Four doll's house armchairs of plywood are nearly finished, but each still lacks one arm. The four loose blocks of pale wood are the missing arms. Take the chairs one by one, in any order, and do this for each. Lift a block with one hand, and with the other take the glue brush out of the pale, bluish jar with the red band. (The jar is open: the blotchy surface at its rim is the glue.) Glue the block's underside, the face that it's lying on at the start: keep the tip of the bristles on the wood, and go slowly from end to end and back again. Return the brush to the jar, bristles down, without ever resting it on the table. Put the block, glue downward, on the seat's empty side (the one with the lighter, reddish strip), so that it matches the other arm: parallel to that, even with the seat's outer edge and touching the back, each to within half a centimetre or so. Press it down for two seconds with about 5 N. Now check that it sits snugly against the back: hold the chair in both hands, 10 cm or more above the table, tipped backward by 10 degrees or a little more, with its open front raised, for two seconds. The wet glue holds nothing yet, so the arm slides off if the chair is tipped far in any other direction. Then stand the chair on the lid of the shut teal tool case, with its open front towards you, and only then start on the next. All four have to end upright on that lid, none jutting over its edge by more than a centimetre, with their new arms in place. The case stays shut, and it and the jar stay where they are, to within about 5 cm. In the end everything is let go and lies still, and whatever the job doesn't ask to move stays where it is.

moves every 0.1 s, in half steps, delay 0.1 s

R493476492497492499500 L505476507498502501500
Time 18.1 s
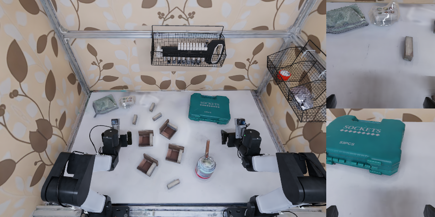C551 R589700374493544590600500507095 L443702373494550587600503505095

R488452483496484499500 L512452515496502499500
R474432469491470499494 L537450551485510501492
R465428459487458498494 L563458582477516502492
R454448446478448497492 L580492595465520502488
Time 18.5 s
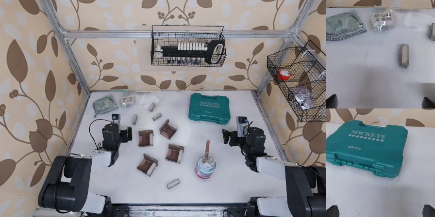C551 R588692372488544589599500514091 L446695379496551586600504503090

R447472434469444496495 L583524585453522504492
R445480426466440495494 L581538575449522505488
R444476424467440497500 L581532575449524505492
R443468422470438498494 L581526575451524505489
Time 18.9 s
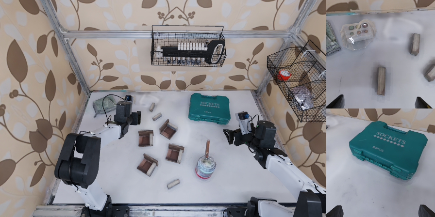C551 R583682366469551580593499537083 L460692398504563577600504492075

R443464421472438499495 L581524573449524505493
R443460416472438499493 L577530564449524505490
R444458414473438501500 L575534556449524505493
R446458411473440501494 L559546536453522506493
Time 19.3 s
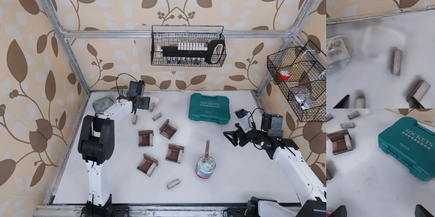C551 R576674358451560563580501560074 L473691417511575565598503480062

R447462410471440502500 L547552520457518504500
R447464408469440502494 L528562496463512504500
R447458408469440502500 L518562490472508504500
R444456405469440502494 L509554482478506503500
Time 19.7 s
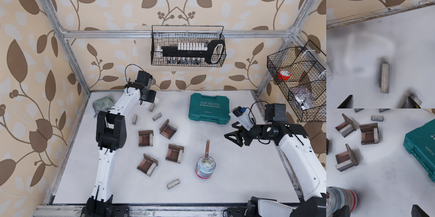C551 R571666351439567543562505579067 L480695426515583554596500473058

R442452402469440502500 L509542488484504503500
R451464409472448504500 L508524493490504501500
R461476418472458505500 L509514495494504500500
R473494435477472508500 L508512493
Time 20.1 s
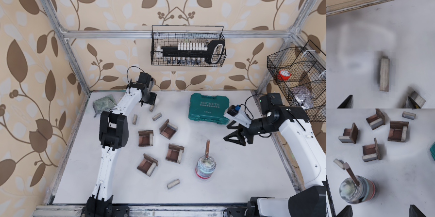C551 R565659343434572520540511591063 L481700426514586549596500472058

R481502452482482508500 L506512494
R486500465488490508500 L506512494
R486498471488492508500 L506512494
R486498473488494508500 L506512494
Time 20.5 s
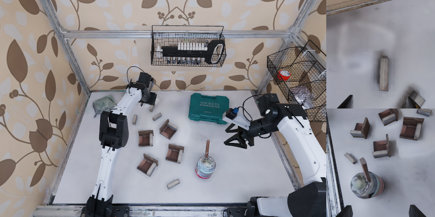C551 R564660339433573513533514593063 L481700425514586548596500472058

R484498474488494508500 L506512494
R485498476488496508500 L506512494
R485498476489496510500 L507512495
R488498477489496510500 L506510498
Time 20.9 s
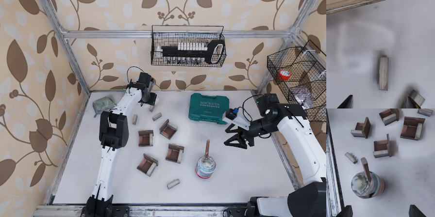C551 R564660339433573512532514594063 L481700425515587548596500471058

R486498477488496508500 L504506499
R488496477488496508500
R488496477488496508500
R488496477488496508500
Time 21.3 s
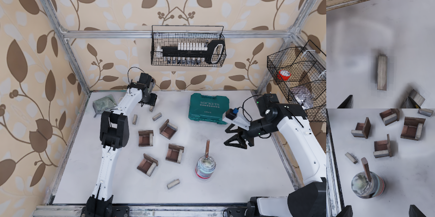C551 R564660339433573512532514594063 L481701425515587546596499471058

R488496477490496508500
R486496477490496508500
R489496481490496508500
R490498482492498507500
R490498484492498507500
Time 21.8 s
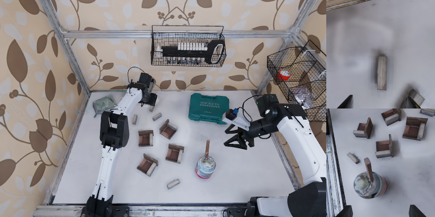C551 R563660338432573511531516594063 L482701425515587547596499471058

R490498484492498507500
R490498484492498507500
R490498484492498507500
R490498484492498507500
R490498484491498505500
R493500487493498505500
R493500487495498504500
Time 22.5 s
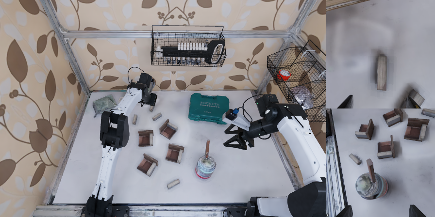C551 R563659337431572510531517594063 L482701425515587546596499471058

R494500489495498504500
R494500489495498504500
R486506490494494502500 L503516503
R477514489494490500500 L505532509
R461528490492480496500 L510560516
R449540494491474493500 L512582523
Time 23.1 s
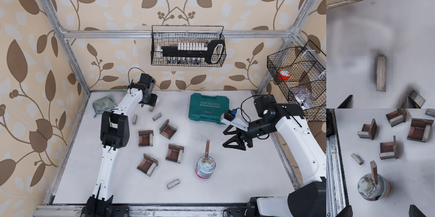C551 R560660336431572506527518595063 L482704425515588546596499470058

R449546501492472490500 L511582526
R455548503495474487500 L509568526
R461542503498478488500 L507544525506500500500
R465538504500478487500 L506524530510498499500
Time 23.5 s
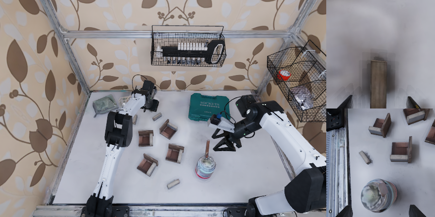C551 R551667335433574491512523597063 L483718426514589543595499470058

R472532504500482489500 L505506528510498499500
R478526503501484491500 L504502524510498499500
R485514505504488492500 L502504516506498500500
R489508506504490494500 L500502511
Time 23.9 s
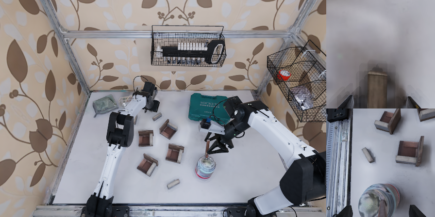C551 R546672335437576483504525597063 L484721429515588545595499470058

R496502506505494496500 L499502509
R500500506505496496500 L498502507
R500498506505498496500 L498502507
R501498504 L498502507
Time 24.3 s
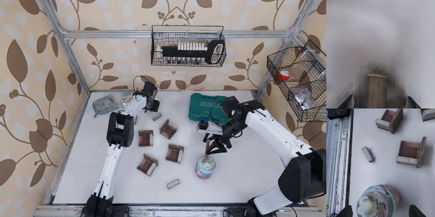C551 R545673335439577482502524597063 L485721429515588545595499470058

R499498504503498497460 L498502507504498499460
R499498504503498497460 L498502507504498499460
R499498504503498497460 L498502505502498499462
R499498504503498497477 L496504501500498500482
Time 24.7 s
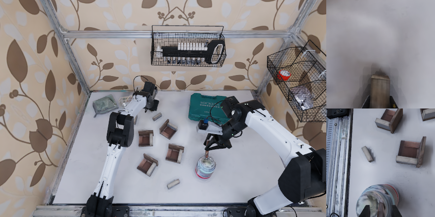C551 R545673335439577482501524597016 L485720430515587546595499470018

R499498504503498497490 L496504501500498500485
R499496504504498499494 L496504501500498500485
R501496504502500499494 L496504501500498500485
R501498504502500499494 L496504501
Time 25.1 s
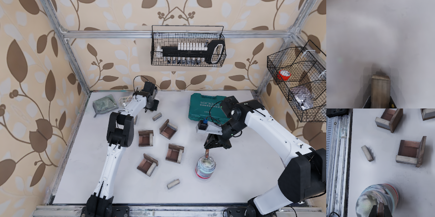C551 R545673335440578482501524597007 L485720430515587546595499470016

R502484499504504501494 L495472498
R502470495506506500494 L494440494
R504444488513514502494 L493404486
R507418478518518502494 L493372481
R508400470523522505494 L496360470505494490490
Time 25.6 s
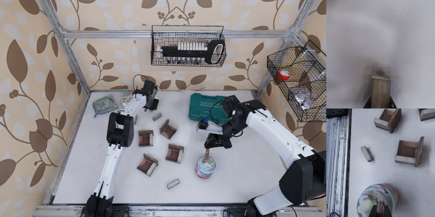C551 R545670334439578485504521598007 L484718429515588545595499470016

R510398463523522507494 L500350464509492482490
R516404450524520509494 L509360452510486469490
R521410444527518510494 L517380452513482457490
R524408436534512512494 L523406450513478451490
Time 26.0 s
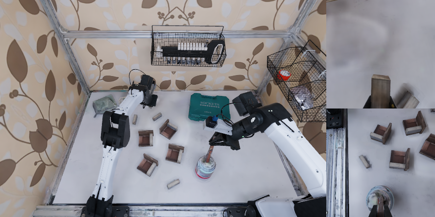C551 R546654329435576504511505599007 L484703422519587545596493473016

R525406432539508514494 L529414456515476446490
R523400439534506513494 L533410461518476443490
R521398450530506513494 L534400465521476440490
R512426492510512516494 L537392466523476439490
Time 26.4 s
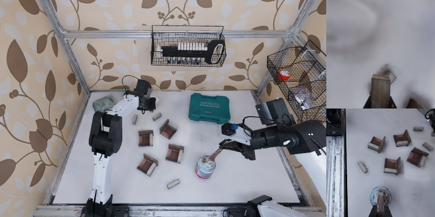C551 R550638319430569521514485598007 L486699412531582547595473485016

R509460525492518520494 L539390467525476438490
R506490553475524526494 L541392465525476438490
R502500567469526532494 L537396462523476439490
R496500573469526538494 L536396462522476437490
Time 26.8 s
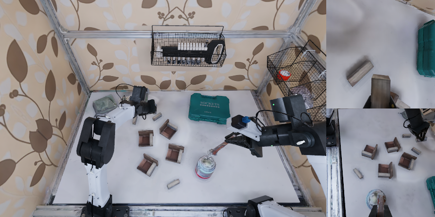C551 R553632322428564527525488596007 L490692403544571556587450495016

R495500576472526542494 L533394461522476437490
R496494573475526543494 L532394459522474437490
R499492575475526545494 L530392458522474437490
R501494576473526545494 L528392458522474437490
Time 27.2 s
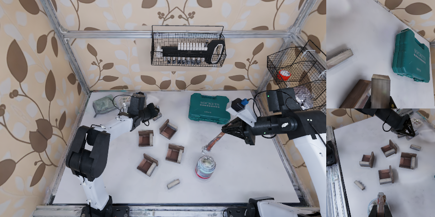C551 R553635334422557527539510591007 L495685394552556564571430503016

R506498576472524546494 L522392459523474439490
R509498575471522544494 L518394460523472439490
R511498574471522544494 L515396459523470439490
R514500569471520544494 L513396457521470440490
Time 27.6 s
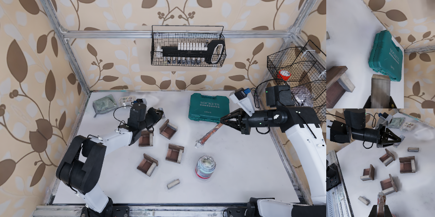C551 R555638346417547530548533581007 L500678385558540571551414506016

R517502566472520546494 L508396455521468438490
R520502563472518546494 L503396454521468438490
R522504562471518544494 L499398456520466436490
R523504560471516544494 L497410461520468442490
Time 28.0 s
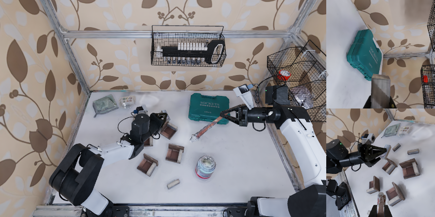C551 R558641356413536533549556567007 L505671377557523579528404508016

R524506557469514545494 L493422467518470447490
R527508552468512543494 L491444480515476459490
R528510550468512543494 L488460489514480468490
R528512543468510543494 L487474498513484476490
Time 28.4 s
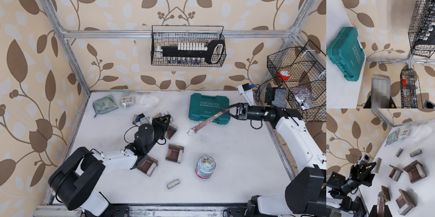C551 R562646365410526536542576550007 L508666371552509585509401506016

R528512539468510541494 L489490500509488484490
R525512536470508540494 L489492500507492489490
R524512532469508538494 L489482498507494491490
R520514527469506538494 L488478496507496491490
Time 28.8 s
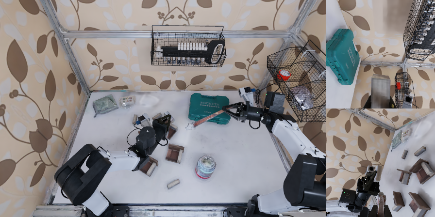C551 R566652371409516538528591529007 L509667372549505587504400504016

R519514523468506537494 L488480496506496494490
R515512520469506534494 L488484496504496494490
R514512516471506533494 L488486496504496494490
R507508513480504526494 L488486496504496494490
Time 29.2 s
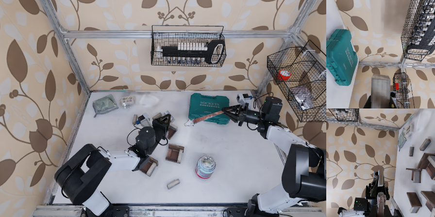C551 R567659375408507540511599507007 L509666372549504587503400503016

R499506509486504522494 L488486496504496494490
R489500504496504512494 L490486495504496494490
R480500503503504508494 L490486495504496494490
R475500502508504504494 L490488495
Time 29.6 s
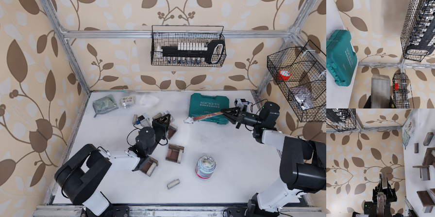C551 R567662376409502540500600495007 L508666372548503588502400503016

R480502503507504502494 L492488494
R493500505506506500494 L492490494
R499496504506506500494 L492488494
R501496504506506500494 L492488496
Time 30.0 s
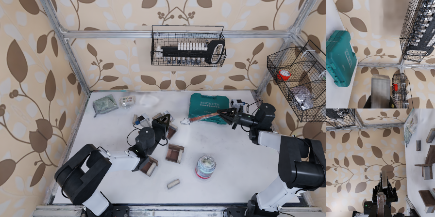C551 R563663375408501539499600495007 L508666372548503588502400502016

R501496504506506500494 L494488496
R501498504506506500494 L494488496
R503498501506504500494 L494488496
R503498501506504500494 L494488496
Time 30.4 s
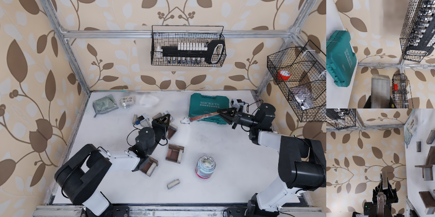C551 R563663376408501540499600496007 L508666372548503588502400502016

R503500501504504501494 L494488496
R503500501504504499494 L494490496
R503500501504504499494 L494490496
R503500501504504499494 L497488497
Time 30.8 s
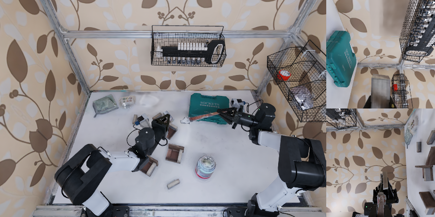C551 R563663376408501540499600496007 L508666371547503588501400502016

R503500501506504500494 L497488497
R503500501506504500494 L497488497
R503498501506504500494 L497488497
R503500501504504499494 L497488497
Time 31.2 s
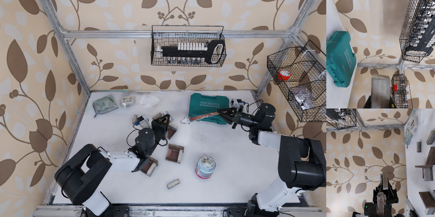C551 R563663376408501540499600496007 L507666371547502588501400502016

R503500501504504499494 L497488497
R503500501504504499494 L497488499
R503498501506504498494 L499490498
R503498501506504500494 L500494500
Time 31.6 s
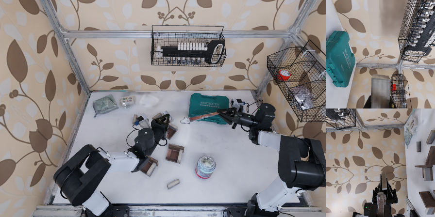C551 R563663376408501540499600495007 L507665371547502588501400501016

R503498501506504500494 L500494500
R503498501506504500494 L500494500
R503498501506504498494 L500494500
R503500501504504499494 L500496500
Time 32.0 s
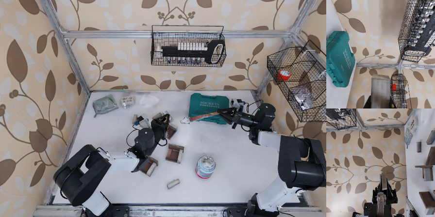C551 R563663376408501540499600496007 L507665371547502588501400501016

R503500501504504499494 L500494500
R503498501506504498494 L500494500
R503498501506504500494 L500496500
R498498505508506497494 L500496500
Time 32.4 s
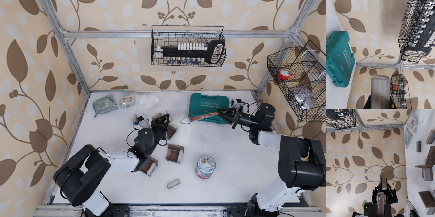C551 R563663376408501540499600495007 L507665371547502588501400501016

R493498509508508497494 L500496500
R491500510508510497494 L500496500
R489500512508510497494 L500496500
R489502512509512497494 L500496500
R493502511508510497494 L500496500
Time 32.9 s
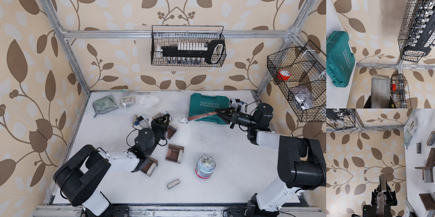C551 R561663377409501541500600496007 L507665371547501588501400501016

R493502511508510497494 L500496500
R493502511507512495494
R492504513509512495494
R492504513507512495494
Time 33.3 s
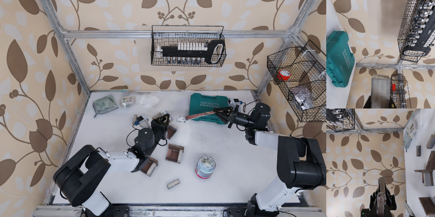C551 R559664378410502543501600497007 L507664371547501588500400501016

R495502510508512497494
R497500510508510497494
R498500507506508498494
R497498503508506497494
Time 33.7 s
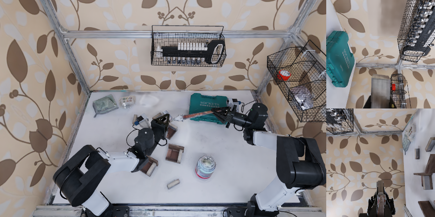C551 R557664379411503545502600497007 L507664371547501588500400501016

R496498501506504498494
R496498499506504498494
R496498499506504498494
R493496498506502498494
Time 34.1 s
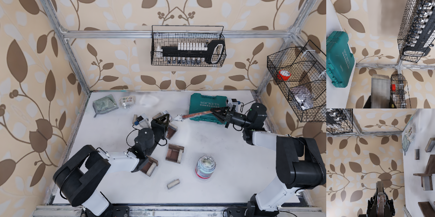C551 R557665379411503546502600497007 L507664371547501588500400501016

R500500500500500500494
R500500500
hold
R500496500
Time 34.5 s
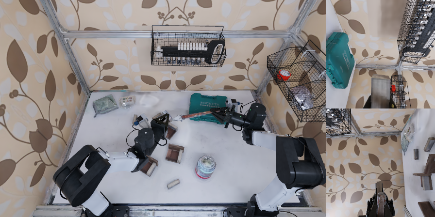C551 R556665379411504546502600495007 L507664371546501589500400501016

R500494500
R501494502
R504494505504504501494
R508492510504506501494
R506492511504508501494
R502492512504508501494
R498492513506510500494
R495490515506510500494
R490490514506510500494
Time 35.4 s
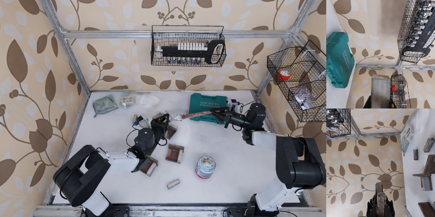C551 R556665380412504547502600495007 L507664371546501589500400501016

R488490515506510500494
R500500500500500500494 L505498496
R500500500 L507500495
L504500499
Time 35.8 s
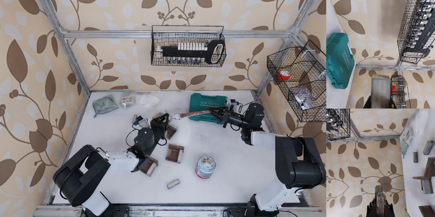C551 R556666381413505549502600493007 L507664371546501589500400501016

R502496499
R502494499
R502492499
R501492497
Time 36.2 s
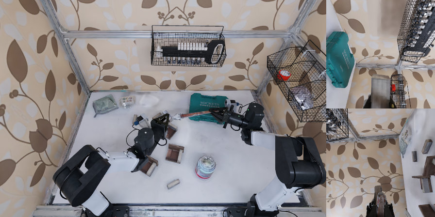C551 R556667381413506549502600492007 L507664371547501588500400501016

R499490498
R503490503506502500494
R506490506506504500494
R503488509506506500494
R501488510506508500494
R498486511506508500494
R494486513506510500494
R490484514507510502494 L497498503
R489482512507510502494 L497500503
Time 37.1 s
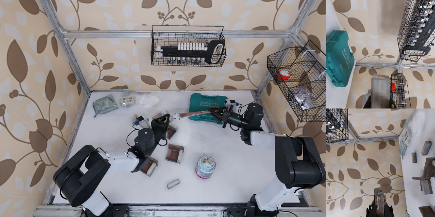C551 R555667382414506551502600491007 L507664371547501588500400501016

R489480512509510501494
R489480512509510501494
R491478512511510500494
R491478512511508502494
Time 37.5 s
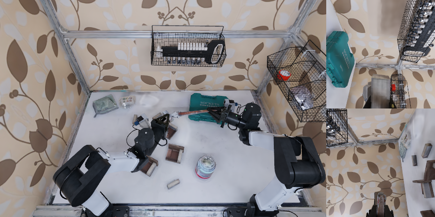C551 R554667383416507553502600491007 L507664371547501588500400501016

R491476512511508502494
R491476512511508502494
R488478508511508502494
R486478507511506502494
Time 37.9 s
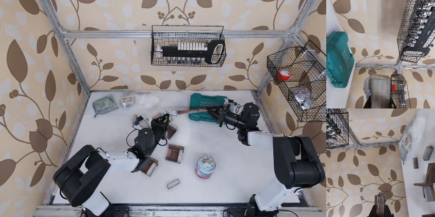C551 R553667384417506555502600491007 L507664371546501589500400501016

R489478506511506500494
R492480503509504501494
R494480502509502501494
R496480501509502501494
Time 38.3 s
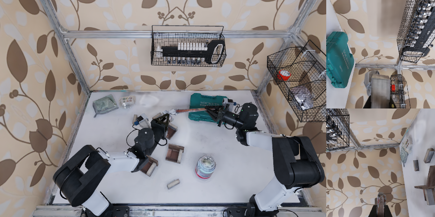C551 R552666385418506557502600492007 L507664371546501589500400501016

R496480501509502501494
R496480499509502501494
R496480499509500501494
R496480499509500501494
R494480500509500501494
R494480500509500501494
R496480499509500501494
R496480499509500501494
R496480499509500501494
R496480499509500501494
R494480500509500501494
R496480499509500501494
R496482499509500501494
R496482499509500501494
R496482499507500502494
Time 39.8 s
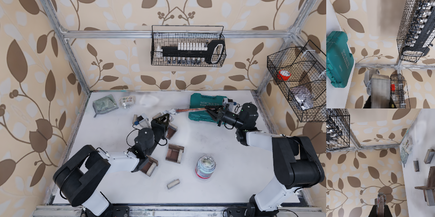C551 R552666385419506558502600493007 L507664371547501588500400501016

R496484499507500502494
R496484499507500502494
R496484499507500502494
R496484499507500502494
R496486499507500502494
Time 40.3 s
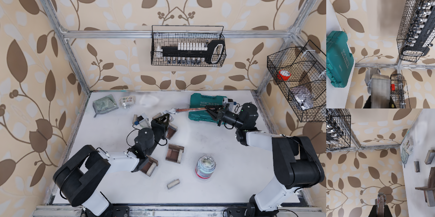C551 R552666385419505558502600493007 L507664371547501588500400501016

R496486499507500502494
R497486497
R497488497
R497488497
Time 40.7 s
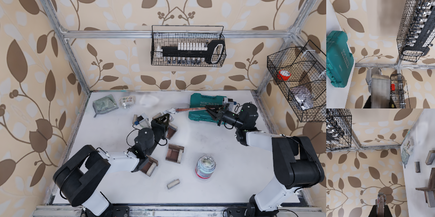C551 R552665385419505558502600494007 L507664371547501588500400501016

R497488497
R496488495504496501494
R497490492504494501494
R499490490504494501494
R502490489505492502494
R504490488503490503494
R505490485503488501494
R507490485503488501494
R507492485503488501494
R507492485503488501494
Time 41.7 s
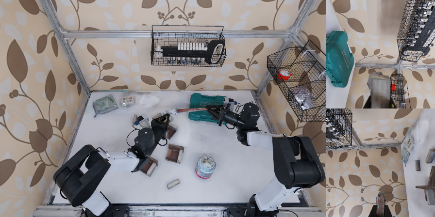C551 R553665384417504556501600494007 L507664371547501588500400501016

R507492485503488501494
R507492485503490501494
R507492485503490501494
R507494485503490501494
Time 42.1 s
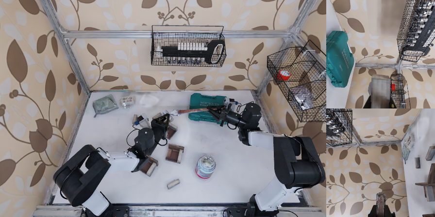C551 R554665383416504554501600494007 L507664371547501588500400501016

R507494485503488501494
R507494485503488501494
R507494485503488501494
R507494485503490501494
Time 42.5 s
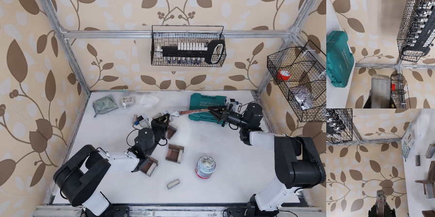C551 R555665382415504552501600494007 L507664371547501588500400501016

R507494485503490501494
R509496484503490501494
R509496484503490501494
R509496484503490501494
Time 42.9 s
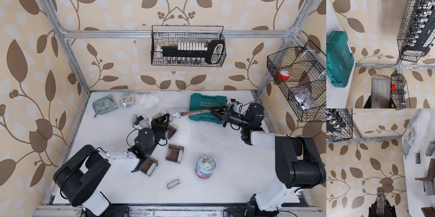C551 R556665381413503550501600494007 L507664371547501588500400501016

R509496484502490499494
R509496484502490499494
R509498484502490499494
R510496486502490499494
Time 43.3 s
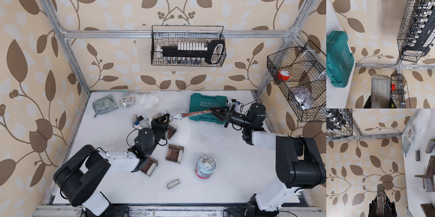C551 R557665380412503547500600494007 L507664371547501588500400501016

R511496488502492499494
R509496490
R508496493
R524490496
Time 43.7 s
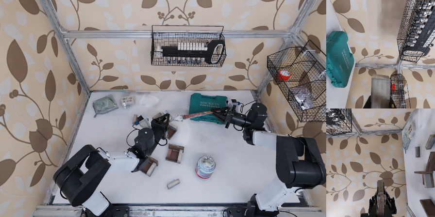C551 R557665379410503544500600494007 L507664371547501588500400501016

R543484496
R550470493513500493494 L493506498497502510490
R550460491521500486494 L488512496495504517490
R529448479530496477494 L480524490492510530490
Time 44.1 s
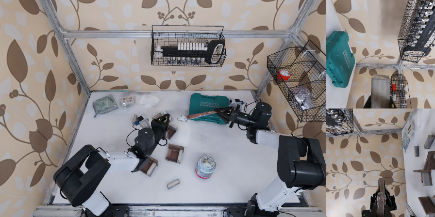C551 R562664379410503543501600495007 L507665371547503588502400502016

R512440475538494470494 L470526487489514540490
R501444468541494465494 L465538485486516550490
R501458466540496463494 L467552480483518555490
R497470461537496462494 L471562478480520558490
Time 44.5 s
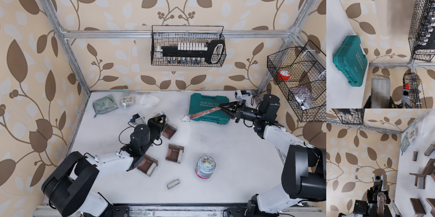C551 R564653376409507542515598515007 L502667371548514586518402506016

R496474459536496462494 L471562478478520559490
R490474455535496460494 L469552479480520558490
R485472450537494460494 L469544479484520557490
R482474443536492458494 L467542480484520557490
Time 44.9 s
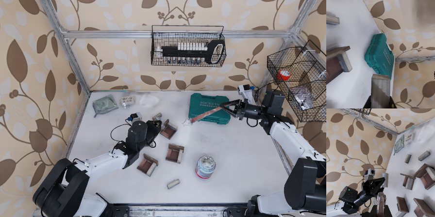C551 R562646371410515541531589535007 L497676369547536580545412514016

R483476440536492458494 L465544478482520557490
R485478438534492458494 L461544480482520557490
R485480433534490458494 L459542478484520557490
R486482431534488457494 L458542477483520555490
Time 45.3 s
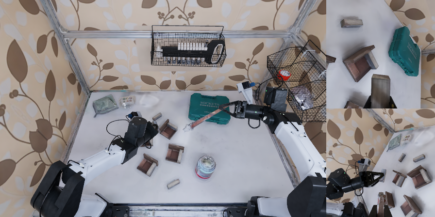C551 R558641363411525539544572553007 L492682367541555573567428516016

R489482427534488457494 L459544478481518555490
R491486425534486457494 L457544479482518557490
R491488420532486457494 L452548483483516559490
R494490417532486457494 L447552482481514560490
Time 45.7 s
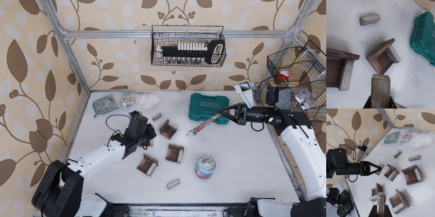C551 R555635353414534538551551569007 L488687364533569564584448513016

R496492417532484457494 L443552482481514562490
R502494415530484458494 L443548484481514562490
R504496416530482458494 L443544484483514561490
R508500414529482456494 L447544487483512555490
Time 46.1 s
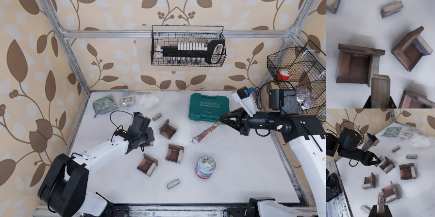C551 R552632341418544537551527581007 L481695362517581556596473510016

R509502412527482457494 L451544487486510550490
R513502411527480457494 L461544492490508537490
R515504410527480457494 L470544500495506527490
R518510418524482460494 L480538503498502518490
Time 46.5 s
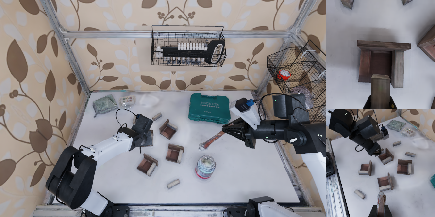C551 R552629328423553536544502590007 L476702361503587550600493506016

R517516422522484460494 L484534503498500513490
R519526440516488467494 L487526500499500509490
R519532457512494473494 L487516500501500508490
R521542480506500481494 L489510498500500506490
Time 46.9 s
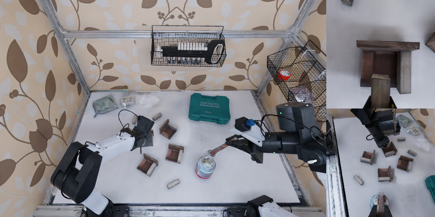C551 R552628316428559535532484593007 L476705362500587549600497505016

R516550492502502487494 L488510496500500506490
R513548500499504490494 L488510496498500507490
R508534506500504494494 L487510494498498507490
R505518507 L487510494498498507490
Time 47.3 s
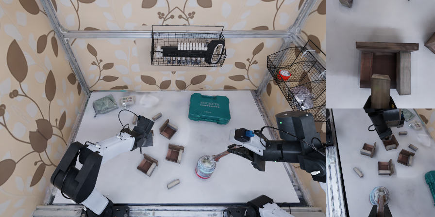C551 R553634313431563535530481593007 L476705363500587550600497505016

R504510505 L487510494498498507490
R503506503 L487510494498498507490
R505508502 L487510494498498507490
R505508502 L487510494498498507490
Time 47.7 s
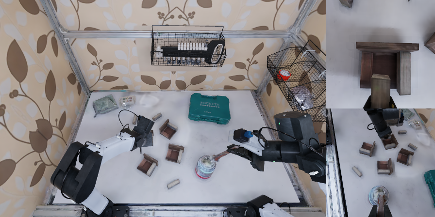C551 R553635314431563536530480593007 L476705363500587550600497505016

R505508502 L489510493
R505508502 L492508494
R505508502 L497506497
R505510502 L497504497
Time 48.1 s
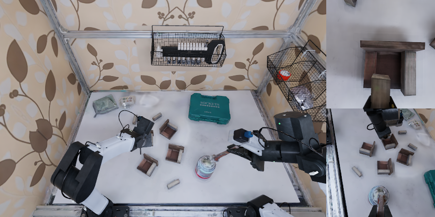C551 R553635313431563536530480593007 L474706362498587550600499505016

R505508502 L497504497
R503504503 L497502499
R501502504 L499504496
R503502503 L499504496
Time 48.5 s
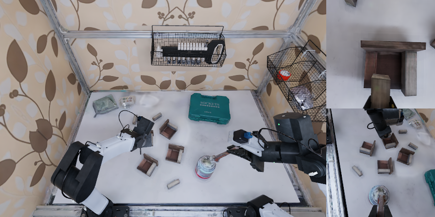C551 R554635313432563536530479593007 L474706362497587550600500506016

R503502503 L499504496
R503502503 L497502499
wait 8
R499502503
R498504505497500499494
R493506511
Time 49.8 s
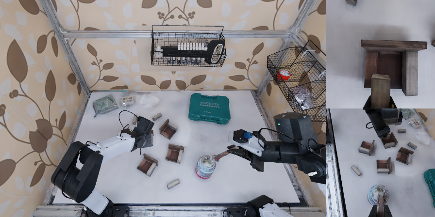C551 R554636314432564536530479593007 L474706362497587549600500506016

R491508516493500498494
R488514521490500497494
R487516524488500496494
R485526529485500495494
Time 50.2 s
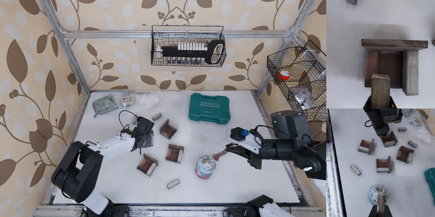C551 R553637316433565535530481593007 L474707362497587549600500505016

R482534534480500492494
R478548541473500490494 L498502505
R475558545468500488494 L494506508
R477564544467500490494 L490510514499502498490
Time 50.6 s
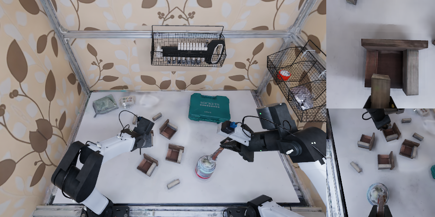C551 R551644323437572528530490595007 L474707362497587549600501505016

R482566538469500490494 L485512524
R493568528474500498494 L486512528503504497490
R500572523478500503494 L492512530502506495490
R507574519482498508494 L499510528504508494490
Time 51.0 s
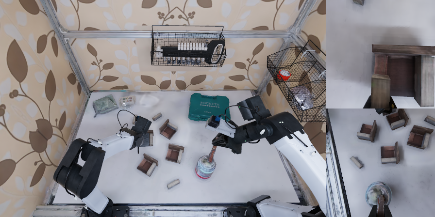C551 R549657330440579515531505595007 L470710365495588548600503505016

R506572517486496509494 L500510525504506492490
R502564512490496508494 L507508519504506492490
R501558510494496506494 L510508516504504492490
R498542507497496503494 L511510513504504492490
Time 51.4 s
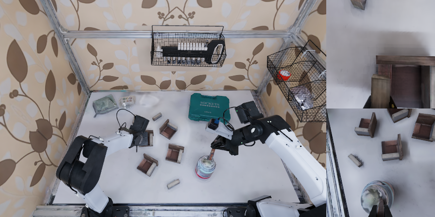C551 R550667333438577511531512594007 L469711367495588548600503504016

R497530503 L508510512504502492490
R496516501 L508512510502502493490
R499510503 L505512509502502493490
R498506501498498501540 L505514507502502493490
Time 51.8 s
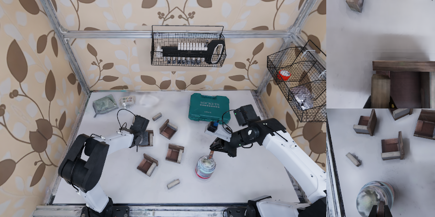C551 R550671333437577510530513594007 L469713368496587549600503503016

R498506501498498501540 L506512506502502493490
R500506500496498499540 L506512504502502493490
R500508494494498500515 L506510506500502494490
R505490496491498499507 L506508504
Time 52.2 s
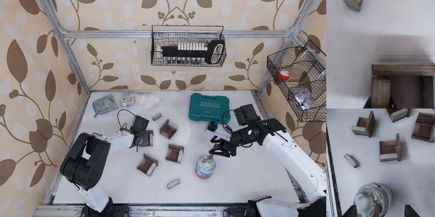C551 R550671334436576511530511595059 L469715369497587549600502503016

R508470499491498499500 L506504504
R511446502492502501500 L508500504502500495490
R511436500492506501500 L508498504502500495490
R509442490490508501500 L508498504502500495490
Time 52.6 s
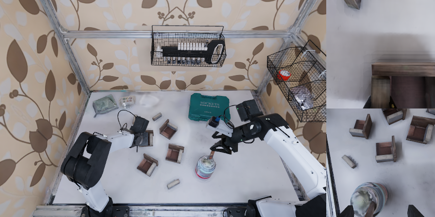C551 R552666337437576514531509595059 L469715369496588548600503503016

R505464485485506501500 L508498504502500495490
R504474482483514500500 L508498504502500495490
R502478482483520500500 L506498504502500495490
R501476485485524501500 L506498504502500495490
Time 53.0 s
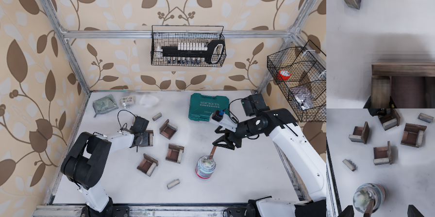C551 R553659338437576517535509593059 L469715369496588548600503503016

R501472485487522500500 L508498504502500495490
R499470485492520501500 L508498504502500495490
R497470486492518501500 L508498504502500495490
R499474485492518501500 L506498504502500495490
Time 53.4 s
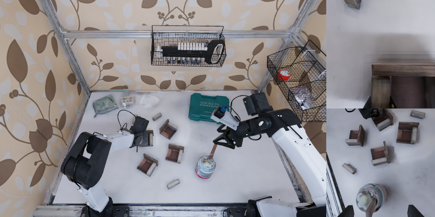C551 R553656338439576521545511589059 L469715369496588548600503503016

R497474486494518500500 L506498504502500495490
R497478486494514500500 L508498504502500495490
R498484488494510502500 L508500504502500495490
R499488490494506502500 L506500504
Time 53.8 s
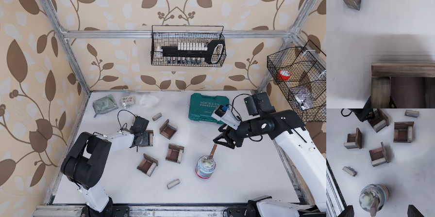C551 R553654338441576525552512585059 L469715369497587549600502503016

R497490491 L505500502
R497490491 L505500502
R497490491 L506500500
R497490491 L504502501
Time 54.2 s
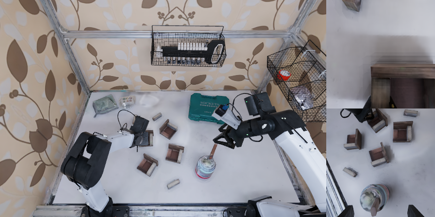C551 R553654338441576525553513584059 L469715369497587549600502503016

R497490491 L504500501
R497492491 L506500500
R499496490 L504500501
R499500492 L504500501
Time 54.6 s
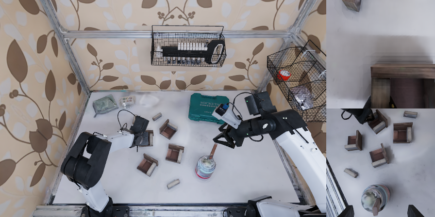C551 R553652337440576526553514584059 L469715369497587549600502503016

R501502496 L504502501
L504502501
L504502501
L504502501
L504502501
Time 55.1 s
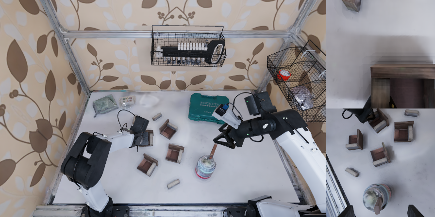C551 R553652337441576525553514583059 L469715369497587549600502503016

L504502499
L504502499
hold
hold
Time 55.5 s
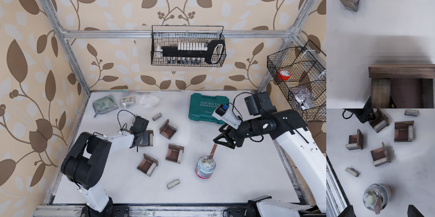C551 R553652337441577525553514583059 L470715369498587549600501502016

hold
L502502499
L500508500
L500514500
L499522498497500499490
L499522498
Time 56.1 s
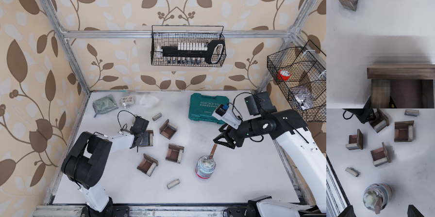C551 R553652337441577525553515583059 L470716369498587549600500502016

L499520498498500501490
L496522495496500501490
L495522491492500503490
L492526484491500503490
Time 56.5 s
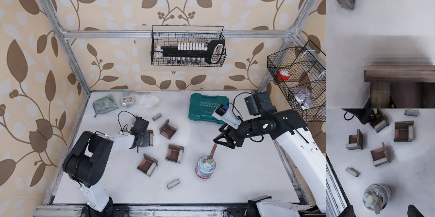C551 R553652337441577525553514583059 L470717370499587550600500502016

L489526481487500505490
L487528475485500505490
L485530469484500508490
L485530469484500508490
L486530471484500508490
L486530471484500508490
L486530471484500508490
L486530471483500506490
L486530471484500508490
L486530471484500508490
L485530469484500508490
L486530471484500508490
L486530471483500506490
L485530469484500508490
L486530471484500508490
L486530471484500508490
L486530471484500508490
L486530471483500506490
L486530471483500506490
L486528471484500508490
L486528471484500508490
L485528469484500508490
L486528471484500508490
L486530471484500508490
L486530471484500508490
L486530471484500508490
L486530471483500506490
L486528471483500506490
L486528471484500508490
L500500500500500500490
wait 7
L499496496
L498492494
L497482491
L495474485
L493472486
L494472489500502500490
L496482495
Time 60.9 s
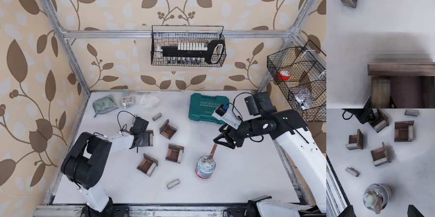C551 R553652337441577525553514583059 L470716369499587549600500502016

L497490499
L497494503
L498496505
L498498505
L498498507
L498498507
L498498507
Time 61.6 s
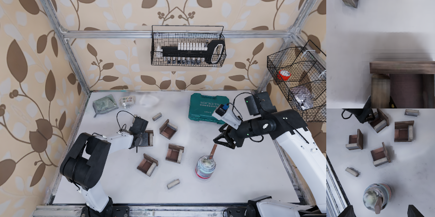C551 R553652337441577525553515583059 L469716368499587549600500502016

L500496506
L500496506
L500496506
L499496504
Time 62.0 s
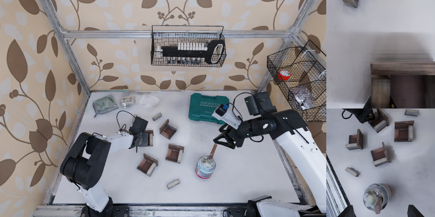C551 R553652337441577525553515583059 L469716369499587549600500502016

L499496504
L501496504
L501496504
L501496504
L501496504
L501496504
L501496504
L501496504
L501496504
L501496504
L499496504
L501496504
L501498504
L501496504
L501498504
L501496504
L499496504
L499498503
L501498502
L499498504
L500504506
L498510507498498501490
L498516507
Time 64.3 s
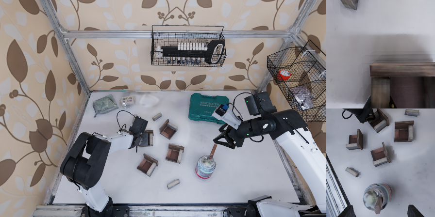C551 R553652337441577525553515583059 L469716369499587549600500501016

L498516507
L499514504
L497518497496500501490
L495522491492500503490
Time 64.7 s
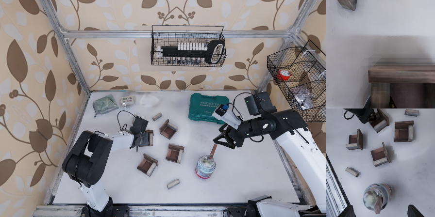C551 R553652337441577525553515583059 L469717370499587549600500502016

L493524486491500503490
L491526480489500504490
L487528475485500505490
L486530471483500506490
L486530471483500506490
L486530471483500506490
L486530471483500506490
L486530471483500506490
L486530471483500506490
L486530471483500506490
L486530471483500506490
L486530471483498506490
L486530471483498506490
L486530471485500505490
L486532471485500505490
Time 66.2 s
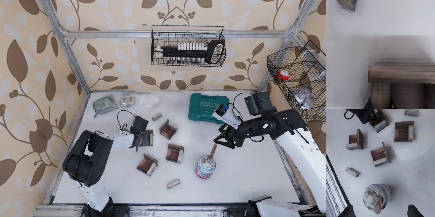C551 R553652337441577525553515583059 L469717370499587549600500501016

L486532471485500505490
L486532471485498505490
L486532471485498505490
L486532471485500505490
L486532471485500505490
L486532471485498505490
L486532471485498505490
L486532471485498505490
L486532471485498505490
L486532471485498505490
L486532471485500505490
L486532471485500505490
L486532471485500505490
L486532471485498505490
L486532471485498505490
L500500500500500500490
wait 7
L499502498500500500521
L499502498500500500521
L499502498500500500517
hold
hold
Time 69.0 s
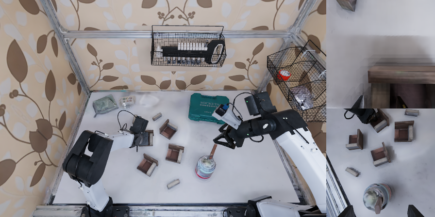C551 R553652337441577525553515583059 L469717370499587549600500501036

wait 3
L498474494
L499446490
L500410487
L503374490503500497500
L502380499505496485500
L498408494502494476500
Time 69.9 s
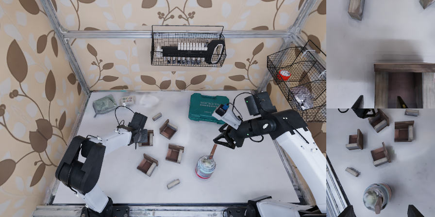C551 R553652337441577525553515583059 L470703370501586552600498501036

R483510506499506496500 L494448494496492465509
R465520510495514491500 L493468498497490455509
R436538524490528484500 L501466508502488446510
R420550543488542477500 L507462513507488442505
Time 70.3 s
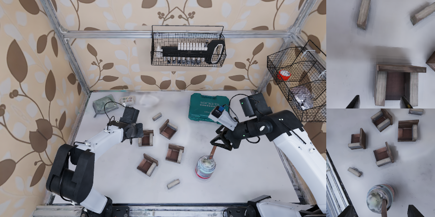C551 R549654335442578522553515584059 L466698371510586551599484507045

R409564561486554473500 L514458516509490440508
R409566572491564474500 L515456520512490438506
R408554581503570478500 L516452522514492436508
R404540582510572482500 L516450522514492436505
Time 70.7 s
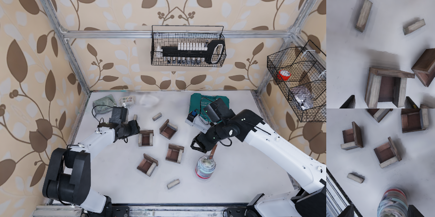C551 R532667337458589520566515573059 L464696373527580553590460514055

R397538582518572485500 L517444526516492437508
R395542581523572488500 L517442526516492437506
R396546579527572493500 L516442526516492437508
R397546576533570497500 L514442527516492437505
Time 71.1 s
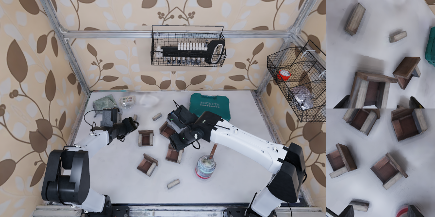C551 R514677344475592530584505554059 L463694376544568559574436519065

R397542576537568502494 L512442528516492437508
R397540576542566506494 L513446525516492437506
R402540572544560510491 L511450526514492438508
R412538569544556510494 L509450526514492438505
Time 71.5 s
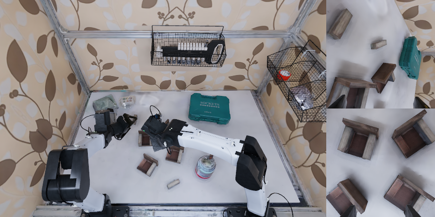C551 R496688351487588546595498531053 L463689379556551566552417521074

R437534562539546510495 L505444528516492437507
R454530556532538508500 L504440528516492437505
R481526549525528506500 L503436527519492438508
R490524544520520504500 L502432525519492440506
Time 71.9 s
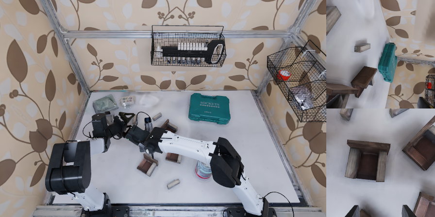C551 R485696357494582557599498514047 L462688382562533571524406522083

R498520537518514502500 L500430523521492440508
R501522534515512501500 L495430523521492440506
R505520528512512498500 L496432518520492448506
R509520525511510496500 L498436511519494457500
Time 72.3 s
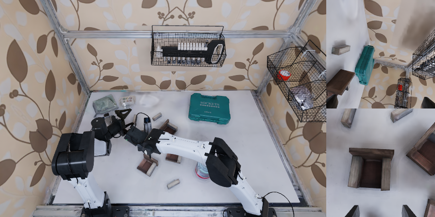C551 R483698359493579560599501511047 L461685386563513577496402520093

R510516522511510494500 L500440506517498471500
R510512522511510496500 L501452504515498482500
R509512520511510494500 L501468502509500490500
R509514520511510494500 L500476500507500495500
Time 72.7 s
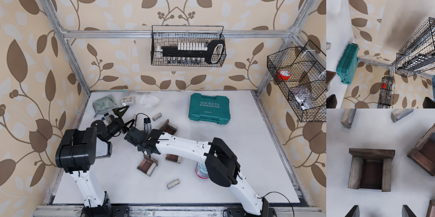C551 R483699359493579561599501510047 L461679387563500578482403515094

R511514519511510494500 L503484501505500496500
R512512521509510495500 L503486501
R512512521509508495500 L501486502
R512512521509508495500 L503488501
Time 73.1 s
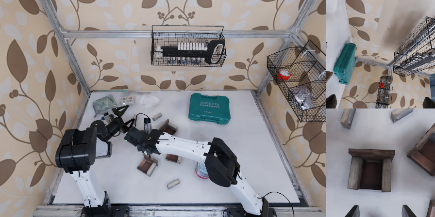C551 R483699359493579561600501510047 L461678387563499578481403514094

R509512520509508495500 L503488501
R508512518509508495500 L503488501
R508512518509508495500 L501490502
R510512518509508495500 L503490501
R511512519509508495500 L503488501
R511512519509508495500 L503490501
R510512518509508495500 L501490502
R510512518509508495500 L501490502
R510512518509508495500 L501490502
R511512519509508495500 L503490501
R510512518509508495500 L503490501
R510512516509508495500 L503490501
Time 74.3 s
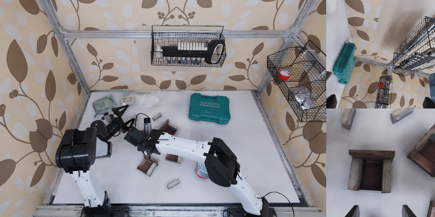C551 R483699359493578562600501510047 L461678387563498578481403514094

R510512516507508495500 L501492502
R509512514506506494500 L501492502
R509514514506506494500 L501492502
R509512514507506495500 L503492501
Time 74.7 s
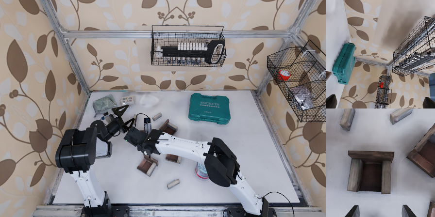C551 R483699360494578562600501509047 L461678387563498578480403514094

R509510514507506495500 L501492502
R509508514507506495500 L501492502
R509506514507506495500 L501492502
R509508514507506495500 L503492501
R509516520507506495500 L503492501
R510526528507508495500 L501492502
R514544540507508495500 L501494502
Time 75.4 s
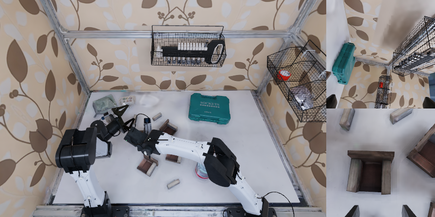C551 R483699360494578562600501509047 L461678387563498578480403513094

R517560549506510494500 L501494502
R516564552506508494500 L501494502
R510562547507506495500 L503494501
R504550537507504495500 L503494501
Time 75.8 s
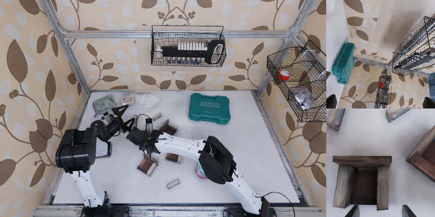C551 R484708366497578562600500506047 L461678387563498578480403513094

R502542531506504498500 L501494502
R501532527506502498500 L501496502
R502526525506502498500 L501496502
R503520522506502498500 L501496502
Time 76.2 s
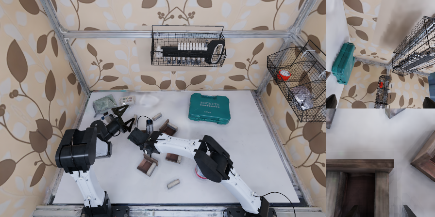C551 R484713368497578563600500505047 L461677387563498578480403513094

R505520520505502496500 L501496502
R507518514504502494500 L501496502
R509518514502502495500 L503496501
R509514514502504495500
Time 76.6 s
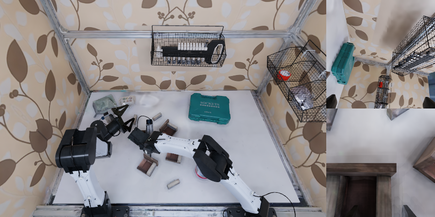C551 R484714369496577563600501506047 L461677387563497578480403513094

R509512514503504497500
R507512513503504497500
R507510513503504497500
R507512513503504497500
R507512513503504497500
R507510513503502497500
R507510513503502497500
R507510513503504497500
R507512513503504497500
R508510512503504497500
R508510512503504497500
R508512512503504497500
R508512512502504495500
R508512512502504495500
R508510512503504497500
R507510513503504497500
R507508513503502497500
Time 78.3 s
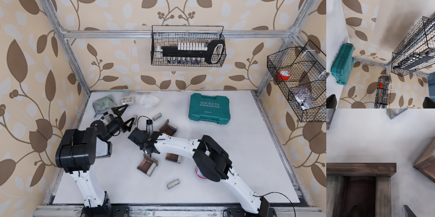C551 R484714369496577563600500506047 L460677387562497578480403512094

R507508513503502497500
R507508513503504497500
R507508513503504497500
R507508513503504497500
R507508513503504497500
R507508513503504497500
R507506513
R506500511
R503494508
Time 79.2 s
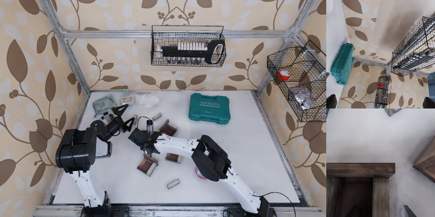C551 R485716369498578563600499505047 L460677387562497578480403512094

R500492506
R499492504
R499492504
R500492506504500499494
R499492504504500499494
R499492504504500501488
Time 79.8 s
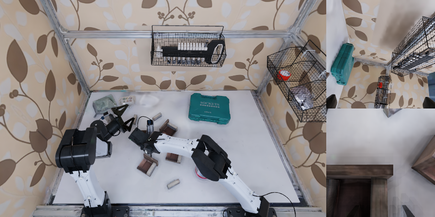C551 R485716370498577563600499505041 L460677387562497578480403512094

R499494504504500499488
R499494503502500499488
R499494503502500499488
R499496503502500499488
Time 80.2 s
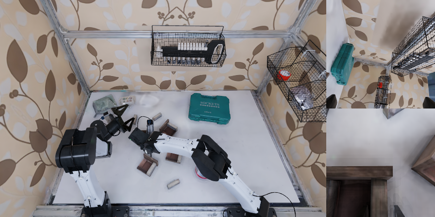C551 R485716370498577564600499504022 L460677387562497578480403512094

R501496502502500499488
R501498502502500499490
R501498502502500499491
R501498502502500499494
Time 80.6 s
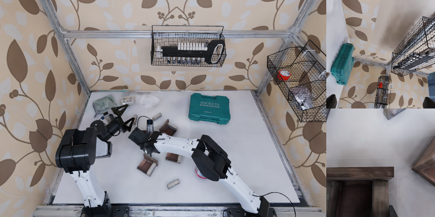C551 R485716370498577564600499504016 L460677387562497578480403512094

R501498502502500499494
R501488502502500499504
R501478502
R500450500
R500422500
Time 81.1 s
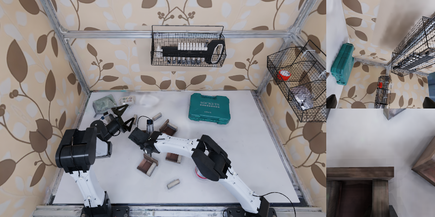C551 R485716370498577564600499504016 L460677387562497578480403512094

R500394500
R500374500
R509364497503498501500
R518356496503496501500
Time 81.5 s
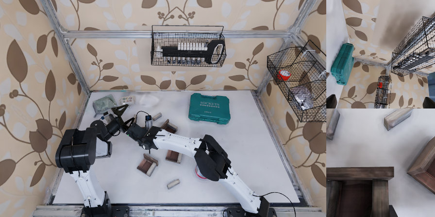C551 R484707371499578563600497504016 L460677387562497578480403512094

R550368497497484499500
R575378503494474500500
R598390508489464500500
R600400514490458501500
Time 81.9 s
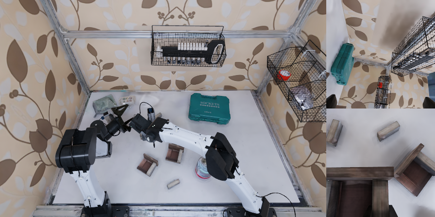C551 R492693371498580560599494511016 L460677387562497578480403512094

R589410511489452506500 L515500495500504500500
R579418506489446506500 L530500488500508500500
R573422502487444507500 L562500476500516500500
R574422500489442506500 L587500465500524500500
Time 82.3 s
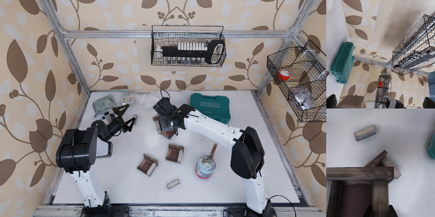C551 R511684376491585553596493527016 L463677387564497577480403513094

R578424494487440505500 L601500456500528500500
R582428486486440503500 L602500452500528500500
R569440484486444503500 L600498452500528500500
R552448484489448506500 L600496452500528500500
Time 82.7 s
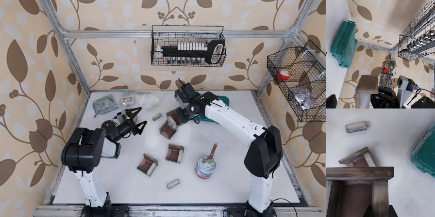C551 R527677380483589543588494547016 L480677381575497566482403516094

R517466483494460508500 L598494453500526500500
R494484483500470511500 L597494456500526500500
R477490483501478510500 L577494467500520500500
R476494485502484512500 L558494478500516500500
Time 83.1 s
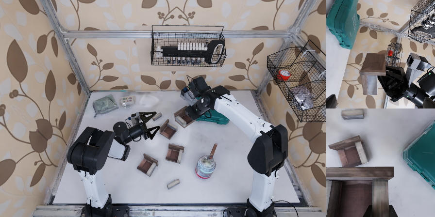C551 R535677381479591535581496559016 L497677373585497552485403518094

R478484491504488511500 L529500492498506501500
R478478493505490513500 L512506498
R478476493505492513500 L503510501
R480476490504492511500 L501510502
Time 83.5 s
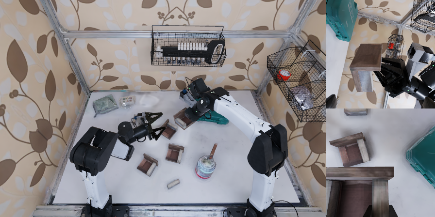C551 R534679381478591534579496561016 L502675371588495548485403517094

R480476490502494512500 L501510502
R482476490502494512500 L503510501
R482476490502494512500 L503510501
R482476490502494512500 L503510501
R482476490502494512500 L503510501
R482476490502494512500 L502510499
R484478491503494509500 L502508499
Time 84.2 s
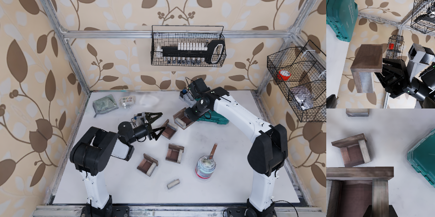C551 R533678380476591534578497562016 L502676372587496548486403518094

R487478494505496509500 L500506500
R492480494504498505500
R494484496
R494486496
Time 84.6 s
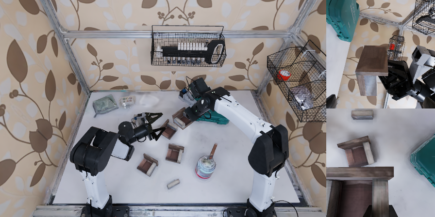C551 R532677380474590534578499563016 L502676372587497548486403519094

R496486495
R494486496
R494486496
R496486495
R494486496
R494486496
R496486495
R494486496
R494486496
R494486496
R496486495 L513504506
R494486496 L527510512502502499500
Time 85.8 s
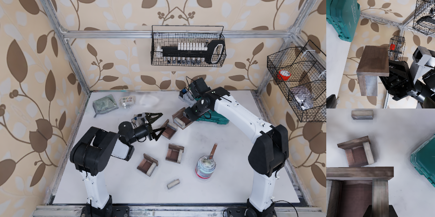C551 R532677380474590534578499563016 L502677372587497548486403519094

R497486497 L551516525
R497486497 L566526536499502498500
R497486497 L564518537
R497486497 L555508536
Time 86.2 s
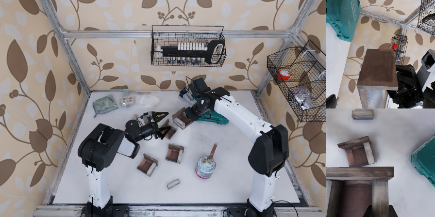C551 R532677380474590534578499563016 L512679376589496546486403519094

R497486497 L538502529
R497488497 L528504524
R497490497 L513510514496496501500
R497494499 L505512509495496504500
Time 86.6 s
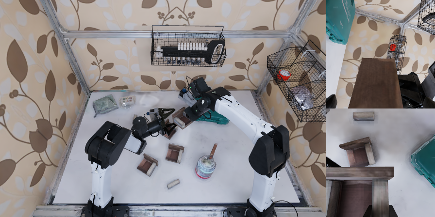C551 R532676380473590535577499563016 L518677379588494547485403517094

L501512504495496504495
L501510504497498503495
L503504501498500501490
L502500499500500500490
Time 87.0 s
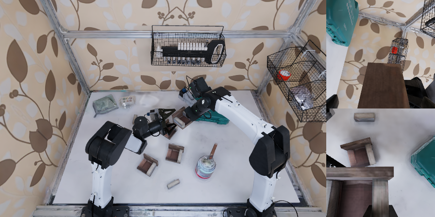C551 R532676380473590535577499563016 L518678379588497548486403520089

L502500499502500499490
L502500499502500499490
L502500499502500499490
L502500499502500499490
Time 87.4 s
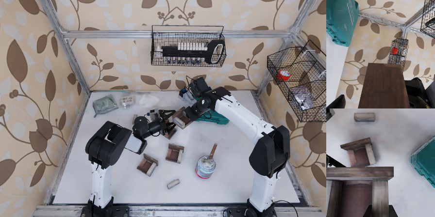C551 R532676380473590535577499563016 L517679380588497548486403520072

L502500499502500499490
L502498499502500499490
L502500499502500499490
L500502500500502500490
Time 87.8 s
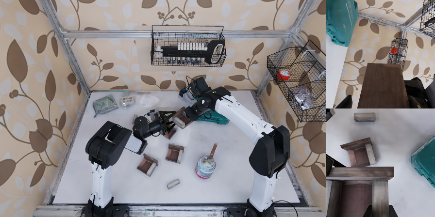C551 R532676379473590534577499564016 L518678380587496548485403519059

L500504500498502501490
L500506500499502503490
L500508500497502503490
L500508500497500503495
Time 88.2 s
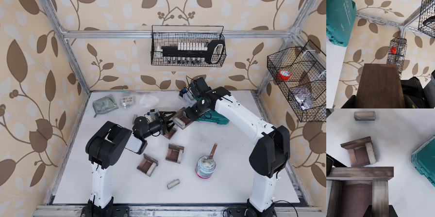C551 R532676379473590534577499564016 L518677380587495548485403518052

L500508500497500503495
L500508500497502503495
L500508500497502503505
L500508500
L500508500
L500508500
L500508500
L500508500
L502508499
L500508500
L500510500
L500510500
L502510499
L502510499
L502510499
L500510500
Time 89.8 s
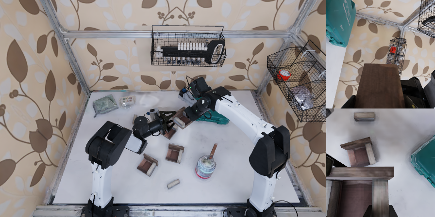C551 R532675379473590535577499563016 L518677380587495548485403517052

L499510498
L501510497
L501510497
L501510497
L499510498
L499510498
L501510497
L501510497
L501510497
L501510497
L501510497
L501510497
L501510497
L499510498
L499508498
L501506497
L499506498
L499506498
L499506498
L501506497
L501506497
L499506498
L499506498
L499506498
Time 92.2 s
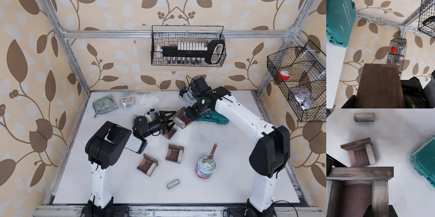C551 R532675380473590535577499563016 L518677380587495548485403518052

L501506497
L501506497
L499506498
L501506497
L501506497
L501506497
L501506497
L499506498498500501540
L499506496498500501540
L497498497501500497527
R506506494 L497480497508500493506
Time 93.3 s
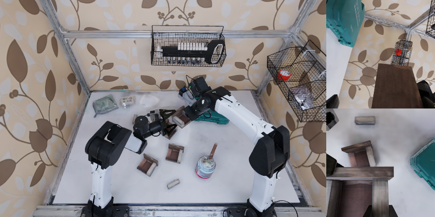C551 R531675380472589536577499563016 L518681380588501548489403523091

R506506494 L495478498510498492500
R506506494 L492476496510498492500
R511508500497502499500 L482476491510498492500
R515510505499506498500 L471476485510498492500
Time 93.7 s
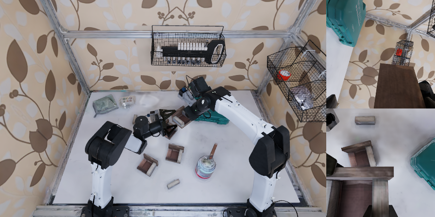C551 R531675380472589536577499564016 L518682379588502548489403524095

R528514524502516499500 L448478472510500492500
R541516545506528500500 L427476462510500492500
R561522572511542502500 L429472466512500492500
R577526594516556503500 L443466471514500491500
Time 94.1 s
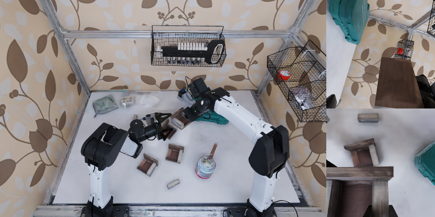C551 R531676380471589535578501563016 L510684375587504548490404526095

R589534604518562502500 L473454482518502490500
R588548594513562500500 L487436492525502487500
R584558589508562499500 L494428500527500486500
R586558589508562499500 L492430503527498486500
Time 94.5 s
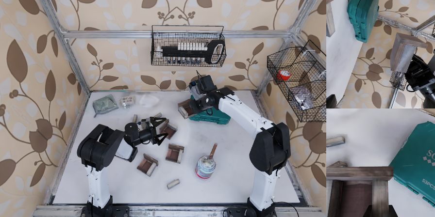C551 R541678395479584550592499540016 L506688371588507547491405531095

R589554590509564501500 L491432505527498486500
R592544593513566502500 L491432505527498486500
R588532594515564501500 L491432505525498487500
R585524593517562500500 L491434505525498487500
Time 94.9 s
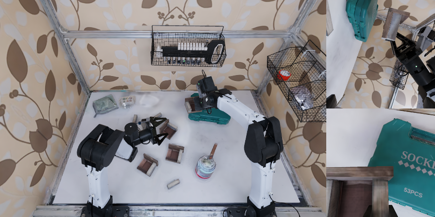C551 R551687408493582557599499514016 L506687371588507547491405530095

R577524586515552501500 L491434505525496487500
R573528576513546500500 L492434507525496487500
R561534566508534497500 L492434507525496487500
R552536558503526497500 L490434508525496487500
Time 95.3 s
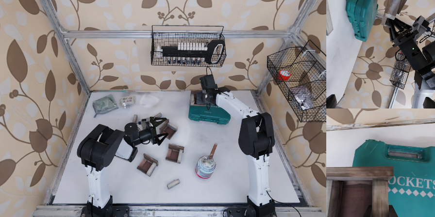C551 R559691421504578563600501493016 L506687371588507546491405530095

R544538548501520496500 L492434507525496487500
R540538541501516496500 L492434507525496487500
R538540529498512494500 L490434508525496487500
R538540523498512494500 L492434507525496487500
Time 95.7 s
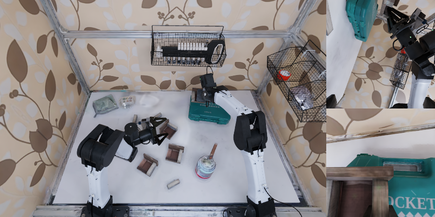C551 R561695429506577564599502488016 L506687371588507546491405530095

R536538517498510494500 L492434507525496487500
R532534514498510494500 L490434508525496487500
R530530513498510494500 L492434507525496487500
R529526511500508494500 L492434507525496487500
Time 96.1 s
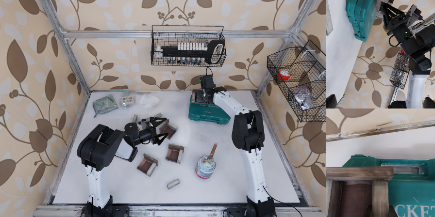C551 R562699431507577563599502487016 L506687371588507546491405530095

R529522509501508496500 L490434508525496487500
R530522507500508494500 L492434507525496487500
R531524504498510494500 L492434507525496487500
R532526501495510493500 L490434508525496487500
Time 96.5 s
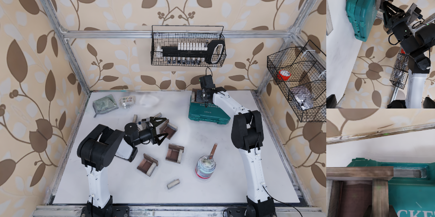C551 R562699432507576565599503487016 L506687371588507546491405530095

R532526500495508493500 L492434507525496487500
R532526500495508493500 L492434507525496487500
R532522500495508493500 L492434507525496487500
R532522500496510495500 L492434507525496487500
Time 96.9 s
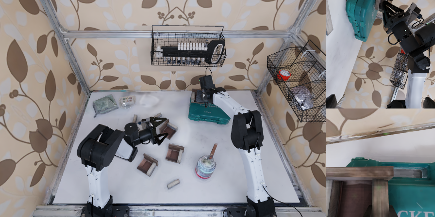C551 R562700432507576564599503487016 L506687371588507546491405530095

R532522500496510495500 L492434507525496487500
R532522500495508493500 L491438505523496488500
R532522500495508493500 L491446505522498490500
R532522500495508493500 L495460504516498492500
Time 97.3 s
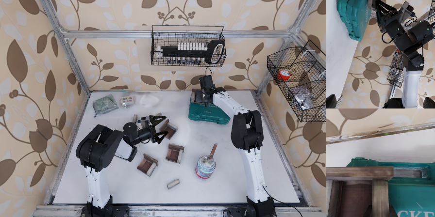C551 R562700432507576564599503487016 L506683372588502547489404526095

R532522500496510495500 L497470503513498495500
R532522500496510495500 L498472501513500495500
R530520500496508495500 L500472500513500495500
R525516500498508494500 L500474500513500495500
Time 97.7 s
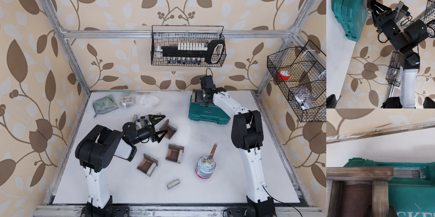C551 R563700432507577564599502486016 L505682372588501548488404525095

R521516499498506494500 L500476500511500496500
R521516499498506494500 L500476500513500495500
R520516497498506494500 L498476501513500495500
R520516497498506494500 L500476500513500495500
R520516497496506495500 L500476500511500496500
R520518497496506495500 L500476500511500496500
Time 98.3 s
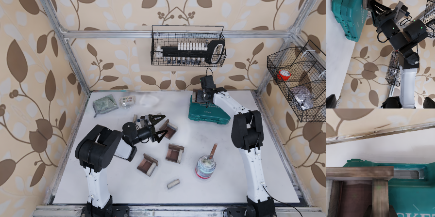C551 R563700433508576564599502486016 L505682372588501548488404524095

R520518497496506495500 L500476500511500496500
R520518497496506495500 L498476501511500496500
R520518497496506495500 L500476500511500496500
R520516497496506495500 L500478500511500496500
R518516496496506495500 L500480500511500496500
R514510497497504497500 L500480500509500497500
R511508496 L500482500509500497500
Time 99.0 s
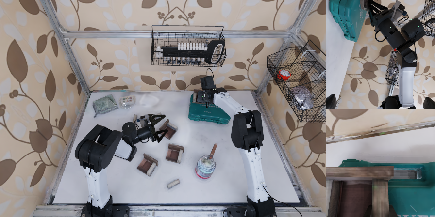C551 R564701433509576564599501484016 L505681372588500548487404523095

R509508495 L500484500509500497500
R509508495 L500484500509500497500
R509508495 L499484503509500497500
R509508495 L499484503508500497500
R509510495 L500486500508500497500
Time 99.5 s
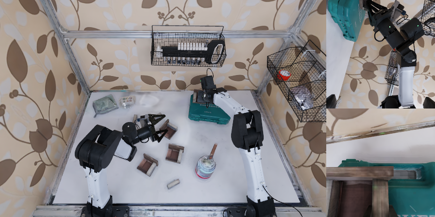C551 R565701433510576564599501484016 L505681372588499548487403523095

R509508495 L500486500508500497500
R509508495 L500486500508500497500
R507508495 L500486500508500497500
R507508495 L500486500508500497500
R504508494 L501486502508500497500
R502508495 L500490500
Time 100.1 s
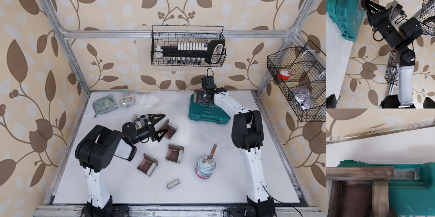C551 R565701433510576564599501484016 L505680372588498548486403521095

R502508495 L501494502
R502508495 L501496502
R502508495
R502508495
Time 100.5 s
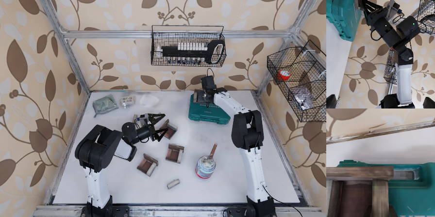C551 R565701433510576564599501484016 L505679372588497548486403519095

R502508495
R502508495
R502508495
R502508495
R502508495
R502514495
R502518495
R502518495
R501518496
R502518495
R502518495
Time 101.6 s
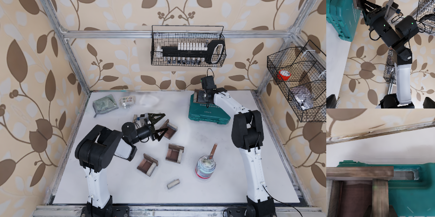C551 R565701433510576564599501483016 L505679372588496548486403519095

R502518493
R502518493
R502516493
R502518493
R502518493
R502516493
R502516493
R502518493
R502516493
R502518493
R502518493
R502516493
R500518494
R502518493
R502518493
R502516493
R502516493
R500518494
R502518493
R502516493
R502516493
R502516493
R500516494
R502516493
R500516494
R502506493 L493504505500502506500
R502494493 L484506510499504515500
R502494493497500499524 L472514518500506530495
R502496493497500499524 L463516521503510544495
R501494496497500499516 L460512520505516551494
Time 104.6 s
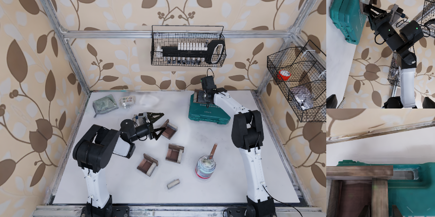C551 R566702433511576564599500483031 L502681375588503547493402520092

R499494496 L461522516502518554500
R498480488 L460540508495520559495
R496464482 L460552499491520560500
R491438456 L456552496489522561494
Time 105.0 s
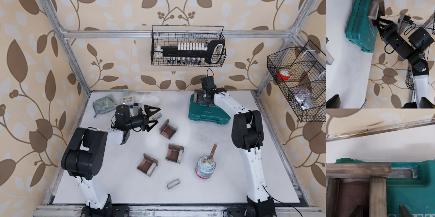C551 R566702432512577562599499483040 L495681384586526544522403514085

R486410435 L455546492491522560500
R486382405503494503500 L452544491493522560495
R476364396508486506500 L449554493491518560500
R477362387512472509500 L446566491488518562495
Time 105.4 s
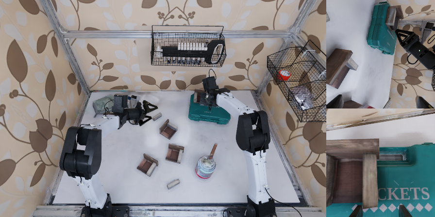C551 R567697422512579560598498483040 L489681388581544539544411509080

R480366388514458510500 L442568493486516562500
R483378390513448512500 L440562493486516564494
R482382394513444512500 L439554494488516563500
R485384395515442512500 L437550496490516563494
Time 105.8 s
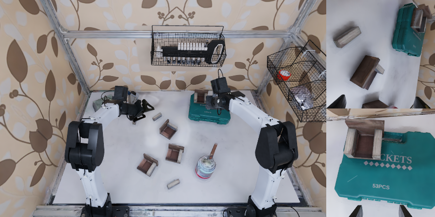C551 R566678401497578563600503501040 L482686393566567533570429505072

R484388389513440512500 L435548495490516563500
R483396379510438511500 L435548495488516563495
R481400373508436510500 L433544496488516563500
R482406369505436509500 L434542498488516563495
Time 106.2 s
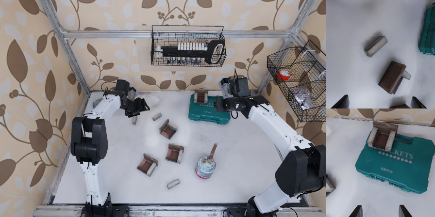C551 R568663388481573565598506521040 L475690398550581531585448500067

R482412364503434509500 L435540495488516563500
R482422358501434510500 L435538495488516563494
R479426355502434512500 L437536495488516563500
R476438354505432513500 L445538494489516559500
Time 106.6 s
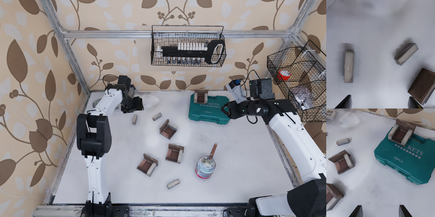C551 R570651368461572558588509547040 L465694403524592530597476495059

R476452352507432514500 L451540492489514553500
R477482349509430514510 L461544486489510540500
R476510345507430514510 L471546485489508529500
R473538344505430515512 L481540483491506518500
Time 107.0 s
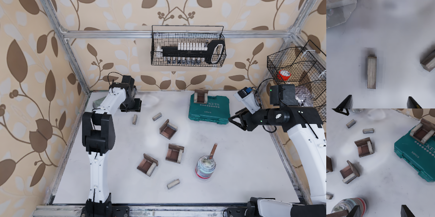C551 R571647352447569550574510566047 L460699405509596528599493491059

R473546349506430517508 L490536484492504513500
R472540372508438518507 L494532483493504509500
R470528396510448518500 L496524482492504507500
R469510428512462515500 L497522480492504507500
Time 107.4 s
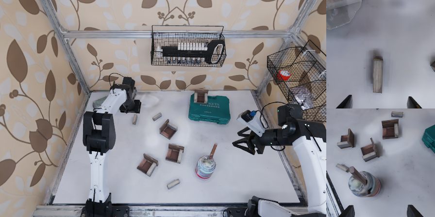C551 R572657334434568533555513582059 L459701405506596528599497490059

R471496453512474515500 L497520480490502508500
R474486469509484514500 L497520478490502508500
R479482476507490513500 L498518477489502506500
R479482478503492514500 L498518477489502506500
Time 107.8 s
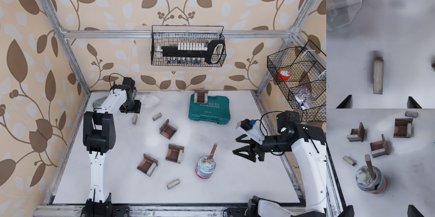C551 R571660330430566528545511588059 L459702406506596529599497489059

R479480478503494514500 L498518477489502506500
R479482478501494515500 L498518477489502506500
R479482478500494513500 L498518477489502506500
R479482478500494513500 L498518477489502506500
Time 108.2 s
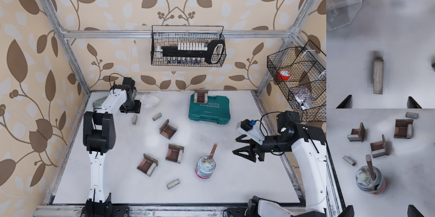C551 R571660330430566528544510589059 L459702406506596529599497489059

R479482478500496513500 L498518477489502506500
R479482478500496513500 L498514482491502505500
R479482478500496513500 L497510486492502503500
R479482478500496513500 L497506491
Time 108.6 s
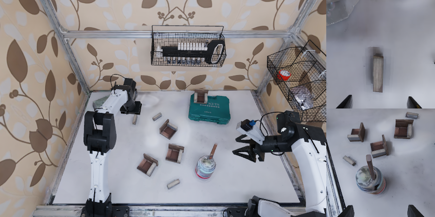C551 R571660329430566528544510589059 L459703404504596526599499489059

R480482479500496513500 L497504492
R483484481500496513500 L498502494
R486488484500496511500 L498500494
R486490484498496511500 L498500494
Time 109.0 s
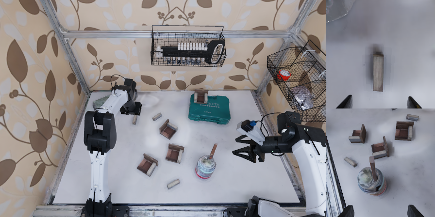C551 R570659329429565528544510589059 L459704403504597525599499489059

R487490486499496509500 L498500494
R487490486499496509500 L498500494
R487490486499496509500 L498500494
R487490486499496509500 L499500496
R487490486499496509500 L499500496
R487490488499496509500
R487490488499496509500
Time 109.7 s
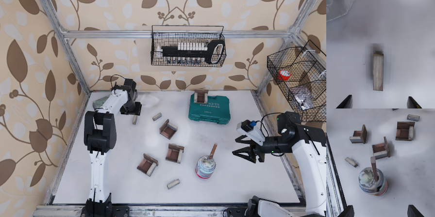C551 R570659328428564528544510589059 L459704403504597524599499488059

R490490489499498509500
R490492491500498506500
R490492491500498506500
R490492491500498506500
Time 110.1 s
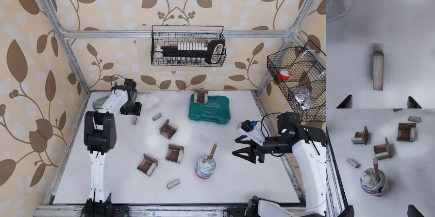C551 R569659328428564527543511589059 L459704403504597524599499488059

R490492491500498506500
R492492490500498506500
R492494490500498506500
R479502495499494503500 L499514503
R466510501498492501500 L496528508502498499500
R448522510499488496500 L496550512
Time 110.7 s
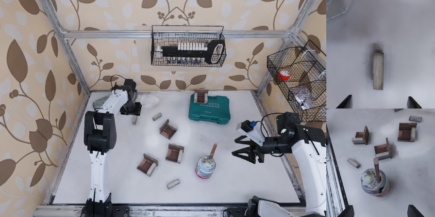C551 R568659328427563526542512590059 L459705403504597524599499488059

R440534521501486491500 L498568518503496501500
R444536528502490487500 L499570522
R452536534502492487500 L500562523
R464530536502498489500 L500542523506498500500
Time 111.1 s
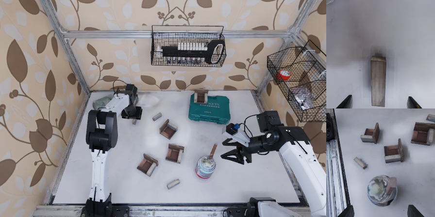C551 R558664327427566515531513594059 L459715403503598521599500488059

R471528531500498489500 L502526523508498499500
R479520524504500492500 L501516521508498497500
R484512520504500494500 L501512515506498498500
R493506515 L500510513
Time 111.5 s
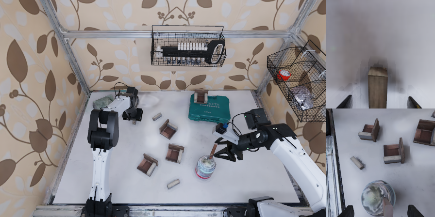C551 R553669331429570513529512595059 L459719404503597523599500488059

R495504510 L501508508
R496502508 L501506508
R496502506 L503506508
R495502504500500500460 L502506506504498499460
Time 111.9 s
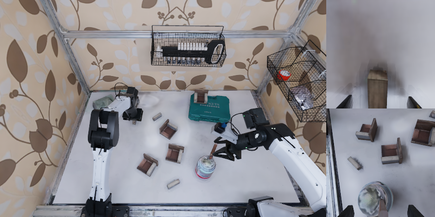C551 R553669332430570514530511595059 L459720405503597523599500488059

R497502503500500500460 L500504506504498499460
R497502503500500500460 L500504506504498499460
R497502503500500500480 L501500508504498499480
R497502503500500500494 L501500508504498499485
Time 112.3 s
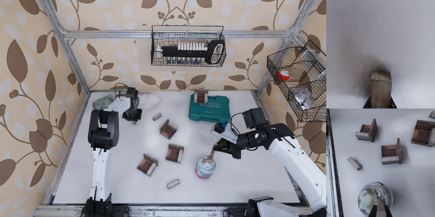C551 R553669332430570514530511595007 L459720405503597523599500488017

R497502503501500497494 L501500508504498499485
R497502503501500497494 L501500508504498499485
R494488500502500495494 L501468508
R489474498502498493494 L501436508
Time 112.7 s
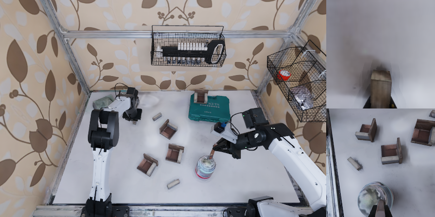C551 R552669332430571514530511595007 L459720405503597523599500488016

R482448496502498487494 L502402506
R477424495501500485494 L505374507
R480410486505502485494 L511372494505496490490
R487412475506504487494 L516376480504492482490
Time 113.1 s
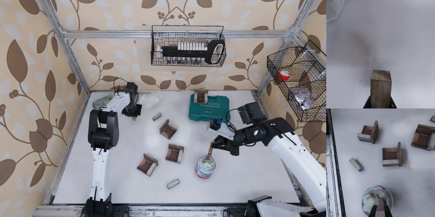C551 R548661332434574514527507596007 L459711407503597524599500488016

R504416458513506493494 L528392465507488470490
R517414445521506499494 L544400463511486458490
R529406433532506508494 L552410461514484450490
R531396426541504513494 L558418467517482445490
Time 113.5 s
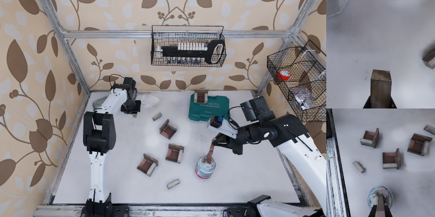C551 R548649327436574520528499596007 L462700401512596525599489493016

R528392440535504515494 L562420476521480444490
R519390457526504514494 L564418482522480441490
R510424503507510519494 L565414486524480441490
R504462537490516525494 L567408487526480440490
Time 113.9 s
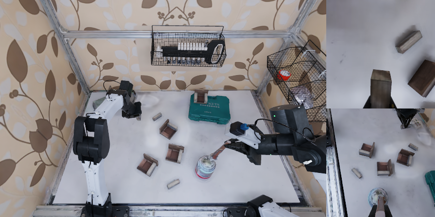C551 R552631317431563535531482593007 L469695394531591530594467502016

R499496564475520532494 L567406487526482440490
R492500573471518538494 L567404487527482438490
R488494576475518543494 L569404486527484438490
R489486578478518546494 L573404485527484438490
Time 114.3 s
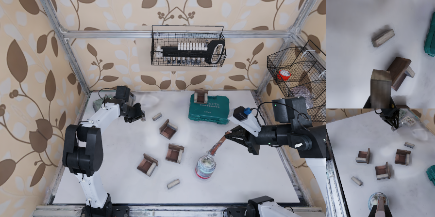C551 R554633327428560535544500590007 L476689388547579539583445511016

R491484577480518547494 L571400486527484438490
R495480576481518549494 L569396486528484440490
R499484577480516547494 L567392487529484439490
R503486575479516548494 L565390486529484439490
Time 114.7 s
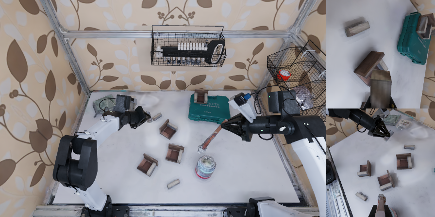C551 R554636340422552536553524581007 L484684382560564549566426515016

R507490574479514548494 L562390485529484437490
R508492571479514548494 L560388483531482436490
R514492569479514548494 L557386482531482436490
R516492569478512546494 L554382483531480438490
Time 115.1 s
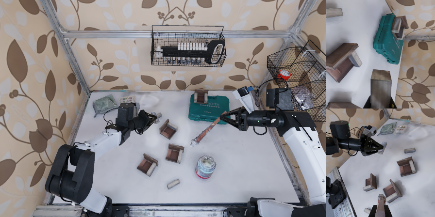C551 R557640353416540538554551567007 L495678376569542558542410516016

R519494566476510547494 L548378485533478438490
R519496561476510547494 L545378484533478438490
R524502555475508545494 L537388485531478443490
R525502553475508545494 L530398489528480448490
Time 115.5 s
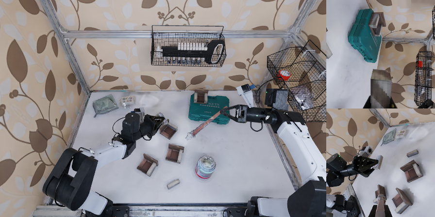C551 R560644361413530539548571553007 L503672372572525565522403513016

R526502550475506543494 L518420498526484459490
R526506544475504543494 L512446504521488469490
R524508538474504541494 L506468506516490480490
R523510534474502541494 L506476504514494485490
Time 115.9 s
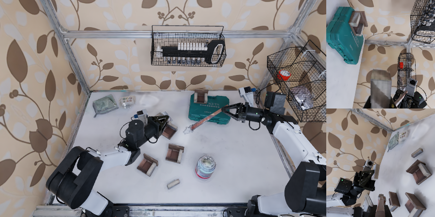C551 R565652370410518541532590531007 L507668371569510571506400508016

R519510529473502539494 L504468501515496488490
R518512528475502536494 L502464499513498489490
R516510522476502534494 L499464498512498492490
R513510519478500533494 L499466498512500492490
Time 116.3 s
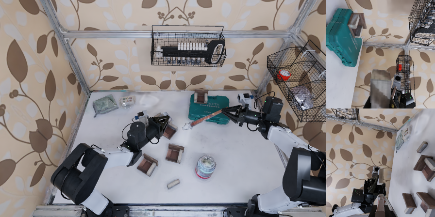C551 R567658373409510541516598512007 L508668371568507573504400506016

R505506515484500527494 L501468497510500492490
R498502511490500520494 L501470497510500492490
R486492507500500513494 L501470497510500492490
R476490504508500506494 L501470497510500492490
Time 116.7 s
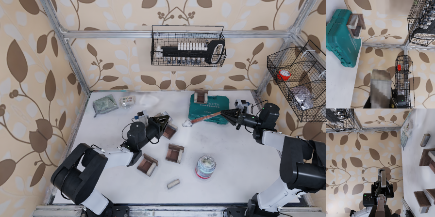C551 R568665376409503541501600496007 L508668371568507573504400506016

R472492504511500502494 L501472497508500493490
R474496505511502500494 L501472496508502493490
R488494508510504499494 L502474495508502493490
R497494510510506499494 L502474495508502493490
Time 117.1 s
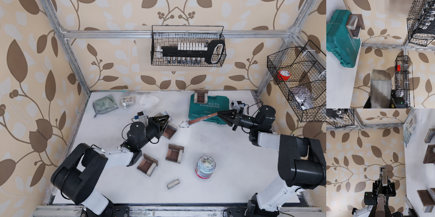C551 R564665375408501539499600496007 L507668371568506573503400506016

R501492508510506499494 L501474496508502493490
R501492508510504499494 L503472497508502493490
R500492506508504499494 L503472497508502493490
R500492506508504499494 L503472497509502495490
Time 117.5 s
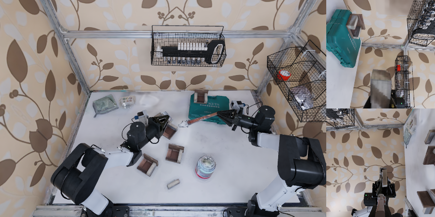C551 R564665375408501540499600496007 L507668371568507573503400506016

R500492506508504499494 L501472497509502495490
R500492506508504499494 L501472497509502495490
R500494506508504499494 L503472497509502495490
R500494506508504497494 L501472497509500495490
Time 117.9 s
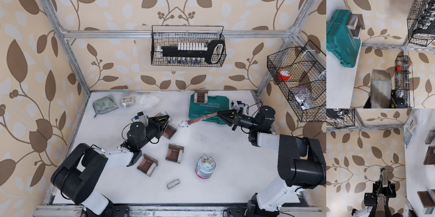C551 R564665375408500540499600497007 L507668371568507573503400506016

R500494506508504497494 L501472497509500495490
R500494506508504497494 L503472497509502495490
R500492506508502497494 L503472497509502495490
R500492506508502499494 L503472497509502495490
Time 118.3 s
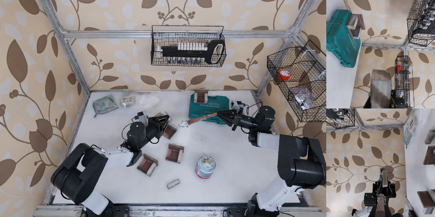C551 R564665375408500540499600496007 L507668371568507573503400506016

R500492506508502499494 L503472497509502495490
R501492508508504499494 L503472497509502495490
R500492506508504497494 L501472497509502495490
R500492506509504497494 L501474497509500495490
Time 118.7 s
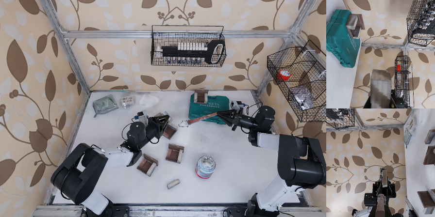C551 R564665375408500540499600496007 L507667371568506573503400505016

R500492506509502497494 L501478497507500495490
R500490506510502499494 L501480497507500495490
R500490506510502499494 L501484497505500496490
R500490506510504499494 L499484498
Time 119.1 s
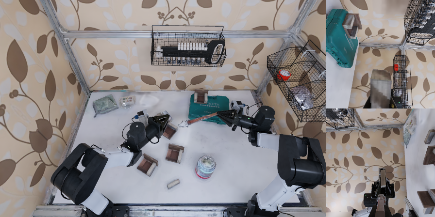C551 R564665375408500540499600496007 L508666371568504573502400503016

R500490506508504499494 L499488498
R500492506508504497494 L499488498
R500492506508502497494 L499488498
R500492506508502497494 L499488498
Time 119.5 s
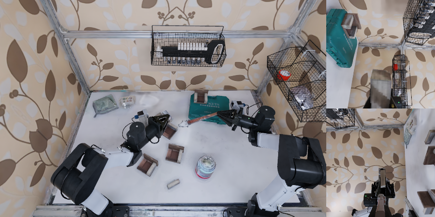C551 R564665375408500540499600496007 L508666371568504573502400503016

R500490506510502499494 L499488498
R500490506510504499494 L499488498
R500490506510504499494 L499490498
R500490506510504499494 L499490498
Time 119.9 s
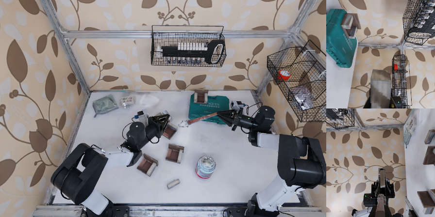C551 R564665375408500540499600496007 L508666371568503573502400503016

R500492506508502497494 L499492498
R500492506508502497494 L499492498
R500492506508502497494 L499494498
R500490506510504499494 L497494499
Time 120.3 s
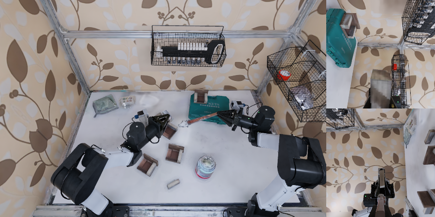C551 R564665375408501540499600495007 L508665371568503573501400502016

R500490506510504499494 L497494499
R500490506510504499494 L497494499
R500490506510502499494 L497494499
R500492506508502497494 L497494499
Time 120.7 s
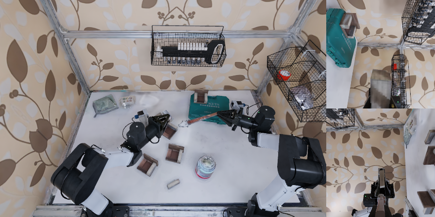C551 R564665375408500540499600496007 L508665371568503573501400502016

R500492506508502497494 L497494499
R500492506508504497494 L497496499
R500490506510504499494
R500490506510504499494
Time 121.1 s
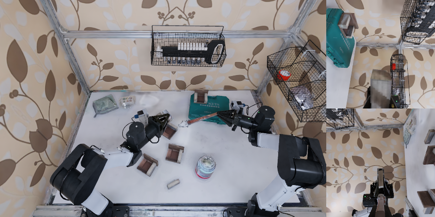C551 R564665375408501540499600495007 L508664371568502573501400502016

R500490506510502499494
R500490506510502499494
R500490506508502497494
R500492506508504497494
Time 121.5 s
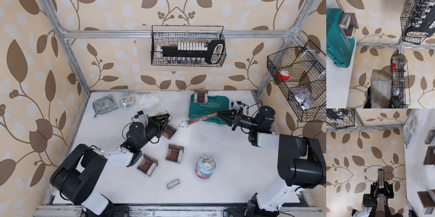C551 R564665375408500540499600496007 L508664371568502573501400502016

R500490506508504497494
R500490506510504499494
R500488506510502499494
R500488506510502499494
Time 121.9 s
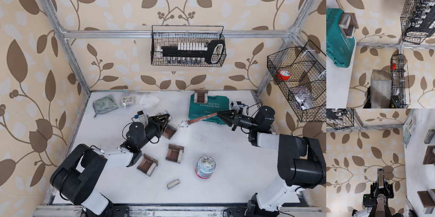C551 R564666375408501540499600495007 L508664371568502573501400502016

R500490506510502499494
R500490506510504499494
R500490513509506497494
R502490516508510497494
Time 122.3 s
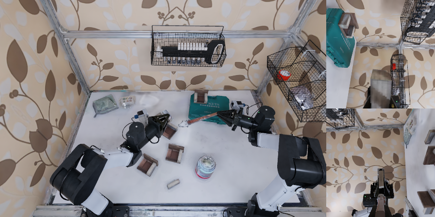C551 R564665375408500540499600496007 L508664371568502573501400502016

R502490518508512497494
R501490521509512497494
R500488519509512497494
R498488520510512499494
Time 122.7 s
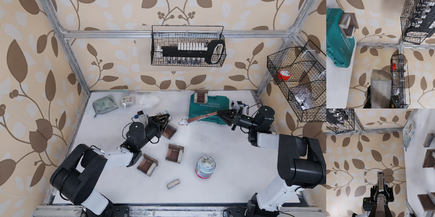C551 R564666377410501543499600495007 L508664371568502573501400502016

R494488519510512499494
R492488520509512497494
R491488518509510497494
R491488518509510497494
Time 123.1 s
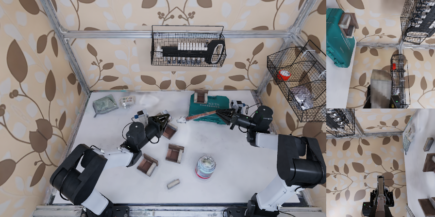C551 R563666378411501546499600495007 L508664371568502573501400502016

R493488517511510496494
R493486517511510496494
R495486515512508498494
R496486514510508499494
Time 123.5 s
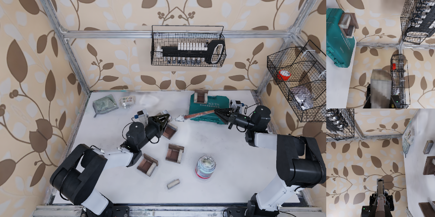C551 R562666380413502549499600495007 L508664371568502573501400502016

R495486510512506498494
R493486509512504498494
R492486507512502498494
R491486505512502498494
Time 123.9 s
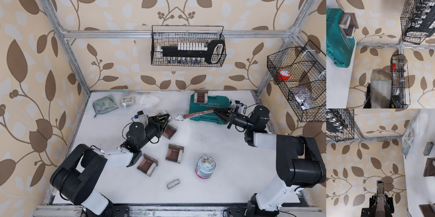C551 R561666380413502550499600495007 L508664371568502573501400502016

R491486505512502498494
R491486505512502498494
R491486505510502499494
R491486503512502498494
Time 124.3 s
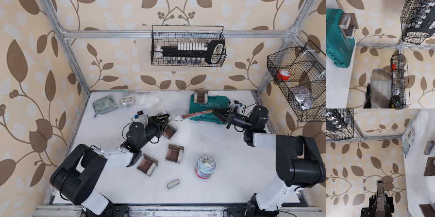C551 R560666380413502549499600495007 L508664371568502573501400502016

R489486504512500498494
R486486503512500498494
R500500500500500500494
R500500500 L504500499
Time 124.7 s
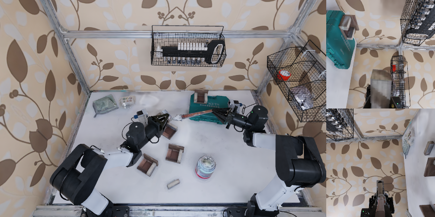C551 R559666380413502550499600495007 L507664371567502574501400502016

L504500499
L504500499
L504500499
L504500499
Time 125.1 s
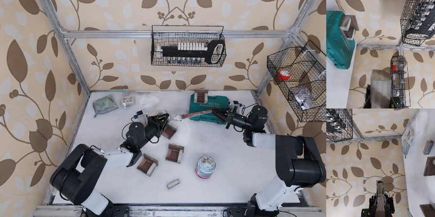C551 R559667380413502550499600493007 L507664371567502574501400502016

R500496500 L504500499
R506496504504504499494 L504500499
R510496509504506499494 L504500499
R509496507504506499494
R506496511504506499494
R501494510504508499494
R498494511504508499494
R496494512504508499494
R491494512504508499494
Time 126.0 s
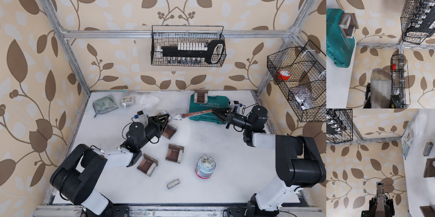C551 R560667381414503551499600493007 L508664371568502573501400502016

R489494510504506499494 L497500503
R489494510504506501494 L497500503
R489494510504506501494
R491494510504508501494
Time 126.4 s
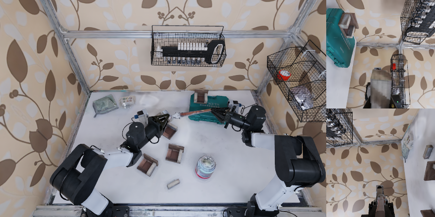C551 R558667382416503554499600493007 L508664371568502573501400502016

R491494510504508501494
R491492510504506501494
R489490512504506501494
R489488512506506500494
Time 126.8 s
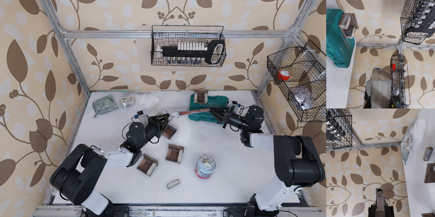C551 R557667383417503556499600492007 L508664371568502573501400502016

R489488512506506500494
R489488510506506500494
R489488510506506500494
R489488510506506500494
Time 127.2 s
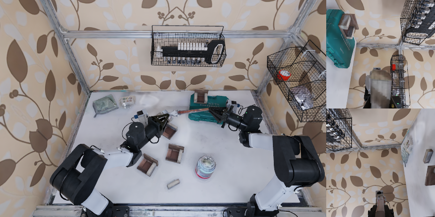C551 R556668384418504558499600492007 L507664371568502573501400502016

R489488510506506500494
R489486510506508500494
R489486510506508500494
R486486509506506500494
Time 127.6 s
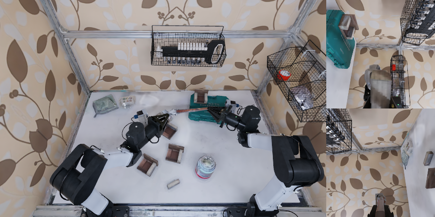C551 R555668385420504560499600492007 L507664371568502574501400502016

R487486507506504500494
R489486504506502500494
R491486503507500502494
R492486503507500502494
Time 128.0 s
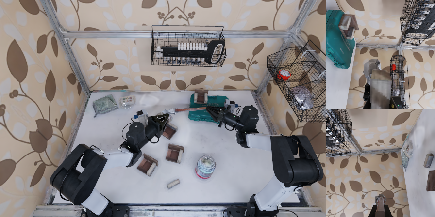C551 R554668386421504562499600492007 L507664371568502574501400502016

R492486503507500502494
R492486503506500500494
R492486503506500500494
R492486503506500500494
R492486501506500500494
R494486500506500500494
R494486500506498500494
R494486500506498500494
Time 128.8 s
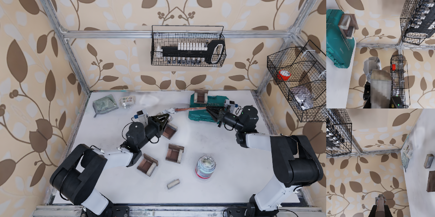C551 R554668386422504562499600492007 L507664371568502573500400502016

R494486500506498500494
R494486500506498500494
R496486499506498500494
R494486500506498500494
R496486499506498500494
R496486499506498500494
R496486499506498500494
R496486499506498500494
R496486499506498500494
R496486499506498500494
R496486499506498500494
R496488499506498500494
R496488501
R496488501
R496490501
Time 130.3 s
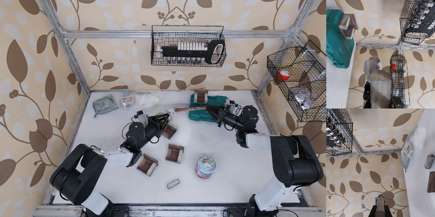C551 R554667386422504562499600493007 L507664371568501573500400501016

R496492499
R496492499
R496492499
R497492497
R496492495503494501494
R498492494503494501494
R501492491503492501494
R503492490503490501494
R504492488503488501494
R508494487501488502494
R507494485501486502494
R507496485501488502494
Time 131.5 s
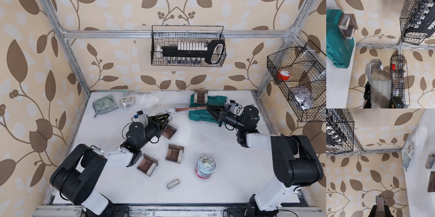C551 R554667385421503561499600495007 L507664371568501573500400501016

R507496485501488502494
R509498484499488503494
R509500484498486501494
R509502484498486501494
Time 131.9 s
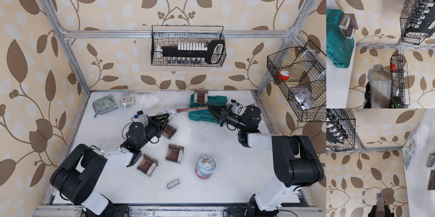C551 R555666385419502559499600496007 L507664371568501573500400502016

R509502484496488501494
R509502484496488501494
R509502484496488501494
R509502484496488501494
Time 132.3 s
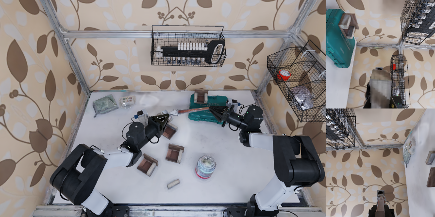C551 R557666384418501557499600496007 L508665371568502573501400502016

R509502484496488501494
R509502484496488501494
R511502483496488501494
R509502484496488501494
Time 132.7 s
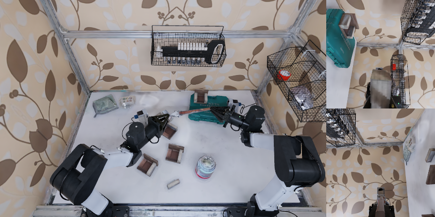C551 R558666383416501555499600496007 L508665371568502573501400502016

R509504484496488501494
R509502484496488501494
R511504483496488501494
R512504485496490501494
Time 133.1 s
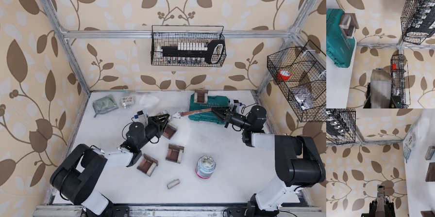C551 R559666382415501553499600496007 L508665371568502573501400502016

R512504487496490501494
R511504488496492501494
R507504491496494501494
R525498493
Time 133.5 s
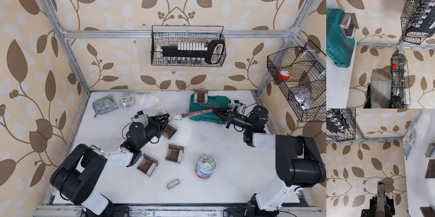C551 R560665381414501550499600497007 L508665371568502573501400502016

R543492496
R550478491504496492494 L501504502496498506490
R552466492512498485494 L503512501489498512490
R533456484521498476494 L503524501481494524490
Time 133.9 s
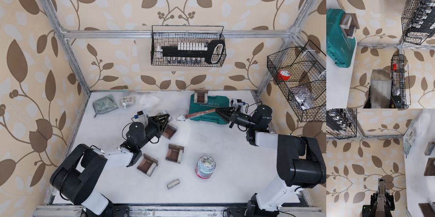C551 R564664380412501548500600499007 L508665371568504573502400503016

R515452478528496471494 L504528499473492533490
R504460475531496466494 L501530497469492538490
R502470474528496465494 L497538499466490542490
R498476471527496463494 L492554496461488545490
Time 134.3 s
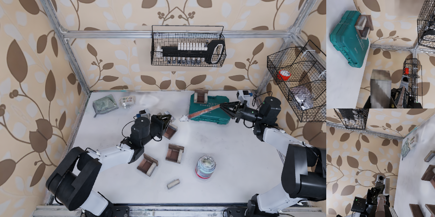C551 R565653378411505546515597519007 L510668372565520573514402515016

R496480465527496461494 L489566493458488549490
R489480457527496461494 L488568489456488549490
R485482452526496459494 L484570491456488551490
R484484448526496459494 L483578489455488552490
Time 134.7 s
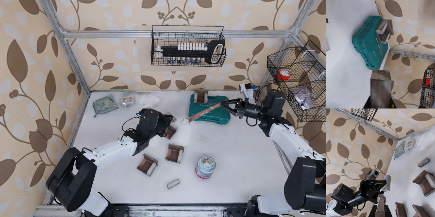C551 R563646373411512544531587538007 L512671373555544571530410532016

R483484446526494459494 L480584486453488554490
R486488441523494458494 L479582482453488554490
R486490437523494458494 L476576481453488553490
R489492432523492458494 L473572478455486552490
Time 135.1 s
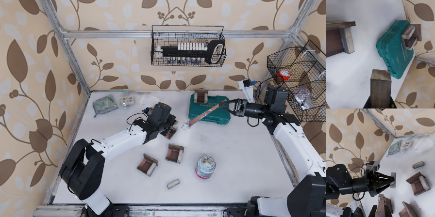C551 R558639366412521543544570556007 L513679374540567562546426549016

R488492428523490458494 L471570476455486552490
R491494425523490456494 L467568473453486553490
R492496422523488456494 L467566471453486553490
R494498417523488456494 L464564470453484553490
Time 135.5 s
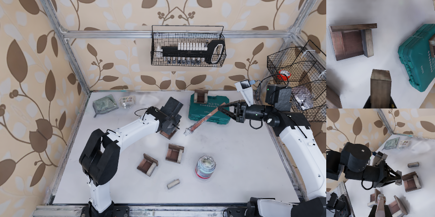C551 R554633356414530541551549571007 L515686375522584550557447563016

R498500416521488457494 L460562465453484554490
R501504413521486457494 L460560463451486555490
R503504412521486457494 L456558460451486555490
R507508411520484455494 L453556461455488552490
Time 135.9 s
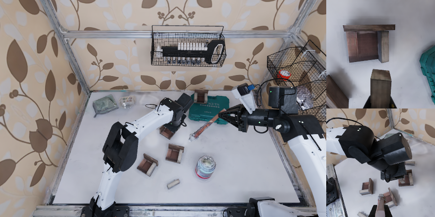C551 R551628342418541540551521584007 L517694377501594533561473575016

R511510409518484455494 L450554460460488548490
R514514408518484455494 L450552460468492541490
R516516406516484456494 L455550467475494532490
R517520409515484457494 L458542470481496526490
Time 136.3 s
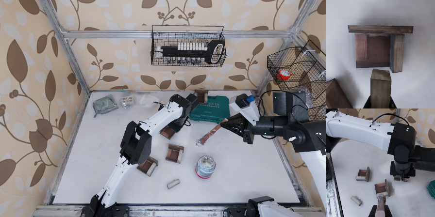C551 R550626331421548538543500590007 L516702377489597522561489579016

R520522417515486459494 L467534478486496520490
R522536437509492465494 L471520483491496516490
R524546453505496471494 L471514483491496516490
R523556475497502478494 L471508483492496513490
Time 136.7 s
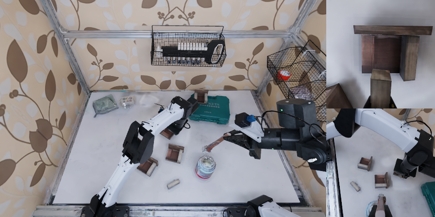C551 R549625318425555537532481593007 L515706376485597518561494579016

R519566489492504484494 L471508483492498513490
R516560497489506487494 L471508483492498513490
R513548500490506491494 L471508483492498513490
R510530503494506494494 L471508483492498513490
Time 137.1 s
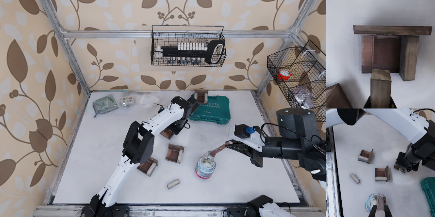C551 R551630315428559537530478593007 L515706376485597518560494579016

R509524501494506496494 L471508483492498513490
R509518501494504496494 L473508482492498513490
R508518499494504496494 L474508481492498513490
R508518499492504496494 L477508483491498512490
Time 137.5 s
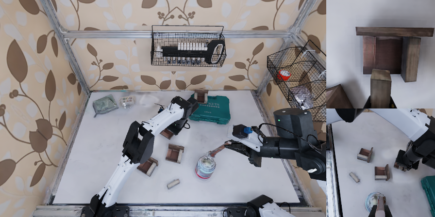C551 R551632316429559537530478593007 L514706376484597518560495579016

R508518497492504496494 L480508486493498509490
R508518499492504496494 L483508489494498508490
R508518497494504496494 L485508488494498508490
R508518497494504496494 L486508490494498508490
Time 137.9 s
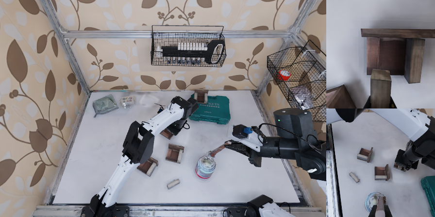C551 R551632316429559537530478593007 L514706375483597517560497580016

R508518497492504496494 L486508490494498508490
R508518499492506496494 L486508490496498506490
R510518499492506496494 L488504491496498506490
R510518499492506496494 L489504493496498506490
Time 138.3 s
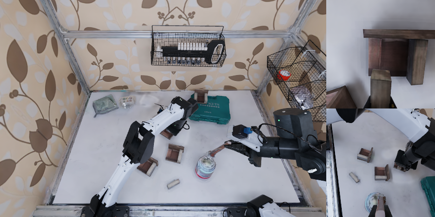C551 R551631316429559537529477593007 L513706375481597516560498580016

R508520499492506496494 L491502493498498505490
R508520499492506496494 L491502493
R510520499492506496494 L491502493498498505490
R508520499492506494494 L489502493498498505490
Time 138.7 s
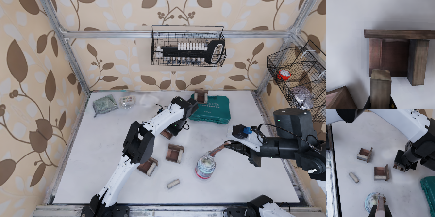C551 R551632316429559537529477593007 L513706374481597516560498580016

R508520499490506495494 L489502493498498505490
R508520499490506497494 L489502493498498505490
R510518499492506496494 L489502493498498505490
R510516499492506496494 L489502493498498505490
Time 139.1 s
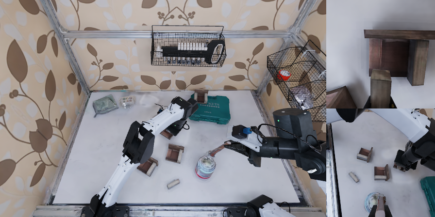C551 R551632316429559537529477593007 L513706375481597516560498580016

R510518499490506497494 L489502493
R510518499490506497494 L491502493
R509516497492506496494 L494502494
R509516497492506496494 L494502496
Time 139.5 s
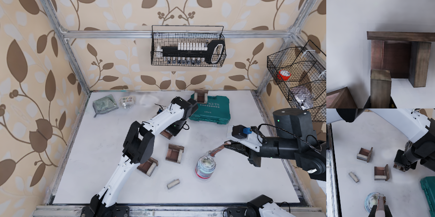C551 R551632316429559537529477593007 L512707374480597516560499580016

R510516499492506496494 L495502498
R510518499490506497494 L497502497
R509518497490506497494 L497502497
R509516497492506496494 L497502497
R509516497492506496494 L497502497
R509516497490506497494 L497502497
R509516497490506497494 L497502497
R509516497490506497494 L497502497
R509516497493506498494 L497502497
R509516497493506498494 L497502497
R509516497490506497494
R508518499490506497494
R510518499490506497494
R509516497490506497494
R509518497490506497494
R509516497490506497494
R511516496490506497494
R509516497490506497494
R511516496490506497494
R511516496492506496494
R511516496492506496494
R511516494492504496494
R509516497490506497494
R511514494493506498494
R513512489493506498494
R512510487496506499494
R512510487496506499494
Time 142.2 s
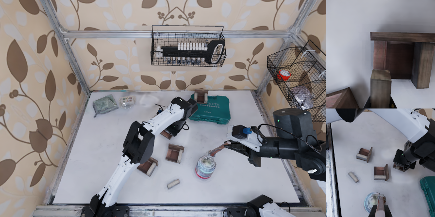C551 R551631316429559538529476593007 L512707374479597515560500580016

R511512490493506498494
R511518494490506497494
R509520497490506497494
R508520499489506498494
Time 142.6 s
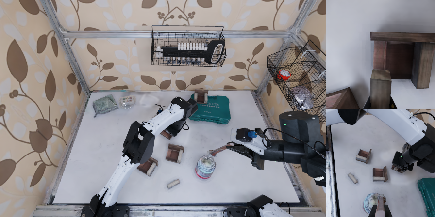C551 R552630314428557540530474592007 L512707374479597515560500580016

R508522499488506496494
R508522499488506496494
R508520499490506497494
R508520499490506497494
R508520499488506496494
R508522499488506496494
R508520499489506498494
R508520499490506497494
R508520499490504497494
R508520499488506496494
R508520499489506498494
R508520497489504498494
R508520499488506496494
R506520498490504497494
R508520497490504497494
R508520499489506498494
R508522499488506496494
R508522499488504496494
R508520499489506498494
R508520499489504498494
R506520498489504498494
R507514495490504497494
R508508493490504497494
R513496489493506498494
R513484483496504499494
R515492482495504498494
R513504483492504496494
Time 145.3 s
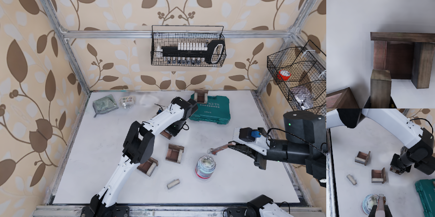C551 R552626313427555541530471591007 L512707374479597515560500580016

R512524487490504495494
R511532490488506496494
R511536490490506495494
R509536495488506496494
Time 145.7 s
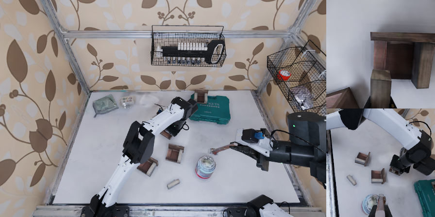C551 R553626312427554542530471591007 L512707374479597515560500580016

R508532499490506497494
R509530501490506497494
R509526501490506497494
R507520502493506498494
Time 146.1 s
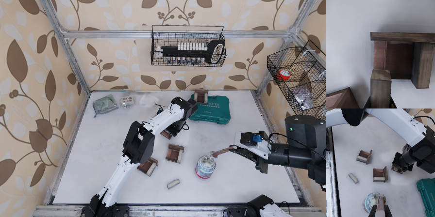C551 R553628311427555541529472591007 L512707374479597515560500580016

R506518500493506498494
R506518500493506498494
R509518501491506499494
R509518501490506497494
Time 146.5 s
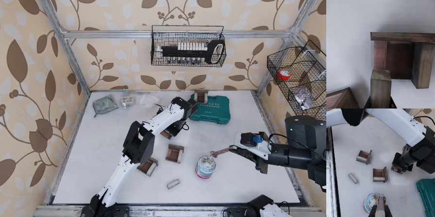C551 R553629311427555541530471591007 L512707374479597515560500580016

R507518502490506497494
R506518500490506497494
R506518500490506497494
R507518502490506497494
R507518502490506497494
R507518502490506497494
R507518502490506497494
R507518502490506497494
R507518502490506497494
R506518500490504497494
R506514500493504498494
R504510499
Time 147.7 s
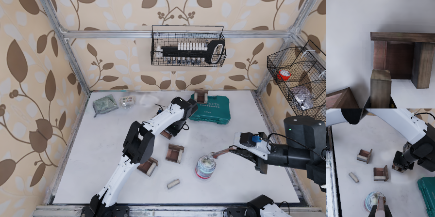C551 R553630311428556541531473591007 L512707374479597515560500580016

R502506499
R501504497
R501502497
R501502497
R501502497
R501502497
R504502499
R500510506495500498494
R495516515490500495494
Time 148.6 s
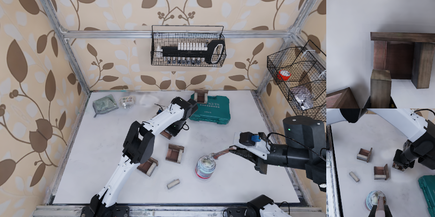C551 R554631312429557541532474591007 L512707374479597515560500580016

R485532531480498492494
R481544543473498490494
R479552550471500489494
R479554548471498489494
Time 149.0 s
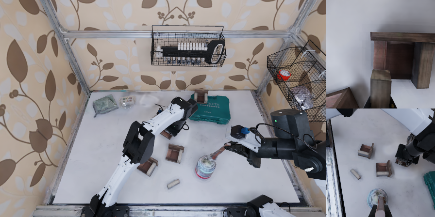C551 R551636317431564535531483593007 L512707374479597515560500580016

R482556545471498489494 L497502503
R481558543471498489494 L493506505
R484560539474498492494 L487512507
R487558534477498493494 L485516512499502498490
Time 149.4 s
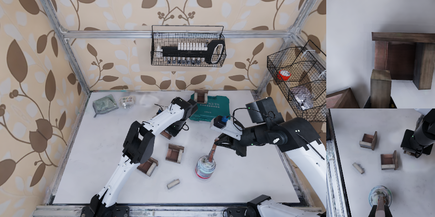C551 R548647326437574522530498595007 L511708373478597514560502580016

R496562531481498500494 L484512520
R501566527483498506494 L486504526506502494490
R505566521489498510494 L490500525508502493490
R504562518492494513494 L498492524507502491490
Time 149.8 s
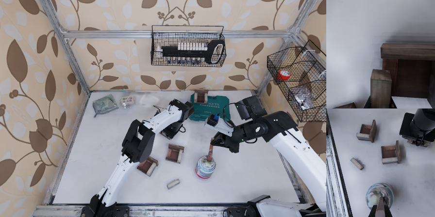C551 R548658332439578514533509594007 L507714373475596511560506580016

R500554513496494512494 L506482523509502490490
R497548510498492511494 L508478523511502490490
R495532504501492508494 L507482521509502490490
R494520502501492508494 L504484518510500492490
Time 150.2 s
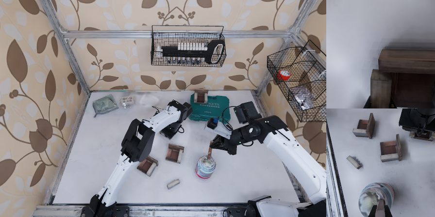C551 R550668334437577511533514593007 L506716374476596511560506579016

R494508502502494506494 L505480520509500490490
R492508501502494506494 L505482520509500490490
R492508501502492506540 L503482520510500492490
R492508501502494506540 L503484520510500492490
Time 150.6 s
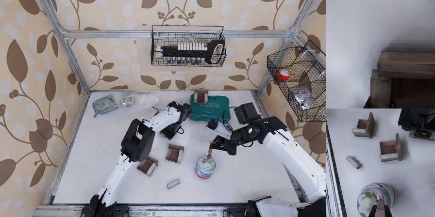C551 R550669334436576511533514593013 L506717374476596511561506579016

R493506498501494504540 L501486521508498493490
R494500496499494504515 L501486521508498493490
R499480498499494504508 L501486521508498493490
R504462501498494505500 L503486520508498493490
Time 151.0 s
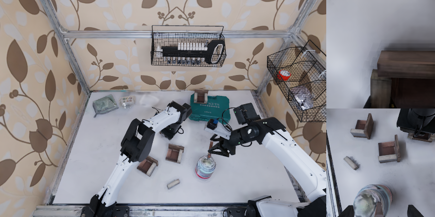C551 R550670335436576512532513594059 L506717374476596512561506579016

R508440504498500505500 L501486521508498493490
R507428502498502505500 L501486521508498493490
R506436494495504504500 L503486520508498493490
R504458488491502503500 L501486521508498493490
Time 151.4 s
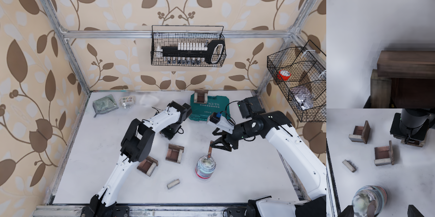C551 R551662338436575516534510594059 L506717374476596512561506579016

R504470486488510502500 L501486521508498493490
R501474485488518502500 L503486520508498493490
R500470487491522503500 L501486521508498493490
R502466489494522502500 L501486521508498493490
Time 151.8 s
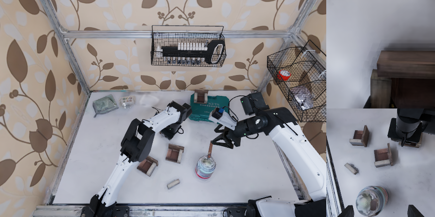C551 R552658339436575517539513591059 L506717374476596512561506579016

R500464489499518503500 L501486521508498493490
R500466494501516502500 L501486521508498493490
R500470494500516500500 L503486520508498493490
R499468496500516500500 L502488518508498493490
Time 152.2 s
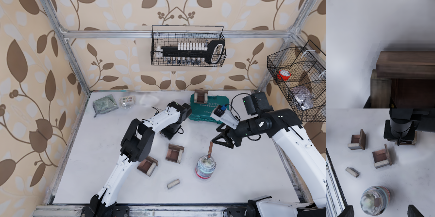C551 R552654338438575522548515586059 L506717375477597512561505579016

R499470496503514501500 L503488516506498494490
R501476496503508501500 L506488511507500495490
R501482496 L505488509505500496490
R499484496 L505488507
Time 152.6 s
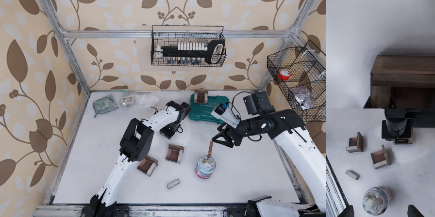C551 R552653338439575525553515583059 L505717376478597513561503579016

R499484496 L505488507
R499484496 L504486505
R498484494 L504486505
R498486494 L504488505
R498486494 L504488505
R498486494 L504486505
R498486494 L504486505
R498486494 L504488505
R498486494 L504486505
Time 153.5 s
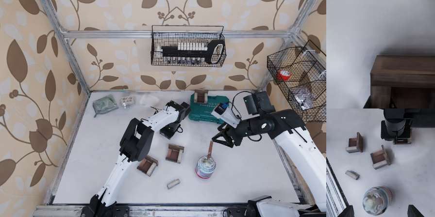C551 R552652338439575526554515583059 L505717376478597513561503579016

R498490494 L504488505
R501494496 L504486505
R501500496 L504486505
L504486505
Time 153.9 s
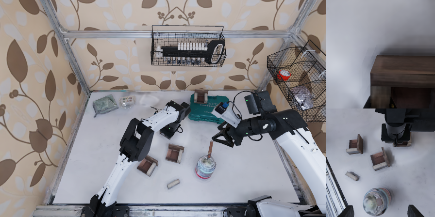C551 R552650338439574527554514583059 L505717376478597513561503579016

L504486505
L504486505
L504488505
L504488505
L504488501
L504488499
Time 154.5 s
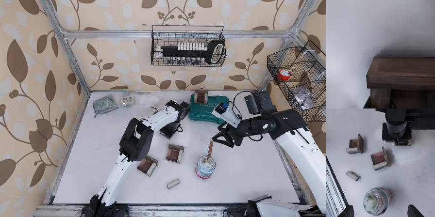C551 R552651338439575526554514583059 L505717377479597514561502579016

L504488499
L504488499
L504488499
L502490499
L503498501
L500508500
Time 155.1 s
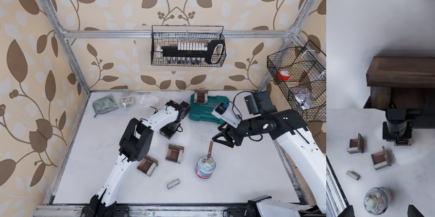C551 R552651337439575526554515583059 L506716377479597514561501580016

L498518501499500503490
L497524499
L497526499
L496530495
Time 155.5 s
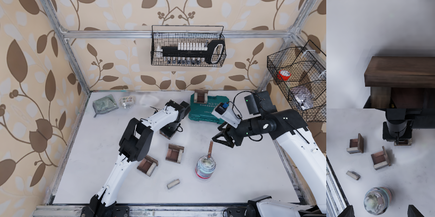C551 R552651337439575526554515583059 L506717378480597515561500579016

L494532494495500504490
L493532492493500505490
L492532490492500507490
L490536489492500507490
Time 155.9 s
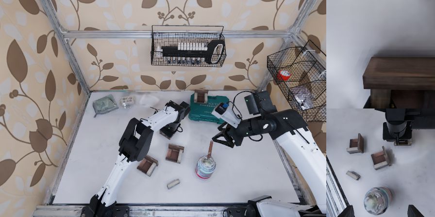C551 R552651337439575526554515583059 L506717378480597516561500579016

L489540487490500508490
L489544487490500508490
L489546487490500508490
L489550487490500508490
L489550487490500508490
L489552487490500508490
L489552487490500508490
L489552487490500508490
L489552487490500508490
L489552487490500508490
L489550487492500507490
L489550487492500507490
L489548487490500508490
L489546487490500508490
L489544487490500508490
L489544487490500508490
L489544487490500508490
L489542487490500508490
L489542487490500508490
L489542487490500508490
L489542487490500508490
L489542487490500508490
L489540487490500508490
L489540487490500508490
L489540487490500508490
L489540487490500508490
L489540487490500508490
L500500500500500500490
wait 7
L500502500500500500521
L500502500500500500521
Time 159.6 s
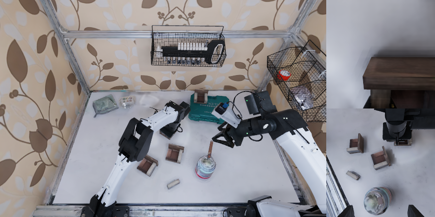C551 R552651337439575526554515583059 L506717378480597516561499579017

L500502500500500500517
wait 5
L499474496
L501448496
L494414483
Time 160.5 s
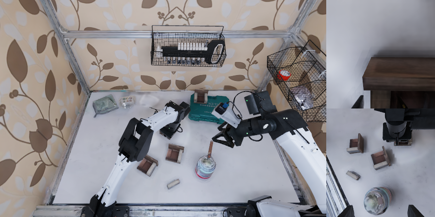C551 R552651337439575526554515583059 L506717377480597516561500579035

L491382475
L487382469506502492500
L488386470509504484500
L488416479515506471508
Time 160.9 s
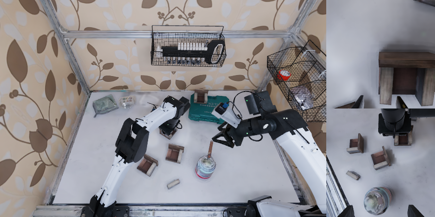C551 R552651337439575526554515583059 L504704375481597517561498579035

L496446489518508462508
R482504515502502499500 L503468503524510453510
R465508527501502497500 L515470518528512448506
R432520555502504493500 L526464525533514442508
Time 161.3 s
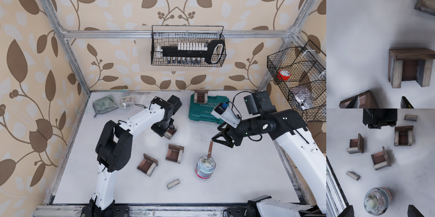C551 R550650337439575526553514584059 L498697370494597524561485578047

R412532582501506491500 L533456529536514439506
R408550602500510489500 L534450531538516438508
R418558611503514490500 L535446532538516438506
R438570615507516489496 L537444532540518437508
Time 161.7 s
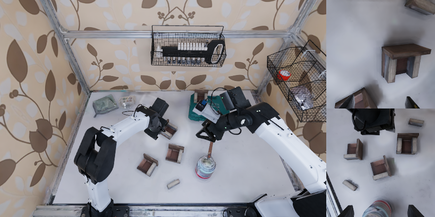C551 R536656346443578524551512585059 L495696370516593534558463573057

R451578615509514490500 L536442530540518437506
R460590616509512490494 L535438528540518439508
R462596617509510490500 L533432529542518439505
R462598617509508490495 L533428529544520438508
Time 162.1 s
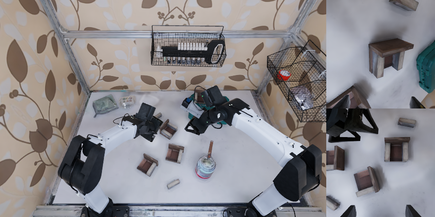C551 R529670362449582527556508582054 L494695371538581544548442566066

R464598616509508490500 L532424525544520438506
R467592607509506490495 L531420523546520437508
R470590597509506490500 L531416521548520437505
R478578576508504493500 L528410520548520437508
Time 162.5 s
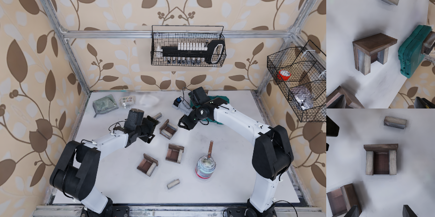C551 R523686377455584529559504581048 L493693372556564552535424556076

R483570559507504495500 L526406519548520437506
R487560541505502496500 L523402517550522438508
R488554532 L522410514548522439505
R491546522 L520420508547522441508
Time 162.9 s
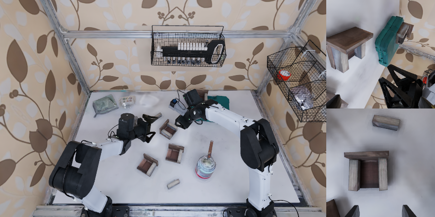C551 R521696384458585531561501580047 L492688374571539559515410542086

R493540517 L516418503547522441506
R495534510 L515414499545520448506
R498534505 L513412495544520455500
R499534503 L513418489537518468500
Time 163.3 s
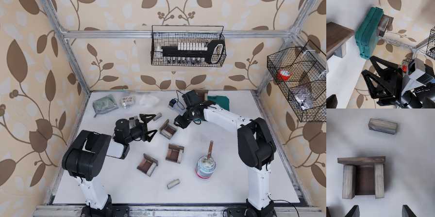C551 R520698387457584533561500579047 L492686377579515560494405531094

R500536500 L512432485531514479500
R502536499 L511448483523512488500
R502536499 L510464486516512492500
R502536499 L510474486513510493500
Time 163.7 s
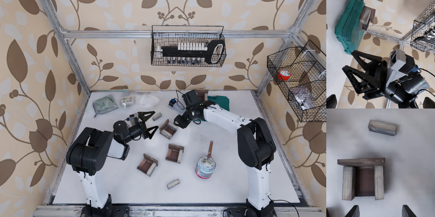C551 R519698387457584534561499579047 L493680377581502559486404522094

R502536499 L511478488511510494500
R503532497 L509478488511510496500
R503524497 L509482488509510497500
R501522497 L509482488509510497500
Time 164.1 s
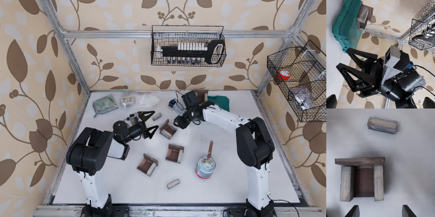C551 R519699387457584533561499579047 L493679377581501558485403521094

R503522497 L509482488509510497500
R503522497 L509482490509508497500
R503522497 L509482490509508497500
R503522497 L507482491509508497500
R503522497 L507482491509508497500
R503522497 L507482491509508497500
R502520495 L507482491509508497500
R503512497 L509482490509508497500
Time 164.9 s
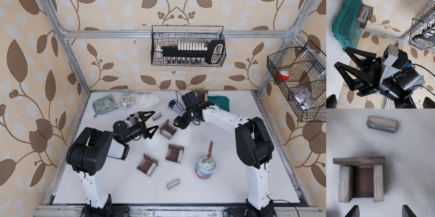C551 R519701387458585533561499579047 L493679376582500558485403521094

L507484491509508497500
L506488494508506497500
L504492494504506499500
L505494496
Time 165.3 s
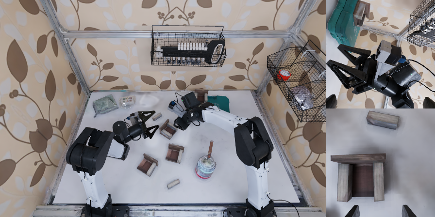C551 R520702387458585532561500579047 L494677376583498556485403519094

L503494497
L503494497
L504494499
L502494499
R494508502 L502494499
R489520506501498502500 L502494499
R482538510 L504494499
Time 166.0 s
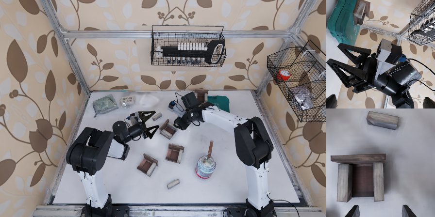C551 R519702387458585533561499580047 L494677375583498555485403519094

R477554514500496500500 L504494499
R477554512 L502494499
R479544514 L502494499
R481524517 L502494499
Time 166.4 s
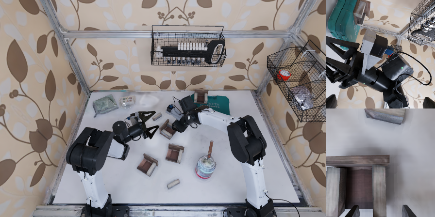C551 R517712388459586530560500580047 L494677375583498555485403519094

R481514519506500504500 L502494499
R483506519506500504500 L502494499
R484504516 L502494499
R488500515 L503494501
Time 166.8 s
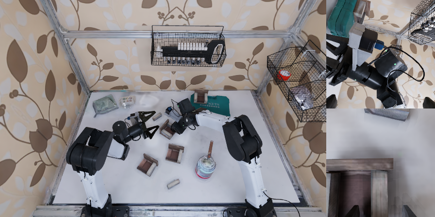C551 R516716389458586530559500581047 L494677375584498555485403519094

R488496513 L503494501
R489494512 L501494502
R491492512 L501494502
R491490510 L501494502
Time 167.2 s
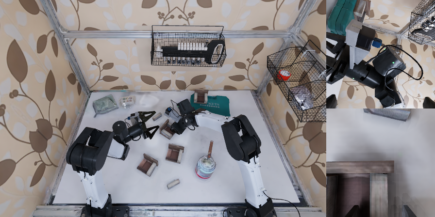C551 R516717389458585531559500581047 L494677375584498554485403520094

R491490510 L501494502
R491490510 L501494502
R493490509 L501494502
R493490509 L501496502
R493490509
R493490509
R493490509
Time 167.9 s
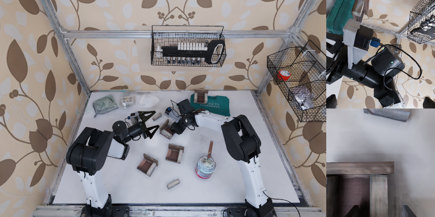C551 R515717390458585531559500581047 L494677375584497554485403518094

R493490509
R493492509
R496496506
hold
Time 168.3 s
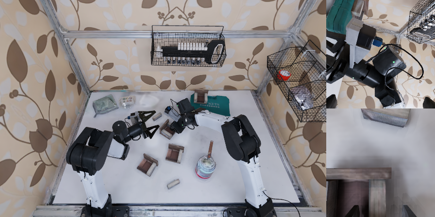C551 R514716391457584532559499581047 L494677375584497554485403518094

hold
hold
R500502500497500499494
R500502500499500498494
R499500498500500500488
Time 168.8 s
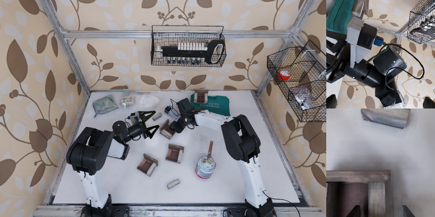C551 R514716391457584532559499581043 L494677375584497554485403518094

R502502495497500499488
R502502495497500499488
R502502495497500499488
R502502495497500499488
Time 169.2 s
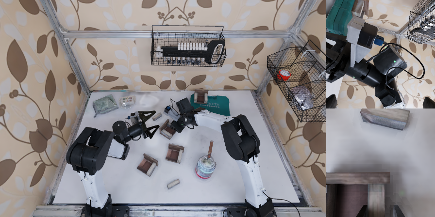C551 R514716391457584532559499581025 L494677375584497554485403518094

R502502495497500499488
R503502497497500499490
R506502498497500499491
R506502498497500499494
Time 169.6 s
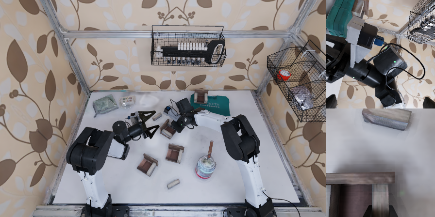C551 R514716391457584532559499581016 L494677375584497554485403518094

R503502497497500499494
R503490497497500499504
R503480497
R503450497
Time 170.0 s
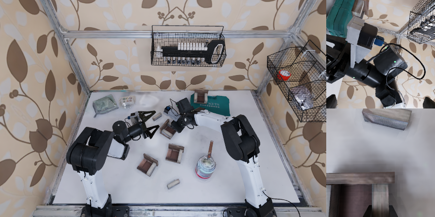C551 R514716391458585531559499581016 L494677375584497554485403518094

R502420499
R501386502
R501362502506500504500
R508346493505504502500
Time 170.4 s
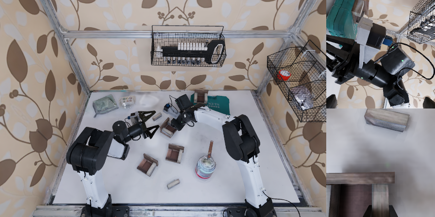C551 R514710391459587529559501581016 L494677375584497554485403518094

R518340485503506501500
R540344469498516494500
R560358454490524489500
R581370440484530484500
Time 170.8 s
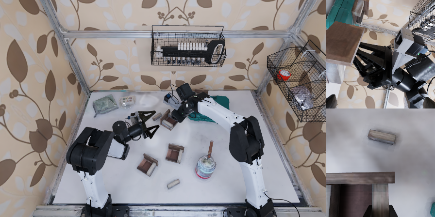C551 R516692391461587531561499579016 L494677375584497554485403518094

R590378435481534481500
R586394438483532483500
R581410442483532483500
R563450455487524488500 L516500492500504500500
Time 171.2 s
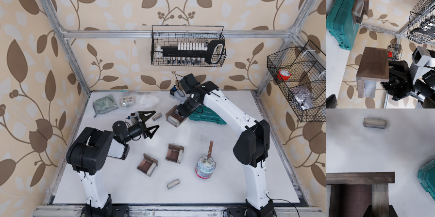C551 R524677384473592528571500571016 L494677375584497554485403518094

R545482472493518492500 L535498484500508500500
R532500482497512497500 L550498478500512500500
R523502492500508500500 L557498476500514500500
R515482501505506502500 L537500485500508500500
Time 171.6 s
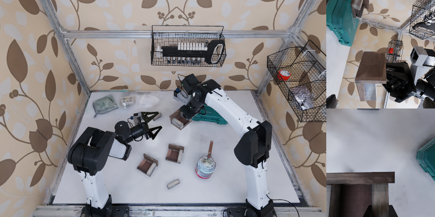C551 R529679380481596522575500566016 L499676373586497550486403519094

R511466507510506505500 L517504494
R511464507511506507500 L503504501
R511464507511506507500 L501504502
R512464504508506506500 L499504503
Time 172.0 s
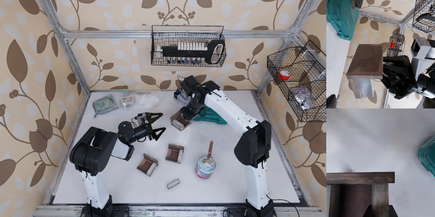C551 R529680380481596522575500566016 L502676371588496547486403519094

R511464502508506506500 L501504502
R513464502508504506500 L501504502
R513464502508504506500 L501504502
R513464502508504506500 L499504503
R513464502508504506500 L499504503
R513464502508504506500 L499504503
R513464502508504506500 L499504503
R510466503508504506500 L499504503
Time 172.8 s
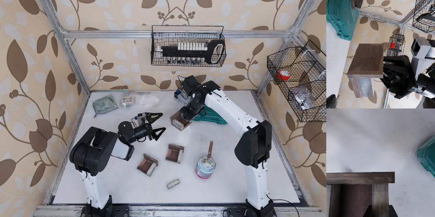C551 R530679380481596523576500565016 L502676371588496547486403519094

R505476502506502504500
R500492500
R498504501
R498506501
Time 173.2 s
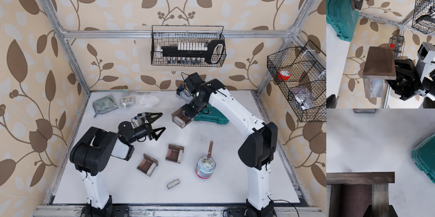C551 R531675380479594526577499564016 L502676372588496548486403519094

R498506501
R498506501
R498506501
R498506501
R498506501
R498506501
R498504501
R498504501
R498506501 L513502506
R498506501 L525502512
R497504499 L547502524504500501500
R498506501 L561496536506498500500
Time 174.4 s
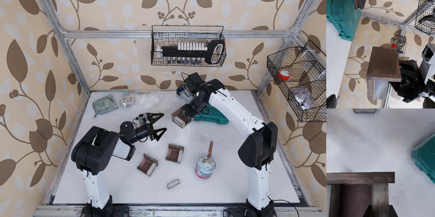C551 R531675380479594526577499564016 L505678372588498547487403520094

R498506501 L558492539506496500500
R498506501 L549490538504496499500
R500506500 L533490533504494499500
R497506499 L523492528
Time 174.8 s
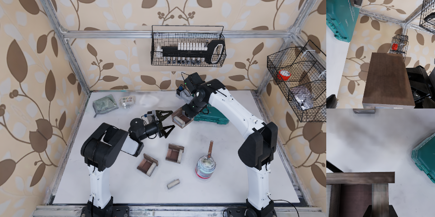C551 R531675380479594526577499564016 L515678376589497546486403519094

R500506500 L511492519
R500504500 L505490513500498500500
R499504498 L501490510502498499495
R499504498 L501490508502500499495
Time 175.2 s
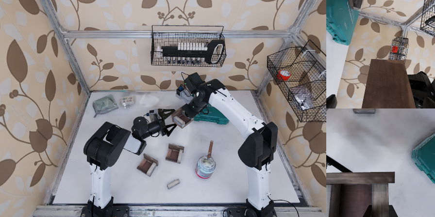C551 R531675380479594526577499564016 L517678378588497548486403520094

R499504498 L500486506504500499490
R499504498 L500486506504500499490
R499504498 L500486506504500499490
R499504498 L500486506504500499490
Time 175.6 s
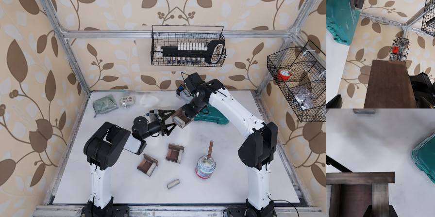C551 R531675380479594526577499564016 L517679378588498548487403521081

L500484506504500499490
L500484506506500498490
L500484506506500498490
L499486504504500499490
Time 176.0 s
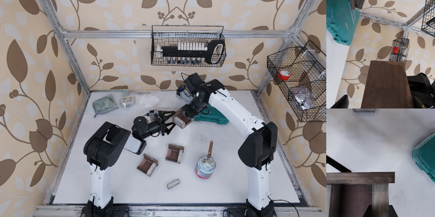C551 R531675380480594526577499564016 L517678379588498548487403520067

L499488504504500499490
L499492503502500499490
R497498503 L499494503502500499490
R497498503 L499496503501500502490
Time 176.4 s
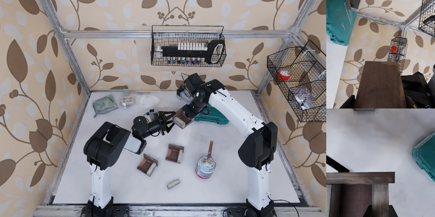C551 R531675380480595525577499564016 L517677379588496548486403518053

R495498504 L499498503501500502490
R495498504 L499498503501500502495
R497498503 L499498503501500502495
R497498503 L499498503501500502495
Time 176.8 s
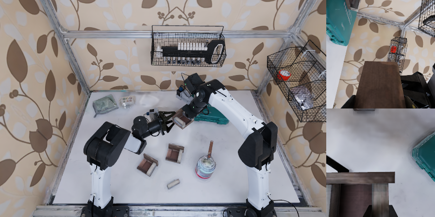C551 R531675380480595525577499564016 L517677379588496548486403518052

R497498503 L499498503501500502505
R497498503
R497498503
R495498504
R497498503
R497498503
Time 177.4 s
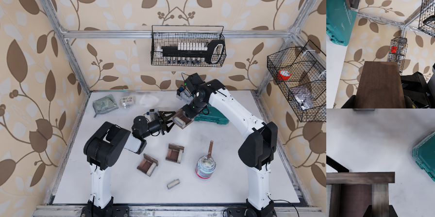C551 R532675380480595525577499564016 L517677379588496548486403518052

R497498503
R497498503
R497498503
R497498503
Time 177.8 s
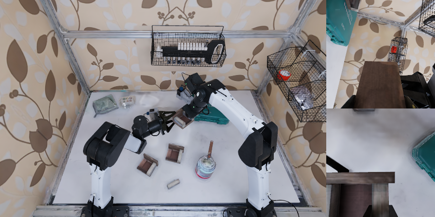C551 R532675380479595525577500564016 L517677379588497548486403518052

R499498503
R497498503
R499498504
R499498503
R499498503
R499498503
R499498504
R499498503
hold
R499498503
hold
R499498503
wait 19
L499502498497500499540
L499502498497500499540
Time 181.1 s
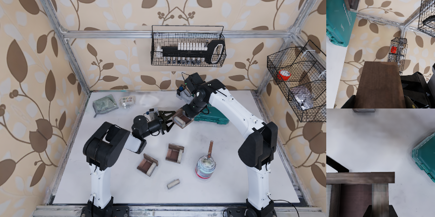C551 R531675380479594526577499564016 L517677379588497548487403518060

R501504497 L497498499499500498527
R504510492 L497490499501500497506
R506512492494500496500 L497486499
R506512492494500496500 L497486497
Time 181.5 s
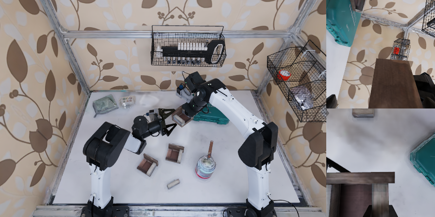C551 R531674381478593528577499563016 L517679379588499548488403520094

R511512496497502497500 L487482492504500494500
R518516498497504497500 L476480485506500494500
R539522510497512499500 L450480473506502494500
R559524522500520500500 L430478463506502494500
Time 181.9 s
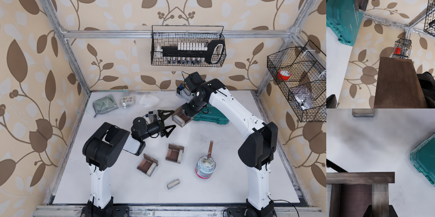C551 R531675381479594528578499563016 L514681376588501548489403522095

R588522539504532501500 L436468467508502493500
R609514551510540503500 L452456472514502491500
R621506555514544504500 L481448483516504490500
R622500557518546504500 L494452489516504490500
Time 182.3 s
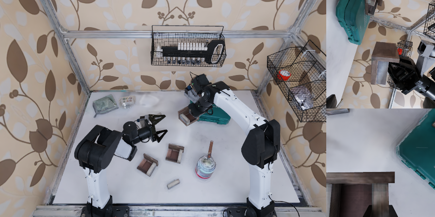C551 R545682389484594532588498548016 L504683372587503549490404524095

R620498558518546504500 L499456496514502491500
R618502558518546504500 L497458499512502492500
R620506558517546505500 L497460499512502492500
R622510557517546505500 L497462499512500492500
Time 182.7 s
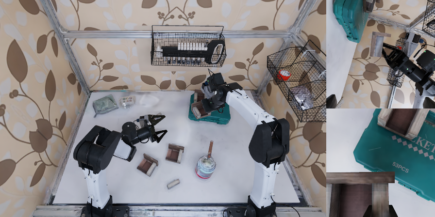C551 R561684398491591541596497528016 L505682372588502548490403523095

R622514557516546503500 L496462501512500492500
R620522558514548504500 L496462501512500492500
R611534557511544502500 L496462501510500492500
R606546556507542502500 L496464501510500492500
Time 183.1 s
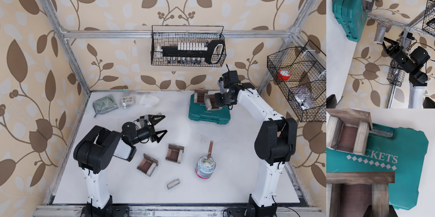C551 R581684409500586551600499501016 L505682371588502548490403523095

R587548556504534501500 L496464501510500492500
R573536557504530501500 L496464501510500492500
R546528554506520500500 L496464501510500492500
R530526549504514501500 L496464501510500492500
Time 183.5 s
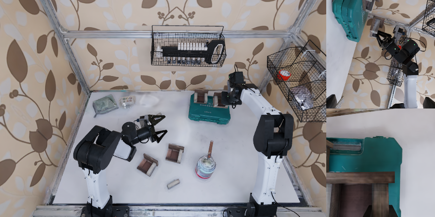C551 R591691417507585552599500487016 L505682371588502548489403523095

R519530542502508499500 L496466501510500492500
R515536537 L499472503506500494500
R516538526 L499484503
R515536520 L501490502
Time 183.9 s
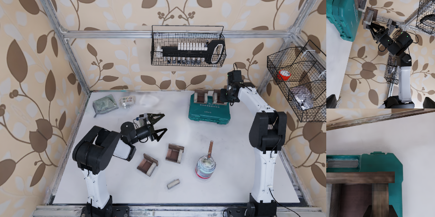C551 R592695425508584554599501484016 L504678371588498548487403519095

R515534514 L501492502
R516530509 L501492502
R517528505 L501492502
R517526505 L501492502
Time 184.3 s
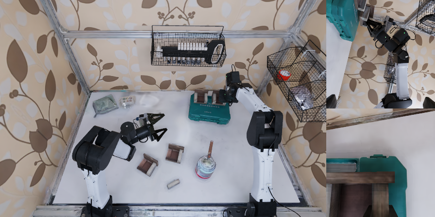C551 R592698427508584553599501484016 L504678371588498548487403520095

R516524503 L501492502
R515524501 L501494502
R516522498 L501494502
R516520498 L501496502
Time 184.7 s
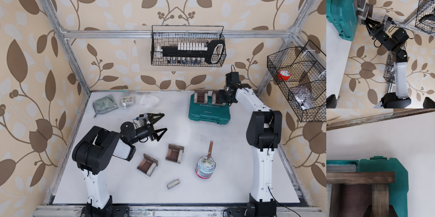C551 R592699427508584554599501484016 L504678371588497548486403520095

R516518498 L501496502
R516518498 L501496502
R516518497 L501496502
R516518497 L501496502
R516518497 L501496504
R516518497 L501498502
R516518497
R516518497
R516518497
R516518497
R516518497
R516518497
R516516497
R514512497
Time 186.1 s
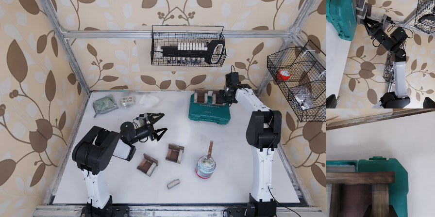C551 R593700428509584554599500483016 L504677371588497548486403519095

R509508497
R503506497
R501504497
R501504497
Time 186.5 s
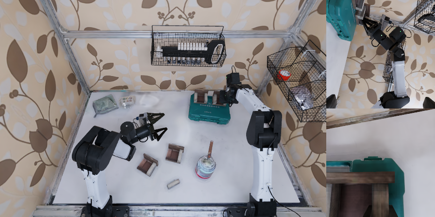C551 R594701428510584553598500482016 L504677372588496548486403519095

R501504496
R501504497
R501504497
R501504497
R501504497
R501500496 L498504505505502507500
R501496497 L495506510507506513500
R501496497498500501524 L491514518513514525500
R501496496498500501524 L490524520515520537500
R501498496498500501515 L490530520518524545495
R500502494 L492534513518528547495
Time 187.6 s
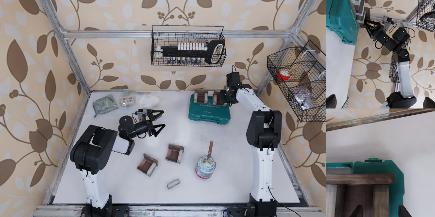C551 R594700428510584554598500482039 L502677377590502544496401511094

R499486485 L493542509515530550493
R498470477 L491550505513530550495
R494440451 L491550503513530550494
R489408427 L487550500513532550500
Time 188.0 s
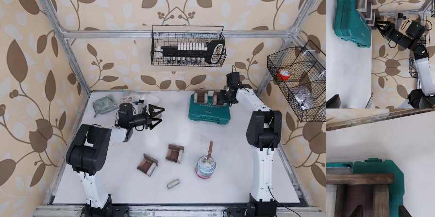C551 R594700428510584553598500482039 L501678383592517536519402497086

R479390397501488502500 L485552499513532549495
R472384383503478503500 L484558497511532549500
R460406372505464507500 L482572496507532550500
R449430378508450510500 L481582494503530552500
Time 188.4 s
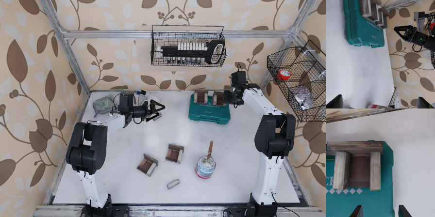C551 R594687414508584553599500485039 L500677388590532529539410479081

R443450378506442511507 L477582495501528552495
R441454381507438513507 L475578494504526554495
R441448385511436513505 L473572497506526553494
R446446381511436513500 L473570497506526553500
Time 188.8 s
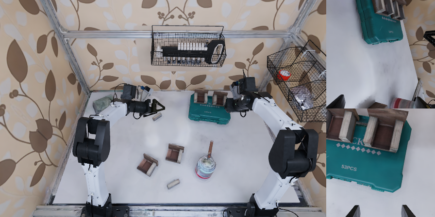C551 R586679393489583554599506512046 L498682393583552522556426463075

R444448377511434513500 L475568496506528553495
R442452372509434514500 L475568496506528553500
R441462362505432513505 L475568496506528553495
R439466356503432514505 L477566495506528553500
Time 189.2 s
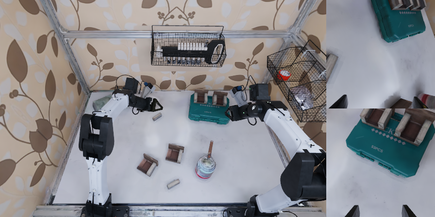C551 R581671379472578555593508536048 L494685398573565522566443452070

R440470353501432515505 L479564495506530553495
R439470350499432515500 L477564495506528553500
R440472345497432516500 L476562498506528555495
R438474342497432516500 L474562498505528556500
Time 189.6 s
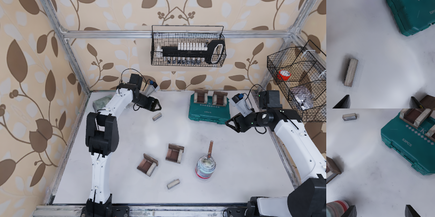C551 R575665362454575548579509561054 L493688402558578523571465438064

R439474339498432518505 L475560500504528554495
R439474337496434518505 L472562499504526554500
R447482355495442517500 L473566495502524548500
R453492372493450517500 L477568495500520542500
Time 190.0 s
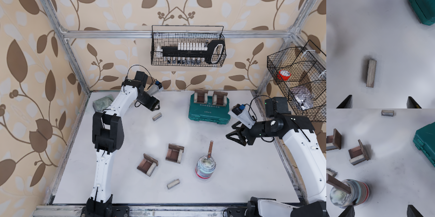C551 R569659344440572535558509581058 L490691407542587526569488428059

R465504406491466516500 L485568495496516531500
R472512433490478514500 L492570496493512523500
R479510452491486512500 L497566492491508516500
R482502460493490511500 L501558491489506512500
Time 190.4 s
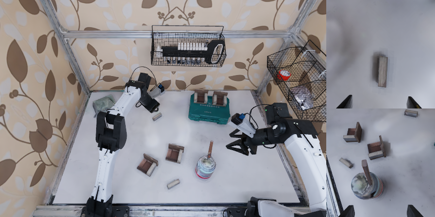C551 R566660335434570526545510589058 L489697409532591527565499424059

R483498464493492511500 L502544489490504508500
R483496464493492511500 L502534489491504505500
R484498465491492512500 L502530487491504505500
R484498465491494512500 L502530487491504505500
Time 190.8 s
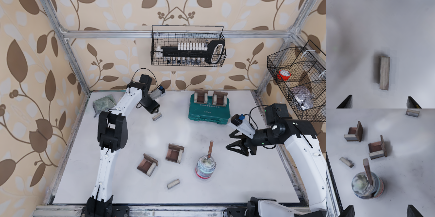C551 R566660334433570525544510589058 L489700409531591526565500424059

R484498465491494512500 L501530485491504505500
R484498467491494510500 L501530485491504505500
R486498465491494510500 L501530485491504505500
R486498465491494510500 L503530484489504506500
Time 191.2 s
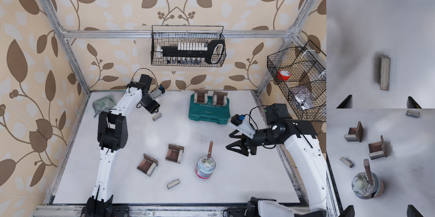C551 R565660334433570525544510589058 L489700410531591527565501424059

R486498467493494509500 L502532482489504506500
R484498467493494509500 L500530483489504506500
R484498467493494509500 L500526481489502504500
R486498467491494510500 L498526482489502504500
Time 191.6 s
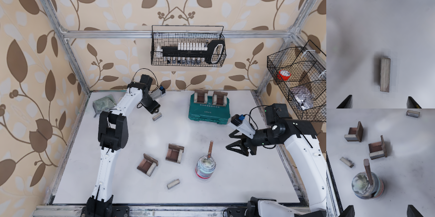C551 R565660334433570525544509589058 L489701410530591527564501423059

R486498467491496510500 L500526481489502504500
R486498467491496510500 L498526482489502504500
R484498467491494510500 L498526482489502504500
R486498467491494510500 L498526482489502504500
R486498467491494510500 L498526482489502504500
R486498467493494511500 L498526482489502504500
R484498467493494511500 L498522484491502503500
R484498467491494510500 L500514489494502502500
R486498467491496510500 L502504493
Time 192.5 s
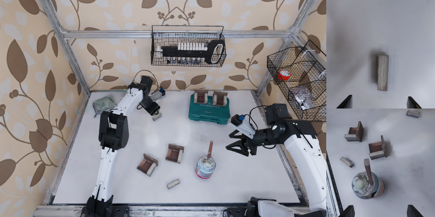C551 R565660334433570525543509590058 L489703408529593523564499423059

R486498467491496510500 L503500497
R486498467491496510500 L503500497
R484498467491496510500 L503500497
R486498467491494510500
R474506469490492508500 L506514498
R462514471489488504500 L509526501
R441530476487484500500 L517552505
R431544484485482495500 L520574510
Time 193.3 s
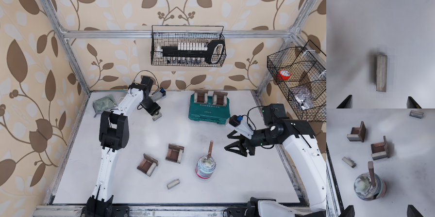C551 R563661333432570522540510591058 L489704408529593523563499422059

R437550496484484491500 L518582509
R450548507483488489500 L517576511
R463540509488492489500 L510552511
R467530503491492493500 L509534514
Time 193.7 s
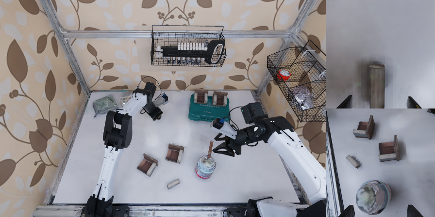C551 R553668335435575511531513594058 L492716409529594520562498421059

R475516496494494496500 L506522511
R480508492495496498500 L504520505
R489502487496496499500 L503518501
R492498484494496502500 L502516499
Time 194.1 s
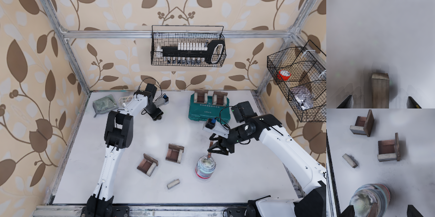C551 R549672337437577509530513595058 L493718410530593522562499421059

R494496483494498502500 L501514497
R493496481494498502500 L501514497
R493496481494496502500 L501512497
R493496479494496502500 L501512497
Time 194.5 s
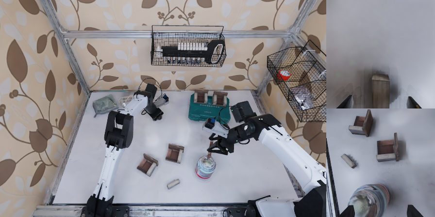C551 R549672337438578510530513594058 L493719411530593522562499421059

R495496479494496502500 L501512497
R495496479494496502500 L501512497
R495496479492496503500 L501512496
R495496479492496503500 L499510496
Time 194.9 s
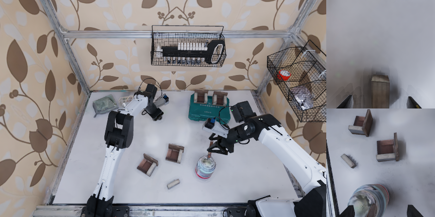C551 R549672337438578510530513594058 L493719411529593522562499422059

R495496479492496503500 L499506498
R495496479492496503500
R495494479494496502500
R495496479494496502500
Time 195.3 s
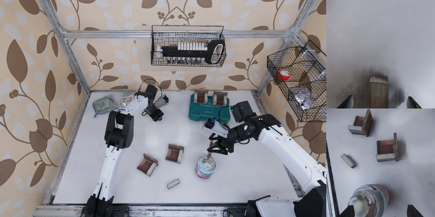C551 R549672337438578510530512595058 L493720410529593522563499422059

R495496479492496503500
R495496480492496503500
R495496480494496502500
R495496479494496502500
R495498479492496503500
R495498479492496503500
R495498480492496503500
R497498480492496503500
R497498480492496503500
R497498478492496503500
R495498480492496503500
R495498480492496503500
R495498480494496502500
R495498480494496502500
R497496480494496502500
R497496480494496502500
R495496480494496502500
R495496480494496502500
R495496480494496502500
R495496480494496502500
R497498480494496502500
R496496482495498504500
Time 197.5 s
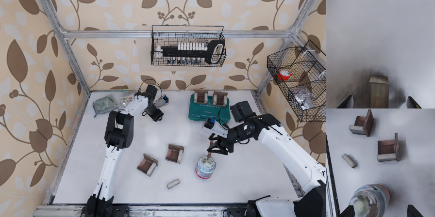C551 R549672337438578509530513595058 L493720410529593522563499422059

R496496482495498504500
R497496484495498504500
R497496484495498504460 L500498500500500500460
R497496484495498504460 L500498500500500500460
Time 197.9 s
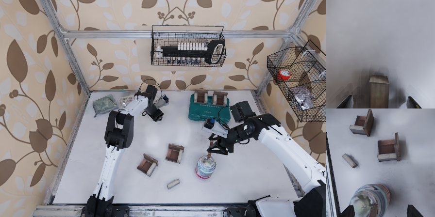C551 R549672337438578509530513595039 L493720410529593522563499422040

R497496484495498504461 L500498500500500500461
R497496484495498504481 L500498500500500500481
R499498490501496502493 L500498500500500500485
R503500497504498499494 L500498500500500500485
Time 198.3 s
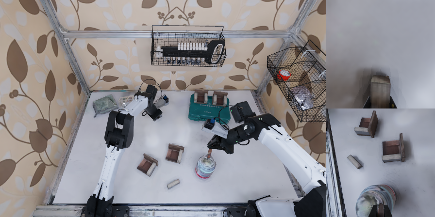C551 R548671335436577506529517594007 L493720410529593522563499422017

R503500497504498499494 L500498500500500500485
hold
R500486494 L499466496
R500474489505498496494 L496434495
R498446482509500495494 L495400487
R495422474511500494494 L495368487503498497490
R498410465515502495494 L497362480503494490490
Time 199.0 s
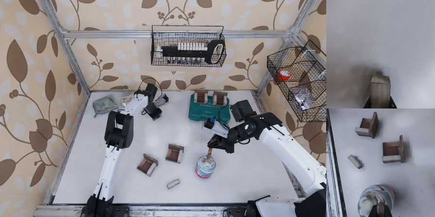C551 R547667335437577507528513595007 L493717409528594520563497422016

R504410458514504497494 L500360477502490482490
R515418446520506502494 L507380470502482470490
R522418437525506504494 L512402466499476460490
R528416429531506510494 L517422462496472453490
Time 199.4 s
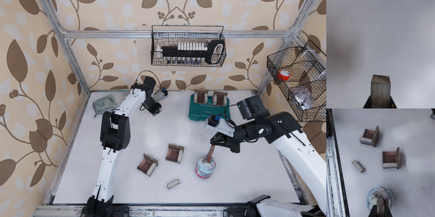C551 R547652329436575517527501596007 L493702405533592521567493426016

R530410428539504514494 L520426478499470448490
R526408446530506513494 L521422486502468446490
R517406464521506512494 L522414490504468444490
R508436510502512516494 L525408491507468442490
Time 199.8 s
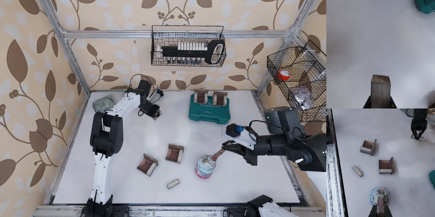C551 R552635317431564533529483594007 L494699397546586520575475439016

R504478547483518523494 L527406493507468442490
R500512572468522530494 L525406493507468442490
R495516582466520535494 L526406495507468442490
R488508581468518543494 L523406494507468442490
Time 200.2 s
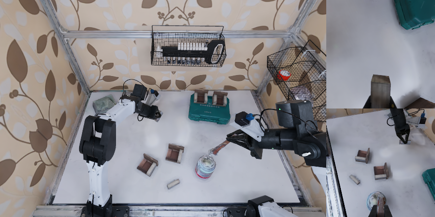C551 R554631323429560537541492591007 L496693391560576527577456453016

R489498582473518545494 L521406493507468442490
R492498581474520547494 L521404493510468444490
R496496580476520547494 L521402495510468444490
R501500580474518547494 L521400495512468443490
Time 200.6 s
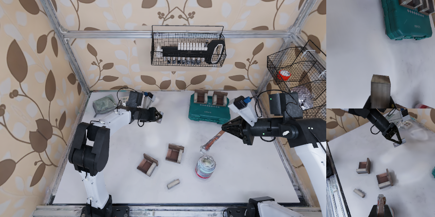C551 R554635336423553536551516585007 L498688387569563536572438470016

R505502581472518548494 L521398495512468443490
R509504580472516548494 L522398490512470443490
R512506576472516546494 L523396488512470443490
R515506573472514546494 L519396489512468445490
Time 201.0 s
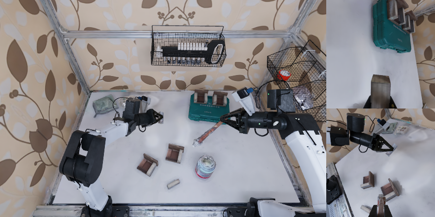C551 R556638348418543538555540573007 L500683382574548547561422484016

R518510570470514547494 L516396490512466445490
R521514567470512547494 L512396492513464447490
R522516562470510547494 L507396491513462447490
R525516559469510545494 L505396490511462445490
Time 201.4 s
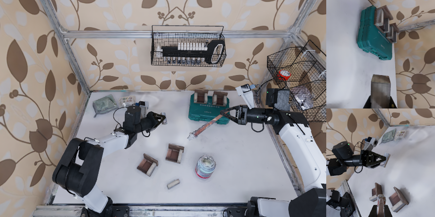C551 R559642359414532539550563559007 L503677377575534557544410495016

R527518554469508545494 L502398489511462445490
R528520550469508545494 L498398488511460445490
R527522546468506543494 L495402487511460445490
R525524542468504543494 L494412489512462449490
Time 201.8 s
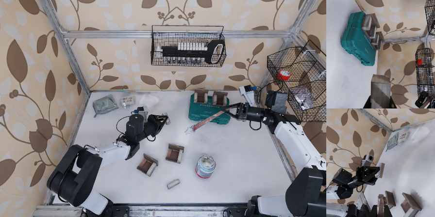C551 R563648367411521541538583541007 L506671373570521568525403504016

R524524538468504541494 L494422494511466454490
R521528531467504539494 L494442500513472464490
R519528525467502539494 L493460505512480473490
R516528522468502537494 L494472508512486481490
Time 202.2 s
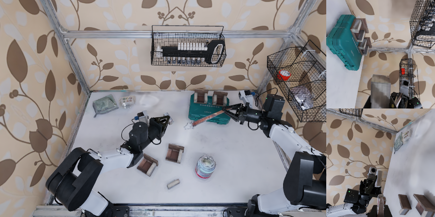C551 R567656373409510541519597518007 L508666370562509578506400506016

R515528518469502534494 L496484508511490488490
R505522513476502528494 L498482505511494490490
R497516510485502522494 L497474503512496492490
R487510507495502515494 L495470504512496492490
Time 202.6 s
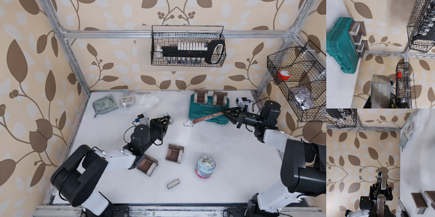C551 R568662376409504541505600501007 L508668371560507579504400506016

R478510503501502508494 L494472502511496494490
R473508503 L496474501509496495490
R476508504 L496476501509498495490
R489508506504506501494 L496476501509498495490
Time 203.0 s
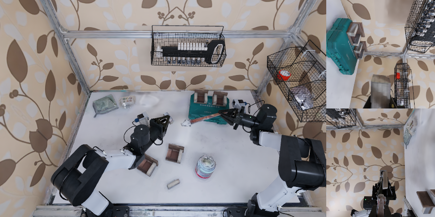C551 R564664375408501539500600498007 L508667371560506580503400505016

R498510505503506501494 L496476501509498495490
R502508506502506499494 L496476501509498495490
R502508506 L496476501509498495490
R500510506 L496476501509498495490
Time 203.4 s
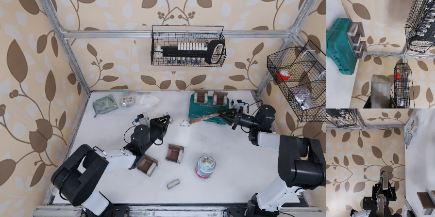C551 R563664375408500539500600499007 L508667371560506580503400506016

R500508506 L496476501509498495490
R502508506 L496478501509498495490
R501508504 L496484501506498498490
R501508504 L497490499
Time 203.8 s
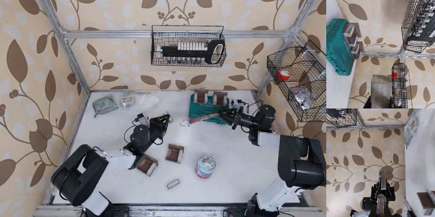C551 R563664375408500540500600499007 L508665371559503580501400503016

R499508504 L497494499
R499508504 L497496499
R501510504 L499496498
R501508504 L499496498
R499508504 L499496498
R501508504 L499496498
R501510504 L499496498
R499508504 L499494498
R501508504 L499496498
R501508504 L499496498
R499508504 L499496498
R501508504 L499494498
R501508504 L499494498
R501508504 L499494498
R501508504 L499494498
R501508504 L499494498
R499508504 L500494500
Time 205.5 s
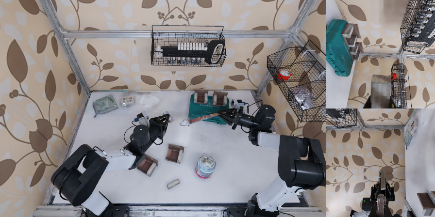C551 R564664376408500540500600499007 L508665371559503581501400503016

R499508503 L500494500
R499504503
R498504501
hold
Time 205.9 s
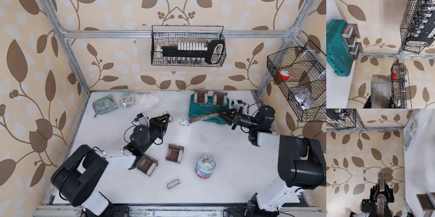C551 R564664376409501541500600499007 L508665371559502581501400502016

hold
R496504506502502499494
R493504509502506499494
R493502511502506499494
R491500512503508501494
R493498515503510501494
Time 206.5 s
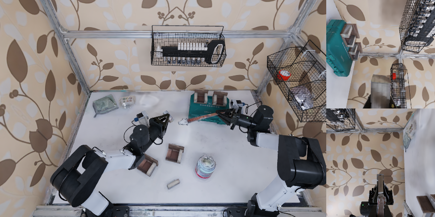C551 R562665377410501543500600498007 L508664371559502581501400502016

R491500516502510499494
R491498516500510500494
R493498515502510499494
R495498515502508499494
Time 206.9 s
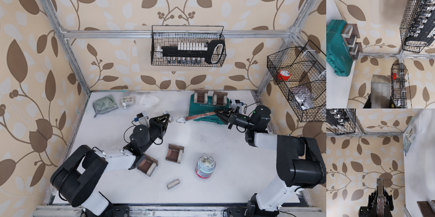C551 R561665379411501547500600499007 L508665371559502581501400502016

R496498512502508499494
R498498511502506499494
R496498508
R495498504
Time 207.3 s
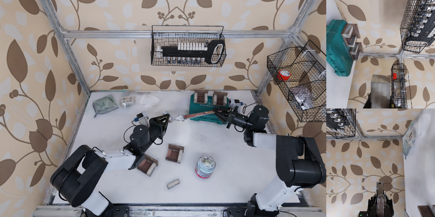C551 R560665380413501549501600499007 L508665371559503581501400502016

R492498503
R492498501500498500494
R491498499
R491498499
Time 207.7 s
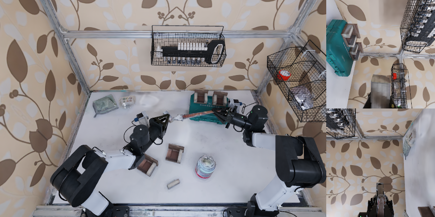C551 R559665380413501549501600499007 L508665371559503581501400502016

R491498499
R489498500
R489498498500496500494
R486498496
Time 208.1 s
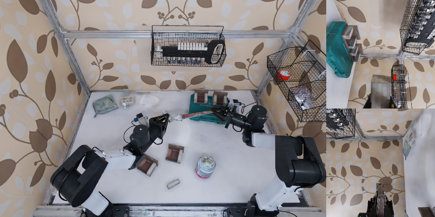C551 R558665380413501550501600499007 L507665371558503582501400502016

R500500500500500500494
hold
L503498497
L503498497
R503500503500502500494 L503498497
R506500506500504500494 L503498497
R503500509500506500494 L503498497
R501500510500508500494 L503498497
R498498511500508500494
R493498509500506500494
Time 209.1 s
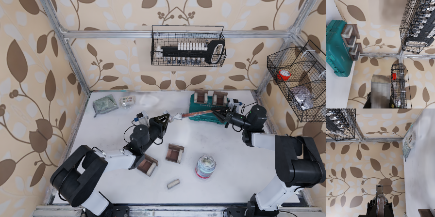C551 R558665381414501552501600499007 L508664371559502581501400502016

R490498508500506500494 L496502501
R491498510500506500494 L496502501
R491498510500506500494 L497502503
R493498509500506500494 L496502501
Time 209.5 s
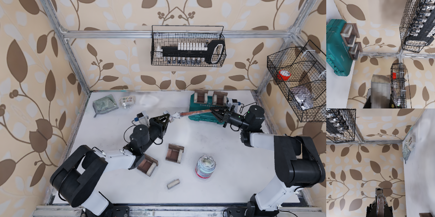C551 R557665382416502554501600499007 L508664371559502581501400502016

R493498509500506500494
R492496507500506500494
R492496507501506502494
R490496508501506502494
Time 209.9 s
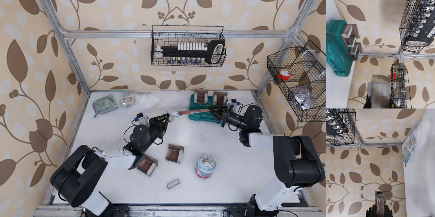C551 R555666383417502556501600499007 L508664371559502581501400502016

R490496508501506502494
R492496507503506501494
R492496507503506501494
R492494507503506501494
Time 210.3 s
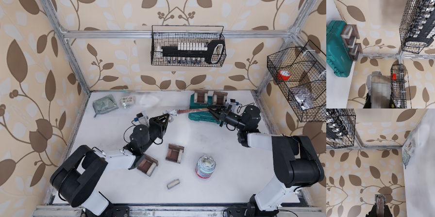C551 R554666384419502558502600499007 L507664371558502581501400502016

R489494506
R489494504
R492494501
R494494500
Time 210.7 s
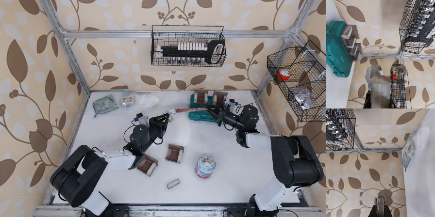C551 R553666385421502561502600499007 L507664371558502581501400502016

R496494499
R496494499
R497494499
R497494499
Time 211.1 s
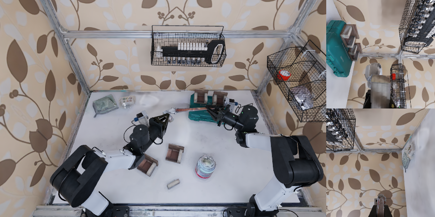C551 R553666385421502561502600499007 L507664371559502581501400502016

R497494499
R497494499
R497494499
R497494499
R497496499
R497496499
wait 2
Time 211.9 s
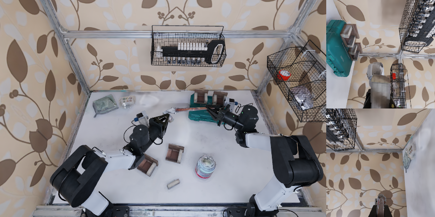C551 R553665386421501561502600500007 L507664371559502581501400502016

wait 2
R496498495498496501494
R495498493
R497500491498492501494
R500498489498492501494
R502498487500490500494
R505498485500488500494
R507498483498486501494
R507498483500486500494
R507498483500486500494
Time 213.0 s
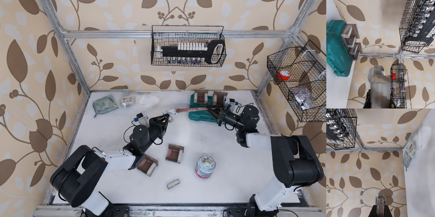C551 R553665385420501560501600499007 L507664371559502581501400502016

R507498483500488500494
R507498483500488500494
R507498483500488500494
R507498483500488500494
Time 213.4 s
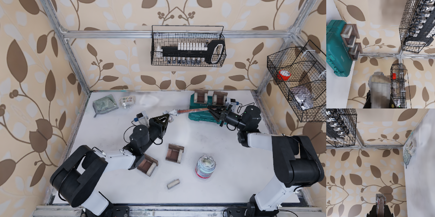C551 R554665384418501557501600499007 L507664371559502581501400502016

R509498482500486500494
R509498482500488500494
R507498483500486500494
R507498483500488500494
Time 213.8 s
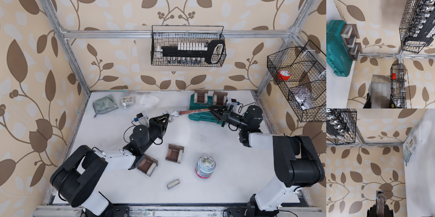C551 R556665383417501555501600499007 L507664371559502581501400502016

R507498483500488500494
R509498482500488500494
R509498482500488500494
R509498482500488500494
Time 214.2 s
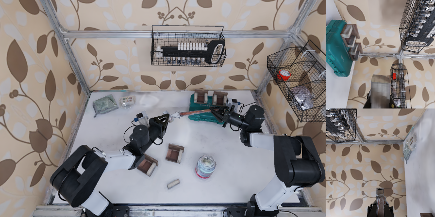C551 R557665382415501553500600499007 L507665371559502581501400502016

R508498480500488500494
R509498482500488500494
R508500480500488500494
R509500482500488500494
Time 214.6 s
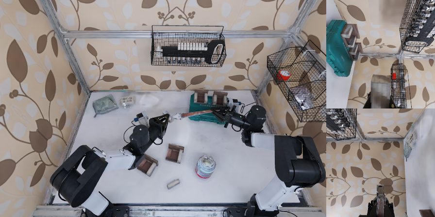C551 R558665381414500551500600500007 L507665371559502581501400502016

R509500484498490501494
R508500487498490501494
R504500488498492501494
R522496490498494501494
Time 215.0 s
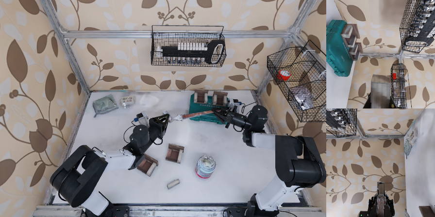C551 R558665380412500548500600500007 L507665371559502581501400502016

R540490492
R547476490506496494494 L501504496500504506490
R548462492514496487494 L501510491498506513490
R529446486526496476494 L504520482497512529490
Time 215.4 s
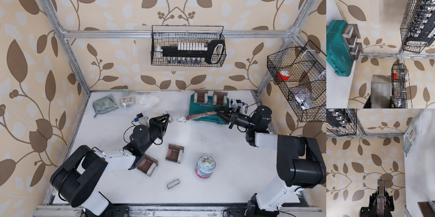C551 R563665379412501547500600499007 L507665371559504581502400503016

R512430481537494468494 L507524470496518537490
R502432476542494464494 L507532466495524546490
R499444473540494463494 L506540464494524551490
R495458468536494462494 L507544466493526553490
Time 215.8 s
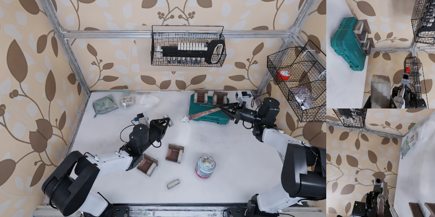C551 R564653377411505545516596521007 L508669366563517575522403504016

R493464462533494461494 L505546466492524556490
R487462456535492460494 L505544465492526556490
R481460452536492458494 L504544463492526556490
R478462444536492458494 L503548461491526554490
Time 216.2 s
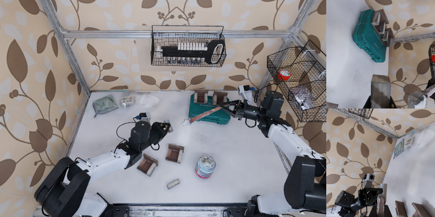C551 R562648373411513543530588537007 L508674363564534569544410504016

R479464440534492458494 L504548456491526554490
R481466434534490458494 L502546457491526554490
R483466434534488457494 L498542458492524556490
R486468429534488457494 L495540461492524556490
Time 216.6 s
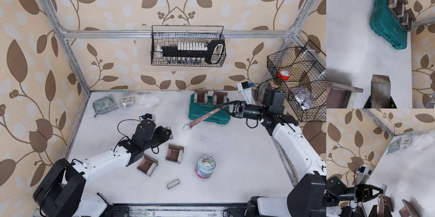C551 R558642366412522542543572554007 L509680357561553559565424501016

R486470422532486457494 L493544462492522556490
R487474415532486457494 L489552463493520558490
R489474413532484457494 L487560464491520560490
R492478410532484457494 L484562465489520561490
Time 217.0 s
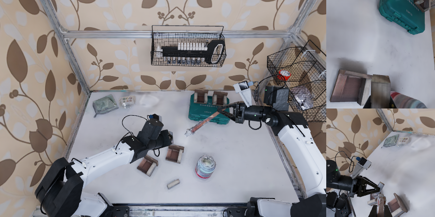C551 R554636356414532540551551569007 L510684352553568551581442493016

R493478407530482458494 L482556468491520560490
R497482406530482458494 L482552468491518560490
R501484404528480458494 L482550466491518560490
R506488401527480457494 L479550465491518560490
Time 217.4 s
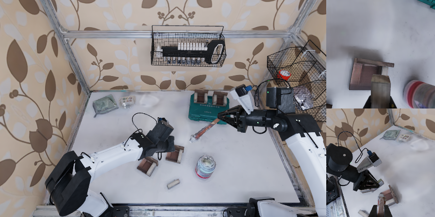C551 R551632345417542538551527582007 L511690347539582543592464485016

R509490399527480457494 L475550466493518560490
R511492397527478457494 L473552471494516555490
R514494395525478457494 L472552476494514551490
R516500401524480460494 L475552488497508539490
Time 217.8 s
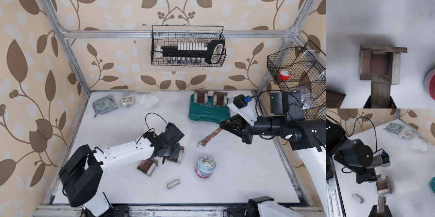C551 R550628332422551536544503590007 L511697342522590537596486476016

R519506409521482463494 L480552496497506529490
R520518425515486469494 L484544502500502519490
R521524444510492475494 L487538505500500513490
R519534464504496482494 L489528504501500510490
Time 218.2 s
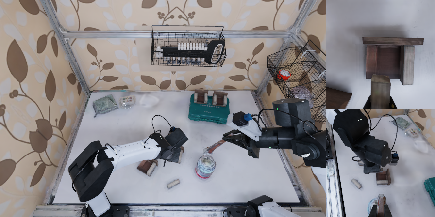C551 R550628320426558535533485593007 L510703341514593535596496473016

R515544478500500487494 L487524500501500508490
R514542485497502491494 L485522499499500509490
R511528488 L484522497499498509490
R507510491 L485520499499498509490
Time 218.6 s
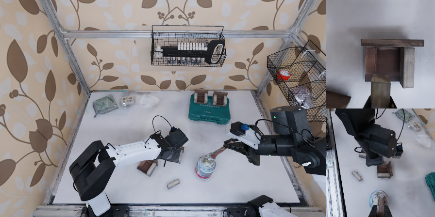C551 R551634317430563534531483594007 L510703341514593535596496472016

R507502491 L486520496499498509490
R507500491 L484520497499498509490
R507500489 L484520497499498509490
R507500489 L484520497499498509490
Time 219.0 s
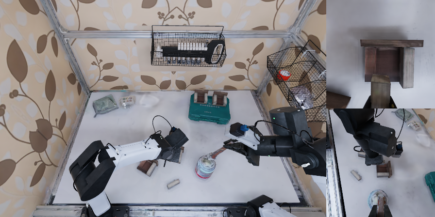C551 R551634317430562535531483593007 L510703341514592535596496472016

R507500489 L484520497499498509490
R507500489 L484520497499498509490
R507500489 L487518498499498509490
R507500489 L489514500499498509490
R507502489 L489514500498498507490
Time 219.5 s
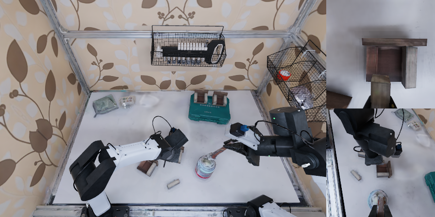C551 R552634317430562535531482593007 L509704341513593535596497472016

R506502492 L489512500498498507490
R504504494 L491510499500498506490
R503506497 L491510499500500506490
R504506494 L491510499500498506490
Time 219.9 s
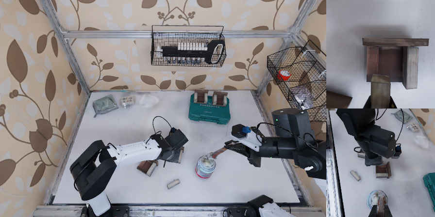C551 R552634316430561536531480593007 L509705341513593535596498472016

R504506494 L491510499498498507490
R504506494 L491510499498498507490
R503506497 L491510499498500507490
R503506497 L491510499
R503506497 L491510499
R503504497 L491510499
R503504497 L491510499
R503504497 L490510497
R503504497 L491508499
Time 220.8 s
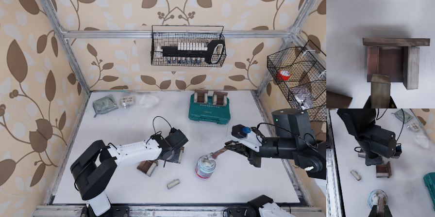C551 R552634316430561536531481593007 L509705341512593535596498472016

R503504497 L493504498
R502504495 L493504498
R502504495 L493504498
R499512504493500498494 L493504498
R496522514488500496494 L493504498
R491538529480500492494 L493504498
R485556541471500489494 L495504498
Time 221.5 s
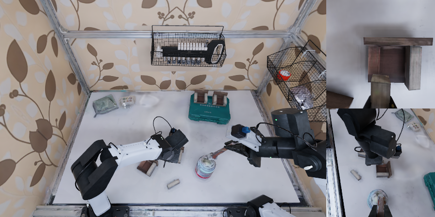C551 R552635317430562535530482593007 L509705341511593535596499472016

R481568549466500487494 L497506503
R481572549464500487494 L497506510
R484570544466500488494 L500510517
R488570538469500490494 L502512525
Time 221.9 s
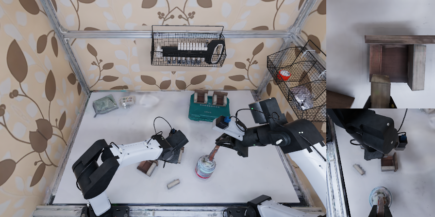C551 R548647327436574520529499596007 L508707341509594534596501472016

R496570531475500496494 L503514533
R504574530480500503494 L509510537504500494490
R509574525486500507494 L513506536504500492490
R505570521489498512494 L518504532503500490490
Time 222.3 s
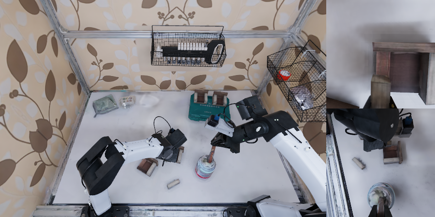C551 R548658331439578513531509595007 L506711344506594533596503472016

R500560513491496512494 L517502526503500490490
R497554510493496511494 L520500521503502490490
R496538508495496510494 L520500516503502490490
R496528506496498508494 L520500514503502490490
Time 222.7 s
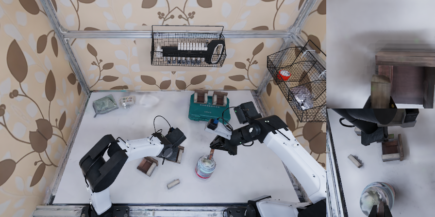C551 R550669333437577510531514594007 L506713347506594534596503472016

R495512504498498507494 L517504513501500491490
R494504500498498507494 L515504514501500491490
R496502499498498505540 L513506512500500494490
R496502499496498506540 L512506511500500494490
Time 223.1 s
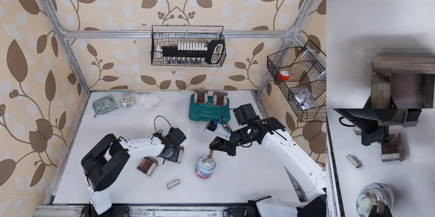C551 R550671334436576510530514594013 L507714348507593535596503472016

R497502497496498506540 L514506510500500494490
R496502495495500504515 L514502510501500491490
R502484499493500505508 L513498508501500491490
R508466504493500505500 L512496509501500491490
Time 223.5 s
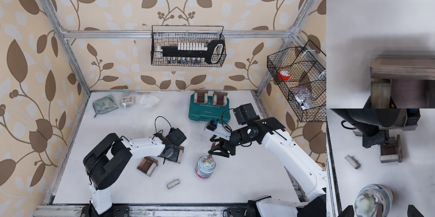C551 R549671335435576510530512595060 L507715348507593535596503472016

R511444507493504505500 L510498505500500494490
R510434505493506505500 L508498506500500494490
R508440497491508503500 L510498503498500494490
R507462489486506503500 L510498503498500494490
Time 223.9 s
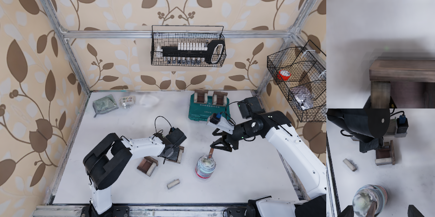C551 R551662338435575514532509594060 L508715349508593535596503472016

R504472488484514503500 L510498503500500494490
R504478488484520503500 L510498503500500494490
R503474490486524503500 L510498503500500494490
R503470490491524503500 L510498503500500494490
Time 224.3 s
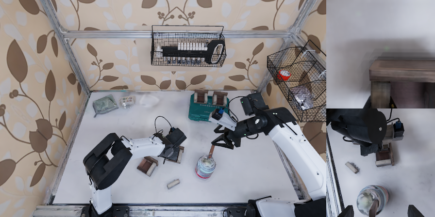C551 R552658338436575516537512592060 L508715349507593535596503472016

R504468492494522502500 L508498504500500494490
R501470491494520502500 L508498504
R501472496496520501500 L505498502
R501472496496522501500
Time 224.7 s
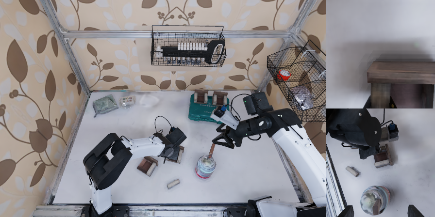C551 R552654338437575521547514587060 L508715349509593536596502472016

R501476497496518501500
R500480500498512501500
R500486500498508501500
R499490498
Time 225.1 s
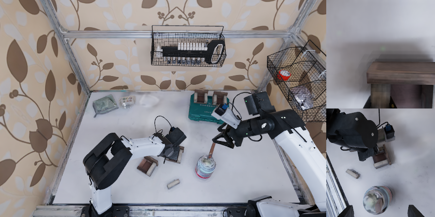C551 R552653338439575524552515584060 L508715349509593535596501472016

R499490498
R499490498
R499490498
R499490498
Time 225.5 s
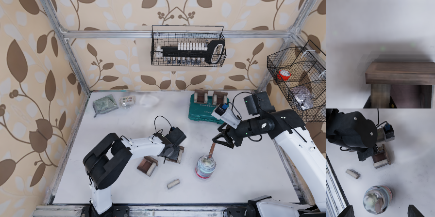C551 R552653338439575525553516583060 L509715349510593535596500472016

R499490498
R499494496
R499498496
R500500494
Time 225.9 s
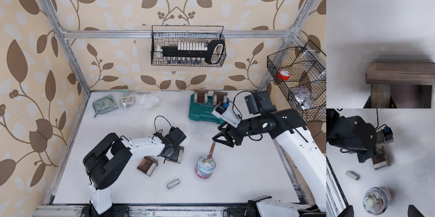C551 R552651338439575526553515583060 L509715349510593535596500472016

R501502496
R501502496
R501502496
R501500496
R501500496
R501500496
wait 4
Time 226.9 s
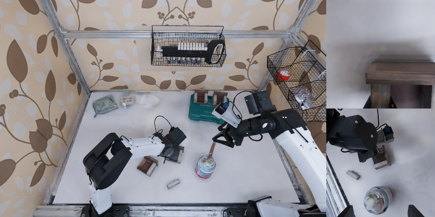C551 R552651338439575525553516583060 L509715349510593535596500472016

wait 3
L500502500
L499508503
L499516503498500501490
L496522501
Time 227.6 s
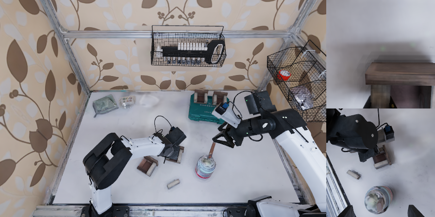C551 R552651337439575525553516583060 L509715350511593536596500472016

L495528498
L494532496495502504490
L492534490494502506490
L490532489494502506490
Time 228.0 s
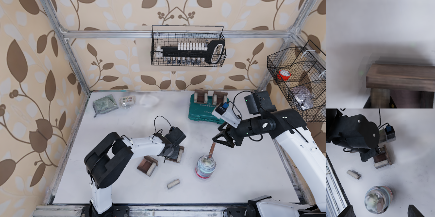C551 R552651337439575525553516583060 L509716350510593536596500473016

L487530486494502506490
L483532483492502507490
L480534479491502510490
L477536476489502512490
L477536476489502512490
L477536476489502512490
L477536476489502512490
L477536476489502512490
L478536478489502510490
L478534478489502510490
L478534478489502510490
L478532478489502510490
L478532478489502512490
L478532478489502512490
L478532478489502510490
L478530478489500510490
L478530478489502512490
L478530478489502512490
L478530478489502510490
L479528478489502510490
L478528478489500510490
L478528478489500510490
L479526478491502510490
L480526479491502510490
L479526478491500510490
L478526478489500510490
L478526478489502512490
L478524478489502510490
L480524479491502510490
L480522479491500510490
L500500500500500500490
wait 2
L497502497
L497502497
L497502497
L497502497
L497502497
L497502497
L497502497
L497502497
L497502497
L497502497499500503521
L497502497499500503521
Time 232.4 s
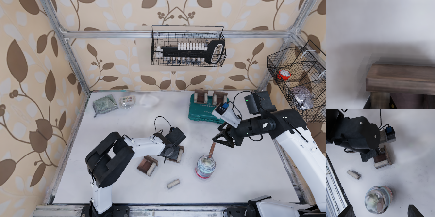C551 R552651337439575525553516583060 L509717350510593535596500473018

L497502497499500503517
L497502497
L497502497
hold
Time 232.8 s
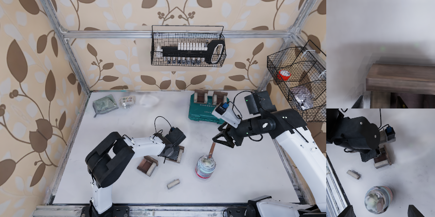C551 R552651337439575525553516583060 L509717350510593535596500473035

hold
hold
hold
hold
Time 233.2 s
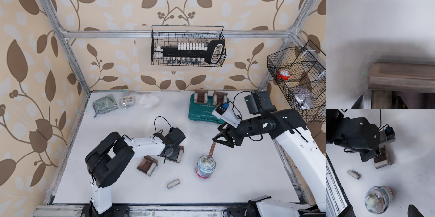C551 R552651337439575525553516583060 L508718350509593535596501473035

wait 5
L500472500
L499444498
L501406496
L501376496504498494500
L498376501502496482500
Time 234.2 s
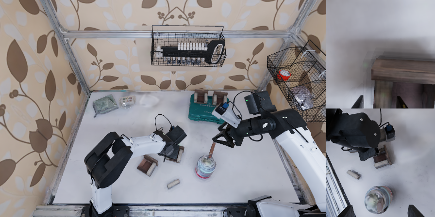C551 R552651337439575525553516583060 L508712350507594533596502473035

L492398501500492475500
R485500501502508499500 L490436501492490465509
R473498501501514497500 L490458508488488453509
R448496501501530497500 L497466510487488445510
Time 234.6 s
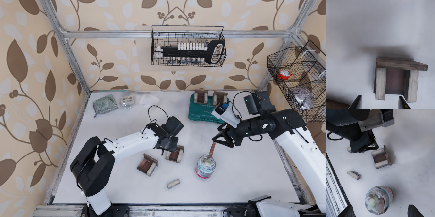C551 R551651337439575526554515583060 L507698351517592535597492476042

R435500508501544496500 L505466509490488440506
R431508516498558494500 L517458513492490435508
R438514528500568494500 L523452517495490432505
R451530536500574494500 L524448521497490431508
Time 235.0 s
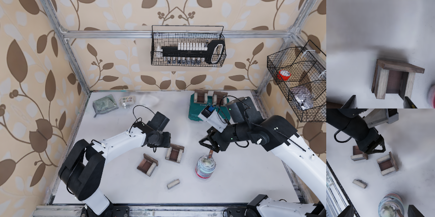C551 R538649333444576533563513577060 L503697354534589530594469486052

R458542542502576493500 L524446521497490431506
R468560541502576493500 L527442522497490431508
R477574538504576494500 L524440521498490429505
R485586535504574494494 L522436522500490428508
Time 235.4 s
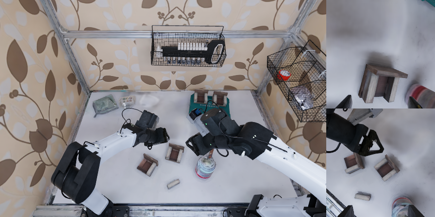C551 R529655333459579546582510556060 L502695357553579530583445497062

R488588532506572494494 L522434522501492430506
R487586530509570495495 L521428524503492429508
R486588526511568494500 L522424526505492428505
R489588523511568494500 L519424523503492429508
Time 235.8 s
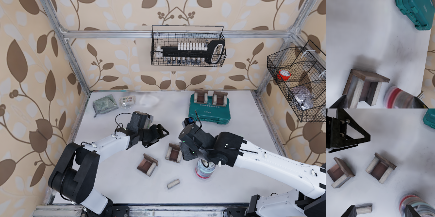C551 R524668334477581555595506530053 L502693360570564533565424508072

R491588522511568494500 L517424524503492429505
R492588520511568494495 L515426524503492431508
R493584517511566494495 L510432524503494431506
R493574517513560493500 L510434522504494433508
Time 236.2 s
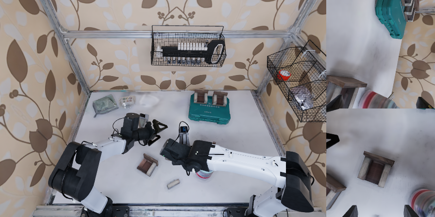C551 R520685335500581559600501498049 L502688365582540540536409517083

R499568515513554493500 L505428521506494432505
R508560516512544492500 L505422520508492432508
R516556516509534490500 L500418519509492433506
R522548515509522490500 L500418513511494441505
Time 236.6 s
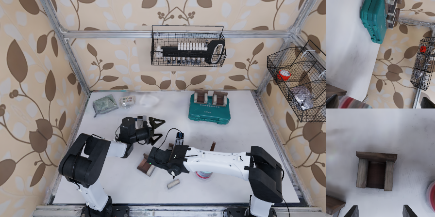C551 R516696336512580559597503476049 L502686370587519546508403525092

R523542517507512489500 L498420507512496449500
R523536517507508489500 L497428499515500465500
R526540519506506487500 L498442494515502476500
R526536514505504485500 L497456491512502485500
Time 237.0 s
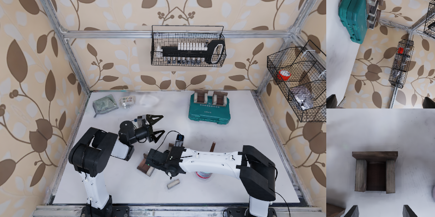C551 R516699337513579559596505473049 L502680372587503549490403524094

R528528514505504485500 L497470491509502490500
R528522514505504485500 L497478491509502495500
R530520513505504483500 L497482491509504495500
R530520513505504483500 L497482491509504495500
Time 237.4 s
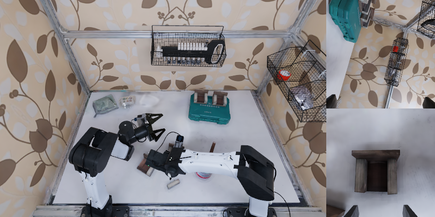C551 R515700337512579560596506473049 L502679372587501549488403523094

R532520512505504483500 L497482491509504495500
R532520512505504483500 L497482491508502497500
R532520512505504483500 L497482491508504497500
R532520512505504483500 L497484491508504497500
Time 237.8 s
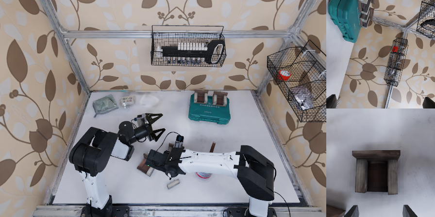C551 R515700337512579560596506473049 L502679372587500549488403523094

R532520512505504483500 L497484491508504497500
R527518510503504484500 L499484490508504497500
R522514507502502487500 L499484490508504497500
R519512506502502489500 L499482490508504497500
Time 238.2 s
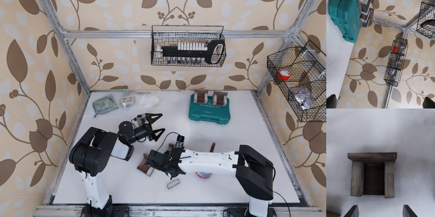C551 R517701338515578560596504472049 L502679372587500549488403523094

R519510506502502489500 L499482490508504497500
R519512506502502489500 L499484490508504497500
R519512506502502489500 L499484490508504497500
R519512506502502489500 L499482490508504497500
R519512506502502489500 L499484490508504497500
R519512506502502489500 L499484490508504497500
R518510504500502489500 L499484490508504497500
R515506501499502492500 L499484490508504497500
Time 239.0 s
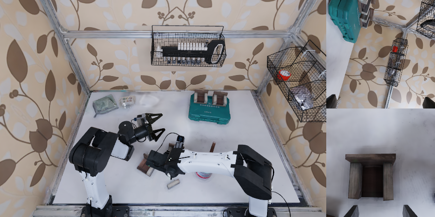C551 R518702339517577561596501472049 L502679372587500549488403523094

R511502500 L499482490508504497500
R508500499 L499484490508504497500
R506500500 L499484490508502497500
R506500498 L499486492506502498500
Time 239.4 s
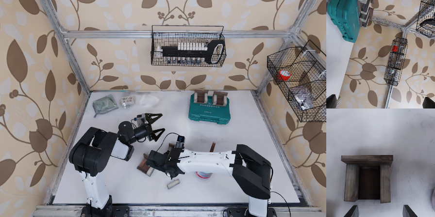C551 R518702339518577561596500471049 L502678372587500549488403522094

R506500498 L499486492506502498500
R506500498 L500486494506502498500
R506500498 L500486494506502498500
R510512503 L500486494506502498500
R512522509 L500486494506502498500
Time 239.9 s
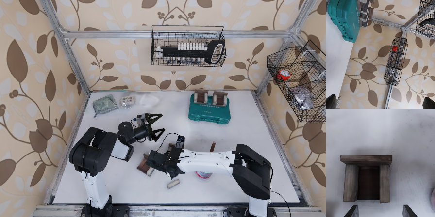C551 R519703339518577561596500471049 L502678371587500549487403522094

R516538516 L500486494506502498500
R512548523 L500486494506502498500
R502548525 L501488496
R494542525502496506500 L501490496
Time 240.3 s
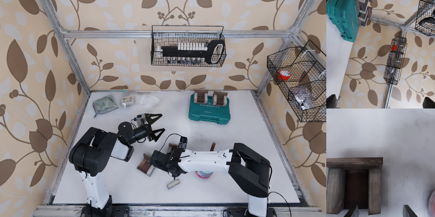C551 R524710341522577559595496469049 L501678371587499549487403521094

R486532522502496506500 L499492498
R486524520502496506500 L499492498
R486518515502496506500 L499492498
R489516512502496506500 L499494498
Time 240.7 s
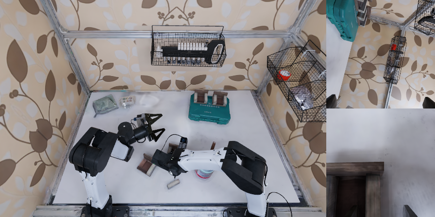C551 R523714343522577560595497469049 L502678371587498548487403520094

R492512507 L499494498
R492510507 L499492498
R491506505 L499494498
R491504503 L499494498
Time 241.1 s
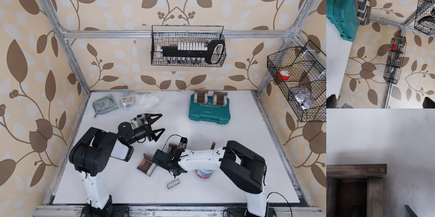C551 R523715344520577561595499470049 L502677371588498548487403520094

R492504503 L499494498
R492504503 L499494498
R494504502 L499494498
R494502502 L499494498
R494502502 L500494500
R494502502 L500494500
R494502502 L500494500
R494502502 L500496500
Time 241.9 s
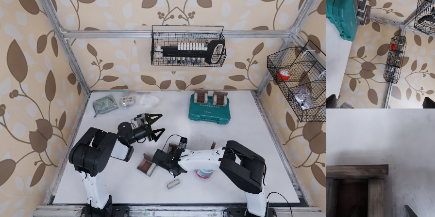C551 R523716345520577561595499470049 L502677371588498548487403520094

R494502502
R496502499
R497502499
R499504498
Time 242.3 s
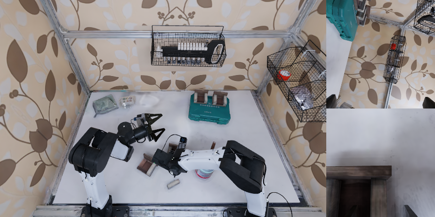C551 R522715345519577561596500471049 L502677371588498548487403520094

hold
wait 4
R497502499498500501494
R497502499498500501494
R497500499498500501488
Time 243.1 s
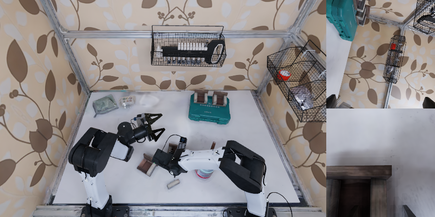C551 R522716345519577561596500471044 L501677371588498548487403519094

R497500499498500501488
R497500499500500500488
R497498499500500500488
R497498499498500501488
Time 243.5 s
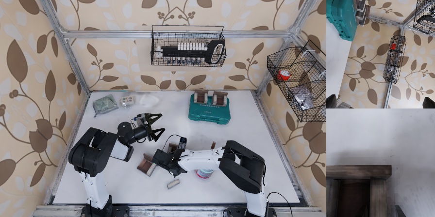C551 R523716345519577561596499471027 L501677371588498548487403519094

R497498499498500501488
R497498499500500500489
R497498499500500500491
R497498499498500501494
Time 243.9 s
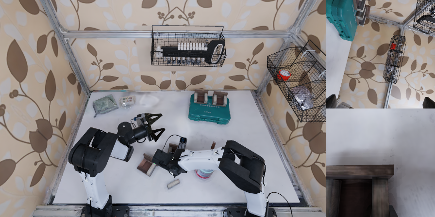C551 R523716345519577561596499471016 L501677371588498548487403519094

R497498499498500501494
R497488499500500500504
R497478499
R497452499
R497424499
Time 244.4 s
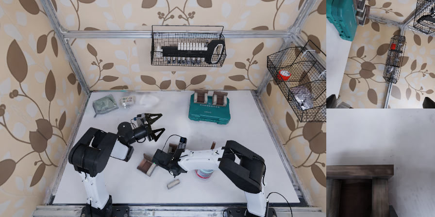C551 R523716345520577561596499471016 L501677371588498548487403519094

R496394508
R491372518502500506500
R494364532503498508500
R500372542502498506500
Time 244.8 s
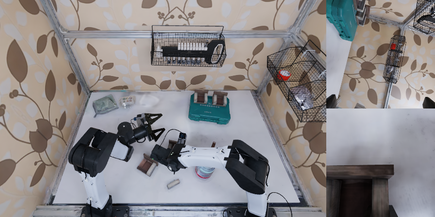C551 R522706347521577560596497471016 L501677371588498548487403519094

R511392543497486503500
R513406542494476500500
R513416538492462501500
R506418540492452503500
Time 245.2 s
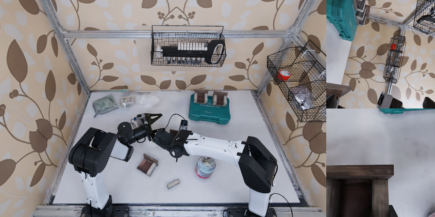C551 R525694355518579558597494477016 L501677371588498548487403519094

R499418540492446507500
R496420542492442507500
R491424541493440509500
R487422543495438510500
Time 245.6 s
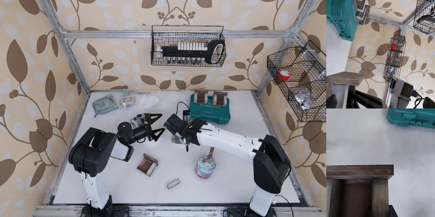C551 R529689361509584554600491497016 L501677371588498548487403519094

R484414544496436514500
R482408545497436516500
R481404543499436515500
R485408537496436514500
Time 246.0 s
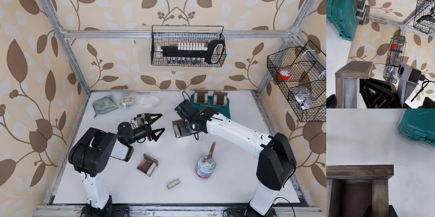C551 R532683368496588548597492523016 L501677371588498548487403519094

R488420532495436510500
R489432529492436507500
R487458524489442504500
R484474516489446504500
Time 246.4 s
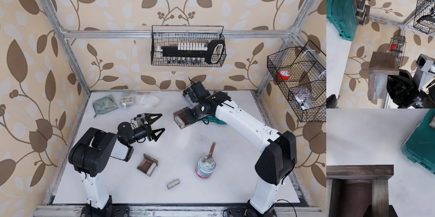C551 R534673377482589542588495547016 L501677371588498548487403519094

R479498505491460505500
R475510500496472508500
R472508499499482509500 L503498503
R473504501501488510500 L508498506
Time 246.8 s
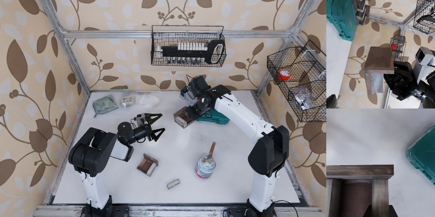C551 R534676379478592533579497561016 L501677371588498548487403519094

R474496505504492511500 L508498506
R477488506505494513500 L506500506
R477484506505494513500 L503504503
R475480507505494513500 L503504503
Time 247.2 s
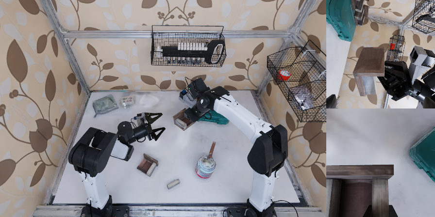C551 R534678378478592532578497563016 L502676371588497548486403519094

R477480506507496513500 L503504503
R479480507507496513500 L503504503
R479480507507496513500 L503504503
R479480505504496511500 L503504503
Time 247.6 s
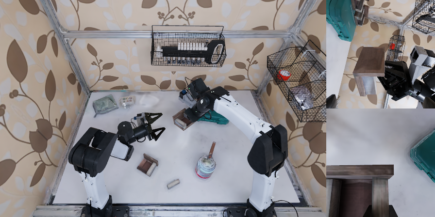C551 R533678378477592532578497563016 L502676371588497548486403519094

R479478505504496511500 L503504503
R479478505504496511500 L503504501
R479478505505496513500 L503504501
R479476505507496513500 L501504502
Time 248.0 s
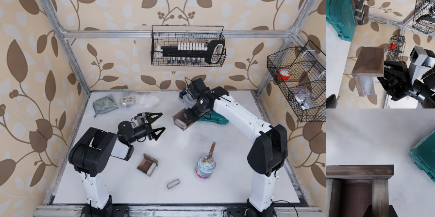C551 R533678379477592532578498563016 L502676371588497548487403519094

R479476505507496513500 L501504502
R480476505507496513500 L501504502
R480476505506496511500
R480476505504496511500
R480476505504496511500
R480476505507496513500 L500504500
R480476505507496513500 L500504500
R480476505504496511500 L500504500
R480474505504496511500 L500504500
R480474505507496513500 L500504500
R480474505507496513500 L500504500
R480474505505496513500
R480474505505496513500
R480474505507496513500 L516510503497500499500
R480474505506498511500 L532518508497498497500
R480474505506498511500 L557526516495498493500
R480474505506498511500 L570528524497496491500
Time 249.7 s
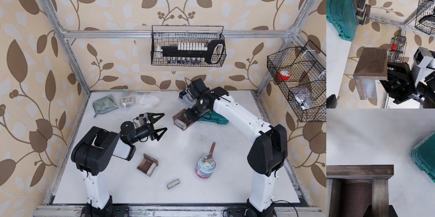C551 R533678379477592531577498563016 L506678372588498548487403521094

R481474507506498511500 L567510534501494491500
R481474507506498511500 L556492538504494492500
R483474506506498511500 L535478534504494494500
R483474506506498511500 L521484531501494497500
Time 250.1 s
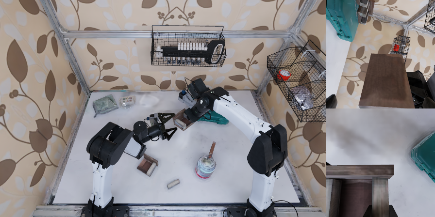C551 R533678379477592531577498563016 L518681376588496547484404521094

R483474506506498511500 L507496521497498503500
R481474507506496511500 L498500513496500506500
R481474507506496511500 L496502506498502505495
R483476506506498511500 L496498501499502504495
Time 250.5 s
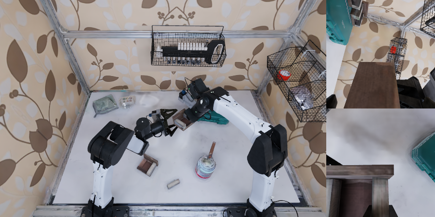C551 R533678378476592531577498563016 L520679379587496548484404521093

R486476507505498509500 L496492501503502501490
R487478507505498509500 L496486499504502501490
R487478507505498509500 L497484499506502500490
R487478507505498509500 L497484499506502500490
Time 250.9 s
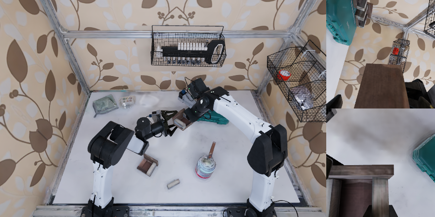C551 R532678378475592531577499564016 L520680379587498548485404523081

R487478507505498509500 L497484499506502500490
R487478507506498506500 L496484499506502500490
R489478506506500506500 L496484499506502500490
R489478506506500506500 L497484499504502501490
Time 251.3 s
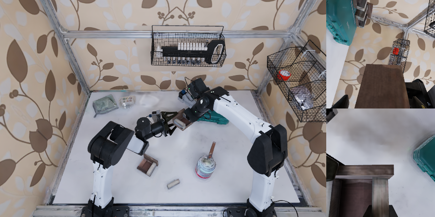C551 R532678378475592531577500564016 L520680379587498548485404523066

R490478508506500506500 L497484499504502499490
R490478508506500506500 L496484499504502499490
R490478508506500506500 L497486499504502499490
R490478508506500506500 L497488497504502499490
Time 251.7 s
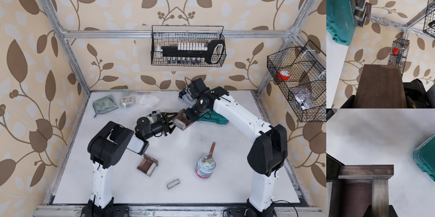C551 R532678378475592531577499564016 L520680379587497548485404522053

R490478508506500506500 L497490497504502499490
R490478508506500506500 L497490497504502499495
R490478508506500506500 L497490497504502499495
R490478508506500506500 L497490497504502499495
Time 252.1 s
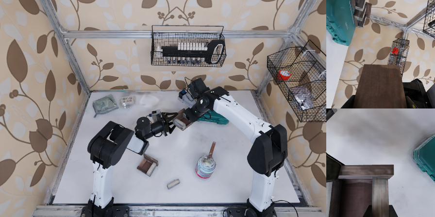C551 R532678378475592531577499564016 L520680379587497548485404522052

R493480509506500506500 L497490497504502499505
R492480507506500506500 L497490497
R492480507505500507500 L497490497
R492480507505500507500 L497490497
R492482507505500507500 L499492496
R491484505505500507500 L501494496
R493486505504500505500 L501496497
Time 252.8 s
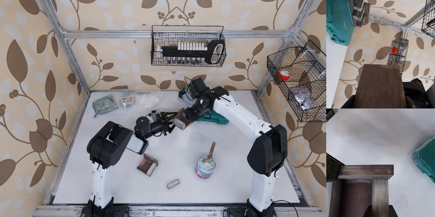C551 R532677379475591532577499564016 L519679379587497548485403521052

R493486505504500505500 L501496496
R493486505504500505500 L501496497
R493486505504500505500 L501496497
R493486505504500505500 L501496497
R493486505504500505500 L501496497
R493486505504500505500 L503496497
R495488504504500505500 L503498497
R495488504504500505500 L503498497
R495490504 L503498497
R495490504 L503500497
R495490504 L503498497
R495490504 L503498497
R495490504 L503498497
R495490504 L503500497
R495490504 L503498497
R495490504 L503498497
R497490503 L503500497
R497490503 L502500495
R496492501 L504500494
R496492501 L504500494
R496492501 L505500496
R496492501 L504500494
R496492501 L504500494
R496492501 L504500494
R496492501 L505500496
R498494501 L505502496
R498494501 L503504497
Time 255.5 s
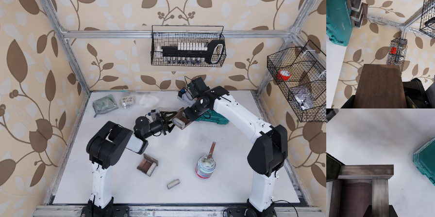C551 R531676379473591533576499565016 L519678380587495549484403519052

L501506497
L503508497
L503508497
L503508497
L503508497
L503510497
L503510497
L501510497494502502540
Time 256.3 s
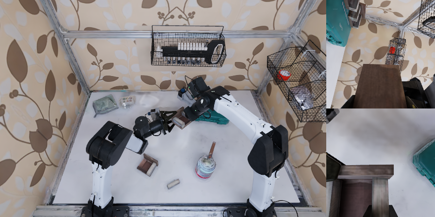C551 R531676379473590533576499565016 L519677380587495549484403519052

L501510497494502502540
R507508495 L499512498494500502527
R515526488492498488500 L498510501494498502505
R517528488491498486500 L496514501494496502500
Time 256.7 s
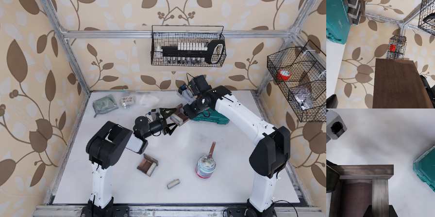C551 R529672381468587537577502564016 L519676379588494546484403518093

R517530488489498487500 L494514500494496502500
R520532491491500486500 L483514495494496502500
R525532493491504486500 L473514488494496502500
R535536505493512487500 L449516475494496502500
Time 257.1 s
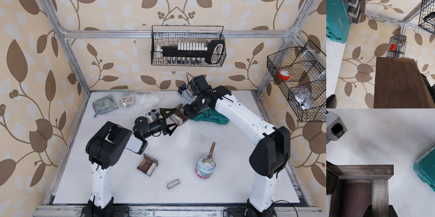C551 R528672381467587537577502564016 L519676378589494546484403518094

R547540513496520489500 L427518468494496502500
R562546527500532487500 L431516471494496502500
R572544536504542488500 L448508478
R577542543507548489500 L476500487
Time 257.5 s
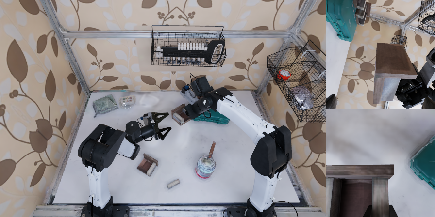C551 R533675384470587540583503555016 L508679373588497547485403521094

R577546545507550489500 L489498493
R580546548507552489500 L496502499
R581546550507554489500 L494504502
R583548549507554489500 L493504505
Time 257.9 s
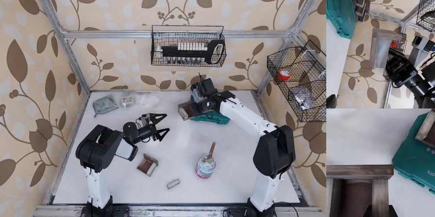C551 R541678391479583551594503534016 L507678371589496546485403519094

R582552548507554489500 L493506505496496499500
R584560545504554488500 L493506505496494499500
R584566545502556487500 L493506505496494499500
R577576545499552485500 L494506506496494499500
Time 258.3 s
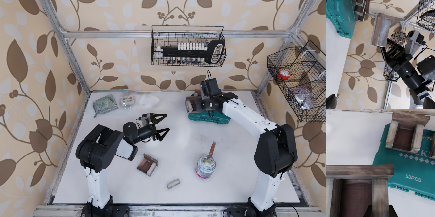C551 R552678400491577563600506506016 L507678371589496545485403519094

R571590541497546484500 L494504506496494499500
R561598534492536484500 L494504506496494499500
R552596528492528482500 L494504506496494499500
R543598521490518482500 L494504506496494499500
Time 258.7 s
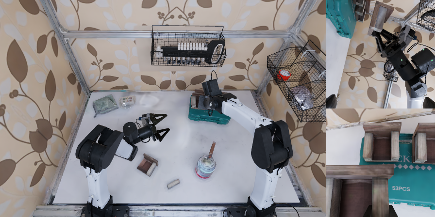C551 R557683406501575566599508489016 L507678371589496545485403519094

R535600515487512481500 L494506506496494499500
R532600508487508481500 L494506506496494499500
R530598502485506480500 L494506506
R528596496485504480500 L494504506
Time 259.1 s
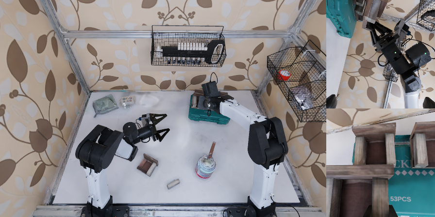C551 R559689410503574567598509485016 L507678371589496545485403520094

R528590495485504480500 L494504506
R527588493485504480500 L494504506
R526584491484504478500 L494504506
R528582488482504479500 L494506506
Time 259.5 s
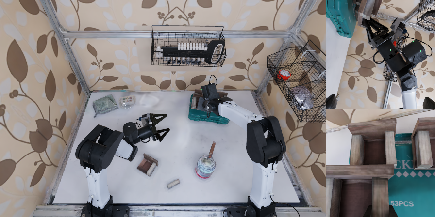C551 R559692412503574567598510485016 L507678371589496545485403520094

R529580486482504479500 L496504506
R528576484482504479500 L498504505
R530576483482504479500 L497502503
R530574483482504479500 L499502503
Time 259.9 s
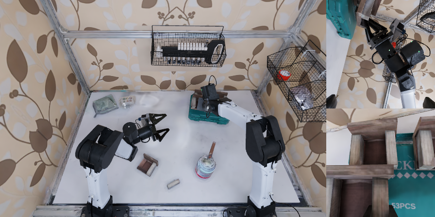C551 R559693412503573568598510485016 L507678371588496546485403520094

R530574483482504479500 L499504503
R529572481480504479500 L499504503
R529572481479504478500 L499502503
R529572481479504478500 L499502503
R528572482479504478500 L499504503
R528572482480504479500 L499502503
R528572482480504479500 L499502503
R528570482482504479500 L499504503
R528572482481504477500 L499504503
R528572482479504478500 L499502503
R529572481480504479500 L499502503
R528572482480502479500 L499504503
R528572482480502479500 L499502503
R528570482480502479500 L499502503
R528570482480502479500 L499504503
R526570483480502479500 L499504503
R526570483480502479500 L499504503
R526570483480502479500 L499504503
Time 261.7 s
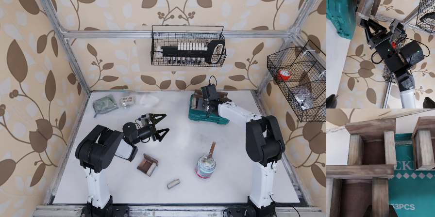C551 R559693412503573568598510484016 L507678371588496547485403520094

R526570483480502479500 L499504503
R526570483480502479500
R525564481483502481500
R519544483486502484500
R513518489492502490500
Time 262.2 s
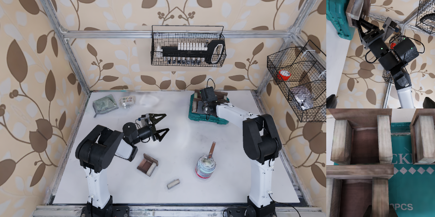C551 R561701411508577563599504483016 L506678371588496547485403520094

R508506493497500492500
R506506494496500495500
R506506494496500495500
R504506494
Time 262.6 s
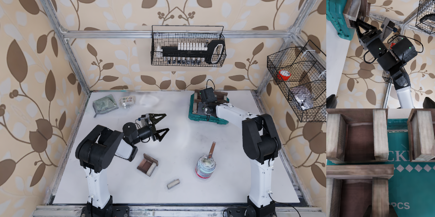C551 R562702411510577563599502483016 L506678372588496547485403521094

R504506494 L502504493502504506500
R504506494 L501506485507508513500
R504506494496500495524 L504512469514516523500
R504506494496500495524 L505512454521524531500
R504506494497500497515 L508514444526530538495
R502506495 L509520440527532541495
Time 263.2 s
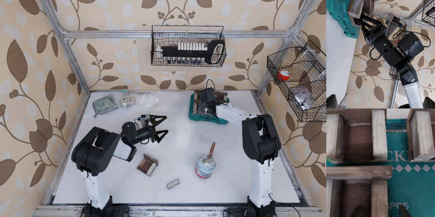C551 R562701411510577563598501483039 L506679367591503542497401514093

R501488491 L509528435526534544494
R500470489 L509536433524534545500
R500436483 L508540432522536545495
R500400481499498498500 L507542430520536546500
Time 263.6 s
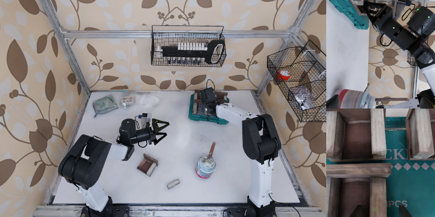C551 R563701410511578561598500483039 L507680361593514533515401500087

R499376462502490499500 L508538432522536545495
R502360446503482503500 L510530433523538543500
R501366419504468505500 L510526433525538542500
R497382399501456508500 L509524433523536543500
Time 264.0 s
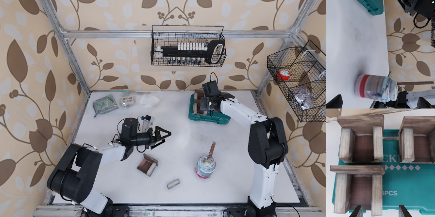C551 R563686407508577563599501486039 L507684352592531522534407486082

R499408382496446508500 L505524435524536545495
R498420378494440506500 L503524435526534544495
R491424376494438508500 L500524439526532544494
R486424374494436508500 L497526437524532545500
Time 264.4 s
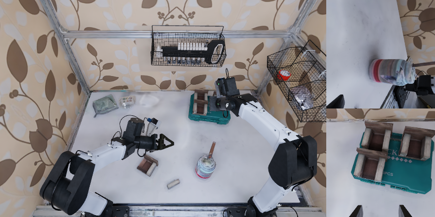C551 R565668392492575565600504508039 L509687343587547513548418469077

R484424370495434510500 L497522442526532544495
R485426367495432510500 L495518444526532544500
R484430364495432510500 L495516444526532544500
R482432362493430511500 L494516445526530544500
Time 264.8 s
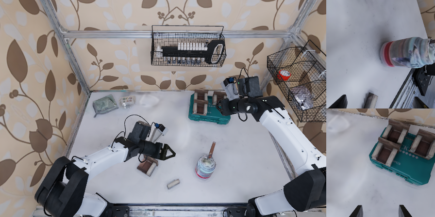C551 R567653374469574560592508537039 L509691333576565506558436449072

R477442362496430512500 L492516448528530543495
R478454359498430513500 L490514448528530543495
R478488353496430514509 L492512452528528543494
R478512353496430514509 L490510455528528543500
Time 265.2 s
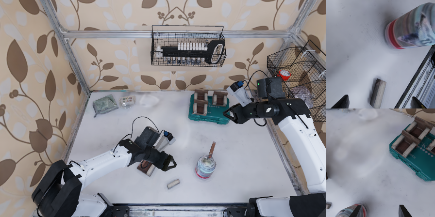C551 R567646359454572551580510559041 L510694325564576505560454435067

R476546354495428515512 L489510455528528543495
R476566354495428517508 L489510455528526543500
R475564375498438518508 L487508456527526541500
R475550392500446519505 L487508458527526541500
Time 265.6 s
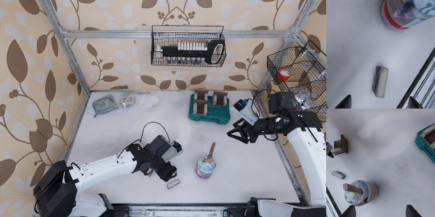C551 R568656339438572531558515580057 L511696316547588508555478420061

R474526426503462516500 L486512467524522538495
R477510451503474516500 L488518472521518535495
R478498467503484514500 L489530487514512529500
R481492475500490513500 L490536495510508522500
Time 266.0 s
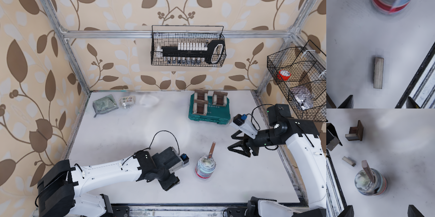C551 R567660333433571524546514588060 L511698310537592512548492413057

R483490476498492511500 L492530503505504515500
R483490476496494512500 L496526501503504509500
R483490476496494512500 L497520497502504506500
R484490478496496512500 L495516493500504506500
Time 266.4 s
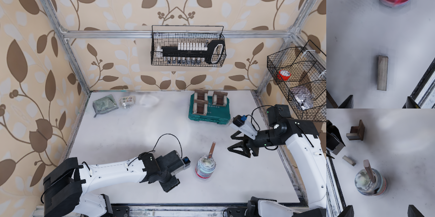C551 R567661333433570524544513589060 L510702311532594515548498412057

R484490478496496512500 L495512493500504506500
R484490478496496512500 L495510493500504506500
R484490478496496512500 L495510493500504506500
R484490478496496512500 L495510493498504507500
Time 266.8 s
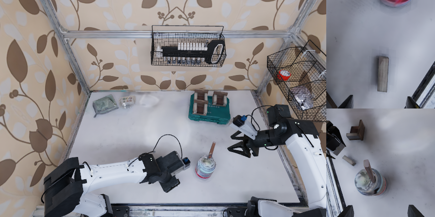C551 R567661333433570524544513589060 L511702311532594516548498412057

R484490478496496512500 L494510494498504507500
R486492477495496510500 L493510492498504507500
R490496482494498508500 L494510494498504507500
R494498489496498506500 L494510494498504507500
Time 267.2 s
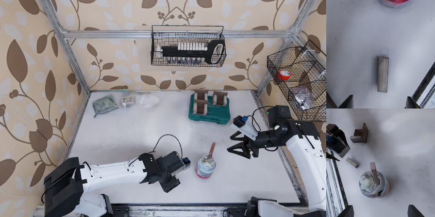C551 R566659331430568523543514589060 L511702311532594516548498412057

R495500493 L494510494498504507500
R498502494 L493510492498504507500
R499502496 L494510494498504507500
R499502496 L495508493498504505500
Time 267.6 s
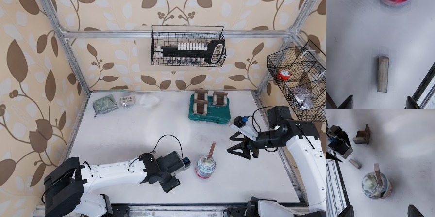C551 R565659331429567522542515590060 L511703311531594516548499412057

R499502496 L495506493498504505500
R499502496 L495506493
R499502496 L495506493
R499502496 L495506493
R499502496 L495506493
L495504493
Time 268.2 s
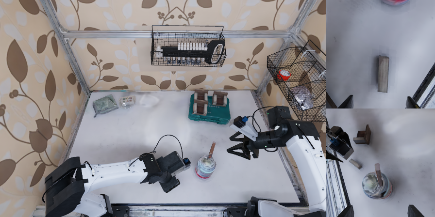C551 R565659330429567521542516590060 L510703311531594515547499412057

L495502493
L498500494
L499500496
hold
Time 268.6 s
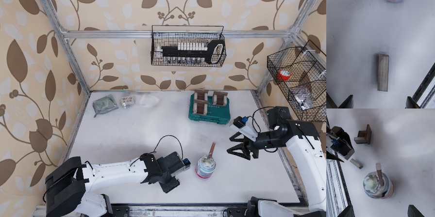C551 R565659330428567521542517589060 L510704311530594515547499412057

hold
R489508504499498498500 L505516496
R479516507501494496500 L511534496
R460530514502490493500 L516550497
R449540524502486489500 L517556500501502497500
R451544530504488486500 L518548504
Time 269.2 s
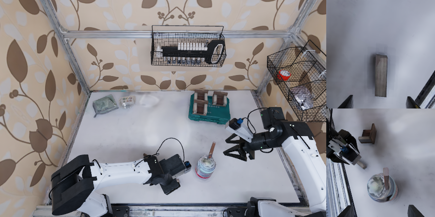C551 R560662329427567515536519591060 L510709310527595513545499411057

R458542536505492485500 L522540509504500492500
R468536535506496487500 L525530510504500492500
R471530533508498487500 L522528509504500492500
R481524530507500489500 L517520507502500493500
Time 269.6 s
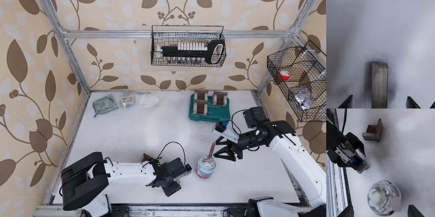C551 R552668330429570508529518594060 L512717310527595513545499411057

R488518527507500491500 L512516504
R496514525506502492500 L510508503
R498510520506502494500 L508504504
R499508515504502494500 L503502503
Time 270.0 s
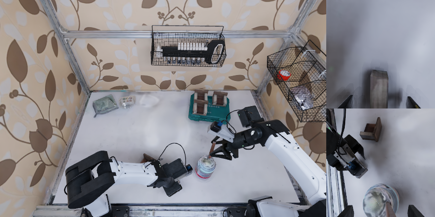C551 R550670332431571508528517594060 L514719311529595514545499411057

R499506515504502494500
R501506515504502494460 L501502502502500499460
R501506515504502494460 L500502500502500499460
R501506515504502494460 L500502500500500500463
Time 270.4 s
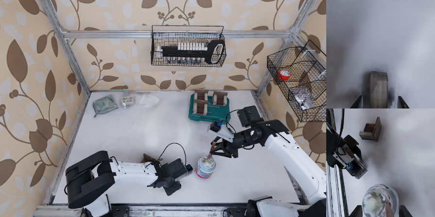C551 R550670332431571508528517594030 L514719311529595514545499411028

R501506515504502494479 L500502500499500498482
R500506513502502495493 L500502500499500498485
R501508508501502496494 L500502500500500500485
R501506508502502495494 L500502500500498500485
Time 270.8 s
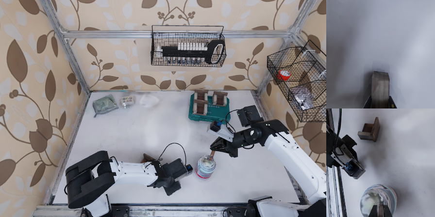C551 R550670333431572509529516595007 L514719311529595514545499411016

R498490505504500494494 L490472501
R494476502504500492494 L481442500
R490448497504500488494 L465410502
R489424493505502485494 L460384506
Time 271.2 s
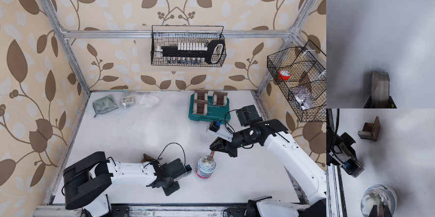C551 R549669332432573509528515595007 L512716310528595513545500411016

R493412486510502486494 L458388513499494490490
R500414475510504486494 L454406514496492489490
R512416462519506493494 L464434517490486482490
R522410448528506501494 L479448524487482475490
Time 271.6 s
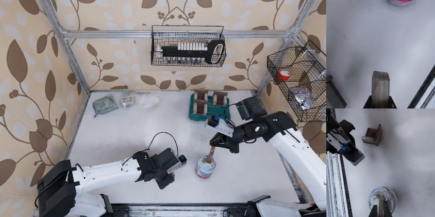C551 R547655330435575512527508596007 L506699313533593516549498413016

R531404438539506508494 L495454534486476467490
R532398434544506512494 L504454537485474458490
R526398448536506511494 L513454538488472453490
R520400467524506509494 L516454541489470449490
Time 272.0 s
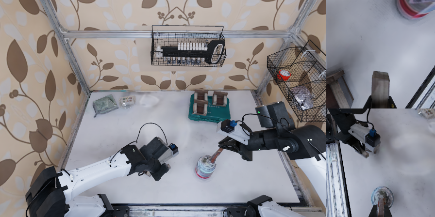C551 R551640320431568527529491595007 L503694320543589516559486420016

R512430515505514515494 L521452541488470447490
R505468551489520523494 L522450545488470447490
R501500576475524530494 L523446547490470446490
R494502585472522535494 L523444547491470444490
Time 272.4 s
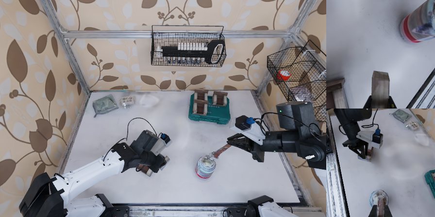C551 R554631321429562534539494592007 L503690328558579520568467434016

R491494588476520540494 L521440548491468444490
R491488590481520543494 L522438550493468443490
R494486587484522544494 L520434552493468443490
R496486586484520546494 L519434555495468443490
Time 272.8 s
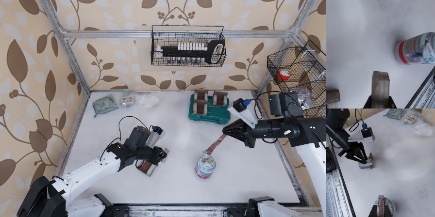C551 R554635333424557532549516586007 L503686334568569526570451448016

R501488587482520545494 L517430555495468443490
R505490587482520545494 L517428555497470442490
R509492586479518543494 L515426556497470444490
R512494583480518545494 L514428559497468444490
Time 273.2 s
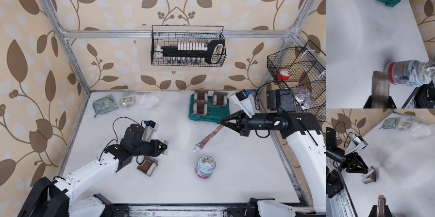C551 R555638345418546534554539575007 L504681341576554536565434463016

R515496579479516543494 L512432559495468444490
R518498576479516543494 L510434558495468444490
R521498573479514543494 L506432559495466444490
R524502568478512541494 L505428562498464446490
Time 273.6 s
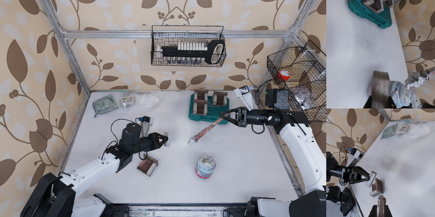C551 R558643356414535537551562560007 L506677349580540545554419477016

R524504564477510542494 L500428566498462446490
R526506561477510542494 L498428566498462446490
R526510557476508540494 L495430563498460446490
R527510554476508540494 L494428561498460446490
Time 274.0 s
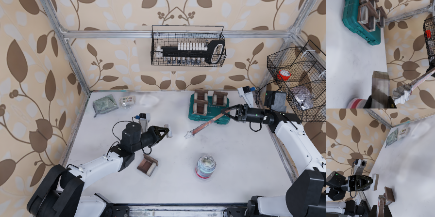C551 R562648365411524538540582542007 L506672357578526557538408491016

R525510548475506538494 L491428560498460446490
R523512543475506538494 L493426558498462446490
R521514537476506536494 L495432553501466449490
R520516533476506534494 L498432549504468452490
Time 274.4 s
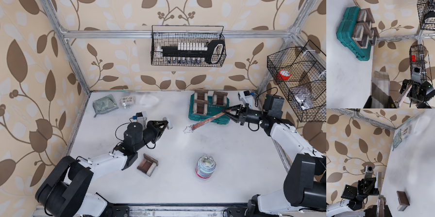C551 R566655371409514539524595521007 L506669365570517570521402503016

R517514530477504531494 L505444539508476461490
R514512527479504531494 L507456527511482471490
R505508521485504524494 L507464519511490477490
R498504518492504520494 L505468513513492483490
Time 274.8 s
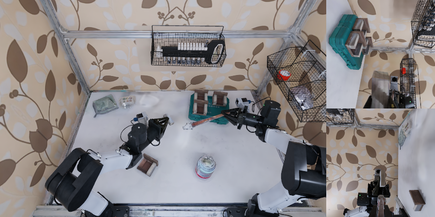C551 R567663374408506539507600500007 L507669369564511576509401508016

R486494515502504512494 L503464509514494485490
R479494514508504506494 L502460506512496487490
R474492511513504502494 L499462504511498488490
R477494512515504499494 L498464505511498488490
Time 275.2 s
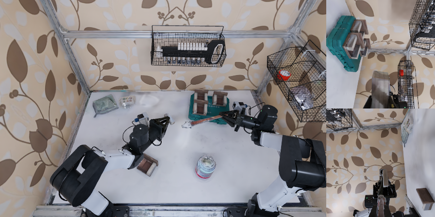C551 R566666374408502539499600492007 L508669370562509578506400506016

R488494515512506498494 L499464504511498490490
R497494516512508498494 L499466504509498490490
R501492515512508498494 L498470505509498490490
R501492515510508499494 L499470503507498491490
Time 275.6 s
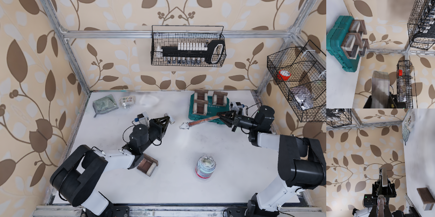C551 R563666374407502538499600493007 L508668370562508578505400506016

R500494513510506499494 L499470503509498490490
R500494513510506499494 L498470505507498491490
R500494513510506499494 L499470503507498491490
R500494513510506499494 L499470503507498491490
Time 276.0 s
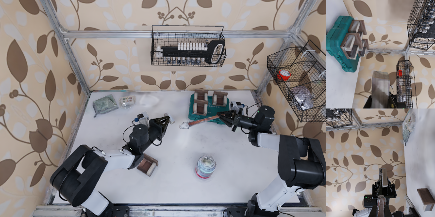C551 R563666374408501538499600493007 L508668370562507578505400505016

R500494513510506499494 L499470503507498491490
R500494513510506499494 L499470503507498491490
R500496513510506499494 L499470503507498491490
R500496513510506499494 L499472503508500493490
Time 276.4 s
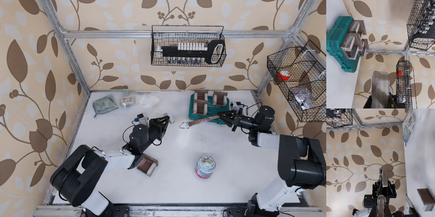C551 R563666374408501538499600494007 L508668370562507578504400505016

R500496513510506499494 L499476503508500493490
R500494511510506499494 L501480502507500495490
R500494511510506499494 L501484502
R500494511509506497494 L501490502
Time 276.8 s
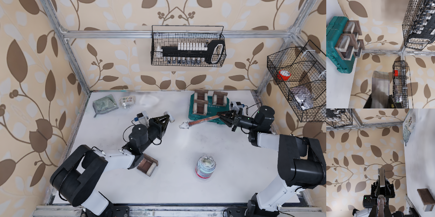C551 R563666374408501538499600494007 L507666371562504578502400503016

R500494513509506497494 L501492502
R500494513510506499494 L501492502
R500492513510506499494 L501492502
R500492513512506498494 L501492502
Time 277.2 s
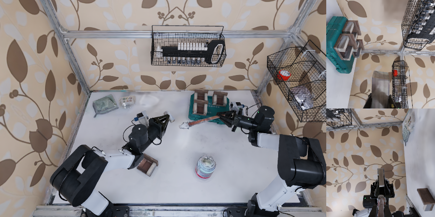C551 R563666374408501538499600493007 L507665371562503578502400503016

R500492513510506499494 L501494502
R500492513510506499494 L501494502
R500492513510506499494 L501494502
R500492513512506498494 L501494502
R500492513512506498494 L501494502
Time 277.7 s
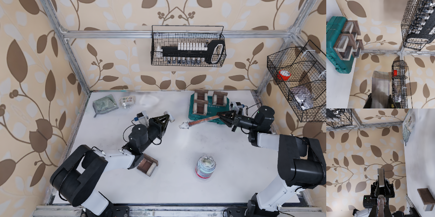C551 R563666374408501539498600494007 L507665371562503578502400502016

R500494511509506497494 L501496502
R499494509508506497494 L501494502
R499494509508504497494 L501494502
R501494508508504497494 L501496502
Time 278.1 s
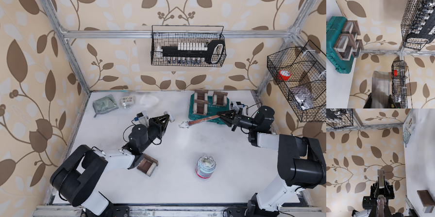C551 R563666375408501539499600495007 L507665371562503578502400502016

R501494508508504497494 L501496502
R502494512508508497494 L501496502
R506494517508510497494 L501496502
R507494521508512497494 L501496502
R508494523508514497494 L501496502
R508494523508514497494
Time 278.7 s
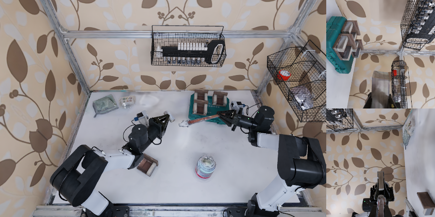C551 R564666376409501541499600494007 L508665371562502578501400502016

R505494521508514497494
R501494521508512497494
R495494521508512497494
R492494520508512497494
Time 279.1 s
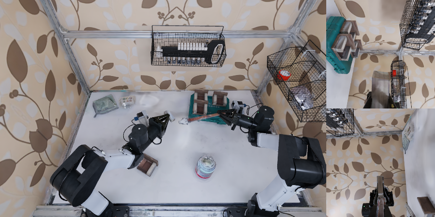C551 R564666378411502546499600494007 L508664371562502578501400502016

R492494520508512497494
R494494519509512497494
R496494518508510497494
R497494516509510497494
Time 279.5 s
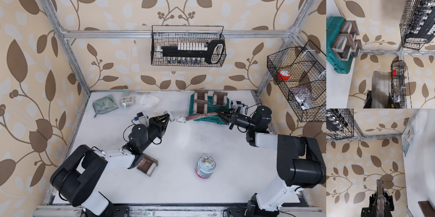C551 R563666379412502548499600494007 L508664371562502578501400502016

R498494513508508497494
R496492512508506497494
R494492508508504497494
R492492507508504497494
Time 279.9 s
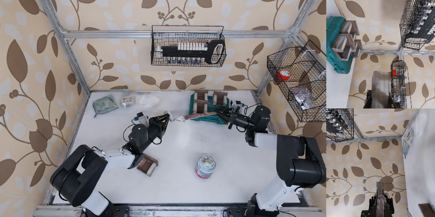C551 R562667380413502550499600494007 L508664371562502578501400502016

R492492507509504497494
R492492507509504497494
R493492505509502497494
R491492505508502497494
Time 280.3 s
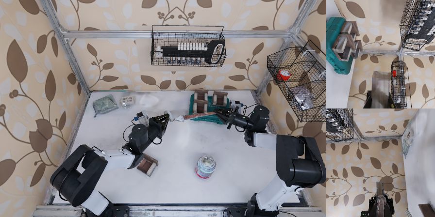C551 R561667380413502550499600494007 L507665371561502579501400502016

R489492504508500497494
R500500500500500500494
R500500500
hold
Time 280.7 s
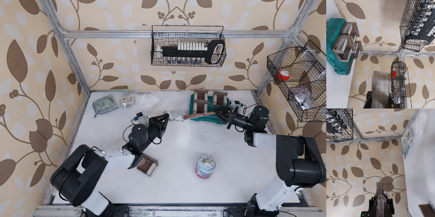C551 R561667380413502550499600494007 L507665371561502579501400502016

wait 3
R506496504502504499494
R510496509502506499494
R510496509502506499494
R508496510502508499494
R504496511502508499494
R500496513502508499494
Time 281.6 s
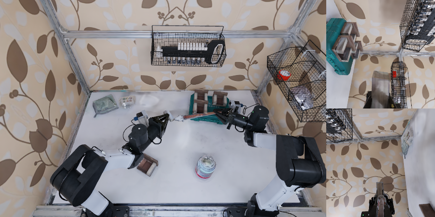C551 R561667380413503550499600493007 L507665371561502579501400502016

R496496514502508499494
R492496513502508499494
R489494512502508499494
R488494515502510499494
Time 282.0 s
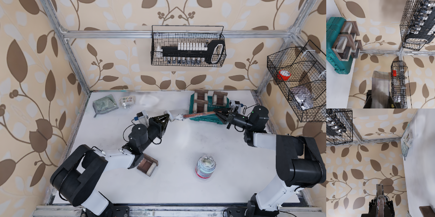C551 R561667381414503552499600493007 L507665371561502579501400502016

R488494515503510501494
R488494515503510501494 L505500496
R489494512503508501494 L503500497
R491492512504508501494
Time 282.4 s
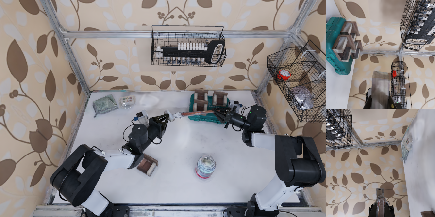C551 R559667383417503555499600492007 L507665371562502579501400502016

R491492510504506501494
R491492510506506500494
R491492510506506500494
R491490510506506500494 L496500501
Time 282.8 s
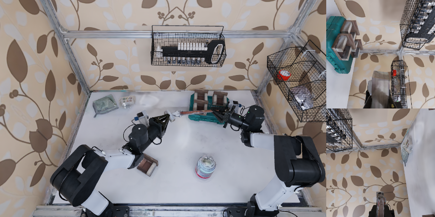C551 R558667384418504557499600492007 L508665371562502578501400502016

R489490510506506500494
R489490510506508500494
R489490510506508500494
R491490510506508500494
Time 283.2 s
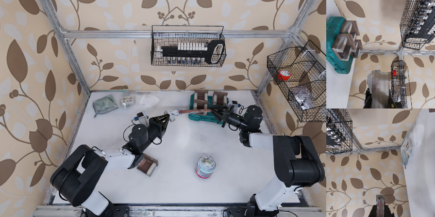C551 R557668385420504560499600492007 L508665371562502579501400502016

R491488510506506500494
R490488508506506500494
R487488507506504500494
R491488503506502500494
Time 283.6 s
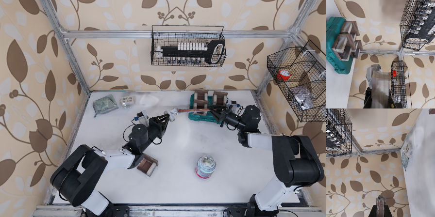C551 R556668386422504562499600492007 L508665371562502579501400502016

R492488503507502502494
R494488502507500502494
R494488502507500502494
R494488502
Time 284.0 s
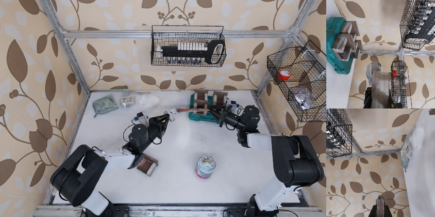C551 R556668386422504562499600492007 L508665371562502579501400502016

R494488502
R494488502
R494488502
R494490502
R496492499
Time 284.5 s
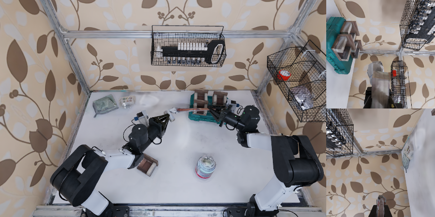C551 R555667386422503563498600493007 L508665371562502579501400501016

R496494499
R497494499
R497496499
R497496499
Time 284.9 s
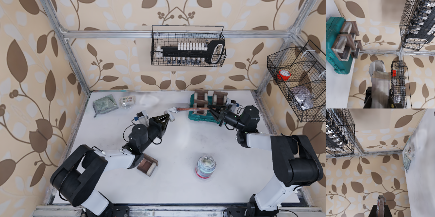C551 R555667386422502563498600494007 L508665371562502579501400501016

R497496499
R497496499
R497496499
R497496499
R497496499
R497496499
R497496499
R497498499
R497496499
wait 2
R497498497500496500494
R497498492
R499498492500494500494
R501498491500492500494
R504498488500490500494
R506498487500488500494
R507498485500488500494
R507498485500488500494
R507498485500488500494
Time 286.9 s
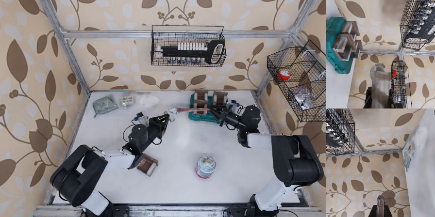C551 R556667386421502561498600494007 L507665371562502579501400502016

R509498484500488500494
R509498484500488500494
R509498484500488500494
R509498484500488500494
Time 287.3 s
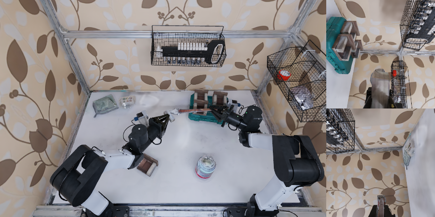C551 R557667385420502559498600494007 L507665371562502579501400502016

R509498484500488500494
R509498484500488500494
R509498484500488500494
R509500484500488500494
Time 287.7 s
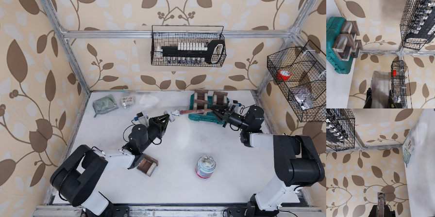C551 R558666384418502557498600494007 L507665371562502579501400502016

R509500484499488498494
R509500484499488498494
R509500484499488498494
R509500484499488498494
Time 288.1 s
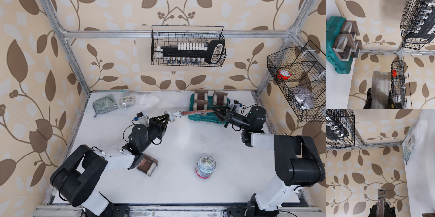C551 R559666383417502555498600494007 L508665371562502579501400502016

R509500482499488498494
R509500482499488498494
R509500482499488498494
R509500484499490498494
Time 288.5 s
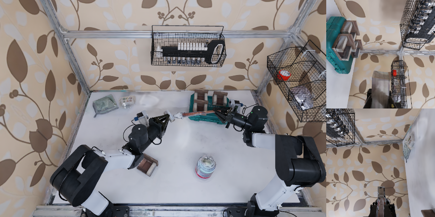C551 R560666382415501553498600494007 L508665371562502578501400502016

R510500486499490498494
R509500488499492498494
R507500489499492498494
R525494491
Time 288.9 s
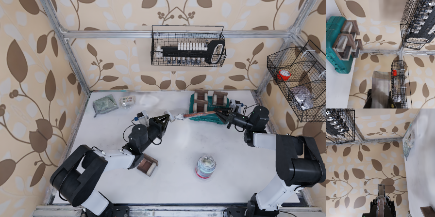C551 R561666381414501551498600494007 L508665371562502578501400502016

R542488492
R548474492507496491494 L496504495500504506490
R550460491516498484494 L490508489498506513490
R531448487527498476494 L483518474498514526490
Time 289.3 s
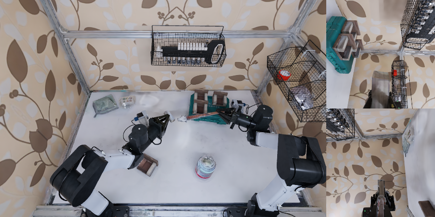C551 R565665380412502548500600495007 L508665370562503578502400502016

R517442481536498468494 L474526462501520538490
R505448477538498463494 L470542456499526547490
R502458476536498462494 L474558450496530554490
R498466471533498461494 L477568447495532557490
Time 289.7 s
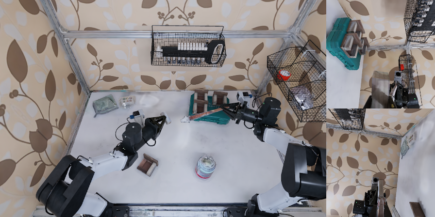C551 R566655377411505546514598515007 L503664367566510574516401499016

R494470466533496461494 L476572443493534558490
R488474460532496459494 L473574442493534558490
R486472454532496459494 L471572442493532558490
R485474450532496457494 L473564442492534556490
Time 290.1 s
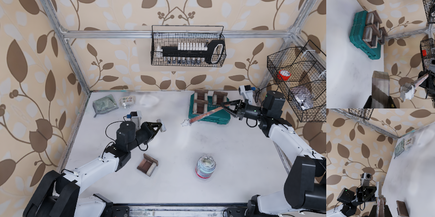C551 R563647373411512543529589535007 L498670360570528566540409497016

R483474446532494457494 L472556444494534555490
R484476442531494455494 L471548447496534554490
R485480438531494455494 L469546447498534554490
R486482431531492455494 L468548444495532553490
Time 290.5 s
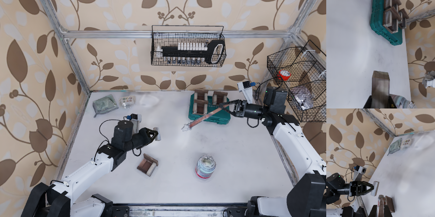C551 R559641366412521542543573553007 L493677353568548556562422491016

R489484427531490455494 L466548444495532553490
R491484425531490455494 L464546445495532553490
R492486422528488454494 L459544449498530554490
R494490417528488454494 L457544449498530554490
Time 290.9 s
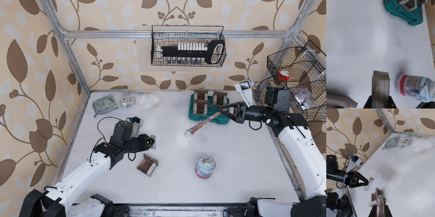C551 R554635355414532540551549571007 L488683345561566544578441481016

R498490416528486454494 L456542448498530554490
R501496413527486455494 L455540450498530554490
R502498410527486455494 L457538449498530556490
R506500409527484455494 L455538450498530556490
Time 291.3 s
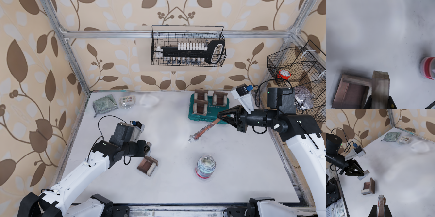C551 R551630343417541538550524583007 L483688339548579537587461470016

R512502407525484455494 L453538451498528556490
R516504407525482455494 L451536451500528553490
R518508405524482453494 L449534452500526553490
R519512409523482456494 L454536459498524549490
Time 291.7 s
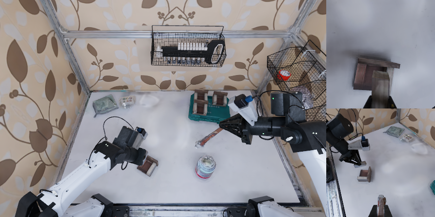C551 R549627331421548537544503590007 L478692333535588532589480459016

R521516414521484457494 L458542464499520545490
R524528435515490463494 L466550476497514533490
R523536450510496469494 L473558482494508525490
R524548472505502477494 L479556488493504517490
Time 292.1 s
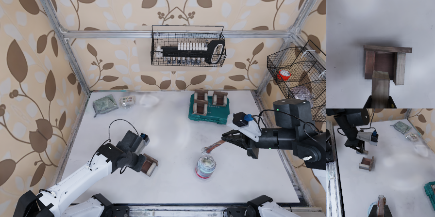C551 R549627319424555535532484594007 L475697329523593530587495451016

R523556486498506484494 L488546496498502511490
R522552497495508487494 L493530498498502507490
R517536500499506490494 L495520498500502506490
R513522502500504494494 L495516498498502505490
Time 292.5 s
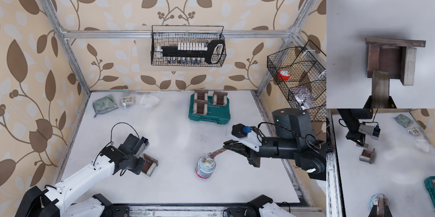C551 R550632316428559536531481593007 L473701328519594529587498450016

R511516502500504494494 L494516494498502505490
R511512500501504496494 L493516492496502506490
R513512500501504496494 L491518493496502506490
R512512498501504496494 L491516493496502508490
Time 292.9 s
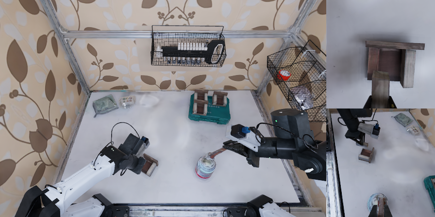C551 R550633316428559536531480593007 L474701329520593530587498450016

R512512498498504494494 L490516491496502506490
R512512498498504494494 L490518491494502506490
R512512498498504494494 L492518490494502506490
R511510496498504494494 L492518490494502506490
R511510496498504494494 L492516490496502506490
R511510496498504494494 L492516490496502506490
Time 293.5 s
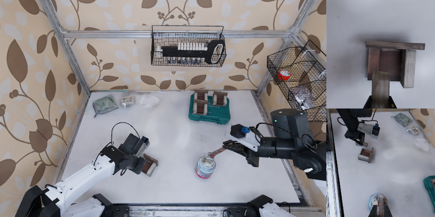C551 R550633316428559536531480593007 L474701329519593530586498450016

R513510495 L490516491496502506490
R513510495 L490516491496502506490
R513510495 L492516490496502506490
R513510495 L492516490496502506490
R513510495 L492516490496500506490
R511510496 L490516491496500506490
R511510496 L490516491496500506490
R511510496 L490516491496502506490
R511510496 L490516491496502506490
R511510496 L492516490496500506490
R511510496 L492516490496500506490
R511510496 L490516491496500506490
R511510496 L490516491496502506490
R509510495 L490516491496502506490
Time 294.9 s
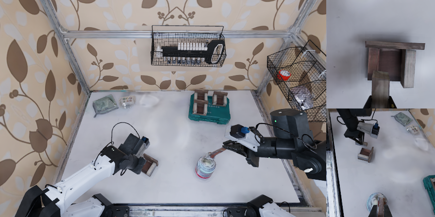C551 R550633316429560536531480593007 L474701329519593530586498449016

R509510497 L490516491496500506490
R508512499 L492516490496500506490
R508514499494502496494 L490516491496500506490
R508518504492502494494 L490516491496500506490
R508522506490502495494 L490516491496500506490
R505532513485502493494 L490516491496500506490
R498542520478500491494 L490516491496500506490
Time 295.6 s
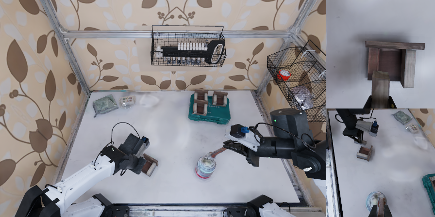C551 R551634317430561537531480593007 L474701329519593530586498449016

R490560533468500488494 L492520496496502506490
R487570541464500487494 L494520500496502506490
R484576544461500486494 L496522512
R483578542462500488494 L499522522
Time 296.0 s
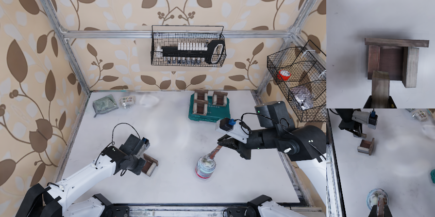C551 R549642324434570528530491595007 L473703329518594529586499449016

R491580535468500492494 L499524528498504501490
R500580530472500499494 L500524530
R509582525479500505494 L502520525
R510580522483498512494 L507518521
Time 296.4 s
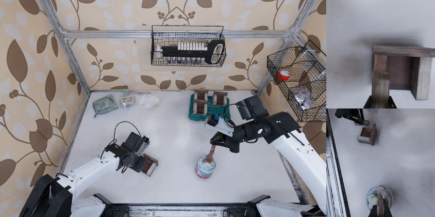C551 R547656332438577516531506595007 L472707333516595528586501449016

R507572514489498512494 L509514514
R502560512493496511494 L509516507
R498542507497496510494 L508516504
R498532505496496508494 L504516501
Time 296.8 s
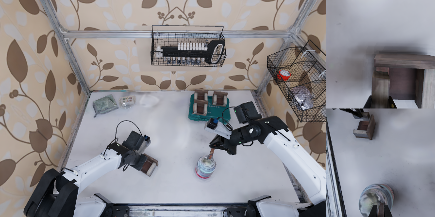C551 R549668334436576511532513594007 L473709335516594529586501448016

R499518503498498505494 L504518501
R500512500 L504518501
R502510499497498503540 L504518501
R502510499496498501540 L504518501
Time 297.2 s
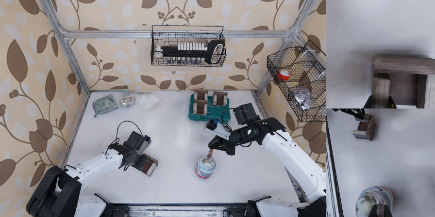C551 R549670335435575511531513594013 L474710336516594529585501448016

R503510497494500502540 L504516499
R502512493492500501515 L503514497
R507492495492500501508 L501510497
R512474498490500501500 L501508496
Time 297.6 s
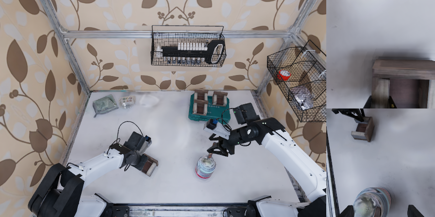C551 R548670336434574513530511595059 L474712336517594529585501448016

R516450503490504501500 L501508496
R517440500492508503500 L502508495
R514444491490508501500 L502508495
R511468483485506501500 L501508496
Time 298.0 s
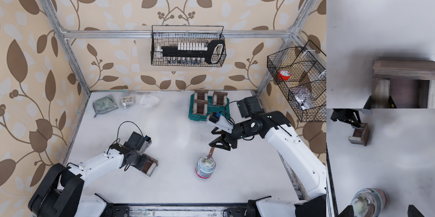C551 R550662339434574516532508594060 L474712337517594529585501448016

R510474482484514502500 L502508495
R509480484482522502500 L502508495
R509480484484526502500 L501508496
R510474486489526500500 L501508496
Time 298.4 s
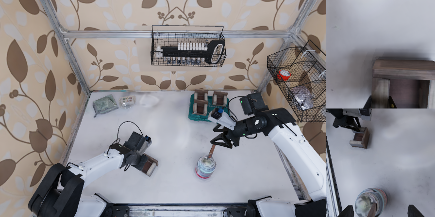C551 R550658339435573518537511592060 L474712337517594529585501448016

R509474488492522501500 L502508495
R507476489494520500500 L502508495
R506480492493520498500 L501508496
R506478492493522498500 L501508496
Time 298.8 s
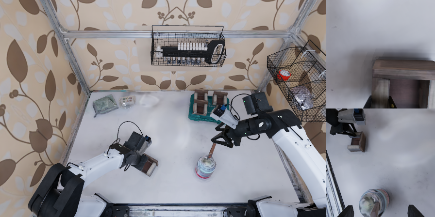C551 R551654339436573523546513588060 L474712337517594529585501448016

R506480494496518499500 L502508495
R506484494496514499500 L502508495
R506492494497508499500 L501508496
R504494494497506499500 L501508496
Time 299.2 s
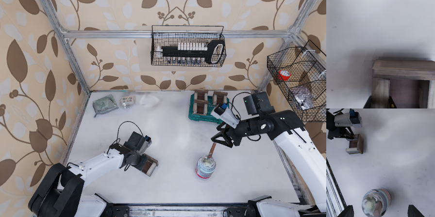C551 R551652339438574526552514584060 L474712337517594529585501448016

R504494494 L502508495
R504494494 L502508495
R504492494 L501508496
R504492492 L501508496
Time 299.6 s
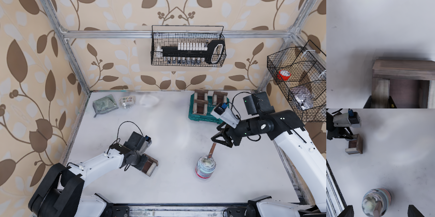C551 R551652339438574526553514583060 L474712337517594529585501448016

R504492492 L502508495
R504492492 L502508495
R504492492 L501508496
R504492492 L501508496
R502494493 L502508495
R502498493 L502508495
R502502495 L501508496
R503504497 L500508494
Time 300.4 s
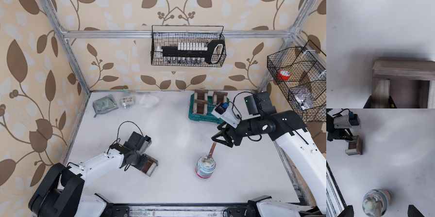C551 R552651338439574528554514583060 L474712337517594529585501448016

R503504497 L500508494
R503504497 L501508496
R503502497 L501506496
R503504497 L501506496
R501504497 L502506493
R501504497 L502506493
R501504497 L501506496
R501504497 L500506494
R501504497 L502506493
R501504497 L500508494
R501502497 L501512496
L501520496
L501528496
L500534494494502500490
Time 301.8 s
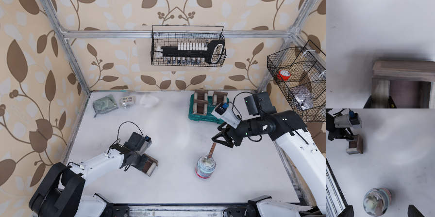C551 R552651338439574527554514583060 L474714336517594529585501448016

L501530496
L501524496
L500522494496502499490
L499520492494502500490
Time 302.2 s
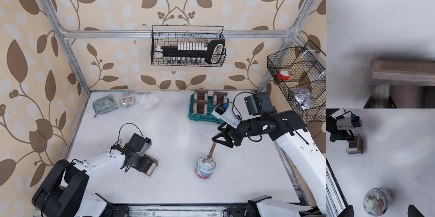C551 R552651338439574527554514583060 L474716336516595528585501448016

L496520489492502501490
L494518483490502501490
L493520479489502504490
L489520474487502505490
L489520474487502505490
L490518476487502505490
L490518476487502505490
L490516476487502505490
L490516476487502505490
L490516476487502505490
L490514476487502505490
L490514476487502505490
L490514476487502505490
L490514476487502505490
L490512476487502505490
L490512476487502505490
L490512476487502505490
L490512476487502505490
L490512478487502505490
L491512480489502504490
L490512478489502504490
L491512480489500504490
L491514480489500504490
L491514480489500504490
L491514480489500504490
L491516480489500504490
L490516478489500504490
L491516480489500504490
L491516480489500504490
L491516480489500504490
L500500500500500500490
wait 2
L499502496
L499502496
L499502496
L499502496
L499502496
L499502496
L497502497
hold
L499502498498500501521
L499502498498500501521
L500500500500500500517
L504498505
L505496507
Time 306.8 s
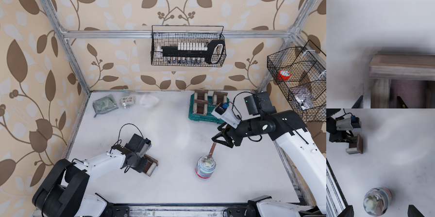C551 R552651338439574527554514583060 L473716335515596526585501448035

L505496509
L505482507
L502468506
L502442506
L505412509507500495500
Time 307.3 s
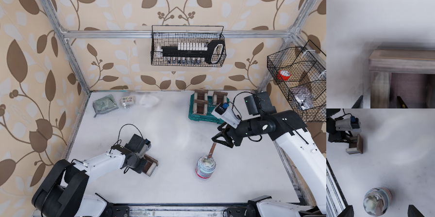C551 R552651338439574527554514583060 L472716333513596524585501447035

L518410504509500495500
L525426491507500495500
L539464472503498497505
L551488463501496497505
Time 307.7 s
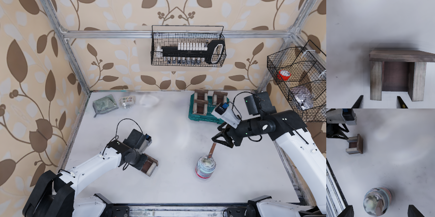C551 R552651338439574527554514583060 L475705333516595526584501446036

L555502470504492494500
L554510479508488493500
L539526495508486493500
L528536507509486495500
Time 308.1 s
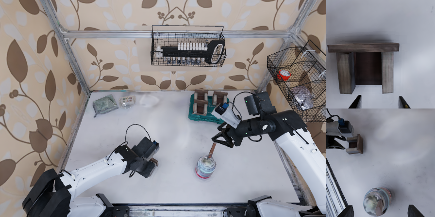C551 R552651338439574527554514583060 L483706325517596524583500444039

L519526519509488495500
L519518525512490492500
L520512527512494492500
L517516524512496492500
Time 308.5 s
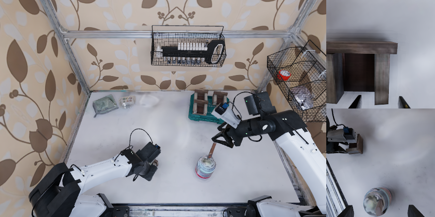C551 R552651338439574527554514583060 L484712324515596524585500447040

L515514520510496492500
L514512521510496492500
L514508523511496494500
L514510523509496495500
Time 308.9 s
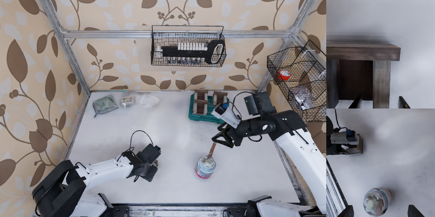C551 R552651338439574527554514583060 L484715324515596524585500447040

L514510521509496495500
L510506518509496495500
L510500518509496495500
L510496518509496495500
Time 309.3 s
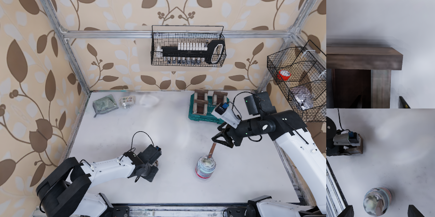C551 R552651338439574527554514583060 L485718325515596524585500447040

L510494518509496495500
L508494516509496495500
L508494516509496495500
L508496516509496495500
L507494514509496495500
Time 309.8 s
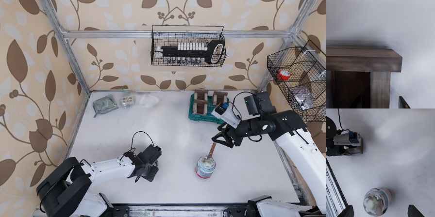C551 R552651338439574527554514583060 L485718325516596525585500447040

L507494514507496495500
L507494514507496495500
L507494514507496495500
L509494514507498495500
L509494514507498495500
L509494514507498495500
L509494514507498495500
L509494514507498495500
L508494512507498495500
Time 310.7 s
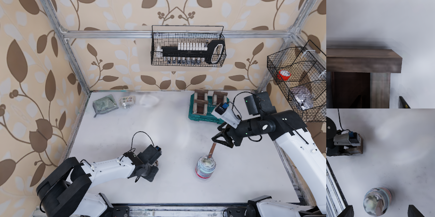C551 R552651338439574527554514583060 L485718325516595525585499447040

L506496511505498496500
L503496508
L501498504
hold
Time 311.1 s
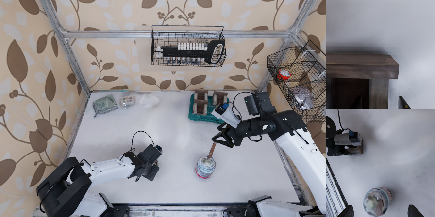C551 R552651338439574527554514583060 L486717326518595527585499447040

hold
L501498502502498499494
L499498503502498499494
L499498503502498499488
L499498503502498499488
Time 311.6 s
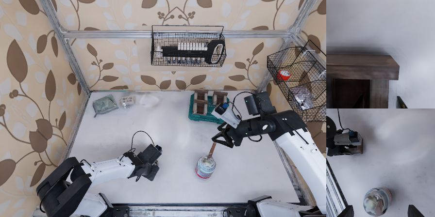C551 R552651338439574527554514583060 L486717327518595527585499448033

L501500502502498499488
L501500502502498499488
L498500501502498499489
L498500501500500500491
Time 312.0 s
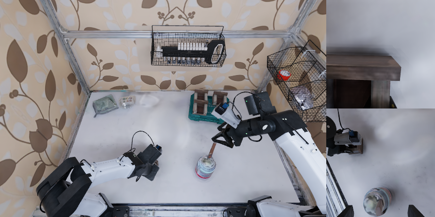C551 R552651338439574527554514583060 L486717327518594528585499448016

L498500501500500500494
L500500500500500500495
L506498504500496500504
L512496511500490500500
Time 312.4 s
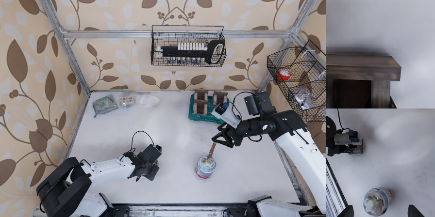C551 R552651338439574527554514583060 L486717327517594528586499448016

L524494526500478500500
L536492536500470500500
L542496542502466499500
L540498543502464499500
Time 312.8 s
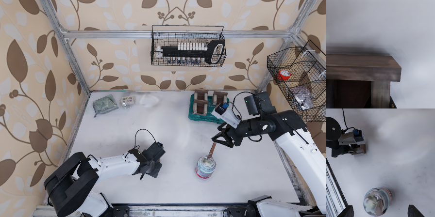C551 R552651338439574527554514583060 L491717331514595529591500458016

L529500534502468499500
L522500526502474499500
L512500515502484499500
L508500510502490499500
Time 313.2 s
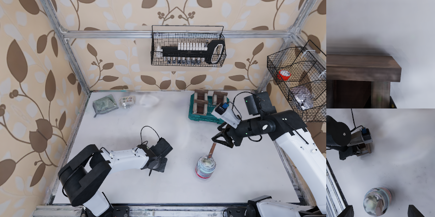C551 R552651338439574527554514583060 L494717335510595530595500469016

L505500507502494499500
L505500507
L504500505502498499525
L504500505500498500525
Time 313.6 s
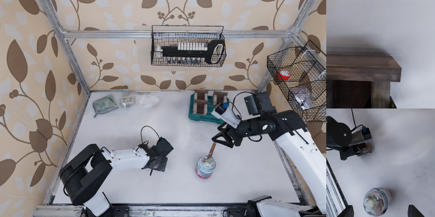C551 R552651338439574527554514583060 L494717335509595531596500472020

L504500505500498500516
L504500505
L504498505
L504498505
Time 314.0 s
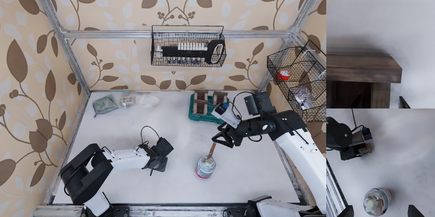C551 R552651338439574527554514583060 L494718335509595531596500472040

L504498505
L506496504
L505470502
L504442501
R489500498500506500500 L502406499
R476498498499514498500 L501378496
R453494493501528497500 L488390502502494489500
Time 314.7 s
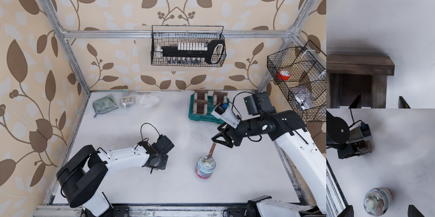C551 R551652338439575527555515582060 L495710336510594532596499473040

R439490494503544497500 L474416505500490483500
R436494499505556496500 L460452514497486473508
R439502508505566496500 L459470527496482463508
R443520520505572496500 L465478533497484455508
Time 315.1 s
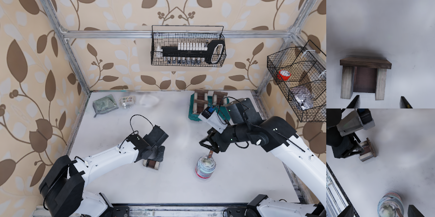C551 R538650332445577533563512576060 L492696340518592536597489480045

R443534524505576496500 L477476538499486449500
R442554527505578496500 L490468544504490446507
R441566525506578498500 L495464546507490442505
R442572522508576499494 L496462548509490442507
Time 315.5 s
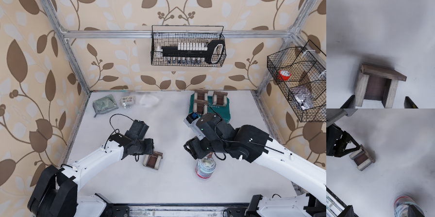C551 R526657331460580545582508557060 L483696346531587538595469495054

R441574520511574500494 L496458548511490441505
R441574519513572500495 L496454550513490440507
R438570515513570502500 L497452552515490440505
R435560514517570505500 L495448553514488438507
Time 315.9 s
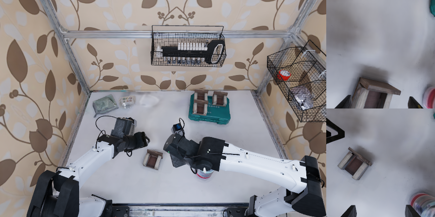C551 R514672330481582554595502531053 L477694354546577544584447505062

R438558511516568503500 L494446555514488438505
R445562506515566499495 L494448555515488440506
R448566503513566495495 L493454553513488440500
R460566501513560493500 L489454553513488440507
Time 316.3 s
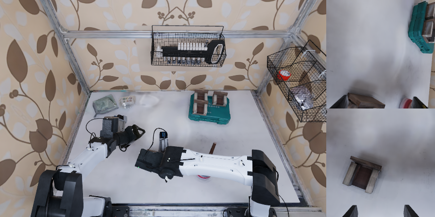C551 R499684330497580560600502502050 L472690362558561553566426513070

R474564498512554492500 L485448554515488440505
R499554503511542490500 L484444557517486441507
R511546507511530488500 L484442557517486441505
R523538511511518488500 L481440555518486443507
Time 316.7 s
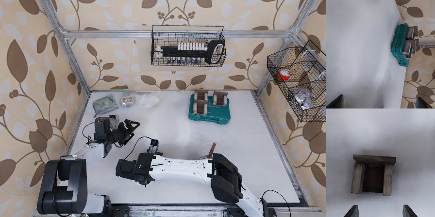C551 R490696329511580559598503478049 L467688370564544562542411519079

R524534515509510488500 L479436556520486442505
R524528515509506490500 L475434555521484444507
R523528517509504488500 L474432554521484444505
R520522514509502488500 L471430550521484446507
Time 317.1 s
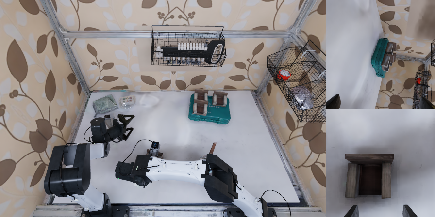C551 R490701329514579559596502474049 L463686379565526572515403522087

R518516515509502490500 L468430549521484446505
R520514514509502488500 L474434541522486454505
R524514513509502488500 L478436533521488463500
R524512513509502488500 L485438524521492476500
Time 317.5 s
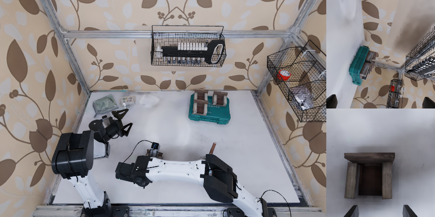C551 R490702330514579559596503474049 L458684385561509578488403521094

R524510513508502487500 L489442517521496486500
R522506514509502488500 L491456512517498494500
R522506514509502488500 L493468509514498497500
R521506512509502488500 L494476508511498500500
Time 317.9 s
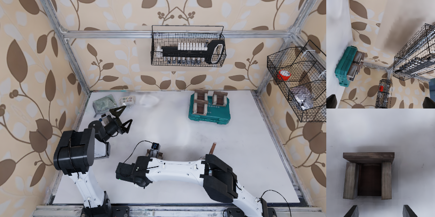C551 R490702330514579559596503474049 L457679387560501580479403516094

R521506512509502488500 L494478508511500500500
R521506512509502488500 L496480508511500500500
R521506512509502488500 L496480506511500502500
R521506512509502488500 L496480506510500503500
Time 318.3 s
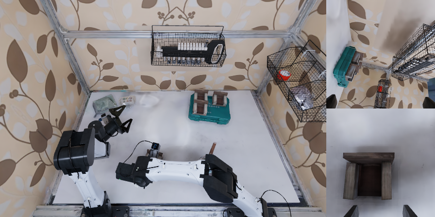C551 R490702330514579560596503473049 L457679387560500580479404516094

R520508510507502489500 L496482506510500503500
R517508507503502490500 L496482506510500503500
R512506504501502491500 L496482506510500503500
R511504502500502494500 L496482506510500503500
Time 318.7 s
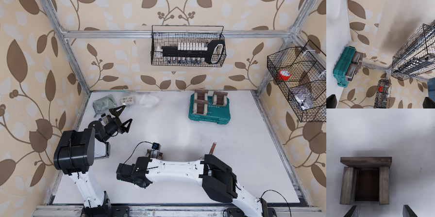C551 R492703331516577562596501473049 L457679387560500580479404516094

R510502503 L496482506510500503500
R506498504 L498482505510500503500
R505498502 L499486503507500502500
R505498502 L501492502
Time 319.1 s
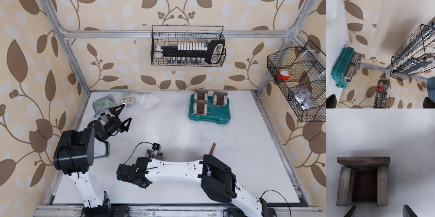C551 R492703331517576562596500473049 L457677388559499581479403514094

R505498502 L500494500
R505498502 L500494500
R505498502 L500496500
R505498502 L500496500
L500496500
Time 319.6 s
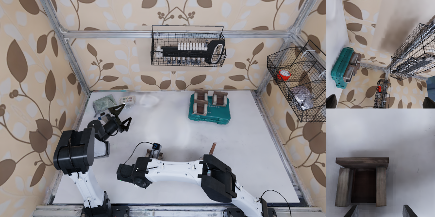C551 R493703331518576562596499472049 L457677388559498581479403513094

L500496500
L500496500
hold
hold
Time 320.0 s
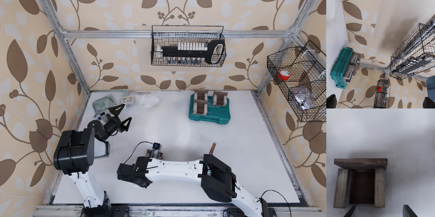C551 R493703331519576562596499472049 L457677388559498581479403513094

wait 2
R498510505
R500522511
R500540517
R502552523500502500500
R502556523
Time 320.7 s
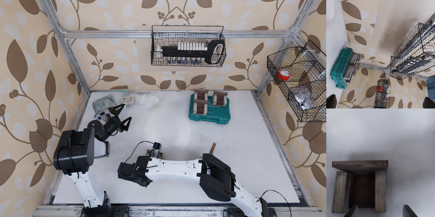C551 R493705333520576562596499471049 L457676388559498581480403512094

R502552523
R500542517
R499534515
R497528510
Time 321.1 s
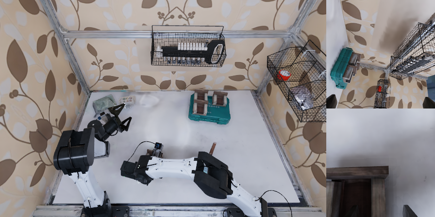C551 R495712336521576561595498469049 L457676388559498581480403512094

R498524507
R498520505
R499518504
R501516502
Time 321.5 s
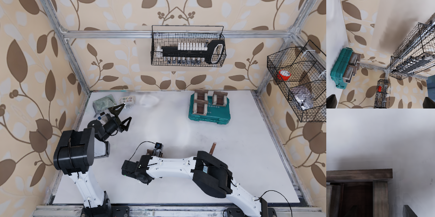C551 R494714337520576561595499469049 L457676388559498581480403512094

R501514502
R500512500
R500510500
R500510500
R500510500
R500508500
R500510500
R500510500
R500510500
R500508500
R500510500
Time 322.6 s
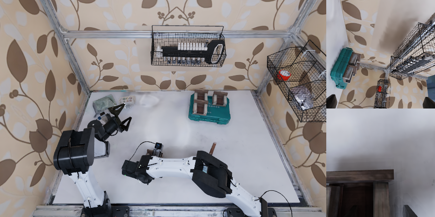C551 R494715338520576562595499470049 L457676388559498581480403512094

R503508501
R502508499
R502508499
R502508499
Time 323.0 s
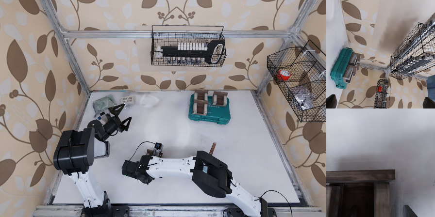C551 R494715338520576562595499470049 L457676388559498581480403512094

R502508499
R502508499
R502506499
R504508499
R502506499
R502504499
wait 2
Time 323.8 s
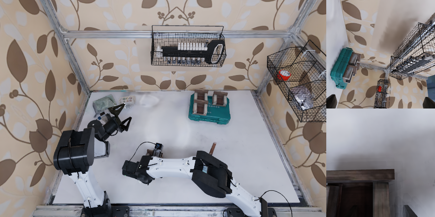C551 R494716338520576562596499470049 L457676388559498581480403512094

hold
R500504500500498500494
R500502500500498500494
R500502500500500500488
R498498501501500502488
R498498501501500502488
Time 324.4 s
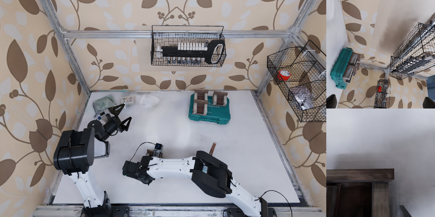C551 R495716338520576562596498471036 L457676388559498581480403512094

R498498501501500502488
R500498500501500502488
R500498500500500500488
R500498500500500500489
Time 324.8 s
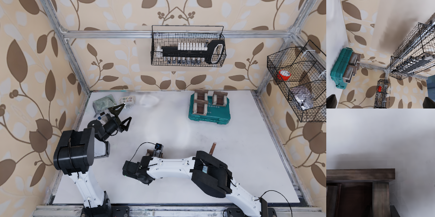C551 R495717338520576562596499471018 L457676388559498581480403512094

R498496501501500502491
R498496501501500502494
R498496501501500502494
R498484501500500500504
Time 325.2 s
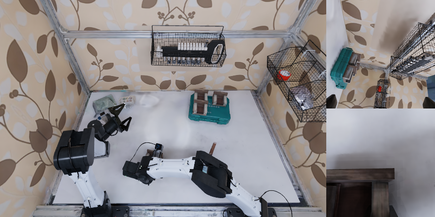C551 R495717338520576562596499471016 L457676388559498581480403512094

R498474501
R498444501
R498414501
R496384499
R497364499
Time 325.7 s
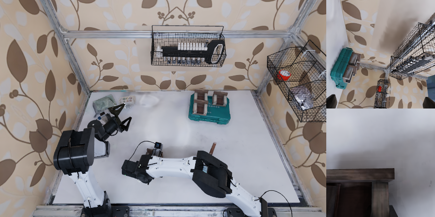C551 R494713338521576561596497471016 L456676388559498581480403512094

R510356503499496504500
R518352509499492504500
R542370528495478504500
R553390549491464503500
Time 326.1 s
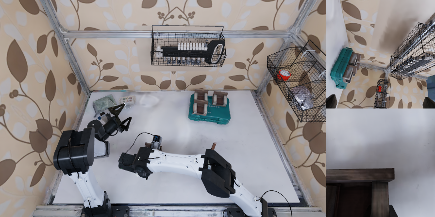C551 R495698339520576562596497473016 L456676388559498581480403512094

R564410562488454502500
R552422569487446505500
R536428568488438508500
R527432565487434511500
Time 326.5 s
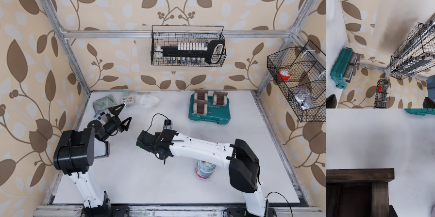C551 R509688350514580558599490490016 L456676388559498581480403512094

R524430564488432513500 L519500493500506500500
R521426567490430514500 L538500487500510500500
R522426564490428514500 L572500475500520500500
R523426560490428514500 L601500462500528500500
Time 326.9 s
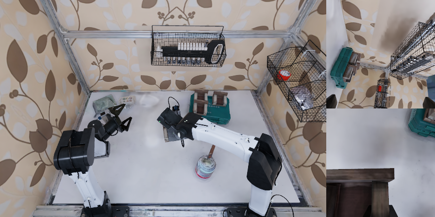C551 R521683362501586551598490515016 L458676388560498580480403512094

R522422558490426514500 L617500453500532500500
R519410559493426515500 L618500448500532500500
R510420554495430515500 L613494448502532499500
R507446544494434513500 L611492448504532499500
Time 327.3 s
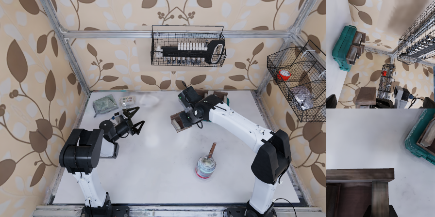C551 R532672377485589544590493544016 L479678381575499566483403517094

R488494521491448510500 L611490448504532499500
R475520507491460510500 L612492450504530499500
R463516498495474510500 L592492461502526499500
R460506499500480513500 L573494472502520499500
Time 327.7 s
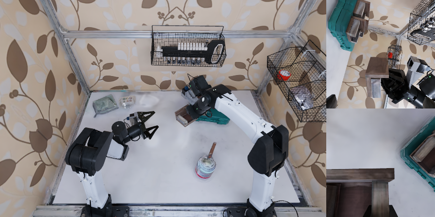C551 R536675381481591536582495558016 L495677374584498553485403519094

R464494500503486514500 L540500486500510500500
R466488501503490516500 L519508493
R465484504503492516500 L508512497
R467482503503492516500 L504512501
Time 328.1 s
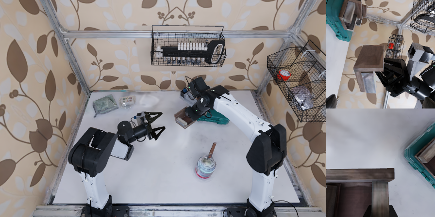C551 R535677381480592534579495561016 L502675371588496548486403518094

R467482503505492515500 L504512501
R467480503505492515500 L504512501
R467480503505492515500 L504512501
R467480503505492515500 L504512501
R467480503505494515500 L504512499
R467480503503494516500 L504510499
R469480502503494516500 L504506499
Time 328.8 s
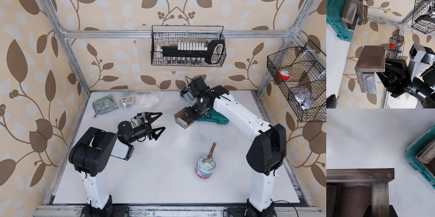C551 R535678381480592534579495561016 L502676372588497548486403518094

R468480500503494516500 L504504499
R469480502503494516500 L502504499
R467480503503494516500 L502504499
R466480501503494516500 L502504499
R468480500503494516500 L502504499
R469480502503494516500
R469480502503494516500
R469480502503494516500
R466480501503494516500
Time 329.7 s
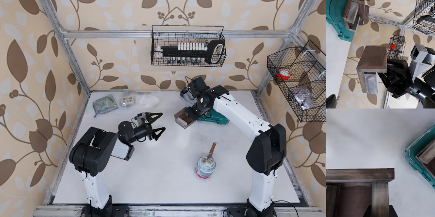C551 R535678381480592534579495561016 L502676372588497548486403519094

R466480501503494516500
R471480502505494513500
R473482503505494513500
R473482503505494513500
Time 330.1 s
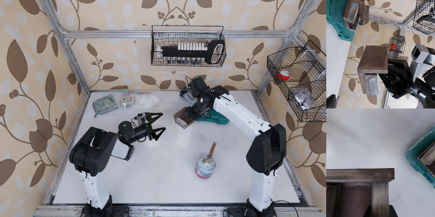C551 R534678381478592533579496561016 L502676371588497548486403519094

R475482502505494513500
R477482502504496511500
R477484502504496511500
R479484501504496511500
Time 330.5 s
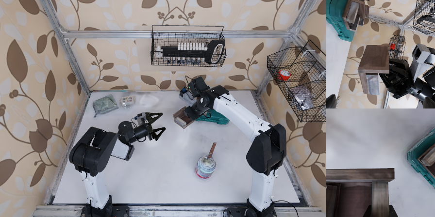C551 R534677381477591534579497562016 L502676371588497548486403519094

R479484501504496511500 L515504505499502498500
R478484499503496509500 L528510514499502496500
R478482499503496509500 L552514526500504494500
R478482499504496511500 L565512534500504489500
R479482501503496509500 L564498537503502490500
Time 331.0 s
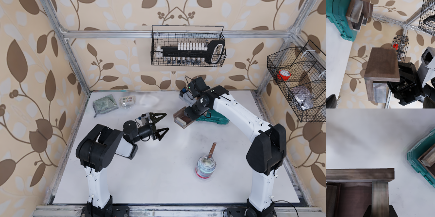C551 R534678381478591534579497562016 L508680374589498546487403521094

R478482499503496509500 L557484535504498492500
R478482499503496509500 L537474527502496495500
R478482499503496509500 L525480523501494496500
R478482499504496511500 L507492514496494501500
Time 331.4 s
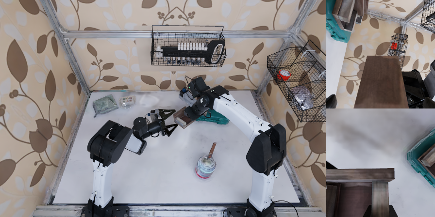C551 R534678381478591534579497562016 L518678379589494544484403518094

R479482501503496509500 L496494508495494504500
R479482501503496509500 L493496505495496504495
R481482500503496509500 L494486502500496500495
R481482500503496509500 L494478500504498499490
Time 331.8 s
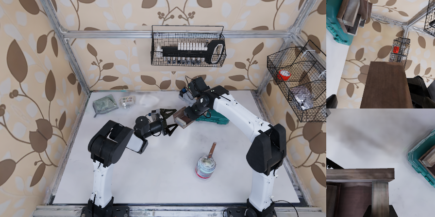C551 R533677381477591533579497562016 L519681380589498546486403522092

R481482500505496509500 L493474498506498498490
R481482500505496509500 L495474498506500498490
R482484502505496509500 L495474498506500498490
R483484500505496507500 L495474498505500496490
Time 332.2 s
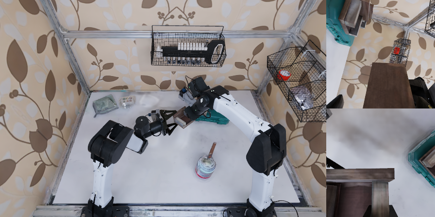C551 R533677381476591534578498562016 L519681380588498547486403522078

R483484500503496508500 L495472498505500496490
R483484500503496508500 L495474498505500496490
R483482500505496507500 L495476498503500497490
R484482502505496509500 L495478498504500499490
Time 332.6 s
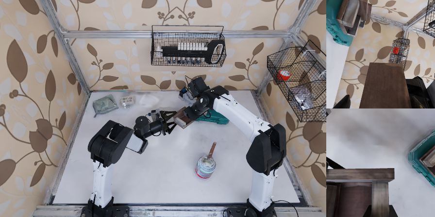C551 R533678381477591533578498562016 L519680380588497547486403521063

R482480502505496509500 L495480498502500499490
R482480502505498509500 L495482498502500499490
R482480504505498509500 L495486498502500499490
R482480504505498509500 L495486498500500500490
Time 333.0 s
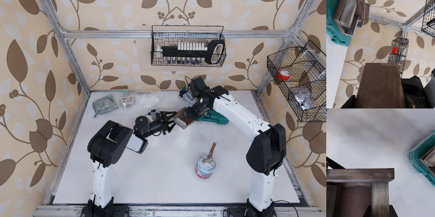C551 R533678381477592533578498562016 L519679380588496547485403520052

R482480504505498509500 L497486497500500500495
R482480504505498509500 L497486497500500500495
R482480504505498509500 L495486498500500500495
R482480504505498509500 L497486497500500500505
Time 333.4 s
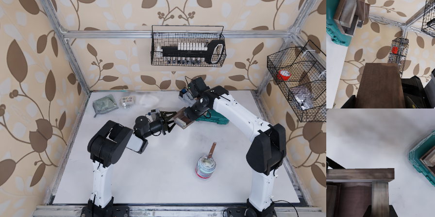C551 R533678381477592533578498562016 L519679380588496547485403520052

R482480504505498509500 L495486498
R482480504505498509500 L495486498
R482480504505498509500 L497486497
R484480503505498509500 L497486497
R484482503505498509500 L497486497
R484482503505498509500 L497486497
R486482503505498507500 L497488497
R486484503505498507500 L498488494
R488486502505498507500 L498492494
R489488500504498505500 L500494494
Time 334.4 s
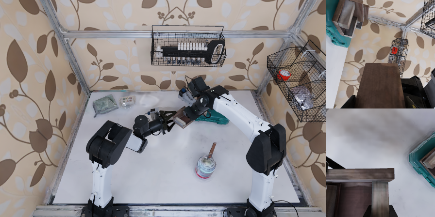C551 R533677381476591533578498563016 L518678381588497548486403519052

R489488500504498505500 L500494494
R490488501504498505500 L500494494
R490488501504498505500 L500494494
R489488500504498505500 L500494494
R490488501504498505500 L500494494
R490488501504498505500 L501494496
R492488501504498505500 L501494497
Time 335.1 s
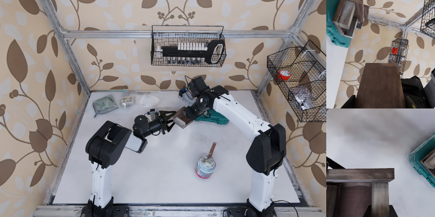C551 R532677381475591533578498563016 L518678381588497548486403519052

R492488503504500505500 L501494497
R492488503504500505500 L501494497
R492488503504500505500 L501496497
R492488501504500505500 L503494497
R492488503504500505500 L503494497
R492488503 L501496497
R492488503 L501494497
R492488503504500505500 L501494497
R492488503 L503494497
R492488503 L501494497
R492488503 L503494497
R492490503 L503494497
R492490503 L503496497
R492492503 L503498497
R494492502 L503498497
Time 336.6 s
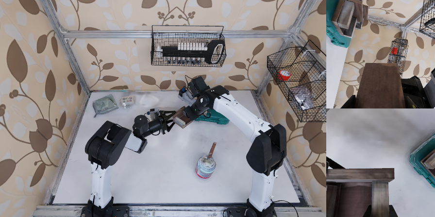C551 R532677381475591533578498563016 L518678381588497548486403519052

R494494502
R494494502
R494494502 L503498497
R494494502
R494494502
R494494502
R494494502 L501500497499502496540
R494496502 L501500497499502498540
R506502498 L499502496502502499527
R531518491493502486500 L496504499505500502505
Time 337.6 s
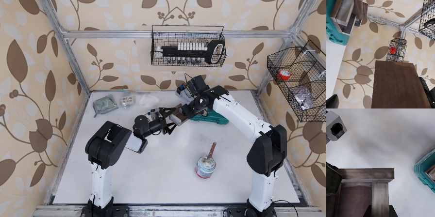C551 R527673382467587537577502564016 L518677380588496548483404522091

R535522492492502484500 L493506498506500504500
R537524491492502482500 L491508499506500504500
R547526494493504481500 L480508492506500504500
R554526496494508483500 L470510487506500504500
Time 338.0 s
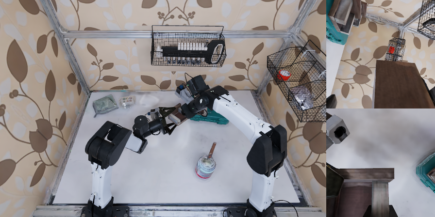C551 R526673382465586537577503564016 L518676380588495548482404522095

R576532505496518482500 L446512474506500506500
R601534516500528481500 L428512464506502506500
R631536530502540482500 L426510471506500504500
R661538541506552481500 L440506479508500504500
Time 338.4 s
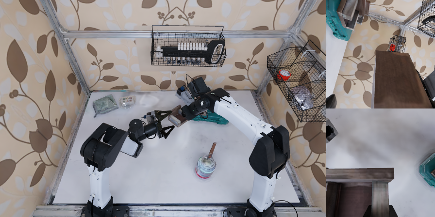C551 R527674381464585537578506562016 L511678375588496547483404523095

R675544547506558481500 L467500490510502503500
R677556540502560480500 L483492495511502502500
R671566535499558479500 L490484501515500501500
R673570533497560480500 L491486503513498502500
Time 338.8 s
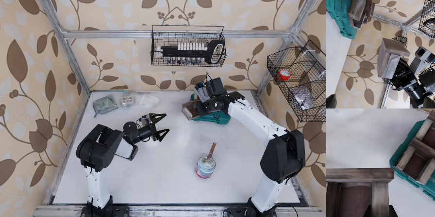C551 R546675389472581552591505541016 L507680372588498547484405526095

R674568530497560480500 L489488504513498502500
R675562528498560482500 L489490504513498502500
R674560524498562482500 L489490504513498502500
R672560520497562484500 L489490504511498502500
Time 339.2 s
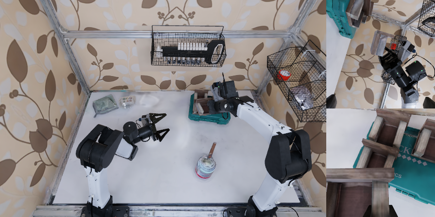C551 R565680397485577562598506516016 L507679372589497546484405525095

R656564517494556483500 L489492504511498502500
R643572514492550484500 L489494506511498502500
R613588509487540481500 L489494506511498502500
R591608504479532482500 L489494506512498504500
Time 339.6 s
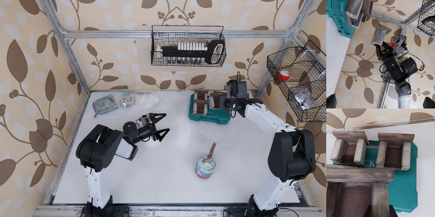C551 R581679404497571571599509495016 L507679372589497546484405525095

R571624498474524480500 L487494507512496504500
R561628493472520480500 L487494507512496504500
R559620488471518478500 L487494507512496504500
R556614485471516478500 L487494507512496504500
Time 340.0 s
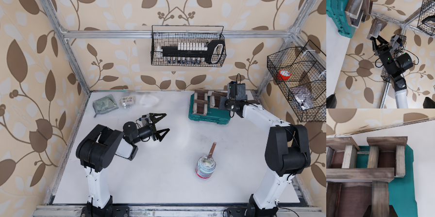C551 R583685408500570572599511489016 L507679372589497546483405525095

R557608480471516478500 L487496507512496504500
R559606475471516478500 L489496506510498503500
R560602473471514478500 L493496505507498502500
R559600469471514478500 L496496501507500502500
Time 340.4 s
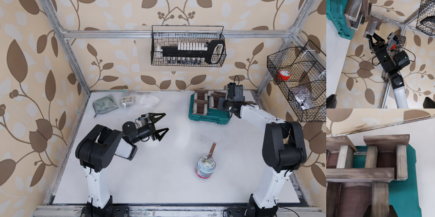C551 R583689411501569572599511488016 L506679372588497547484404523095

R560600466471514478500 L496496501507500502500
R560598464469514479500 L496496501507500502500
R560594464469514477500 L496496501507500502500
R560592464469514477500 L496496501507498502500
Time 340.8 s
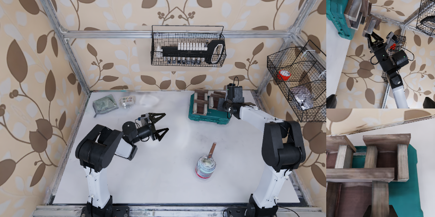C551 R583691411501569573599511488016 L506679372588497547484404523095

R560590464469514477500 L497496503
R560590464469514477500 L497496503
R559590462469514477500 L497496503
R559590462469514477500 L497496503
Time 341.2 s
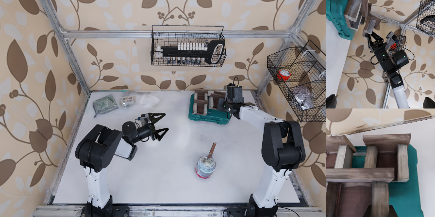C551 R583691411501569573599511488016 L506679372588497547485404522095

R559590462469514477500 L497496503
R559590462469514477500 L497496503
R559590462469514477500 L499498503
R551582463470512481500
R546558467475510483500
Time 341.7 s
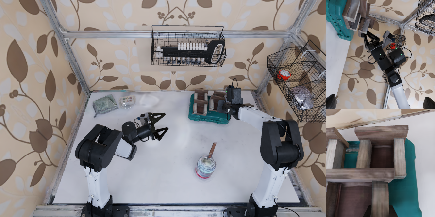C551 R585696410504572569599508486016 L506678372588496547485403520095

R534530475485508486500
R524510483490504489500
R518510485490504491500
R517510483491504493500
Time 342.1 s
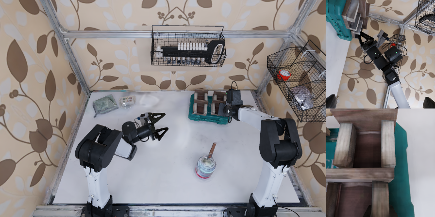C551 R588701408508575565599504483016 L506678372588496547485403520095

R518508485491504493500
R518508485491504493500
R516508486491504493500
R516508486491504493500
R518508485491504493500
R516508486491504493500
R516508486491504493500
R516508486491504493500
R516508486491504493500
R516508486493504492500
R515506488494502494500
R512502492496502495500
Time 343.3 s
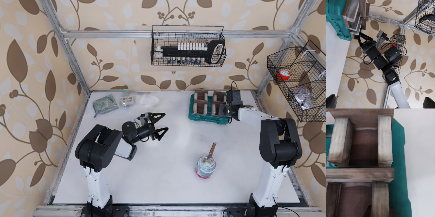C551 R589702407510576564598502483016 L505678372588496547485403520095

R509502495
R509502495
R509500495
R507500495
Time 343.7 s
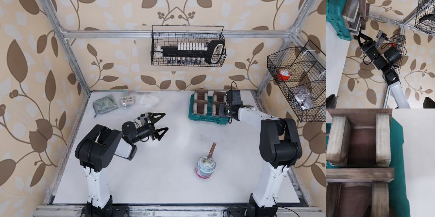C551 R589702407510577563598501482016 L505678373588496547485403520095

R507500495
R507500495
R507500495497500499524
R507500495497500499524
R507500495497500499515
R505500496
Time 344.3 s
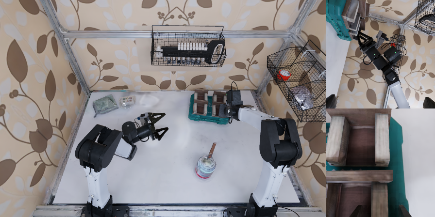C551 R590702407511577563598501482039 L505678373588496547485403520095

R505500496
R503500497
R502500495
R501500496
R502484493
R501468491
R500434487
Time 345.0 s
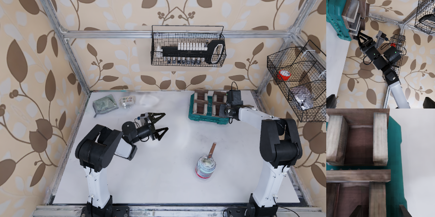C551 R590702406511578562598500482039 L505678373588496547485403520095

R498398488
R483368489506500498514
R468360488506500500514
R442370484502502499534
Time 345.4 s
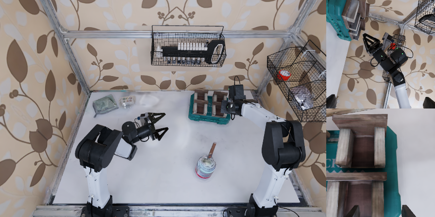C551 R590690406511577563598500482049 L505678373588496547485403520095

R416388478496502501528
R419416475494502500528
R438440473492504501515
R472478476489506500507
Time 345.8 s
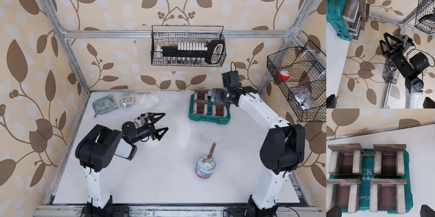C551 R576669407509574566599501485094 L505678373588496547485403520095

R495500479489508498500
R501514485490506497500
R499514490491504499500
R495510493496502499500
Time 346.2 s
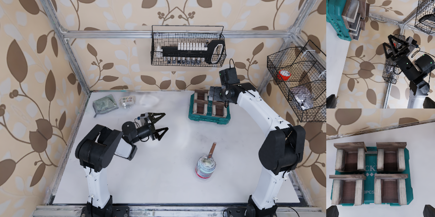C551 R576668405511576564599500483094 L505678373588496547485403520095

R494508496
R495508498
R495508498
R495506498
R495508498
R495506498
R495508498
R495508498
R495506498
R495508498
R495508498
R495508498
R495508498
R495508498
R495506498
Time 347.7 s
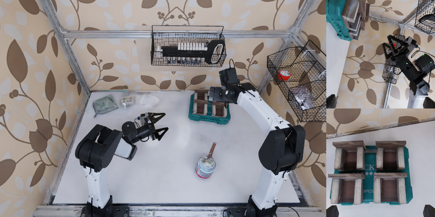C551 R576668405511576564598500483094 L505678373588496547485403520095

R495506498
R495506498
R497504497
R497504499
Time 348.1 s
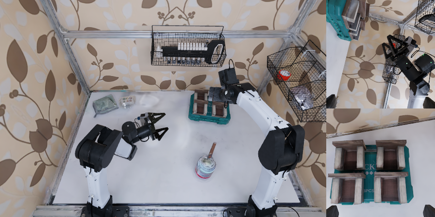C551 R575669405512577563598500482094 L505678373588496547485403520095

R497504499
R497504499
R497502499
R497504499
R497502499
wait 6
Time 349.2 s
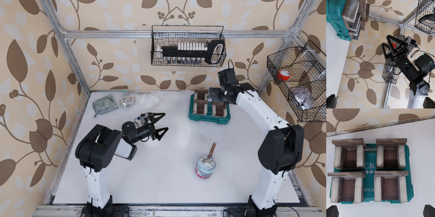C551 R575669405512577563598500482094 L505678373588496547485403520095

done
